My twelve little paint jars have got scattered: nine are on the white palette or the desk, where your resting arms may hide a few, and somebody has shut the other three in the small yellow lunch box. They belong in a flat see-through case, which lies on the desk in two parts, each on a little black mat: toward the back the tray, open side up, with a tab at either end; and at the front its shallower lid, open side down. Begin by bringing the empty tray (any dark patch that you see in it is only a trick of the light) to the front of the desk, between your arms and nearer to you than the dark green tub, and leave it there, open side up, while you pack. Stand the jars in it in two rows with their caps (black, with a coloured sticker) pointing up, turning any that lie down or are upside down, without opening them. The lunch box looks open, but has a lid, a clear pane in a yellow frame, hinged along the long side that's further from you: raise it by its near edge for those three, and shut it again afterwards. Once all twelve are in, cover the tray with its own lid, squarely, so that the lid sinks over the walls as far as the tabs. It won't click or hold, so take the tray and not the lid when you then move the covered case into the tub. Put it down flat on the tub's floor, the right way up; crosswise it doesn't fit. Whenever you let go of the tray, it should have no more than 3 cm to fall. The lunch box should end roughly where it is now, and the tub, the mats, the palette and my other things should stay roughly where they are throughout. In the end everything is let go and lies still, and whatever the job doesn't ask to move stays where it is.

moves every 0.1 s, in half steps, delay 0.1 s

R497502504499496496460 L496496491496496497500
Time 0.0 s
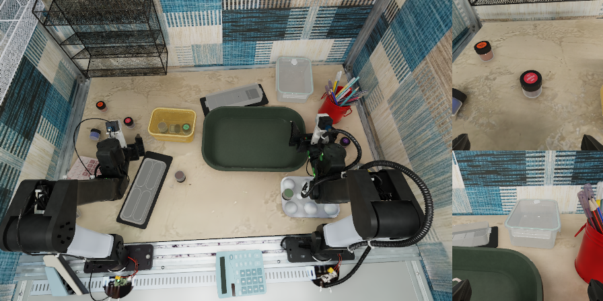C564 R564677360494513599600503506096 L405693355480544587598512517096

R492502509498492491460 L493492482493494495500
R482506519493484482460 L487480461484488489500
R474508530491476474470 L480470445479480484500
R466508540488468465479 L473470430469474480500
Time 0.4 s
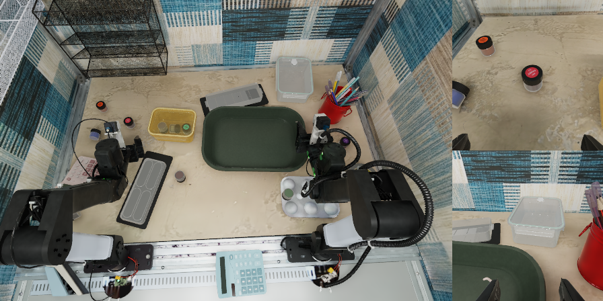C564 R562678361490515598599499510040 L405691351479548585598510518096

R461512543487464461494 L466476422462470476500
R456520540484460458500 L466488412454470475500
R452528538480458457500 L468496402450468474500
R453530534480458457500 L473498397448470474500
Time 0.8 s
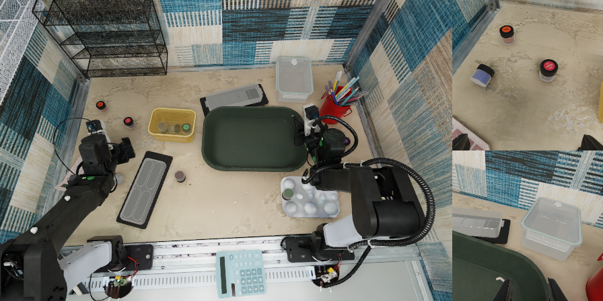C564 R556677368478521595595482526027 L401683342475560576595503530096

R455532534478458457500 L476494394448470472500
R454536530478458457500 L478488394450472472500
R454536530478458457500 L482484393453472471500
R454536526478458457500 L486482393453472471500
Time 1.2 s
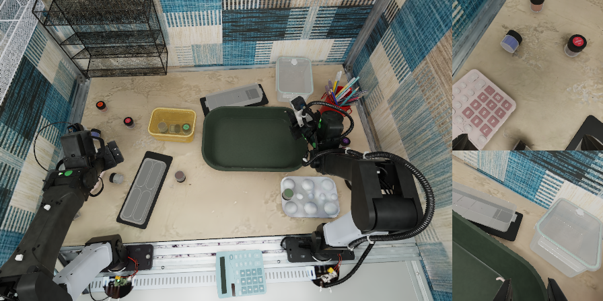C564 R551678375467534588583467544027 L396679330473577558590499543096

R448536525477456459500 L488480392453474471500
R449534523477456459500 L488476392455474471500
R451536521477456459500 L490476392455474469500
R452536519477456459500 L494478395455476469500
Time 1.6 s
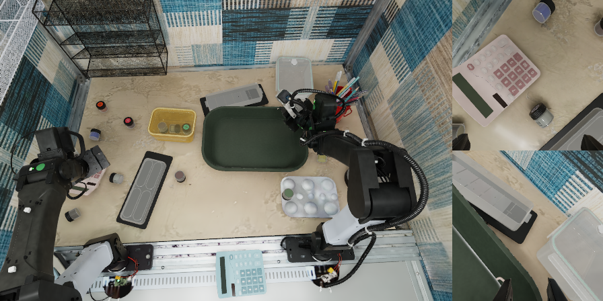C564 R545681382460547578566456561027 L391673317476589539583498556096

R454536518477456459500 L497478398455476469500
R454536516475456459500 L504482415462484474500
R455534514475456459500 L509486430469490480500
R457534510475458459500 L513492454480496486500
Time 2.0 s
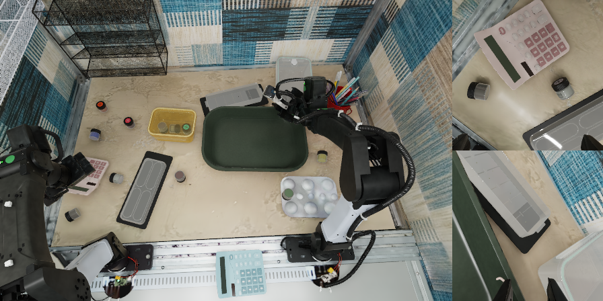C564 R538683388456561566543449575027 L388670305483597520574499568096

R462538509476460457500 L512494470488500490500
R464540505474460456500 L510494481493500495500
R468540506474460454500 L506494489494500497500
R471538505474462456500 L503494493
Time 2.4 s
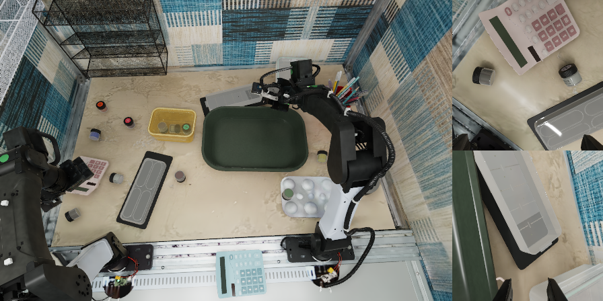C564 R531685395457573553517449584027 L389670301487598514573500568096

R476536497473466458500 L503492494
R484536489476472465500 L503494494
R489534482475476469500 L503496496
R494532480477478473500
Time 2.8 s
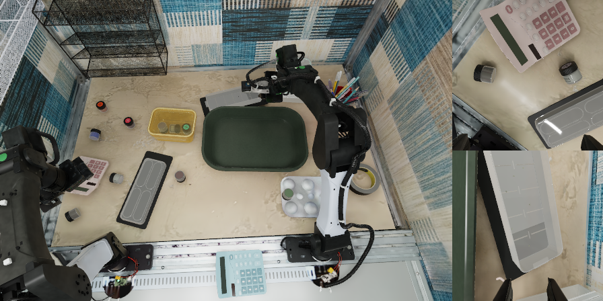C564 R525687399463583543495452588027 L390669300488598513573500568096

R493526484480482478500
R493526484481482480500
R494524480483486482500
R493522484483486482500
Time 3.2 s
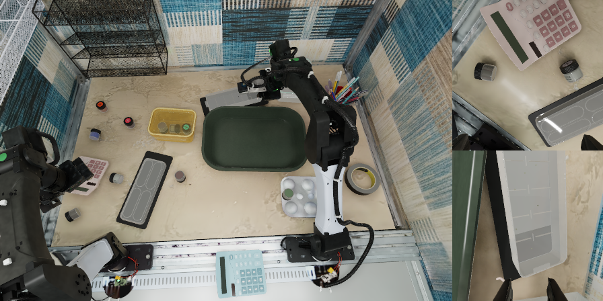C564 R524689401468588536484457589027 L390669300488599512573501568096

R491522484483486482500
R493520484484488487500
R498522477486492489500
R503522472485494493500
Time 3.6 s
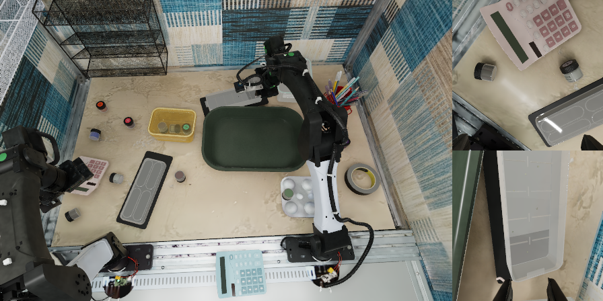C564 R522689402471590533477460589027 L390669300488599512573501568096

R502518478487496493500
R502516480489496496500
R501514484491498496500
R499512485493498497500
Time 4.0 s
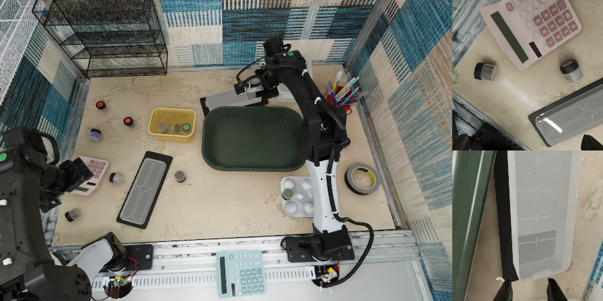C564 R523690401473591530475463589027 L390669300488599512573501568096

R498510489
R497506495
hold
hold
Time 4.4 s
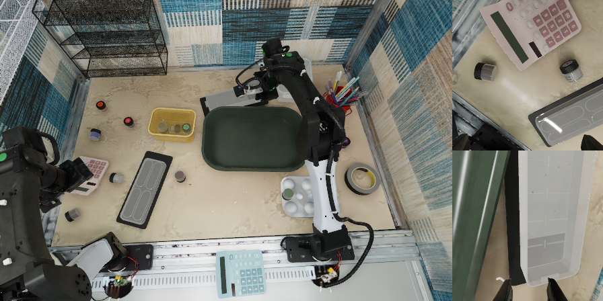C564 R522692399473593527474466590027 L390669300488599512573501568096

R502496502
R502496502
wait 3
R497506504
R495514507
R490530508
R486540510
R486542510
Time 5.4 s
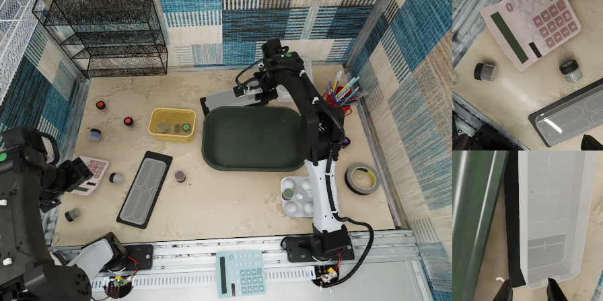C564 R522693400474593527473466590027 L390669300488599512573501568096

R488540508
R491540504
R494540501
R494540499
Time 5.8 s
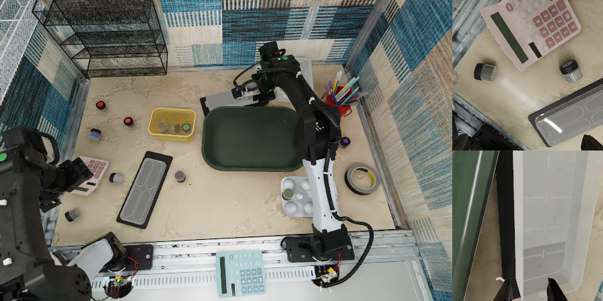C564 R521696402473592528473465589027 L390669300488598512573501568096

R494536497
R494534499
R496536499
R496532497
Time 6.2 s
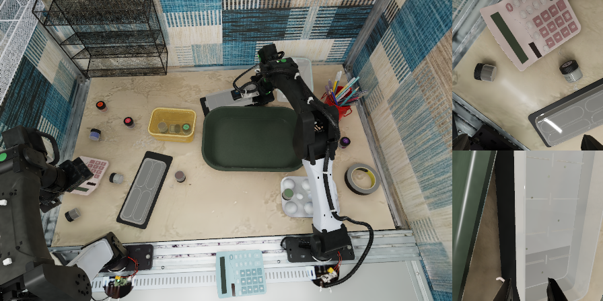C564 R520699402473592529473464589027 L390669300488598512573501568096

R497530495
R497524493
R497522495
R497522493
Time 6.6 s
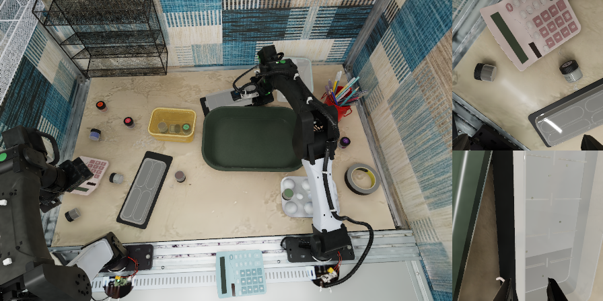C564 R520700402473592529473464589027 L390669300488598512573501568096

R497522493
R497520493
R499512496
R500504498
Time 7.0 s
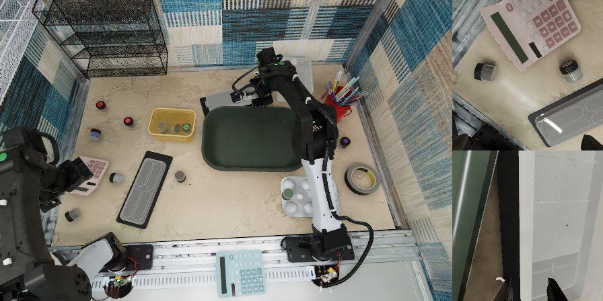C564 R520703402474592527473466590027 L390669300488598512573501568096

hold
hold
hold
R500498500500500502474
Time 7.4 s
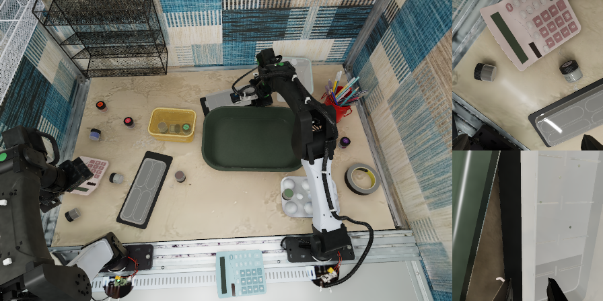C564 R520703401474593527473466590027 L390669300488598512573501568096

R500498500500500502474
R502498500500500502490
hold
hold
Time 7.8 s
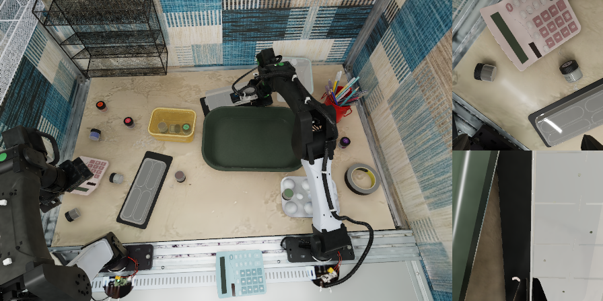C564 R520703401474593527473466590002 L390669300488598512573501568096

hold
R500488500502500500500 L496504499500506500460
R502478500504500503500 L494506499500512500460
R502454500507500503500 L491514496498526500472
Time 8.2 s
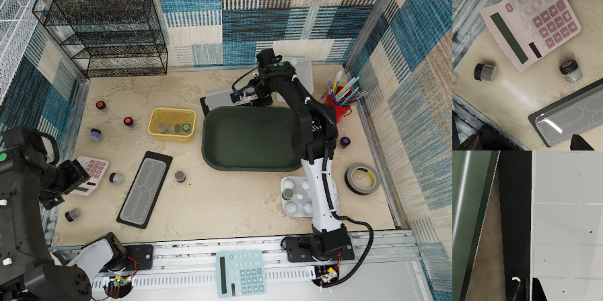C564 R520703401474593527473466590002 L390669300488598513573500568067

R502428502513500505500 L487520491496538499494
R497406495517498505500 L486528489492548498500
R493382495521498506500 L489536486490556498500
R489380482521500506500 L489538486490560500500
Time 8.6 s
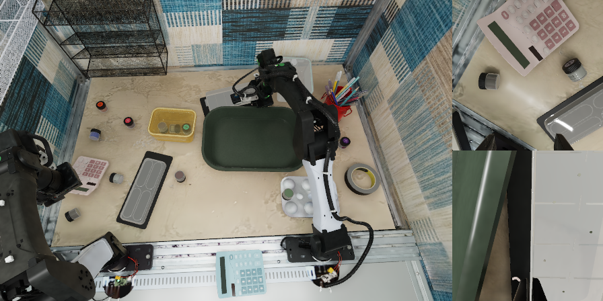C564 R520702399474593527473466590002 L387670299489598514583501556051

R489390471517502507500 L490538486490562500500
R486420446509504504500 L488536488492562500500
R480442435506504503500 L488536490492564498500
R479454427504506503500 L488536488492564498500
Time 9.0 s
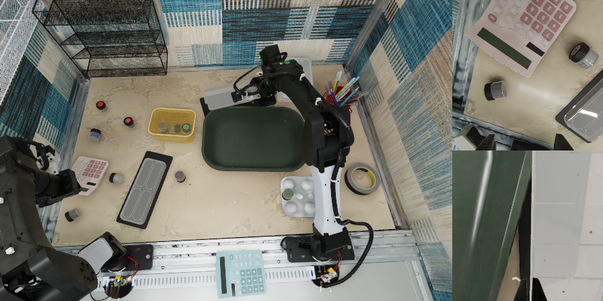C564 R520692393472592529475464590002 L384674298492599512594504533051

R481456427504506501500 L490536488492564498500
R485454428504506501500 L492536488492564498500
R487454430504508501500 L492536488492564498500
R487454428504508501500 L492536488493564497500
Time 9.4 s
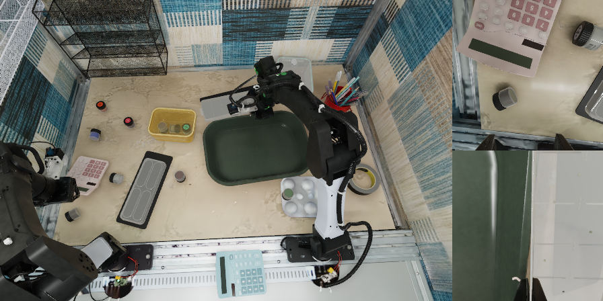C564 R517692379473593525476468592002 L381678297494599510600505505051

R487458428504508501500 L492536486493562497500
R488462424502508500500 L492538486493562497500
R488464426502508500500 L494538487493562497500
R489462431504508501500 L494536487493564497500
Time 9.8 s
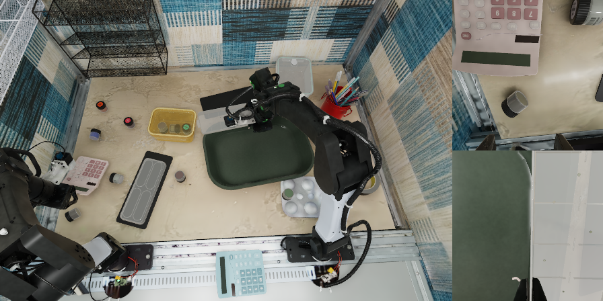C564 R515691364475595521478473594002 L377681295496600508597506477051

R489462431504510501500 L495536485493562497500
R489462429502510500500 L495536485493562497500
R487464428502510500500 L495538483491562496500
R490468425500510500500 L493536482491562496500
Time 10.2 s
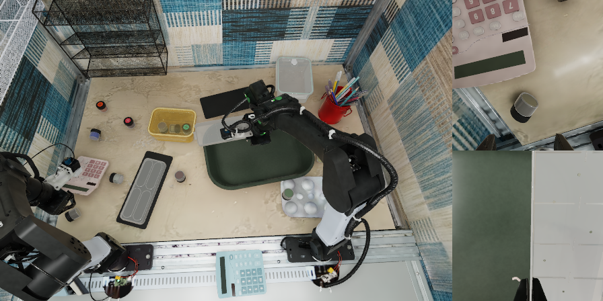C564 R513689351477595519480476595002 L375685295498600506587505451051

R492472423500510500500 L494536480491562496500
R495476422498510500500 L494536478491560496500
R495476422498510500500 L496536477489558496500
R493476419498510502500 L500532478491548496500
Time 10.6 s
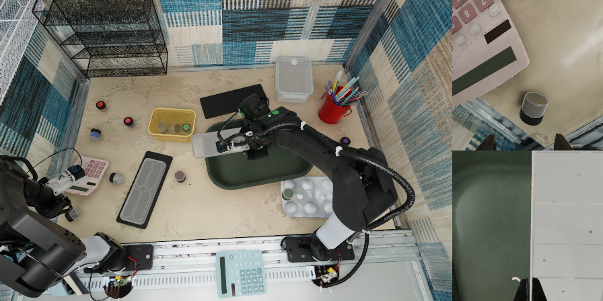C564 R510688338478596516482480596002 L372689294498600504570504429051

R493478419498512502500 L504526480491538496500
R493478419498512500500 L508520481493524495500
R495480422496512499500 L511516484493514495500
R495482422496512499500 L514516482493508493500
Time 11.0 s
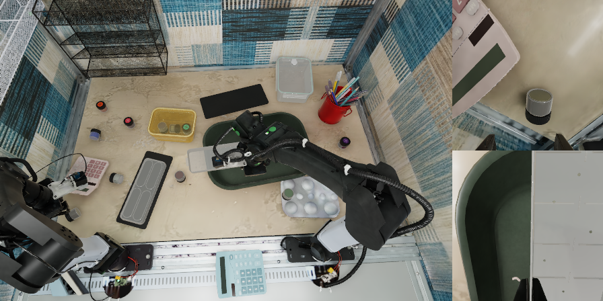C564 R508688324479597513484484597002 L370691294497600503557504418051

R497482420496512499500 L516514483493504493500
R497482418496512499500 L516514483493504493500
R497482420496512499500 L515512485495502493500
R497484422496514501500 L512508488495500495500
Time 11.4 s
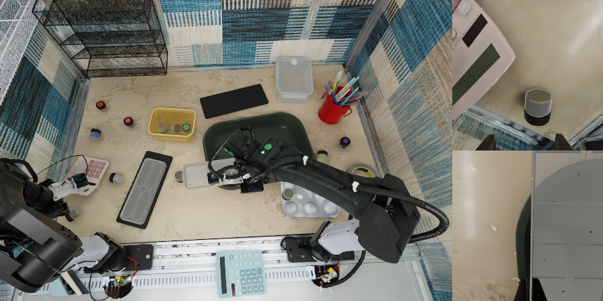C564 R506687310480598509486489598002 L370692293498600502554503416051

R499488422496514499500 L510504492
R499498429496514499500 L507502495
R499506441496514499500 L505500497
R501506464498512502500
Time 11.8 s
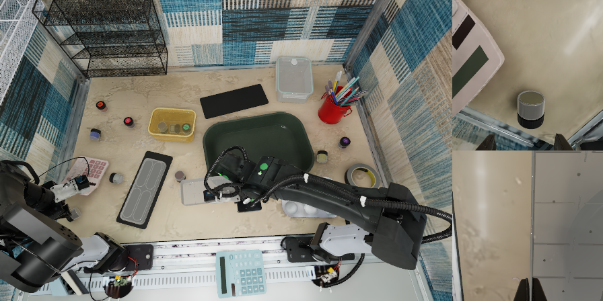C564 R505688297482598504488493599002 L371693292500600500554500416051

R500510480500512502500
R496510489503510505500
R492510488503506507500
R490510490503504507500
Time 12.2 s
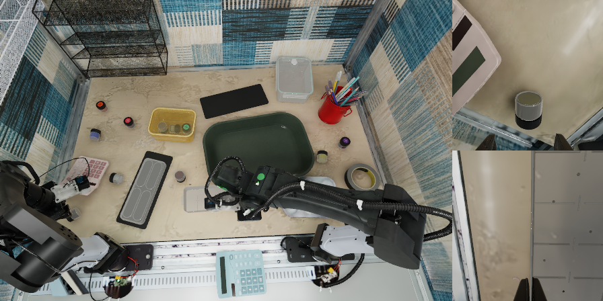C564 R506692292485599503493496600002 L371693291500600500554500416051

R494512489
R496512489
R499516485496500501500
R499518484
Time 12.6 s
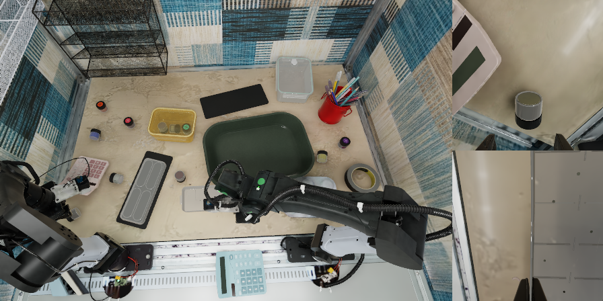C564 R505693292483598506495494600002 L371693291500600500554500416051

R502524480494498499500
R502524480492498498500
R504522480492498498500
R506518479490496498500
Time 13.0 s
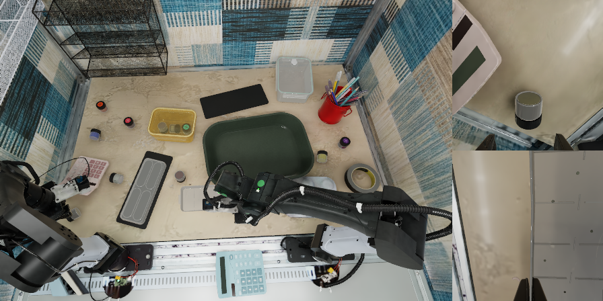C564 R504693292481598507497492600002 L371693291500600500555500416051

R508518479491496496500
R510518478491496496500
R510518478491496496500
R510518478491496496500
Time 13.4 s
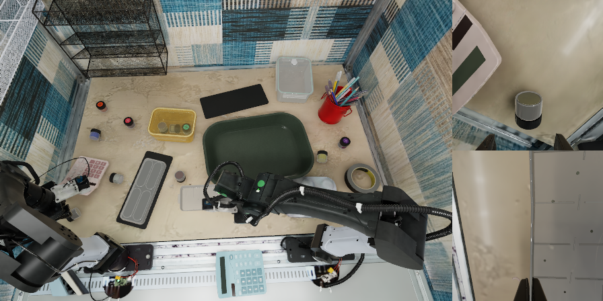C564 R503693292480598508497491600002 L371693291500600500555500416051

R510518478489496494500
R510518478489496494500
R510518478489496494500
R510518478489496494500
R510518478489496494500
R510518478489496494500
R510518478489496494500
R508514481491496496500
R507512483493496497500
R506506489494498497500
R503502496498500500500
R502496498
R502490502500500500500
R500486500
R501480496
R504480489498500498500
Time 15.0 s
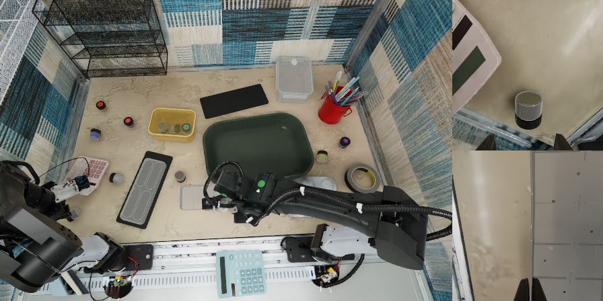C564 R503693292480598508497491600002 L371693291500600500555500416051

R507480483496500497500
R509480475493500495500
R510478471493500497500
R503476474494500499500
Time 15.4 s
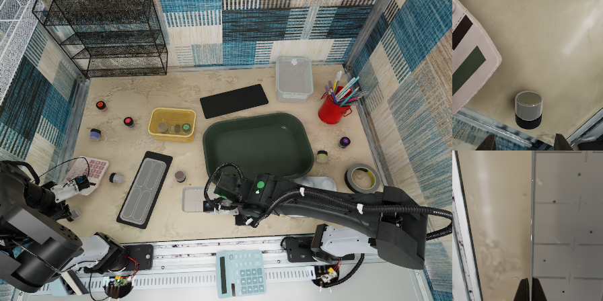C564 R505693290484599505497494600002 L371693291500600500555500416051

R496476477496502501500
R492480486
R489484494501502506500
R487498502502502509500
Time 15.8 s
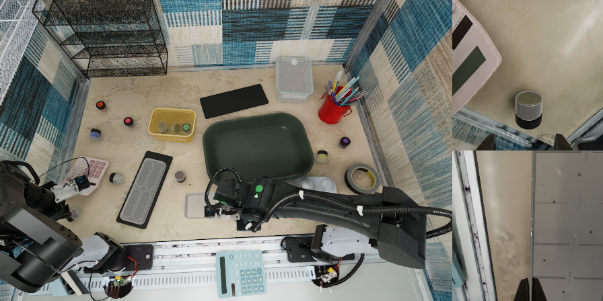C564 R507694286487599502497498600002 L371693291500600500555500416051

R489512504502500509500
R491528502503500507500
R489534502501500506500
R487522506503500507500
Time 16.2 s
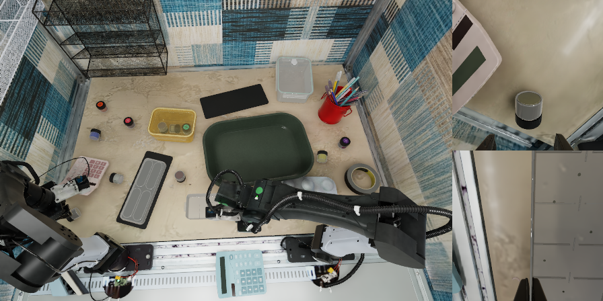C564 R507697285487599501498498600002 L371693291500600500555500416051

R484518507502500509500
R482512507504500509500
R485516505503500507500
R487512504503498507500
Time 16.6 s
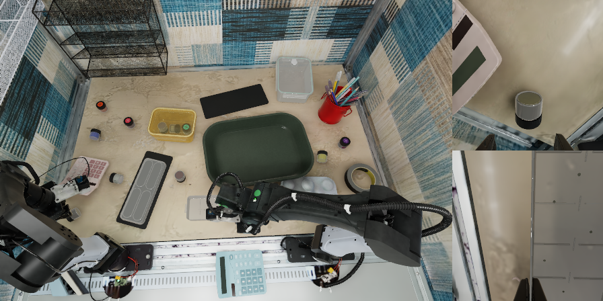C564 R507701285487599501498498600002 L371693291500600500555500416051

R489510506503500507500
R491510506503500507500
R493510505
R495512503
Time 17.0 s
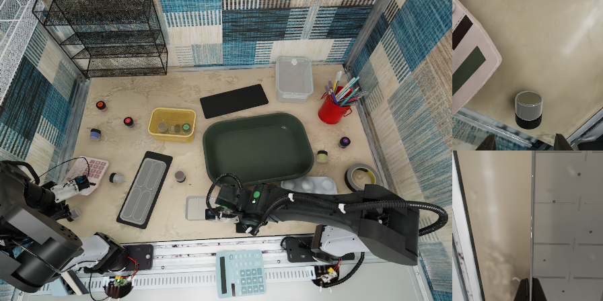C564 R505704286484599502498498600002 L371693291500600500555500416051

R500512502
R502512502
R504512501
R502512500
R502510500
R504510501
R504512503
R504512503
R502510500
R502510500
R502510500
R504512503
R504510501
R504510501
R502510500500498498521
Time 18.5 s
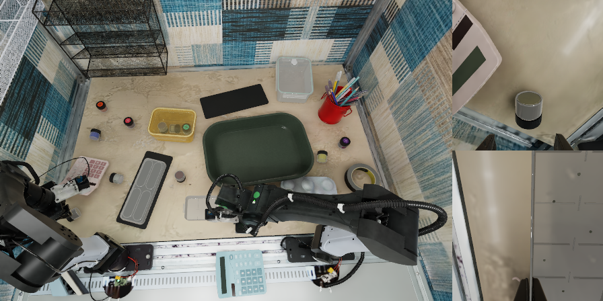C564 R505704286483599502498498600002 L371693291500600500555500416051

R502512500500498498521
R502510500500498498516
R497498504
R495492505
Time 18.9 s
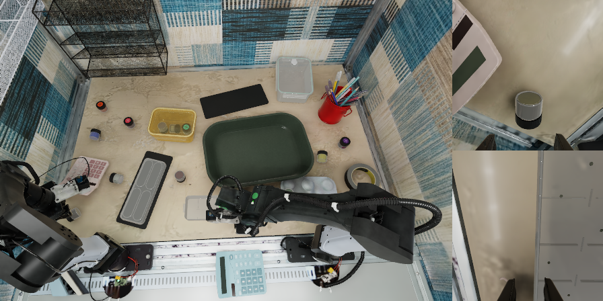C564 R506706285486599501498498600022 L371693291500600500555500416051

R495492503
R496482501
R496470501
R493448503
R493428503
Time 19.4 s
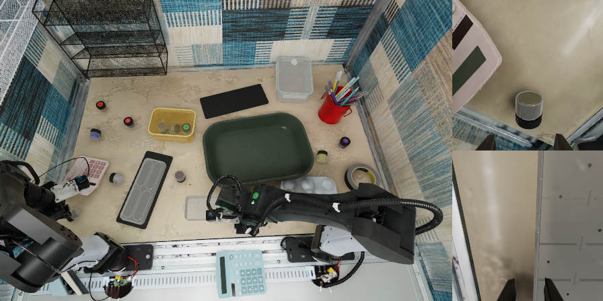C564 R506705285485599501498498600022 L371693291500600500555500416051

R493428503
R502442500
R509468508501500496484
R509484518499502496484
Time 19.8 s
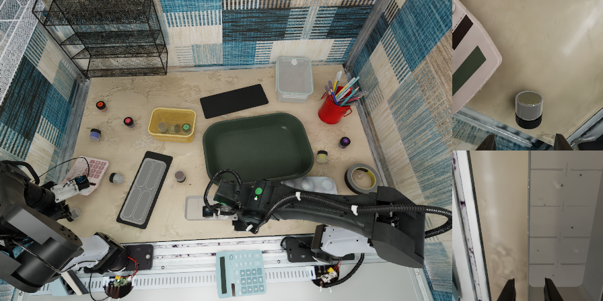C564 R504696286482598503498497600018 L371693291500600500555500416051

R503490537500500498493
R494492552
R490496561
R486498561
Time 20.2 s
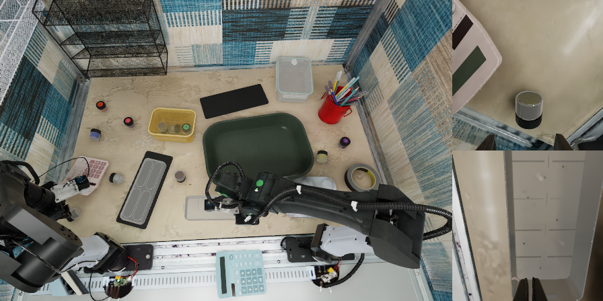C564 R505696292484599503499497600003 L371693291500600500555500416051

R484498562
R482496562499494504500
R480498559499494504500
R479498555501494504500
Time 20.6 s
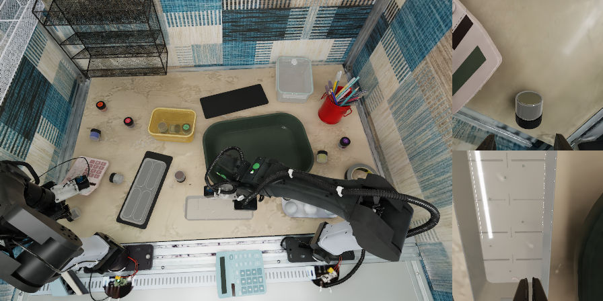C564 R505697302485599503499497600003 L371693291500600500555500416051

R479502545
R478504539
R477504536
R477504536
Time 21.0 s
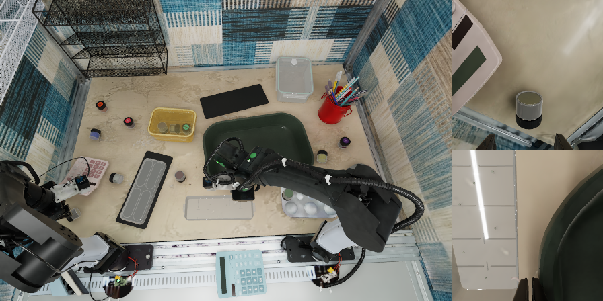C564 R503698308485599503498497600003 L371693291500600500555500416051

R475500536
R474498538
R474496540
R476494540
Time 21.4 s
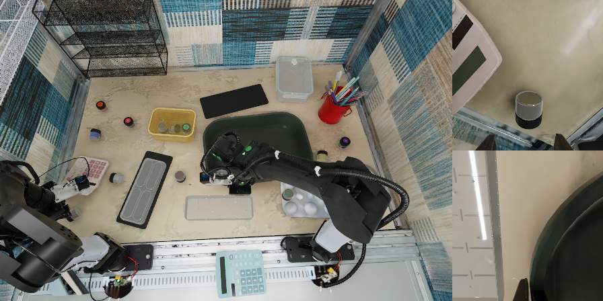C564 R501699313485599502497497600003 L371693291500600500555500416051

R476496538
R479496535
R485496526
R488496522
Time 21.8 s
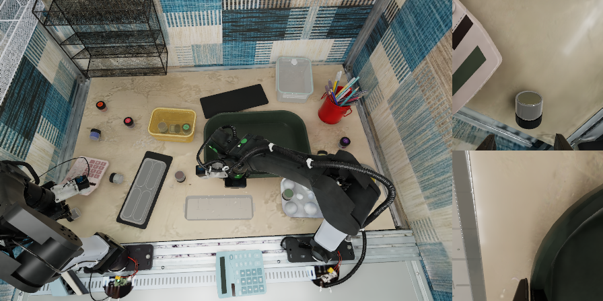C564 R497699318483599503497496600003 L371693291500600500555500416051

R490496519
R490498520
R492500519
R492500519
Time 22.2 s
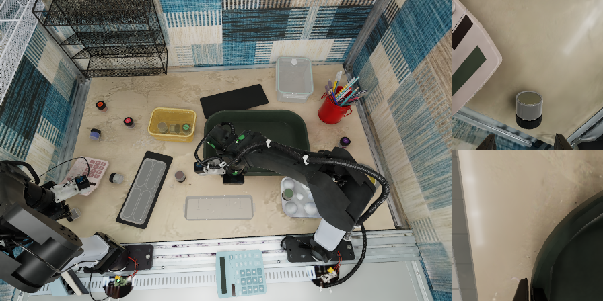C564 R496699321483598504497496600003 L371693291500600500555500416051

R493498517
R493498513
R496498509
R499500506
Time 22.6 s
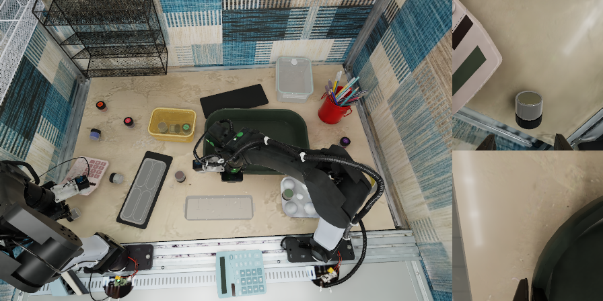C564 R495699322483598503497496600003 L371693291500600500555500416051

R499500506
R499500506
hold
hold
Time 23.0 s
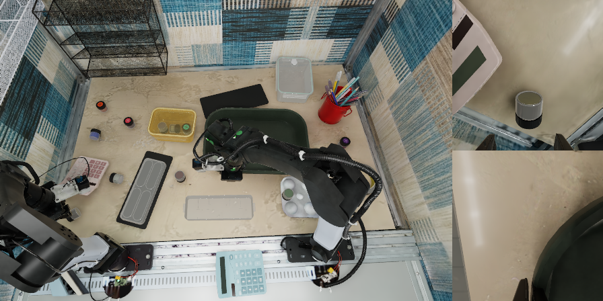C564 R495699323483599503497497600003 L371693291500600500555500416051

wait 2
R499500494
R498500487
R500492480
R501486472
R504468470
R504448466
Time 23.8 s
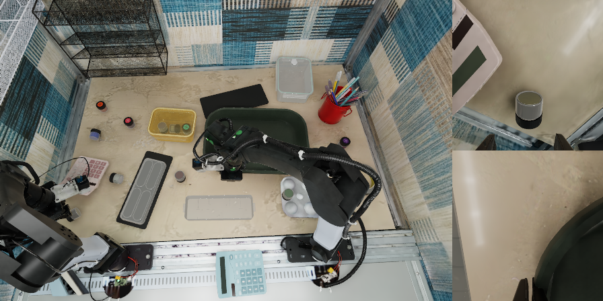C564 R495699322484599502497497600003 L371693291500600500555500416051

R505442473
R501442482
R500456488
R502472488
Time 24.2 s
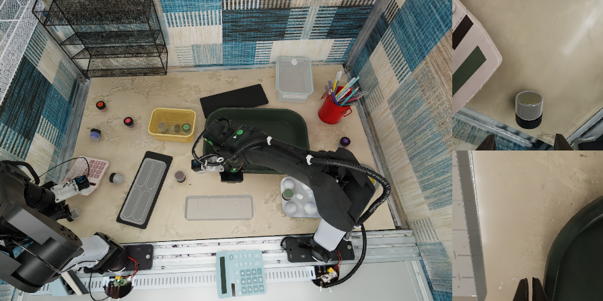C564 R495693320484599502497498600003 L371693291500600500555500416051

R502480488
R500480492
R498480491
R497480493
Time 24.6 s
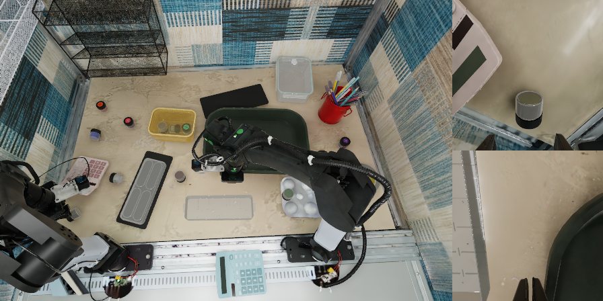C564 R495693319485599501497499600003 L371693291500600500555500416051

R497482495
R500488498
hold
hold
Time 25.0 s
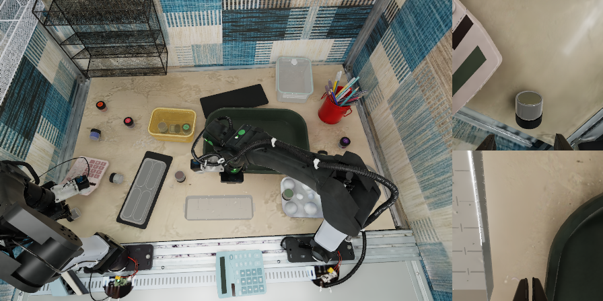C564 R495690318483598502497497600003 L371693291500600500555500416051

R502504500
R500504500
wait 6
L498512498
L499524496
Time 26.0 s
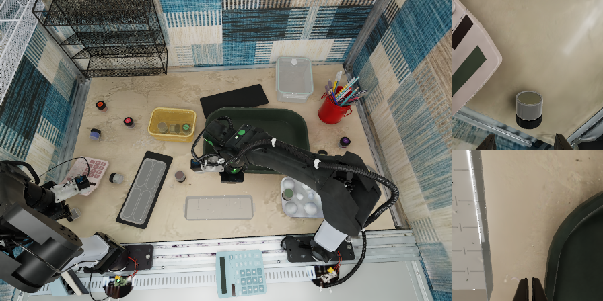C564 R495690318483599503498497600003 L371693292500600500555500416051

L499540496500502500500
L504554491
L506552489
L503548493
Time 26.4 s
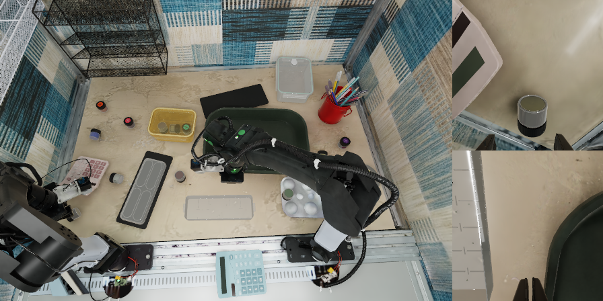C564 R495690318483599503498497600003 L371696292498600501554502416051

L501540494
L503538493
L506536491
L508534491
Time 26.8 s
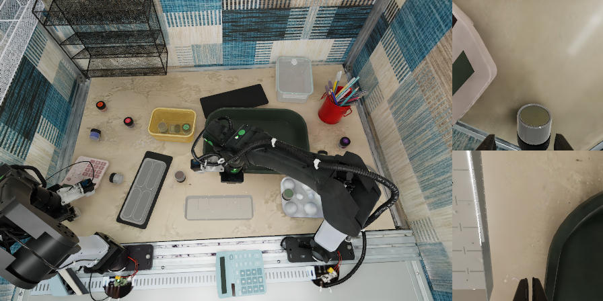C564 R495690318483599503498497600003 L370700292498600502554503416051

L508534491
L508534489497502495500
L510532490497502495500
L510526490497500493500
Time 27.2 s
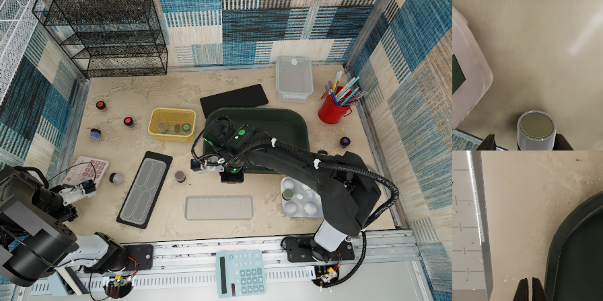C564 R495690318483599503498497600003 L370703292497600502554503416051

L510522490497500493500
L510518490497500493500
L512516490497500493500
L512516488495500493500
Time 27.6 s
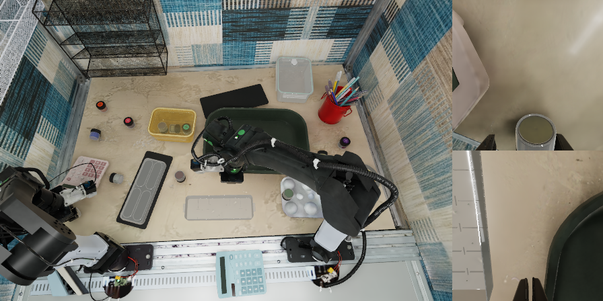C564 R495690318483599503498497600003 L370704292497600502553503416051

L512516488495500493500
L512514490497500493500
L510510492
L505504497
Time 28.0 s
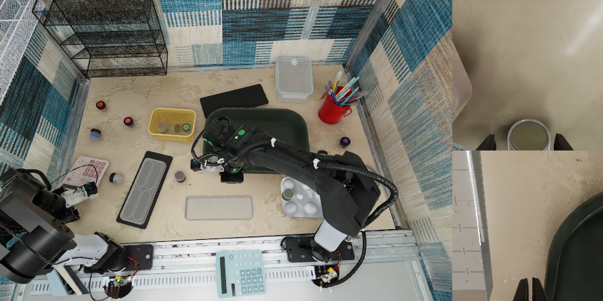C564 R495690318483599503498497600003 L371706291499600500554501416051

hold
hold
hold
L500500502500500500476
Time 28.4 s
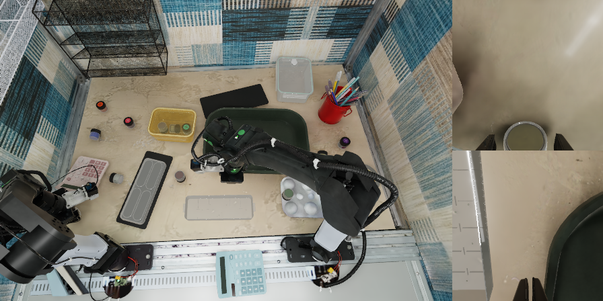C564 R495690318483599503498497600003 L371706291500600500553500415051

L500500500500500500476
L500500500500500500487
L500500500500500500495
L500500500500500500495
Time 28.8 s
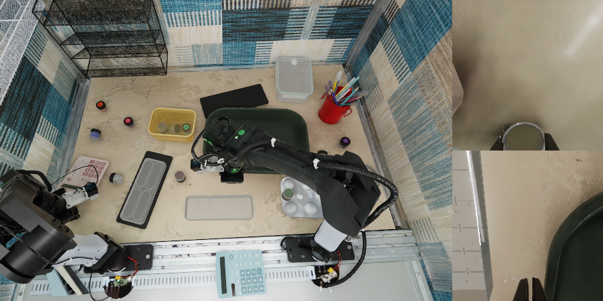C564 R495690318483599503498497600003 L371706291500600501553500415032

L500500500500500500495
L500490500500500502505
L500480500
R494500497504498499540 L507462503498496500500
R487502495508498500540 L513444505498490500500
R469498492523494498529 L528434515496478499500
R457496490533494498509 L545436519494468499500
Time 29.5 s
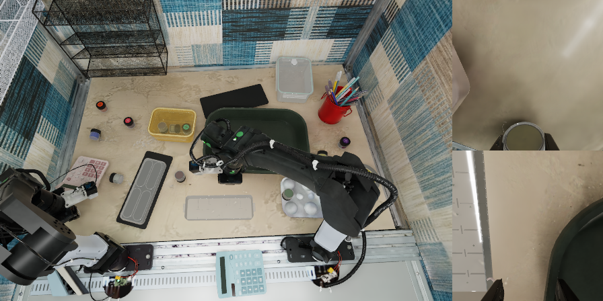C564 R493690317483599505495495600043 L372703291501600500555499417032

R447492492543492498505 L566446517489456496500
R442486497551494502500 L573452512487446493500
R438482504555496502500 L573452512485438495500
R437480508557498503500 L573452514485436495500
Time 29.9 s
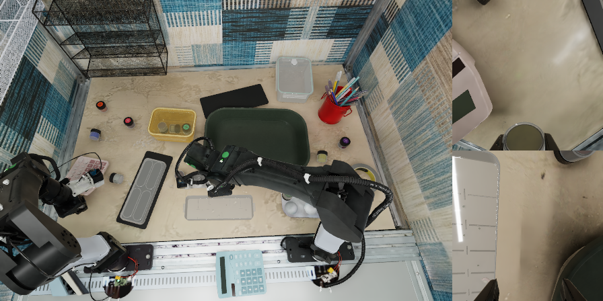C564 R485690312484597520485477596050 L382696295505600496567494426032

R437480510558498503500 L572452518487434495500
R437480512558498505500 L574452518487432495500
R435476512560498505500 L574452516487432495500
R432472513560498507500 L576454519487432495500
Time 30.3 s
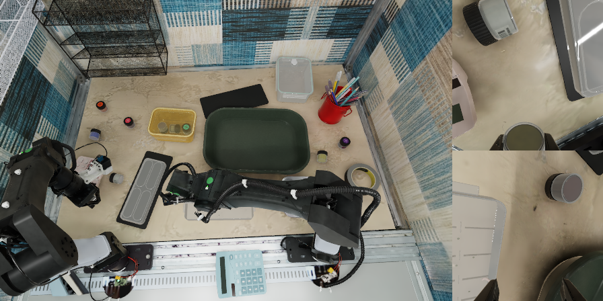C564 R475690308482589542478454586050 L393691299509599491583487446032

R431470511560498507500 L578462519487432495500
R429464511562498508500 L580468519487432495500
R422456512561496510500 L580478519485432493500
R419448509563494512500 L579484523485432493500
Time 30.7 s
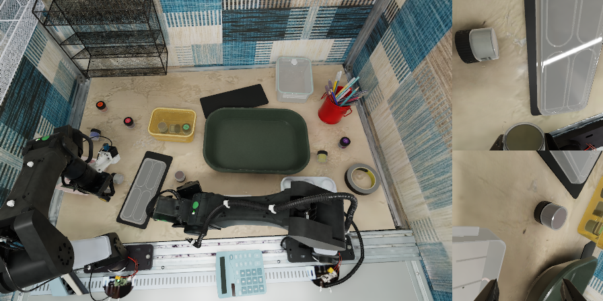C564 R466691305480576562471435570050 L406687302515598488594483471032

R419444509563494512500 L581486526487432493500
R419444507563494512500 L580486530487434495500
R422444505561494512500 L577486533489436496500
R428444504555496513500 L569488536491440496500
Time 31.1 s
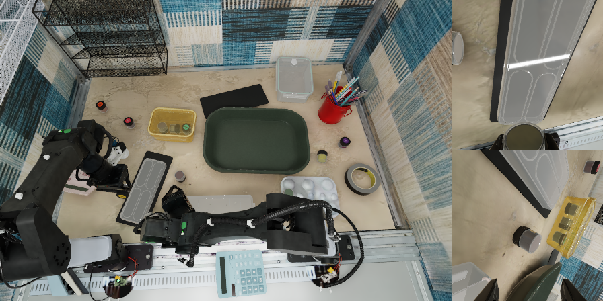C564 R455690303474557578466419548050 L419686305522596485597478499032

R440444505546498513500 L555490531494448497500
R448444506540500514500 L545490529496456497500
R454446505534502515500 L539490528498464498500
R460452505530502514500 L534490527498470500500
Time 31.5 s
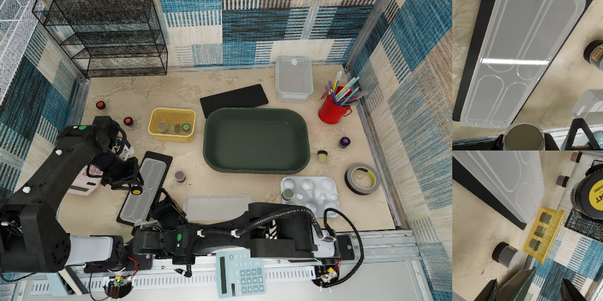C564 R447688302469541586464411530050 L427686308527595486595476521032

R471458505522504512500 L522490523500478500500
R480460506516504513500 L513488519502484500500
R488462508510506512500 L505488515504490501500
R492468509508506512500 L504490513504494501500
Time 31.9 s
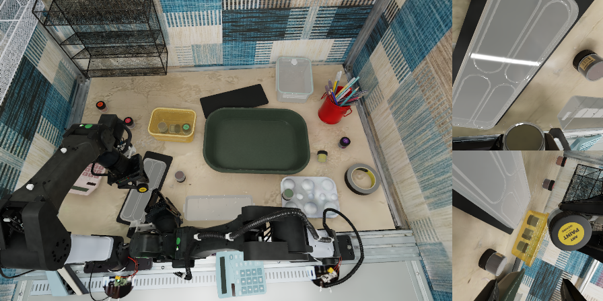C564 R444686301466534588465409521050 L431686309529595486592476531032

R495472507506506509500 L504490513506498501500
R495474507506506509500 L502490513
R495476505504506509500 L502490511
R495482505503504507500 L500492508
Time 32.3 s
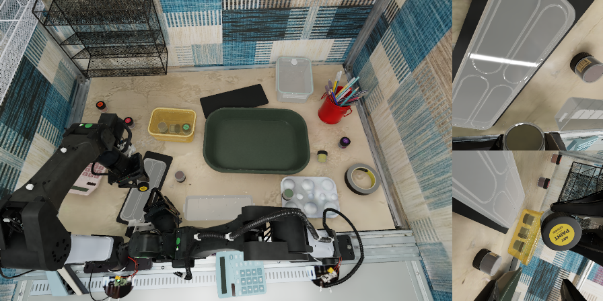C564 R443684302467531589467408520050 L431686310529595487592476532032

R497488504 L499496504
hold
hold
hold
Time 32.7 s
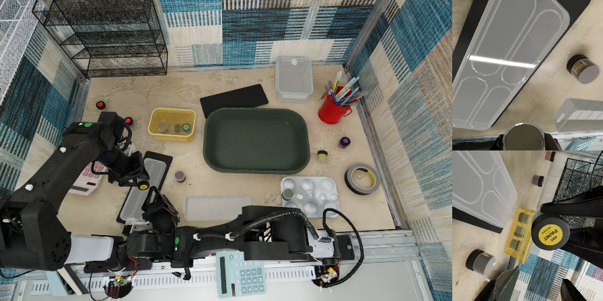C564 R443682302467529590470407519050 L431685311529595489592475532032

R503498507496498497500 L505498505496498499500
R506496513493498493500 L511498508493494497500
R510490524489492486500 L527498519482488488500
R511484527483488482500 L537502521471486482500
R511478527485488485500 L536504515471486482500
R510468522484488487500 L535502509473486483500
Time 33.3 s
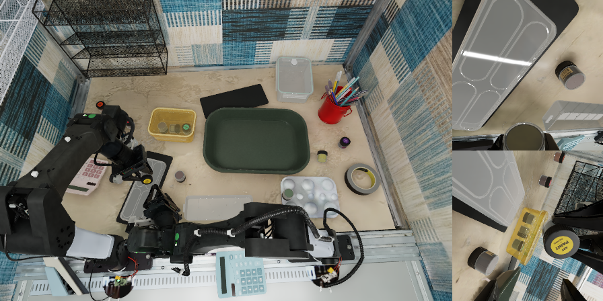C564 R444683305468534588463410522050 L434685316534593485589474537032

R506468513484488489500 L533496500475488483500
R504474511484488489500 L530496502477488483500
R508476512486490489500 L527498499476490485500
R510478512488490490500 L523500496478490488500
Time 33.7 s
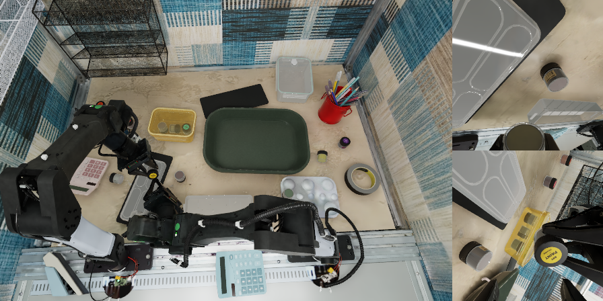C564 R444681308468541585457413525050 L438684319541589480585471544032

R507480505491492494500 L520500494481492490500
R507478505491492494500 L520500494481494490500
R505474507491492496500 L520500494480494490500
R504472509491492496500 L519500496480494490500
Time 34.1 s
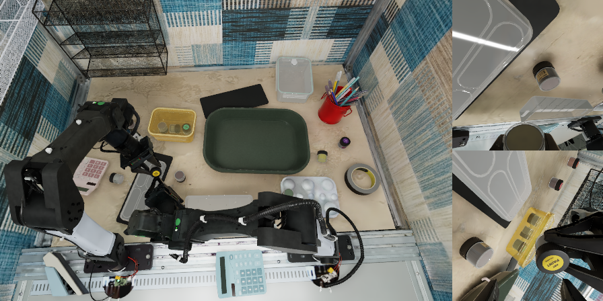C564 R445682309468545583452417527050 L440684320544587477583470548032

R505470507492494498500 L516502493483494491500
R504472503494494501500 L510502488485496493500
R502476498494494501500 L509500485487498493500
R502478498493496503500 L507502487489498496500
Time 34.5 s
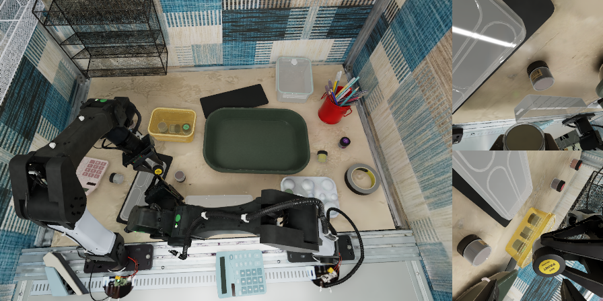C564 R446681310468548582450418528050 L442684321547585475581470550032

R504478501495496503500 L507502487489498496500
R502478500 L506504489489498496500
R502484502 L504502489491498496500
L503502493494500499500
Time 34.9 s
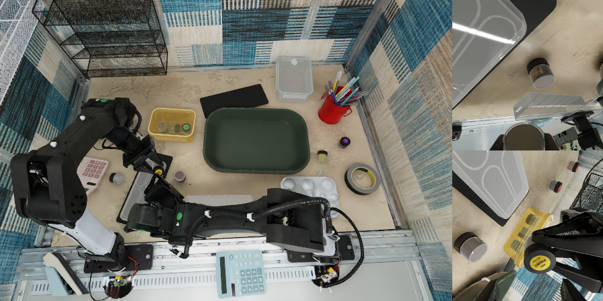C564 R446677310466548580451418529050 L442684320548583473580470552032

R502508500 L501500496
R502510500
R502508500
R502508500
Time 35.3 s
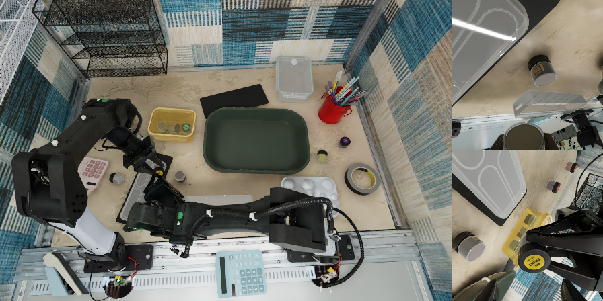C564 R446677310465549580451418529050 L443684320549583472580471552032

R502508500
R502508500
R502508500
R502508500
R502506500
R498510508496502497500
R493514517495502495500
R490516522493500495500
R481514523493500497500
R482516517494498499500
R481516513494498499500
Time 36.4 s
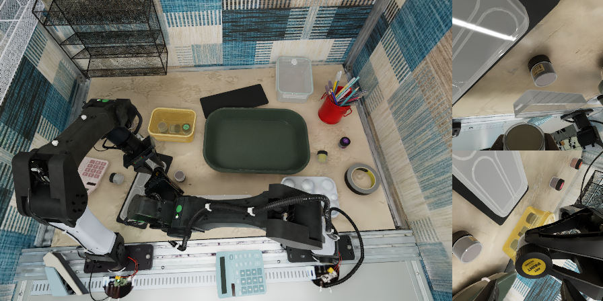C564 R446678314467551580450419531050 L443684319549583471580471552032

R482514509494496497500
R480514510
R480514510
R484514507
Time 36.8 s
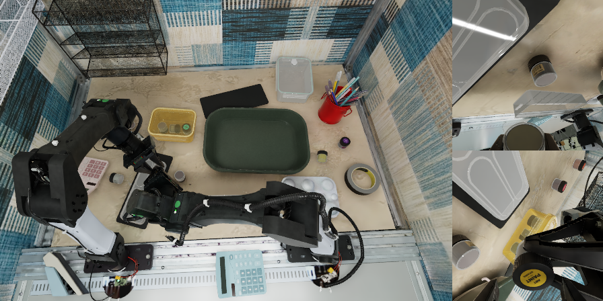C564 R445679316467553578450420533050 L443684319549583471580471552032

R485510503
R486506499
R486504499
R486504499
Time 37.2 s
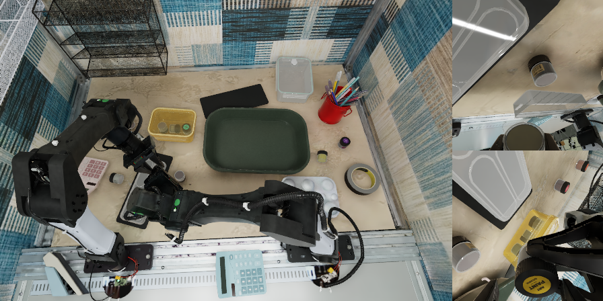C564 R444680317468554578448421533050 L443684319549583471580471552032

R486504499
R488502498
R492502498
R494498499
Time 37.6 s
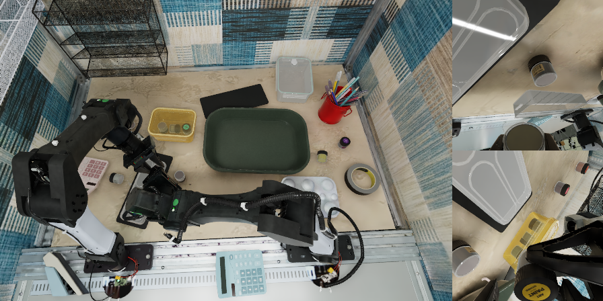C564 R443681317467554578448421533050 L443684319549583471580471552032

R496498499
hold
hold
hold
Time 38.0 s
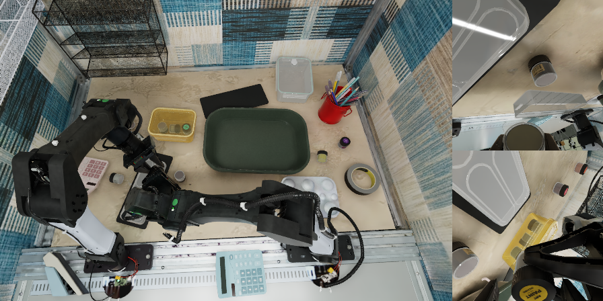C564 R443681317467554578449421533050 L443684319548583471580471552032

R499500496
R497500493
R499500494
R501500496
R502502498
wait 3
R500502498
R501502496
hold
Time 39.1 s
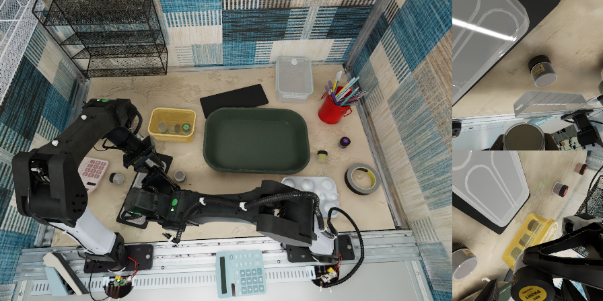C564 R442681317467554578449421533050 L442684320548583472580471552032

hold
hold
hold
hold
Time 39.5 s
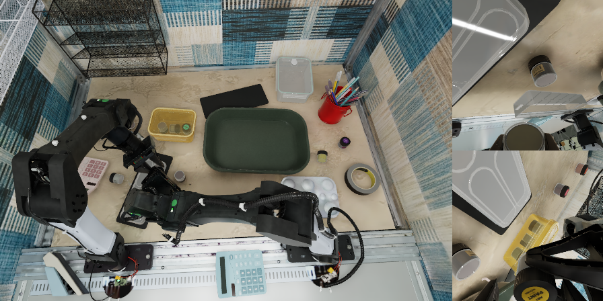C564 R442681317467554577449421533050 L442684320548583472580471552032

hold
R500498500502500500477
R500498500502500502477
R498498500500500502488
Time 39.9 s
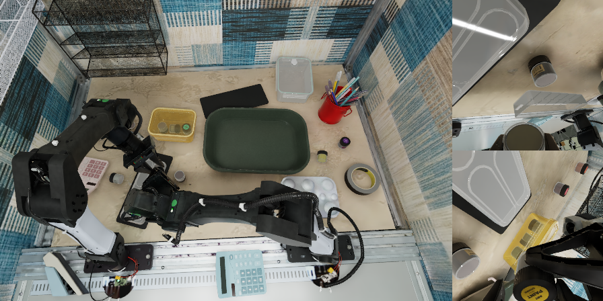C564 R442681317467553578449420533037 L443684320548583471580471552032

R502504498500498498495
R502504498500498498495
R500504498500498498495
R500504498500498500505 L500498500500498500518
R502504498 L500498500500498500518
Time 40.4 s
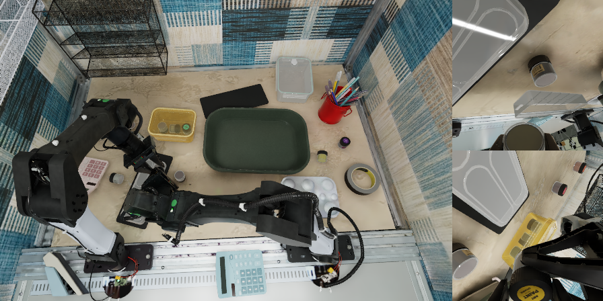C564 R442680317467553578450420533033 L443684319548583471580471552035

R502504498 L500498500500500500512
hold
R498496500
R496494501
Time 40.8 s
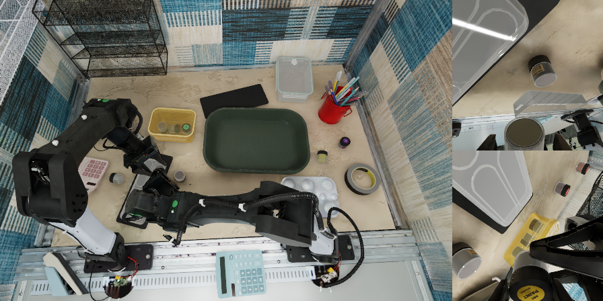C564 R443682317467553578449421533033 L443684320548583471580471552049

R502490492 L496492501500498498500
R507488485 L489484504
R523484474494498497500 L478474508500496500500
R539478469491496494500 L468468508499492504500
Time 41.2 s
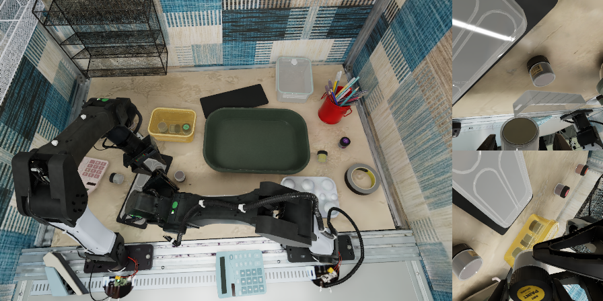C564 R443682315467554578448421532033 L442683320549583472580471552049

R562472473483494491500 L457480502499484514500
R577470480480492490500 L450494495500478522500
R589478482474488485500 L445506489503472529500
R591488483471486480500 L439512486506466534500
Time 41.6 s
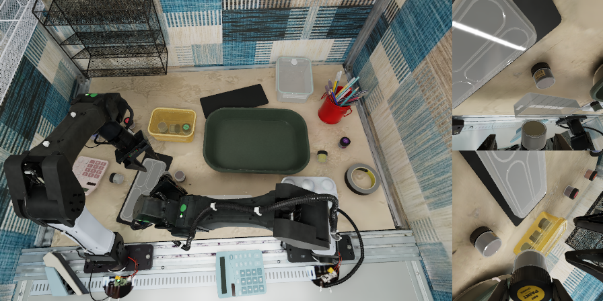C564 R451680310466560572442426534033 L437681323546586477577474558049

R594498486470484478500 L437520490507462536500
R596504486468484474500 L436526496509460538500
R599506480468482474500 L435528500509458540500
R598504478468480474500 L435528502511458541500
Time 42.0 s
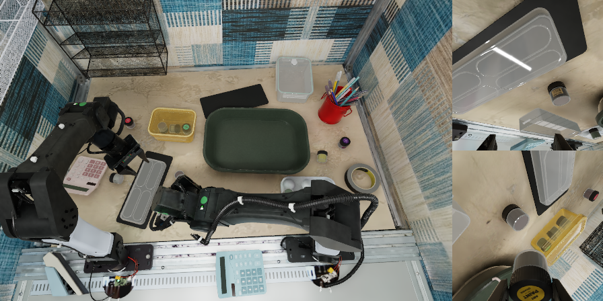C564 R463679308467572561434436539033 L429683321534593486569485570049

R601504474469480472500 L432526503511458541500
R601504474469480472500 L430526503511458541500
R601506473467480471500 L430524503512456541500
R605510471467478471500 L430524503512456541500
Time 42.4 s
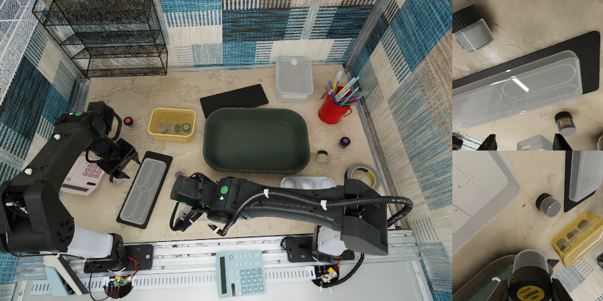C564 R476679306470583548424449541033 L421686320519598495557493582049

R608510470465478469500 L428522503512456543500
R608510468465478469500 L428522503512456543500
R606508465465478469500 L429522501512458541500
R609510462465478469500 L429520501512460541500
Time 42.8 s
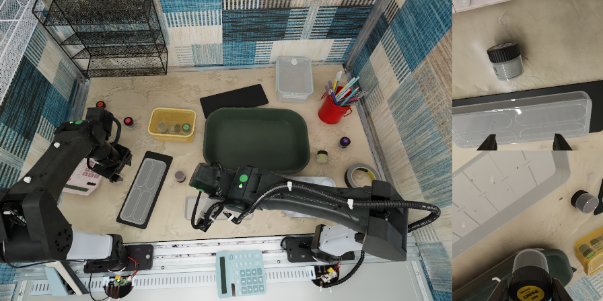C564 R489679304477591534416463540033 L413690320502600500541499591049

R603522463463476469500 L439514500512466535500
R590530464465478471500 L451508503511474529500
R570530466470482476500 L465504503508482520500
R553532469474484479500 L473502501508488514500
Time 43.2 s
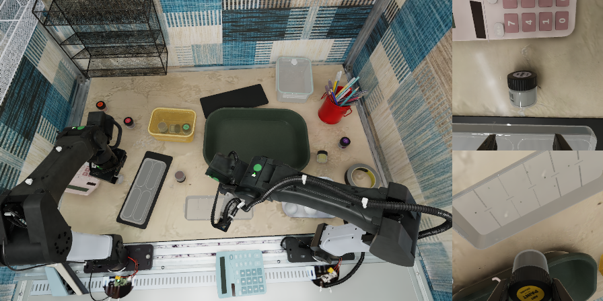C564 R501681302485597520410478537033 L406692320488599502527501596049

R540530473477486483500 L480500498504492511500
R535532478479490484500 L483502495502494509500
R533534478479492484500 L485500493503496507500
R530532479481494484500 L487502493503496507500
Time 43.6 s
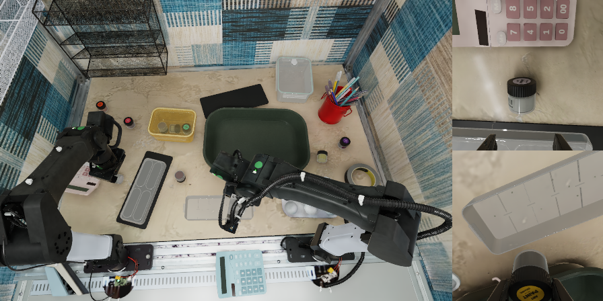C564 R504685301488598513407485532033 L405692320485599503524501597049

R528522481482496486500 L489500496501498506500
R528520483484496487500 L492500498
R528522483484496487500 L496500501
R528526483484496487500
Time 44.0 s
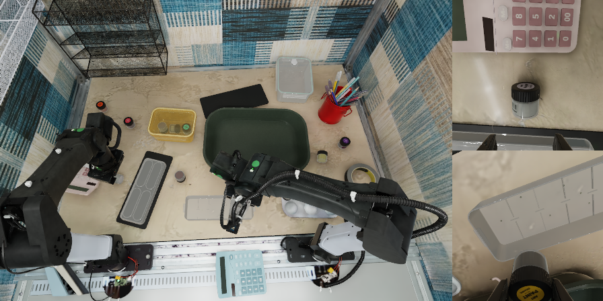C564 R505688300491599509405488530033 L403693320483598503523501597049

R528522483484498487500
R523514484486500489500
R521508486487500491500
R519506487489500492500
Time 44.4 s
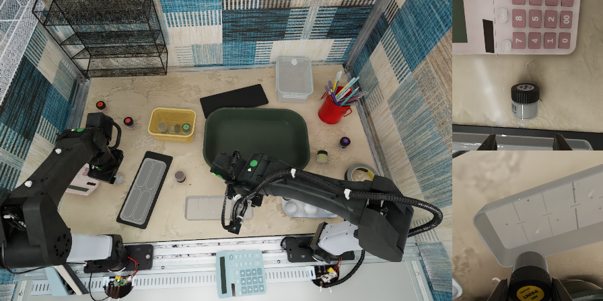C564 R506690300493600507405491529033 L403692320482598504523501597049

R521506488489500492500
R521506486489502492500
R519506487491502492500
R517504487493500493500
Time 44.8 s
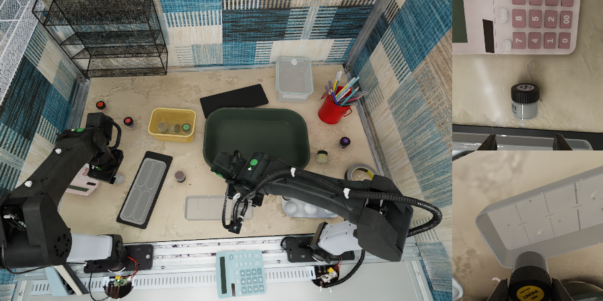C564 R507690299494600505405493529033 L403692320482598504523501597049

R512504490495500495500
R507502495
R504502499
hold
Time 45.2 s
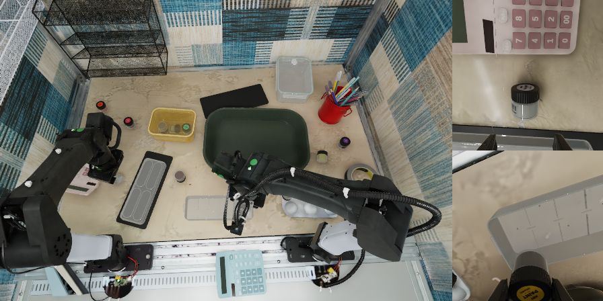C564 R509691298496600502405496529033 L403692320482598504523501597049

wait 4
R498502502 L500508500
R498506502500500498500 L500514500
R500514500497500493500 L498528500
R502522498496500491500 L498540498
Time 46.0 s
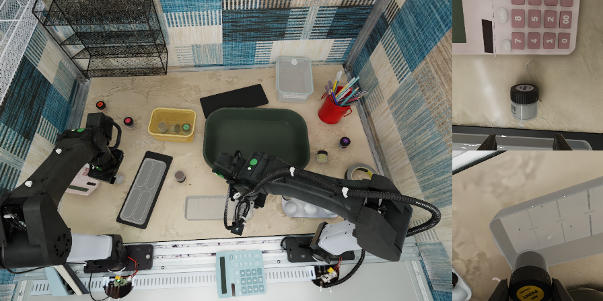C564 R509691298497600501404497529033 L403693320482598504523500597049

R502524498496500491500 L496546499
R502522500497500493500 L496544501
R500516500499500496500 L497532506
R499512504 L497528507
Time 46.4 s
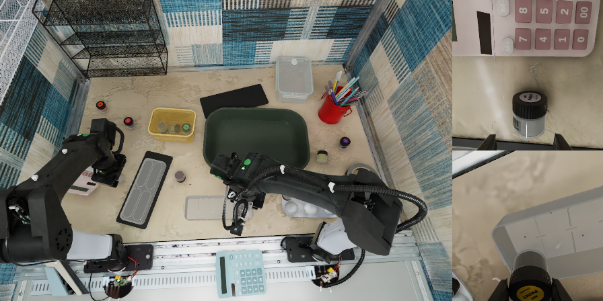C564 R510695297503600498404503529033 L403700318482598502522502597049

R497510507504500503500 L498524508
R496510509503500505500 L497524506
R498510510505500505500 L497524504
R496504509505500505500 L498518502
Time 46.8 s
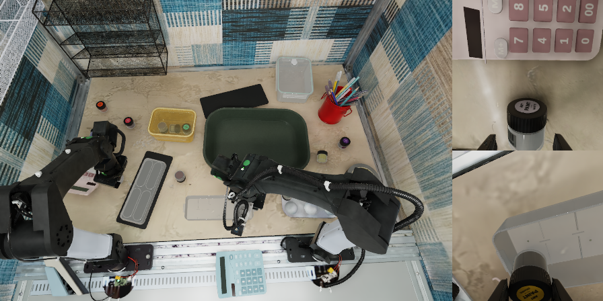C564 R511698297504600498404504529033 L402703319482598503522501598049

R496502511505500505500 L500520502
R495500515505500505500 L500520500
R495498513505500505500 L500518500
R496496511503500505500 L500512498
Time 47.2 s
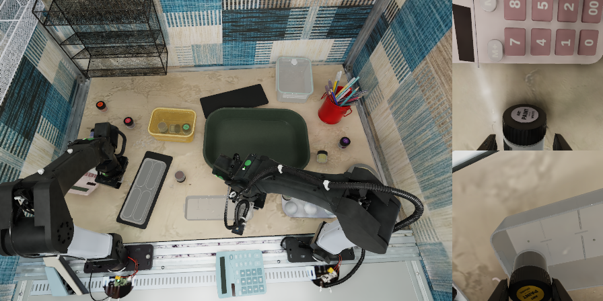C564 R511699298503600498405503530033 L402705320482598503522501598049

R495496507 L500506500
R495496507 L500506500
R493496505 L500506498
R493496505 L500506498
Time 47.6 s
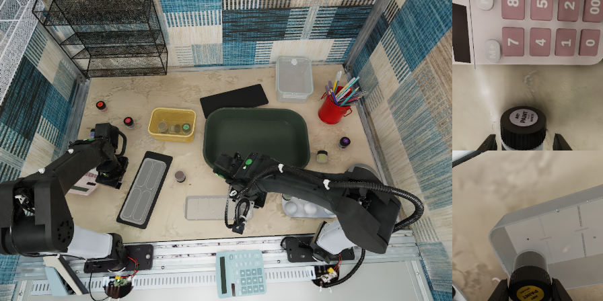C564 R511699299503600498405503530033 L402706320482598504522500598049

R495496503 L501504496
R495496503 L501504496
R498496502
R498496502
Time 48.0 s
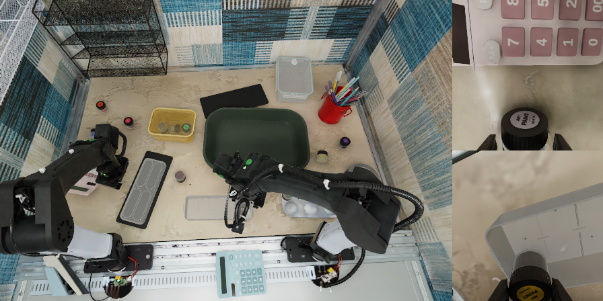C564 R511699299502600499405502530033 L402706319482598503523501597049

R498496502
R498496502
R500496502
R500496502
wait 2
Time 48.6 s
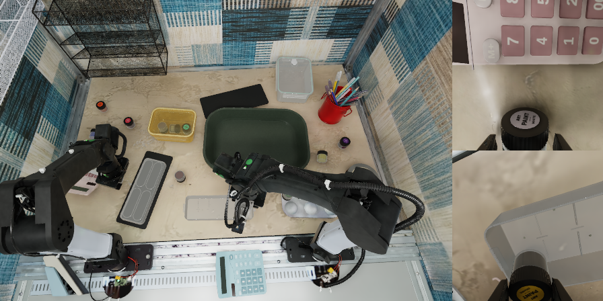C564 R511698299501600499404501530033 L402707319482598503523501597049

hold
hold
R500500500502500500514 L500500500500500498478
R500500500502500500511 L500500500500500498478
R500500500500500500506 L500500500500500498487
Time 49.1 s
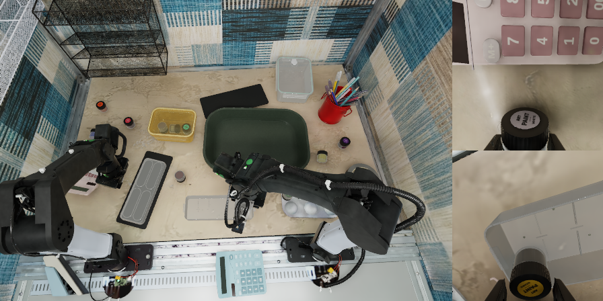C564 R510698299501600499404501530041 L402707319483598503523501597036

L500500500500500500495
L500500500500500500495
L500500500500500500495
R500494500 L500490500500500500505
R500484500 L500480500
R494470511496508501507 L504460499502506502500
R486458520493514505507 L509440498506510503500
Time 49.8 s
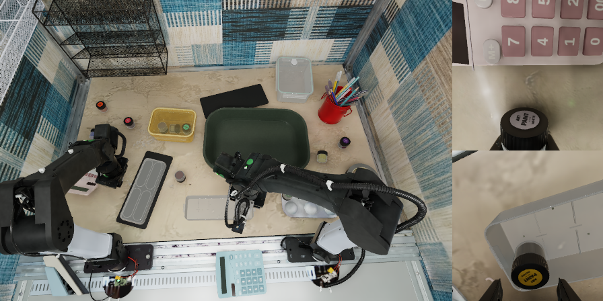C564 R510698299501600499405501530045 L402707319483599503523501597032

R473456536486526508500 L517428497511522508500
R468466539476534508500 L522426494516532513500
R466480540468540506500 L527436487515542517500
R466486538464544507500 L525448478514546521500
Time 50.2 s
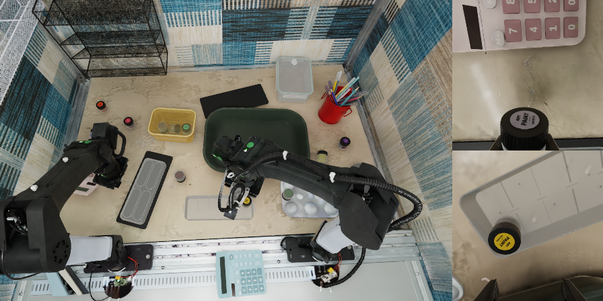C564 R506690307495600497409496541050 L405698318482598510533496594032

R458484527462546507500 L522458470512546525500
R452482517460546507500 L522458470512546525500
R439480499458544506500 L521456476515546525500
R434482485456546504500 L519454477515546525500
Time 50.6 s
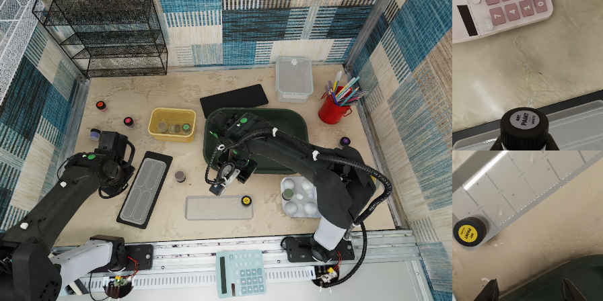C564 R499688316488598485420499560050 L411692313478595522556494583032

R430482474455546504500 L519454475515546527500
R428482474455548502500 L519454475515546527500
R428482472453548499500 L519456475517546528500
R425482467451548499500 L515456474517544526500
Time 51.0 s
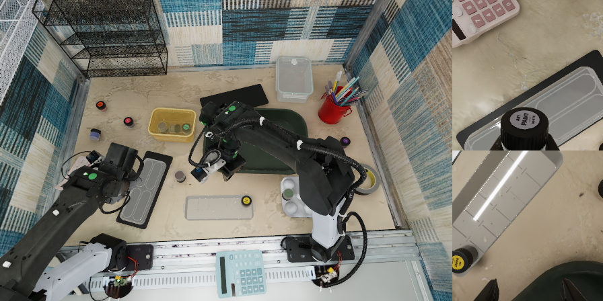C564 R489685317480594474435507575050 L417686309478591535576494565032

R425482457450546496500 L515458474517544526500
R426484451448546494500 L517460477517542526500
R425484447448544494500 L521468474517542526500
R425484445446544494500 L521476474519542526500
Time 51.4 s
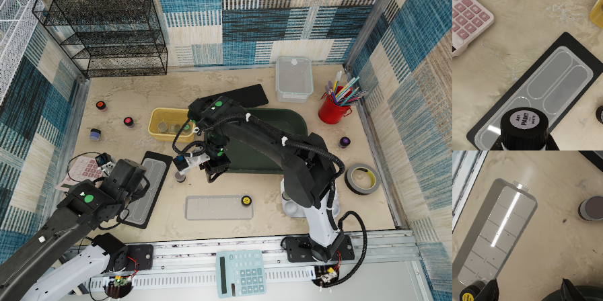C564 R478682314472588462452521585050 L423681304481586548591497542032

R425484447447542492500 L522482472519540526500
R424484449445542491500 L521484474522538525500
R422484450445540489500 L523484476524536521500
R424484449445540487500 L523484478527534519500
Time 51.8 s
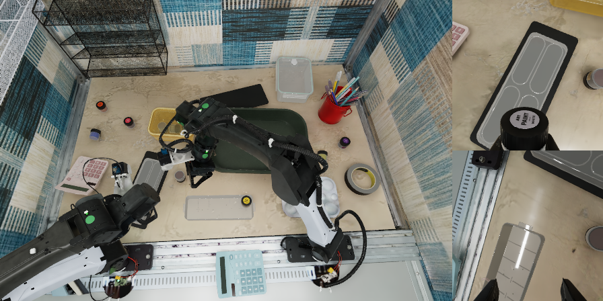C564 R467680309466580451469540586050 L430680298488581558599505513032

R422484450443538487500 L523482478527534517500
R426484451443536487500 L524480482528532515500
R444488463455526489500 L511482494522518510500
R450490466459522490500 L509486496523516508500
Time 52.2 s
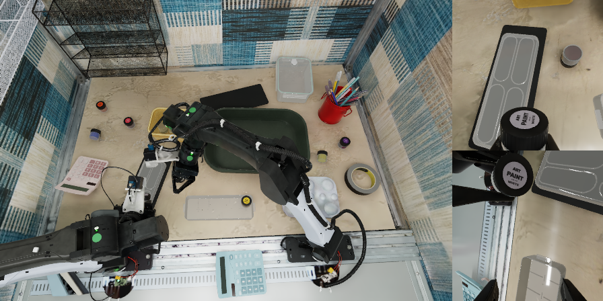C564 R457678304460570441486559580050 L436680293497575566598514489032

R453490469463520491500 L509486498521516508500
R453490471465518491500 L515488495521520508500
R462496474471514494500 L508488502517512505500
R467498479476510495500 L506492503518512503500
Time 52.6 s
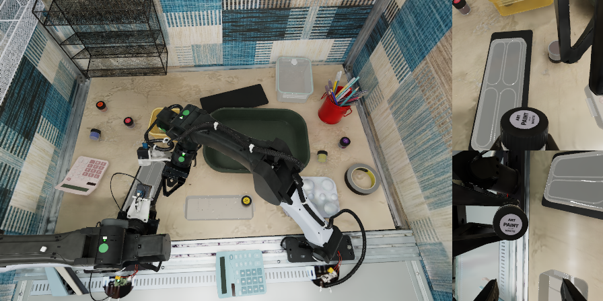C564 R452676301457564436496569572050 L439680290501572569596520478032

R473500483480508498500 L506494503518514501500
R472502485482506499500 L508498502516516503500
R472504485484504499500 L509496504516514501500
R474504487485502501500 L511492506515510499500
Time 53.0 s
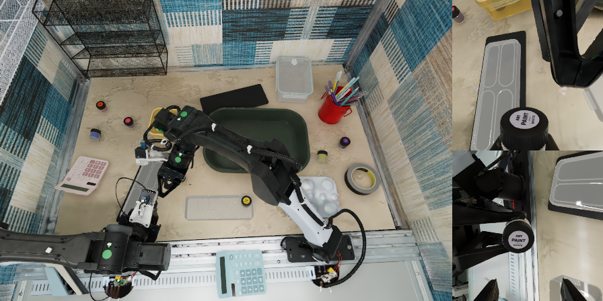C564 R450675300456561434501574568050 L440682289504570572593525471032

R480504488489502502500 L511494504515512499500
R484504489489500502500 L513496505515514499500
R484504489491500502500 L511494506514512501500
R486504489491500502500 L509490508513508498500
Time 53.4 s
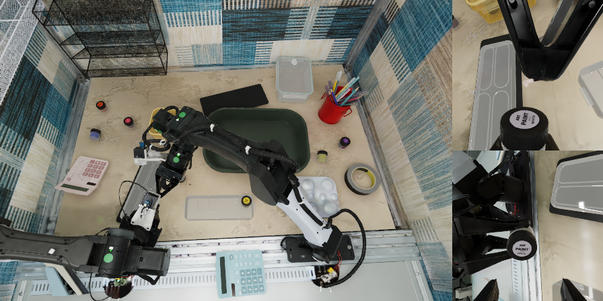C564 R449675299455560433503575566050 L441684288507568573590527467032

R487506491493500503500 L508484510511504496500
R491504496 L506484509511504496500
R494502499 L506484509511502496500
L504486509511502496500
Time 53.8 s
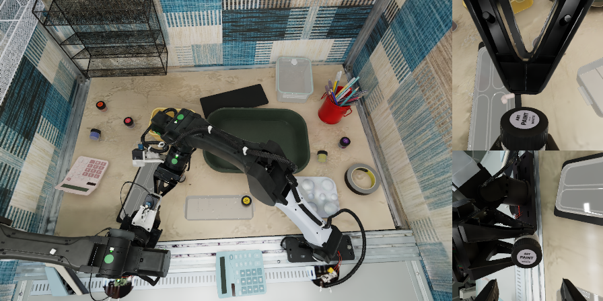C564 R447676298455557432502577563050 L441684288508568573590527465032

L505488507509502496500
L503490505505500497500
L502494502
hold
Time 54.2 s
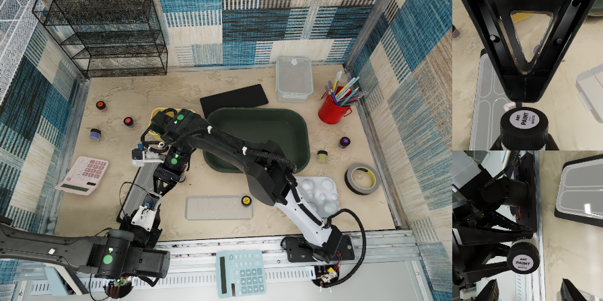C564 R447676298454557431502578563050 L442683289509565576590528465032

hold
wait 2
R497502493504500499500
R493504484
R490510480507500497500
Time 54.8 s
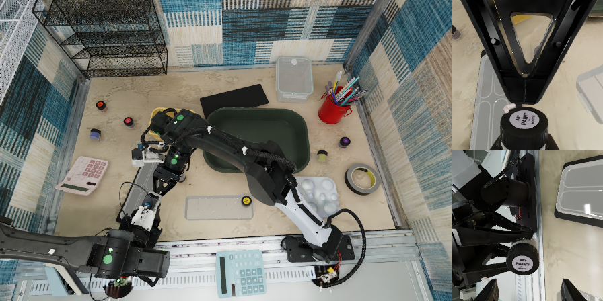C564 R446676298454557432501578563050 L442682289509564576590528465032

R492512478507500497500
R493506484507502497500
R496502491508502500500
R497494495510502500500
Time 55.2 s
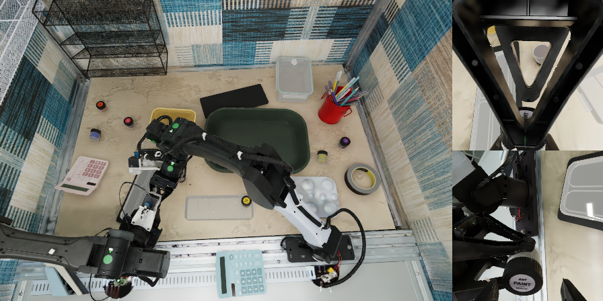C564 R444679294456557431502578563050 L442682289509564576590528466032

R497494495508502500500
R497494493508502502500
R501492496508502502500
R504492499508502502500
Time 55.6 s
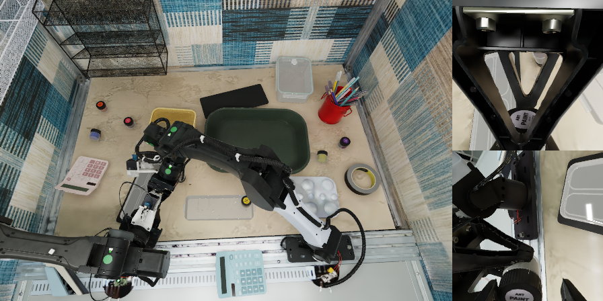C564 R443681292456557431502578563050 L442682289509564576590528466032

R506486503508502502500
R507484505508502502500
R507484505508502502500
R507484505508502502500
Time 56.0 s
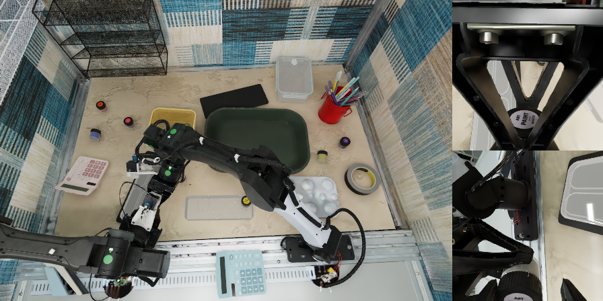C564 R443681292456557431502578563050 L441682289509565576590528465032

R505484505508502502500
R503486505506502501500
R502490502
hold
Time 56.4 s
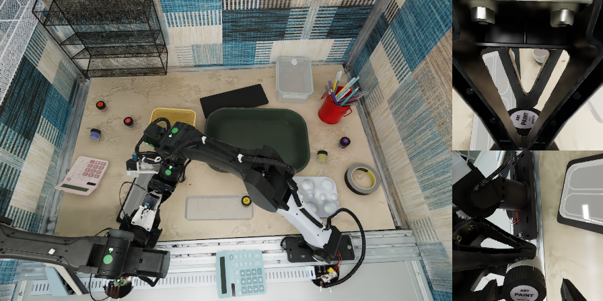C564 R443679292455559433502575566050 L442682289509565576590528465032

hold
hold
hold
hold
R500500500500500500477
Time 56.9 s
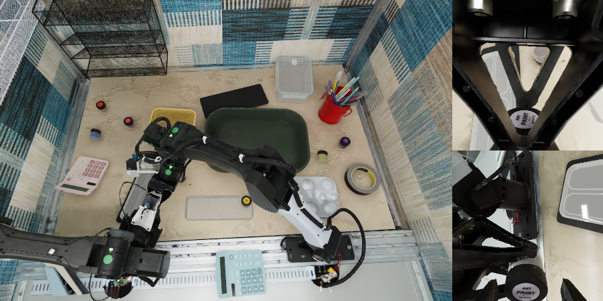C564 R443679292455560434503575566050 L442682289509565576590528465032

R500502500500500500477
R500500500500500500488
R499504504502500498495
R500506502502500498495
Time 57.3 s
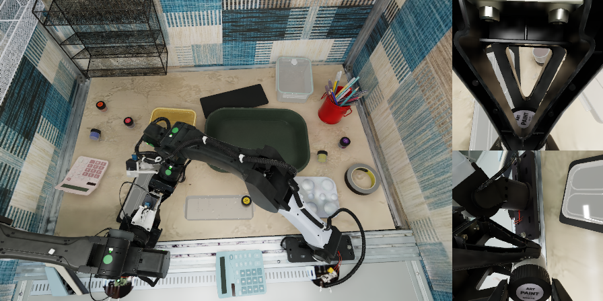C564 R443678292455559433502576565033 L442682289509565576590527466032

R499504504502500498495
R499504504502500498505 L500500500502502500518
R500504502 L500500502502502500518
L500500502502500500512
L498504500
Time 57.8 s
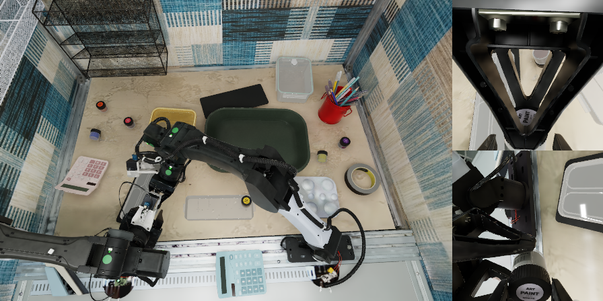C564 R443679292455561435503574567033 L442682289510564576590527466049

R498498498 L498504500
R498498498 L498504500
R503492507 L498498491
R510486514 L497492485
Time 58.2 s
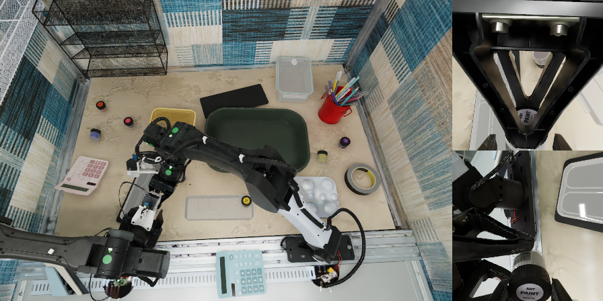C564 R444679292455561435504574567033 L442682289510564576590527466049

R526482525500504498500 L494474480499502504500
R543484533502508492500 L491456482499500504500
R564486537505514485500 L487442502500502508500
R583480536512518480500 L482440519501504516500
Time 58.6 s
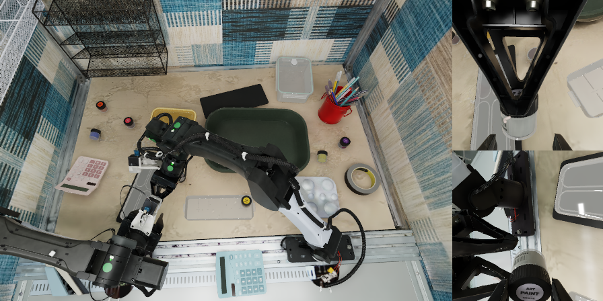C564 R446678296455562436506574567033 L444678286513563576588527462049

R590474531519522477500 L480436539503506525500
R590470531521524476500 L485434546504514531500
R589478533521526474500 L495430550506522534500
R591488538522528472500 L503432549505528536500
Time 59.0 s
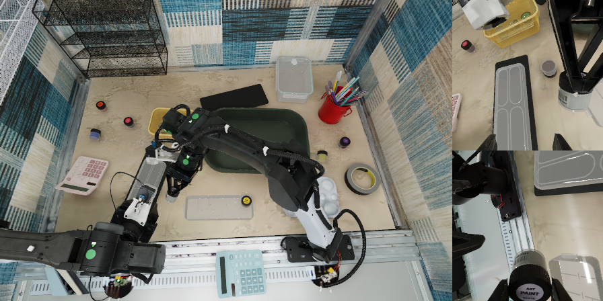C564 R459674301456571445520567571033 L440668292507564577587534464049

R593498536520528469500 L511432549506532534500
R595498537521530467500 L518432546504532531500
R596502529520530469500 L521440549501534529500
R597504523521530467500 L526448554499534526500
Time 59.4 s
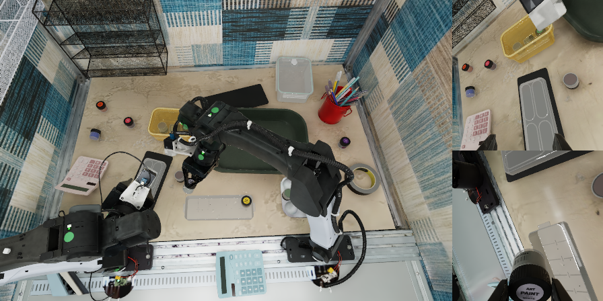C564 R471672306460582459538556574033 L438657301502561579578549461049

R599512515521530467500 L529466563499534524500
R596518510522530470500 L537476570502538523500
R596528500522530470500 L542484577502540521500
R588532499524530470500 L547484584505540517500
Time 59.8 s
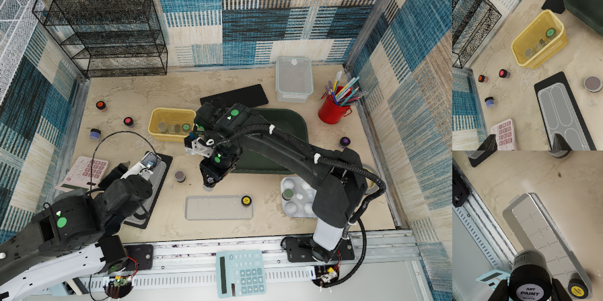C564 R486673307468590471555543572033 L437653311497562579566560455049

R571538489524530472500 L549486587505540515500
R557546480526530472500 L550484589508540514500
R545554468526530472500 L547488586510540512500
R536558460526532472500 L545490584512538510500
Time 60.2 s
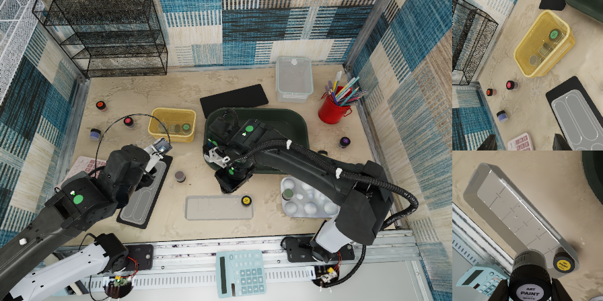C564 R498679303480596482569527568033 L438654323496564577551567447049

R531556465527534475500 L543504575515536509500
R530554469527534477500 L540524567514536511500
R524542480526530483500 L536546558514534513500
R520530490523526488500 L534552555514532513500
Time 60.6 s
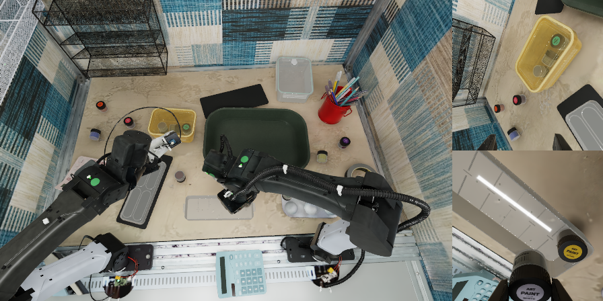C564 R503687293493599492578511562033 L440659333499563578537573442049

R513516505517520495500 L534548555516532511500
R510508510513516498500 L533544559518530512500
R508504512510510500500 L531540559519530510500
R508504510509508498500 L531540561519530510500
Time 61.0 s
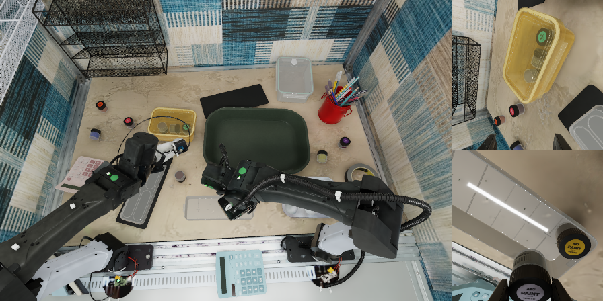C564 R504690292496600498582505556033 L441673339499563578521576438049

R509504506509504498500 L529536559519528510500
R509504506507504497500 L530530555519528508500
R509504504 L530518546520524504500
R506502503 L527508542520522500500
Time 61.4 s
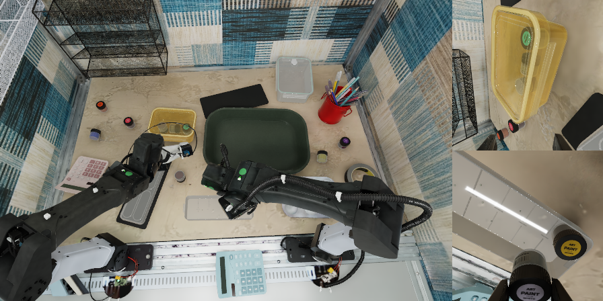C564 R504690292496600500584503555033 L441683345499562578507578438049

L525502537518520499500
L522502533515518497500
L521502528513516496500
L520502522511514496500
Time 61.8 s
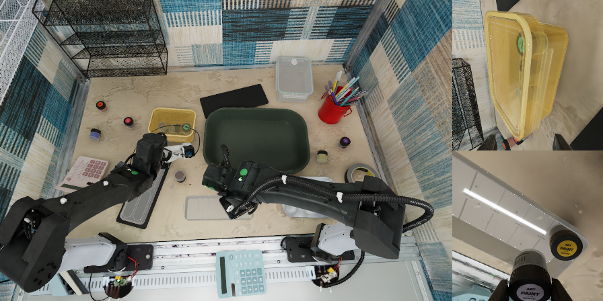C564 R505690293497600502584502554033 L442687349501559580500580441049

L521500518511514496500
L519500518509514496500
L517502518509512496500
L517504518509512496500
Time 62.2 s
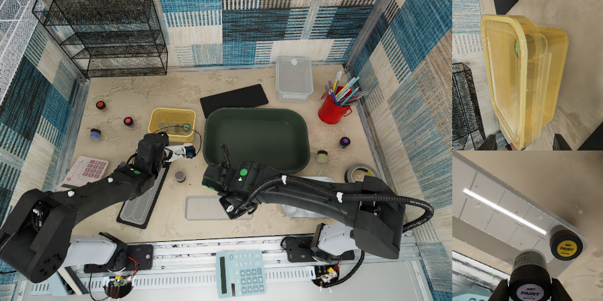C564 R505690293497600502584502554033 L443689351502558581496581442049

L518502514507512493500
L516496511507510493500
L517490509508510491500
L517490507508508491500
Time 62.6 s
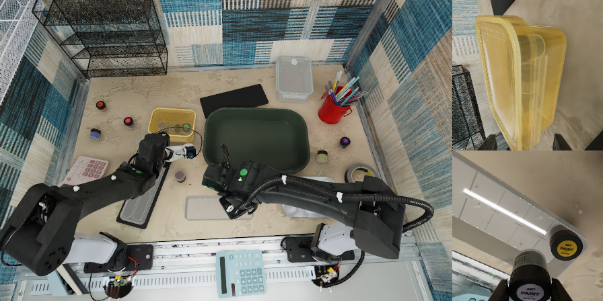C564 R505690293497600502584502554033 L443690352502558582494582443049

L515492507506508491500
L515494505506508491500
L513496505503508493500
L509496504503506494500
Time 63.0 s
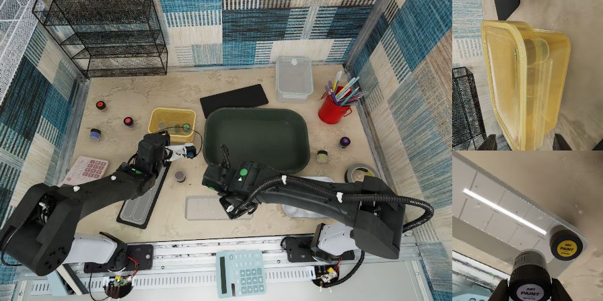C564 R505690293497600502584502554033 L444690352505556583495583444049

L506498503
hold
hold
hold
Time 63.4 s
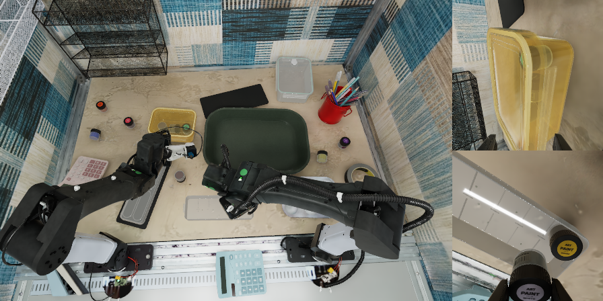C564 R505690293497600502584502554033 L445689353508555583495584445049

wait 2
R500506498 L497506504
R503510496497500495500 L496512509498502502500
R505520497496500491500 L497518518
R505528497494500489500 L499516526500504500500
R505538497494500487500 L506504534
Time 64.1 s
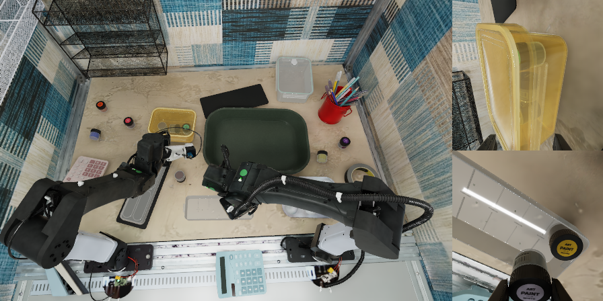C564 R505691293498600501584501554033 L444693354507557582494582443049

R505542497494500487500 L511488539506504499500
R511536498497500493500 L514474541509504498500
R514530501500500500500 L514478535507504497500
R518520499 L512480525507502497500
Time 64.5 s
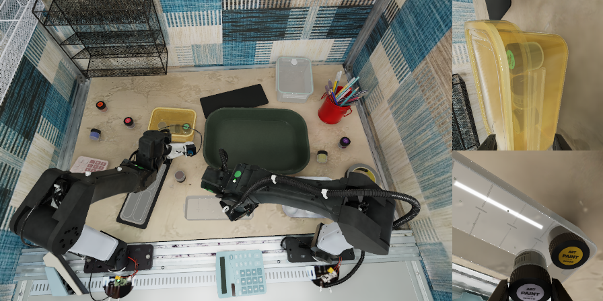C564 R507696292503600499584498554033 L444695357508558581493582443049

R514508503 L509482518505502497500
R509496504503500505500 L510482514
R509496504 L510482514
R514500503 L508482514
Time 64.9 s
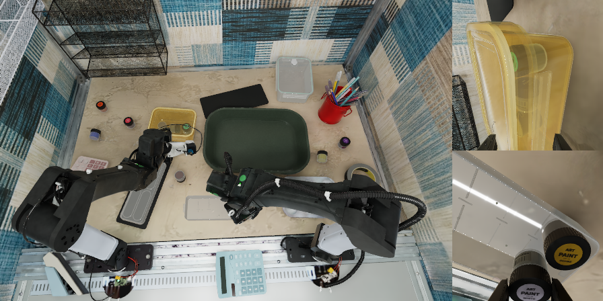C564 R510698290503600499584498555033 L444695358508557581493582443049

R518502501 L508482514
R513502505 L506484511
R509500506 L505490507
R502498509 L502496502
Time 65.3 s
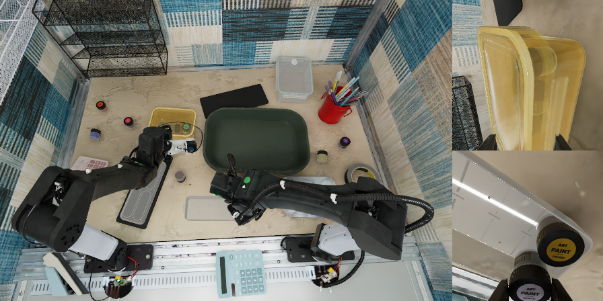C564 R512699290503600499584498555033 L445693360509556583494583445049

R503498507
R503498507
R503498507
R501500506
R501500504
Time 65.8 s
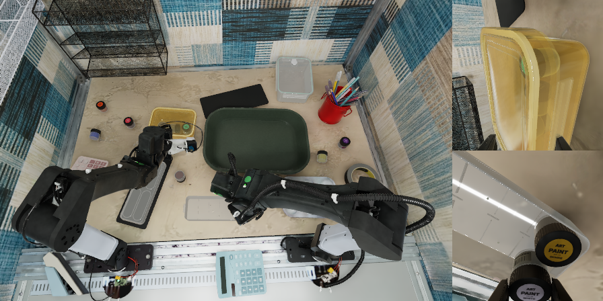C564 R512698290502600499584498555033 L445692360509555583494583445049

hold
hold
hold
R500500502500500500514
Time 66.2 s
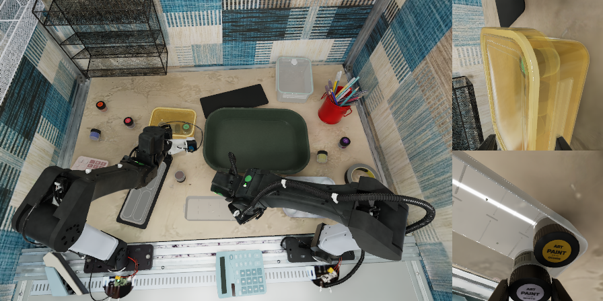C564 R512698290502600499584498555033 L445692360509555583494583445049

R500500502500500500511
R500500502500500500507
hold
hold
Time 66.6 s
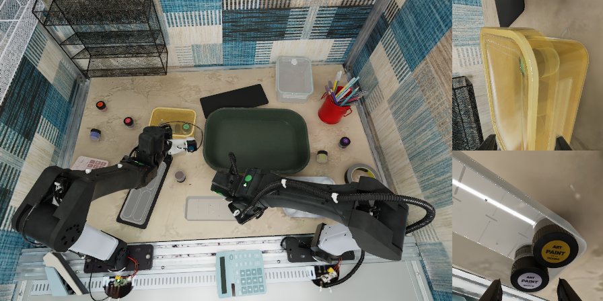C564 R512698291502600499584498555044 L445692360509556583494583445049

hold
R500490500 L502496500
R500482500 L504492499
R511466508502504502506 L504480501
R521450516501508504506 L504470501
R539450530505516507500 L499454504
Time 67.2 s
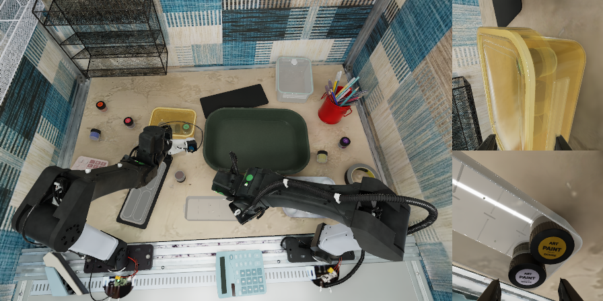C564 R513697291502600499584499554048 L445693360509557582493582444049

R554460537505518507500 L499444506
R566478539505520507500 L500438508
R578496537504518503500 L501432515
R581506534502518500500 L500428520
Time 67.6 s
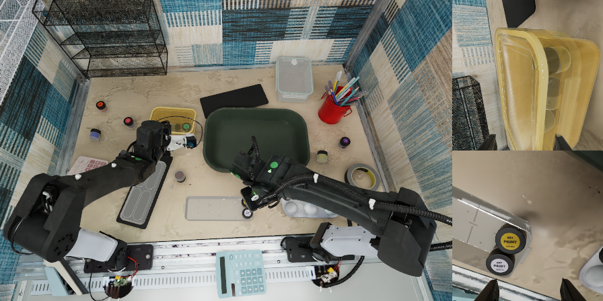C564 R521690299495600504591503542049 L445686361509557582493582443049

R575504535504516503500 L501428525
R570502538506516503500 L501434529
R568502539507514505500 L500438531
R565502543509514506500 L501444535494500501500
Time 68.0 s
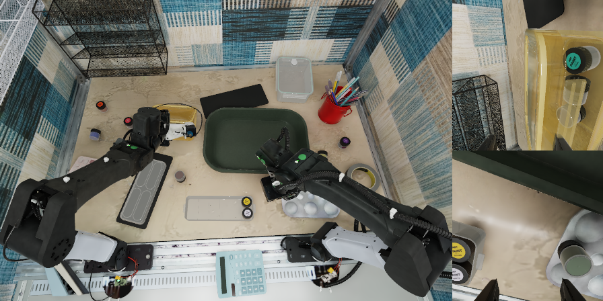C564 R535690306495600508596503529049 L446675365509556582494583445049

R563504543509514506500 L501452539487500502500
R559502544511512506500 L504466544479500504500
R558502546511512506500 L504486544473500505500
R558502548511512504500 L502502541466502506500
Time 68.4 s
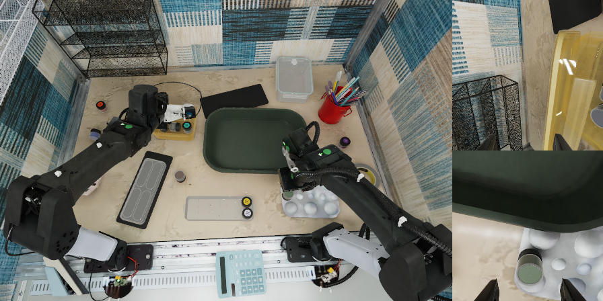C564 R548690313495599513599502516049 L447663374509557582495582443049

R558500550513512505500 L501514539462502507500
R556502549513512505500 L501524539460502507500
R555502551513512505500 L503528537460502507500
R557504552514512503500 L503534535460502507500
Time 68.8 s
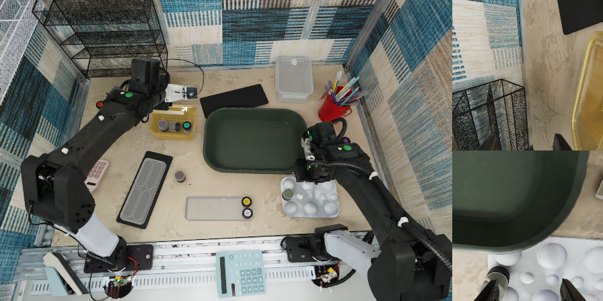C564 R560690320498598520600502504049 L448659385508566575493575434049

R557504556514512503500 L501538535460502507500
R558502558514514501500 L500542531460502507500
R557500562515514499500 L499546526462502505500
R555500565516514499500 L498548510466500506500
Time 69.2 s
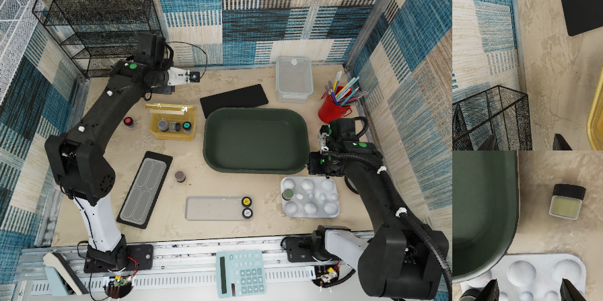C564 R571691325501597524600500493049 L449659395508575566492566425049

R554498569519514497500 L497546495471500505500
R543498563519510497500 L497540485477502504500
R532498555517508497500 L497532483483502503500
R516494542515502499500 L497524481487500502500
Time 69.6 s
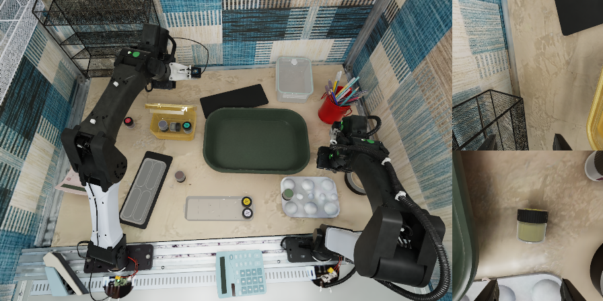C564 R580694331505596528599499484049 L449662397507581559491559420049

R508492534510500500500 L501516482489500502500
R501492527508498500500 L500502469490500500500
R500494522506500501500 L500490457490500500500
R500494520506500501500 L507492440486498497500
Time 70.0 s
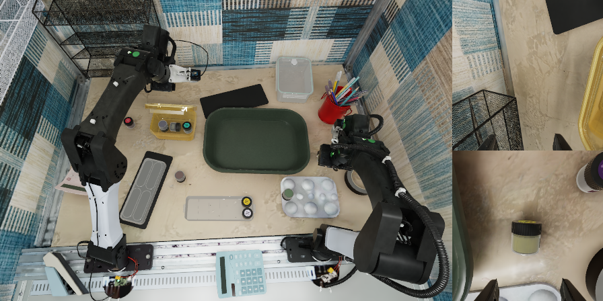C564 R581694333506595531599499483049 L449663395506583555490556417049

R498494520 L512492427481498494500
R499492518 L518506416473494491500
R499492514 L529522410465494489500
R498496508 L535542403460492488500
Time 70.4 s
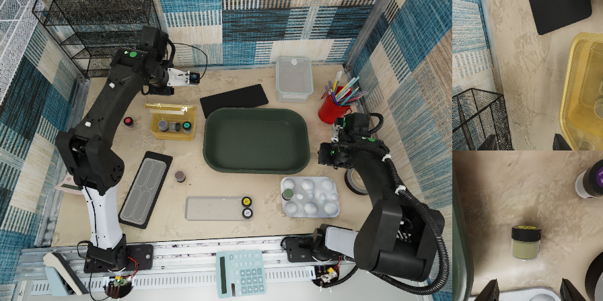C564 R581693335507595532599499483049 L449663388506587549492549413049

L533550400456492487500
L528554406456492487500
L525552413456490487500
L517560432458490488500
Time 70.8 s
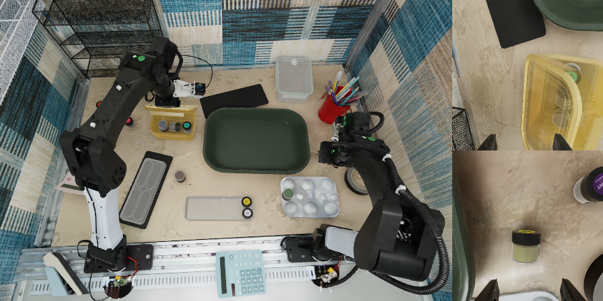C564 R582693336507594533599499483049 L454670377510594533497533406049

L513568445457490490500
L508572457461492492500
L507576465462494495500
L506564471468494496500
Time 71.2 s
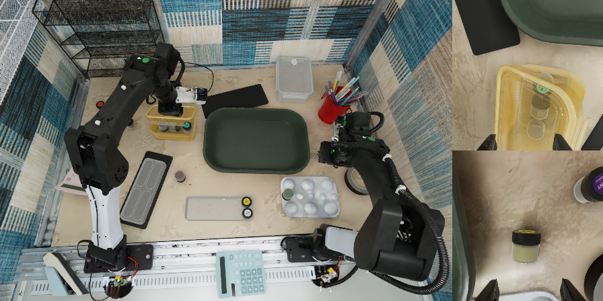C564 R582693336507594533599499483050 L456676371514597519501519402049

L505548476474494495500
L501540482478494496500
L501536482478496496500
L499532484480496496500
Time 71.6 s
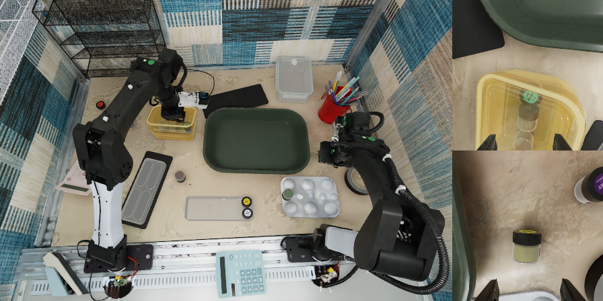C564 R581693336506594533599499483050 L457682370515598511503511401049

L499534482480496496500
L498534479480496498500
L500536480480496498500
L499532482482496499500
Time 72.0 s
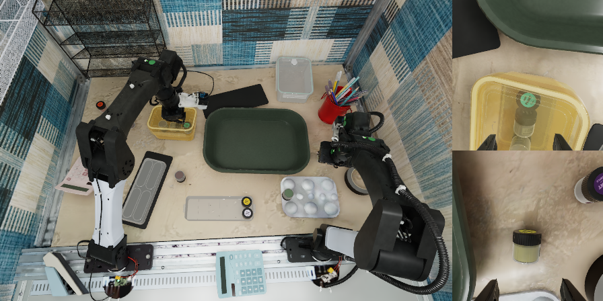C564 R581693336506594533599499483050 L457685370517598507504507400049

L499526482484498499500
L499520482488498500500
L499516484488498500500
L499516484488498500500
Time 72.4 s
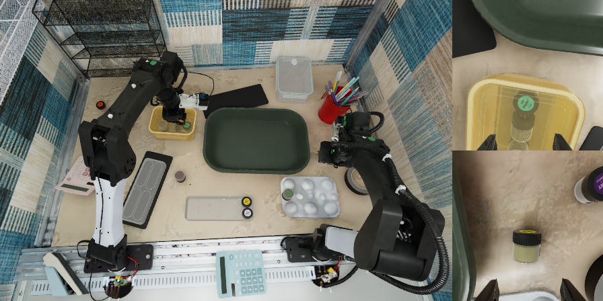C564 R581693336506594533599499483050 L457686370517598505504505400049

L499516484488498500500
L499516485490498500500
L498512489492498500500
L497506493
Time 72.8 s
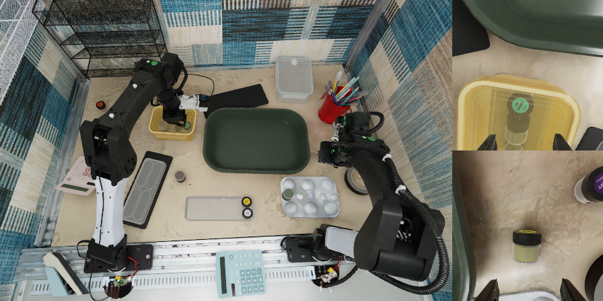C564 R581693336506594533599499483050 L457688368517598502505501400049

L499504496
hold
hold
hold
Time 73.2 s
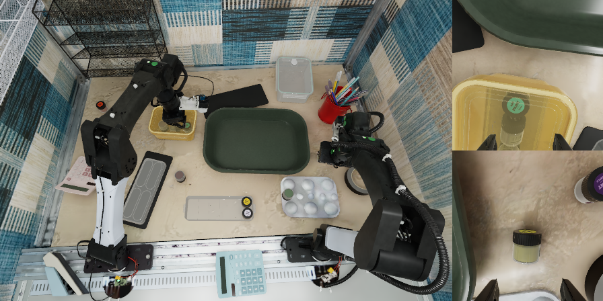C564 R581693336506594533599499483050 L457688368517598500506499400049

R506494503504500499500 L502490500502502500460
R511488508508500500500 L504480501502502500460
R527470519521500496500 L497470514508504502475
R543454531532502494500 L489466526513504505500
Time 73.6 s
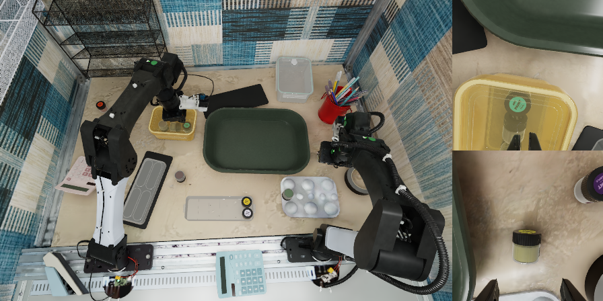C564 R582693336506594534598500482050 L457687368518598501506500400008

R557448542543500490500 L479478547522508512500
R562452549547498489500 L468490563529512520500
R565478553547496489500 L459502578536514523500
R564492557549496487500 L456506591542516526500
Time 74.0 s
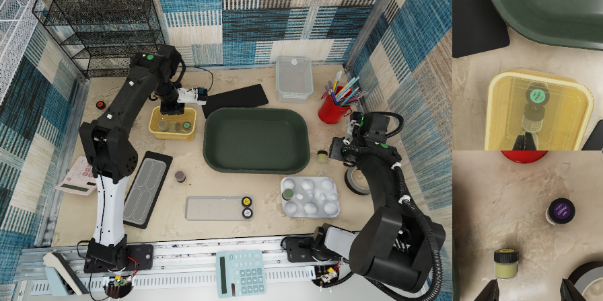C564 R591688340510587548598501478050 L455682374515598510503510401003

R560508558550494485500 L459508596542516524500
R556518560550494485500 L463512595540516524500
R544512555545494486500 L472528580531512520500
R537496552541494486500 L481536568523510517500
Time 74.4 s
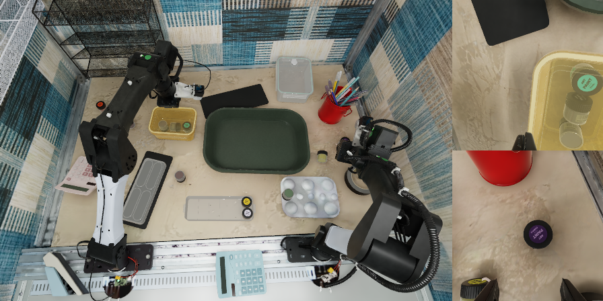C564 R599694344513578561597502477050 L451683386508596527495527404003

R524474545533494486500 L487546544514506511500
R518466536527494487500 L490550529511504508500
R512470523518496489500 L493546513507502507500
R508480514512496492500 L497536507509502506500
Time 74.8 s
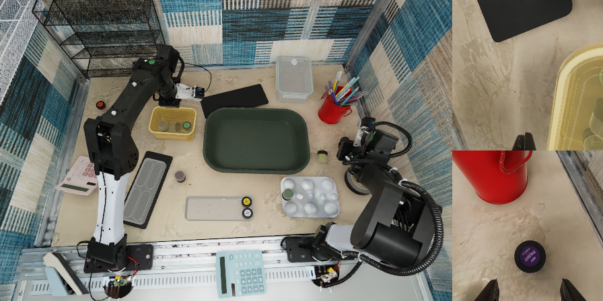C564 R602695349515569570598502478050 L449690391506595530492531405003

R507488507507498493500 L497514504511502504500
R505490505507498495500 L497500495511502504500
R506492503505498495500 L496476487514502503500
R504494503 L497460483514502503500
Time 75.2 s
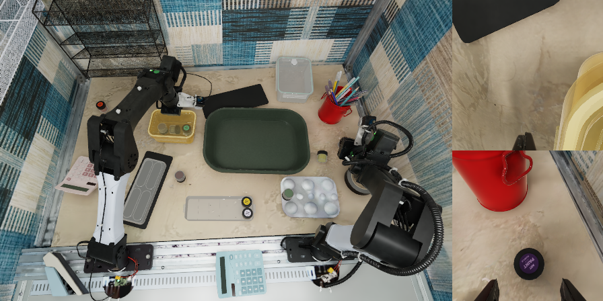C564 R603693350515567573598500479050 L449700389504596528491528405002

R502494502 L497454481516502503500
L499456484514502503500
L497462481514502503500
L498466479512502502500
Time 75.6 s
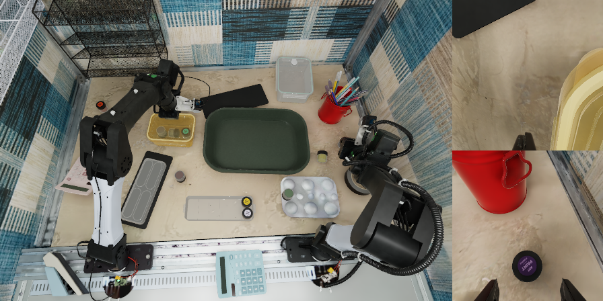C564 R603693350516566574598499480050 L447698385504595530491530405002

L497468481512502502500
L499470485509502504500
L500464498509502504500
L499456504509500504500
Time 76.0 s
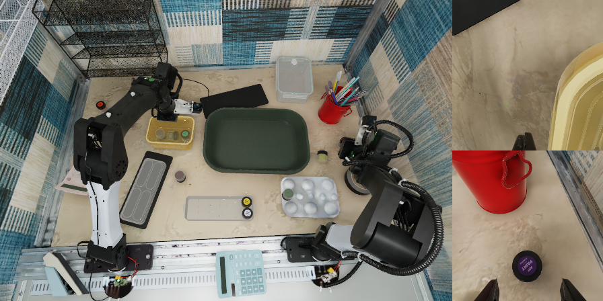C564 R603693350516566574598499480050 L447698382505595530491531405002

L500438508509500504500
L502418513509500504500
L502400509512502502540
L503400496512502502540
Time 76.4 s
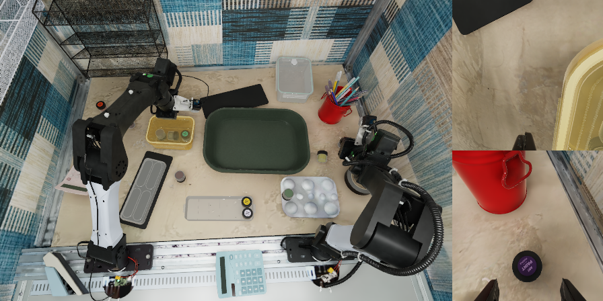C564 R603693350516566574598499480050 L447692383505595532491532406011

L499414465516502503526
L496414446522502502505
L494410434533500500500
L497410440541500500500
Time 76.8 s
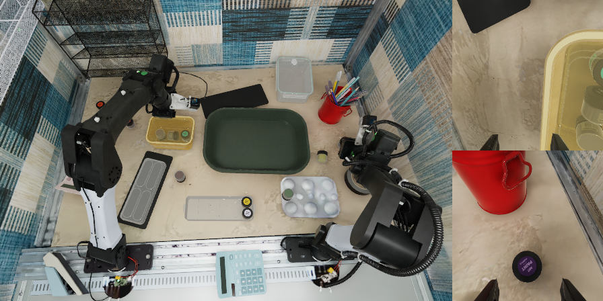C564 R603692350516566574598499480050 L446684377505594533491533406045

L498420449545498498500
L497428453545498496500
L495440452547498497500
L495448450547496497500
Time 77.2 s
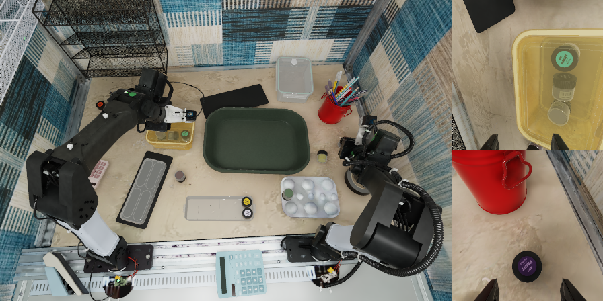C564 R603692350516566574598499480050 L445677364506589545490545411046

L495454450548496495500
L497460451548496495500
L495476464550494495500
L496492477550494493500
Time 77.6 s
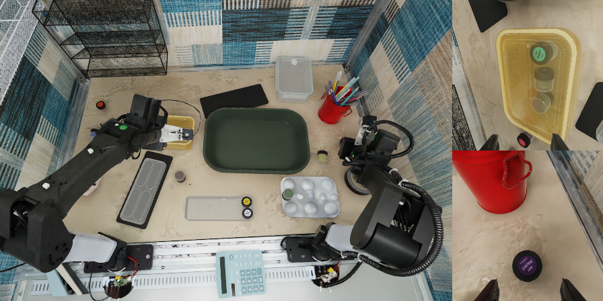C564 R603693350516566574598499480050 L444676351507582557489558419046

L498512498548494493500
L500516512548494493500
L503504525544494492500
L507490530544494492500
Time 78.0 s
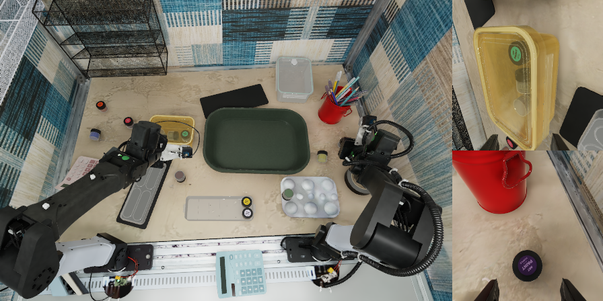C564 R603693350516566574598499480050 L443685344507575566490566426046

L508480532542496492500
L507486526538496493500
L504490519531496496500
L503488517527496497500
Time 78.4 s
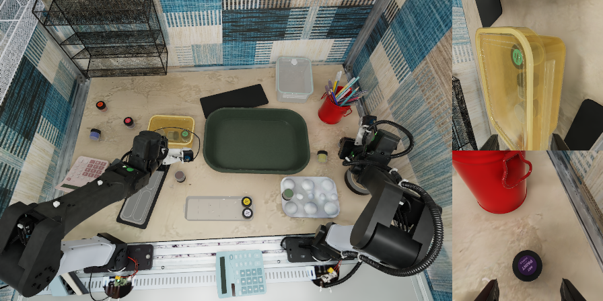C564 R603693350516566574598499480050 L443689346509567574492574434046

L503482517525498497500
L501484515523498496500
L500490510523498498500
L498494508521498498500
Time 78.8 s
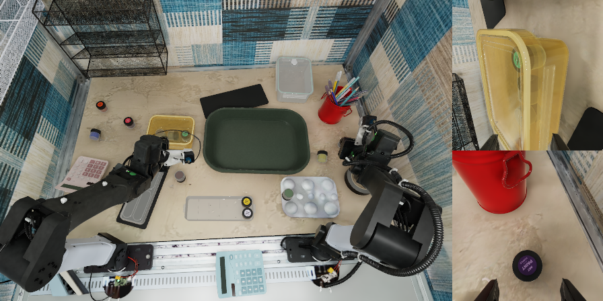C564 R603693350516566574598499480050 L444690347509563577493578438046

L498490508520498500500
L500480510518498499500
L502474511518498499500
L500476508516498499500
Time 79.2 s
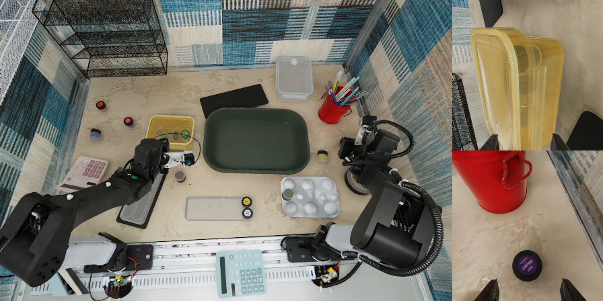C564 R603693350516566574598499480050 L444692347510561579494579439046

L499478506514498501500
L499482506512498500500
L499482506512498500500
L499482506510498500500
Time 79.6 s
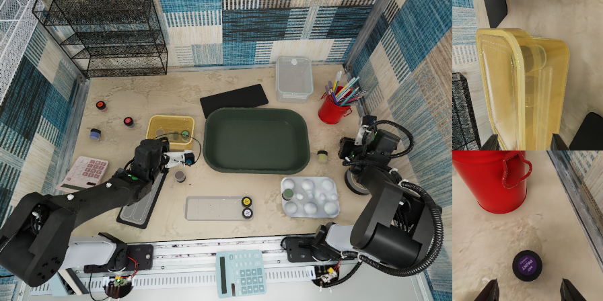C564 R603693350516566574598499480050 L444691347509558581494581442046

L499486504506498499500
L500490502
L500492500
L500494500
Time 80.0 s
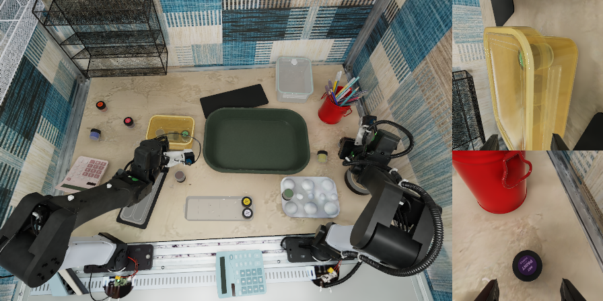C564 R603693350516566574598499480050 L444690348508556583494583445046

hold
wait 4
R498508508 L500508498
R499518518 L501516496
R500528522 L500518500498498500500
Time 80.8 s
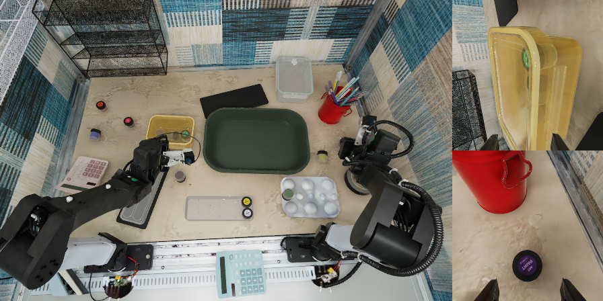C564 R603693350516566574598499480050 L444689348508555583494584445046

R504534523 L499520504
R506528523 L499520506
R508518522 L498518508500496500500
R506514520 L500512512
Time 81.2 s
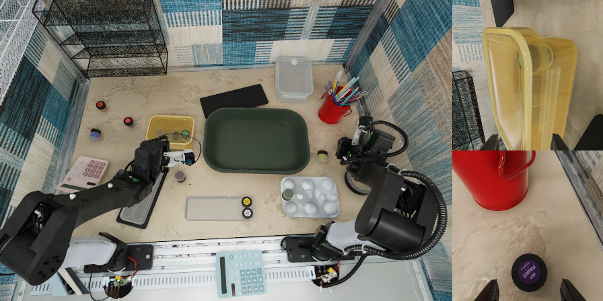C564 R603698352515567572598500480050 L444691348508556583494583445046

R507514518 L499510516
R505514517 L500506520
R504512513 L502502523
R502508511 L505496525
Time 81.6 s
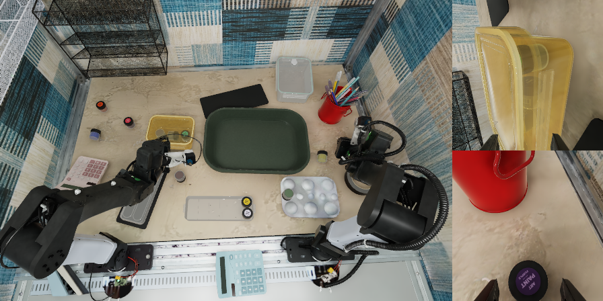C564 R603700353516567573598499480050 L444693349508557582493582444046

R504504509 L504492523
R503506507 L503492519
R503506505 L501494516
R503508505 L499496516
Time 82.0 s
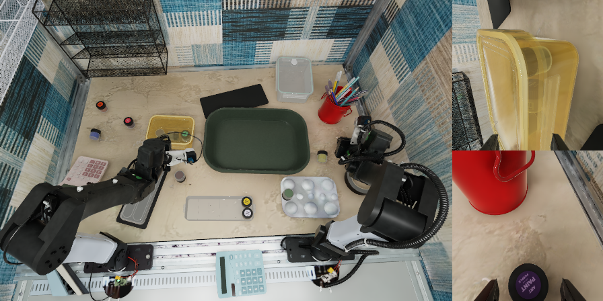C564 R604700354516566574598499480050 L444693350508556582494583444046

R501506504 L499496514
R501502504 L499496516
L500496512
R502498502 L500496508
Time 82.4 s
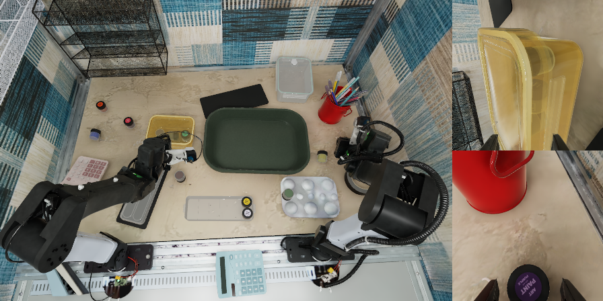C564 R604701354516566573598499479050 L444693351507556583494583445046

hold
hold
hold
hold
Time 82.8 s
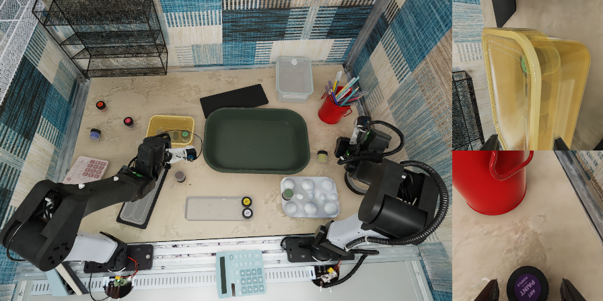C564 R604701355516566573598499479050 L444692352507555583495583445046

hold
R500500500502500500478
R500498500502500500478
R500500500500500502487
R500500500500500502495
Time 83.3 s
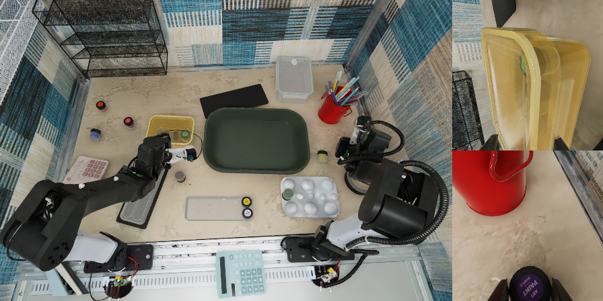C564 R604700355517566574598499479033 L444692352507555583495583445046

R500500500500498502495
R500500500500498502495
R500490500500500500505 L500498500
R498480500 L500494500
R493460497 L500486500503500496500
R487440493500498500500 L500476502505500497500
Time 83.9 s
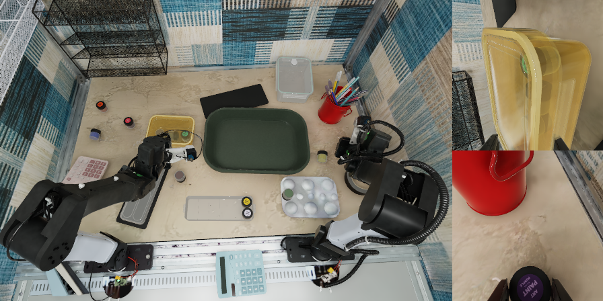C564 R604700354516566573598500479033 L444692352507555583495583445046

R472426486 L501466504507500497500
R459426480502496500500 L500454508509500498500
R445440467 L502446513509500498500
R443454458495498503500 L501442516508500500500
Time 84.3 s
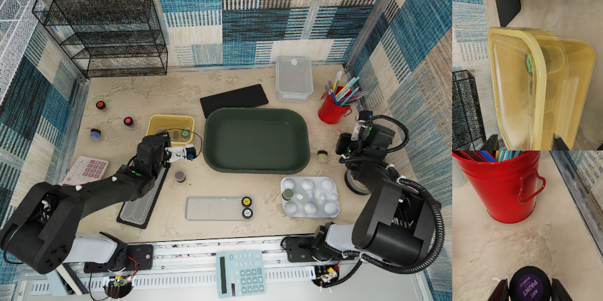C564 R599689353514564575598500481033 L444690352507554584495584446046

R440462454493498503500 L501440518506500501500
R438468449491498502500 L501442516
R439472446491500502500 L501446516
R442474444491502504500 L499450516
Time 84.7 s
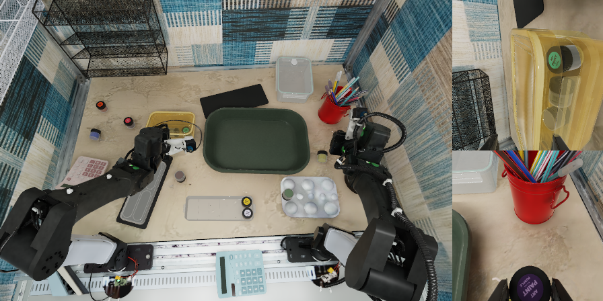C564 R588680349510563577599500486033 L445682356507552585497585448046

R443474444491502502500 L500448520
R447474445489502502500 L500444522
R447474447489502502500 L503442529498504502500
R448470451494504501500 L504446533493504503500
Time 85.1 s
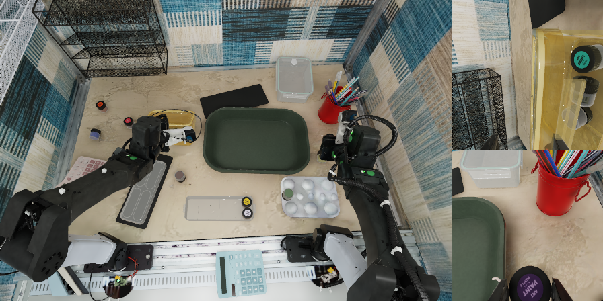C564 R577674343506564576600502490033 L445674361506551586497586449046

R446474451496506501500 L505458538483504503500
R446482451498506500500 L507474540475506505500
R449490449496508499500 L507490540466506506500
R451494450498510500500 L505500538462506507500
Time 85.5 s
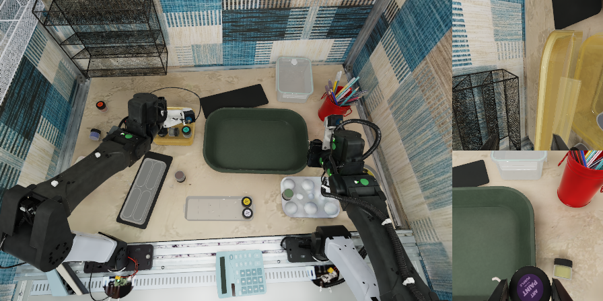C564 R564671336501565576600503496033 L446663370506554584498584446046

R454496451498512500500 L507510536460506507500
R458496453500514498500 L506518534458506508500
R460494454500514498500 L507530530456506508500
R462492456502516498500 L505536529456506508500
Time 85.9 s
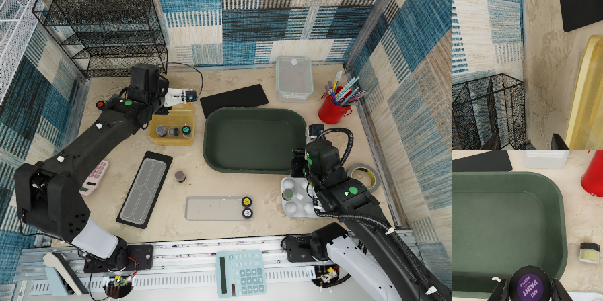C564 R551672329497567574600503501033 L447659381506564577497577436046

R463488460504518499500 L503540527456506508500
R464484465506518499500 L503542527456506506500
R464488465507518497500 L503544517458506506500
R464486465509518498500 L503544507460506507500
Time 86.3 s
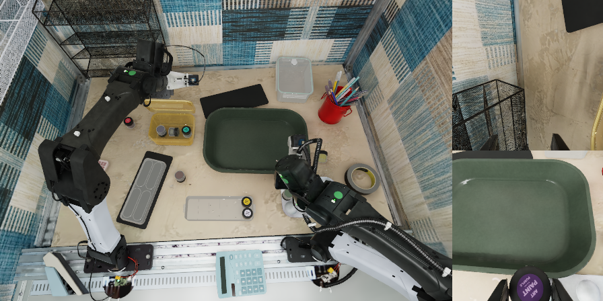C564 R539672321495568573600504503033 L448659392505574567496568426046

R464490467508516500500 L501542486466506506500
R465494471510516500500 L501538476473506505500
R468504474510514500500 L498530467479506504500
R466512473512512500500 L499520471485506503500
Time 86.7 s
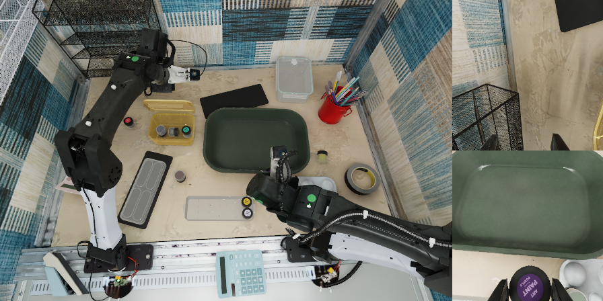C564 R528674314495570572600502504033 L448662395504580559495560420046

R464516475512512502500 L501504465487506502500
R460518476512510502500 L500490455489504502500
R455516479511508504500 L484484444490498500500
R449514480513506507500 L467476437491492496500
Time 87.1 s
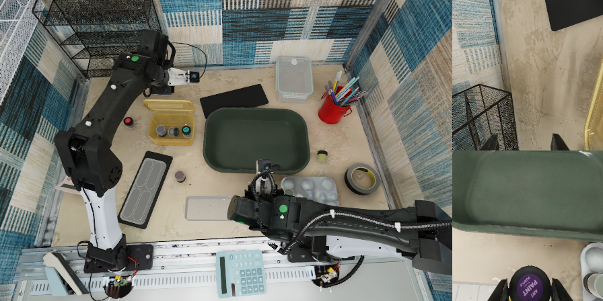C564 R519681307496570571600501505033 L447663392504582556494557418046

R447512480513506507500 L445478437489484492500
R443514479513504507500 L425484443490476490500
R445512479513504507500 L416496447486470487500
R448512482513504505500 L418506448484470487500
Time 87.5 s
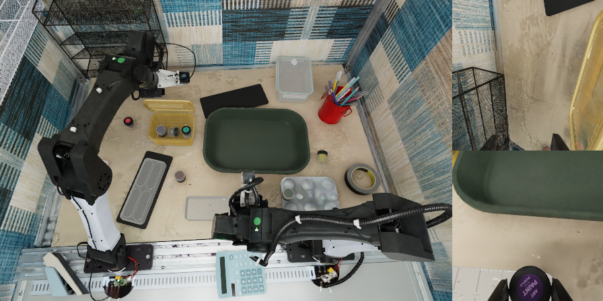C564 R509687301494570571600503506033 L438661387501584555503555416046

R461504489513504505500 L425506447485470485500
R474498497514504503500 L427504445485470485500
R491488504512504502500 L427500443485470485500
R500484510512504500500 L429498446485470485500
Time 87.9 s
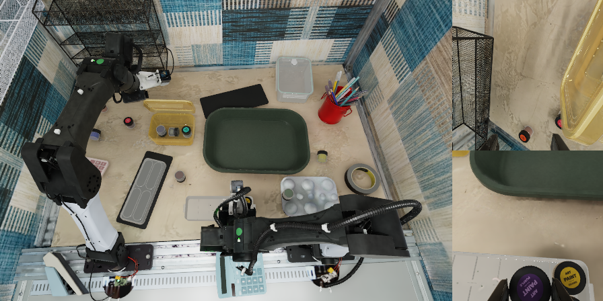C564 R502691297492569572600505506033 L424662383497586550521550416046

R506482511513502498500 L429504444485470483500
R508482512513502496500 L432510442483470482500
R510482512513502494500 L436520441483470482500
R510482512513502494500 L442528444483470482500
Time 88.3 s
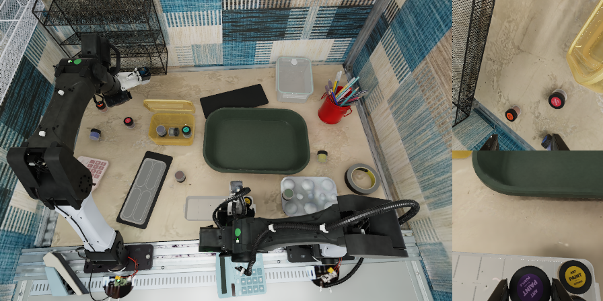C564 R501691297492569572600507505033 L410663379494589546539544419046

R510486510511500494500 L447540445483470482500
R511490506507500493500 L451546450485470483500
R507496503505500495500 L452548452485470483500
R506498501 L451546458489470484500
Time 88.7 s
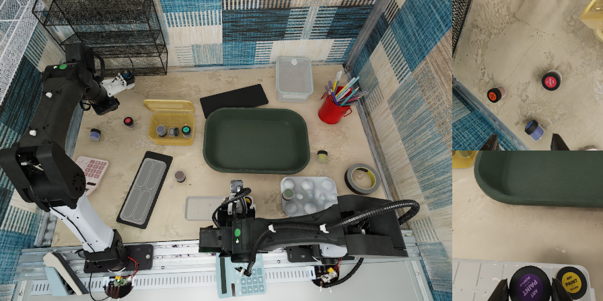C564 R502689299493566575600505505033 L398670373492592538556535425046

L450544464491470484500
L448552464489470484500
L471538472490480486500
L477542473490482486500
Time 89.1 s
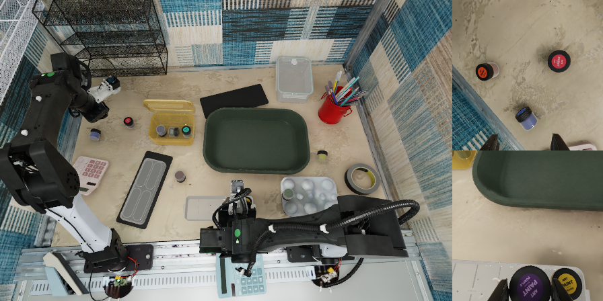C564 R502689299494565576600504505033 L388675369491594534570530435046

L483550474489484486500
L481558472487484485500
L486550475486488487500
L490544476488490490500
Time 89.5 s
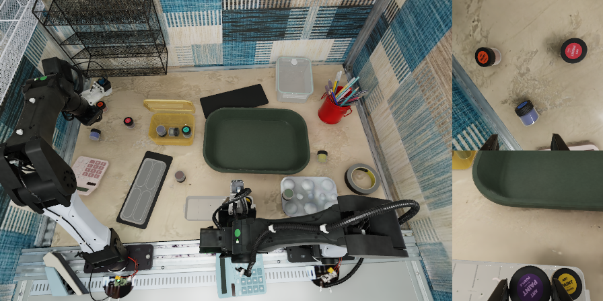C564 R502689299494565576600504505033 L382679367492594532577527442046

L498540477488492490500
L496538477488492490500
L497540475488492490500
L497540475488492490500
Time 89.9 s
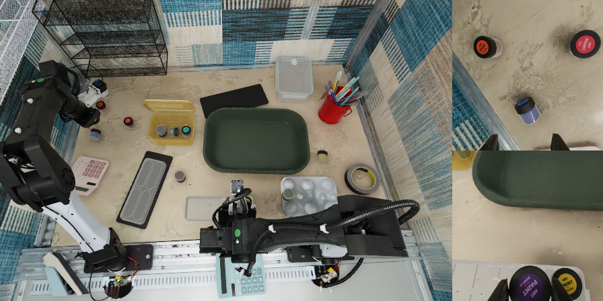C564 R502689299494565576600504505033 L379681367492595530580524446046

L501536476488494490500
L501536476488494490500
L503536476488496490500
L506532479489498492500
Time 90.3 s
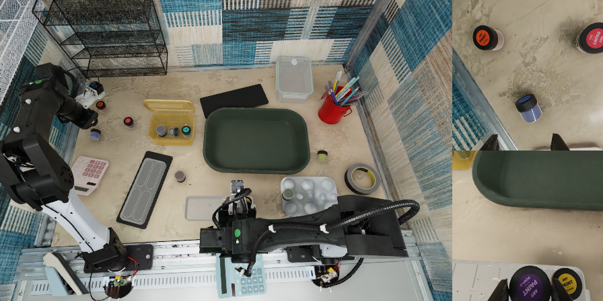C564 R502689299494565576600504505033 L377683366492595529583522449046

L510528480489500492500
L514526480491500492500
L514526480489500492500
L514526480489500492500
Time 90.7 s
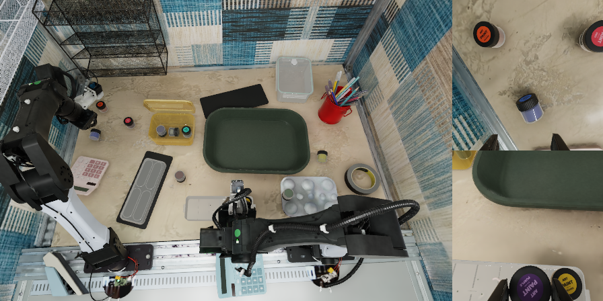C564 R502689299494565576600504505033 L376684366492596529584522450046

L514524478489502492500
L512522480491502494500
L510516481491502494500
L506508489494500497500
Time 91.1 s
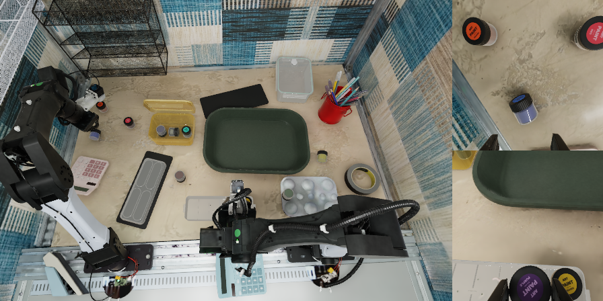C564 R502689299494565576600504505033 L377686364494596526584519449046

L503502494
hold
hold
hold
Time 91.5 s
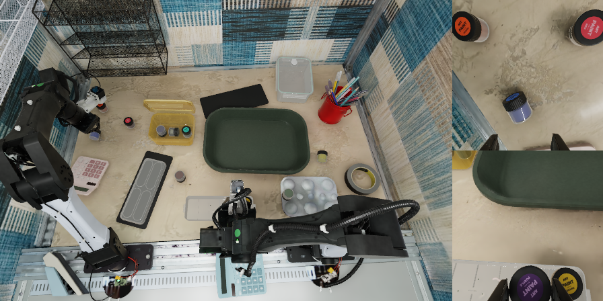C564 R502689299494565576600504505033 L378687363496597524584516449046

L488506498500496500500
L481512494498492498500
L475518493496488497500
L475522493497488495500
L480518496496490497500
L488512500498492498500
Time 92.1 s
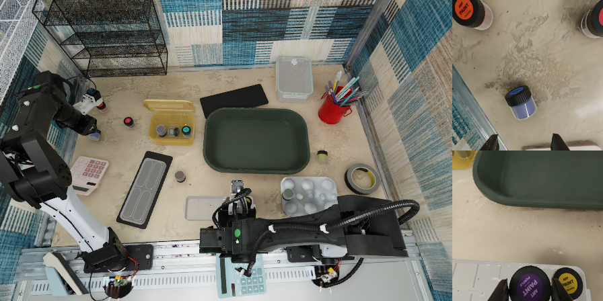C564 R502689299494565576600504505033 L374690361496597522587514453046

L489508502500494498500
L487508502500494498500
L484508501500492498500
L485508501500492498500
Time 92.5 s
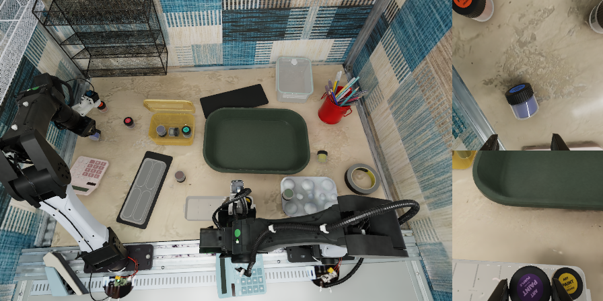C564 R502689299494565576600504505033 L372692361497598520589512455046

L491504504
L497500507
L498498508
L498496508
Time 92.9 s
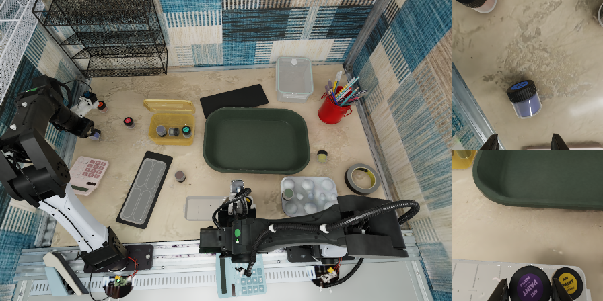C564 R502689299494565576600504505033 L371693360497598520590511458046

L498496508
L497496507
L497496507
L497494507
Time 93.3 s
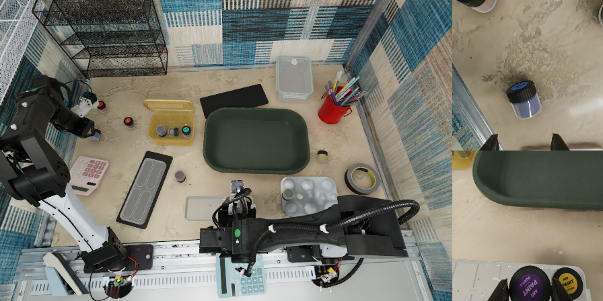C564 R502689299494565576600504505033 L371693360497598519590511458046

L497494506
L499496504
hold
hold
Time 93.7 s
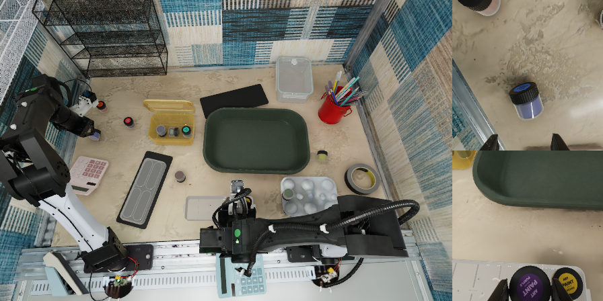C564 R502689299494565576600504505033 L371693361497598520590512458046

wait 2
L502502500500494500500
R500502498 L504504503500488498500
R499502496500498500500 L504512503499474496500
R497504493500496498500 L504520501497464493500
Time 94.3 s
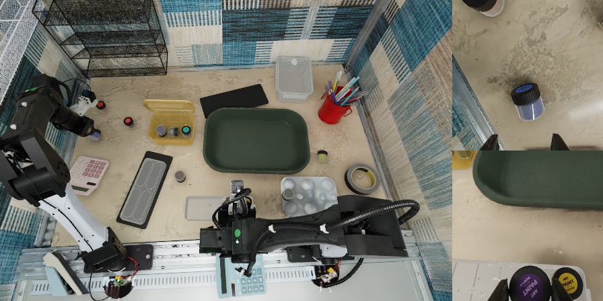C564 R502689299494565576600504505033 L371692361496598521592512462046

R499508494 L502526500496456491500
R501512496499498494500 L500530500496452491500
R506518499500498490500 L500536500495460495500
R508522500500498488500 L500540502496470497500
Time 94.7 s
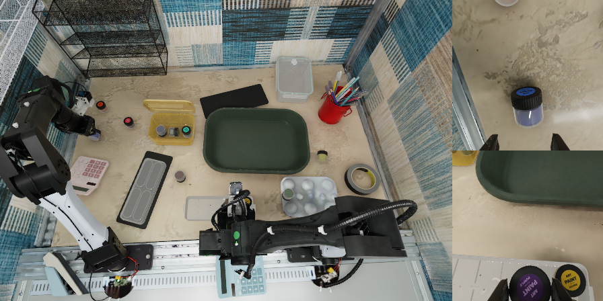C564 R501690298493565576600503506033 L371696361497598519598507481046

R508522500500498488500 L500544502498482500500
R508520500500500488500 L500548498498490502500
R506518499500500490500 L501546494496496501500
R506512499500500492500 L501540494
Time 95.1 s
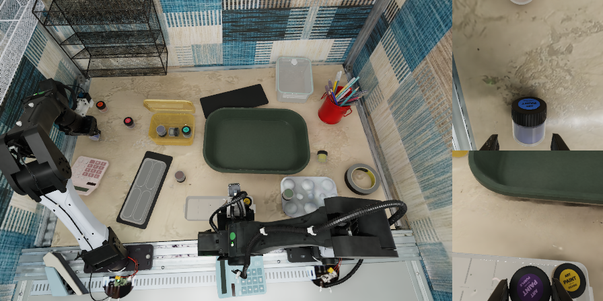C564 R502693298497565576600498506033 L370700363497598520599505490046

R506510503500500498500 L501532496
R505510505499502504500 L502532492
R507514507499504506500 L504532491493500503500
R514516511 L504528489493500503500
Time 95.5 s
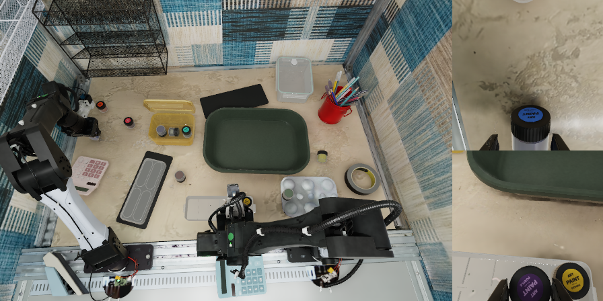C564 R501694298496565576600498506033 L370703363496598521599506491046

R522516512 L504524489493500503500
R520512510 L504518489493500503500
R517506509 L502516488493500503500
R513502507 L503516486493500503500
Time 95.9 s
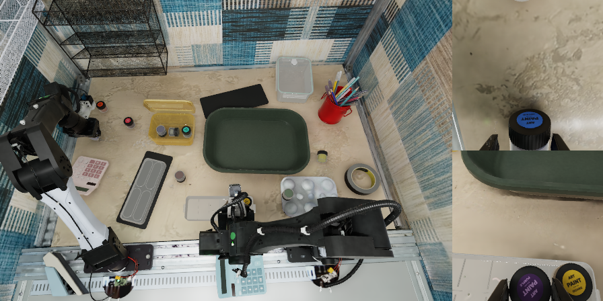C564 R502696298496565575600500505033 L370704364496598521599506491046

R513502507 L503516486493500503500
R513502507 L502516488494500501500
R515502507 L502510492
R513500505 L501506496
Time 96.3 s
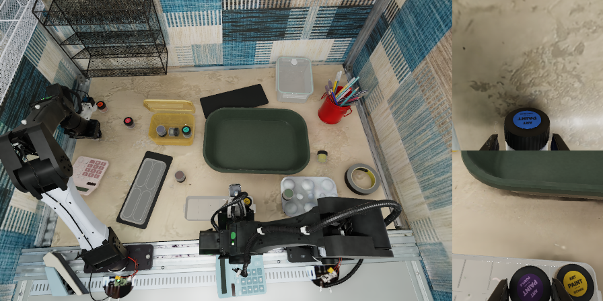C564 R503697298496566575600500505033 L370706362496598519599506491046

R508498502
hold
hold
hold
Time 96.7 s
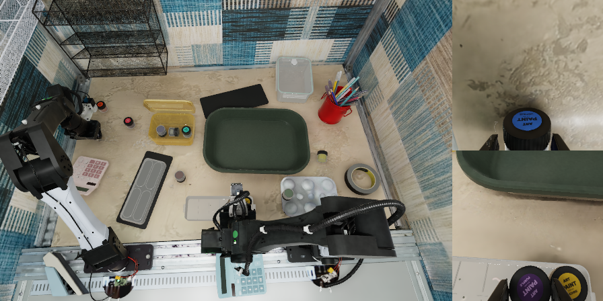C564 R504696299496566575600499505033 L370706362495598518599506491046

hold
R502500500500500500514 L500498500500500500481
R502500500502500500511 L500498500500500500481
R500500500502500500506 L500498500500500500489
L500498500500500500495
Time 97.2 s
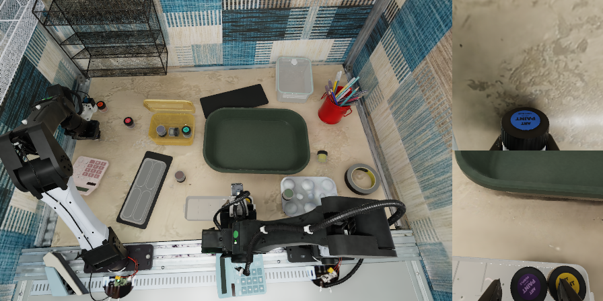C564 R504697299497566575600499505045 L370706362495598518599506491033

L500498500500500500495
L500498500500500500495
R498490502 L500488500500500500505
R498482502 L500480500
R488468510499496506507 L502456498
R477454516496490511507 L504432499502502500500
R456450528490482520500 L517418497508512502500
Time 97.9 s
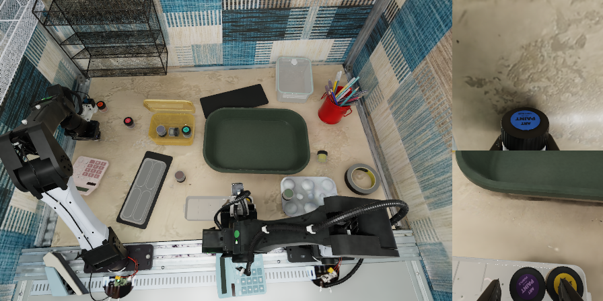C564 R504695299496566575600500506048 L371706361496599516599505491033

R436456535487474526500 L529406497516520503500
R424466536482466529500 L551408489524534505500
R416476535482458529500 L567422480526544505500
R410478534482454531500 L577440478528550503500
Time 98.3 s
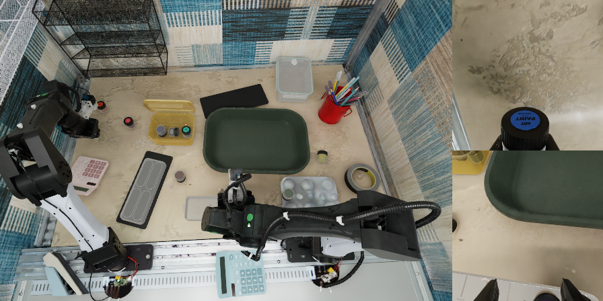C564 R499688306482568571598513513050 L376697358497598519598507483033

R400474532483452535500 L576446488532554504500
R396472533482450539500 L574446494536556505500
R392470532484450542500 L574442498538556505500
R390470532485448544500 L573440500540556506500
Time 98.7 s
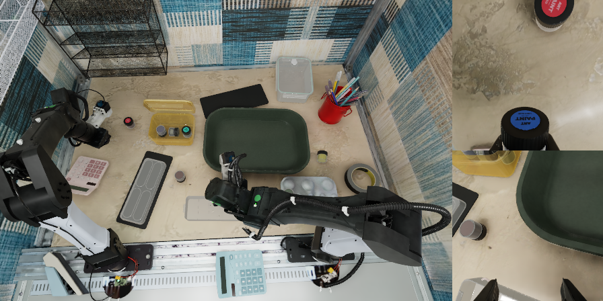C564 R490687314462571560593528526050 L388694351502596527591509460033

R384468531485448544500 L576440498540556506500
R379458534487448548500 L578444497538556505500
R377448535488448551500 L580448495538556505500
R381444536490448553500 L583452493538558503500
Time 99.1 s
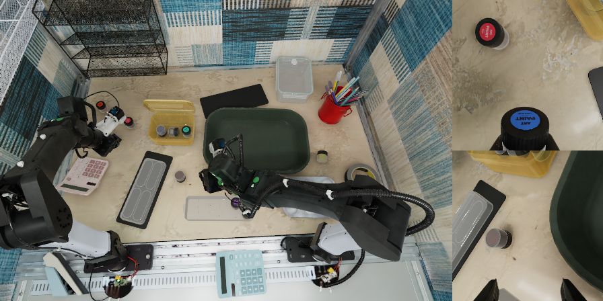C564 R479688321443570544582544537050 L400689347509593537578517440033

R386444533490448551500 L582456489538556503500
R390442534490448551500 L583456490538556503500
R392440532490448551500 L585456490538556501500
R399440529490450551500 L583456491538556501500
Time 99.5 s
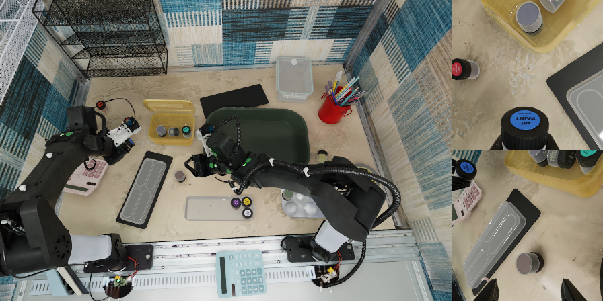C564 R466686329425561526565562544050 L413687342518588544560525424033

R410442523491454547500 L575458492535552501500
R428448515494460540500 L562462498531542500500
R439450511497464536500 L553464502529536499500
R448454508498470532500 L544466502527530499500
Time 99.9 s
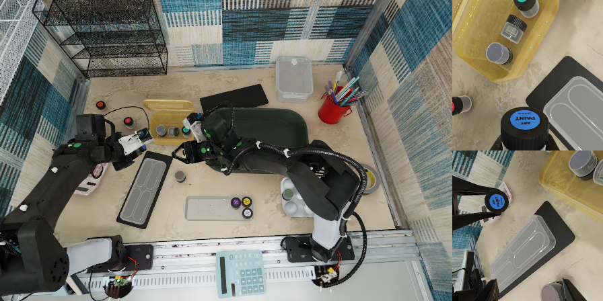C564 R456682334413549509547574548050 L423685339528584547541534415033

R453460509499474528500 L540466502525526499500
R460466509499478524500 L536466503523524498500
R466468508500480522500 L532466504521520498500
R472470507500482520500 L526470505519518497500
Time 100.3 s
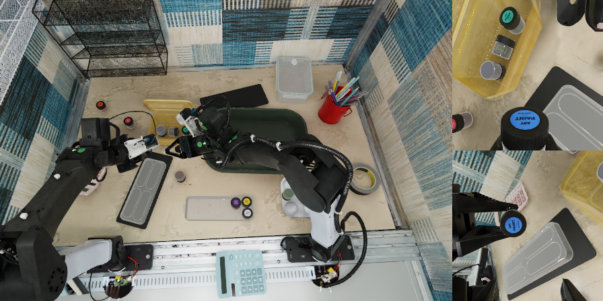C564 R451680336409541500536579549050 L428684337532582548532538413033

R474472509500484520500 L526470505519516497500
R474474509501486518500 L526470505519516496500
R471474511501486518500 L528468503519518496500
R476476510501486516500 L524470505517516495500
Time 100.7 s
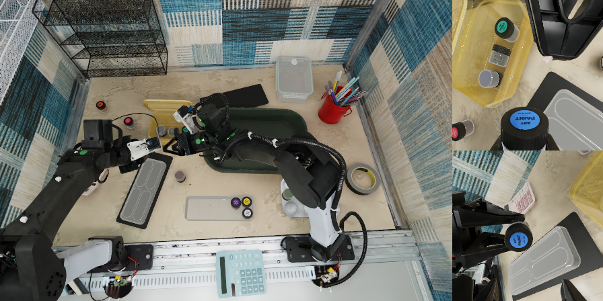C564 R448679337407538496531581549050 L430683336534581548527541413033

R480476506501488516500 L519470508517512495500
R485478505503490515500 L515472509515508497500
R487480504504492513500 L513472509515508497500
R487482504504492511500 L511472508515506497500
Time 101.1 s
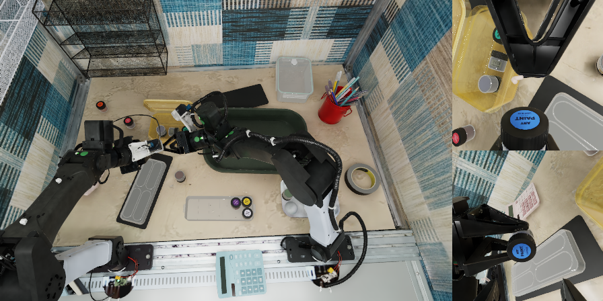C564 R447678338407535494528583549050 L432683336536580548524542412033

R487484504504492511500 L508472510515506497500
R489486502502494509500 L509476508511506496500
R493490503503496507500 L507486507507504497500
R496492501 L503494505
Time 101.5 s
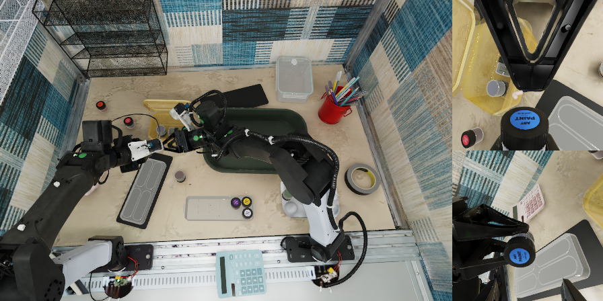C564 R446677338406532492524583550050 L433680337537577551523546414033

R498496502 L501496504
hold
hold
hold
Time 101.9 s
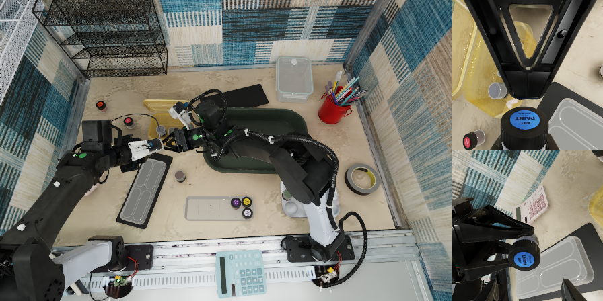C564 R445676338405530491522583551050 L433680337538576552523547414032

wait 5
R489502496
R479502494499502496500
R479502494
R476504495
R476506489499502494500
R474510489499502494500
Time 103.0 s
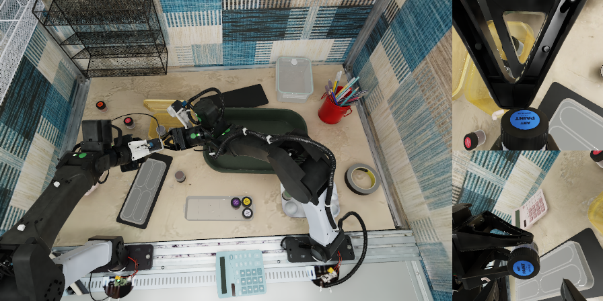C564 R443675339405531493523583551050 L433679337538576552523547415032

R474510489499502494500
R478508490
R479510492
R480510490
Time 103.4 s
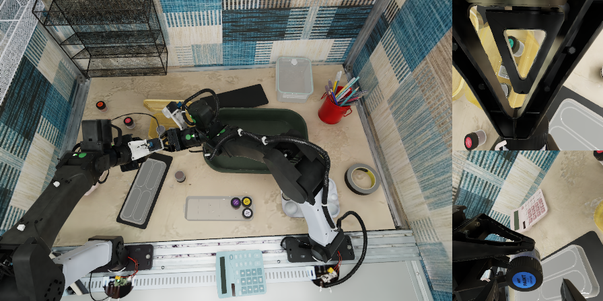C564 R440676339406532493524582552050 L433679337538576552523547415032

R481508490
R487506491
R492504490
R493502493
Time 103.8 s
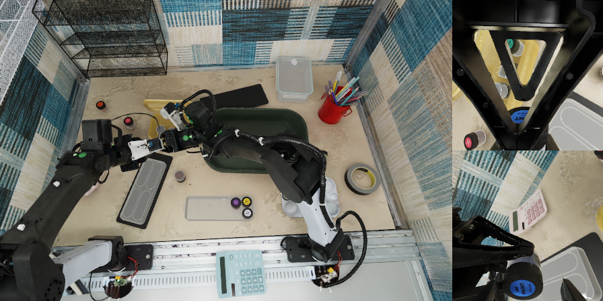C564 R438677339406533493525582551050 L433679337538576552523547415032

R493502493
R493502493
R493502493
R497502493
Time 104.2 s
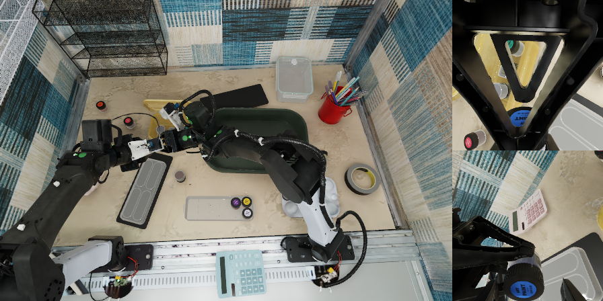C564 R438677338406533493525582551050 L433679337538576552523547415032

hold
hold
hold
R500502500500500500477
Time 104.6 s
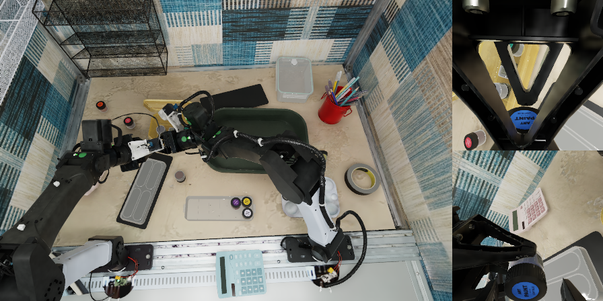C564 R438677338406534493526582551050 L433679337538576552523547415032

R500502500500500500477
R500502500500500500487
R504504503500500498495
R504504503500500498495
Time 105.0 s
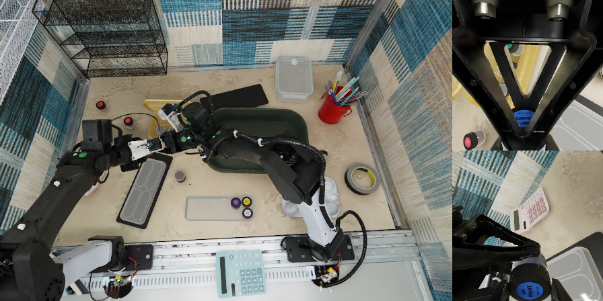C564 R437677337406533493525582551033 L433680337538577552523547414032

R504504503500500498495
R502504502500500498505 L500498498500500498518
R502504500 L500500498500500498518
L500500498500500498512
R500494502
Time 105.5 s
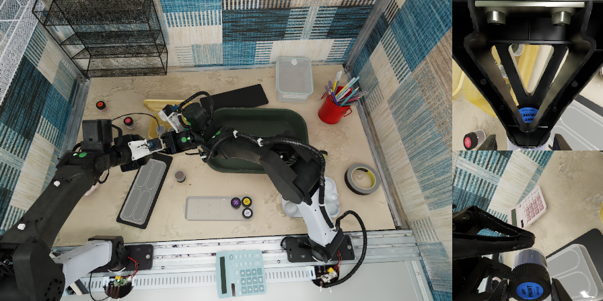C564 R438678337407535493527582550033 L433680337538577552523547414049

R498490502
R498490502
R508488502 L499492494
R519486506502500502500 L494486489
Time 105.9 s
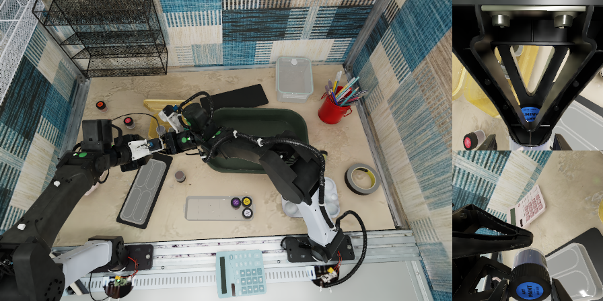C564 R438679337407535493527582551033 L433679337538576552522547414049

R538484493498504498500 L484478489498496500500
R558484483496506491500 L471472490494494501500
R573482461494512480500 L463478511488484500500
R573472449495516475500 L458490529482478501500
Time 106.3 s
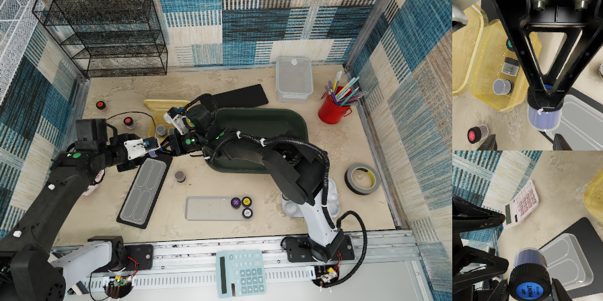C564 R443681336408539493532582548033 L431675337537576553525547415049

R572472443494520468500 L455512544474472499500
R574486441491522464500 L449528551468466498500
R574506433486524457500 L442530556467460500500
R581520430482526454500 L440526558469458500500
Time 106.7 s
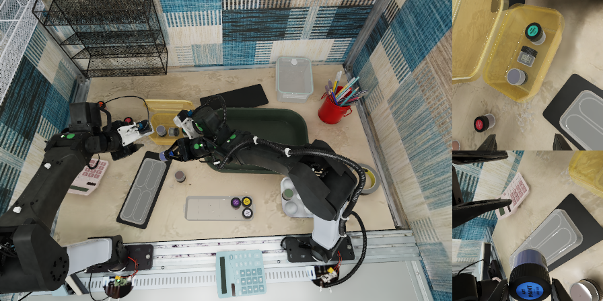C564 R453676329414551500546577543033 L425675345533580550535538415049

R586524433481528452500 L440522558469456502500
R590524434483528452500 L440524556467456502500
R592520434483530452500 L439524553467456502500
R594520433483530452500 L439524551465456501500
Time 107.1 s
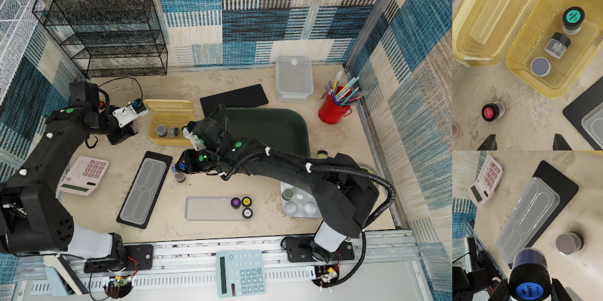C564 R462678319427568505566568533033 L418675357525585546551528419049

R597518431483530450500 L438524549465456501500
R601518432483530450500 L438522547463456501500
R603518432483532450500 L440528539461456501500
R604512434483532450500 L443534534459454500500
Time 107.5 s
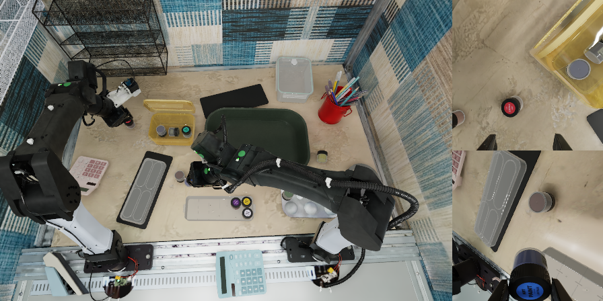C564 R472679309444583506582554521033 L410675369518590540566519427049

R604508436485532450500 L452554519459454500500
R602502436485532450500 L458570506457456500500
R594504443489532453500 L469588490457458500500
R585508451490532457500 L474588487461462501500
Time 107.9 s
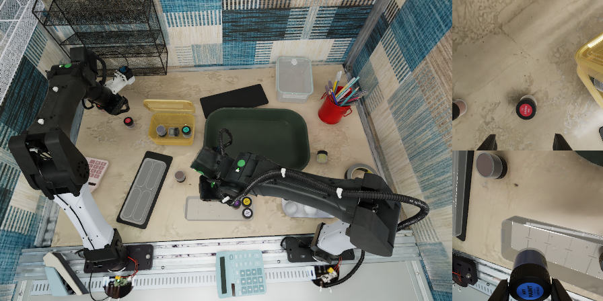C564 R484682299466594504594534509033 L405679377513594530579509439049

R572508467492526466500 L481574482469470502500
R557514478493524470500 L483552484477476504500
R545520486497520473500 L486536487483482505500
R537524487497518475500 L487530491487488504500
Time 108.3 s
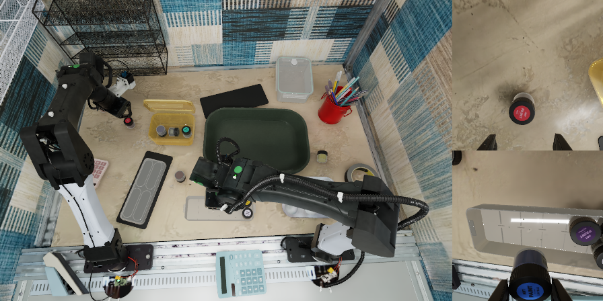C564 R491683294480598503598521498033 L404688377511597521586501449049

R533526488496514477500 L490532490487490504500
R532522490498514479500 L490534488487492504500
R530514492499510484500 L490534488487494504500
R528514491499510484500 L490530488487494504500
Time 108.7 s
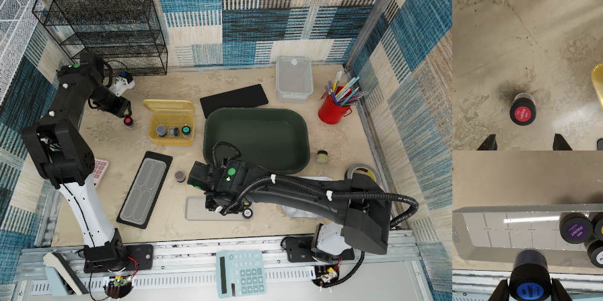C564 R493687292487599502599514493033 L403688377511597520588501452049

R528516491499510482500 L490530488487496506500
R531520490498510479500 L490530490489496506500
R531518490497508481500 L490528490489496506500
R528510493499506485500 L492524488491498504500
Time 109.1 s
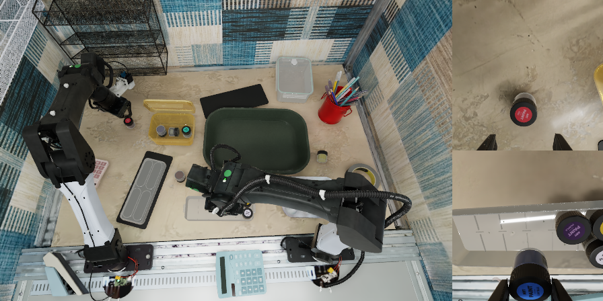C564 R493689292491600501599509490033 L403690377510598519589500453049

R525502495500506488500 L496514491493498503500
R525502495500506490500 L497504495
R525502495500506490500
R525502495500504490500
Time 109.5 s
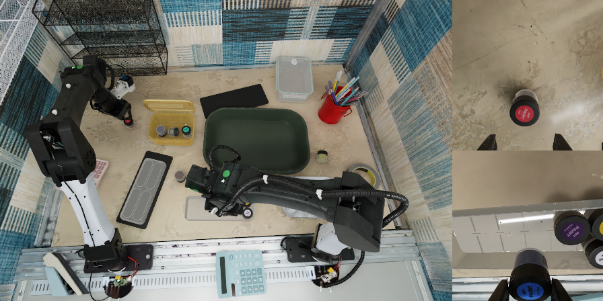C564 R494690292492600501599508489033 L402692376508598516589500454049

R523500494502504490500
R519500496502502492500
R513500496
R508500500
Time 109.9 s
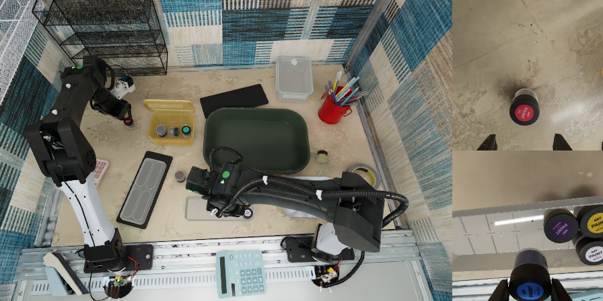C564 R496690291496600501599504488033 L402692375508599515589500454049

R504500499
hold
hold
hold
hold
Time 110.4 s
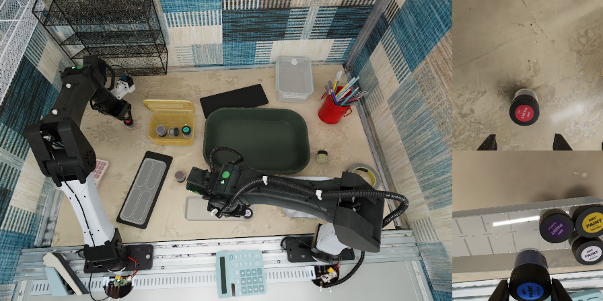C564 R497690291497600501599503487033 L402692375508599515589500454049

hold
hold
hold
hold
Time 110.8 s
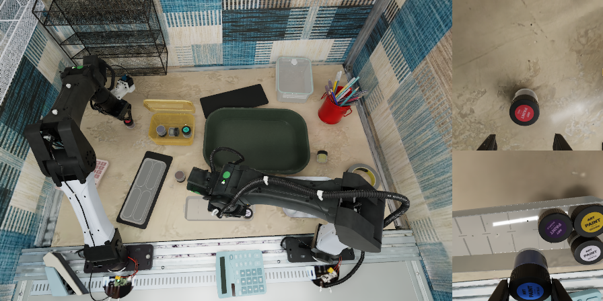C564 R497690291497600501599503487033 L402692375508599515589500454049

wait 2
R500506500498500498500 L502506500
R500510500 L502512500
R502522498497500493500 L502526502
R505532497494500489500 L502540502
R504542499494500487500 L502554500
R506548501494500489500 L502560500
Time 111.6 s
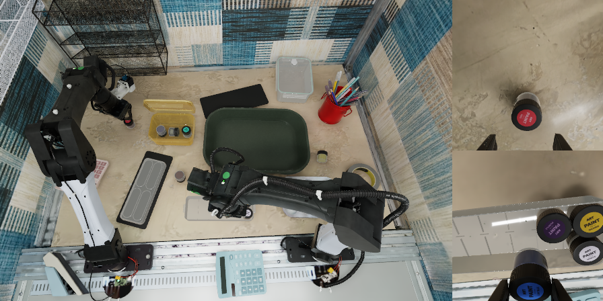C564 R497691291499600501599502488033 L402694376507598517589501455049

R504538501498500491500 L500544500
R508530502498500498500 L502532502
R510526502 L502524502
R518524501 L502520498
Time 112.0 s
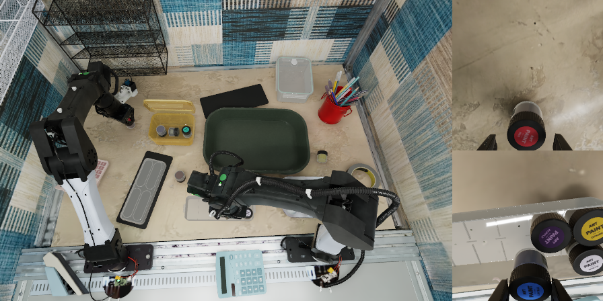C564 R499696290502600499599498488033 L401699377507598516589501455049

R516512501 L501520494
R512502502 L502518492
R509498504 L503516493
R512500502 L503516493
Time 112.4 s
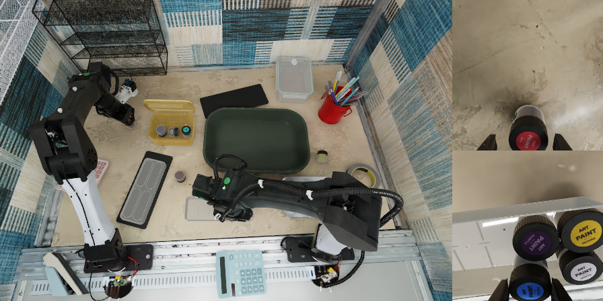C564 R502698289503600499599497488033 L401700377507598517589501455049

R516502501 L503512493
R512502502 L501508496
R507502503
R503502505
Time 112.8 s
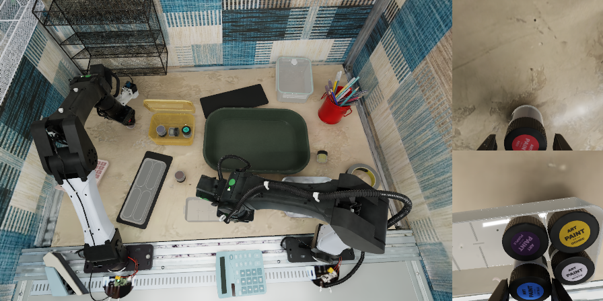C564 R504698288502600500599498488033 L402702376507598516589500455049

R501502504
R501502504
R501502504
R501502504
hold
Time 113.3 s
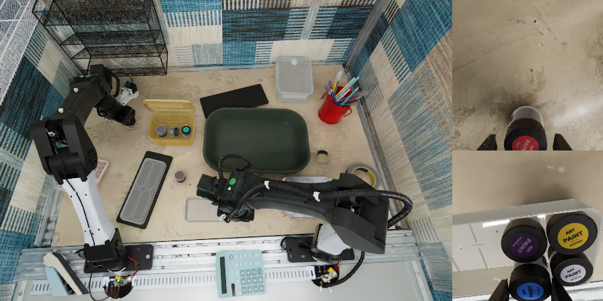C564 R504698289502600500599498488033 L402702377508598516589500455049

hold
hold
hold
R498500498500502502514 L500500500500500500478
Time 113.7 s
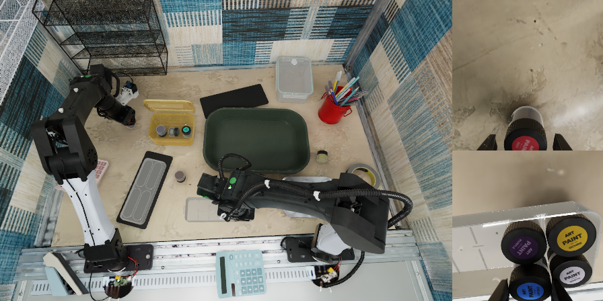C564 R504698289502600500599498488033 L402702377508598516589500455049

R500502498500502502511 L500500500500500500478
R500500498500502500507 L500500500500500500487
L500500500500500500494
R498496502 L500500500500500500495
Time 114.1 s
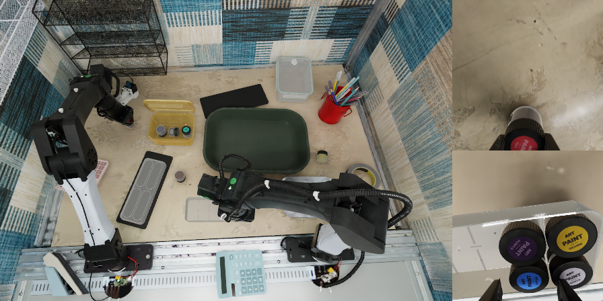C564 R504699289502600499599498488044 L402702377508598516589500455033

R498496502 L500500500500500500495
R498488500 L500490500500500500505
R500480500500498502500 L500480500
R513466507500496500506 L500454498
R524456513500492500506 L500430498500502500500
R547456521500486500500 L502406500502510500500
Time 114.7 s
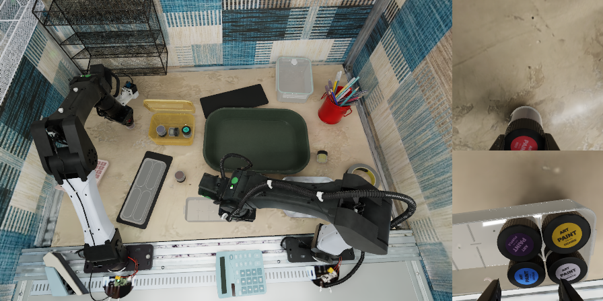C564 R505697289501600499599499488048 L402701376508599514589499455033

R564464527500478500500 L507394497504516501500
R578476527500472498500 L511392486502526500500
R590492521497468493500 L515392474500534500500
R592502520498464491500 L518390469502540500500
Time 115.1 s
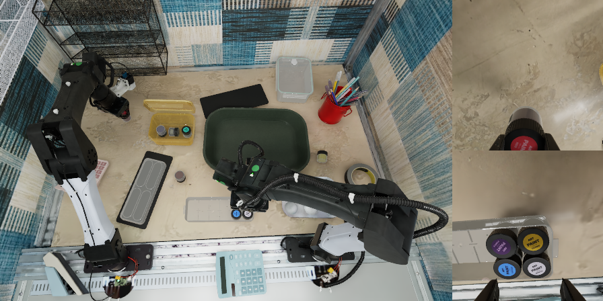C564 R513690295497600501600503493049 L402689377509599515586500449033

R590504521498462491500 L523392466502544500500
R588504521497462493500 L531410453502546500500
R585504522497460495500 L539420444504546501500
R583508522497460495500 L554438431504546501500
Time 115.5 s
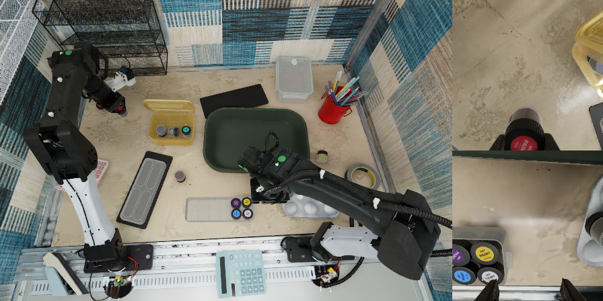C564 R527690300499600501600501504049 L404679373511599512576499435033

R582512520497458495500 L559446424506546499500
R576514517495458495500 L561452426510546500500
R574516516494458497500 L559456436515546499500
R555514513496464497500 L558460444516544499500
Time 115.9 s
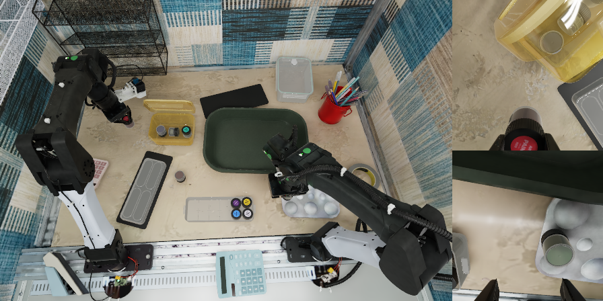C564 R541691305500600501599500516049 L414676360514599505560495420033

R539512508496468499500 L557462446516544499500
R518508503498474500500 L558464444517544497500
R508506502498482500500 L558464442517544497500
R502506498498488500500 L558466442515544497500
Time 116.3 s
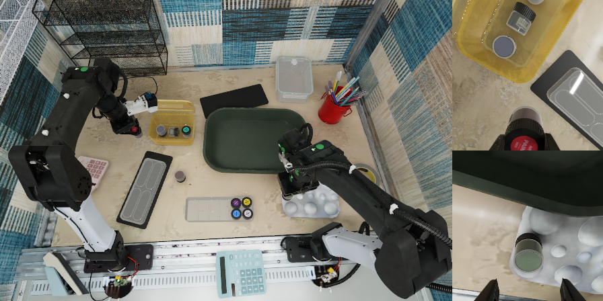C564 R547692307501600500596499527049 L423676350516599503543496410033

R500506498498492500500 L558466442515544497500
R500506498 L558468442513542496500
R500506498 L557470438513542496500
R500504498 L557472438513542496500
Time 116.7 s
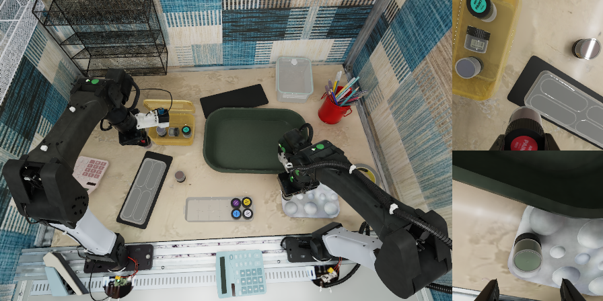C564 R547692307501600500595499530049 L432675340517599501523497403033

L557472436511542496500
L557474436511542496500
L555474435511540496500
L554476433509540496500
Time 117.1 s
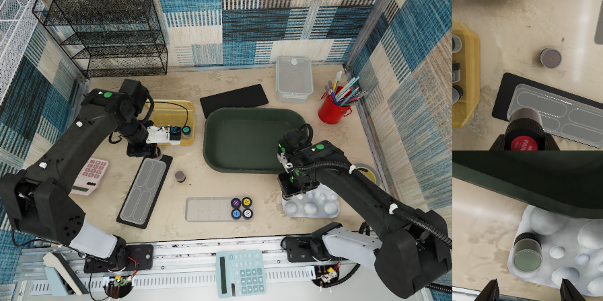C564 R547692307501600500595499531049 L442674330517599499502499400033

L554476433509540496500
L553478435509540496500
L554480433509540496500
L552480433509540496500
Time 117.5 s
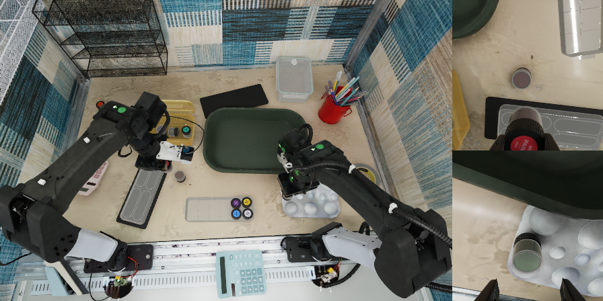C564 R547693307501600499595499531049 L451674319517598496481500402033

L551478434509538496500
L549480436509538496500
L549482436507538495500
L542496443507538495500
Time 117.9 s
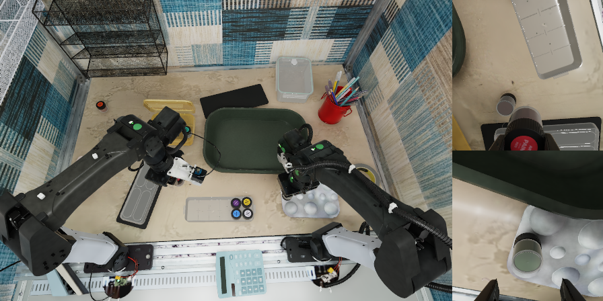C564 R547693307501600499595499531049 L461673308517598493461500408033

L536508450507538495500
L523526464509536496500
L519534477509534494500
L514528490509528494500
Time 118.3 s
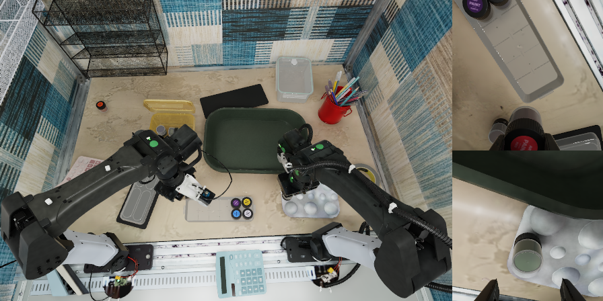C564 R547693307501600499595499531049 L466679299515598489444499417033

L515522499512524492500
L514518503510522492500
L510518500509520494500
L508514500507518495500
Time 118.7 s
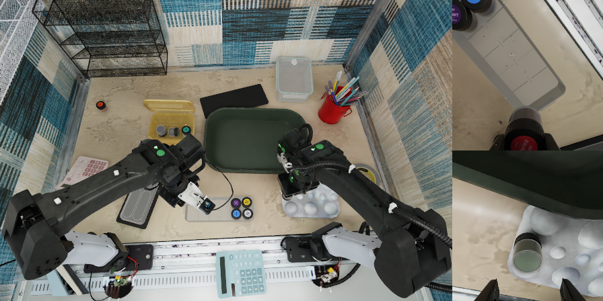C564 R547693307501600499595499531049 L468684298515598489436501423033

L508512500507516495500
L508508502505514497500
L506508501505512497500
L506508499505512497500
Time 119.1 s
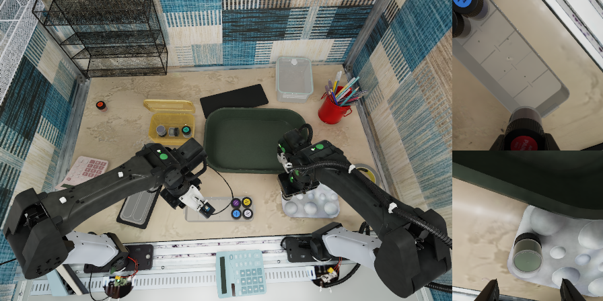C564 R547693307501600499595499531049 L469687297515598490432503427033

L505510497505512497500
L503506496502512498500
L502500500502510498500
L502496500502508498500
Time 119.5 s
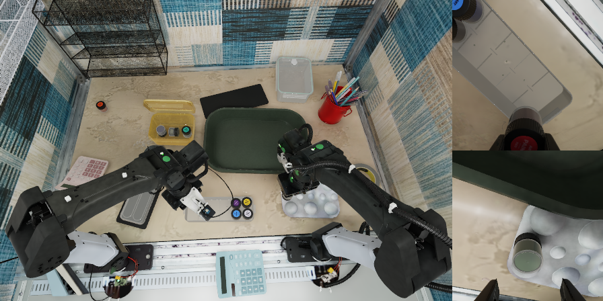C564 R547693307501600499595499531049 L469690297515598489429503430033

L502494500503506496500
L500492500503504496500
L500492500
L500492498
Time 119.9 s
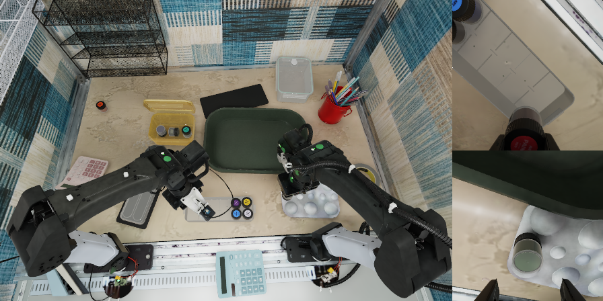C564 R547693307501600499595499531049 L469690297515598489428504431033

L500492498
L500492500
L500492500
L500494498
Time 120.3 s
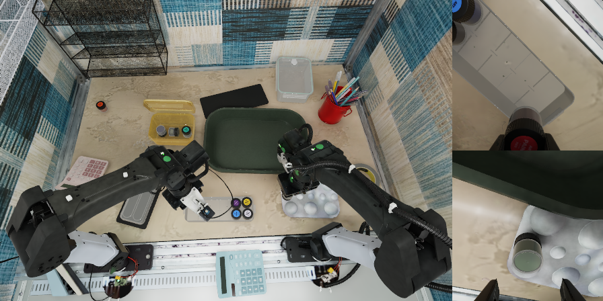C564 R547693307501600499595499531049 L470690297516598490427504432033

hold
hold
hold
hold
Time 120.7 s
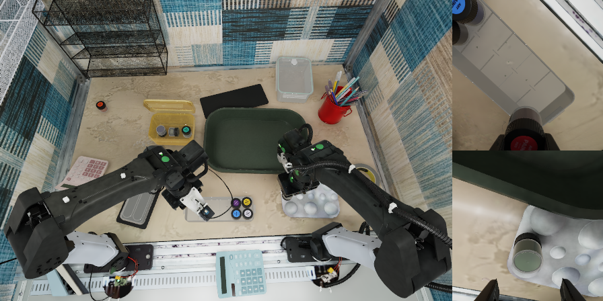C564 R547693307501600499595499531050 L470689297516598490427506432033

R498508498 L498504498500500502500
R499516496 L498508498497500504500
R497530493 L496518497495500507500
R497538495 L494526497492500511500
R494542501 L493536495490500512500
R493538507506500503500 L493538495489500514500
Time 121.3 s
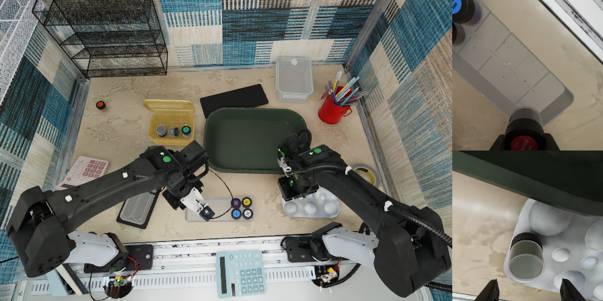C564 R548698304502600497595499531050 L469690297515598489427503432033

R491526513507500503500 L495530495492500511500
R491518515507500503500 L494528497492500509500
R491512515507500503500 L496528499492498509500
R494510511 L496528501495498507500
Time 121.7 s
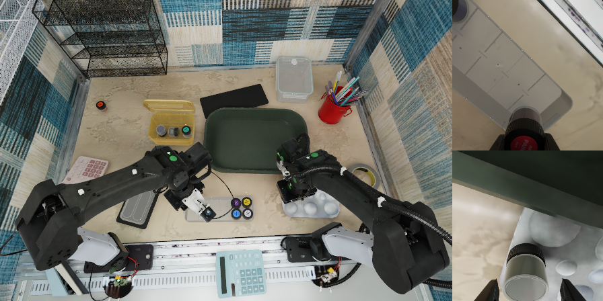C564 R548702305502600498595499531050 L469694296511598486427498432033

R495506507 L495528505
R495502507 L494526509500498500500
R495500505 L494524511502500498500
R495500503 L491522513
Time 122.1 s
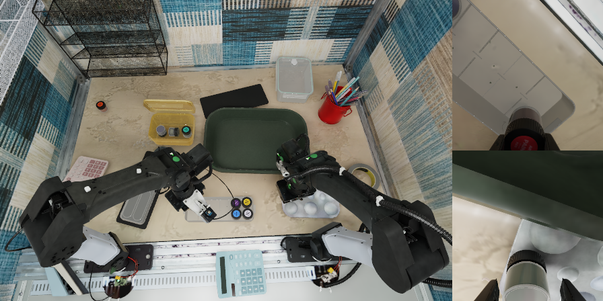C564 R548703305501600499595499531050 L469697296510598485427497432033

R495500503 L491514517
L495510515
L496508509
L497508506
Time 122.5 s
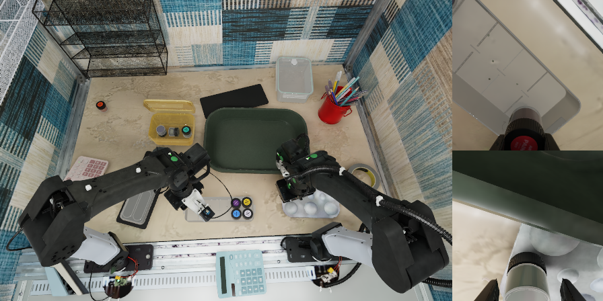C564 R548703306501600500595500531050 L468698297511598486427498432033

L495508503
L495508503
L495508503
L495508503
L495508503
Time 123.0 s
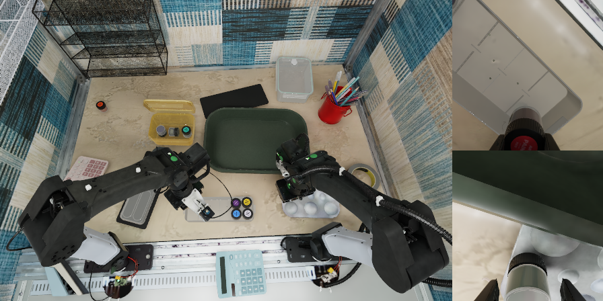C564 R547703306500600500595500531050 L468698298511598486426499432033

L498506502
L498504500
hold
hold
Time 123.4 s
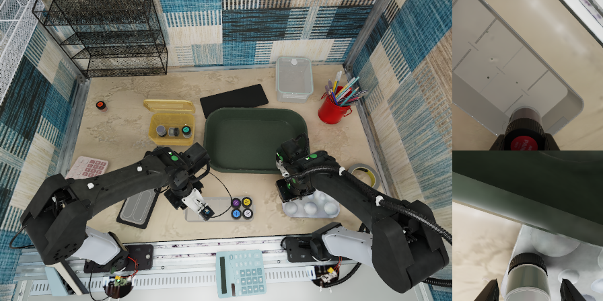C564 R547703306500600500595500531050 L467699298511598485427498432033

hold
R500498500
R498494502
R496492501
R496490501
R497490504
R497490504
R497490506
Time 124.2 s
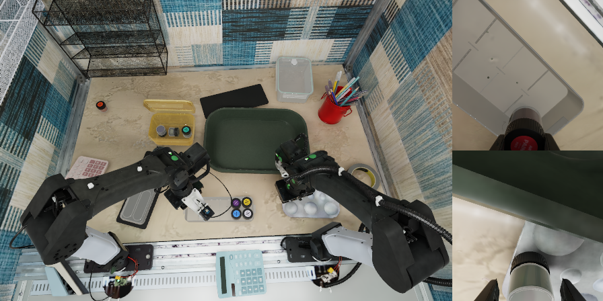C564 R547703305501600500595500531050 L467699298511598485427498432033

R497490506
R497490506
R497490506
R499494506
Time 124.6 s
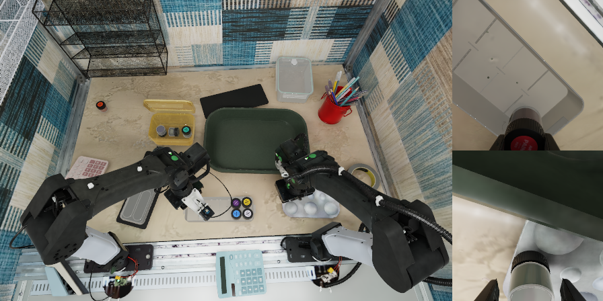C564 R547703306501600500595500531050 L467699298511598485427498432033

R500496502
hold
hold
hold
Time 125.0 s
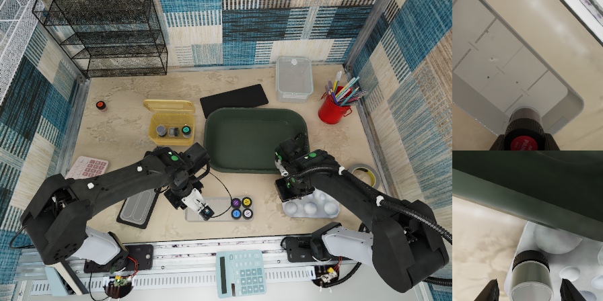C564 R547702306501600500595500531050 L467699298510598485427498432033

hold
R500500502500500500478 L500500500500498500514
R500500502500500500478 L500500500500500500510
R500500502500500500488 L500500500500500500506
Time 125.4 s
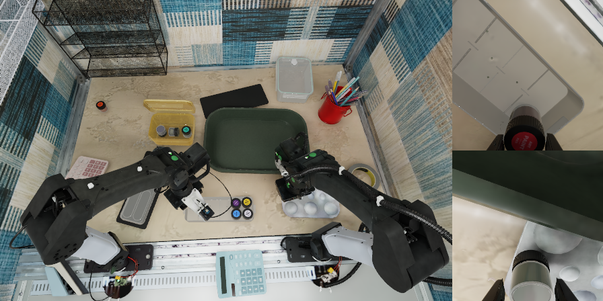C564 R547702306501600500595500531037 L467699298510598485427498432041

R500500500500500500495
R500500500500500500495
R500500500500500500495
R500500500500500500505
R502496500 L500492500
R502492500 L500484500500498498500
R502482500 L505468505502494492507
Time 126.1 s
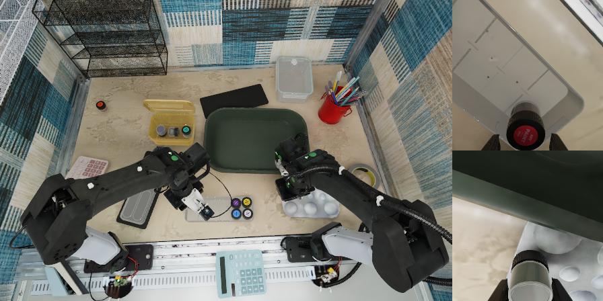C564 R547702306501600500595500531033 L467699298510598485427497432044

R502472500 L510452510503490486507
R498456500 L518442522505482474500
R496442497501498504500 L529436530507474463500
R483436495502496513500 L536440535508472457500
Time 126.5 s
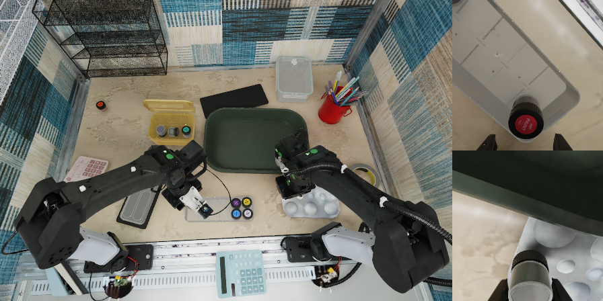C564 R546697307500600500595500531033 L467695299515598487430501429050

R474438489502494523500 L542444537507470452500
R454446485501492535500 L543450533505472450500
R440452484504490544500 L541452532504472448500
R429452488505488550500 L544450535507474444500
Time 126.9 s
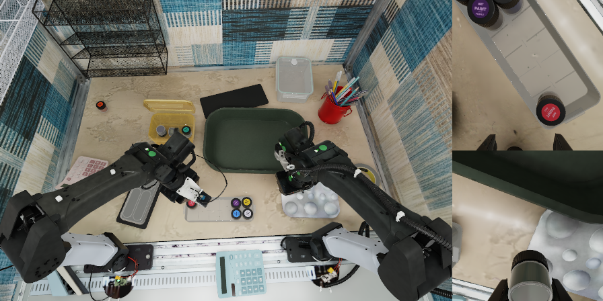C564 R542688307490599503594509532033 L470689304534594494443515419050

R422450493508486554500 L546444537507476442500
R415448498509484559500 L549440540507478440500
R410444501513484561500 L549436542508480438500
R408442503515484562500 L549434542510482437500
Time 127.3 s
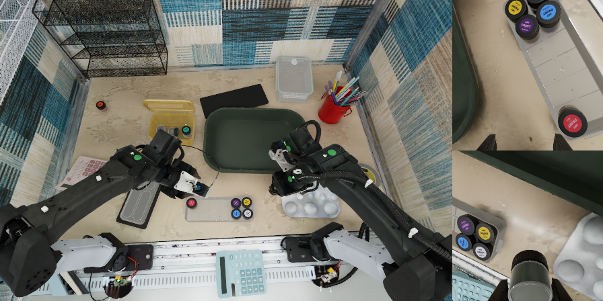C564 R533682305467594503589529535033 L473685308554584501459527413050

R408442503514484564500 L549432542510484437500
R410444503514486564500 L549428544512488435500
R412446503512486563500 L548424546513490433500
R414446512510486563500 L546420546515494434500
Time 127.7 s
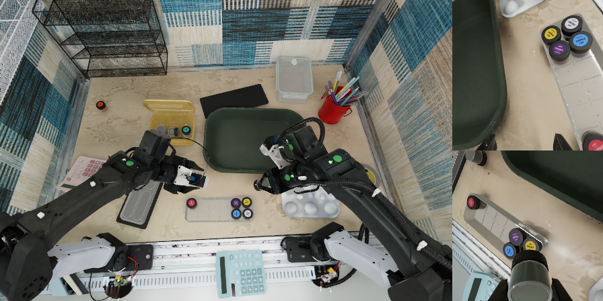C564 R521675306443582506576549543033 L477681313572569509476536410050

R416442523512486563500 L545414543517496432500
R419440529514486564500 L543410543521500433500
R422440534514486564500 L541410542521504433500
R433442540514484564500 L538412544523508433500
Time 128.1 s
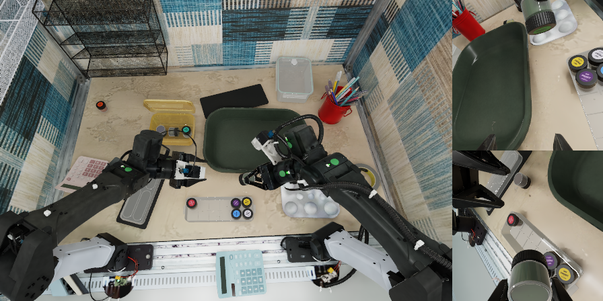C564 R511669309423564506559566548033 L481676318587547514492542410050

R444444548516484566500 L537412542525512435500
R462450558518486565500 L534412537528516438500
R479454559521486561500 L528408532531518443500
R487456548521486551500 L520414522531516453500
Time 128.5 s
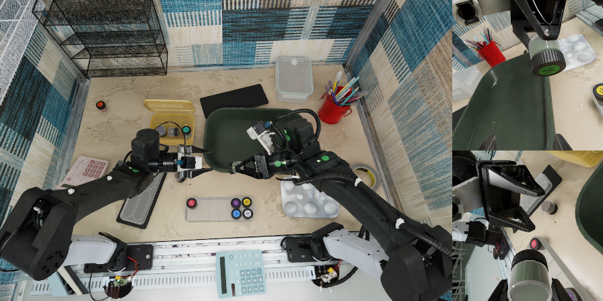C564 R504665316409542504539578550033 L486671324596523514502546411050

R491456537522484545500 L513420515532516461500
R493458527521484539500 L511428508531516467500
R496466522520486534500 L509440508528514473500
R499474516517490528500 L506444509525512476500
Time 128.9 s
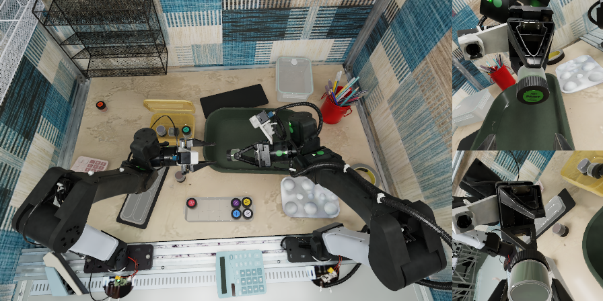C564 R502662324403525503522581554033 L488666327599507509504552414050

R502476513515490525500 L506444511524510480500
R503478507515492519500 L504446511522508482500
R503482507515492519500 L504452511521508486500
R505484507513494517500 L502458511519506485500
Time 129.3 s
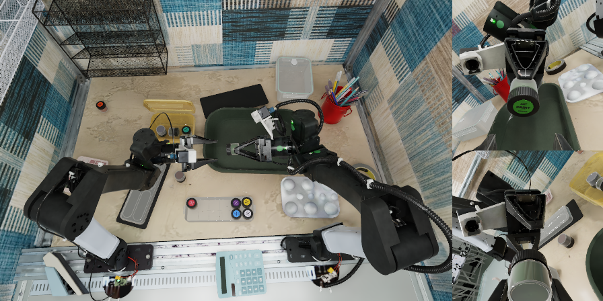C564 R502660327401515501514581557033 L489663327600500504504555417050

R504488509511494516500 L504460513519506487500
R505490505510496514500 L502466511516504489500
R505488497512496510500 L500468510516502491500
R505490493511496508500 L498470508514502492500
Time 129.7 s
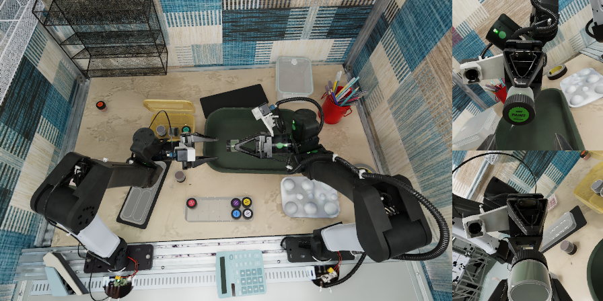C564 R502660330401510501508581558033 L490661328600496502503558418050

R505492493511496506500 L498474508513500494500
R507496493509498504500 L498476510511500494500
R507500493507498503500 L498478510511500494500
R505500495506498503500 L498480508509500496500
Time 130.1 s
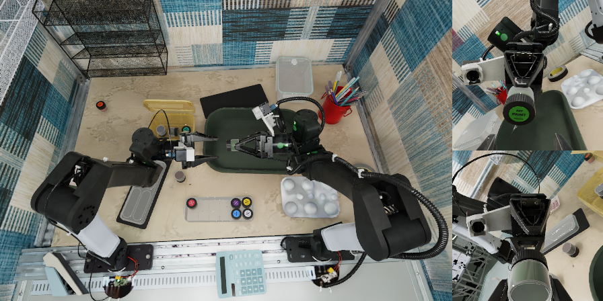C564 R502659329400508500506580560033 L490660328600495501504559420050

R503498496 L499488504507500497500
R500496498 L500494500
hold
hold
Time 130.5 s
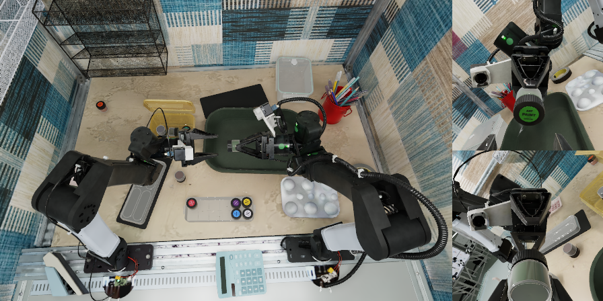C564 R502658329400507499504578562033 L490658329600493500505562422050

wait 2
L513500498
L523502494
L523502494
L527506495499500504500
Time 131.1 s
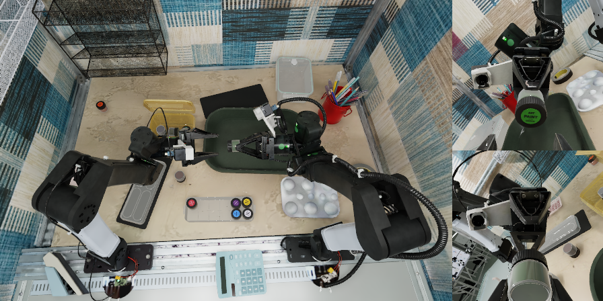C564 R502658329400507499504578562033 L491657329600493500504563422050

L527508499
L526508501
L524506501
L522506502
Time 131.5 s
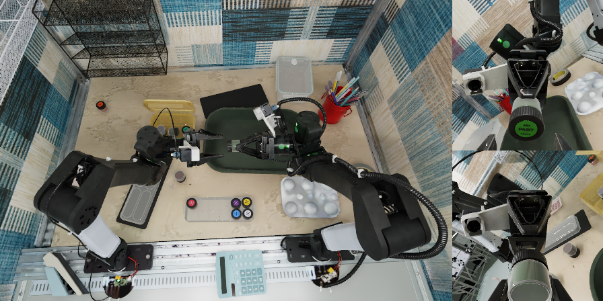C564 R502658329400507499504578562033 L494658328600494499503563422050

L522506502
L524506503
L520508502
L514510503
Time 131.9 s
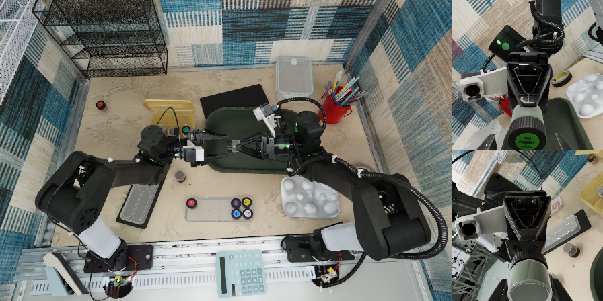C564 R502659329400507499505579562033 L497657328600494499503563423050

L507512503
L506512503
L506512501
L506510501
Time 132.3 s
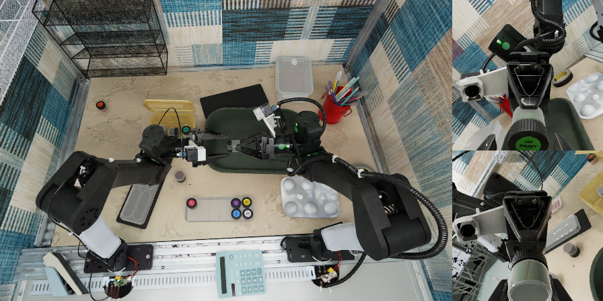C564 R502659329400507499505579561033 L498657328600494500504563422050

L504506499
hold
hold
hold
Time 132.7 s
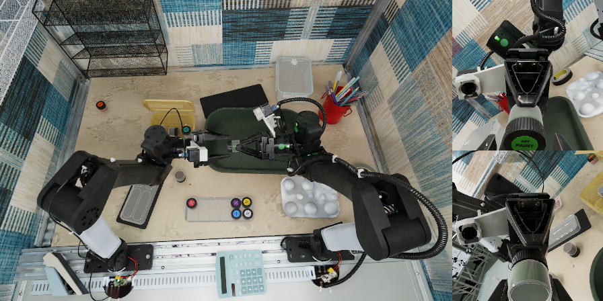C564 R502659329400507499505579561033 L498658328600495500504563422050

hold
L500500500500500500477
L500500500500500500477
L500500500500500500487
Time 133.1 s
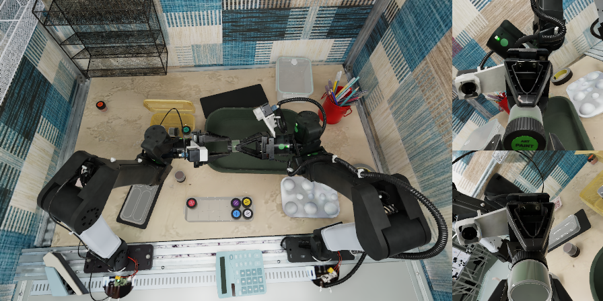C564 R502659329400507499505579561033 L498658328600495500504563422037

L500498500500500500494
L500498500500500500494
L500498500500500500494
R500500500500500500518 L500498500500500500504
R500500500500500500518
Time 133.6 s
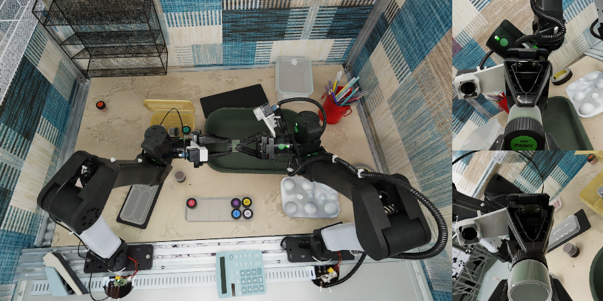C564 R502659329400507499505579561036 L499658328600495500503562422033

R500500500500500500512
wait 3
R510500500 L490498500
R518500499 L480498500
R539502499499504496500 L466504496499496506500
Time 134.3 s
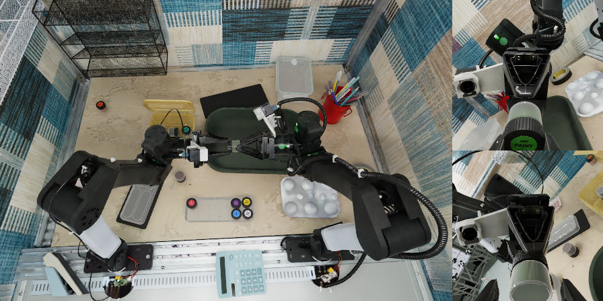C564 R503659329400507500505579561050 L498659328600495501503562422033

R554502494499506496500 L456510487496494511500
R565508492498514489500 L459518472490490522500
R567516490497522485500 L467524461486490532500
R565530490492528480500 L476538457478486539500
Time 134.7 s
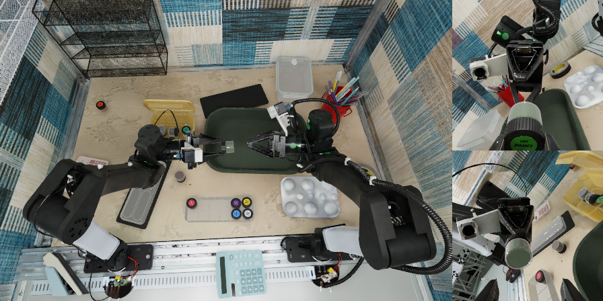C564 R512659332401510509514580559050 L494658327600501505503561421033

R564540494488532475500 L475556461473482546500
R563546500485536471500 L478574457466480550500
R565548502484536468500 L476580457464478552500
R567548503484536464500 L473576458466478552500
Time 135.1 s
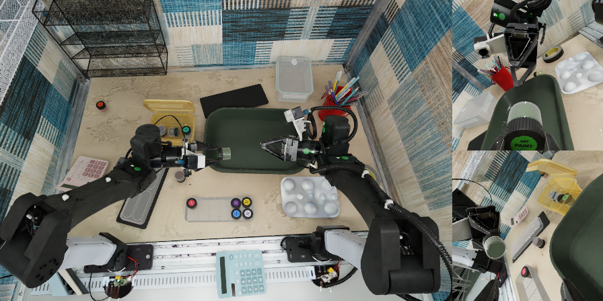C564 R523663332406522526533580551050 L491660322597519513500555417033

R569546503485536462500 L471568460468476551500
R568540505485534461500 L470558464470476551500
R570532507485532461500 L470548466474476550500
R571528512486530459500 L470544466474476548500
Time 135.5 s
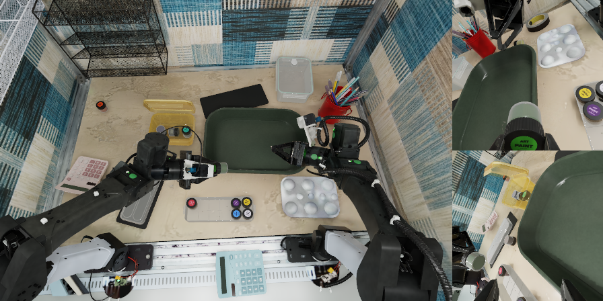C564 R534672333418541541555576534050 L488669315588545517497541409033

R573528510486528457500 L468544465474474548500
R574528508484524454500 L466542465473472548500
R576528508482524454500 L466540467473472546500
R576528508480522453500 L464536467475470546500
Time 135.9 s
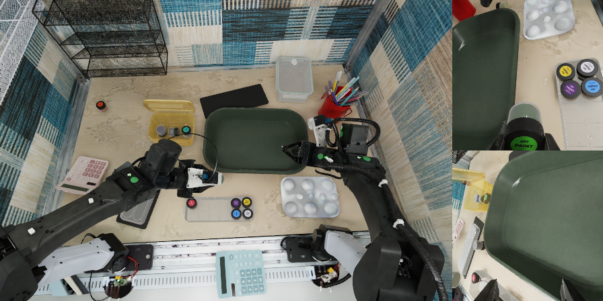C564 R545677334436560547574566517050 L486675309573566519497531405033

R578532509478520453500 L464536467475470546500
R578534507476518453500 L464538465474470548500
R580532507475518452500 L462542466473470548500
R582528506473514452500 L460544464473468548500
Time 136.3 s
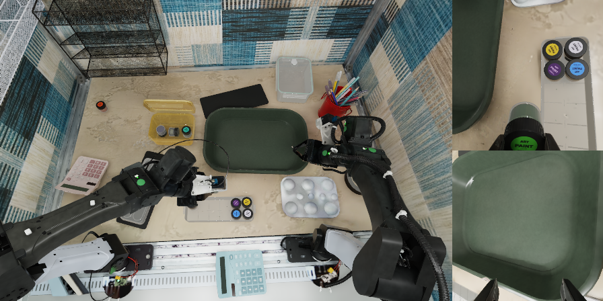C564 R556683336456578545587549501050 L483680303554582518501521402033

R582528506473514452500 L459542461474468548500
R580526505473510452500 L460538462475470546500
R573522502474508456500 L464532467478472543500
R561514501478504465500 L466524473481476535500
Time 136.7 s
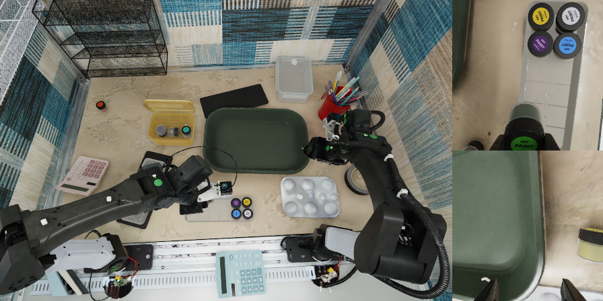C564 R568688337478591535595528488050 L479685297532594513508511401033

R551508500481502470500 L468520476484478530500
R543506500485502475500 L472516476485482526500
R538504501486500479500 L476514479488484522500
R532502502487500483500 L481512480488486520500
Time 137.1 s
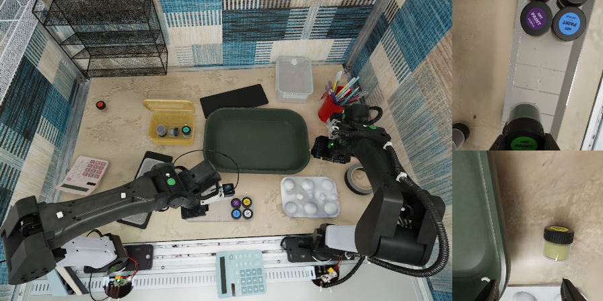C564 R575692337491596525598513484050 L477688294518598509515506401033

R528498503489500486500 L481510482491488517500
R520494502492500488500 L484508487491490515500
R518494501492498488500 L484508487491490513500
R518496501492498488500 L487508485491492513500
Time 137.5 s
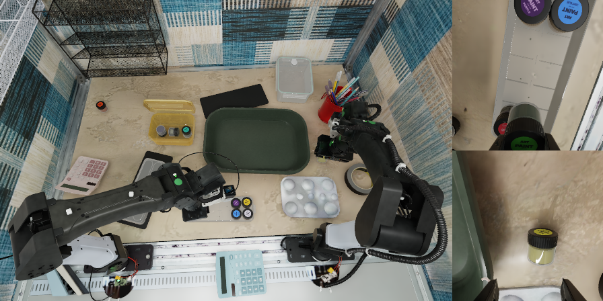C564 R578693338498598521598506483050 L475689293511599506519503402033

R520498504492498490500 L487508485491492515500
R514496503493498493500 L486506487494494511500
R509492504497498495500 L487504491494494509500
R506490503 L487502491495494507500
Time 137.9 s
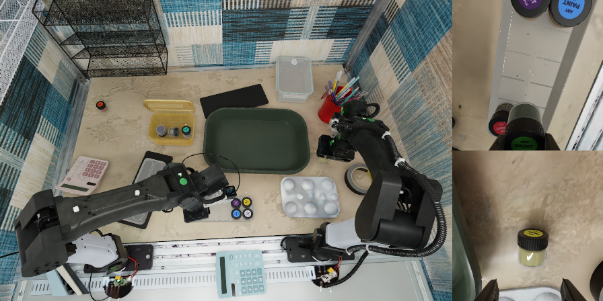C564 R580694337501598517598502482050 L475690292507600504521502402033

R504488503 L489502492495496505500
R504488503 L491502492497496506500
R504488503 L493502495
R501490504 L494502497
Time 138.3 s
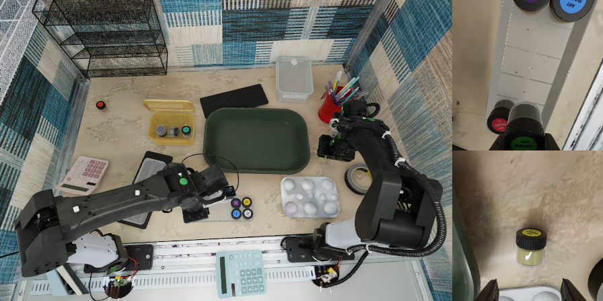C564 R581694338502598517598501483050 L474690291505600503522502402033

R502496500
R500500498
hold
hold
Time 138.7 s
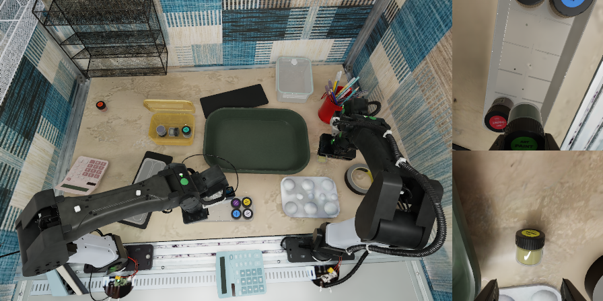C564 R581693338502598517599500483050 L474691290504600502523501403033

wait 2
L500504500498500502500
L498508502
L496516499497500506500
L494524497494500509500
L493530495494500511500
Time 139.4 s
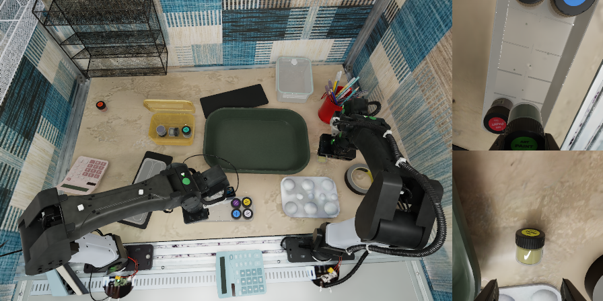C564 R581693338502598517599500484050 L473692290502600501523501403033

L493532497493500513500
L494528499497500504500
L496526499501500496500
L488520498503500493500
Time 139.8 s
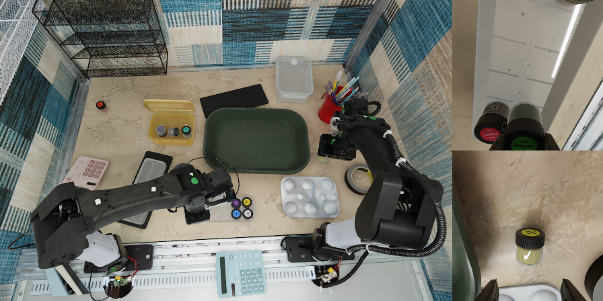C564 R581693338502598517599500484050 L473696290497600499523499403033

L477518492
L481506494
L484498499503500494500
L482500499
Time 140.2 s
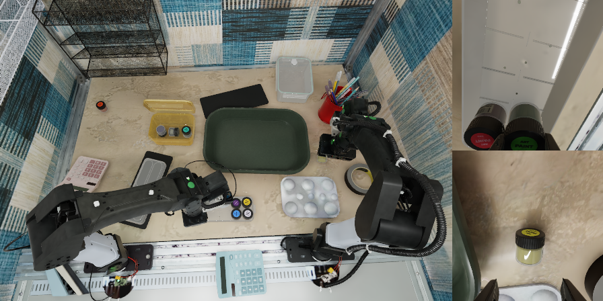C564 R581693338502599517599500484050 L471699289498600499523500403033

L476504495
L477504494
L479502494
L480502496
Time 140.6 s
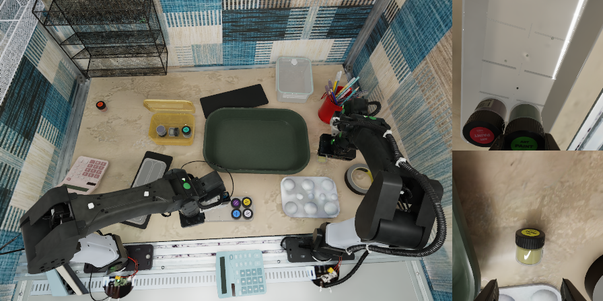C564 R581693338502599517599500484050 L469699289499600499524500403033

L482502497
L486502497
L490502498
L490502498
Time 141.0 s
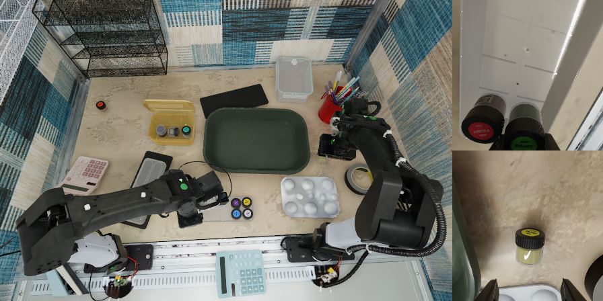C564 R581693338502599517599500484050 L468699288499600500524500403033

L490502498
L490500498
L494502499
hold
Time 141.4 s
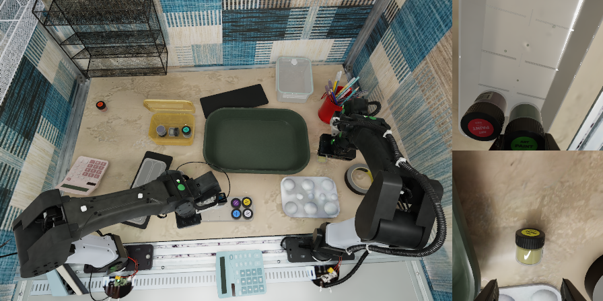C564 R581693338502599517599500484050 L467699288500600500523500403033

hold
hold
hold
L500498500500500500514
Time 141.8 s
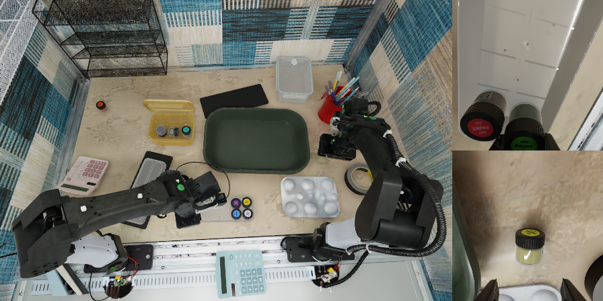C564 R581693338502599517599500484050 L467699288500600500523500403033

L500498500500500500510
L500500500500500500506
hold
hold
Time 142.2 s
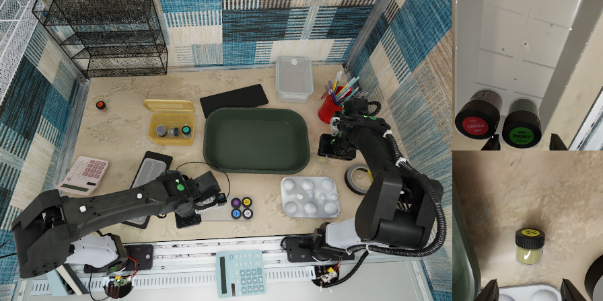C564 R581693338502599517599500484050 L467699288500600500523500403044

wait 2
L500490500
L500482502
L501464515502500500500
L505446527506502499500
L509436551511504498500
L506436562512506500500
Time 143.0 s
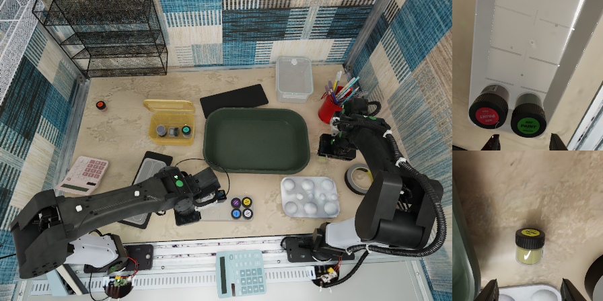C564 R581693338502599517599500483050 L467695291500600501523501403044

L501442569514508503500
L499448571513510507500
L499454571513512509500
L500458573510512510500
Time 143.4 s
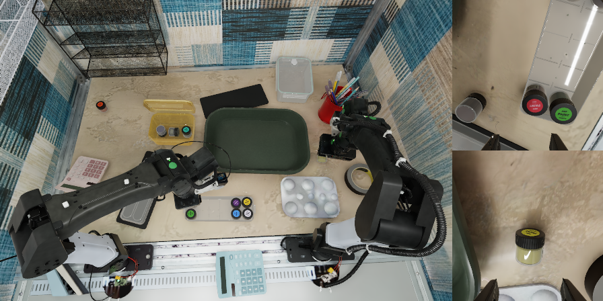C564 R581693338502599517599500483050 L468685302502600509522509403044

L500458573511510508500
L502456574513510509500
L501456571513510509500
L502456574513512509500
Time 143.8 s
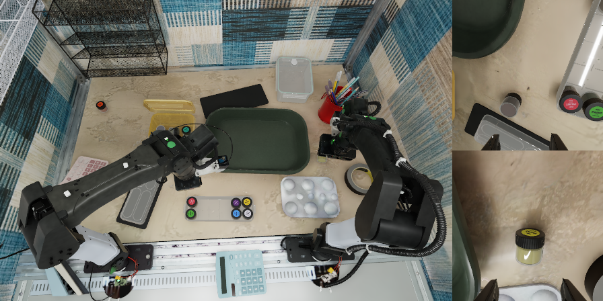C564 R581693338502599517599500483050 L469678314501599517518516403044

L502458574511512506500
L502458576511510506500
L504458574511510506500
L506458574513510509500
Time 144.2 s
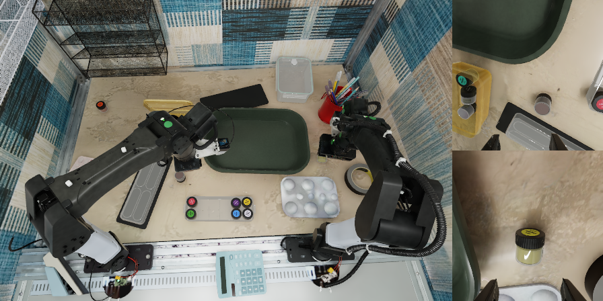C564 R581693338502599517599500483050 L469670326501597524515524404044

L502462576513510509500
L496464577513510509500
L487470579511510506500
L485472581511510506500
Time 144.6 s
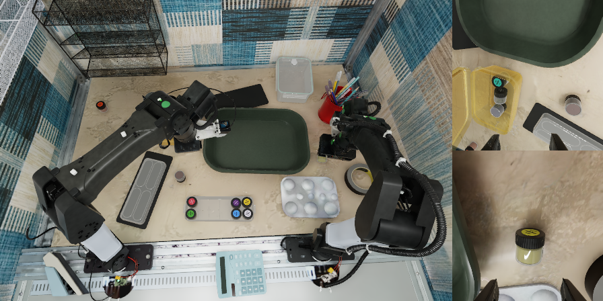C564 R581693338502599517599500483050 L469663339500595532511531406044

L485474581511510506500
L486474583513510507500
L485476581513510505500
L483478580513510505500
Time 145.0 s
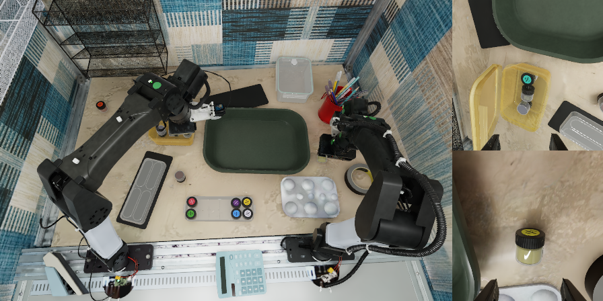C564 R581693338502599517599500483050 L465657351500592538508538408044

L474490574513510505500
L466500569513512505500
L458516559514512503500
L458526551514510503500
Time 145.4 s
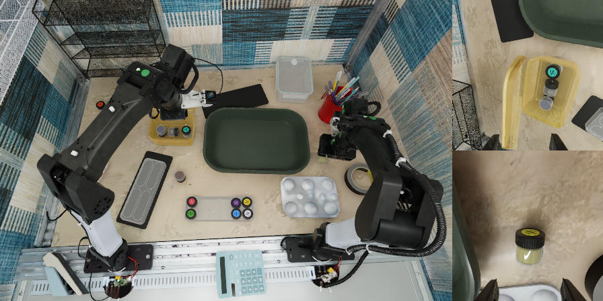C564 R581693338502599517599500483050 L459655361499590543504543410044

L468522539514510501500
L481498535519510496500
L489480535522510492500
L492478531520508492500
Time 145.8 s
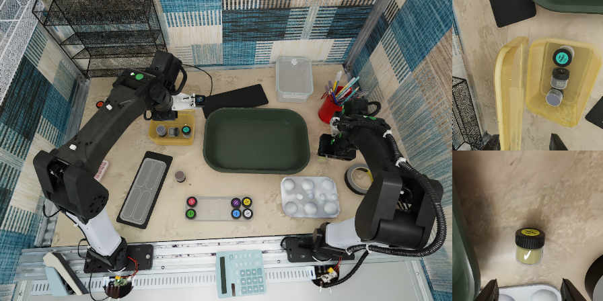C564 R581693338502599517599500483050 L450663365496590544500544410043

L494484529516508491500
L497490524514506492500
L503490519512506492500
L503488517511506494500
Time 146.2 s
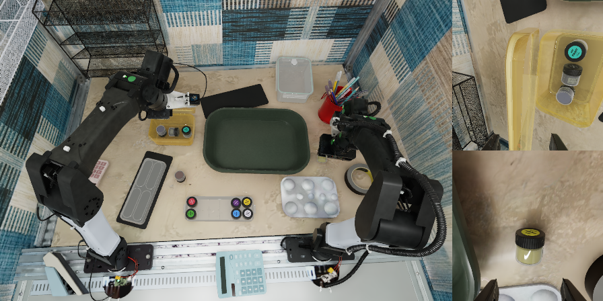C564 R581693338502599517599500483050 L447663368497588548498548412043

L501484516512506492500
L497486518512504492500
L499486516511504494500
L506484513509504494500
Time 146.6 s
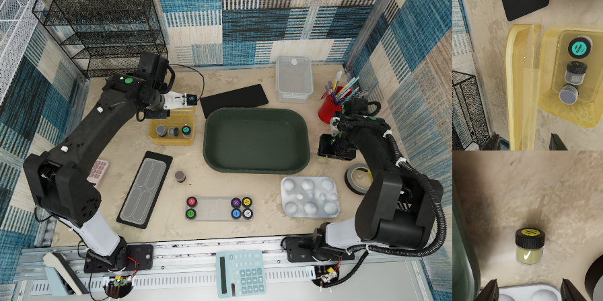C564 R581693338502599517599500483050 L445664369498587550497550413043

L512482512509504494500
L512482510507502493500
L513482509507502493500
L513484509507502493500
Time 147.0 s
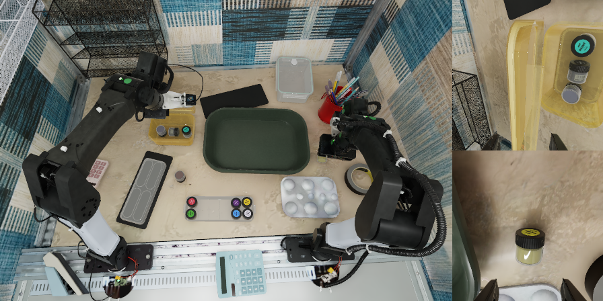C564 R581693338502599517599500483050 L445664370498586550497550414043

L511484508507502493500
L509486506505500495500
L506492503
hold
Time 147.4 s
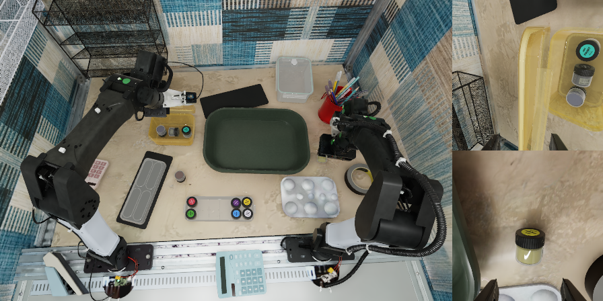C564 R581693338502599517599500483050 L446662371501585553497553415043

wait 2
L501506506
L500514512
L502528523
L500544531
L499552538
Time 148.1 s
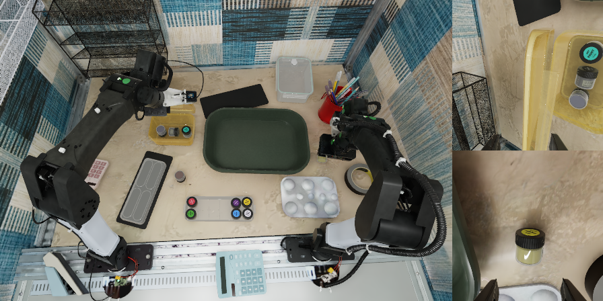C564 R581693338502599517599500483050 L446661372502584555498555416043

L496558544
L495542548495498503500
L498518553
L500502555
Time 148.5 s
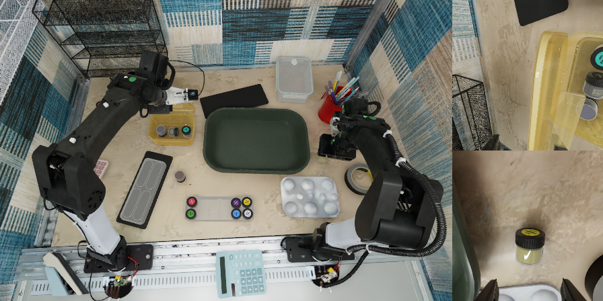C564 R581693338502599517599500483050 L446666378501584554499554416043

L498504551
L495516546493502505500
L492526539489502504500
L491530527489502506500
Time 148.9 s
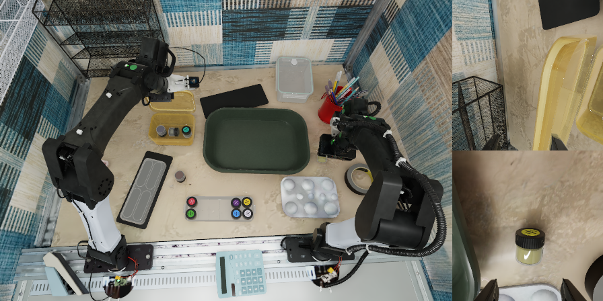C564 R581693338502599517599500483050 L447662387502582557500557418043

L490532520489502506500
L493530517489502506500
L492530519491502504500
L492534519489502504500
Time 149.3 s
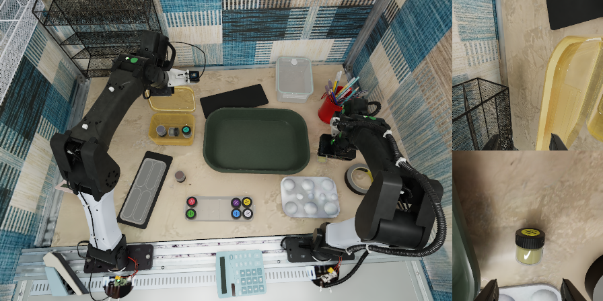C564 R581693338502599517599500483050 L447661391502582557500557418043

L490538510489502506500
L491538513489502506500
L493540513489502506500
L493538513489502506500
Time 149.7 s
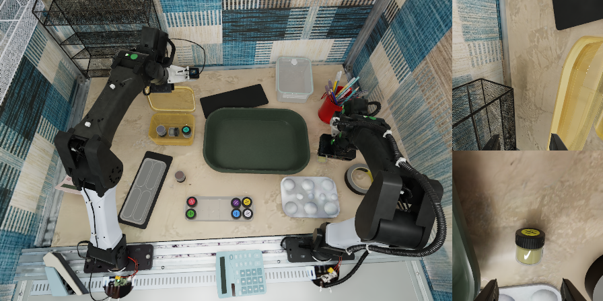C564 R581693338502599517599500483050 L447661393502582557500557418043

L492540509489500504500
L492542500487500506500
L492540498489500504500
L492538500489500504500
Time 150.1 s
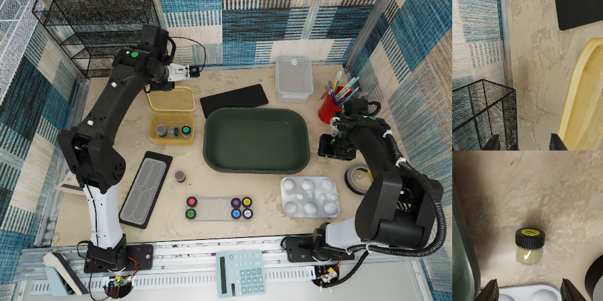C564 R581693338502599517599500483050 L447661395502582557500557418043

L492538500489502504500
L492536498491502504500
L494528497493502505500
L493526493491500504500
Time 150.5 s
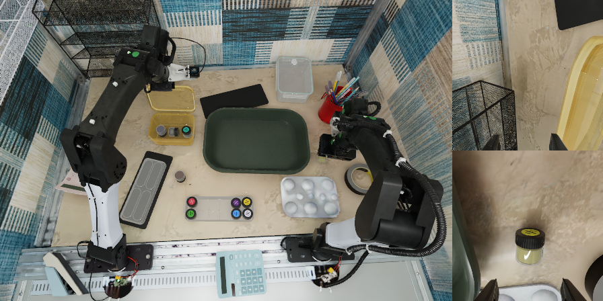C564 R581693338502599517599500483050 L447662395502583556499556417043

L495526493491500504500
L493524493491498502500
L494524491491498502500
L494522489491500502500
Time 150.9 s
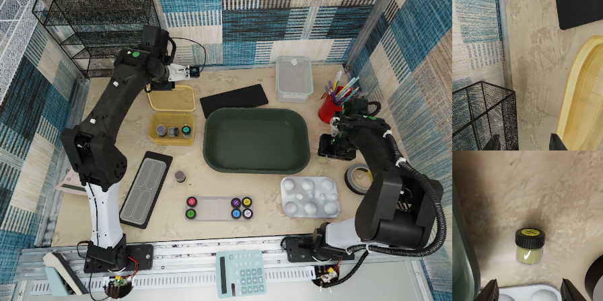C564 R581693338502599517599500483050 L447663396502582557499557418043

L494522489491500502500
L494522489491500502500
L496520489491500502500
L500518490493500503500
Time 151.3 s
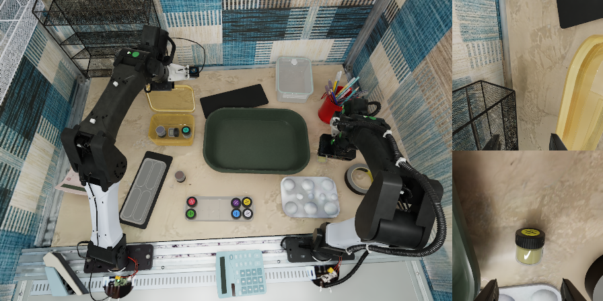C564 R581693338502599517599500483050 L446663396502582557499557418043

L504514491494500501500
L506510491
L507498495
L510484500
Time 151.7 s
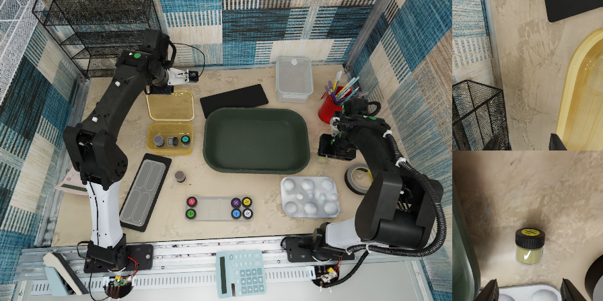C564 R581693338502599517599500483050 L445668394499586551498551414043

L509474506509500496500
L508472510511500496500
L506472511511500496500
L504466511511500496500
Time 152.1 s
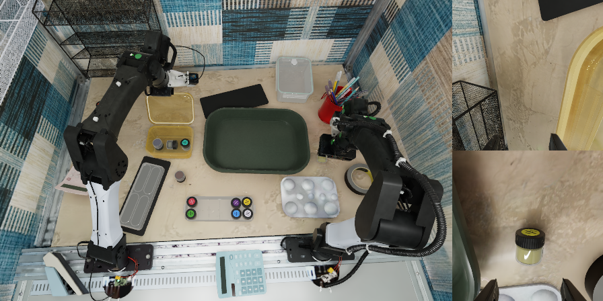C564 R581693338502599517599500483050 L445669394499587550498550413043

L504460511509500496500
L500442510513500496500
L497424507515500495500
L480418508518494491508
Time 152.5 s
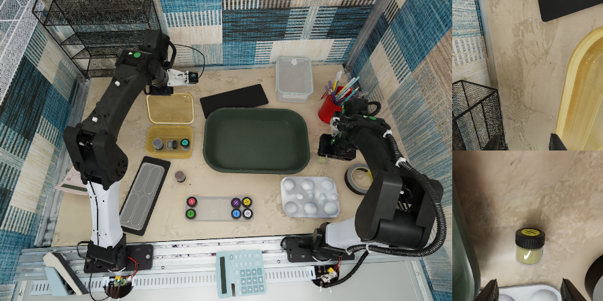C564 R581693338502599517599500483050 L445668393500587550498550413043

L464412505521486486508
L440408507523478478500
L419404509526470472500
L412408512526466470500
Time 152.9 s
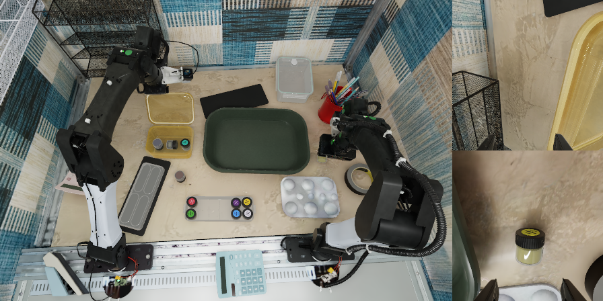C564 R581693338502599517599500483050 L440664392501587550506549413050

L415418516526466468500
L423428518526466468500
L423434518526466468500
L421436519528466469500
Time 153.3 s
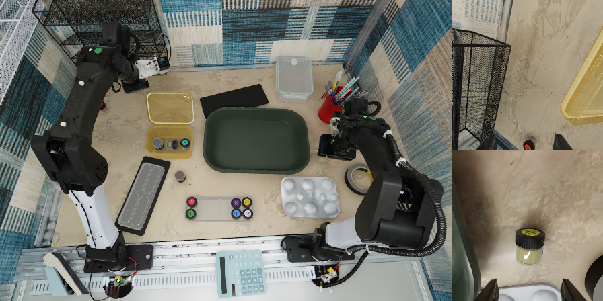C564 R581693338502599517599500483050 L425660391502585552529550418050

L419434519530466469500
L419434521530466469500
L419434521530468469500
L420434523532468472500
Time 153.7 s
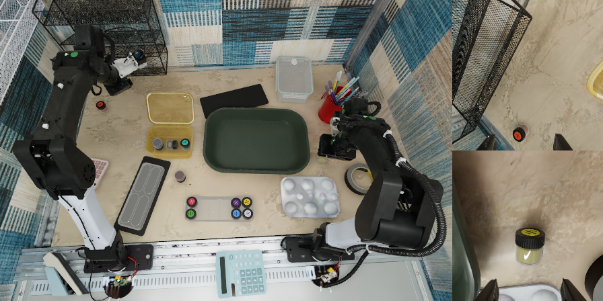C564 R581693338502599517599500483050 L411659390503583555551546428050

L419438521530468471500
L425446520530468473500
L429454521530468473500
L439476519530466473500
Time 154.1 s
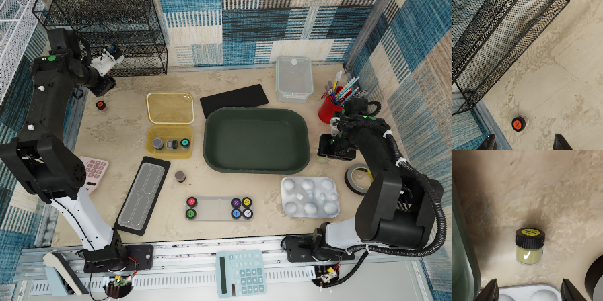C564 R581693338502599517599500483050 L397660390504581559570539441050

L447490522531466475500
L452498525533466476500
L453498532535466478500
L450494535537464479500
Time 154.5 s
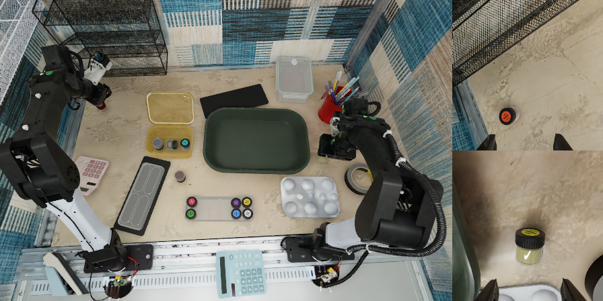C564 R581693338502599517599500483050 L390671388505580559585528455050

L446490538539464479500
L443492540539464479500
L441496540536464480500
L443502540534464480500
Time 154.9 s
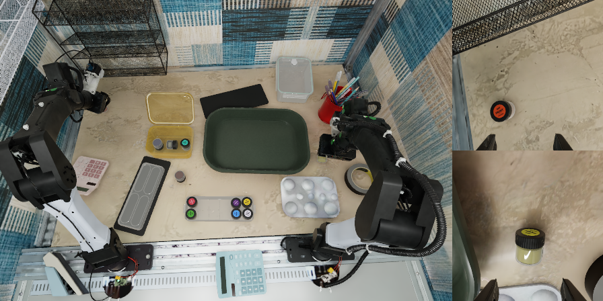C564 R581693338502599517599500483050 L383681388504577564595518474050

L448508539532468482500
L456508538527474487500
L461508535524478490500
L463500534524480492500
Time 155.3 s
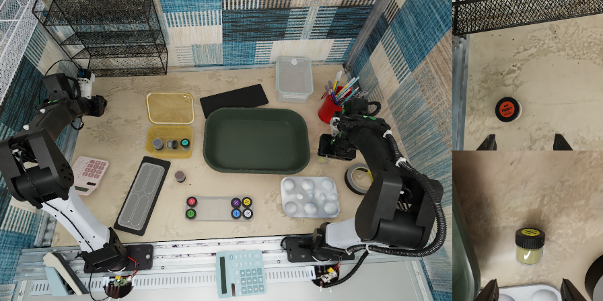C564 R581693338502599517599500483050 L378688388501573569599508490050

L465496532522484494500
L466494528521486496500
L468492527518488499500
L473488525518490501500
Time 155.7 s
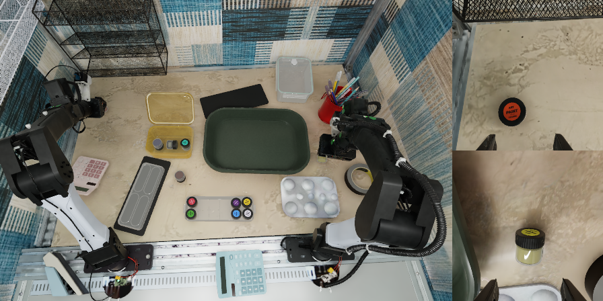C564 R581693338502599517599500483050 L375692389500571571600502498050

L475488526516492501500
L473490523516492501500
L472494521516492501500
L473494521514492503500
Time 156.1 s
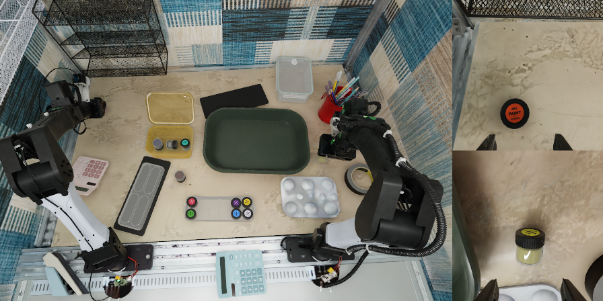C564 R581693338502599517599500483050 L374693390499570572600499502050

L475488522513494505500
L479480523513496505500
L479476523515498507500
L479474523515498507500
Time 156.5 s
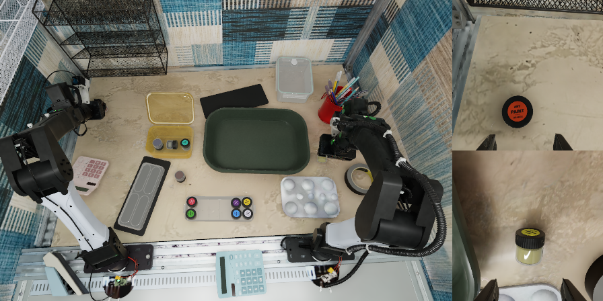C564 R581693338502599517599500483050 L374695390499570571600497504050

L479474523515498509500
L482478519513498507500
L487484516509500506500
L492488511507500505500
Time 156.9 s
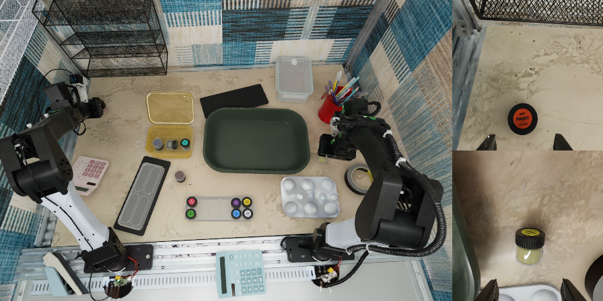C564 R581693338502599517599500483050 L372693391497567574600499505050

L495492507
L499494504
L500496502
hold
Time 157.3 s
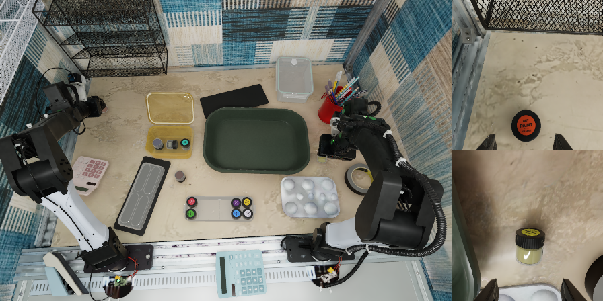C564 R581693338502599517599500483050 L371692392496565576600500505050

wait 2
L502504502
L505510505
L506522511
L505532515
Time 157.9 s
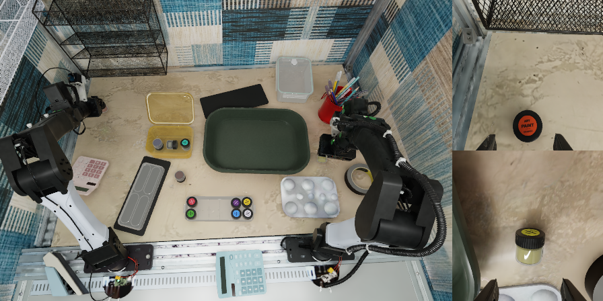C564 R581693338502599517599500483050 L371693393495565576600501506050

L506528513
L503520515
L503508517
L504506519
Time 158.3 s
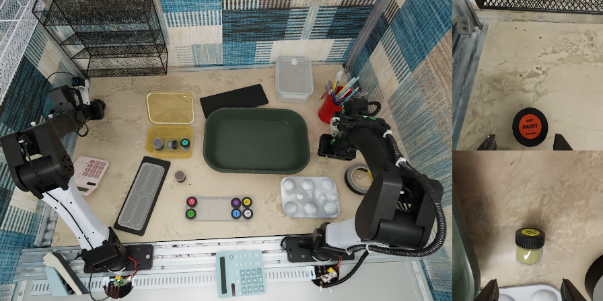C564 R581693338502599517599500483050 L370699393495566575600500506050

L507508518
L507506516
L505506515
L505506515
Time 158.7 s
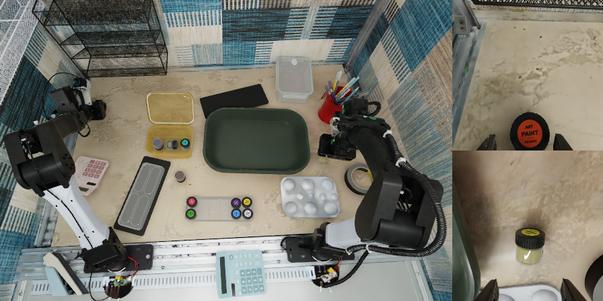C564 R581693338502599517599500483050 L370701394495566575600501506050

L504504513
L506502511
L506498509
L506496509
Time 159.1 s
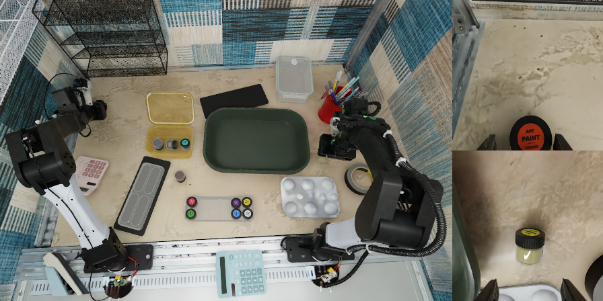C564 R581693338502599517599500483050 L370702395495566575600501506050

L506496509
L506496509
L505496507
L504498503
hold
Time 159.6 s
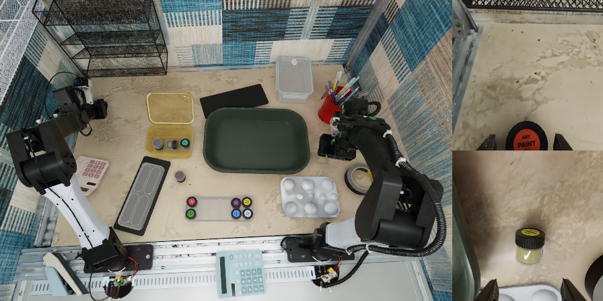C564 R581693338502599517599500483050 L371701396495565576600501505050

hold
hold
L500502500498500500477
L500502500498500500477
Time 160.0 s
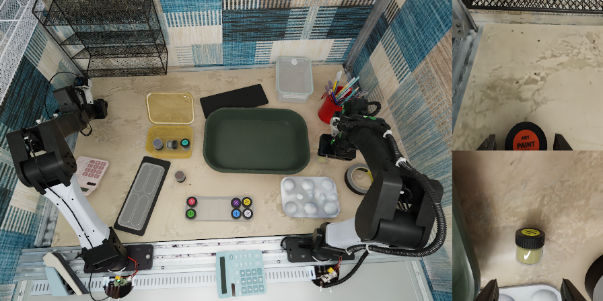C564 R581693338502599517599500483050 L371701396495565576600501506045

L500502500498500500487
L501504496498500500494
L501502496498500500494
L501502496498500500494
L499492496498500500504
L497482495
L499458496
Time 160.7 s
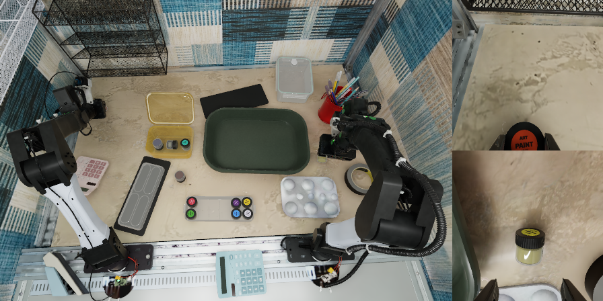C564 R581693338502599517599500483050 L371701397495565576600501506033

L501434496
L512410492502502500500
L518386489506504501500
L526370483508508502500
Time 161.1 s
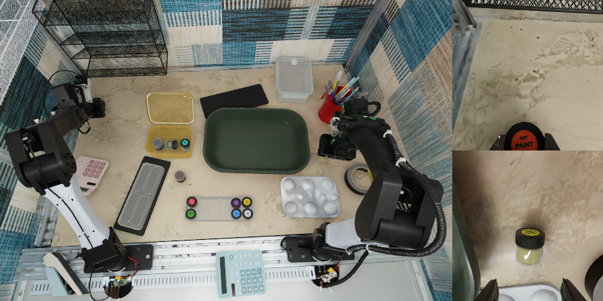C564 R581693338502599517599500483050 L371699395496568573600499506033

L528368479510510502500
L541388469508510502500
L552410461506512501500
L565440449504514501500
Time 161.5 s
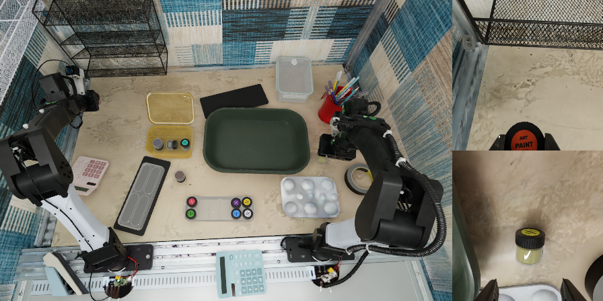C564 R581693338502599517599500483050 L374683392497566575600500504033

L571468436502514498500
L572484430502514498500
L570484432504514499500
L568472442508514502500
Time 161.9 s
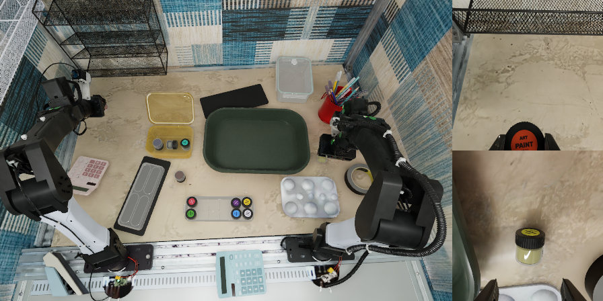C564 R581693338502599517599500483050 L384682383501568573600498500033

L567462448512514502500
L569460448514514503500
L567466446514512501500
L565472445512512500500
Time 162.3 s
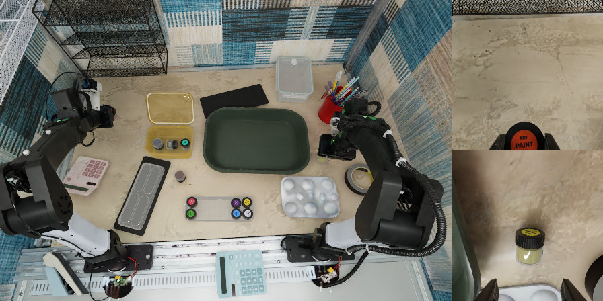C564 R581693338502599517599500483050 L395681373506569573600498493033

L562474445512510500500
L562474445512508500500
L562476445510508500500
L560476444510506500500
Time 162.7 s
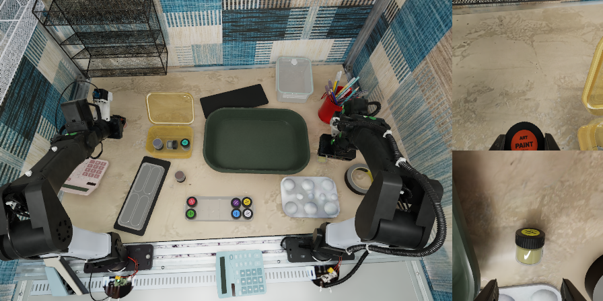C564 R581693338502599517599500483050 L406680364511568573599498487033

L558480444510506500500
L556484440508506500500
L556486440508506500500
L556486442506504499500
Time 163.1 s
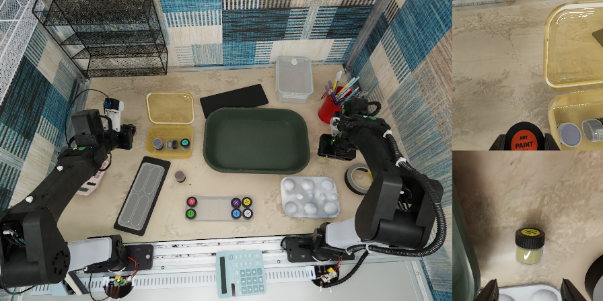C564 R581693338502599517599500483050 L416679355515566573598498481033

L557492438504504499500
L555496437502502498500
L554500433502502498500
L552502433500502498500
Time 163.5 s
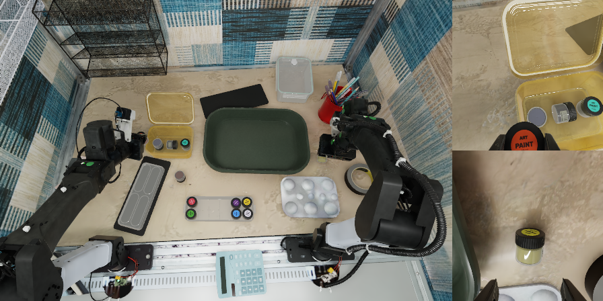C564 R581693338502599517599500483050 L428677346520564574597498476033

L550504432500502498500
L547504434500500500500
L547506434500500500500
L545508435498498500500
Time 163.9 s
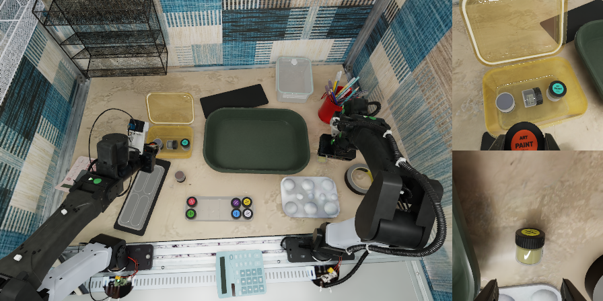C564 R581693338502599517599500483050 L439676336525563573595497470033

L541510437498498500500
L539510436498496500500
L536510438500496500500
L536510438500496500500
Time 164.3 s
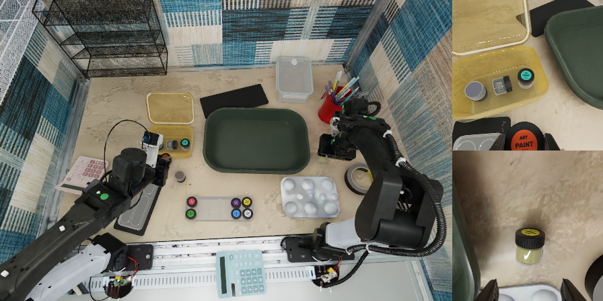C564 R581693338502599517599500483050 L450676326530563571593496464033

L534510441500494500500
L533510443500492500500
L533510445500492500500
L533508447502492500500
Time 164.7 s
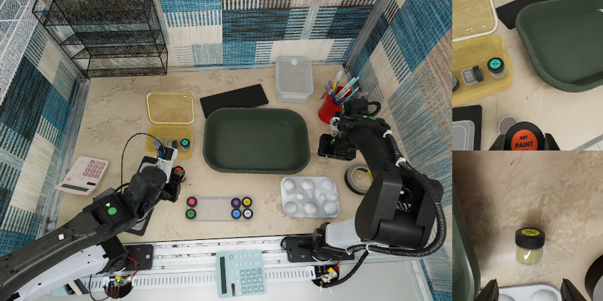C564 R581693338502599517599500483050 L461677315534564569591496459033

L532504451502492500500
L533500453504492499500
L535494458505490497500
L531504467507490495500
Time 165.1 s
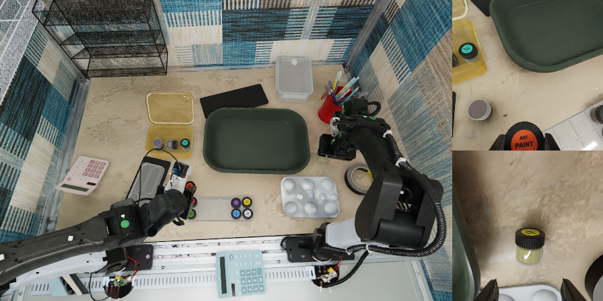C564 R581693338502599517599500483050 L470680304536566566589497455033

L525514476507490495500
L512514490507490493500
L507516497507492493500
L502518498507494493500
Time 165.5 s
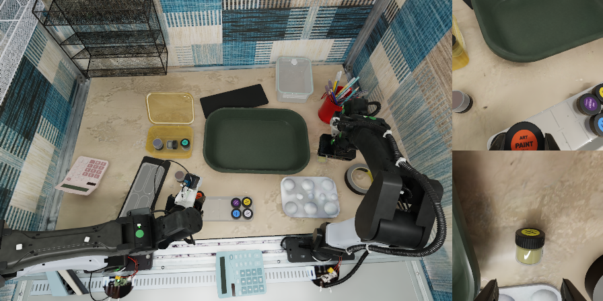C564 R581693338502599517599500483050 L475683299536565566589497454033

L500524498505496495500
L500522498505496497500
L498516500505496497500
L498512500507496497500
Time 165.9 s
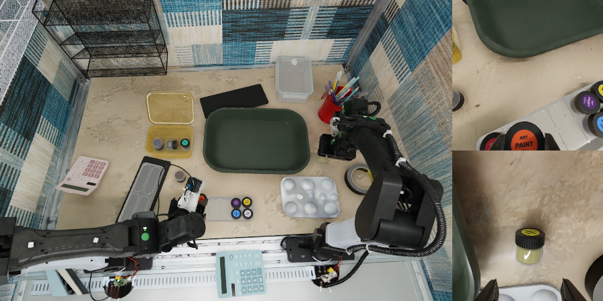C564 R581693338502599517599500483050 L477686297537565567589496454033

L496512499507496497500
L494514501507496497500
L494516501505496497500
L491512502504496499500
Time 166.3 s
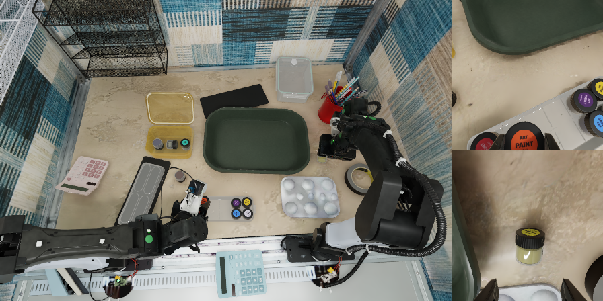C564 R581693338502599517599500483050 L478688296538564567589496454033

L491506502504496499500
L491502504506496499500
L489502504506496499500
L487502506506496501500
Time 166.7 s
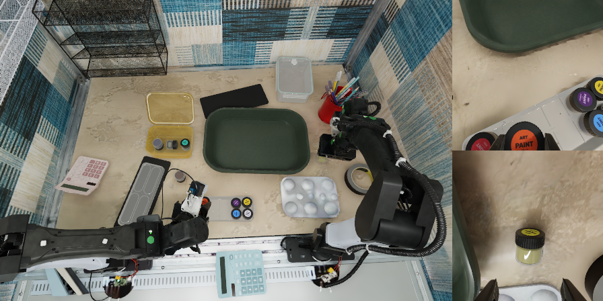C564 R581693338502599517599500483050 L479689296538564567589495454033

L487504506504496501500
L487502504
L491498502
L495496503
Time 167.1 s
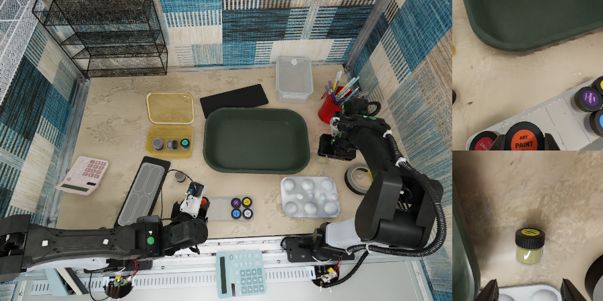C564 R581693338502599517599500483050 L478690296537563568589497455033

L500494502
hold
hold
hold
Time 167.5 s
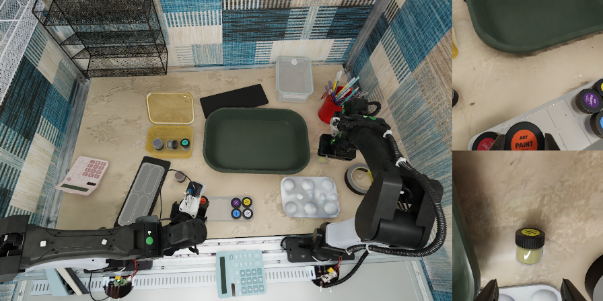C564 R581693338502599517599500483050 L477689297537563569589496455033

R500510502500504500500 L500506500500500502500
R499522506500508500500 L498510500499500504500
R499540506498510500500 L496520499498500508500
R499552506498510500500 L494528499498500512500
R501542506500508498500 L494528499498500512500
R502534509502506498500 L494526499498500512500
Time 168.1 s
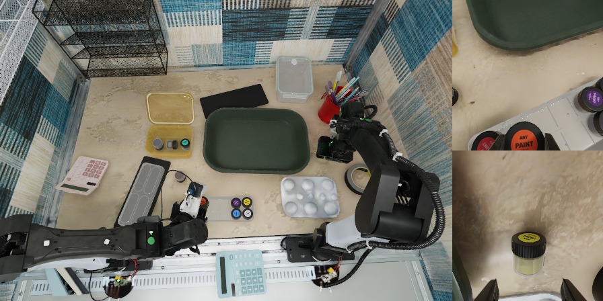C564 R581698337502599515598501479050 L477691297535564568589498455033

R502526513505504497500 L496524499498500510500
R502528511 L496524499498500510500
R501526506 L496520497498502510500
R499522506 L498520502499500504500
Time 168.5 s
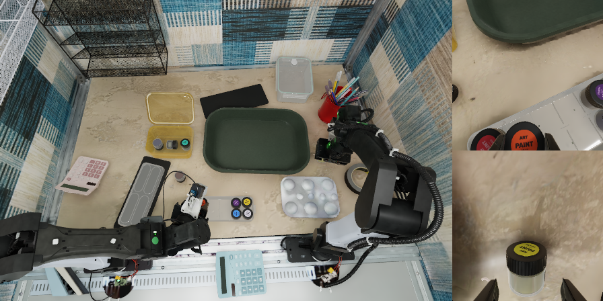C564 R582702338503599515597500478050 L477694296533566568589502455033

R499518506 L499520506500500500500
R499520506 L498524510501500496500
R499516504 L500518512
R498512502 L504512513
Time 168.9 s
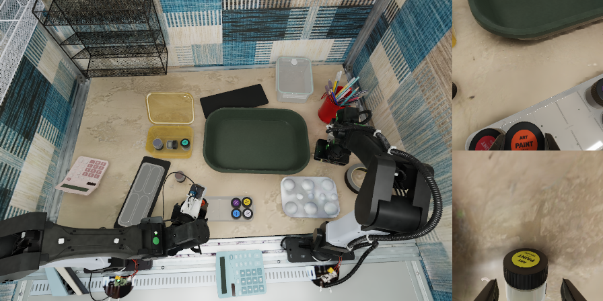C564 R582705339503599516597500477050 L476696297533565569590501456033

R498508502 L509508508
R498506500 L507510503
R498506500 L504512499497506504500
R498506498 L503512496497504504500
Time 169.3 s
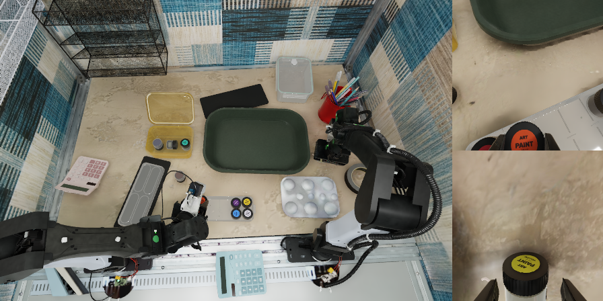C564 R582705339504599517597500477050 L476696299534563570590499457033

R496506497 L501512496497504506500
R498504498 L501512496497504506500
L503510496497504504500
L502506498
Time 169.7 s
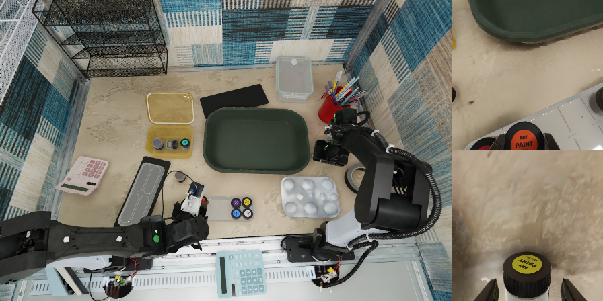C564 R582706339504599516597500477050 L476697299534564569590500456033

hold
hold
hold
hold
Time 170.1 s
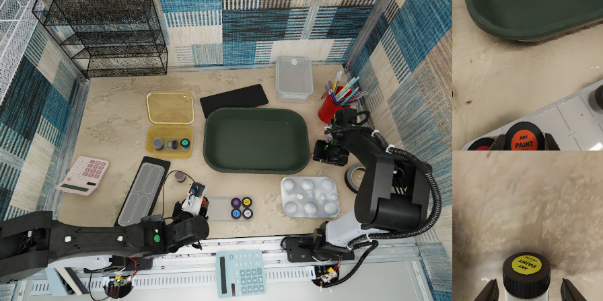C564 R582706339504599516597500477050 L477698299534565568589500455033

R500500500500500502477 L498500500500500500514
R500500500500500502477 L498500500500500500510
R500500500500500500487 L498500500500500502507
R498500500500500500495
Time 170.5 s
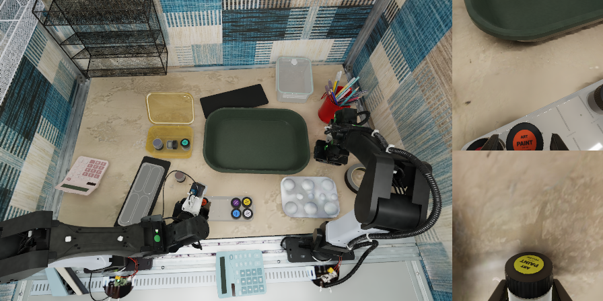C564 R582706339504599516597500477033 L477698299534564568589500455044

R498500500500500500495
R500500500500500500495
R500490500500500500505 L498492500
R502480500 L500482500
R496458499504496501500 L511466508492506498506
R490434500506492501500 L526448515487510493506
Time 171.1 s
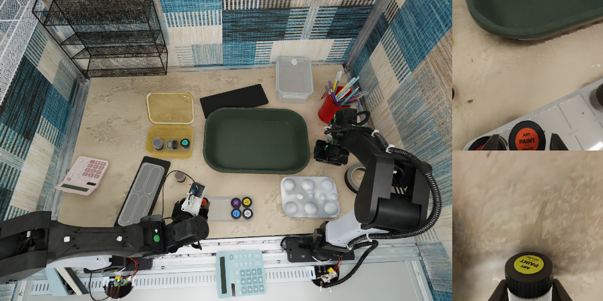C564 R582706338504599516597500477033 L476698299533566568589501455045

R478416500516480499500 L548438526476520487500
R469402504525470499500 L566442525468530486500
R457406500531460500500 L573454524462538485500
R451414493531454500500 L580462517460544486500
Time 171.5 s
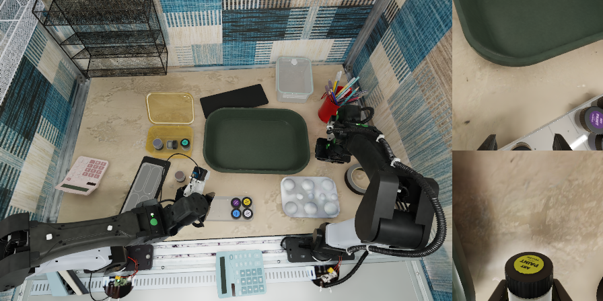C564 R579696338504597522599500484033 L481689305540570559587490452049

R448424486528450501500 L583472512456548485500
R445430481528448501500 L586472510456550483500
R439440480529448499500 L588472511455548481500
R435448479529448499500 L588472511455548481500
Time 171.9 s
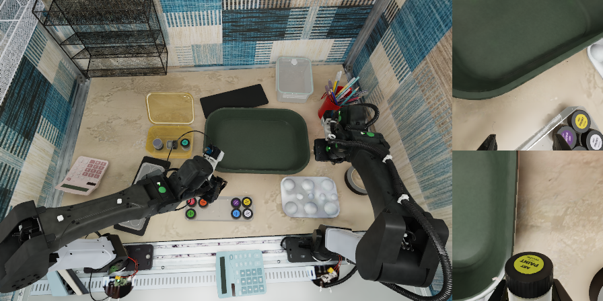C564 R572685336498593537600500506033 L491684313553577537578474443049

R427462478531448500500 L588472509455548479500
R423472479531448500500 L584472508455548479500
R418480480533448500500 L580470507455546479500
R417478486536450501500 L578468507453546479500
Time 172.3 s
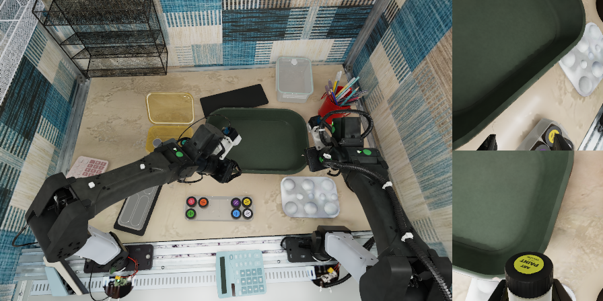C564 R562681331489588545595497530033 L504682320563577511564456437049

R418478490540450502500 L574464506453544479500
R418478492542452504500 L569462503451544478500
R422480495540454504500 L562462498453540481500
R427482498538458503500 L551466491454536483500
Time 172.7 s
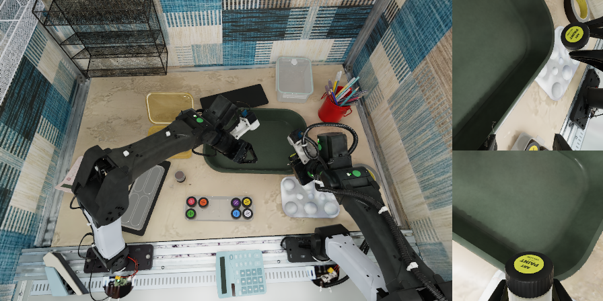C564 R549682326476582552585491552033 L516677327569571485548439437049

R440480503534466504500 L534474482460530486500
R450478507532472504500 L519480475467524490500
R458476508529476506500 L509484473473518493500
R460476509527478505500 L508486477479514494500
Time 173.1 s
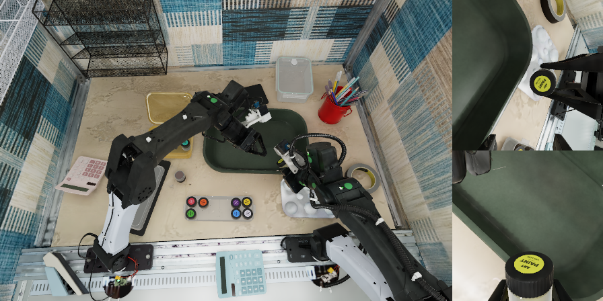C564 R541684323467577555575486564033 L522675329570564467537428441049

R466476508526482505500 L509486483483510495500
R468474508524484505500 L509490487485508495500
R475474512521488506500 L507492487487508495500
R477474512521488506500 L506494489489506494500
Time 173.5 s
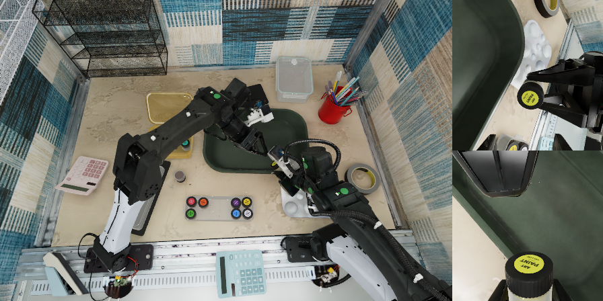C564 R537684322462573556569482570033 L523673328569561462535425443049

R478476510522488504500 L504494489489504494500
R474476507522486504500 L506494491491504494500
R478474508519488506500 L506496491491504494500
R486474511517494505500 L505498493493504497500
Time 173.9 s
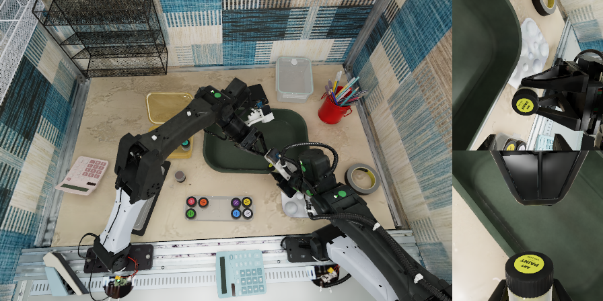C564 R535685322459572557566480572033 L523673328569560459534424444049

R490472512515496505500 L503498494
R490474512513496505500 L503496496
R490474512513496505500 L500496498
R490474512513496505500
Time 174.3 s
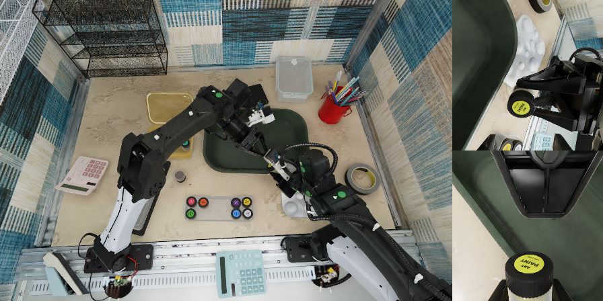C564 R534684322459571558565479573033 L524673327569558457532422447049

R492476511511496504500
R493482507509498504500
R495490503
R498494502
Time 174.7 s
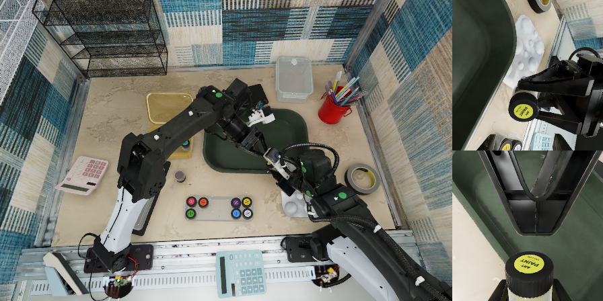C564 R533682323457567561565476572033 L524673327569558456532422447049

hold
hold
hold
L509506494502498498500
L517514487503498496500
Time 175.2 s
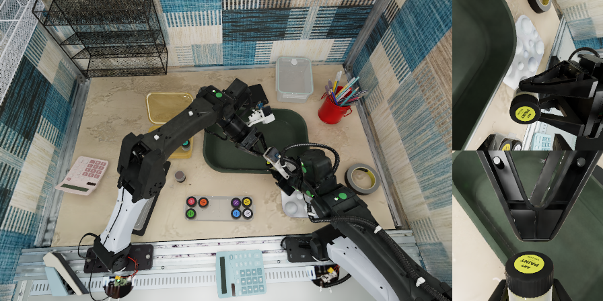C564 R533681324456566561565476572033 L524673327569558457532422446049

L515514487
L517504487
L523488488505498493500
L523486488505498493500
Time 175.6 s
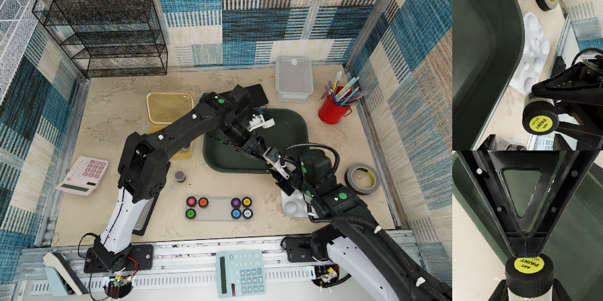C564 R533681323456566561565476572033 L525678326569557456533421448049

L519488485505498493500
L517484487505498493500
L512478490505498493500
L516478489505498495500
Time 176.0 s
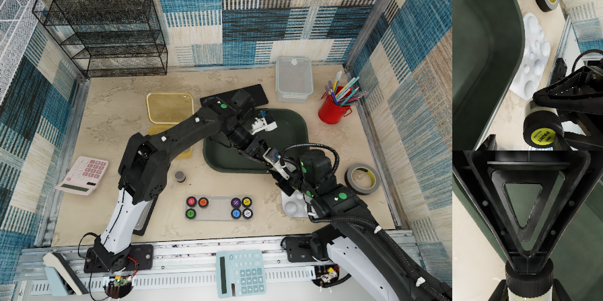C564 R533682323456567560564476573033 L527681325570557457532421448049

L519482487505498495500
L518482483505500495500
R497496504 L516482483
R497494504 L513480484505500497500
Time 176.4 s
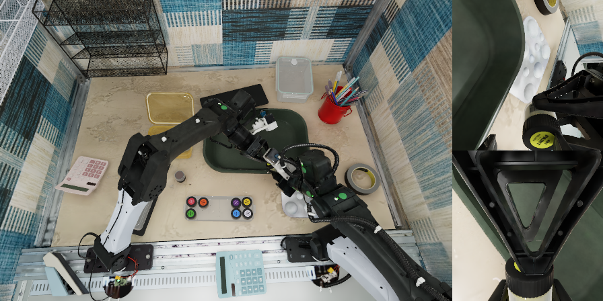C564 R533682323457568560564476573033 L528681325571556458532421448049

R497494504 L513480484
R497494504 L511480484505502497500
R495494503 L511480484505502497500
R495494503 L511480484505502497500
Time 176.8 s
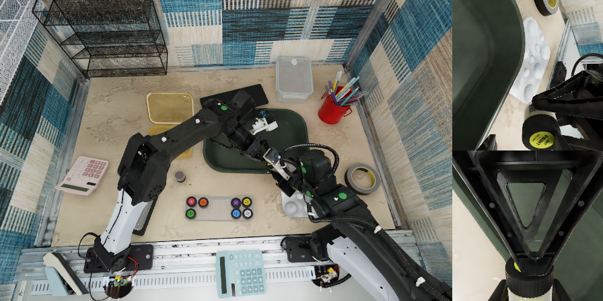C564 R533682323457568560565476573033 L528681325571556458532421448049

R497494504 L509486487
L501496496
R503506496 L491502513
R505510495 L486502518
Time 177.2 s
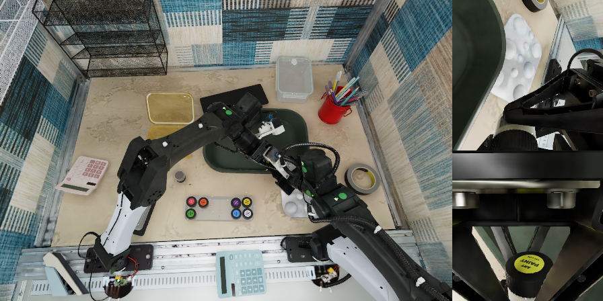C564 R532680324455564562565475572033 L532678320571556457529421445049

R505510495494500497500 L489502516
R505510495 L491502513
R503510494 L495502503
R503508494
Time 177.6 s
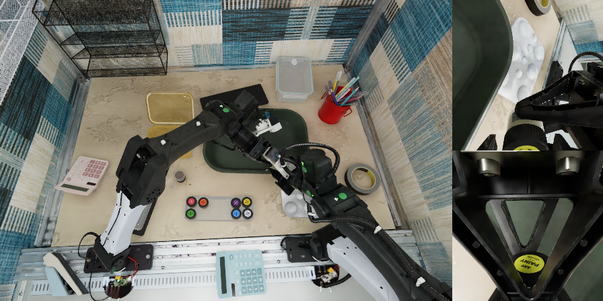C564 R532680324455565562564476572033 L530678323572556458530421446049

R503506496
hold
hold
hold
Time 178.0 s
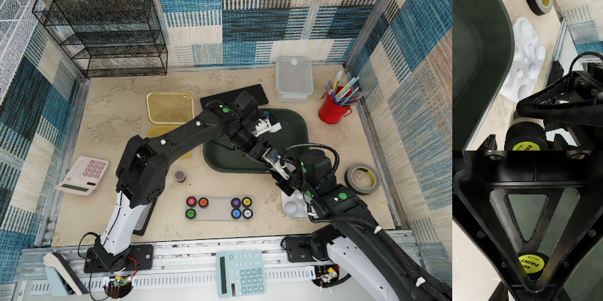C564 R532681323456566560564476573033 L530679323572556458531421446049

R500496502
R500496502
R500496502
R500496502
R500496502
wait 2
L500500500500500500478
L500500500500500500478
L500500500500500500487
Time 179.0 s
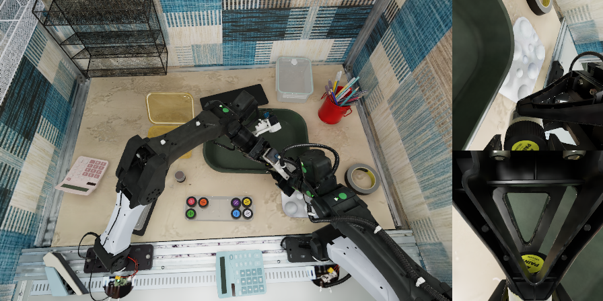C564 R532681323455566560564476573033 L530679322572556458531421446037

L500500500500500500495
L500500502500500500495
L500500502500500500495
R500498502502502500518 L500500500500500500505
R500498502502502500518
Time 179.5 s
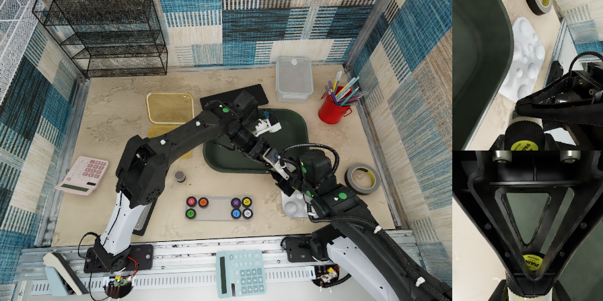C564 R532681323456566560564476573035 L530679322571556458531421446033

R502498502502502500512
hold
hold
hold
R505496497 L495494505
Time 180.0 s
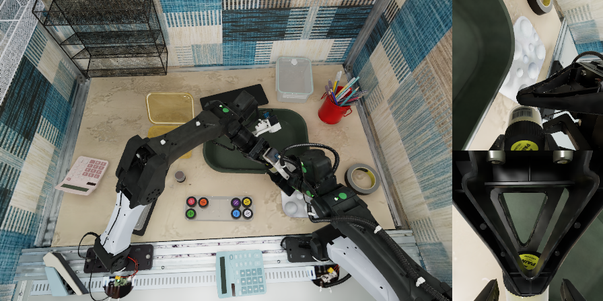C564 R533681323456566561564476573050 L530679322571556458531421446033

R508492491 L486488511
R514484482 L470486507499498506500
R517480475 L456482504500496510500
R517484473 L446484486500492522500
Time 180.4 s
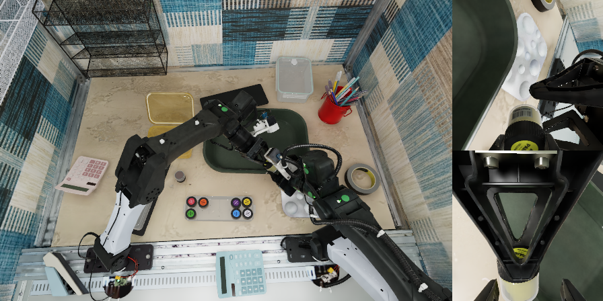C564 R533679323456564563565475572050 L527679323570557458533421448033

R515492472493498497500 L440494464500490533500
R509506475491496496500 L434508451498488540500
R506514481491496496500 L431520448499484547500
R503514484491496496500 L433528444498482551500
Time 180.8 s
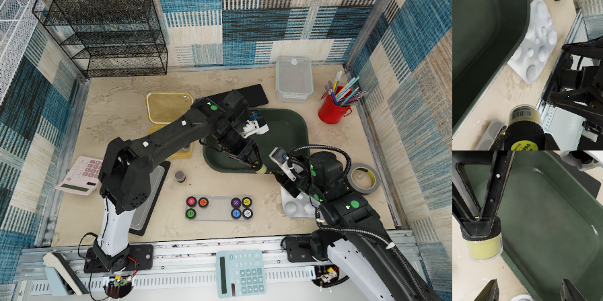C564 R535675321456563564566474570050 L518676319564567462546427449033

R501510486494496497500 L433530446500480551500
R500508488494496499500 L430528450504476552500
R500508490496496499500 L428528452506474552500
R500506492 L427526454511472551500
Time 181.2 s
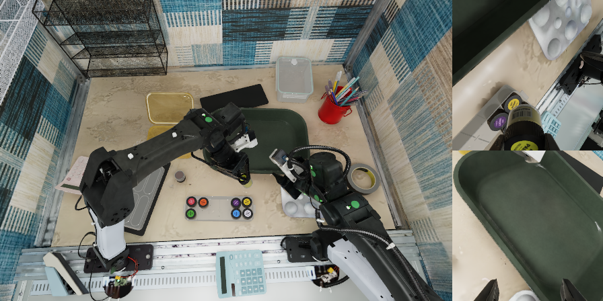C564 R536676320457565563566475571050 L508679309549580467565441452033

R499504496 L429526456513472549500
R500502498 L427528457517472550500
R500502498 L424528459519470548500
L428530464522470547500
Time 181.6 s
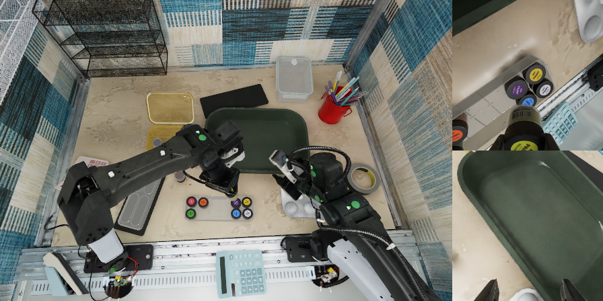C564 R536676319456566561565476572050 L497681299533591477580460456033

L432528471521470541500
L447526482520474534500
L455528489519476530500
L464530495517478526500
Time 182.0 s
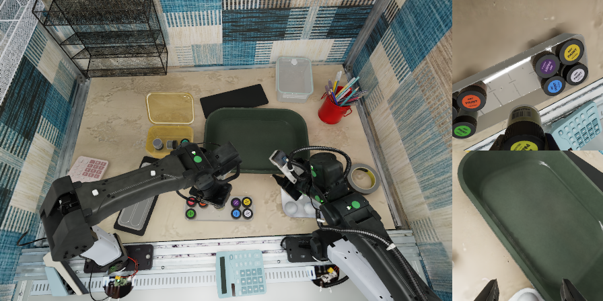C564 R536676319456566561565476572050 L489684293519597488589478461033

L470530496516482521500
L477526502515484517500
L483520505513486515500
L489514506512488510500
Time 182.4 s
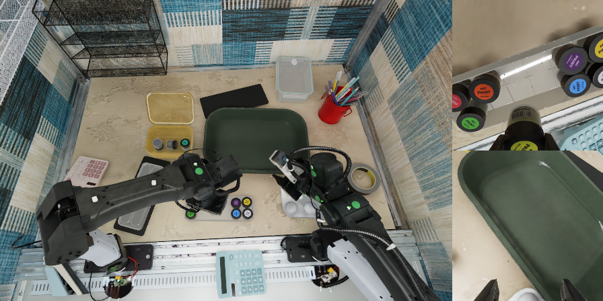C564 R536676319456565561565476572050 L485687290511599494593488466033

L489516506510490510500
L489518504510490510500
L489522504512490510500
L491518504510492510500
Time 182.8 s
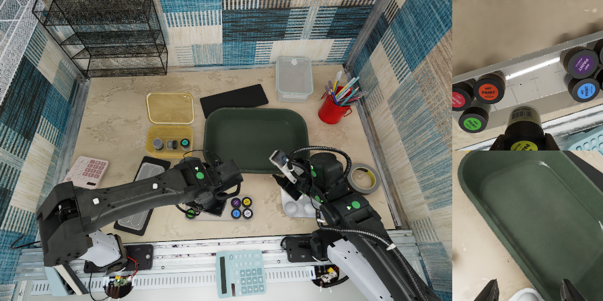C564 R536676319456565561565476572050 L484689290508600498595492468033

L493514507509494508500
L494508509507494507500
L495508507505496507500
L493508505505496507500
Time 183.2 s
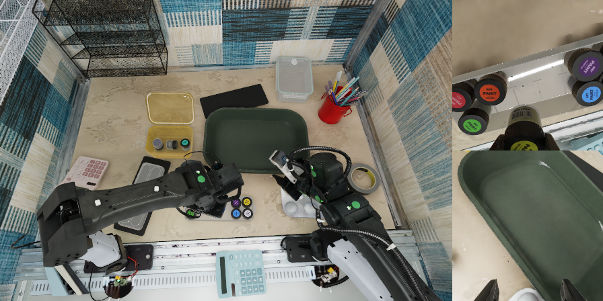C564 R536676319456565561565476572050 L484690290507600500595494469033

L493508505505496507500
L493508505503496505500
L495508503
L496508501
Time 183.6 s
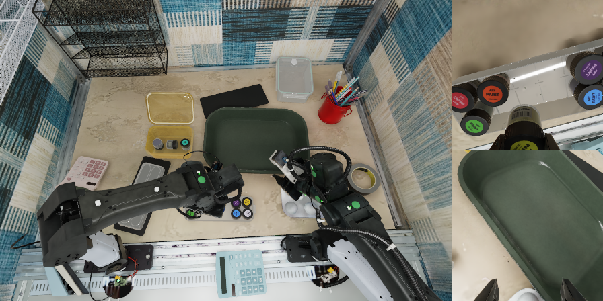C564 R536676319456565561565476572050 L483690291505600502596495471033

L498506500
L498506500
L498506500
L498506500
L498504500
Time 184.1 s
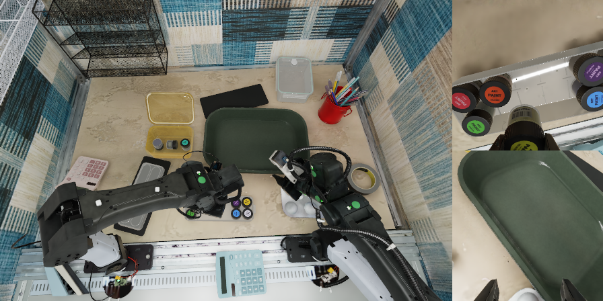C564 R536676319456565561565476572050 L483690291505600502596496471033

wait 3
L502500498
L504500499500502500500
L505502497500504502500
L505504495
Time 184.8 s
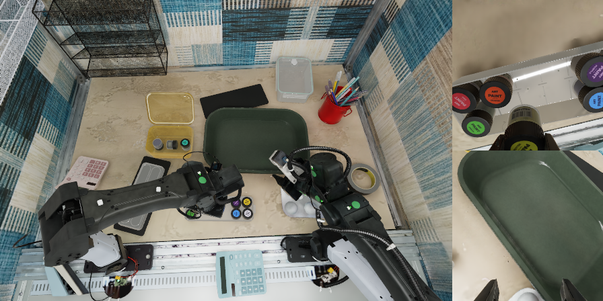C564 R536676319456566561565476572050 L483691291504600502596497471033

L505508495497504504500
L505512495497502504500
L503516496497502506500
L501518496497502507500
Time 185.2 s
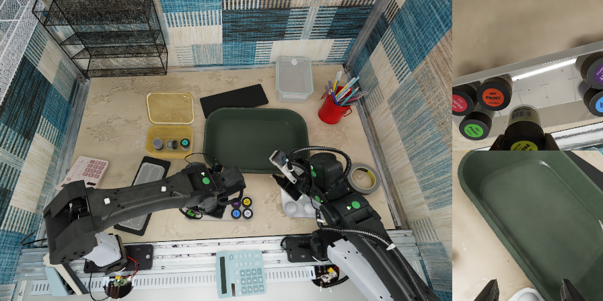C564 R536676319456566561565476572050 L482693290501600501596499471033

L500518498
L502520500500500502500
L496516501501498496500
L486516499503498494500
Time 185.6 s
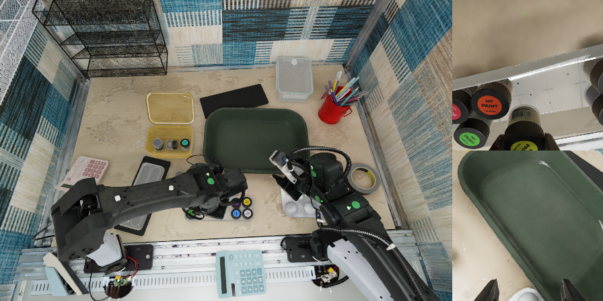C564 R536676319456566561565476572050 L482697290498600500596501471033

L480510498
L486496499503498494500
L491482504504498491500
L491482504503498493500
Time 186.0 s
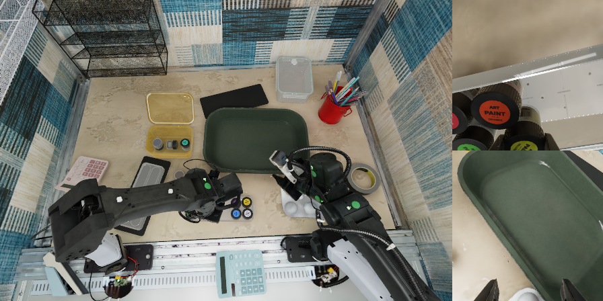C564 R536676319456566561565476572050 L479701288497600499596502471033

L485486503503500494500
L485488501
L489488502
L495486503
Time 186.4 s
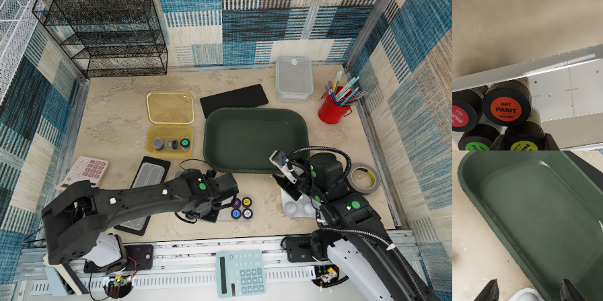C564 R536676319456566561565476572050 L477701288498600499596502472033

L499484504
L499484504
L499488504
L500492502
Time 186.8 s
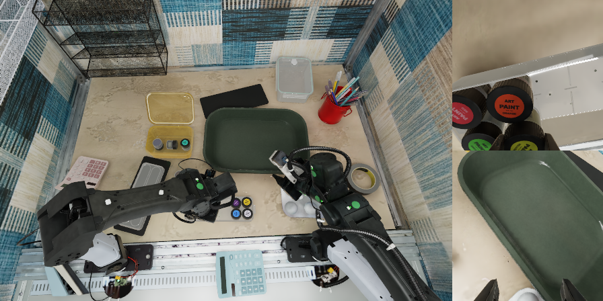C564 R536676319456566561565476572050 L477699289500600500596500471033

hold
hold
hold
L500500500500500500514
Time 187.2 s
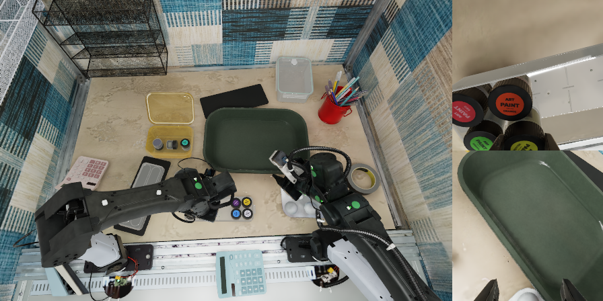C564 R536676319456566561565476572050 L477699289501600501596499471033

L500500500500500500511
L500500500500500500506
hold
hold
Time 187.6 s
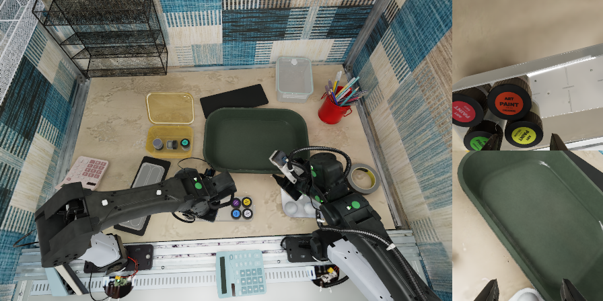C564 R536676319456566561565476572050 L477699289501600501596499471044

hold
L500492502
L498484502
L491468513502492500507
L487454524504486499507
L479450545509476498500
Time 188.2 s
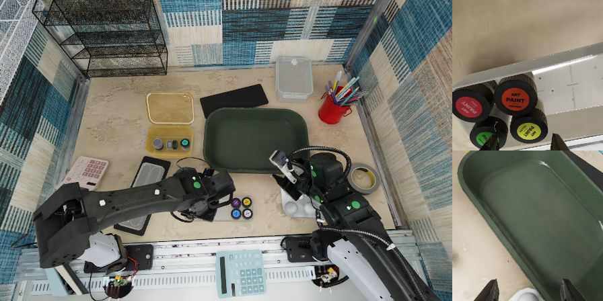C564 R536676319456566561565476572050 L475697289500600500596500472048

L469454557511468498500
L459468565510462500500
L456478569512460502500
L460484572512460502500
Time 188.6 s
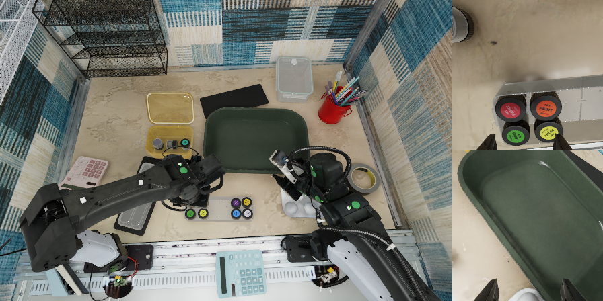C564 R536676319456566561565476572050 L470692298500600505599500488050

L462486572514460501500
L466490573515462499500
L469494567515464499500
L479496557513472498500
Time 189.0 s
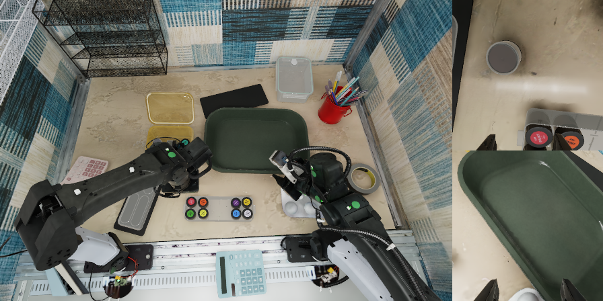C564 R536676319456566561565476572050 L461691308497600509600503508050

L486498550513476498500
L491500545511480498500
L494502542509480498500
L495504538509484498500
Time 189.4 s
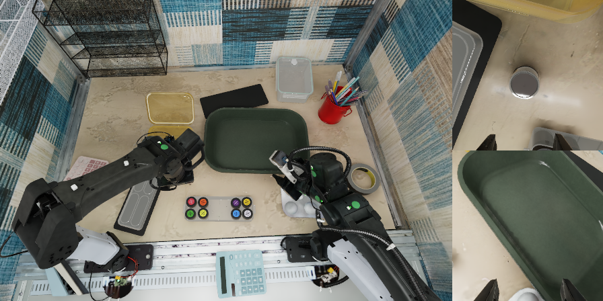C564 R536676319456566561565476572050 L457691314495599512598502520050

L498504532506486499500
L501504527506488499500
L501506527504488499500
L499508528504488499500
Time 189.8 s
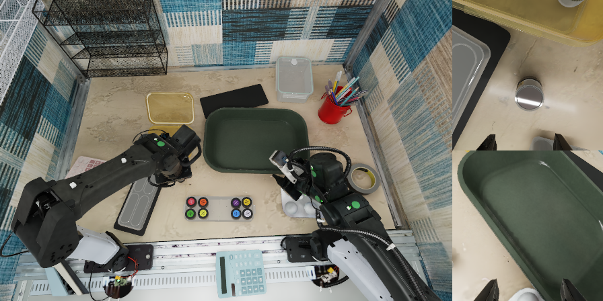C564 R536676319456566561565476572050 L456691317495599514597501525050

L498508530504488501500
L501506525504490501500
L506504520504494501500
L507502518504494499500
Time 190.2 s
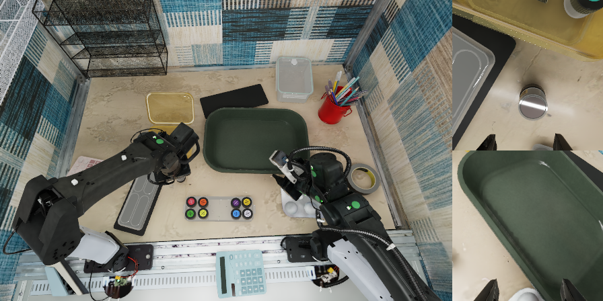C564 R536676319456566561565476572050 L454692319494599515596501529050

L509502516504496499500
L507502516
L507502516
L506502513
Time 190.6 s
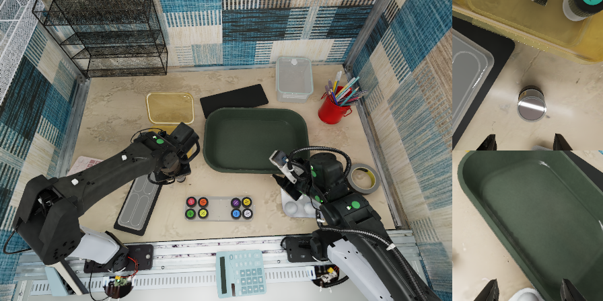C564 R536676319456566561565476572050 L454692319494599516596501529050

L504500509
L503500505
hold
hold
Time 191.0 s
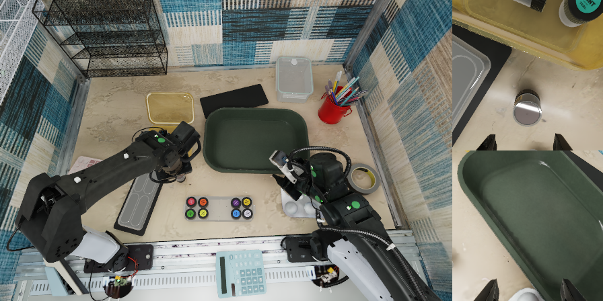C564 R536676319456566561565476572050 L455692321495598517595500531050

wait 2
L500506500
L500514500
L500528500
L500538500
L497538495
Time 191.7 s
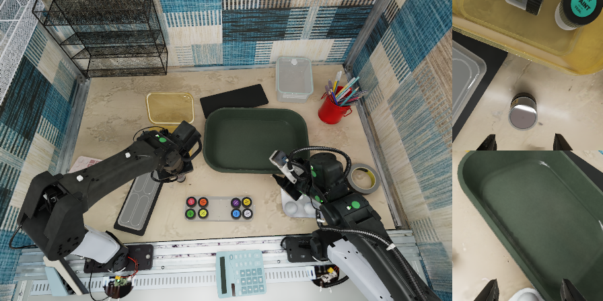C564 R536676319456566561565476572050 L456693322495598518595499531050

L493538493
L495534493
L493532493
L493532493
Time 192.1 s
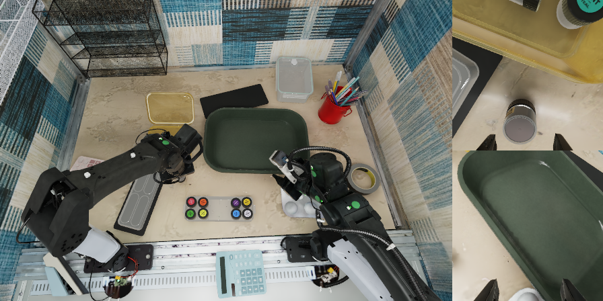C564 R536676319456566561565476572050 L456697322495598518595499531050

L493528493
L493528493
L491528492
L492526490
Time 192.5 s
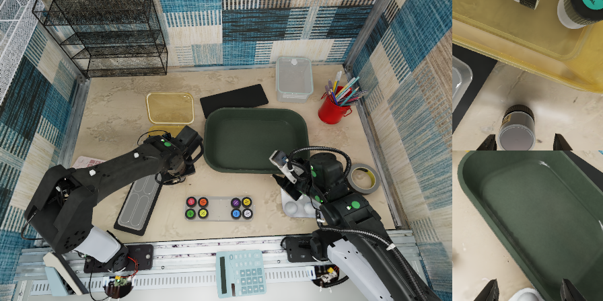C564 R536676319456566561565476572050 L457700323495598518595499531050

L490522488
L492516488
L492514488
L490512488
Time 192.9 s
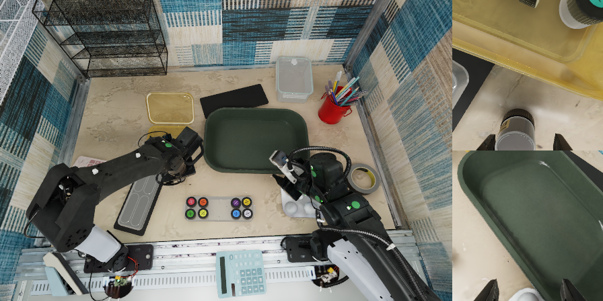C564 R536676319456566561565476572050 L457702323496598518595499531050

L490512488
L492512488
L495506493
L499504496
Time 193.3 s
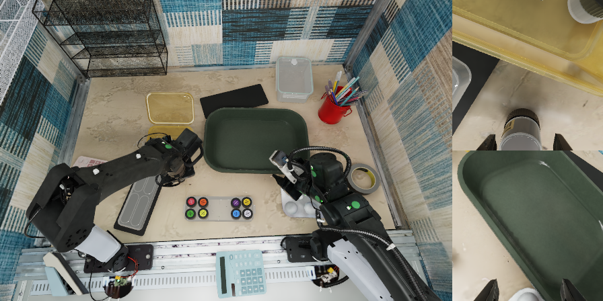C564 R536676319456566561565476572050 L456703322495598517595500531050

L498502498
hold
hold
hold
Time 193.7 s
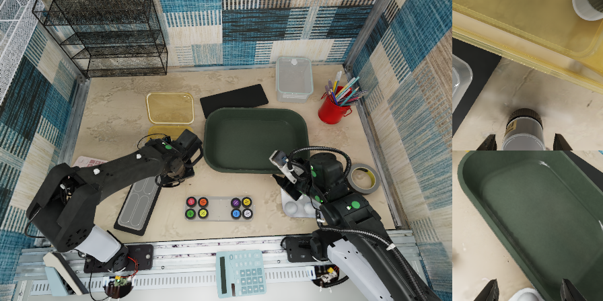C564 R536676319456566561565476572050 L455703321494598517595500531050

hold
L502498500500500500477
L502498500500500500477
L500498500500500500487
L502498500500500500495
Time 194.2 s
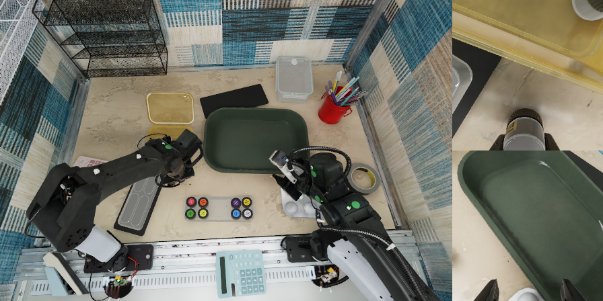C564 R536676319456566561565476572050 L455703321494598517595500531033

L502498500500500500495
L502498500500500500495
R491496502502496502500 L502488500500500500505
R483492505503494507500 L502478500
R462482507509484518500 L504458503499498494500
R443476509511476527500 L509438506498498489500
R426468512516470534500 L519426510493496474500
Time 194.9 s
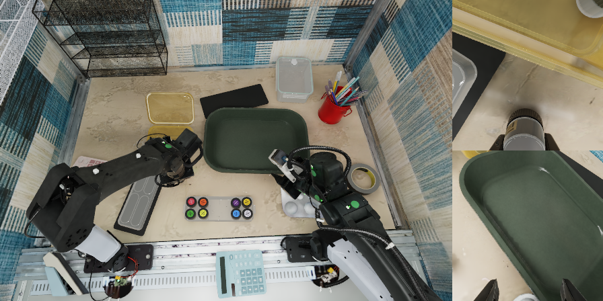C564 R534675320452562562564476573050 L455702321493599515595502531033

R416460514519466538500 L527422509489496463500
R410452513520464543500 L531428506484494454500
R408444513522464547500 L537434499482496448500
R408438513523464549500 L543434498480498445500
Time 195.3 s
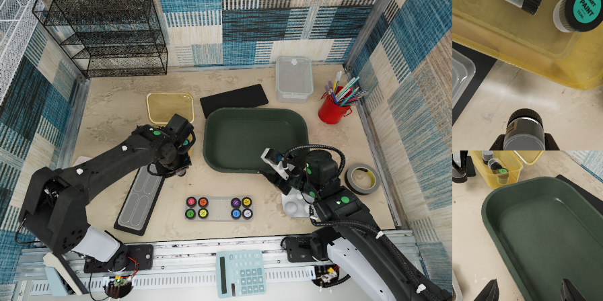C564 R524673322435550558556480580050 L457693324508599510593489536033

R410434513525464550500 L547430499481498441500
R410430513527462550500 L551424502481498439500
R412424512529462550500 L553426500481498437500
R413420510531462551500 L553426500479498437500
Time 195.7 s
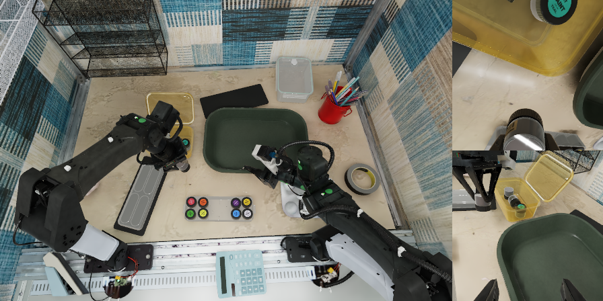C564 R511670325419533549547485587050 L461686325531595501586471543033

R415414506533464553500 L553426500479498437500
R420416503531466551500 L553426502479498437500
R426414502531466551500 L553428502478498437500
R443414501529472542500 L553428502478498437500
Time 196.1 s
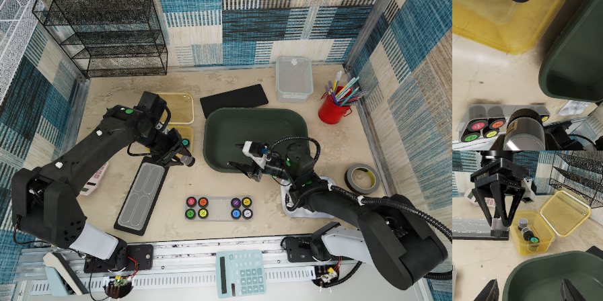C564 R499667328408513537535486593050 L465678327555583495574455550033

R455414504527478538500 L551424502478498437500
R474426497523486527500 L550420504478496435500
R485448495515490519500 L550418505478496435500
R491468496508494510500 L547418509478494435500
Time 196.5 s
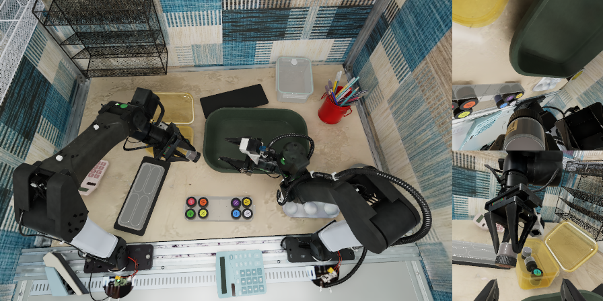C564 R493660329404495529529482594050 L470671327574566489559443557033

R492480498503494507500 L543420510481496439500
R492488500 L537430511485496448500
R491490502 L531438508487498453500
R493494503 L526446505488498459500
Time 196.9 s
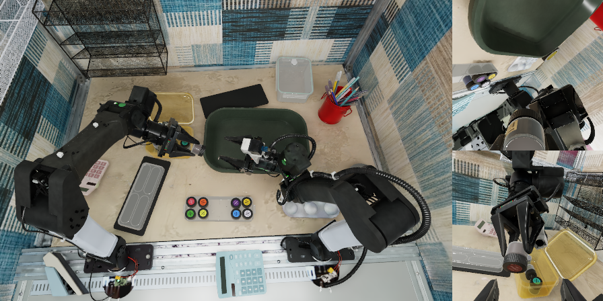C564 R493657328404491527528480594050 L475664329587547487544437564033

R496498501 L522454502487498463500
L518458501486500465500
L516460501490500469500
L516456501492502470500
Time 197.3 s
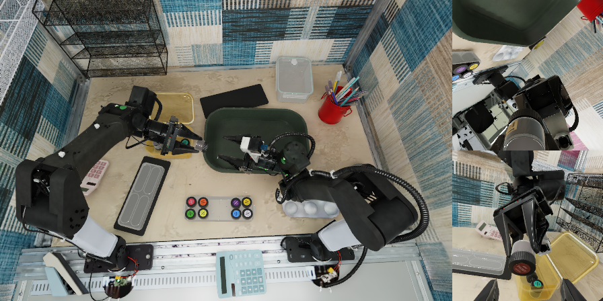C564 R492656328404491526527481594050 L477660330592536487535436568033

L515458499492502470500
L513460496495502473500
L509466494496502477500
L507464493501504482500
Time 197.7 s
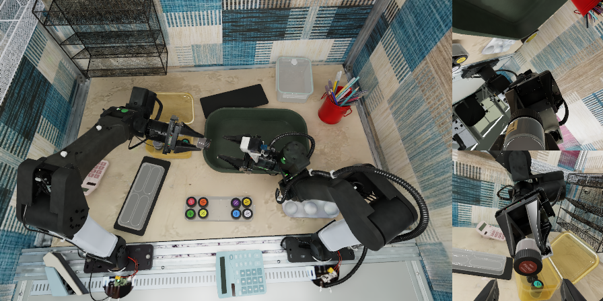C564 R492656328404491526527481594050 L479659331595528487529437572033

L505460493503506484500
L506460491505506485500
L506460491505506485500
L503464493505504487500
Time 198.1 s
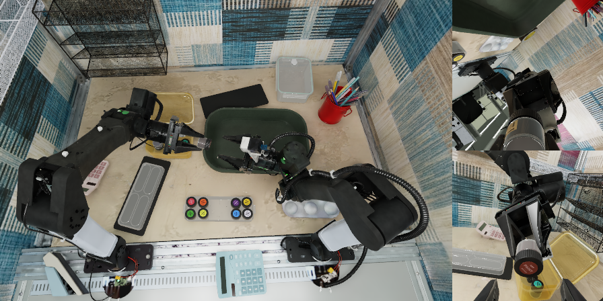C564 R492656328404491526527481594050 L479659331596526487527437573033

L503470494504504491500
L503482496503502494500
L502494498
hold
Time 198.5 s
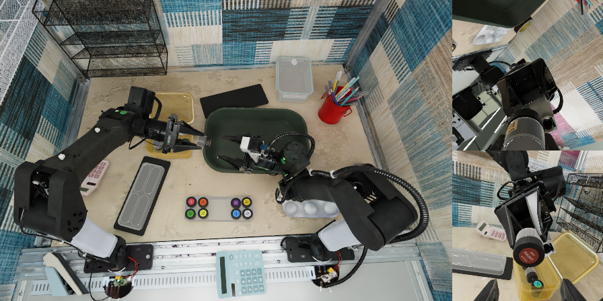C564 R492656328404491526527481594050 L479655330597521486525434571033

hold
hold
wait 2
R489496502500502498500
R479492504
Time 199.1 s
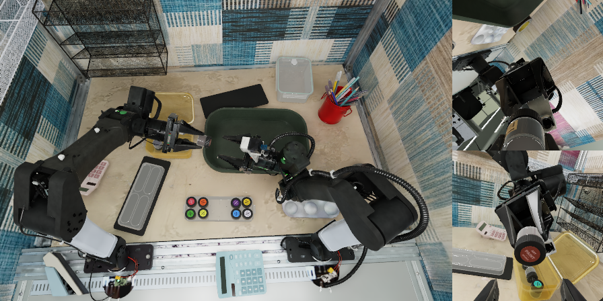C564 R492656328404491526527481594050 L480654330597521486525434571033

R472490507
R475492514
R481498515499506496500
R483504515497508495500
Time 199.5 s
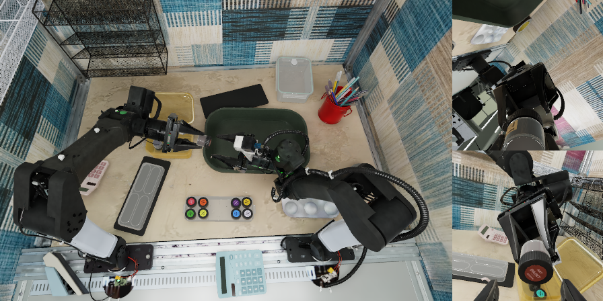C564 R487654328403490524525480595050 L480654330597521486525434571033

R485506513497508495500
R485504513499506496500
R487504516498506498500
R489506514498506498500
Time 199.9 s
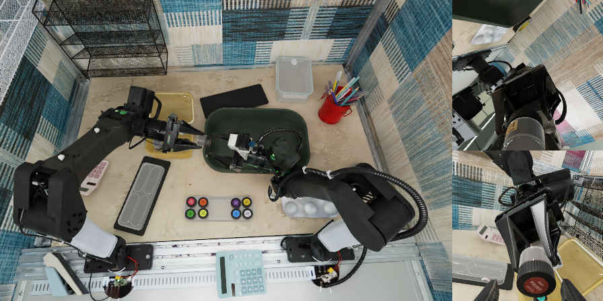C564 R484653329403492524526480595050 L480654330597521486525434571033

R496506511
R498504508
R500502508
R501502506
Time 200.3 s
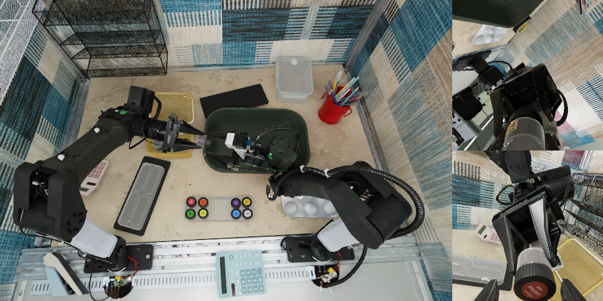C564 R483654329404493525526481595050 L479654330597521486525434571033

R501502506
R501502504
R501502504
hold
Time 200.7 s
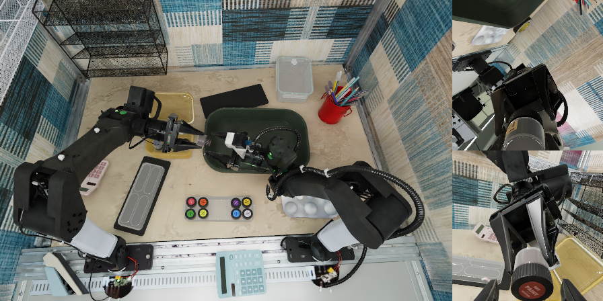C564 R483654330404493527528480594050 L479655330597521486525434571033

hold
hold
R500500500500500500477
R500500500500500500477
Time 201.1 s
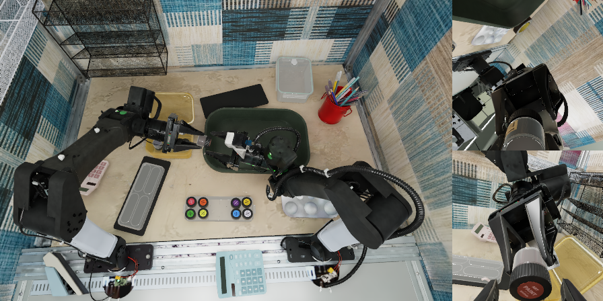C564 R483654330404493527528480594045 L479655330597521486525434571033

R500500500500500500487
R500500500500500500495
R500500500500500500495
R500500500500500500495
R500500500500500500505 L500500500500500500518
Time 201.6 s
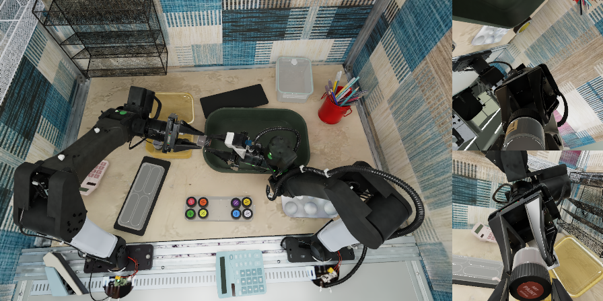C564 R483654330404493527528480594033 L479655330597521486525434571033

L500500500500500500518
L500500500500500500512
hold
R500496500
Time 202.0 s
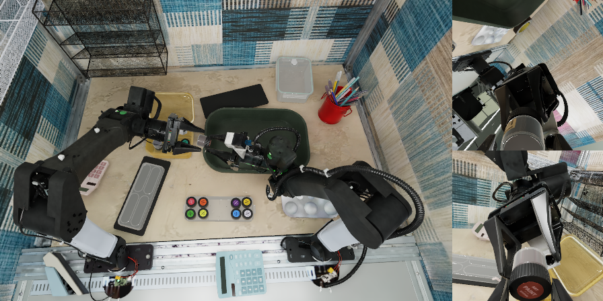C564 R483655330404494527528481594033 L479655330597521486525434571050

R500496500
R511498498 L489498502
R519498497 L479496504
R531504490497504495500 L464496509497496504500
R539510479491504492500 L452494517497494507500
R534518470483510484500 L451510521492490519500
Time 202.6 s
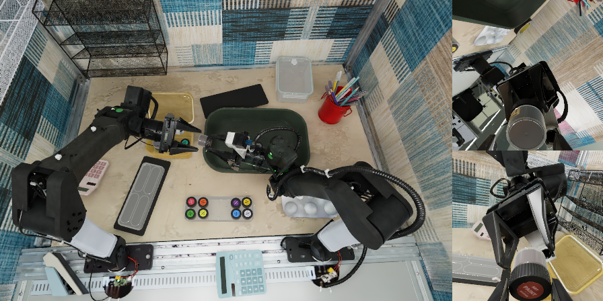C564 R485655330404495528529481594033 L476654330597522487525434571050

R523528466474514477500 L457530520486486530500
R514542470465520471500 L464548520480482539500
R510560469458522463500 L465556524479478545500
R513574476455526461500 L466552528479474547500
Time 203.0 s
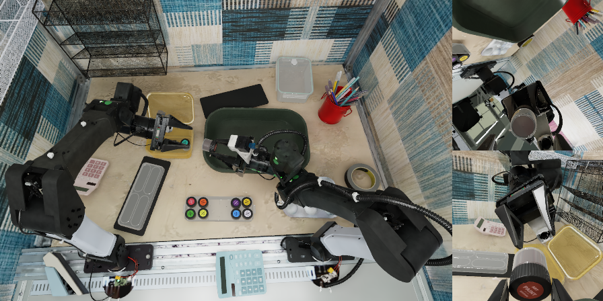C564 R487653325406504534533486593033 L470656333594534493527439575050

R514576480453528458500 L465548532480472549500
R516564483455530461500 L463544534480470549500
R516552483458530463500 L461540533482470550500
R518548481458530465500 L461540531482470550500
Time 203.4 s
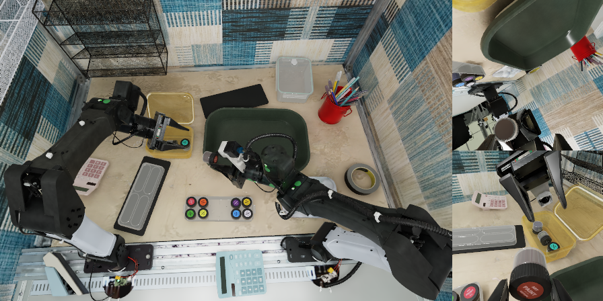C564 R487663320413529540541498591033 L466663337585553500530452583050

R520548479458530465500 L459542531482470552500
R523546478458532465500 L457544531482468552500
R523544476460532466500 L460548529480470551500
R521544476460532466500 L458556527478468553500
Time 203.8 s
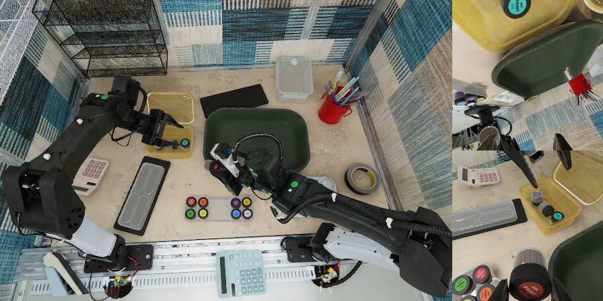C564 R487668316424550542552506585033 L461667341570571508527463589050

R523548476460532464500 L456560528476468552500
R523552474458532463500 L454562526476468552500
R526550472460532464500 L452560525475468554500
R526548470460532464500 L453558524477468555500
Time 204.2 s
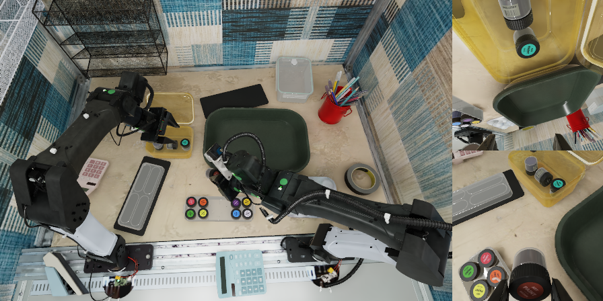C564 R488673313440569539563511577033 L456673345551585510521476595050

R526546468460532464500 L451556523477468555500
R529544467460532464500 L449556521477468555500
R529542465460530464500 L446556518477468555500
R530542463460530464500 L446554514477468555500
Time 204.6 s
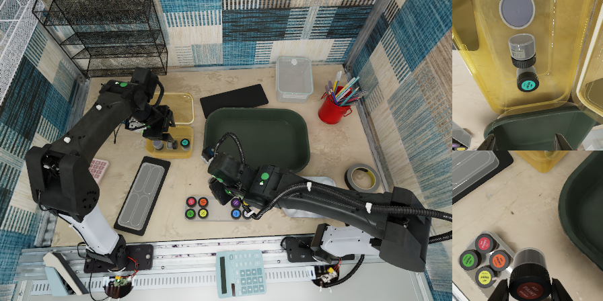C564 R488679308458585532574512566033 L452680350530595509512487598050

R530540461460530464500 L447550512478470553500
R530538459462528464500 L454540507481474545500
R530534459464526467500 L461534501483480535500
R528528463469522472500 L467526492486486528500
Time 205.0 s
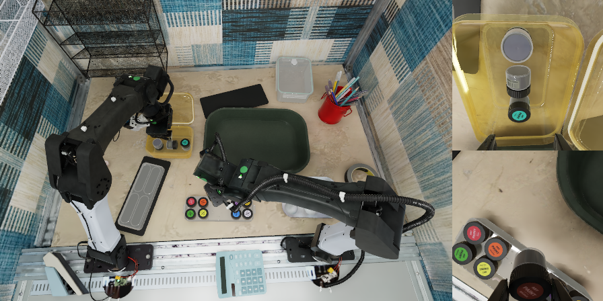C564 R489684305476595521584510554033 L447685354511599506502494600050

R527524464472518476500 L475520491488492520500
R525520466474516479500 L481518492489496516500
R522518468476514479500 L485516493490498512500
R520516469477514481500 L487518493490498512500
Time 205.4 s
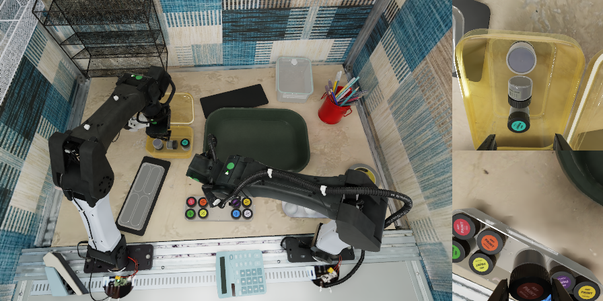C564 R490688302486598512589507546033 L445685354505600505498495600050

R522514470479512482500 L487518491490498510500
R522514470479510482500 L491516492492498509500
R519508475483508484500 L493508493495500505500
R518506479488506490500 L496502497
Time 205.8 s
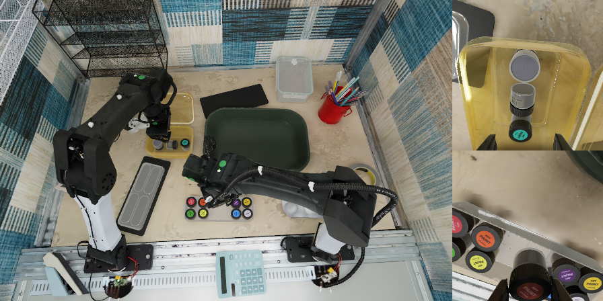C564 R491690300492600506591505541033 L444688353501600501497499600050

R520504481490504490500
R519502483491504492500
R519502485491502492500
R517502485493502493500
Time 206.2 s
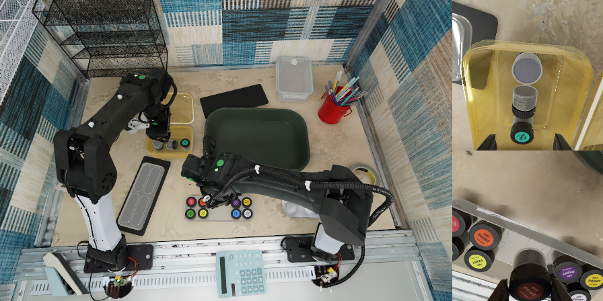C564 R491690299494600504592504540033 L444688353500600500497500600050

R514502489495502495500
R510502492
R507502495
R505500497
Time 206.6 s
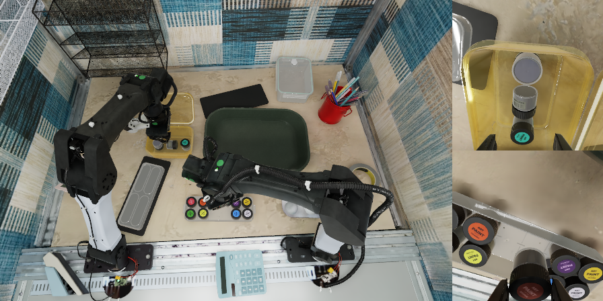C564 R493690298496600501592503539033 L444688353500600500497500600050

hold
hold
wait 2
R502506498498500498500 L502510500500504500494
R502510498 L504522499500510500494
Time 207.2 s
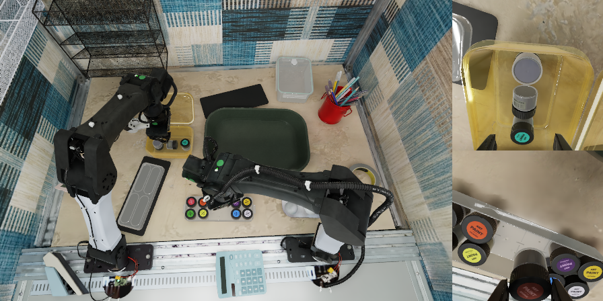C564 R493690298497600501592503539033 L444688353500600500497500600049

R505520497497500493500 L504542499500514500500
R507530497496500489500 L505560495498516500500
R507538497494500487500 L503568493498512502500
R507542497496500489500 L505562497500508500500
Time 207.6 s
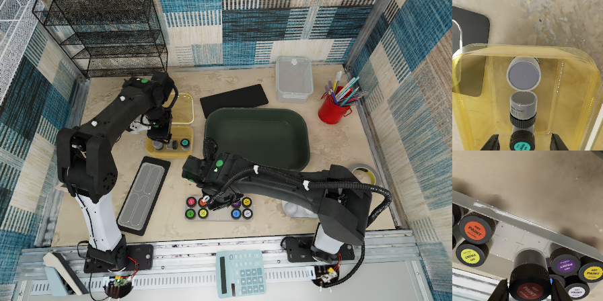C564 R493691297498600500592502539033 L444693353500600500502500600045

R504534499498500491500 L504542501
R504526503498500498500 L504534503
R501522506 L504530501
R502522509500500502500 L501532494
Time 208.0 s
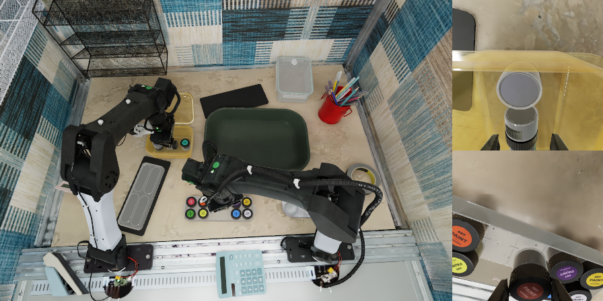C564 R494695297502600498592499539033 L444699353500600501504499600045

R502520511 L502532492
R500516510501500504500 L502528492
R502514513 L501526494
R505512515 L500528492
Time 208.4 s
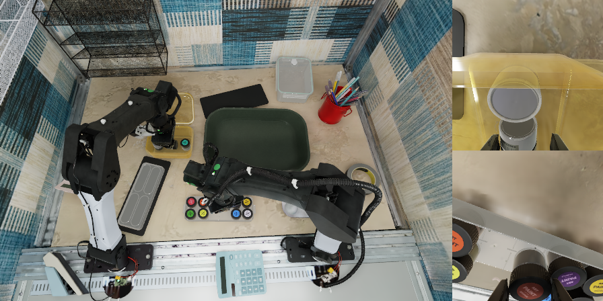C564 R495697296502600498592499539033 L444702354500600502504498600045

R505506515 L500526490
R501502515 L500522490
R502502513 L500516490
R502502513 L500512490
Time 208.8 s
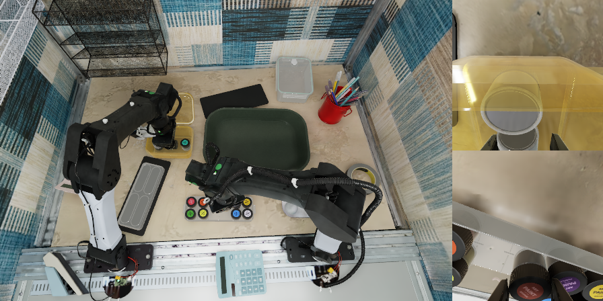C564 R495698297501600497592500539033 L444704354500600502504498600045

R502502513 L500510490
R502502513 L500510488
R502502513 L500508490
R500502508 L500506492
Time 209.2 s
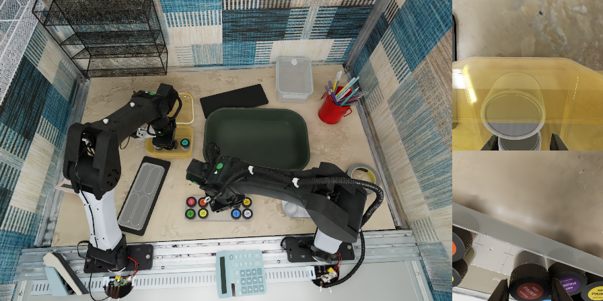C564 R495698297500600498592501539033 L444705353500600501504499600045

R501502506
R501502506
R501502506
R499502504
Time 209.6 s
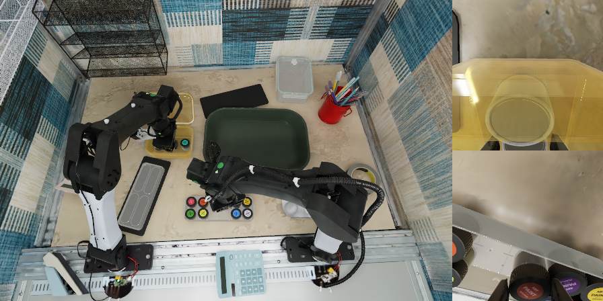C564 R495698298500600498592501539033 L444706352500600501505499600045

R501502504
R499502504
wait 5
R502502502502500498514 L500498500500500500483
R502502502502500498511 L500498500500500500483
R502500498500500498506 L500498500500500500490
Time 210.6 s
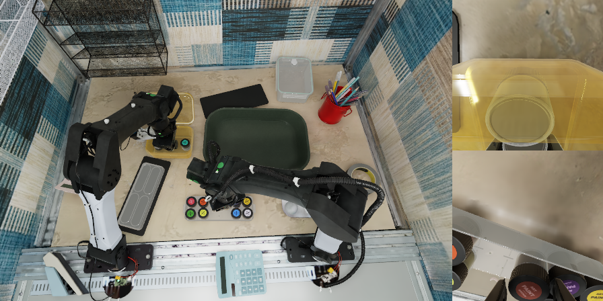C564 R495698299500600500592500539041 L444706352500600501505499600035

R500500490 L500498500500500500495
R501500486494500499500 L500498500500500500495
R499498485494500499500 L500498502500500500495
R499490485494500501500 L500490500500500500505
R498482487494500501500 L500484500
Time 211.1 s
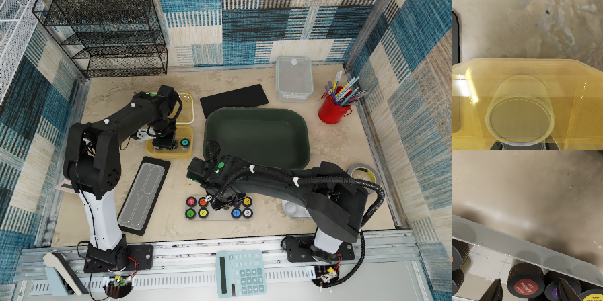C564 R496699300500600502592499539044 L444706352500600501505499600033

R491464502495504507507 L500466500
R482446517497508516507 L502448502
R465432536498516530500 L503424507
R458426549500520541500 L503410507
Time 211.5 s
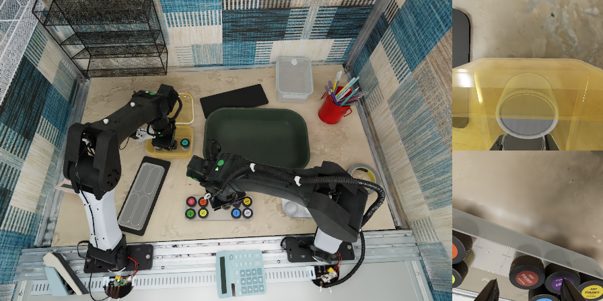C564 R495696300499600499593501538050 L444704352499600499505501600033

R451422556501524549500 L500400500
R440420560504524554500 L499396496503500496500
R433418563503524558500 L507406485503502486500
R428416566505524560500 L517418477502502478500
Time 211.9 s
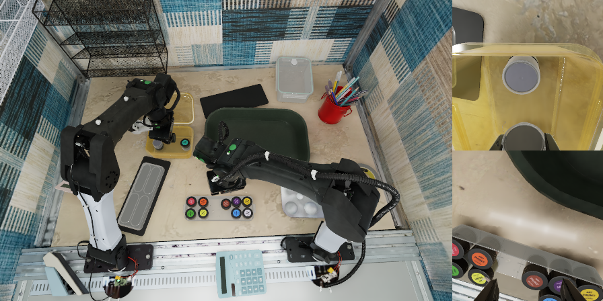C564 R492690308483599500595517525050 L445692353500600500505500600033

R428412566504524562500 L530438463503506464500
R426408567506524562500 L539452459502506456500
R426402569508524563500 L543464455504506448500
R425398571510526565500 L550466465507506444500
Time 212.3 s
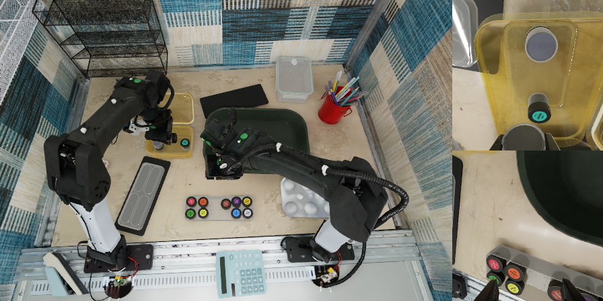C564 R486684317463593503592536512050 L449685347515599499508500600033

R427396572510524563500 L555464470509508441500
R430396568511522561500 L557460476511508441500
R444412550509516549500 L547464491511506453500
R454420538509510540500 L547464491513506454500
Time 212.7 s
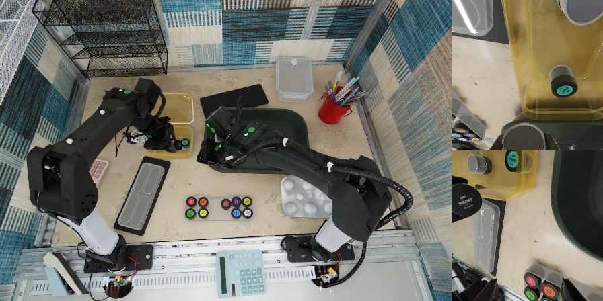C564 R479677326445583510583555500050 L454683339538592497510499599033

R462428529510508534500 L545464490513506456500
R466434526510506531500 L539466487510504457500
R473440521509504526500 L534462490509504461500
R479446516510500522500 L531464496511502463500
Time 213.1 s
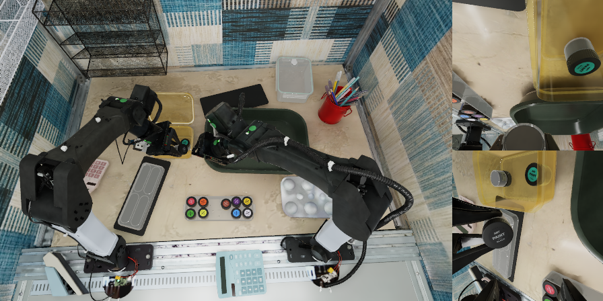C564 R476674329438578513578562496050 L459681335553585496512497599033

R483450513509500518500 L527466497510502467500
R484452509509500516500 L527468497510502469500
R486454510509500516500 L524468501511502474500
R486452510509498516500 L522468500511502474500
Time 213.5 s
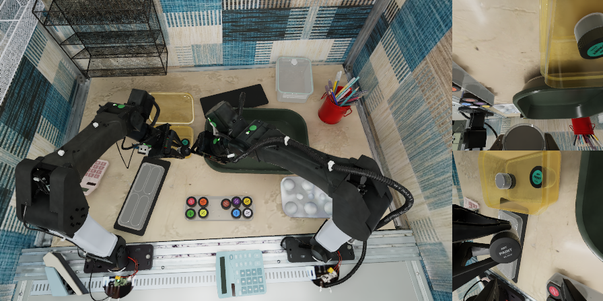C564 R475673330437576514577564496050 L462680333563578496513495599033

R486456508510498514500 L521468498509502473500
R491466506508498512500 L518468501508502477500
R493478505505500507500 L513470505509502483500
R495490503 L511472508509500487500
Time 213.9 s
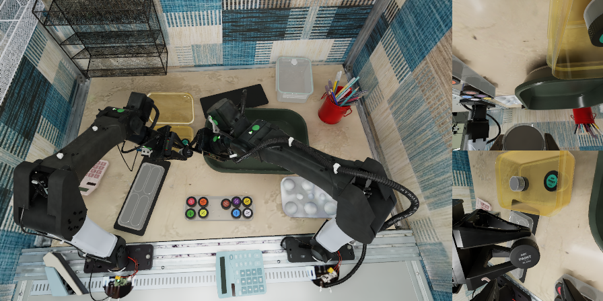C564 R474669330433572516573569498050 L464679331568573496513493599033

R497498504 L507476507508500489500
R500500502 L507476507508500489500
L507476505508500489500
L505480505506500491500
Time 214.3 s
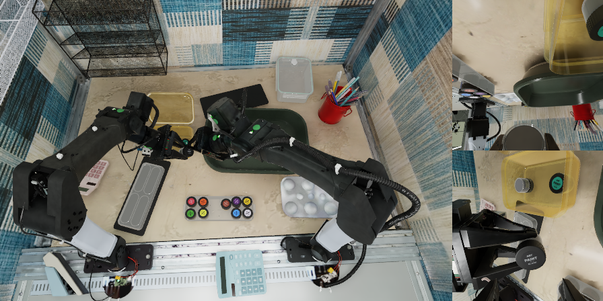C564 R473667331432571517572570499050 L465678332570572497513491599033

L504488503503500494500
L502496502
hold
hold
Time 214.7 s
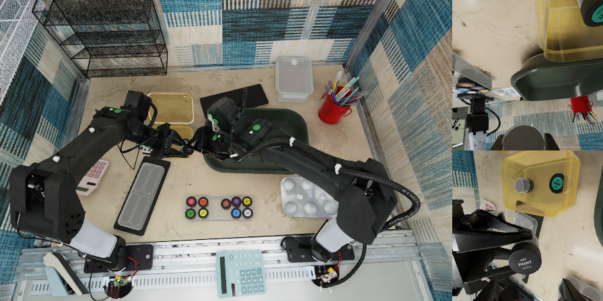C564 R473667331432571517572570499050 L465676332572569499513489599033

hold
R492508500
R482510501499498496500
R477516502
R477526502497498495500
R482538499495500493500
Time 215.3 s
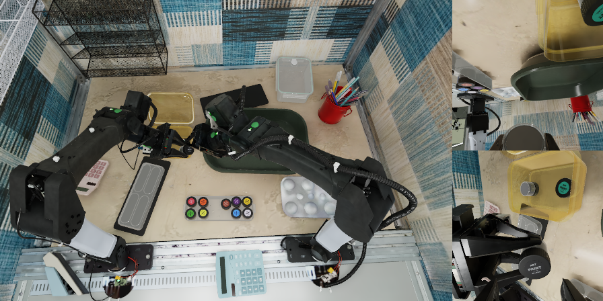C564 R471666333431570518571570499050 L465676332572569499513489599033

R482536497495500493500
R480528498
R480524500
R482524501
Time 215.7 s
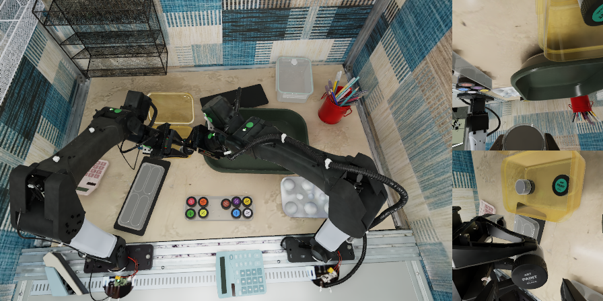C564 R470669332432571516572569498050 L465676332572569499513489599033

R484524499
R488522498
R490518498
R492516498
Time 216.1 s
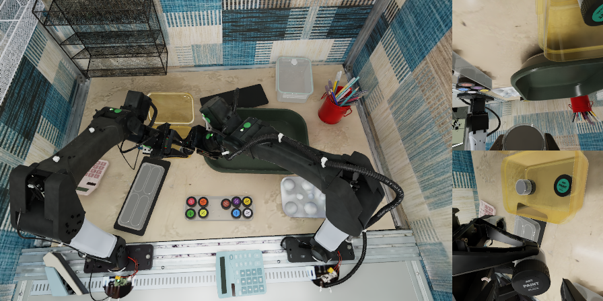C564 R469670333432571516572569497050 L465676332572569499513489599033

R493518497
R493518497
R494516497
R498512500
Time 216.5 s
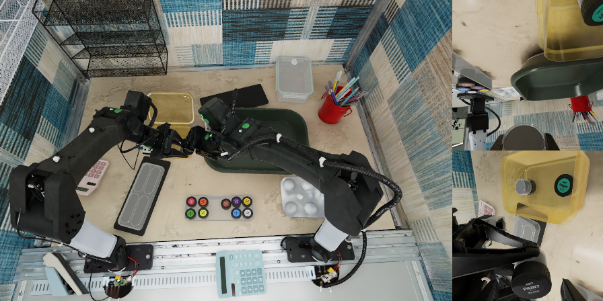C564 R468671332432572516572569498050 L465676332572569499513489599033

R500506500
hold
hold
hold
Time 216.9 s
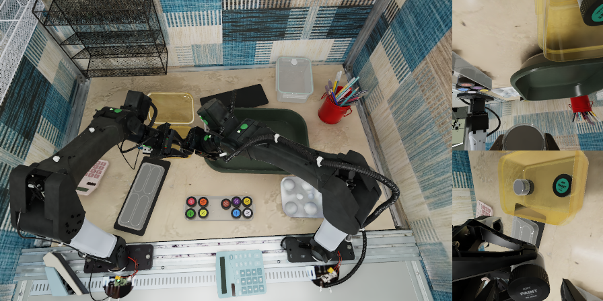C564 R468672333433572516573568498050 L465676332572569499513489599033

R500502498500500500477
R500502498500500500477
R500502498500500500488
R502502498500500500495
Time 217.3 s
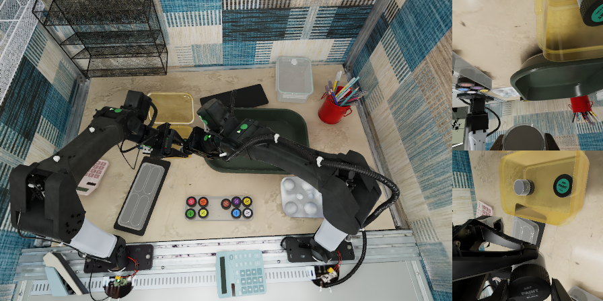C564 R467672333433572516573568498033 L465676332572569499513489599033

R502502498500500500495
R502502498500500500495
R502502498500498500505 L498500500500500500518
L498500500500500500518
L500500500500500500512
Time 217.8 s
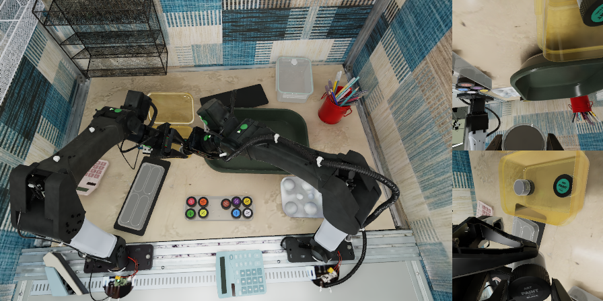C564 R467672333433572516573568498033 L465676332572569499513489599044

hold
hold
hold
R508494502 L494494499
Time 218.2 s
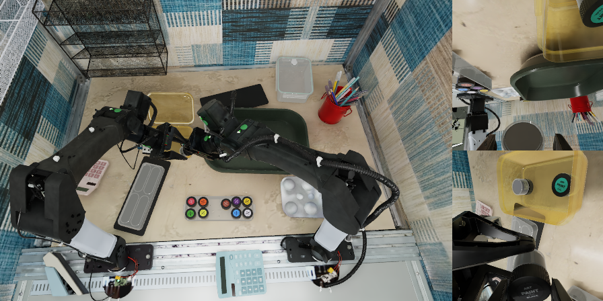C564 R468672332433572516573568498033 L465676332572569499513489599050

R514488501500500498500 L488488500
R523484486501498494500 L473482503501500504500
R532480472500494490500 L462478505502500509500
R538488452501488482500 L455490510502502521500
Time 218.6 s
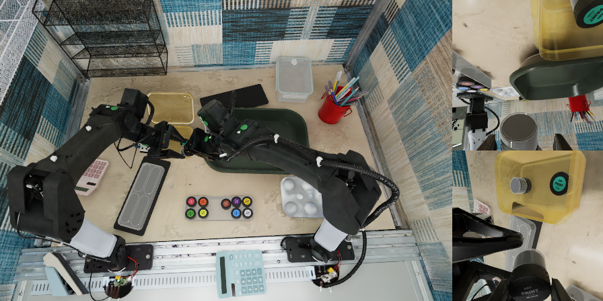C564 R469673332434574515574567499033 L463674333572570500512488599050

R544498441501484474500 L453504513500502533500
R545514427501480465500 L454524516500504543500
R544528419499478461500 L452536517498502551500
R548530420502478460500 L450542519498502555500
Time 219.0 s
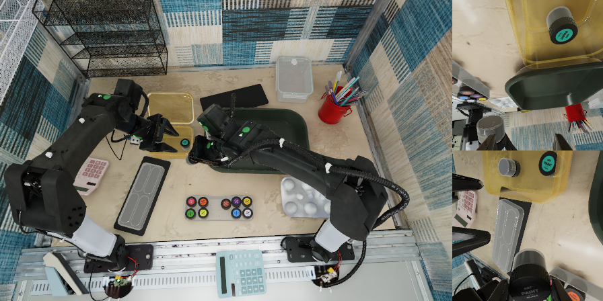C564 R473673324441580510581559505033 L457673338562579502513487598050

R550528422502478458500 L447542522499502557500
R554526423502478458500 L447540522499502557500
R555526425502480458500 L445540522499502559500
R555526425502480458500 L443538524501502559500
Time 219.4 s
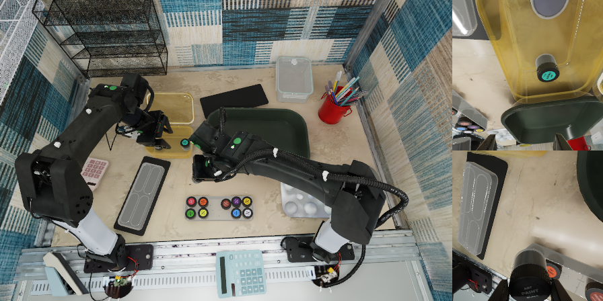C564 R477679312456590504589542516033 L450678343540592503516490598050

R557526427502480456500 L442536526501502559500
R556528431502480456500 L443534524501500557500
R554528439502482458500 L447530520500500553500
R550526453503486464500 L452524515499500547500
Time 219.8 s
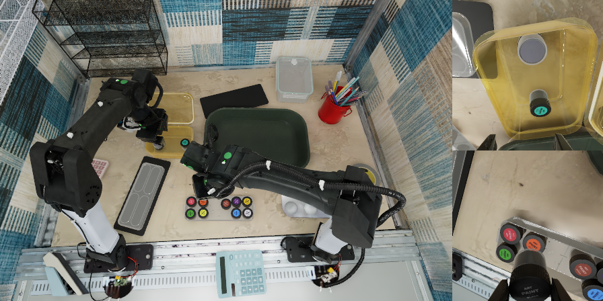C564 R481682300472596501592527528033 L444683348516599503520494598050

R544528464502490466500 L459518512500498541500
R540530473500492469500 L464514509501498535500
R537530479499494471500 L468512506500498531500
R534526482499494473500 L473512505499498526500
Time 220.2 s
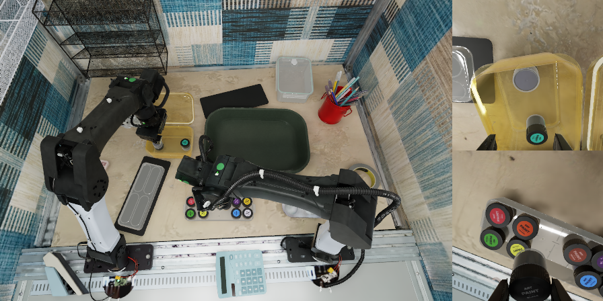C564 R483685295482598501592517534033 L439685351499600504521496598050

R532522482501494476500 L477510506499498524500
R529516485500496480500 L482508501499500518500
R529516487500496480500 L484508501499500518500
R529518489500496480500 L484508501499500518500
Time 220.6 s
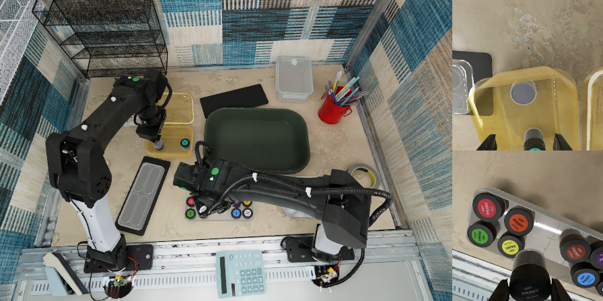C564 R485687293487599501592511537033 L437687352491600504521498598050

R529522487500496480500 L483508503499500518500
R527518489499496482500 L486506499499500516500
R526512493499498484500 L489504496500500512500
R527508495499500485500 L493502495498500510500
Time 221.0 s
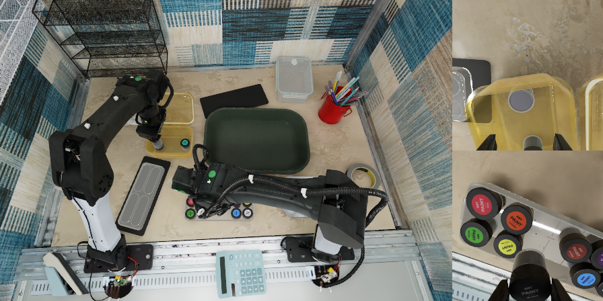C564 R485689292490600501592509539033 L435687353487599505521498598050

R527508495499500485500 L493502495498500508500
R527508495499500485500 L495502495498500508500
R527508495499500485500 L495502495498500508500
R523508496498500487500 L495504495499500506500
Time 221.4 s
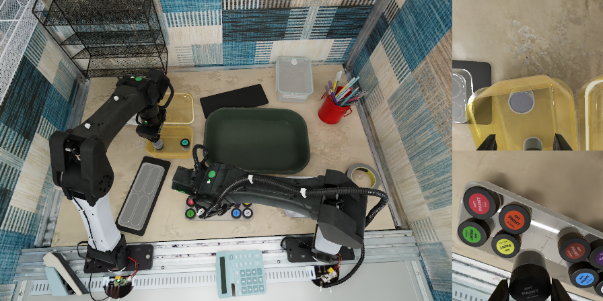C564 R486689292492600501592507539033 L435687353485599505521498598050

R517506497500500490500 L497504495
R509502498 L496504497
L497504495
L499504496
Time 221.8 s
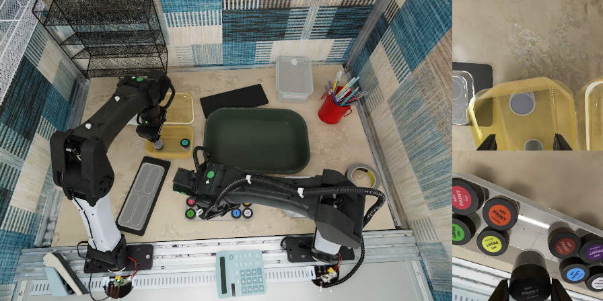C564 R489690291497600501592502539033 L435687353483598505521499598050

R496498501 L499504496
R496498501 L499504496
R496498501 L499504496
R496498501 L499504496
R496498501
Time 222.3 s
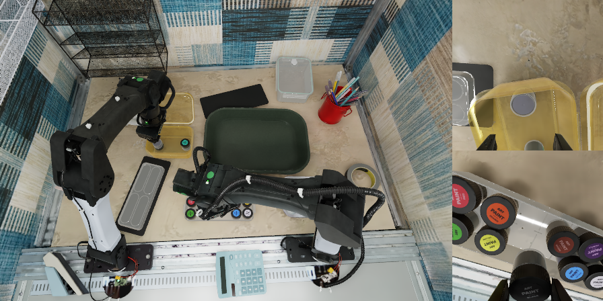C564 R489690291498600501592502539033 L434688353483598505521499598050

R496498501
R496498501
R496498501
R496502501 L502506500500494500500
R496506499498500500500 L502512500500488500500
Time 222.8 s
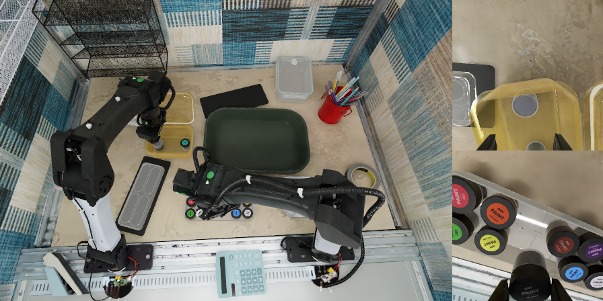C564 R489690291498600501592502539033 L434688352483598504521500598050

R498518500497500495500 L498528502500480500500
R502528498496500491500 L496542501500474500500
R502532498497500493500 L495552503500478500500
R502530498 L499552506502484498500
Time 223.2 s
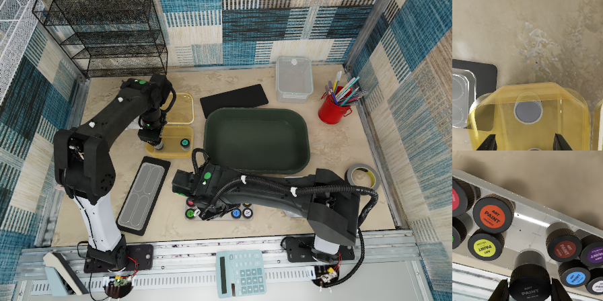C564 R489693291501600500592499539033 L434692351482598501513501599050

R508524500 L500546510504492499500
R516524499 L500538512507494497500
R518520499 L499530514507496497500
R518510501 L499524514507496497500
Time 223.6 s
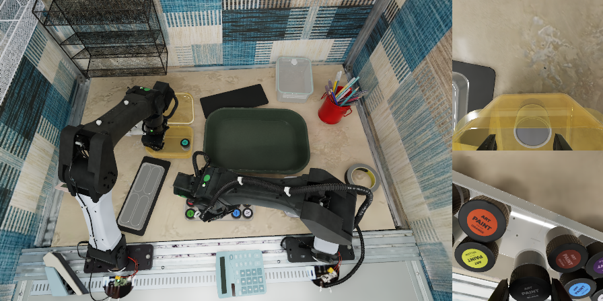C564 R490697291502600499592498539033 L434699351481598500509502600050

R520504502 L499518514
R522500500 L498516512
R520494500 L498514510
R518490501501500506500 L497510507
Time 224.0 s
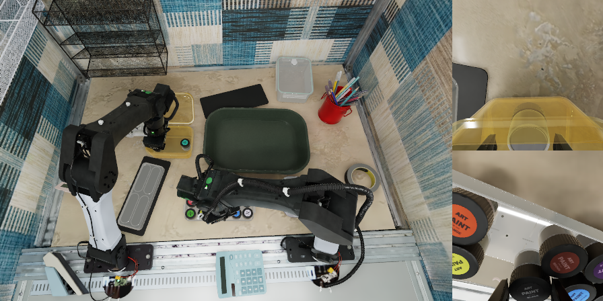C564 R492700290504600499592497539033 L434702352482598502509500600050

R522492500 L497506506
R520492500 L497504506
R516492501 L495504505
R512492502 L497504506
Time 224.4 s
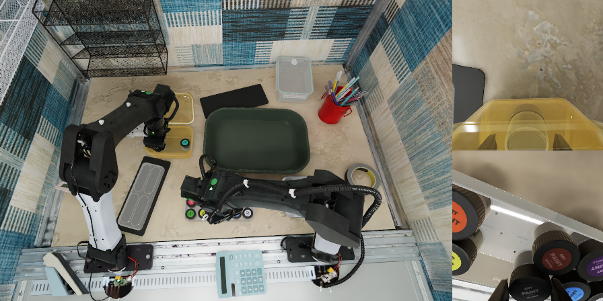C564 R494700290502600500592498539033 L434702352482598502509500600050

R510492502 L497504504
R510492502
R508492502
R506494501
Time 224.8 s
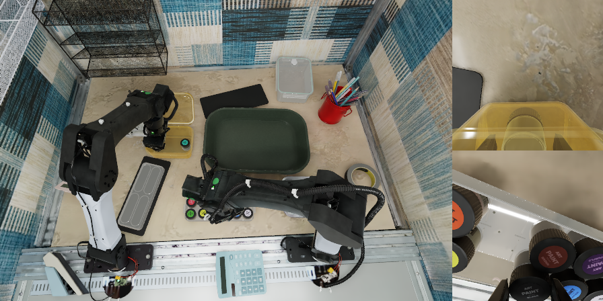C564 R495699290502600500592499539033 L433703352482598502508499600050

hold
hold
hold
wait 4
R500502498500500498514 L500500500500502500478
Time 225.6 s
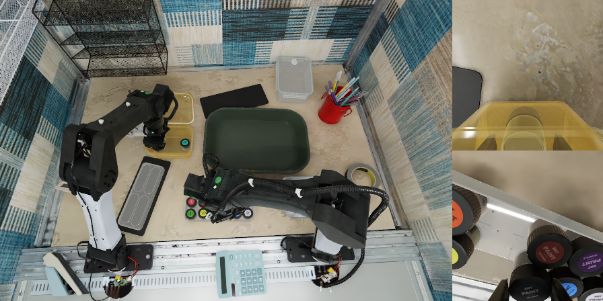C564 R495698290501600499592499539033 L434703352483598502508499600050

R500502498500500498511 L500500500500502500478
R500502498500500498507 L500500500500502500487
L500500500500500500494
L500500500500500500495
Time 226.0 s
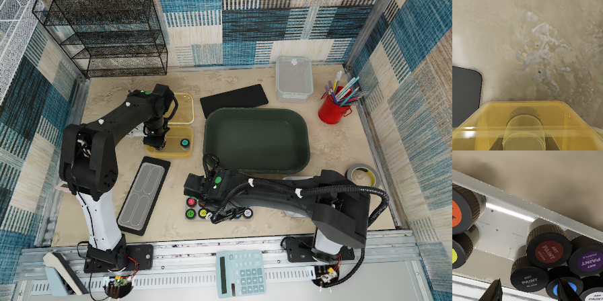C564 R495698290501600499592499539044 L434703352483598502508499600033

L500500500500500500495
R498492500 L502492498500502500505
R498484500500500502500 L506484499
R497468507502500511506 L509464498
R493452515504502519506 L513444498
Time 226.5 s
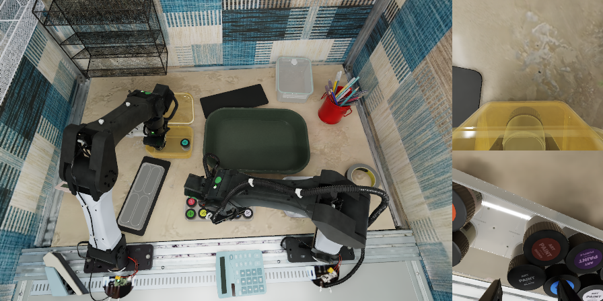C564 R496698290503600499592498539045 L434703352483598502508500600033

R489444524508502534500 L516420501
R492448531508500542500 L516404503
R491460535509500549500 L519398496507500497500
R483464535510496553500 L521396488509500496500
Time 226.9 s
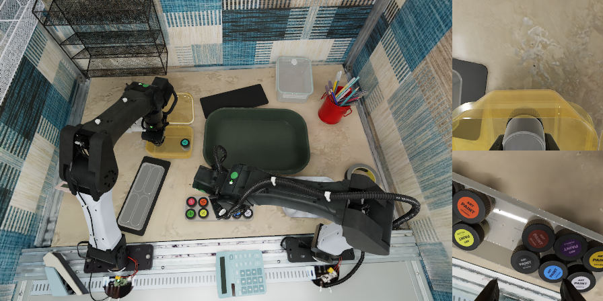C564 R497691293488599502592510537049 L434695354483598502508500600033

R474462538511496557500 L527402479509500483500
R468458539513494560500 L535406476510498471500
R464452540514494564500 L546420472510498457500
R462450540516494564500 L557432468510500447500
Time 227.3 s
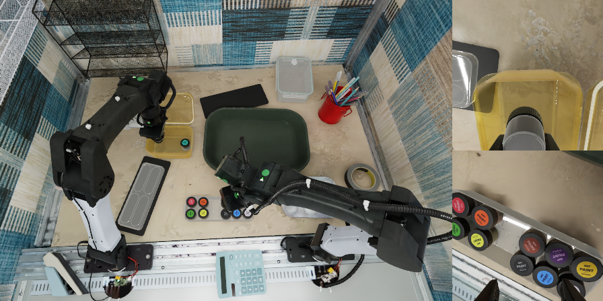C564 R499687298466594507589529536049 L438685351490599503508497600033

R463446542516494564500 L562444465509502443500
R461442541518492565500 L563450467508502438500
R461438541518492567500 L570448473510506437500
R461434541520492567500 L572446475512508437500
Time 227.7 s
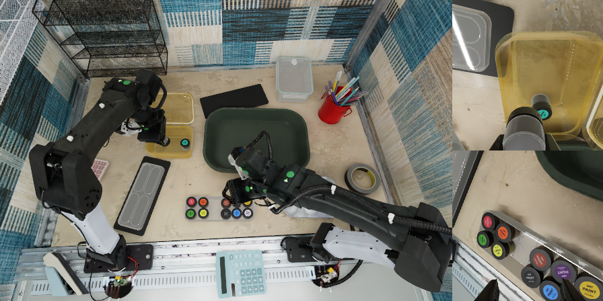C564 R499683303444582512579549536049 L445680345514599503505496600033

R464430540522490567500 L574442475514510436500
R466426540524490568500 L574440477516512436500
R468422541524490568500 L574438477517514434500
R468418539525490570500 L573436479517514434500
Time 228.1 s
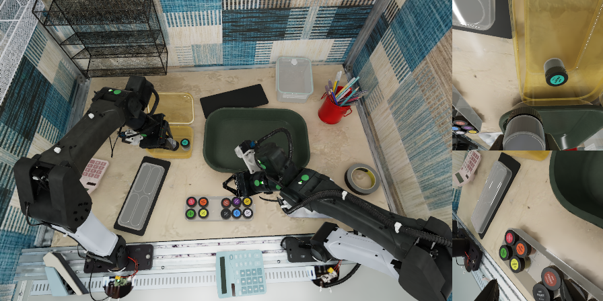C564 R498679308425564516565566538049 L453677339541591503506494600033

R470414539525492570500 L574434477517516434500
R475410536527492570500 L574432477517518434500
R476406538527492570500 L574430475517520432500
R479408537527492570500 L574428474519522432500
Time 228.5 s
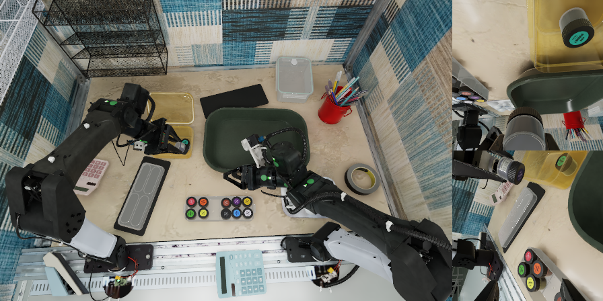C564 R497674314411541520546579541049 L461674334564577501509491599033

R483410533528494568500 L571426471519522432500
R488406530528494566500 L571422471521524433500
R492404521530494557500 L568420472521526435500
R493408513530494546500 L562422473520524439500
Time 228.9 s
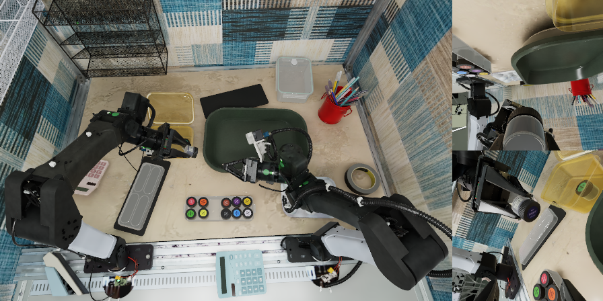C564 R495671320404517522526587542049 L469670330582557498512486598033

R497420504528494536500 L554426476518522447500
R498440498524496525500 L545432476517520452500
R503458496517496518500 L538432481516518458500
R503470496514498513500 L534436482515516462500
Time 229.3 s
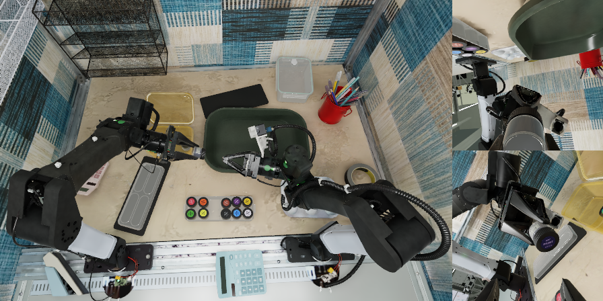C564 R494663322403502522513586549049 L475667327591540493517480597033

R501476496511498508500 L530440481515516466500
R501482496509498506500 L528444481512514470500
R502484498509498506500 L526444481512514470500
R502486498507498505500 L525446478512516470500
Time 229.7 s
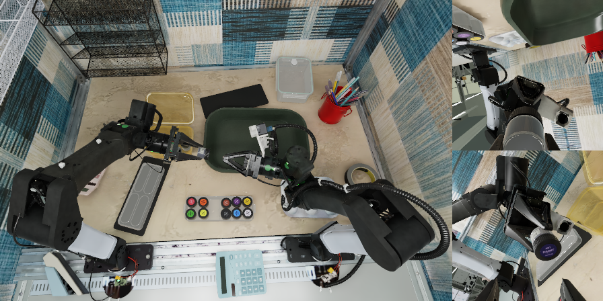C564 R494661321402499522511585551049 L479665325595531489518476595033

R500490500506500503500 L522446482511514474500
R500496498 L517448485512512478500
L512454488512510482500
L509458487509508485500
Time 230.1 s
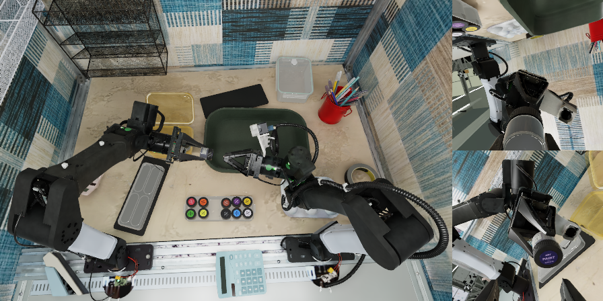C564 R495660321402497521509584553049 L481663325596525487519474595033

L507460487509508487500
L507462485509508487500
L507466487508506489500
L505474493506504491500
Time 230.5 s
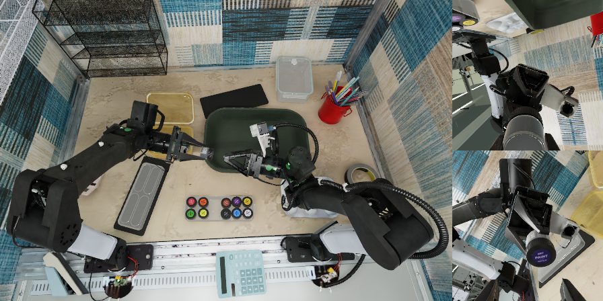C564 R495660321402497521509584553049 L481660324597522486520472594033

L503488496
hold
L500504500
hold
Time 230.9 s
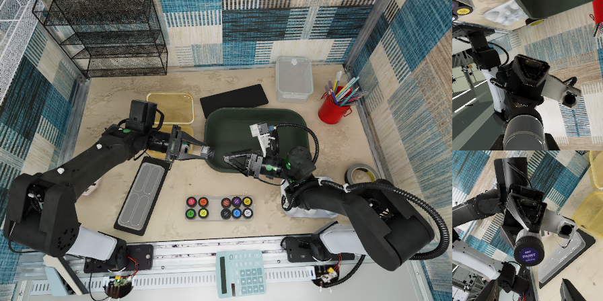C564 R495659321402496521508584554049 L482657323597519485521469593033

hold
hold
hold
hold
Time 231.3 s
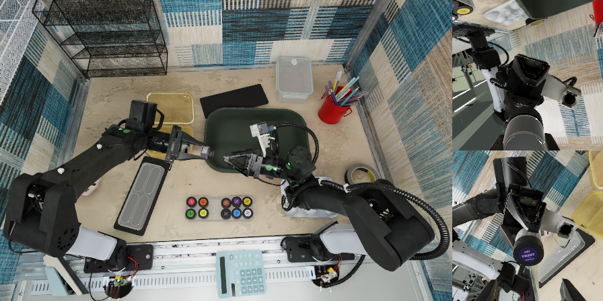C564 R495660321402497521509584554049 L482657323597519485521469593033

hold
R487498504
R475496505
R468496510
R464494516500502498500
R468494520
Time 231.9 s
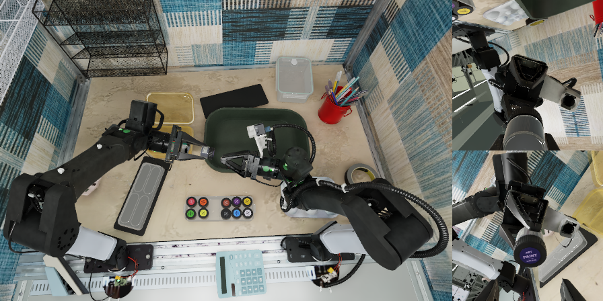C564 R492660320402497520509584553049 L482658323597519485521469593033

R472492519
R474496519
R481498517
R479498516
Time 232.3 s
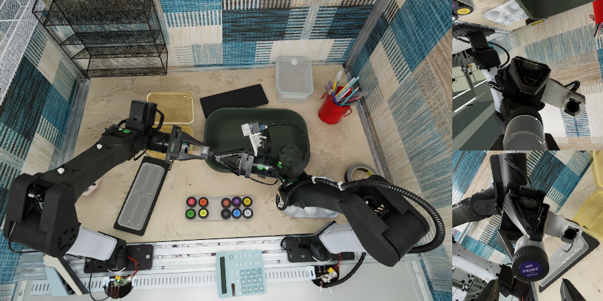C564 R489660322402498521510584553049 L482658323597519485521469593033

R477496514
R477494514
R483494513
R490494512
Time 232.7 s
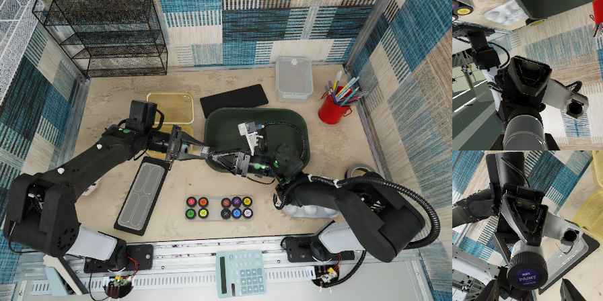C564 R487660322402499521510584553049 L482658323597519485521469593033

R490494510
R490494508
R490494508
R493494507
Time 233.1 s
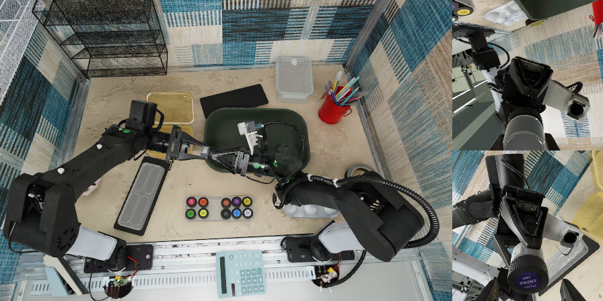C564 R486660323402498522511584553049 L482658323597519485520469593033

R495498505
hold
hold
hold
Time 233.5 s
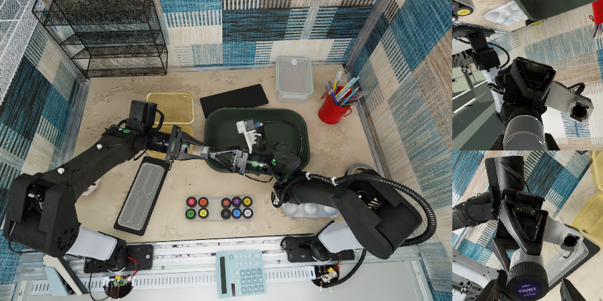C564 R486660324402498522511584553049 L482658323597519485520469593033

hold
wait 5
R500498500500500500478
R500498500500500500478
R500498500500500500488
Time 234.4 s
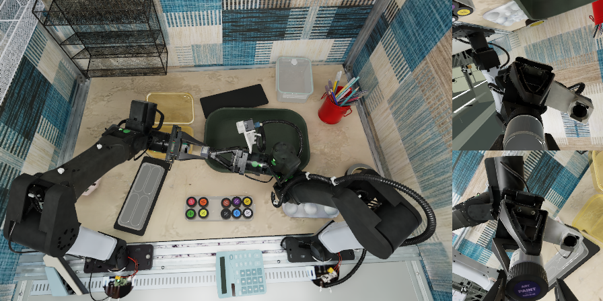C564 R485659324402498522510584553037 L482658323597519485520469593033

R500498500500500500494
R500498500500500500494
R500500500498500500494
R500500500500500500504 L500498500500502500518
L500498500500502500518
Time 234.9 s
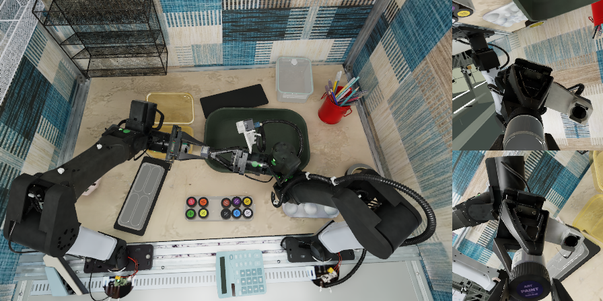C564 R485659324402498522510584553034 L482658323597519485520469593036

L500498500500502500512
L502496502
L501494504
L501494504
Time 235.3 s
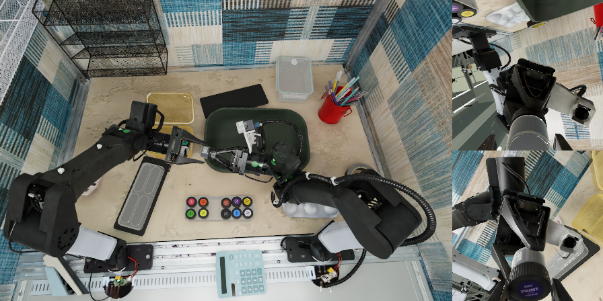C564 R485660324402499522511584553034 L481658322597520485521470593050

R510498500 L491494506
R518498499 L480494506
R528504491499500494500 L466496508504500501500
R534510482496500487500 L453498509508498502500
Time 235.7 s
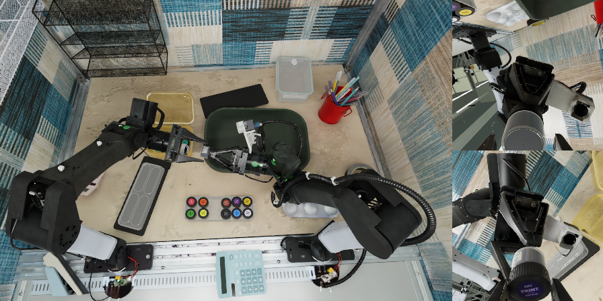C564 R486659324402499522511584553034 L481657323597520484522468592050

R528524469493498472500 L455506510519502506500
R517544463489496461500 L466514506529504508500
R505566462483496450500 L477522502539510511500
R499574465480498443500 L481528503546510515500
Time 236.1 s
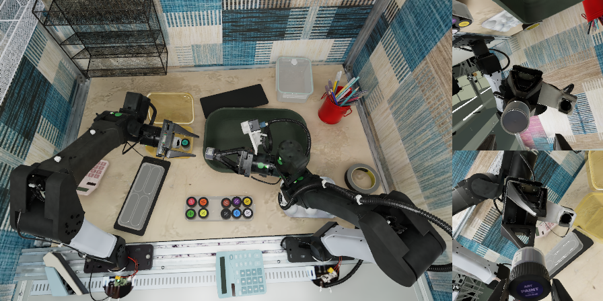C564 R489658321403507522518582554034 L475656326597522485523458588050

R496572467481498441500 L482532511550510518500
R502572468483500440500 L481534515552510518500
R506572469483502438500 L479536516551512520500
R508572467483502438500 L478536518553512520500
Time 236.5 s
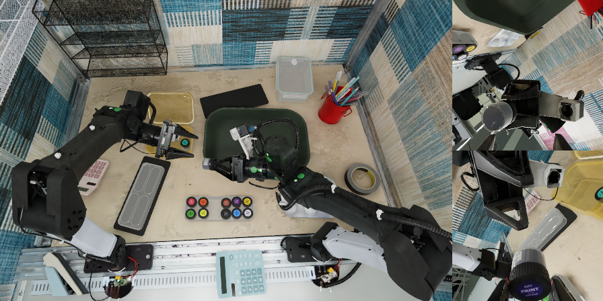C564 R487664316407532519537578550034 L474659327594530486530440574050

R511568465485504438500 L478536520553514520500
R514568468485504440500 L478536518553516520500
R516572468485504438500 L480536521551518520500
R518574471483504438500 L478536520551518522500
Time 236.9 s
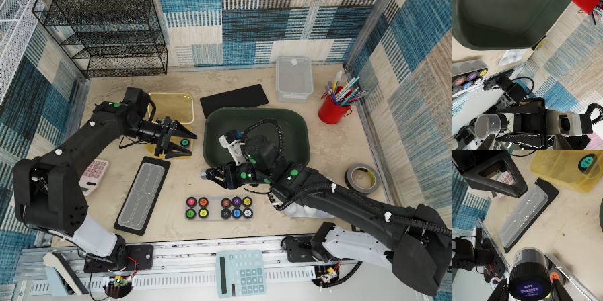C564 R485669311419556517557568546034 L473662330591539487539425554050

R518568469485504438500 L478536520551520522500
R518564469485504438500 L478534518551522522500
R521560467487504439500 L478534518551522522500
R522560468485506438500 L478536518551524522500
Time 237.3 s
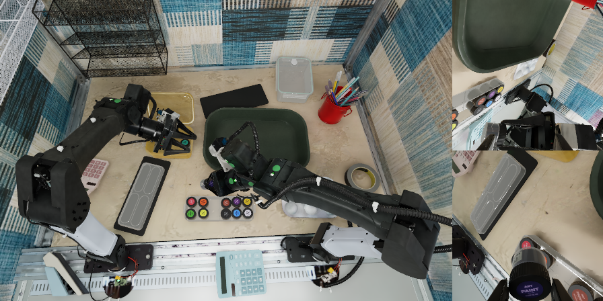C564 R484676306437577512573553544034 L471665333587548489549418530050

R526558468485508440500 L478536518548526524500
R529556467485508438500 L480534521548526524500
R529556467485508438500 L480534521548528524500
R531554465485508438500 L478534518548530524500
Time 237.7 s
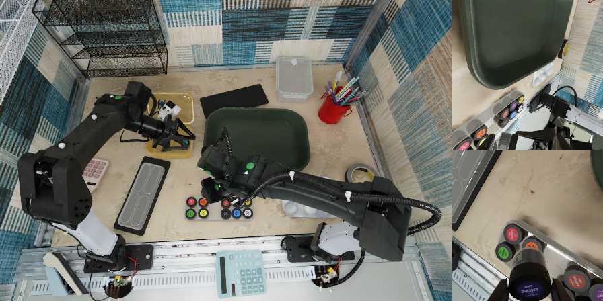C564 R483682301459591508584534543034 L469669336582556491557418504050

R533550466487508439500 L478534520546530523500
R537546466487508440500 L480534521546532525500
R540538471489506449500 L480534519544534525500
R541532477492506458500 L480534519544536525500
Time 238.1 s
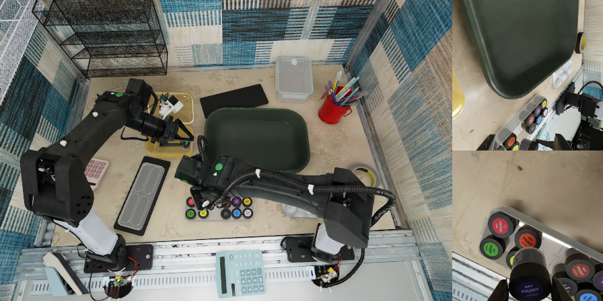C564 R481687297481598504589516542034 L467672339576564493562425478050

R544522484494506468500 L478534518544536525500
R539516489494506477500 L478534518542536524500
R532512494495506483500 L478532518542538524500
R527512495497506485500 L478530520542538526500
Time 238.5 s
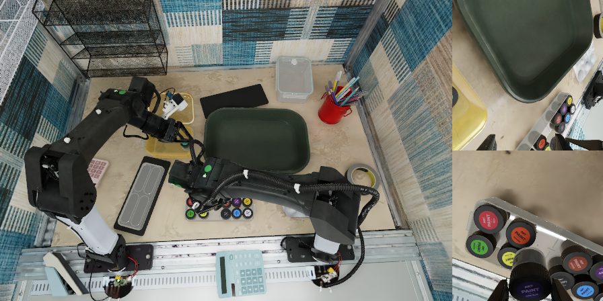C564 R483689295490600502591508541034 L465675341569572495562437453050

R525512495497506485500 L478530520540540526500
R523512496496506487500 L478530520538540526500
R521510496496504487500 L476532520538542526500
R515508497498502491500 L476532518536542527500
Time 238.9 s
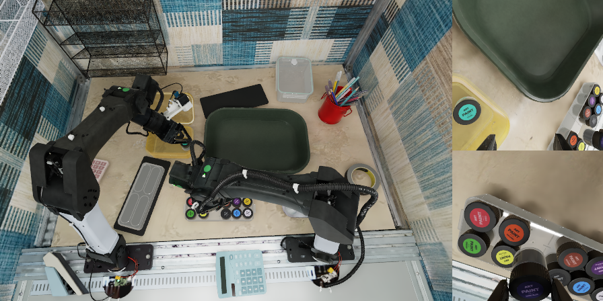C564 R485690295494600501592505540034 L463678344562578496555453431050

R508504500 L476530518536542527500
R504500501 L478528520534544527500
L476528520534544527500
L475530522532544526500
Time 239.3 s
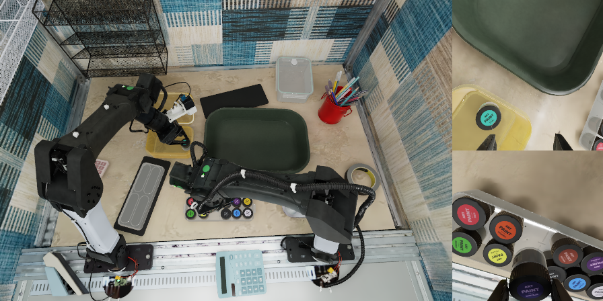C564 R486690294497600501592502539034 L462681347554584498543470415050

L474530517530544526500
L476528518528540526500
L479522514522534523500
L481520515520532522500
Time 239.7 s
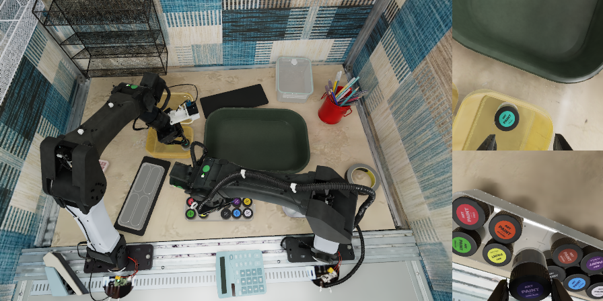C564 R486690294497600501592502539034 L460684349546589499526485405050

L481518517519532520500
L481520515517528519500
L482518511513522519500
L484516509511520516500
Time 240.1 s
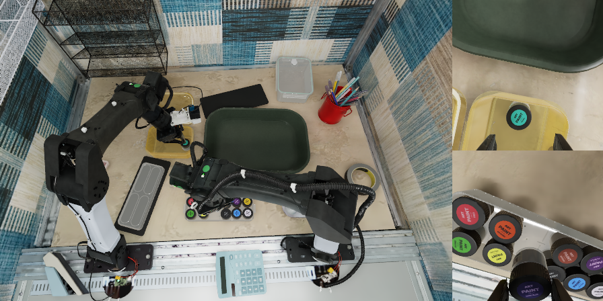C564 R486690294497600501592502539034 L459686351540592501513495401050

L486512508508512514500
L487510504504508511500
L487510502502504509500
L489508502500502508500
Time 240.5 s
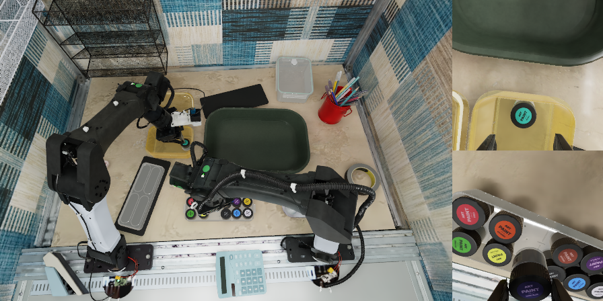C564 R486690294497600501592502539034 L458687352537593501506499400050

L489508502500500508500
L489508502501500506500
L492508500
L494506499
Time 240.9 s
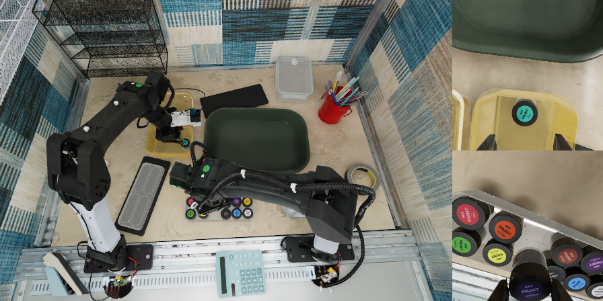C564 R486690294497600501592502539034 L457687352536593502505500400050

L496506499
L498504498
L498504498
L498504498
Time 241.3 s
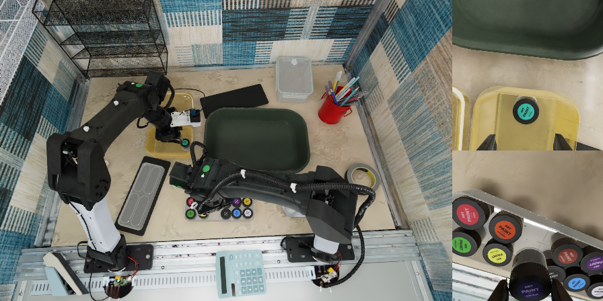C564 R486690294497600501592502539034 L457687352535594502505500400050

L498504498
L498504498
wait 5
R500504498 L504508501
R502508498498500498500 L504516501
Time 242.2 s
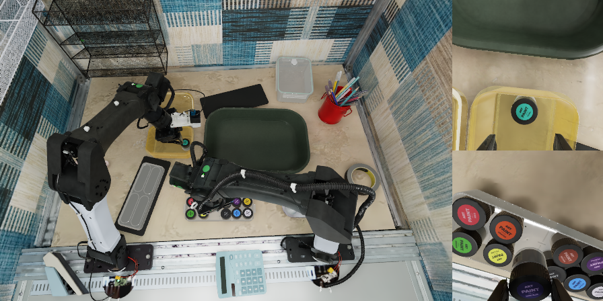C564 R486690295497600501592503539034 L457688352535594502505500400050

R504518499497500493500 L506534501
R507528497496500491500 L506544503
R507534495496500489500 L509552506
R507532495498500491500 L511548508
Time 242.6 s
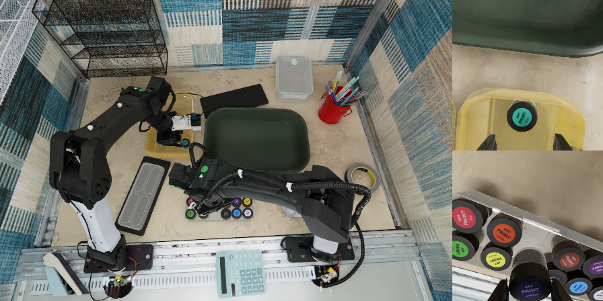C564 R486692294499600500592501539034 L457693351534594501505499400050

R505524497497500493500 L510534510
R507524503498500498500 L510524510
R508528510500500500500 L508520510
R509524506 L509514508
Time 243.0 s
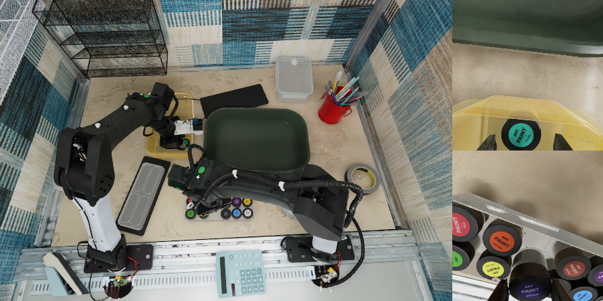C564 R485695295500600500592500539034 L457700352534594501504499400050

R515522509 L507510505
R516518511 L506504503
R518518514 L504500501
R520518512
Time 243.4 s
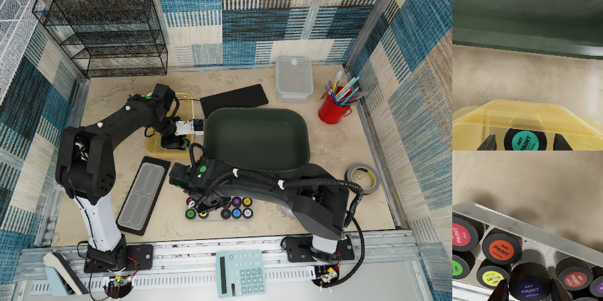C564 R485696297498600500592502539034 L458701353535594502504500400050

R518518512
R519518510497498495500
R517518505497498493500
R516518501497498493500
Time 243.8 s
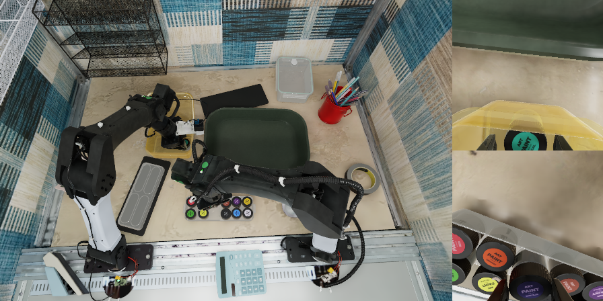C564 R485696299498600501592502539034 L458701353535594502504500400050

R517518497497498493500
R515516495497500495500
R515514495497500495500
R515514495497500495500
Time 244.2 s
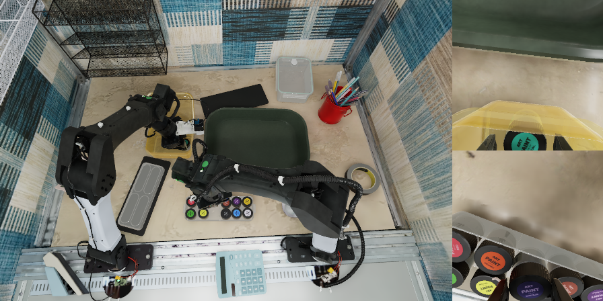C564 R486697299498600500592502539034 L458701353535594502505500400050

R515512497497500495500
R511508498
R505504497
R503502496
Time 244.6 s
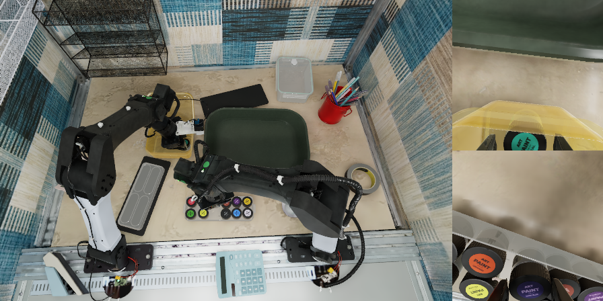C564 R487698299500600500592500539034 L458701353535594502505500400050

hold
hold
hold
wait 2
R500500498500500500514 L500500500500500500477
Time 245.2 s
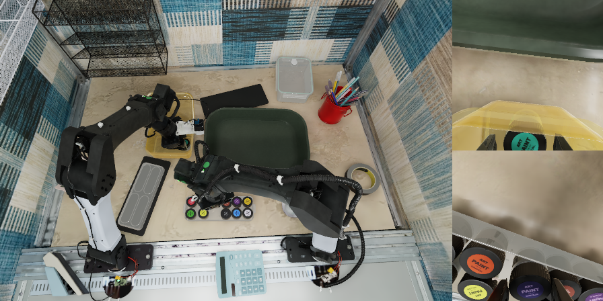C564 R487699299500600499592500539034 L458701353535594502505500400050

R500500498500500500510 L500500500500500500477
R500500500500500500506 L502500500500500500487
L500500500500500500495
L500500500500500500495
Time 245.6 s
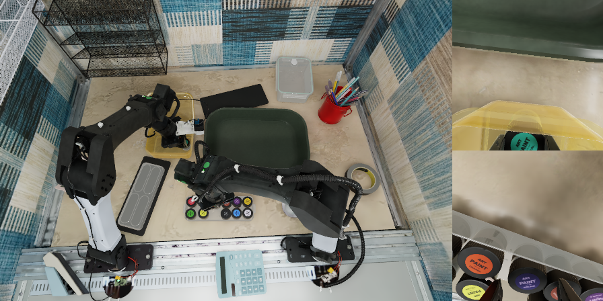C564 R488699299500600499592500539044 L458701353535594502505500400033

L500500500500500500495
L500500500500500500505
R500490500 L500492500
R500480502 L498486500
R508468512501498504500 L494468501
R514454521502496509500 L489450502
R525446541507494518500 L487426504
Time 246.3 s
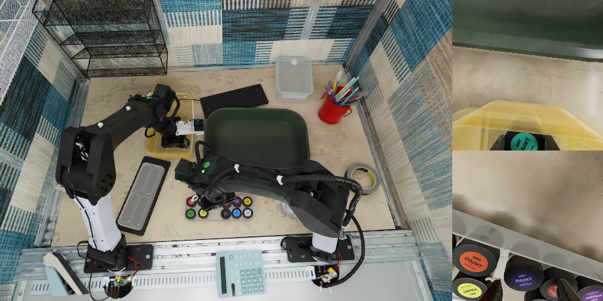C564 R489699299501600498592499540044 L458701352534594501505499400033

R537444554509494526500 L490408508
R546452560511492529500 L491394506506498499500
R543462563510488531500 L488386500506496499500
R524468568512486531500 L495390483506490499500
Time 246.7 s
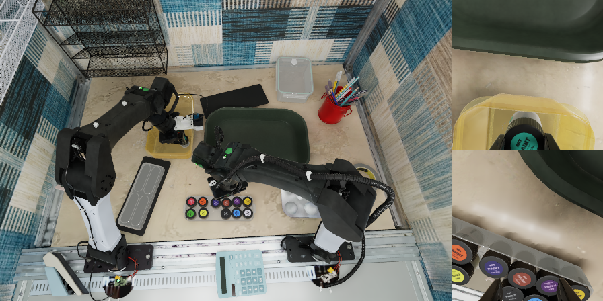C564 R497692307492600501592507539044 L458693352534594499505497400033

R509468571512484533500 L502398468504482499500
R489468577514482535500 L512416449502470498500
R478466581514482535500 L520430439502462498500
R470464584516482536500 L526444430500456500500
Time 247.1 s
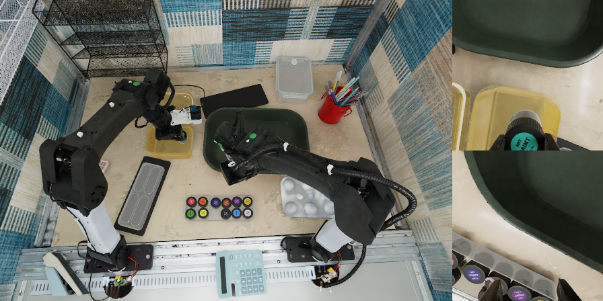C564 R502690318481598503589516543044 L459681348535594503513498401033

R463462589516482536500 L526448438504450501500
R455460595517482538500 L524450450506446501500
R455462597517484538500 L524454452508444500500
R452464593515484538500 L523462454508444500500
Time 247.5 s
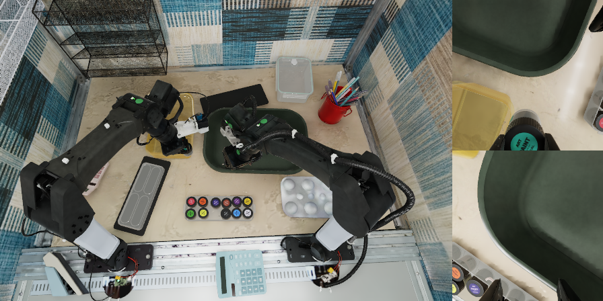C564 R500687330467594506584526548044 L465675334534594506532495405033

R446462591517484538500 L524470452508442500500
R440462592517484538500 L524476452508440500500
R438462592517484538500 L525478454511440498500
R436460592517486538500 L525478456511438498500
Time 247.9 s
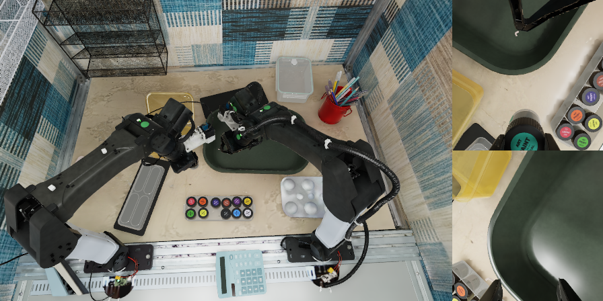C564 R496686342454589507577535553044 L471674321530595512552495414033

R436460590517486538500 L524478458513438496500
R438460590517486538500 L524482460513436496500
R440458590517486538500 L522488459513436496500
R442458591517486538500 L519500465513436494500
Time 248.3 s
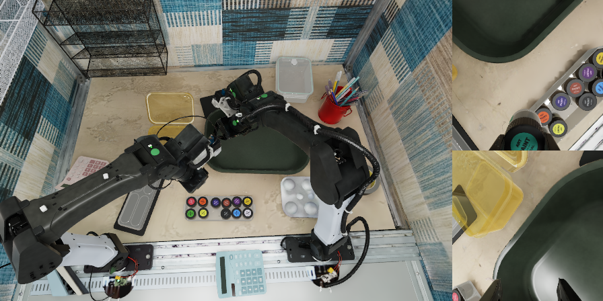C564 R489684355442581509569543557044 L477674309525595518569495428033

R442458589518486536500 L518510471513434494500
R443458587518486536500 L515522476513434494500
R443458587517486538500 L518526479516436493500
R448460580518488536500 L520532481516438493500
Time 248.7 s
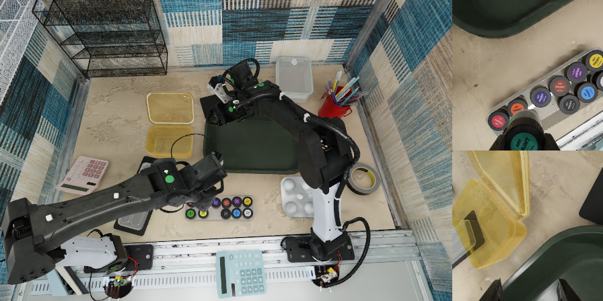C564 R482682367431572509561550562044 L480679298519595523584496446033

R454460571516488532500 L519534487513442494500
R463462556515490527500 L517524497513450494500
R469464543514492523500 L513516505516456493500
R476468532511494518500 L511510506515462495500
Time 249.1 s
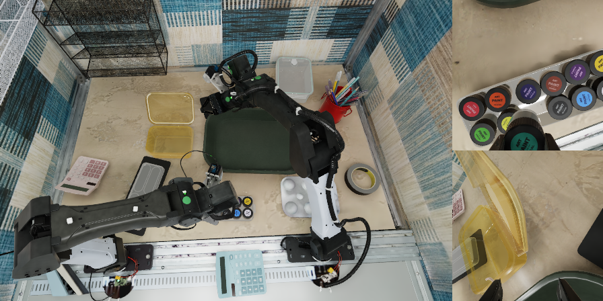C564 R477680376424564509553554566044 L484686292513595527594497466033

R481472527509494516500 L507508505515468497500
R483474525510494514500 L505506507513474496500
R485478524510496514500 L504502511513478496500
R488480522508496512500 L501500515513482498500
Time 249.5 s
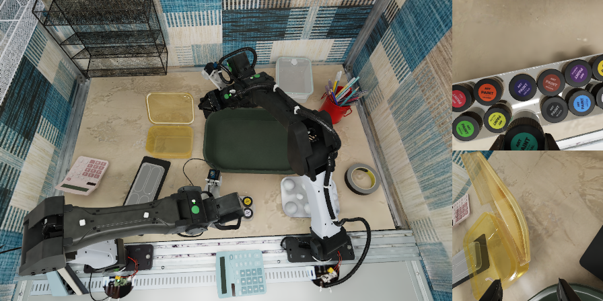C564 R475679378421561509550555567044 L485689289511595529597496478033

R488480520508498510500 L502502513512484500500
R490480519508498510500 L502502511514484501500
R491480515508498510500 L504502509515484499500
R491480515508498510500 L502498513515488499500
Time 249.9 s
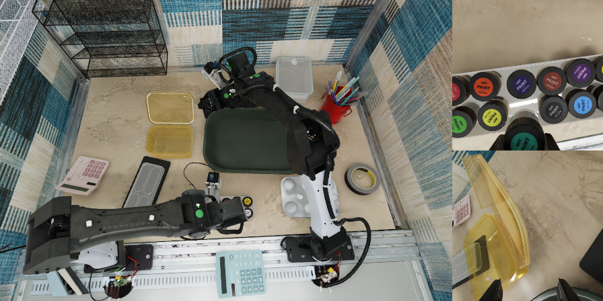C564 R475679379421560509549555567044 L486691287509595530599496484033

R491480515508498510500 L501494518513490498500
R493482513507498507500 L496492522512492500500
R494488511505498505500 L496492522512494500500
R497492507 L496492522512496502500
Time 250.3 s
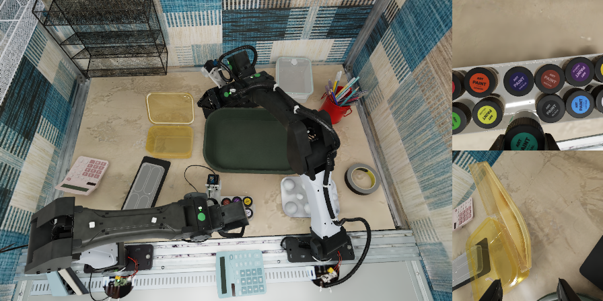C564 R474677380419557510547555569044 L487691286509595530599495487033

L496492522514496503500
L496492520512496502500
R500504500 L497492516508498502500
L500494510
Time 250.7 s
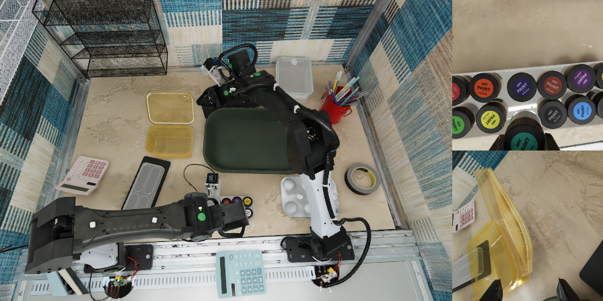C564 R474676381418556510546555570044 L486691288508594534599496488033

L501496504
L502496500
L502496500
hold
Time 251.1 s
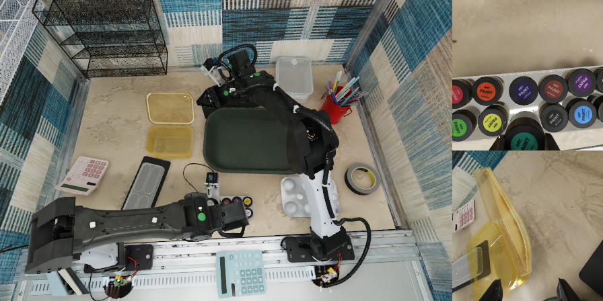C564 R473676381418556510546555570044 L486690289508593536599497488033

L502496498
L502496498
L502498498
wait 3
R490506498 L500504498
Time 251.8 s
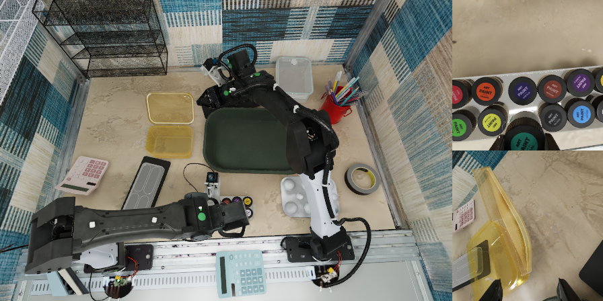C564 R474676381418556510546555570044 L486690289508593536599496488033

R480510498502500500500 L500508498500500502500
R467520500 L498516498499500506500
R462526507504502501500 L496522497498500508500
R462524505 L496518499499500506500
R462518505 L496516499499500506500
R466510508 L496516499499500506500
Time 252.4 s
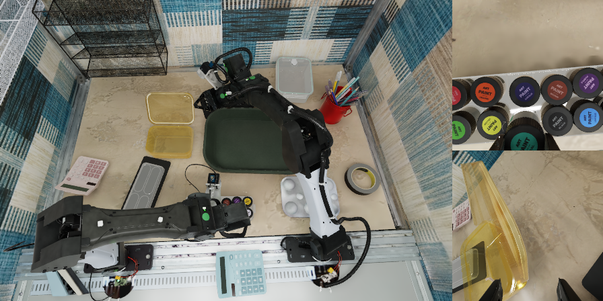C564 R470681381418557509546555570044 L486693289505594535599500488033

R469506510506504501500 L494520499498500508500
R474506507 L496520499
R477506506 L498520502
R479506504 L498520502
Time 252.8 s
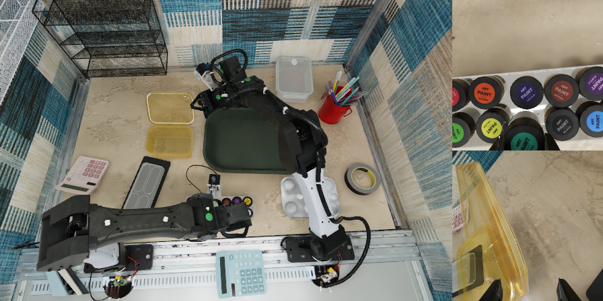C564 R467682382418557510546554571044 L486695289502594534599503488033

R483504505 L500522502500498498500
R487502504 L500526502
R487500504 L496526499
R487500502 L494522499
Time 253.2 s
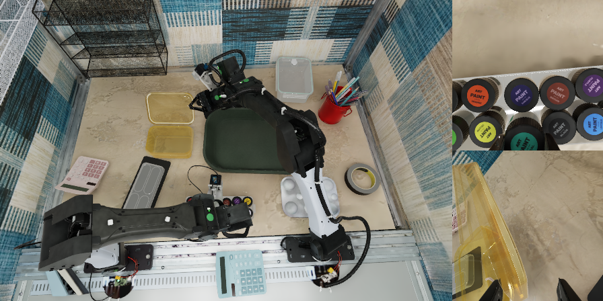C564 R466683382418557510546554571044 L487696289503594535599501487033

R489500502 L492518498
R494500501 L492516500
L492516500
L492516498
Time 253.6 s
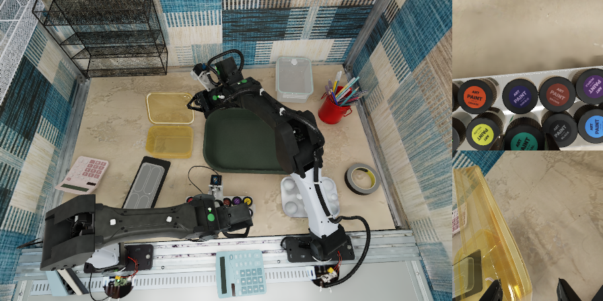C564 R464683382418556511546553571044 L487697289503594535599501487033

L492512498
L494508501
L496502501
hold
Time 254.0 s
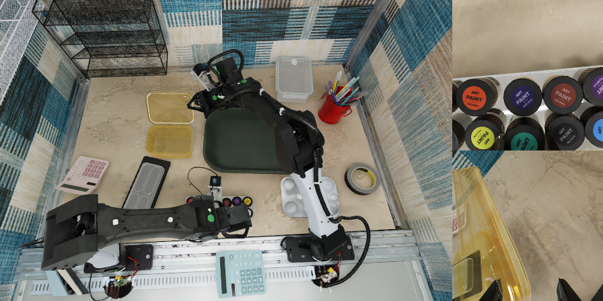C564 R464683382418556512547553571044 L486698289503594534599502488033

hold
hold
R502502500498500500464 L498500500500500498514
R502502500498500500464 L498500500500500498510
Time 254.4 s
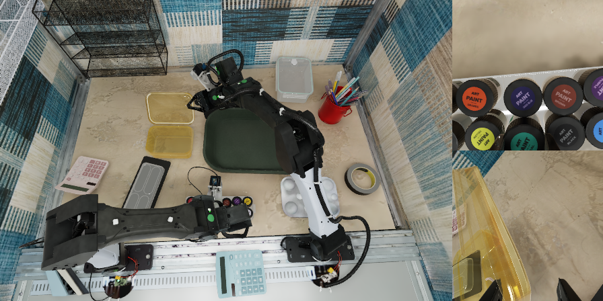C564 R464683382418556512547553571035 L486699289503594535599502488035

R502502500498500500482 L498500500500500498507
R500504498498500500494 L502496500
R501504496498500500494 L500496500
R500504498500500500494 L500494500
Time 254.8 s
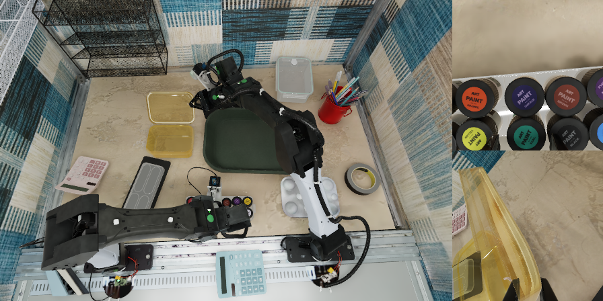C564 R464682383418556512546553571015 L486699289503594534599502488044

R502502498 L500486500
R500500498 L500476500
R500494498502500498490 L489458504500500500540
R500488500 L478442506500502500540
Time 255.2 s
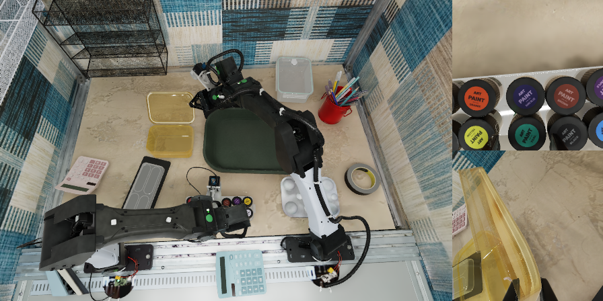C564 R464682383418556512546553571015 L485698289503594535599501488052

R502480500511500498490 L461442513500504498534
R502474502515502499490 L446450516502506498513
R502466500529502497490 L429472519502508500507
R504458501541502498490 L415494516499510506500
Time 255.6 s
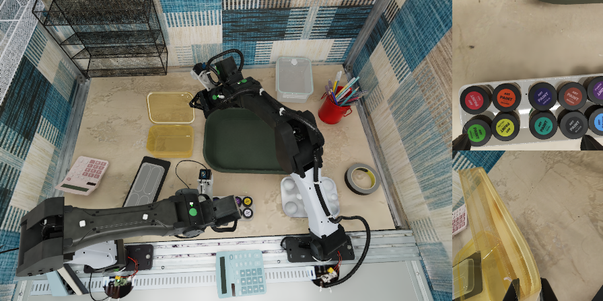C564 R464682383418556512547553571015 L479690292506593536599498489095

R503454496554502496490 L413504516498512508500
R502452498562504496490 L420502515499512504500
R506452503566506496490 L424500516498514502500
R505454505568508497490 L428498517498516500500
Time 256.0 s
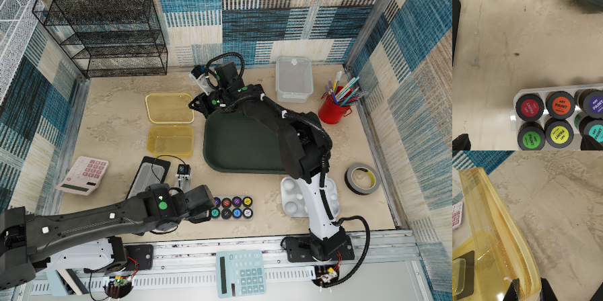C564 R464680380418553521546539580015 L464690295504593537599501488095

R507456507570508495490 L430498517498516500500
R507456507570510495490 L432500515500518502500
R507458505570510495490 L432500515498518502500
R509460504570512495490 L431502517498520502500
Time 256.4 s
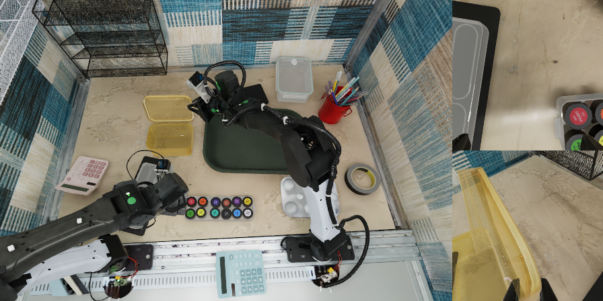C564 R464678378418546535546516587015 L449689299504593537599500488095

R510462502570512495490 L430502515498522502500
R512464502570512495490 L432502513498524502500
R512464500568512495490 L437504512498526500500
R512462500566510496490 L444506514498526500500
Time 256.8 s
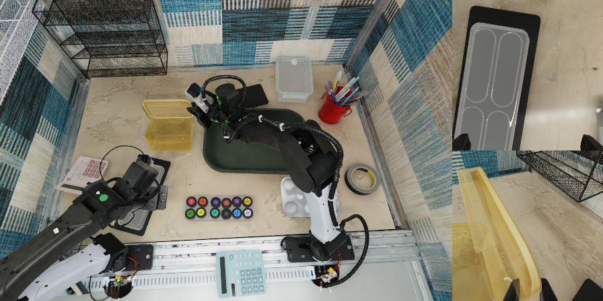C564 R463678376419536547547490588015 L435689303504592538599501488095

R512460500552510496490 L470506508496526499500
R510458502549508497490 L486514508498528498500
R510460502547508499490 L494518509501526496500
R510462500545508500490 L492522511501520496500
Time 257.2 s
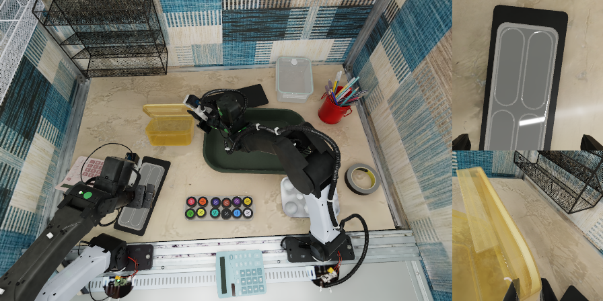C564 R464678375421527555548470583015 L426691304504593536599502483095

R508466500536508503490 L499512514505516495500
R505472497538506501490 L506508520507516493500
R503476496540506502490 L509508518507514493500
R503480494542506502490 L507510518505510493500
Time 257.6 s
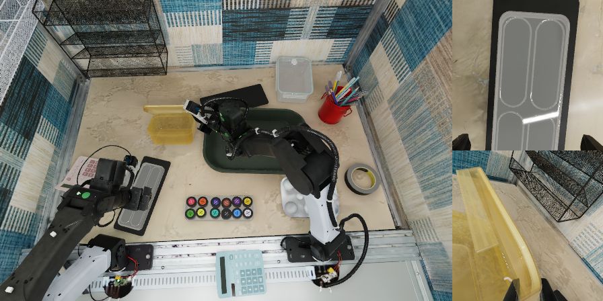C564 R464676375422519559548457577015 L423695304505594534598502479095

R503486493544506502490 L511504516505510495500
R506490491547506501490 L513500517505508495500
R505492493538506501490 L515496515507508495500
R507492495528506501490 L514496513505506495500
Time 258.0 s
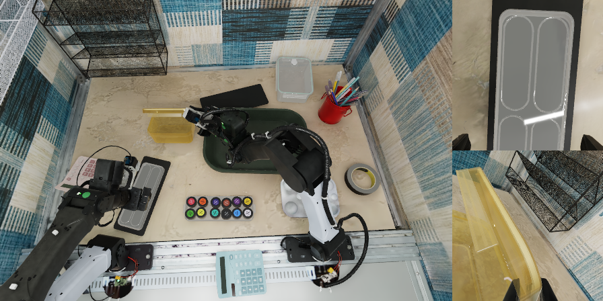C564 R464677373422508562548444568015 L422696304506594534597502478095

R509492498518506501490 L514496513505506495500
R509492498512506500490 L514494513505506495500
R509492498508506502490 L512494510505506495500
R509492498506506501490 L509496508503504496500
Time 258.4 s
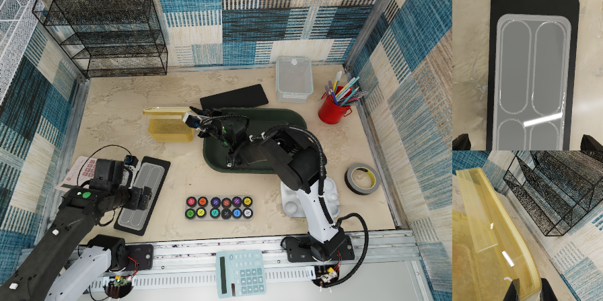C564 R464677373422503562548439563015 L423696305507593536597501477095

R507492497506506501490 L505496505
R507494497506506501490 L504498503
R504492499
R504492499
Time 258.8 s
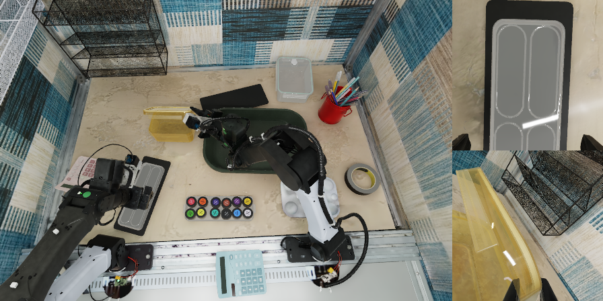C564 R464677373423502564549438561015 L424696306509593536597500475095

R504492501
R502494500
R500492500
R500494500
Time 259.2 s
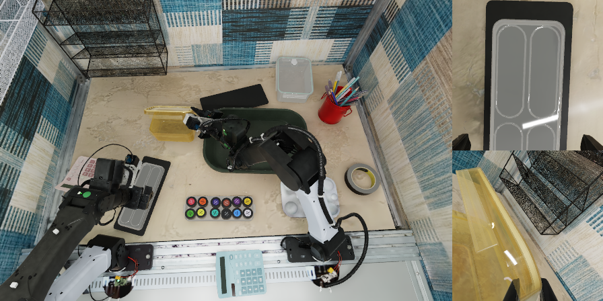C564 R465677373424502565549437560015 L424696306509593536597500475095

R498494500
R498494500
R498494500
R498494500
R498494500
R498494500
R500494500
R498494500
R498494500
R500494500
R500494500500498502527 L498506500
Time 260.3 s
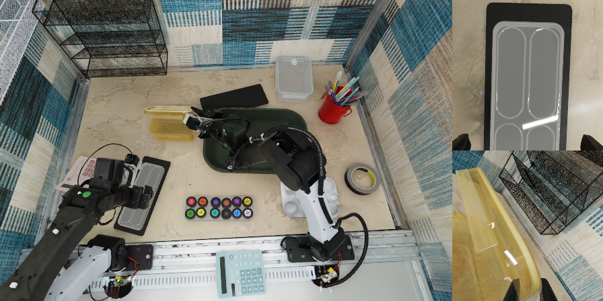C564 R465677373424502565549437560015 L424696306509593536597500475095

R498494500500498502527 L498510500
R500496500500498502520 L498520500
R500496500 L498530500500502500500
R502496500 L499540496
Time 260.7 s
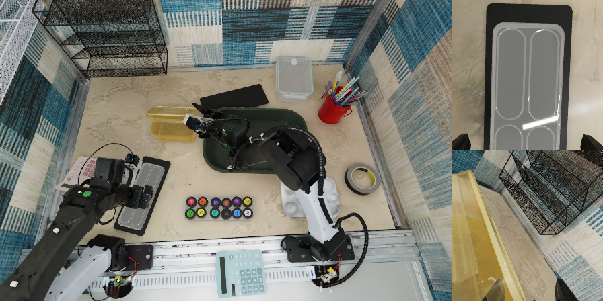C564 R465676373424502565550437560040 L424696307509593537597500475095

R506498503 L500546492498504500500
R518498491 L501544494
R527498479 L501542496500506500500
R541500465 L500536498502506498500
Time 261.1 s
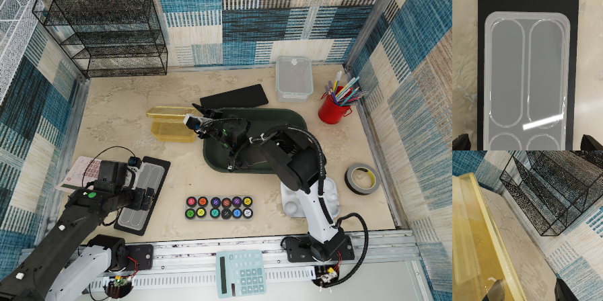C564 R465677372423501564549437560040 L424701306509593536597501474095

R553496459 L500532498
R553490469498500498500 L500522498
R549484479497500495500 L501518496
R531476506489494486500 L501514494
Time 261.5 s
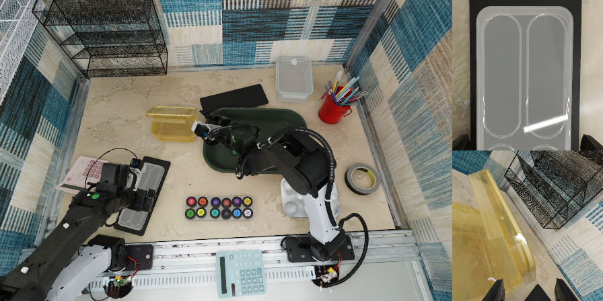C564 R472677366423503564548438561040 L424704307510592537596501473095

R519478526479490473500 L500516492
R511488541471484462500 L500516490
R503494547466482457500 L498516487
R497516536458480451472 L498514489
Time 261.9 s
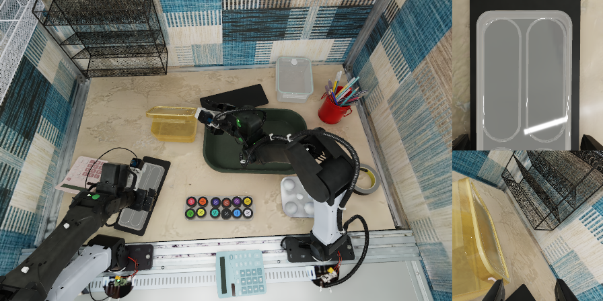C564 R475666372422511561543437565040 L424705307510592537596501472095

R493536525453478446472 L499508494
R473556503449478445485
R460568488451478448500
R465592479456482455500
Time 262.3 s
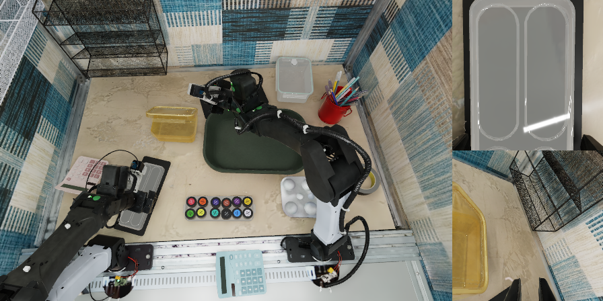C564 R471656380421530553528439575013 L424706306511593536596500472095

R469614472456484455500
R470612468457484459500
R470586476466486465500
R476564479473488470500
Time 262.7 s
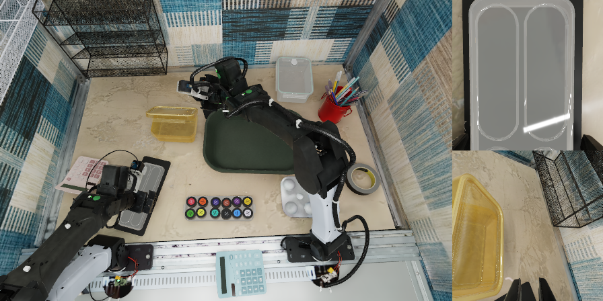C564 R465662380424549543514448584013 L424706306511593536596500472095

R484558479477490473500
R492558480480494478500
R493562482480494478500
R491562484482494478500
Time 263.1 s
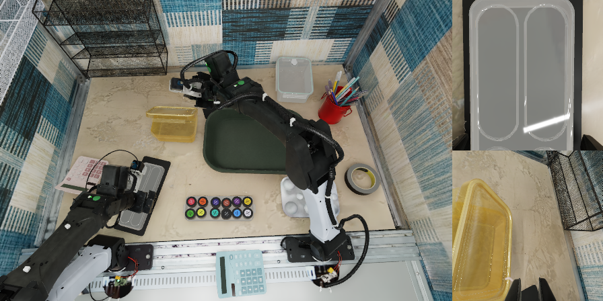C564 R462663379426556537508453588013 L424706306511592537596500472095

R486558489482494478500
R486556487482494478500
R492554486485494481500
R499556485487496483500
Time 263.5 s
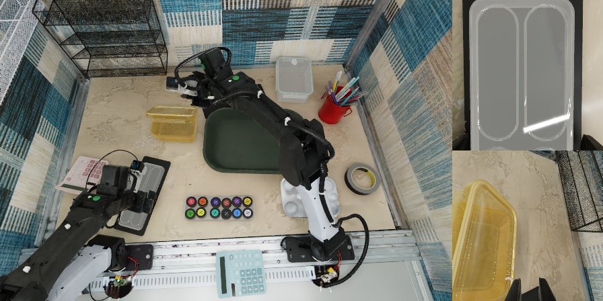C564 R459663380428560533505456590013 L424706306511592537596500472095

R505556485489496486500
R502552488490496488500
R502550490490496488500
R502548492492496488500
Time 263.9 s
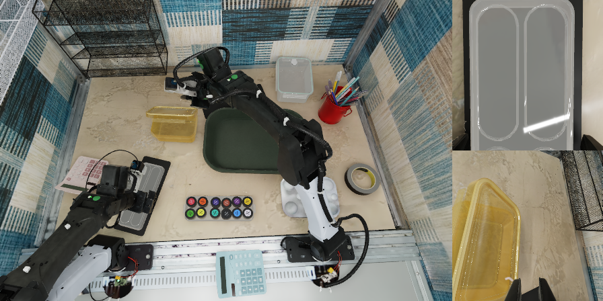C564 R459665379429563532503458591013 L424706306511592537596500472095

R500542492492498490500
R499528494495498493500
R499508496
R500494500
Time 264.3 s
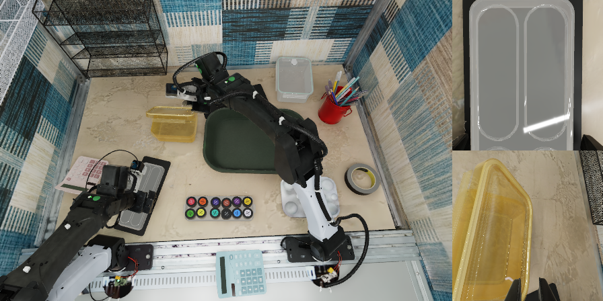C564 R459671377432567528500462592013 L424706306511592537596500472095

R499490504
R499492504
R500494502
hold
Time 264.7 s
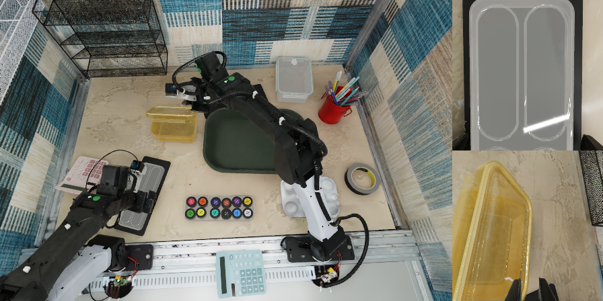C564 R459670378431567528500461592013 L424706306511592537596500472095

hold
hold
L500500500498500500480
L500500500498500500480
L500500500498500500488
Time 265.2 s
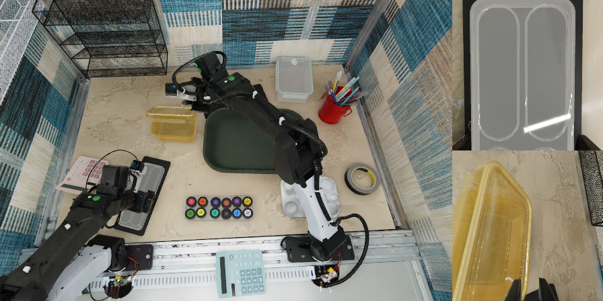C564 R459670378432567528500461592013 L424706306511592537596500472084

L500500500498500500494
L500500500500500500494
L500498500500500500494
R501506496 L500490500
R500510490 L500480500500500500504
R498522477 L506462499500504502500
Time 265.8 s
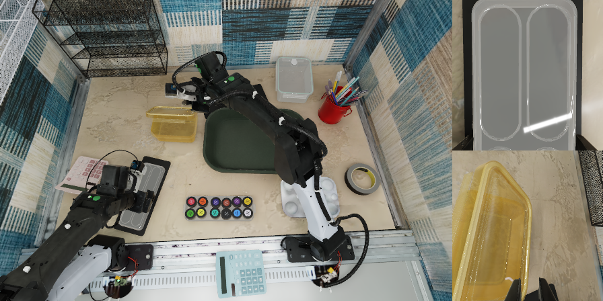C564 R459671378432567528500461592013 L424706306511593536596500472082

R497522465 L515444499502508502490
R492512456503500505500 L535438499506518503504
R488494455507500507500 L550442495507526503500
R487488463510502512500 L561454487505532507500
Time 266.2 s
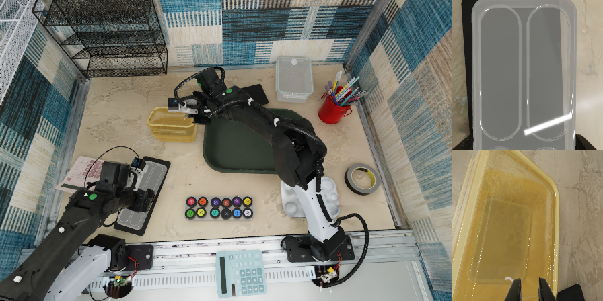C564 R460683371434571524497465594013 L428699305513593536594500465081

R490492469510504512500 L564458486505534507500
R492498478508504512500 L567458488509534508500
R490498486508504510500 L567458492509532508500
R491488496508504510500 L569458493511532508500
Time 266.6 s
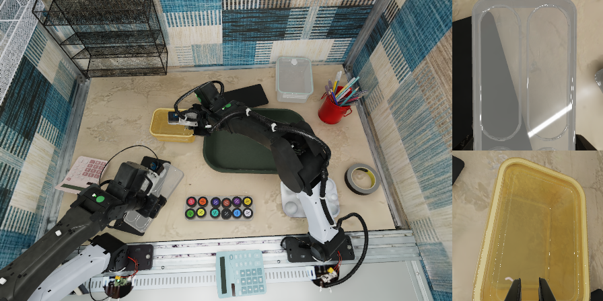C564 R459689365433570525497464593013 L439694301518593533583503444081

R493490495505504507500 L568456497511532506500
R497488493 L570456497513532507500
R500488492 L572456497513532507500
R507476495 L574462496513534505500
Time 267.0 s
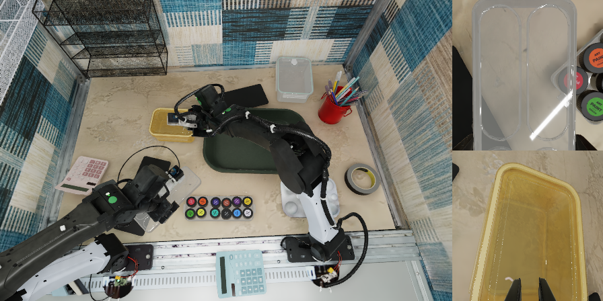C564 R458688365431567528499461592013 L451689299522593530568508427081

R513462496 L574466496511534504500
R521440496 L576474496513536505500
R529420495498502500500 L582478497513540505500
R542410492500504498540 L588480497514542503500
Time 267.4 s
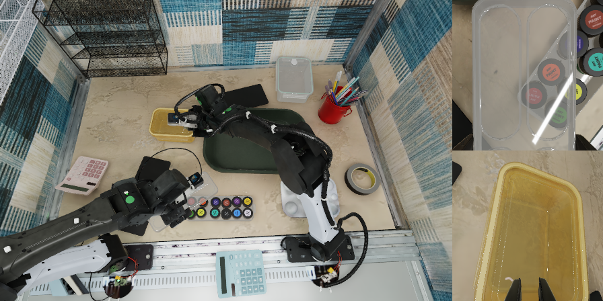C564 R459688364432568527499462593013 L463687296523593527552511415081

R553406490503504496540 L592480499515542499500
R572420487502506492540 L596478498517542497500
R585440480500508490540 L598478496517544497500
R595466471497508485535 L598482496515544497500
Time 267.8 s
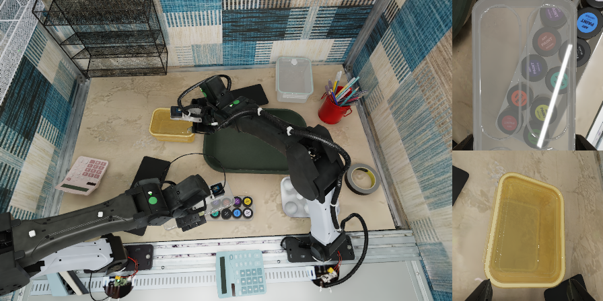C564 R465676363433569529500461592070 L475687293525594523531515406081

R596480466493508482516 L596484498515544497500
R594484467496506481500 L586498498513542496500
R594482467495506483500 L576510496513542496500
R596484466497506483500 L560514497511536496500
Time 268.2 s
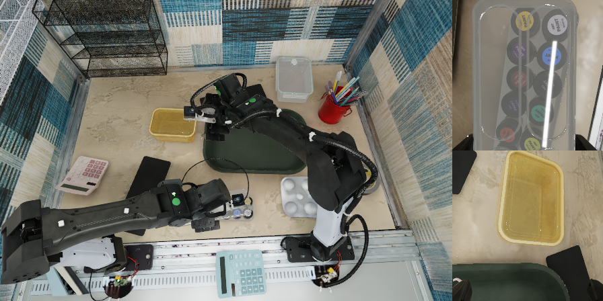C564 R478673359440574530501463593095 L486689292527594521511519402081

R596488466497508483500 L549510499509530494500
R596492466495508483500 L538498501508520491500
R594496465495506483500 L532490502506512491500
R596498466495506483500 L524490501503508493500
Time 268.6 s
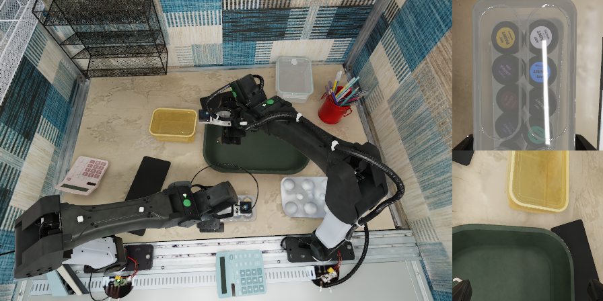C564 R491671355447578532501464593095 L490692291528594520498521402081

R597500462496506481500 L520490500503506493500
R595500461495506483500 L520490500503504493500
R593500461495506483500 L520488500503504493500
R593508461495506483500 L518490499503502494500
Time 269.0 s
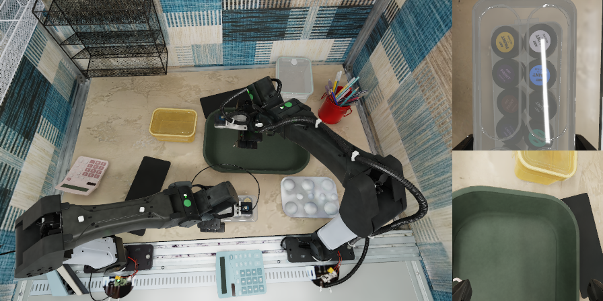C564 R504671351454583532502464593095 L491692291529593520497522403081

R591516460496506481500 L514492501
R589528460494504480500 L510494502
R587536462495504483500 L504496503
R582538465495504483500
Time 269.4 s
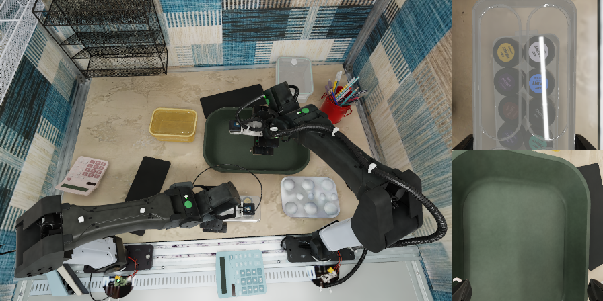C564 R517674347462586533503466594095 L493691291532593521496523403081

R573534467495504485500
R556520474498502487500
R547516476498502489500
R541514477498502491500
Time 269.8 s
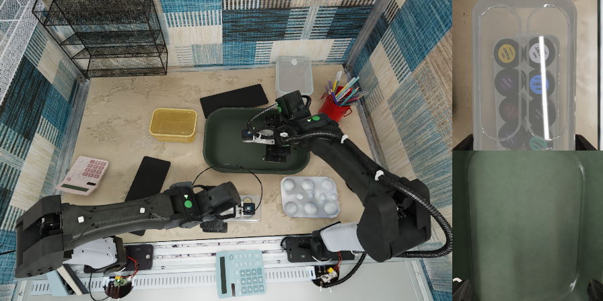C564 R527680343469589532503467594095 L494691291532593521496523403081

R538512481497502493500
R534512482499502494500
R530508483
R523506484499502496500
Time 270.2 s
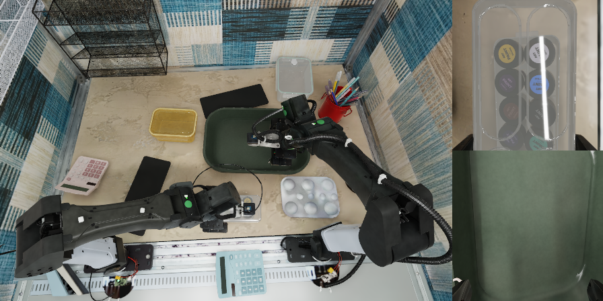C564 R532682342472591532503468595095 L494691291532592521496523403081

R523502488
R523504488499502496500
R525506486
R519504487
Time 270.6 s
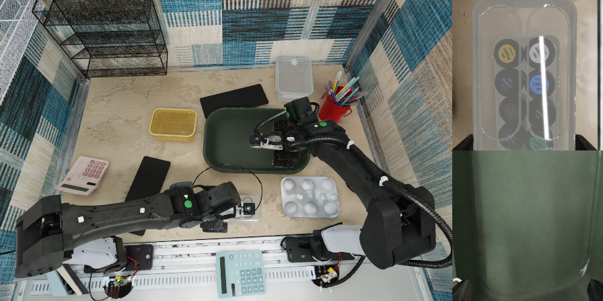C564 R534683341473591532503468595095 L494691291532592521496523403081

R514500489
R510498490
R510498490
R510498492
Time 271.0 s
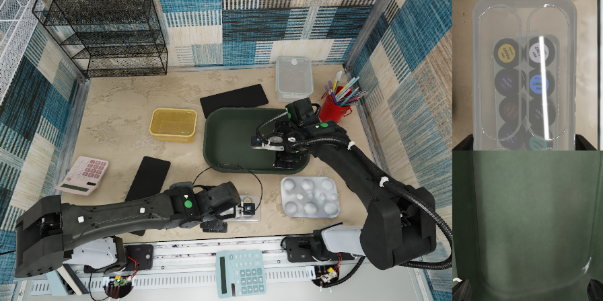C564 R535684340474591531502468595095 L493691291532593521496523403081

R510498492
R508498491
R503500493
R502502492
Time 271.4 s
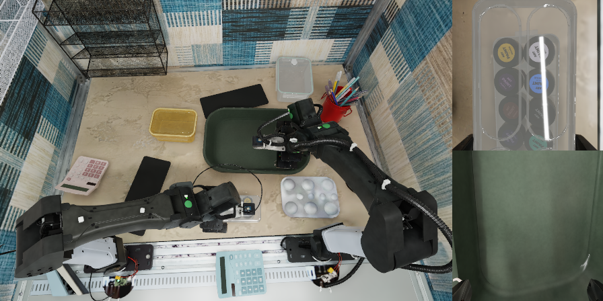C564 R536683340474591533503467594095 L493691291531593521496523403081

R501504494
R501502496
hold
hold
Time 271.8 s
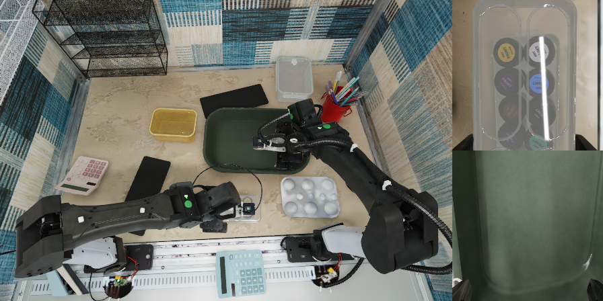C564 R536684339474591532503468595095 L493691291531593521496523403081

hold
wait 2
L498500502500500498509
L495500503
L493500505
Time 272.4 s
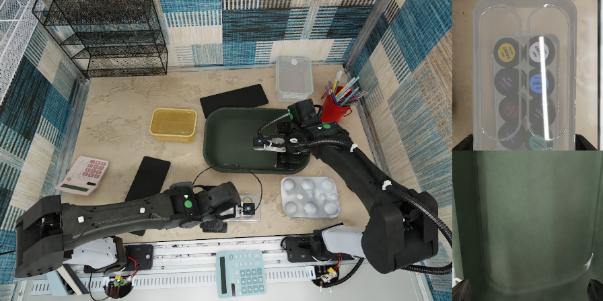C564 R536684339475592531503468595095 L493691291531593521496523403082

L489502502501502496500
L490508500500502498500
L488514500500502502500
L490518500
L490522500497502506500
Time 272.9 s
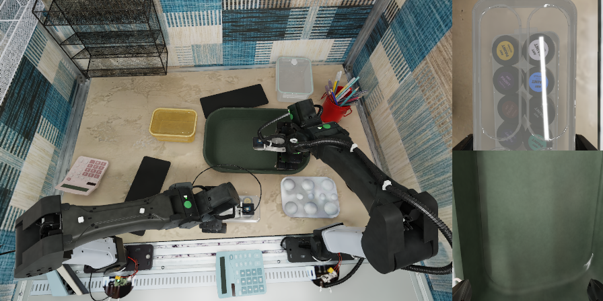C564 R536684339475592531503468595095 L493691291531593521496523403082

L488528500497502507500
L488532500497502507500
L487528502497502506500
L487522504
L485518505
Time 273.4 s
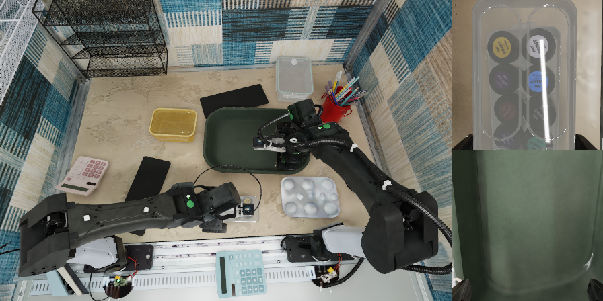C564 R536684339475592531503468595095 L492693291529593520496522403082

L483518505
L482516507
L482516507
L482514507
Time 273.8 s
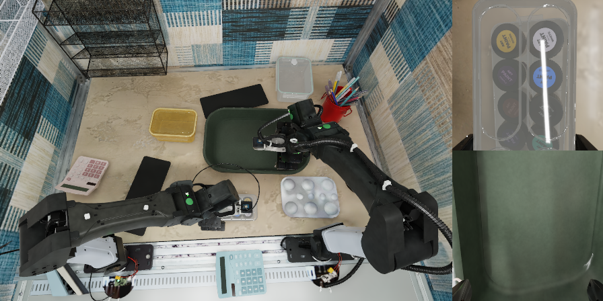C564 R536684339475592531503468595095 L491694293529594520496522403082

L482512509
L482512509494502501500
L486510508490502500500
L486512508487500502500
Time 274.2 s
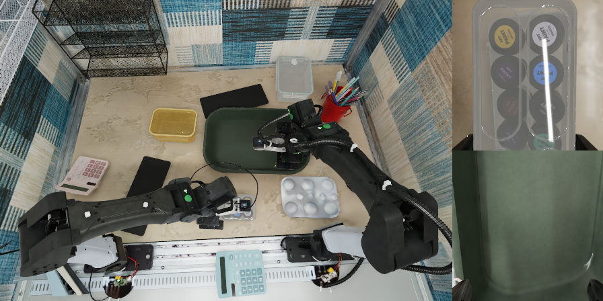C564 R536684339475592531503468595095 L490695294529594517495519402082

L487512506485500503500
L489514504483500503500
L491512504481500503500
L491510504482500501500
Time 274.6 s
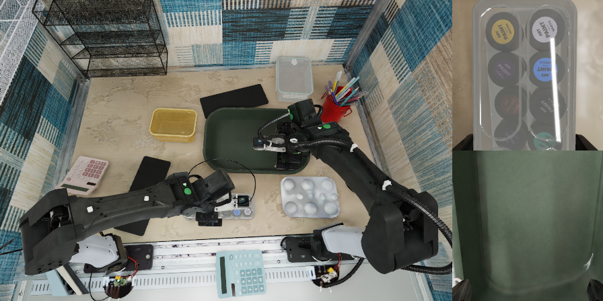C564 R536684339475592531503468595095 L489696294529595510496512401082

L491510504481500503500
L491510504484502501500
L489510502485502501500
L487510502490502500500
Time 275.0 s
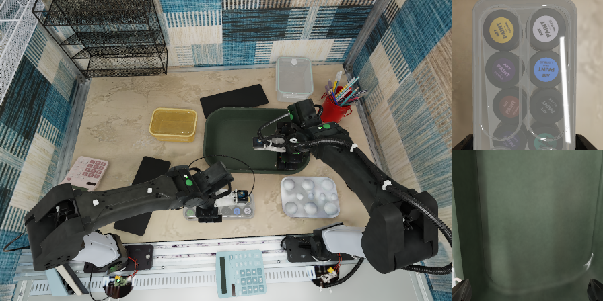C564 R536684339475592531503468595095 L489697295530596503497504400082

L485510501494502499500
L484512499
L484514499496502497500
L482516499497502495500
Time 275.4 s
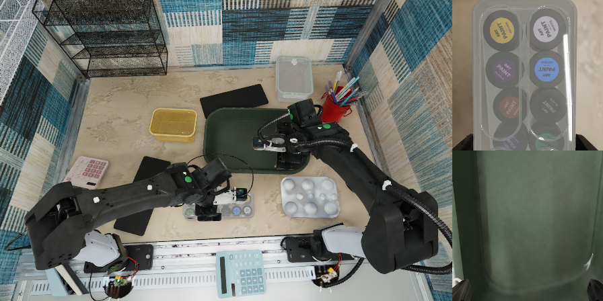C564 R536684339475592531503468595095 L489697296531595500497501400082

L482516499497502493500
L480516498500502492500
L480516498502502492500
L480516498502502492500
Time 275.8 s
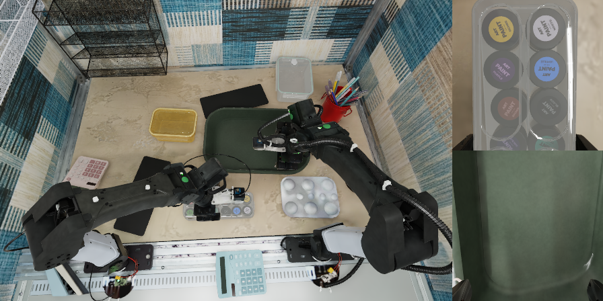C564 R536684339475592531503468595095 L489698296535593499498500400082

L480516498501502494500
L480518498
L480520498
L480522496
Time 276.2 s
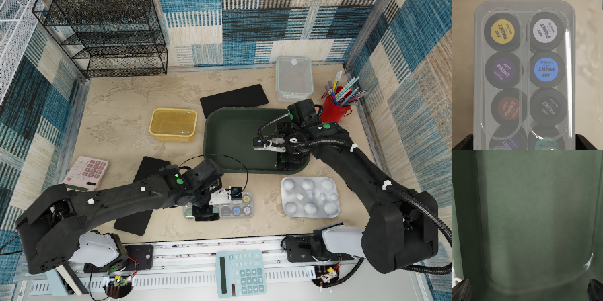C564 R536684339475592531503468595095 L489698296540592499498500400082

L480522498
L480522498
L480524498
L480522498
L480522498
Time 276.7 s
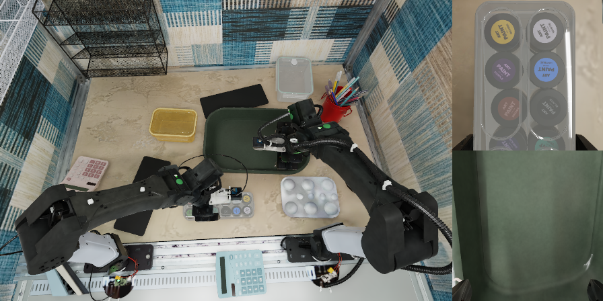C564 R536684339475591531503468595095 L489698296541591499498500400082

L480522496501504504500
L480522496501504506500
L480522496501504506500
L480522496500504508500
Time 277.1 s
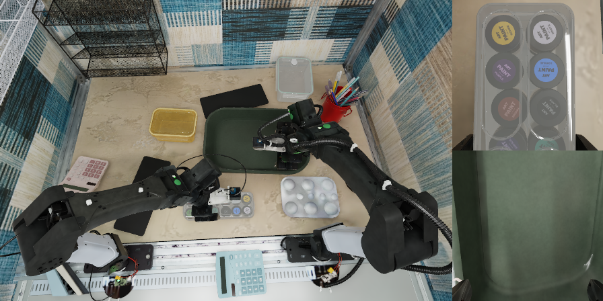C564 R536684339475592531503468595095 L489698296543590499498500400082

L480522496500504508500
L480522496500504510500
L480522496500504510500
L480522496500504510500
L480520496502504511500
L480520496502504511500
L483518495500504510500
L487514495502504511500
L491506496502502509500
L496498497502502509500
L496494499502500509500
L498490500500498508500
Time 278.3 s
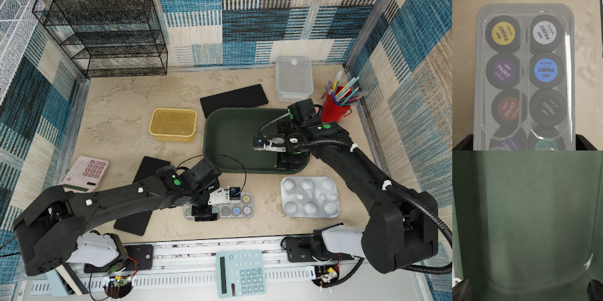C564 R536684339475592531503468595095 L489698296543590499498500400082

L496492499501498506500
L494494497499496506500
L495496495
L495496495
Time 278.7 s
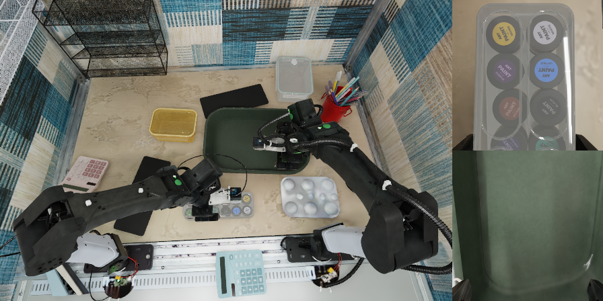C564 R536684339475592531503468595095 L489698296542591500498501400082

L495496495
L495496495
L495496495
L494496497
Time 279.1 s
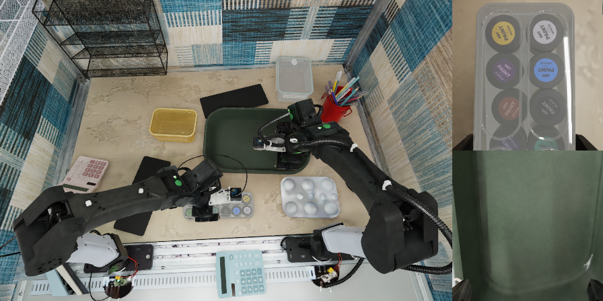C564 R536684339475592531503468595095 L489698296541591501498501400082

L496496497
L498496498
L500496498
L502496498
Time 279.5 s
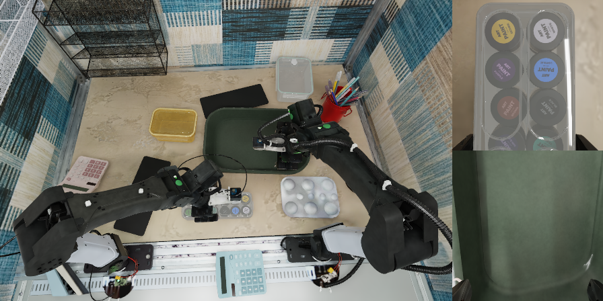C564 R536684339475592531503468595095 L488698295539592501500501400082

L502496498
L502496500
L502496500
L502496500
L502496500
L502496500
L502496500
L502498500
L502502500
L502506498498500500500
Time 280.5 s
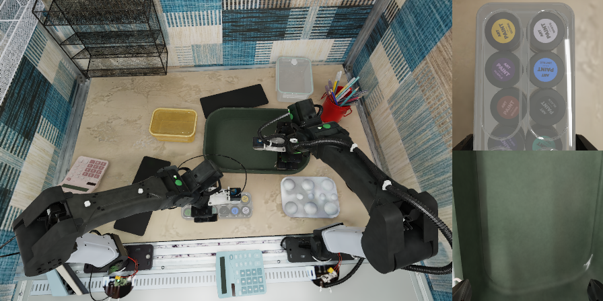C564 R536684339475591531503468595095 L487698295538592500500501400082

L502510498498500502500
L500514498
L498518498495500503500
L498520498495500505500
L499522496495502505500
L499522496495502505500
L499520496495502505500
L499518496
L499516496
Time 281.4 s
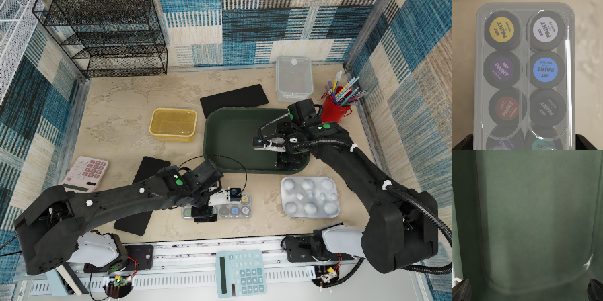C564 R536684339475591531503468595095 L487699295538593500500500400082

L499516496
L499514496
L501510496
L500506498
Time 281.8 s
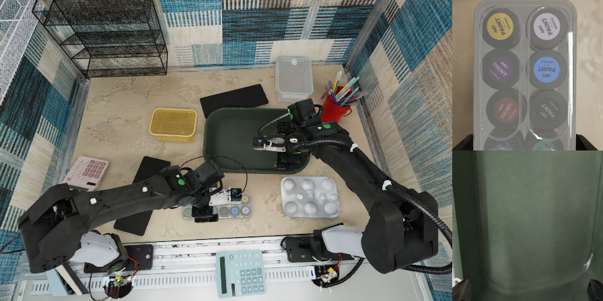C564 R536684339475591531503468595095 L487700295536593499500499400082

L500504498
hold
hold
hold
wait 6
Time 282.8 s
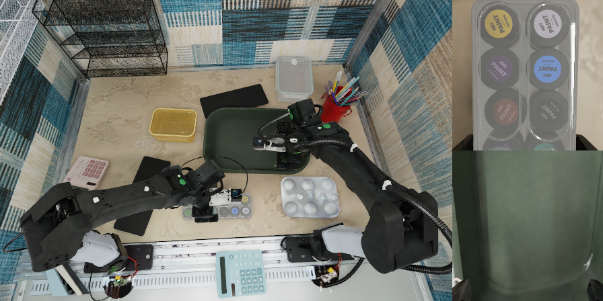C564 R536684339475591531503468595095 L487701295536593498499498400082

L500502498
hold
L500504498
L500504500
L500504500500498500514
L500504500500498500513
L498504500500498500509
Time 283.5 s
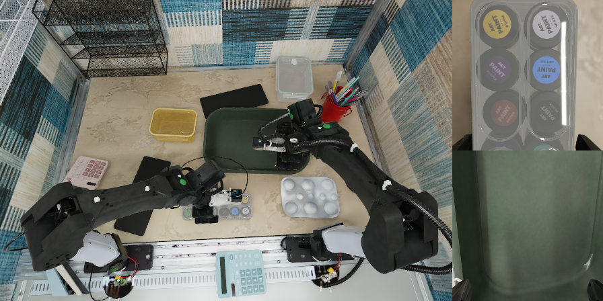C564 R536684339475591531503468595095 L487701295536593497498497400091

L497502504
L497492504
L501480504
R493502493 L497462507502496500500
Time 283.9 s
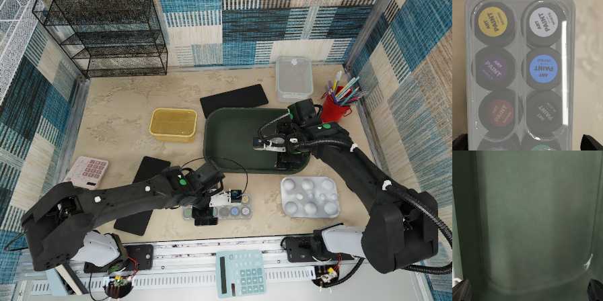C564 R536684339475591531503468595095 L487701294536593496498497400095

R484502487 L491442513502492500500
R471504472 L478430520504484501500
R458504455 L463424525504476501500
R452506442 L439434531501464504500
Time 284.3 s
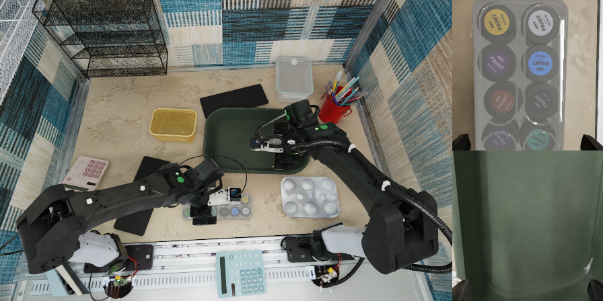C564 R533683338474591531501468595095 L485696294535594496500496400095

R453506436 L427442533500458508500
R455508436498508498500 L420450536500456510500
R455510438498510498500 L418452533500456512500
R457510439498510498500 L414460534500454512500
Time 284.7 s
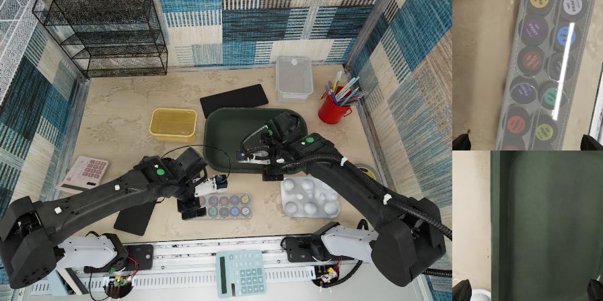C564 R522683329473591531498468595095 L475690298533595501519494402095

R459510439498512500500 L412468534500454510500
R460508441500512500500 L410474534500456510495
R460510441500512500500 L408482531500456510495
R460510441500514498500 L407490527499458514495
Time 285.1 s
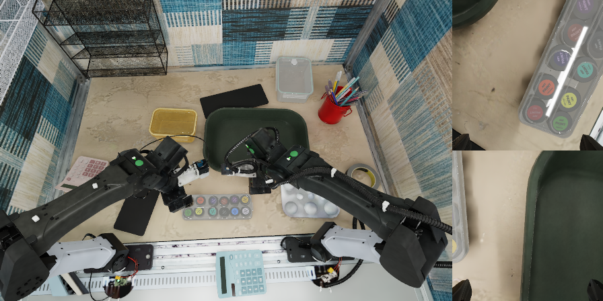C564 R512683319473591530496468595095 L462686304528596506541494409092

R460510443500514498500 L406496525497458514495
R460510445500514498500 L406506521497458514495
R457510447498514498500 L408512521497458514495
R454506451500514498500 L415526518497458514495
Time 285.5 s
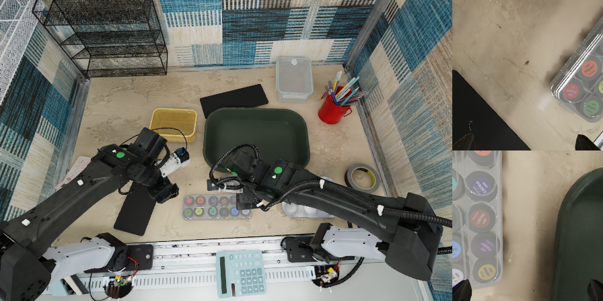C564 R504684308473592529496469595095 L449686309523597509560494420086

R450500454502514500500 L421536519499458514495
R453500456502512500500 L427544521500460512495
R462504462502512500500 L436542524502462513495
R475504473502512498500 L450532525504468511495
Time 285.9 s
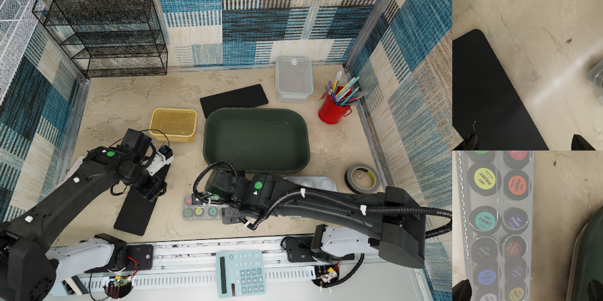C564 R494685299473592529496469595095 L438692310516598509575494434079

R483510482502512498500 L459526525504474509495
R488512490504510499500 L463522521504476509495
R491514492504508499500 L466520520504478509495
R489512494504506501500 L468518516502482509495
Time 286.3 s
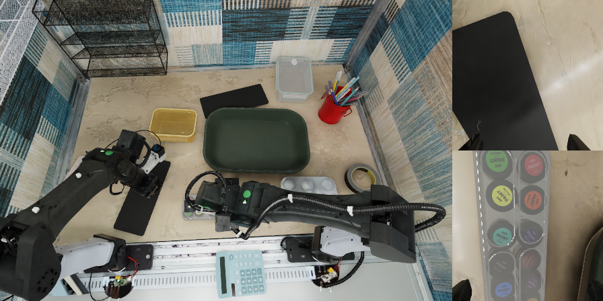C564 R491687295475592529498469595095 L432697312512599510583496444072

R491510494504506503500 L471514515503484507495
R493508497504506503500 L475510514503486507495
R494510497504504501500 L478508510503488507495
R496516497 L478510510503488507495
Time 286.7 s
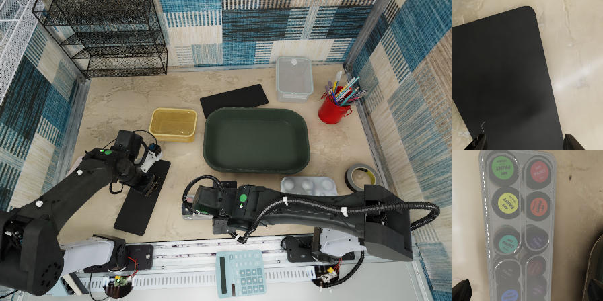C564 R489688294474592530499469595095 L430700314510599511586496449065

R496520497 L474512509502486509495
R498516498 L476510508502488509495
R502512500 L480504506503490507495
R506510501 L485500505503492507495
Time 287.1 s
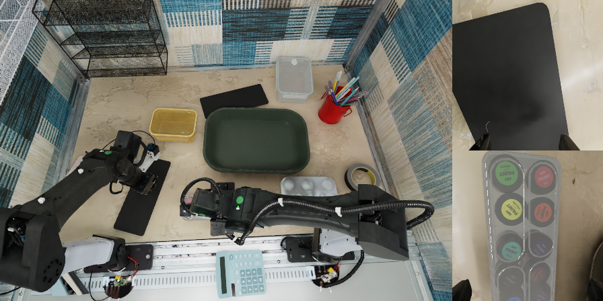C564 R487690293474592530499469595095 L428701315509599511588497452058

R508510502 L485500503501494506495
R508510502 L487500502501494506495
R508510502 L487500502501494506500
R510512500 L487500502501494504500
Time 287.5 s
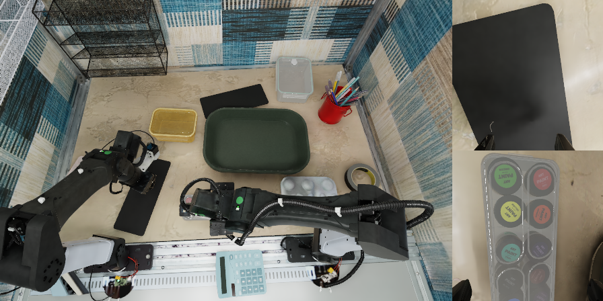C564 R487689294474592530500468595095 L427701315508599512588498453052

R508510500 L491500502
R506506499 L496500501
hold
hold
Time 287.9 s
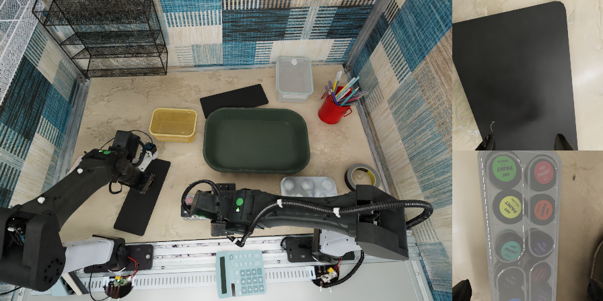C564 R488691294475592531500468595095 L426701315506599512589500455051

hold
hold
R500506502 L502508500
R499510504 L504518499
R499518506 L504532499
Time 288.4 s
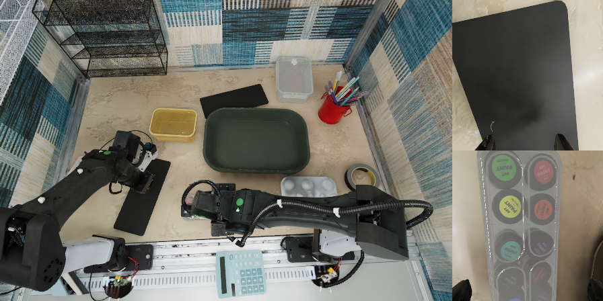C564 R488691294475592532500467595095 L426702315506599512589500455051

R497526507 L504542501
R495530507 L503538505
R493530507 L502528509
R490528508 L504514513
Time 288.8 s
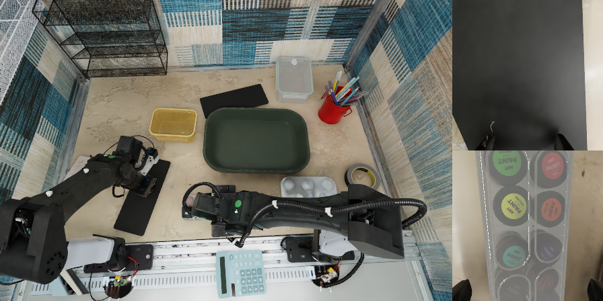C564 R488695294476592531500468595095 L426707314506599511590500456051

R490526510 L506514511
R490526510 L508514514
R492524511499496504500 L509514518
R492518511 L508512520
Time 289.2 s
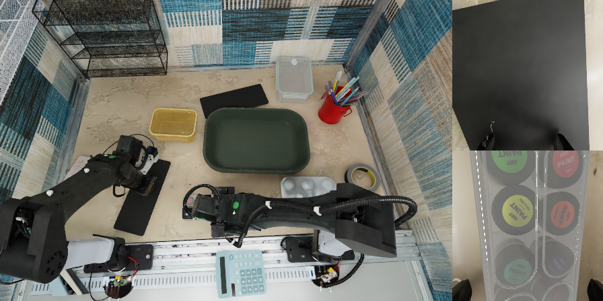C564 R488700294476592532500467595095 L426708315505599512590501456051

R492512509 L512512525
R491508506 L512512531
R493510505 L514512535504504499500
R495508503 L513512539507506497500
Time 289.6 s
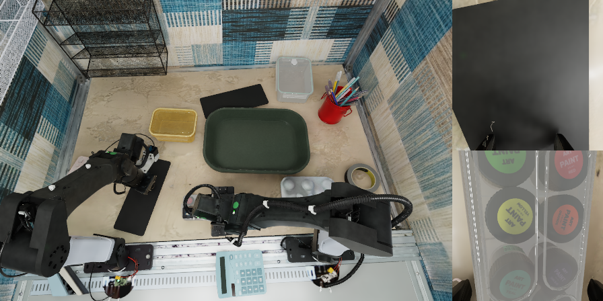C564 R487702295475591532500467594095 L426708315505599509590500457051

R498506502 L514512541509506498500
L514512541509504496500
L514512541511504494500
L515512539513504494500
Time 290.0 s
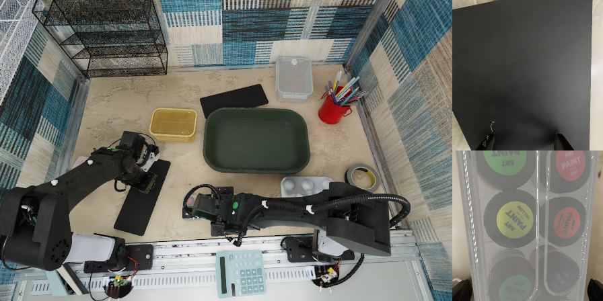C564 R487703295474591532500467594095 L426708316503600507590500457051

L515512539513506494500
L515512539513506494500
L515512539513504494500
L515512539513506494500
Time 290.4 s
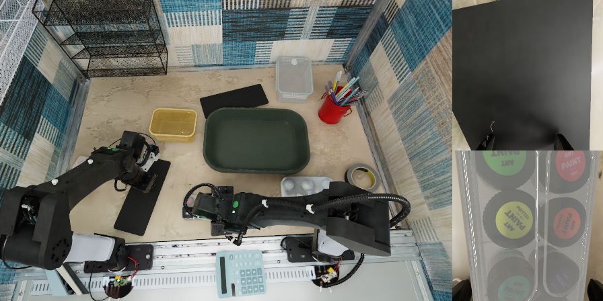C564 R487703295474591531499467595095 L426708316503600506590500457051

L515512539513504494500
L515512539513504494500
L515512539513504494500
L515512539513504494500
L515512539513504494500
L515512539513504494500
L500500500500500500500
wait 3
R500500500500500500465
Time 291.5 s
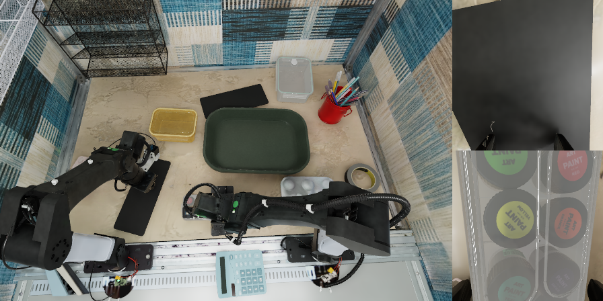C564 R487703295474592531499468595095 L426708316503600506590500457051

R500500500500500500465
R500502498498500500479
R501502496498500500480
R501502496498500500480
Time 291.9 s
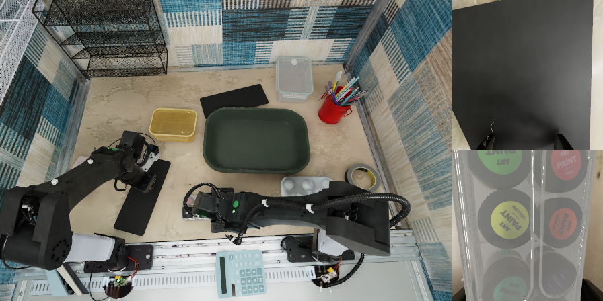C564 R487703296474591532499467594082 L426708316503600506590500457051

R501492496 L500494500
R499482494 L500488498498498500500
R499456494 L498480487491492502500
R499432496 L496472479485486505500
R498406500 L490472466474476507500
R497386506 L488476455468470510500
R495378524506500511490 L484484444459464511500
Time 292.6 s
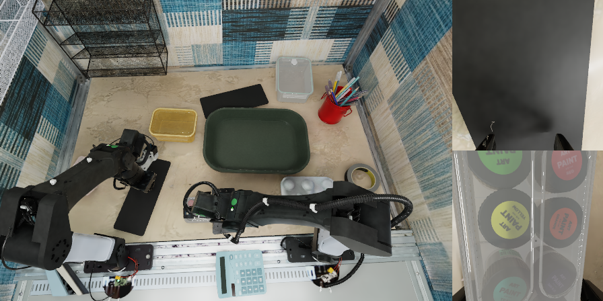C564 R490700294480594527496472596082 L425705314502600501593498463051

R492376541509500516490 L482488435455462512500
R504392562511500516490 L484486436457462512500
R516406574511500514490 L485484438459464512500
R521416581511498514490 L487486449466470510500
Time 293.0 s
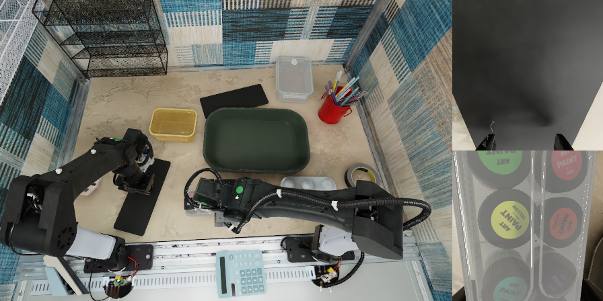C564 R492691298481595526498473596082 L424705307499599483598498478051

R519418583513496515490 L489490459472476509500
R512418584515492517490 L491492472480484506500
R510418585515490519490 L496492481487490504500
R510422587517490519490 L496490487491492502500
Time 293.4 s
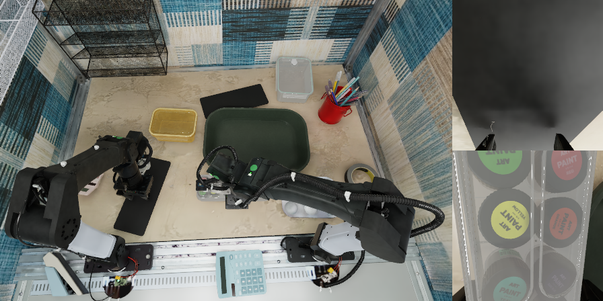C564 R501688309483596524500475597082 L423706302497596473599500488051

R511426590517490519490 L496488489492494500500
R511430590519490520490 L496488489492494500500
R509430591519490520490 L496488489492496500500
R506432595521490518490 L498488487492496500500
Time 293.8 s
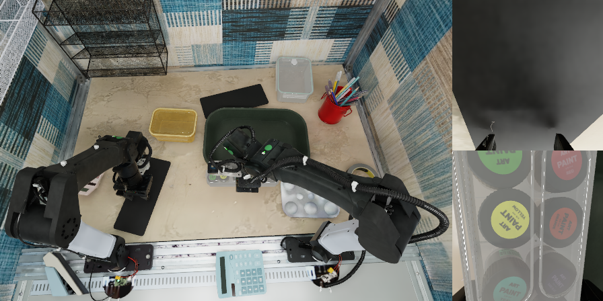C564 R508687321483596523501477597082 L423706302497596472599500489051

R505434599521490516490 L500490490494498501500
R507444601519488516490 L500492492
R509450602520488514490 L501496496
R509454600520490514490
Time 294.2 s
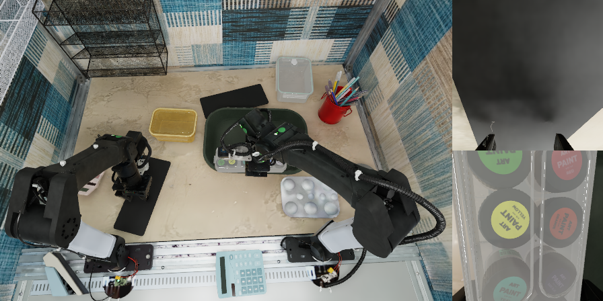C564 R515686332481595523501477597081 L422704301497595470600500490051

R503452592522490514490
R493448580522490514490
R490446573522490514490
R487446569522490514490
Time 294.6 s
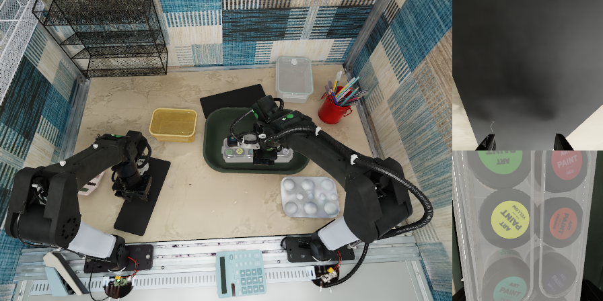C564 R520687341480595522501477597081 L422704301497595469600500490051

R488446565522492514490
R488448561522492512490
R485446556522494512490
R482444552522494512490
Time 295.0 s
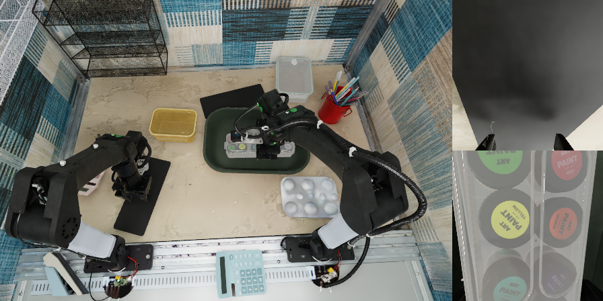C564 R522688345479595522499477597081 L422704301497595469600500490051

R482444552522496512490
R484444554522496512490
R485446556522496512490
R484446552522496512490
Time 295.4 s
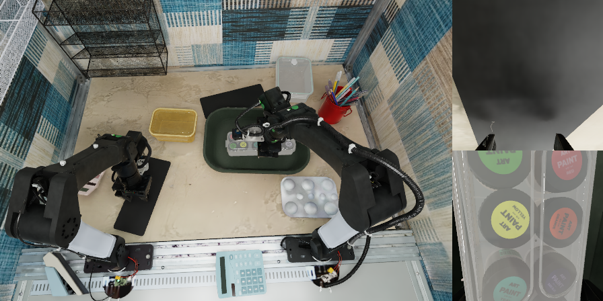C564 R523688348479595522499477597081 L422704301497595469600500490051

R481444547522496512490
R478442541520496512490
R476442540520496512490
R478444541520496512490
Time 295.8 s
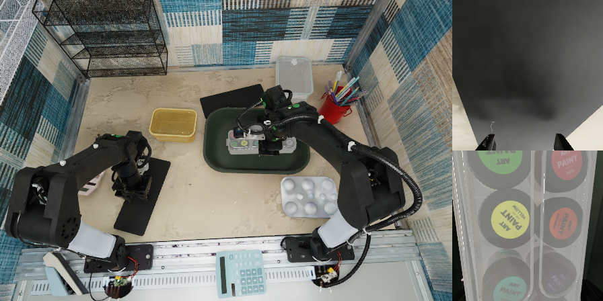C564 R524688349478595522499477597081 L422704301497595469600500490051

R481446537520498510490
R484452532519498510490
R488464522515498507490
R491476513509498504490
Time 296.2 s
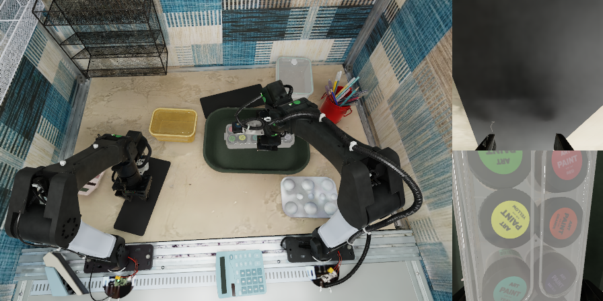C564 R522684353475593527498472596081 L422704301497595469600500490051

R497480506506500503490
R497484504
R500486502
R500490500
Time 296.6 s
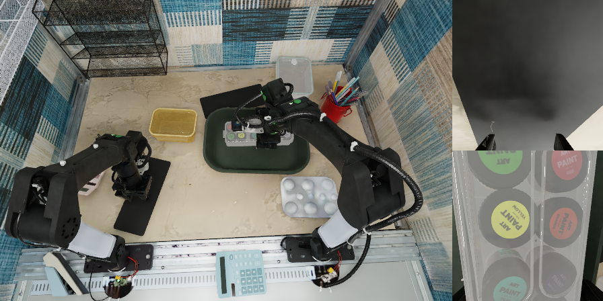C564 R521683354474592529498470595081 L422704301497595469600500490051

R500494500
hold
hold
hold
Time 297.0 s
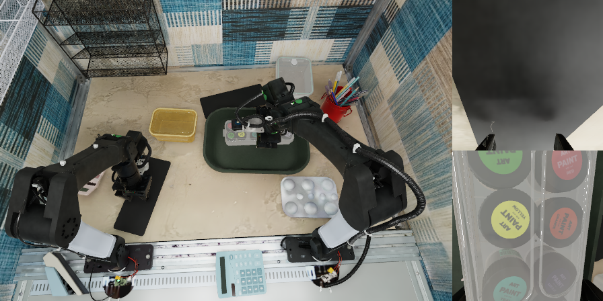C564 R521681354474592530498468595081 L422704301497595469600500490051

hold
R500512502 L498502498
R500522502 L498504498498498500500
R498544502500502500490 L498508498
R498566500 L498512498
R501590496496506497490 L498512498
R501600494493506497490 L499514496
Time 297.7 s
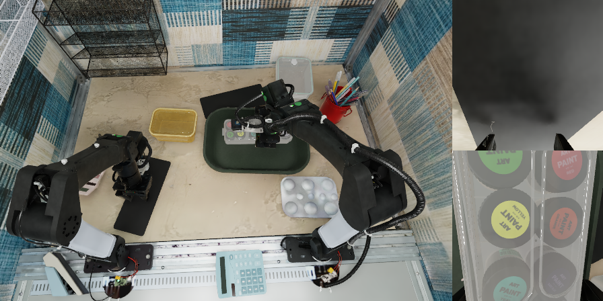C564 R521684355472590533499465594081 L422705301497595469600500490051

R500600498494508497490 L497514493
R502600500494508497490 L498514491
R502578498494506497490 L498510489
R504566499495506495490 L497508493
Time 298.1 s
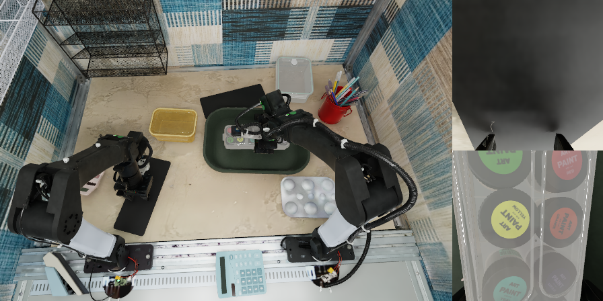C564 R521694355473590533501466594081 L423706302497595470600500490051

R505558497497504495490 L497508493
R505556495495504495490 L500508498
R509562487491504492490 L503508505
R511558486489504492490 L504504511
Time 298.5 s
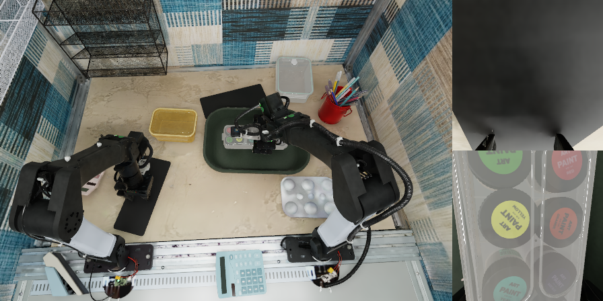C564 R520696357472589535502464593081 L423707302497595469600500490051

R511552484491504492490 L505502517
R511548484491504492490 L506502523
R511546484491504492490 L507502526
R513546484491504492490 L506502520
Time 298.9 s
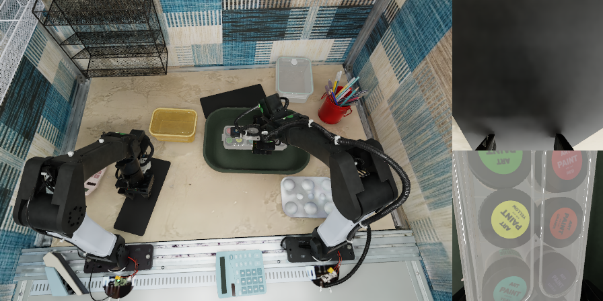C564 R520697357472589535502465593081 L423707304497595467600500491051

R513546484491504492490 L505502517
R511542484491502492490 L505502517
R509528487493502495490 L505502517
R503510494 L505502515
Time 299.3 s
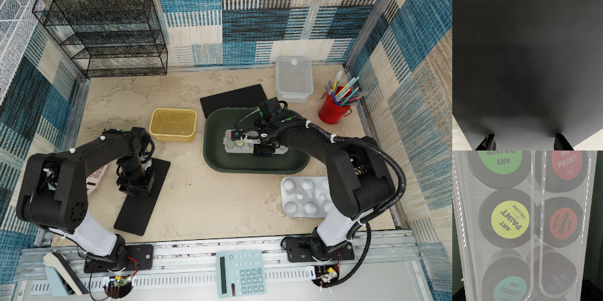C564 R521702355474591532503467594081 L423707306497595468600500491051

R501506496 L504502513
R501506496 L502502511
R499506494 L502502509
R499504494 L503502507
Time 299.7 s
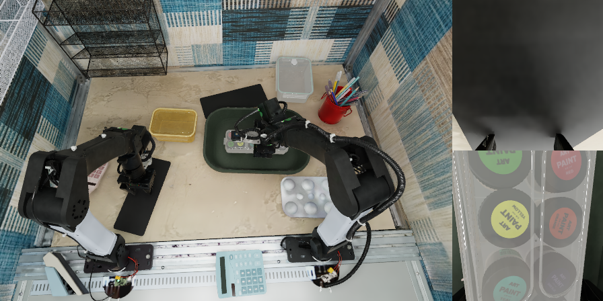C564 R521702355475591533503467594081 L424707307497595468600500491051

R501504496 L501502506
R501504496 L501502506
R501504496 L501502504
R499504496 L501502504
R499504496 L501502504
R501504496 L501502504
R501504496
R499504496
R501504496
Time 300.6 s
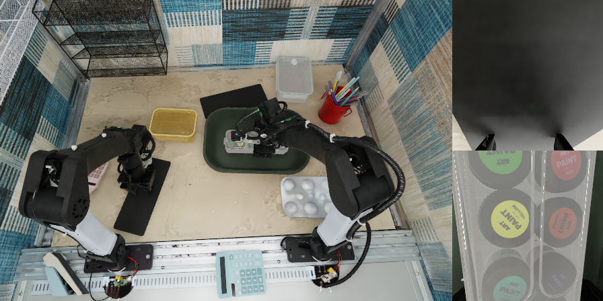C564 R521702355475591533503467594081 L424707308498595468600500492051

R501504496
R499504496498498500515
R501504496498500500515
R501504496498500500512
R503504494
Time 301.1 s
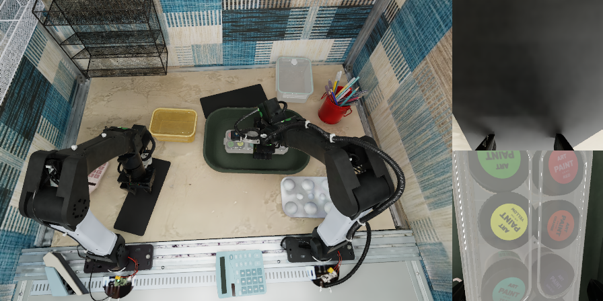C564 R521702356474591533503467594095 L424707308498595468600500492051

R505506493
R505506493
R507500493 L499498494
R510494492 L498496489
R512478490 L494492480
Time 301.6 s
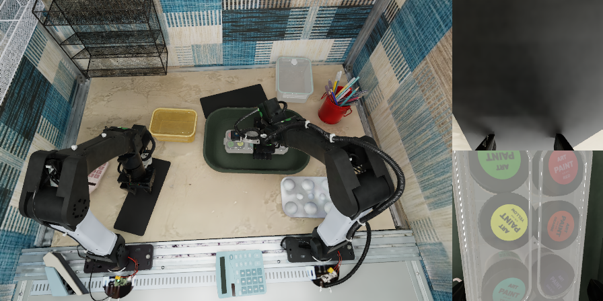C564 R521702355474591533503467594095 L424707308498595468600500492051

R512460488 L491490472
R512440490 L490492466
R512420492 L487492461
R512408490 L489496459
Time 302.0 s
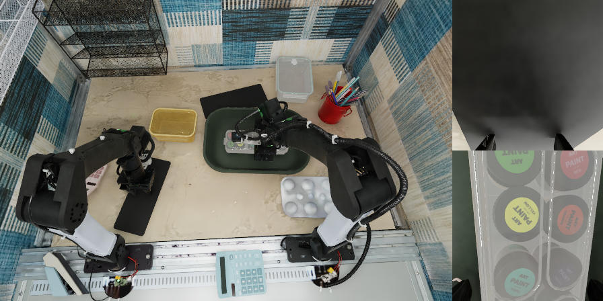C564 R522700353475592530503470595095 L424707307498596471600500492051

R512406488 L489500461
R517414475 L492504468494502501500
R524422462 L490506468494502501500
R531430447 L493508472491502502500
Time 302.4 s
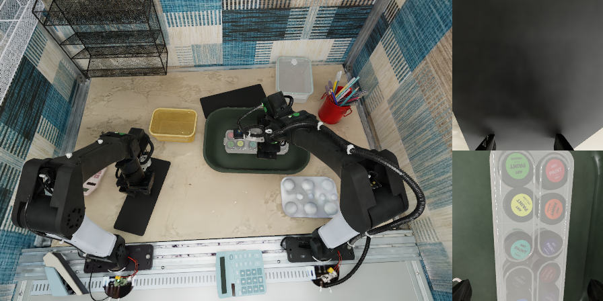C564 R523690350475592531503469595095 L424707306498596472600499492051

R536438438 L495510475491502502500
R543450427 L496508481491502502500
R543458423 L496508487491500502500
R542462429 L497508493491500502500
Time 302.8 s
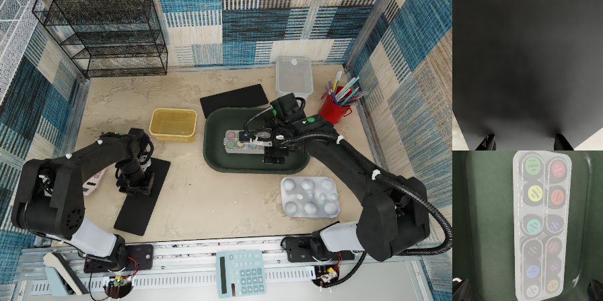C564 R527681342474591533503467594095 L424707306498596473600499492051

R539464432 L498508498492500500500
R533470445 L500508502494500501500
R527478456 L500508508
R520488471 L502506511
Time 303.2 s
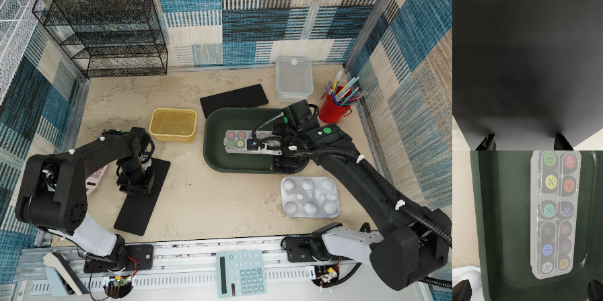C564 R532675333474591533504467594095 L424707306498595469600500492051

R514496482 L502506513
R510496488 L502498513
R510494492 L502492511
R509492494 L499476506508500500500
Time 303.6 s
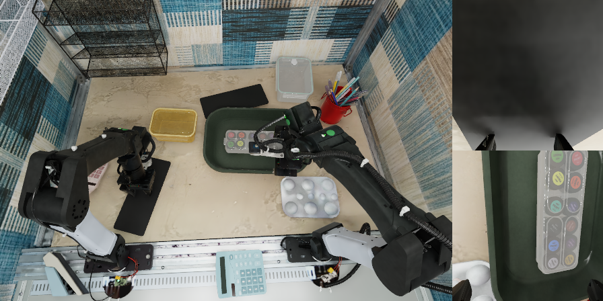C564 R533675331475592531503469595095 L424707306497594467600500492051

R507492495 L496462497510500500500
R507492495 L494440487516500499500
R503496496 L492426476521500498500
L491434464515502499500
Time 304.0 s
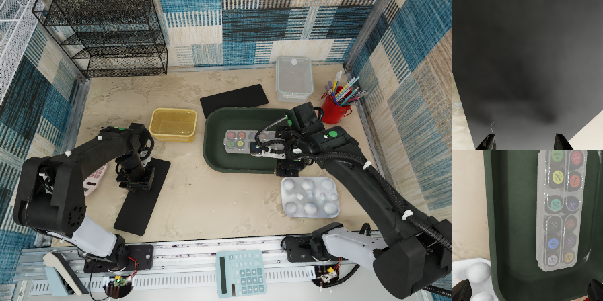C564 R534674330475591532503468595095 L424703309499597476600499492051

L489448453508502502500
L487460451502500502500
L487464453500500502500
L486466457502500502500
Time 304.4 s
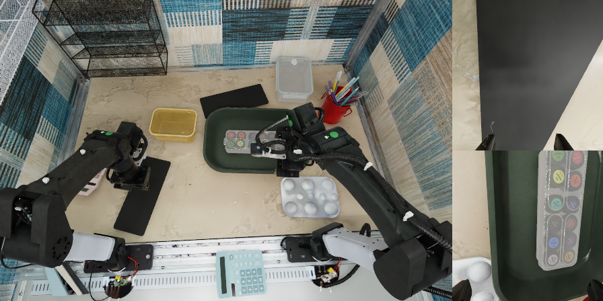C564 R534674330475591532503468595095 L424695308501599487600498492051

L486472459
L487480461497500504500
L487482463497500504500
L487480463499500504500
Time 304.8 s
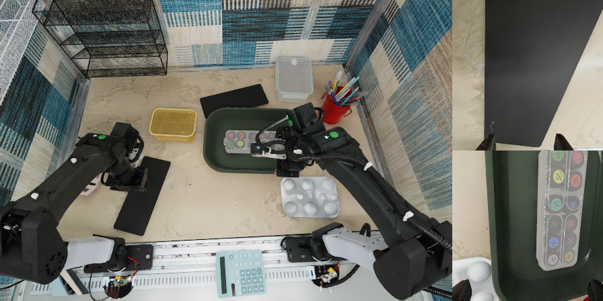C564 R534674330475591532503468595095 L424692306501600490600498492051

L486478465501500504500
L488480467
L488488467
L490494469493502503500
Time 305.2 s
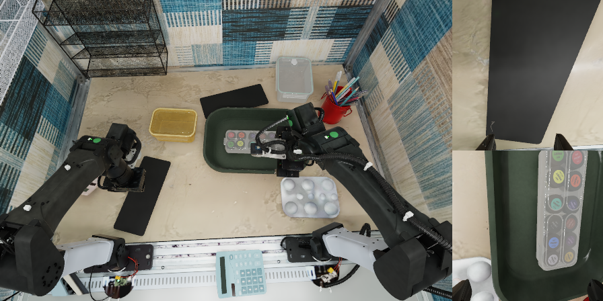C564 R534674330475591532503468595095 L424689305501600494600498492051

L489496471493502503500
L491496472495502503500
L491496472495502503500
L490496476
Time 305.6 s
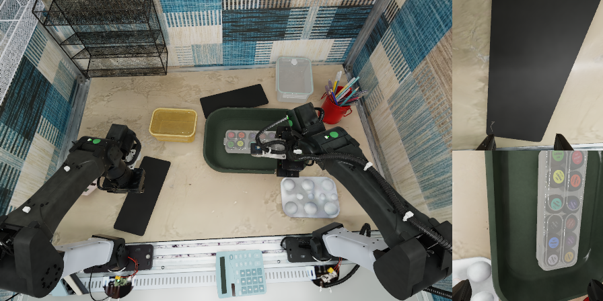C564 R534674330475591532503468595095 L423689304501600493600499492051

L492496486
L495498493
hold
hold
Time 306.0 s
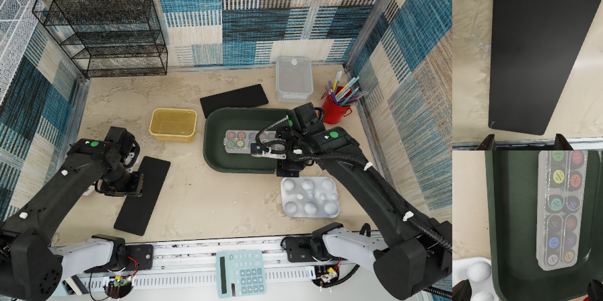C564 R534674330475591532503468595095 L422688301499600491600500492051

hold
hold
hold
hold
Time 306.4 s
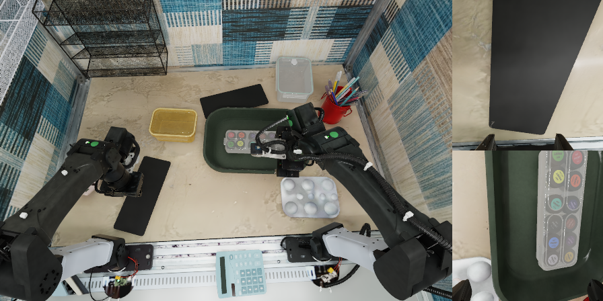C564 R534674330475591532503468595095 L422688301499600491600500491051

hold
hold
hold
hold
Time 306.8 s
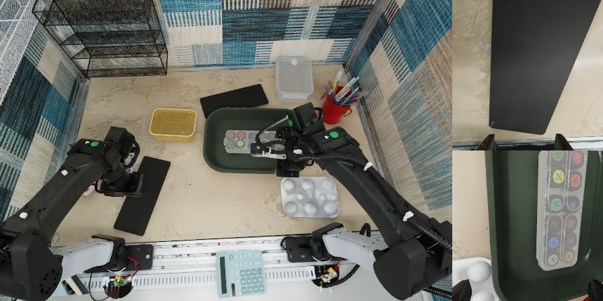C564 R534674330475591532503468595095 L422688301499600491600500491051

hold
hold
hold
hold
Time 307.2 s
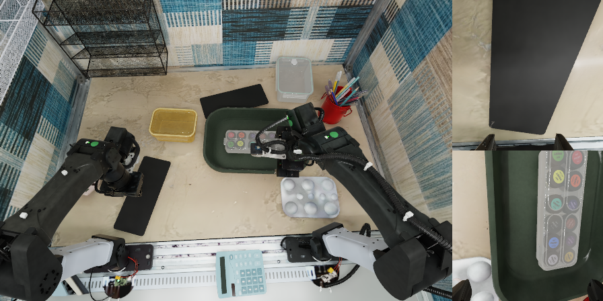C564 R534674330475591532503468595095 L422688301499600491600500491051

done
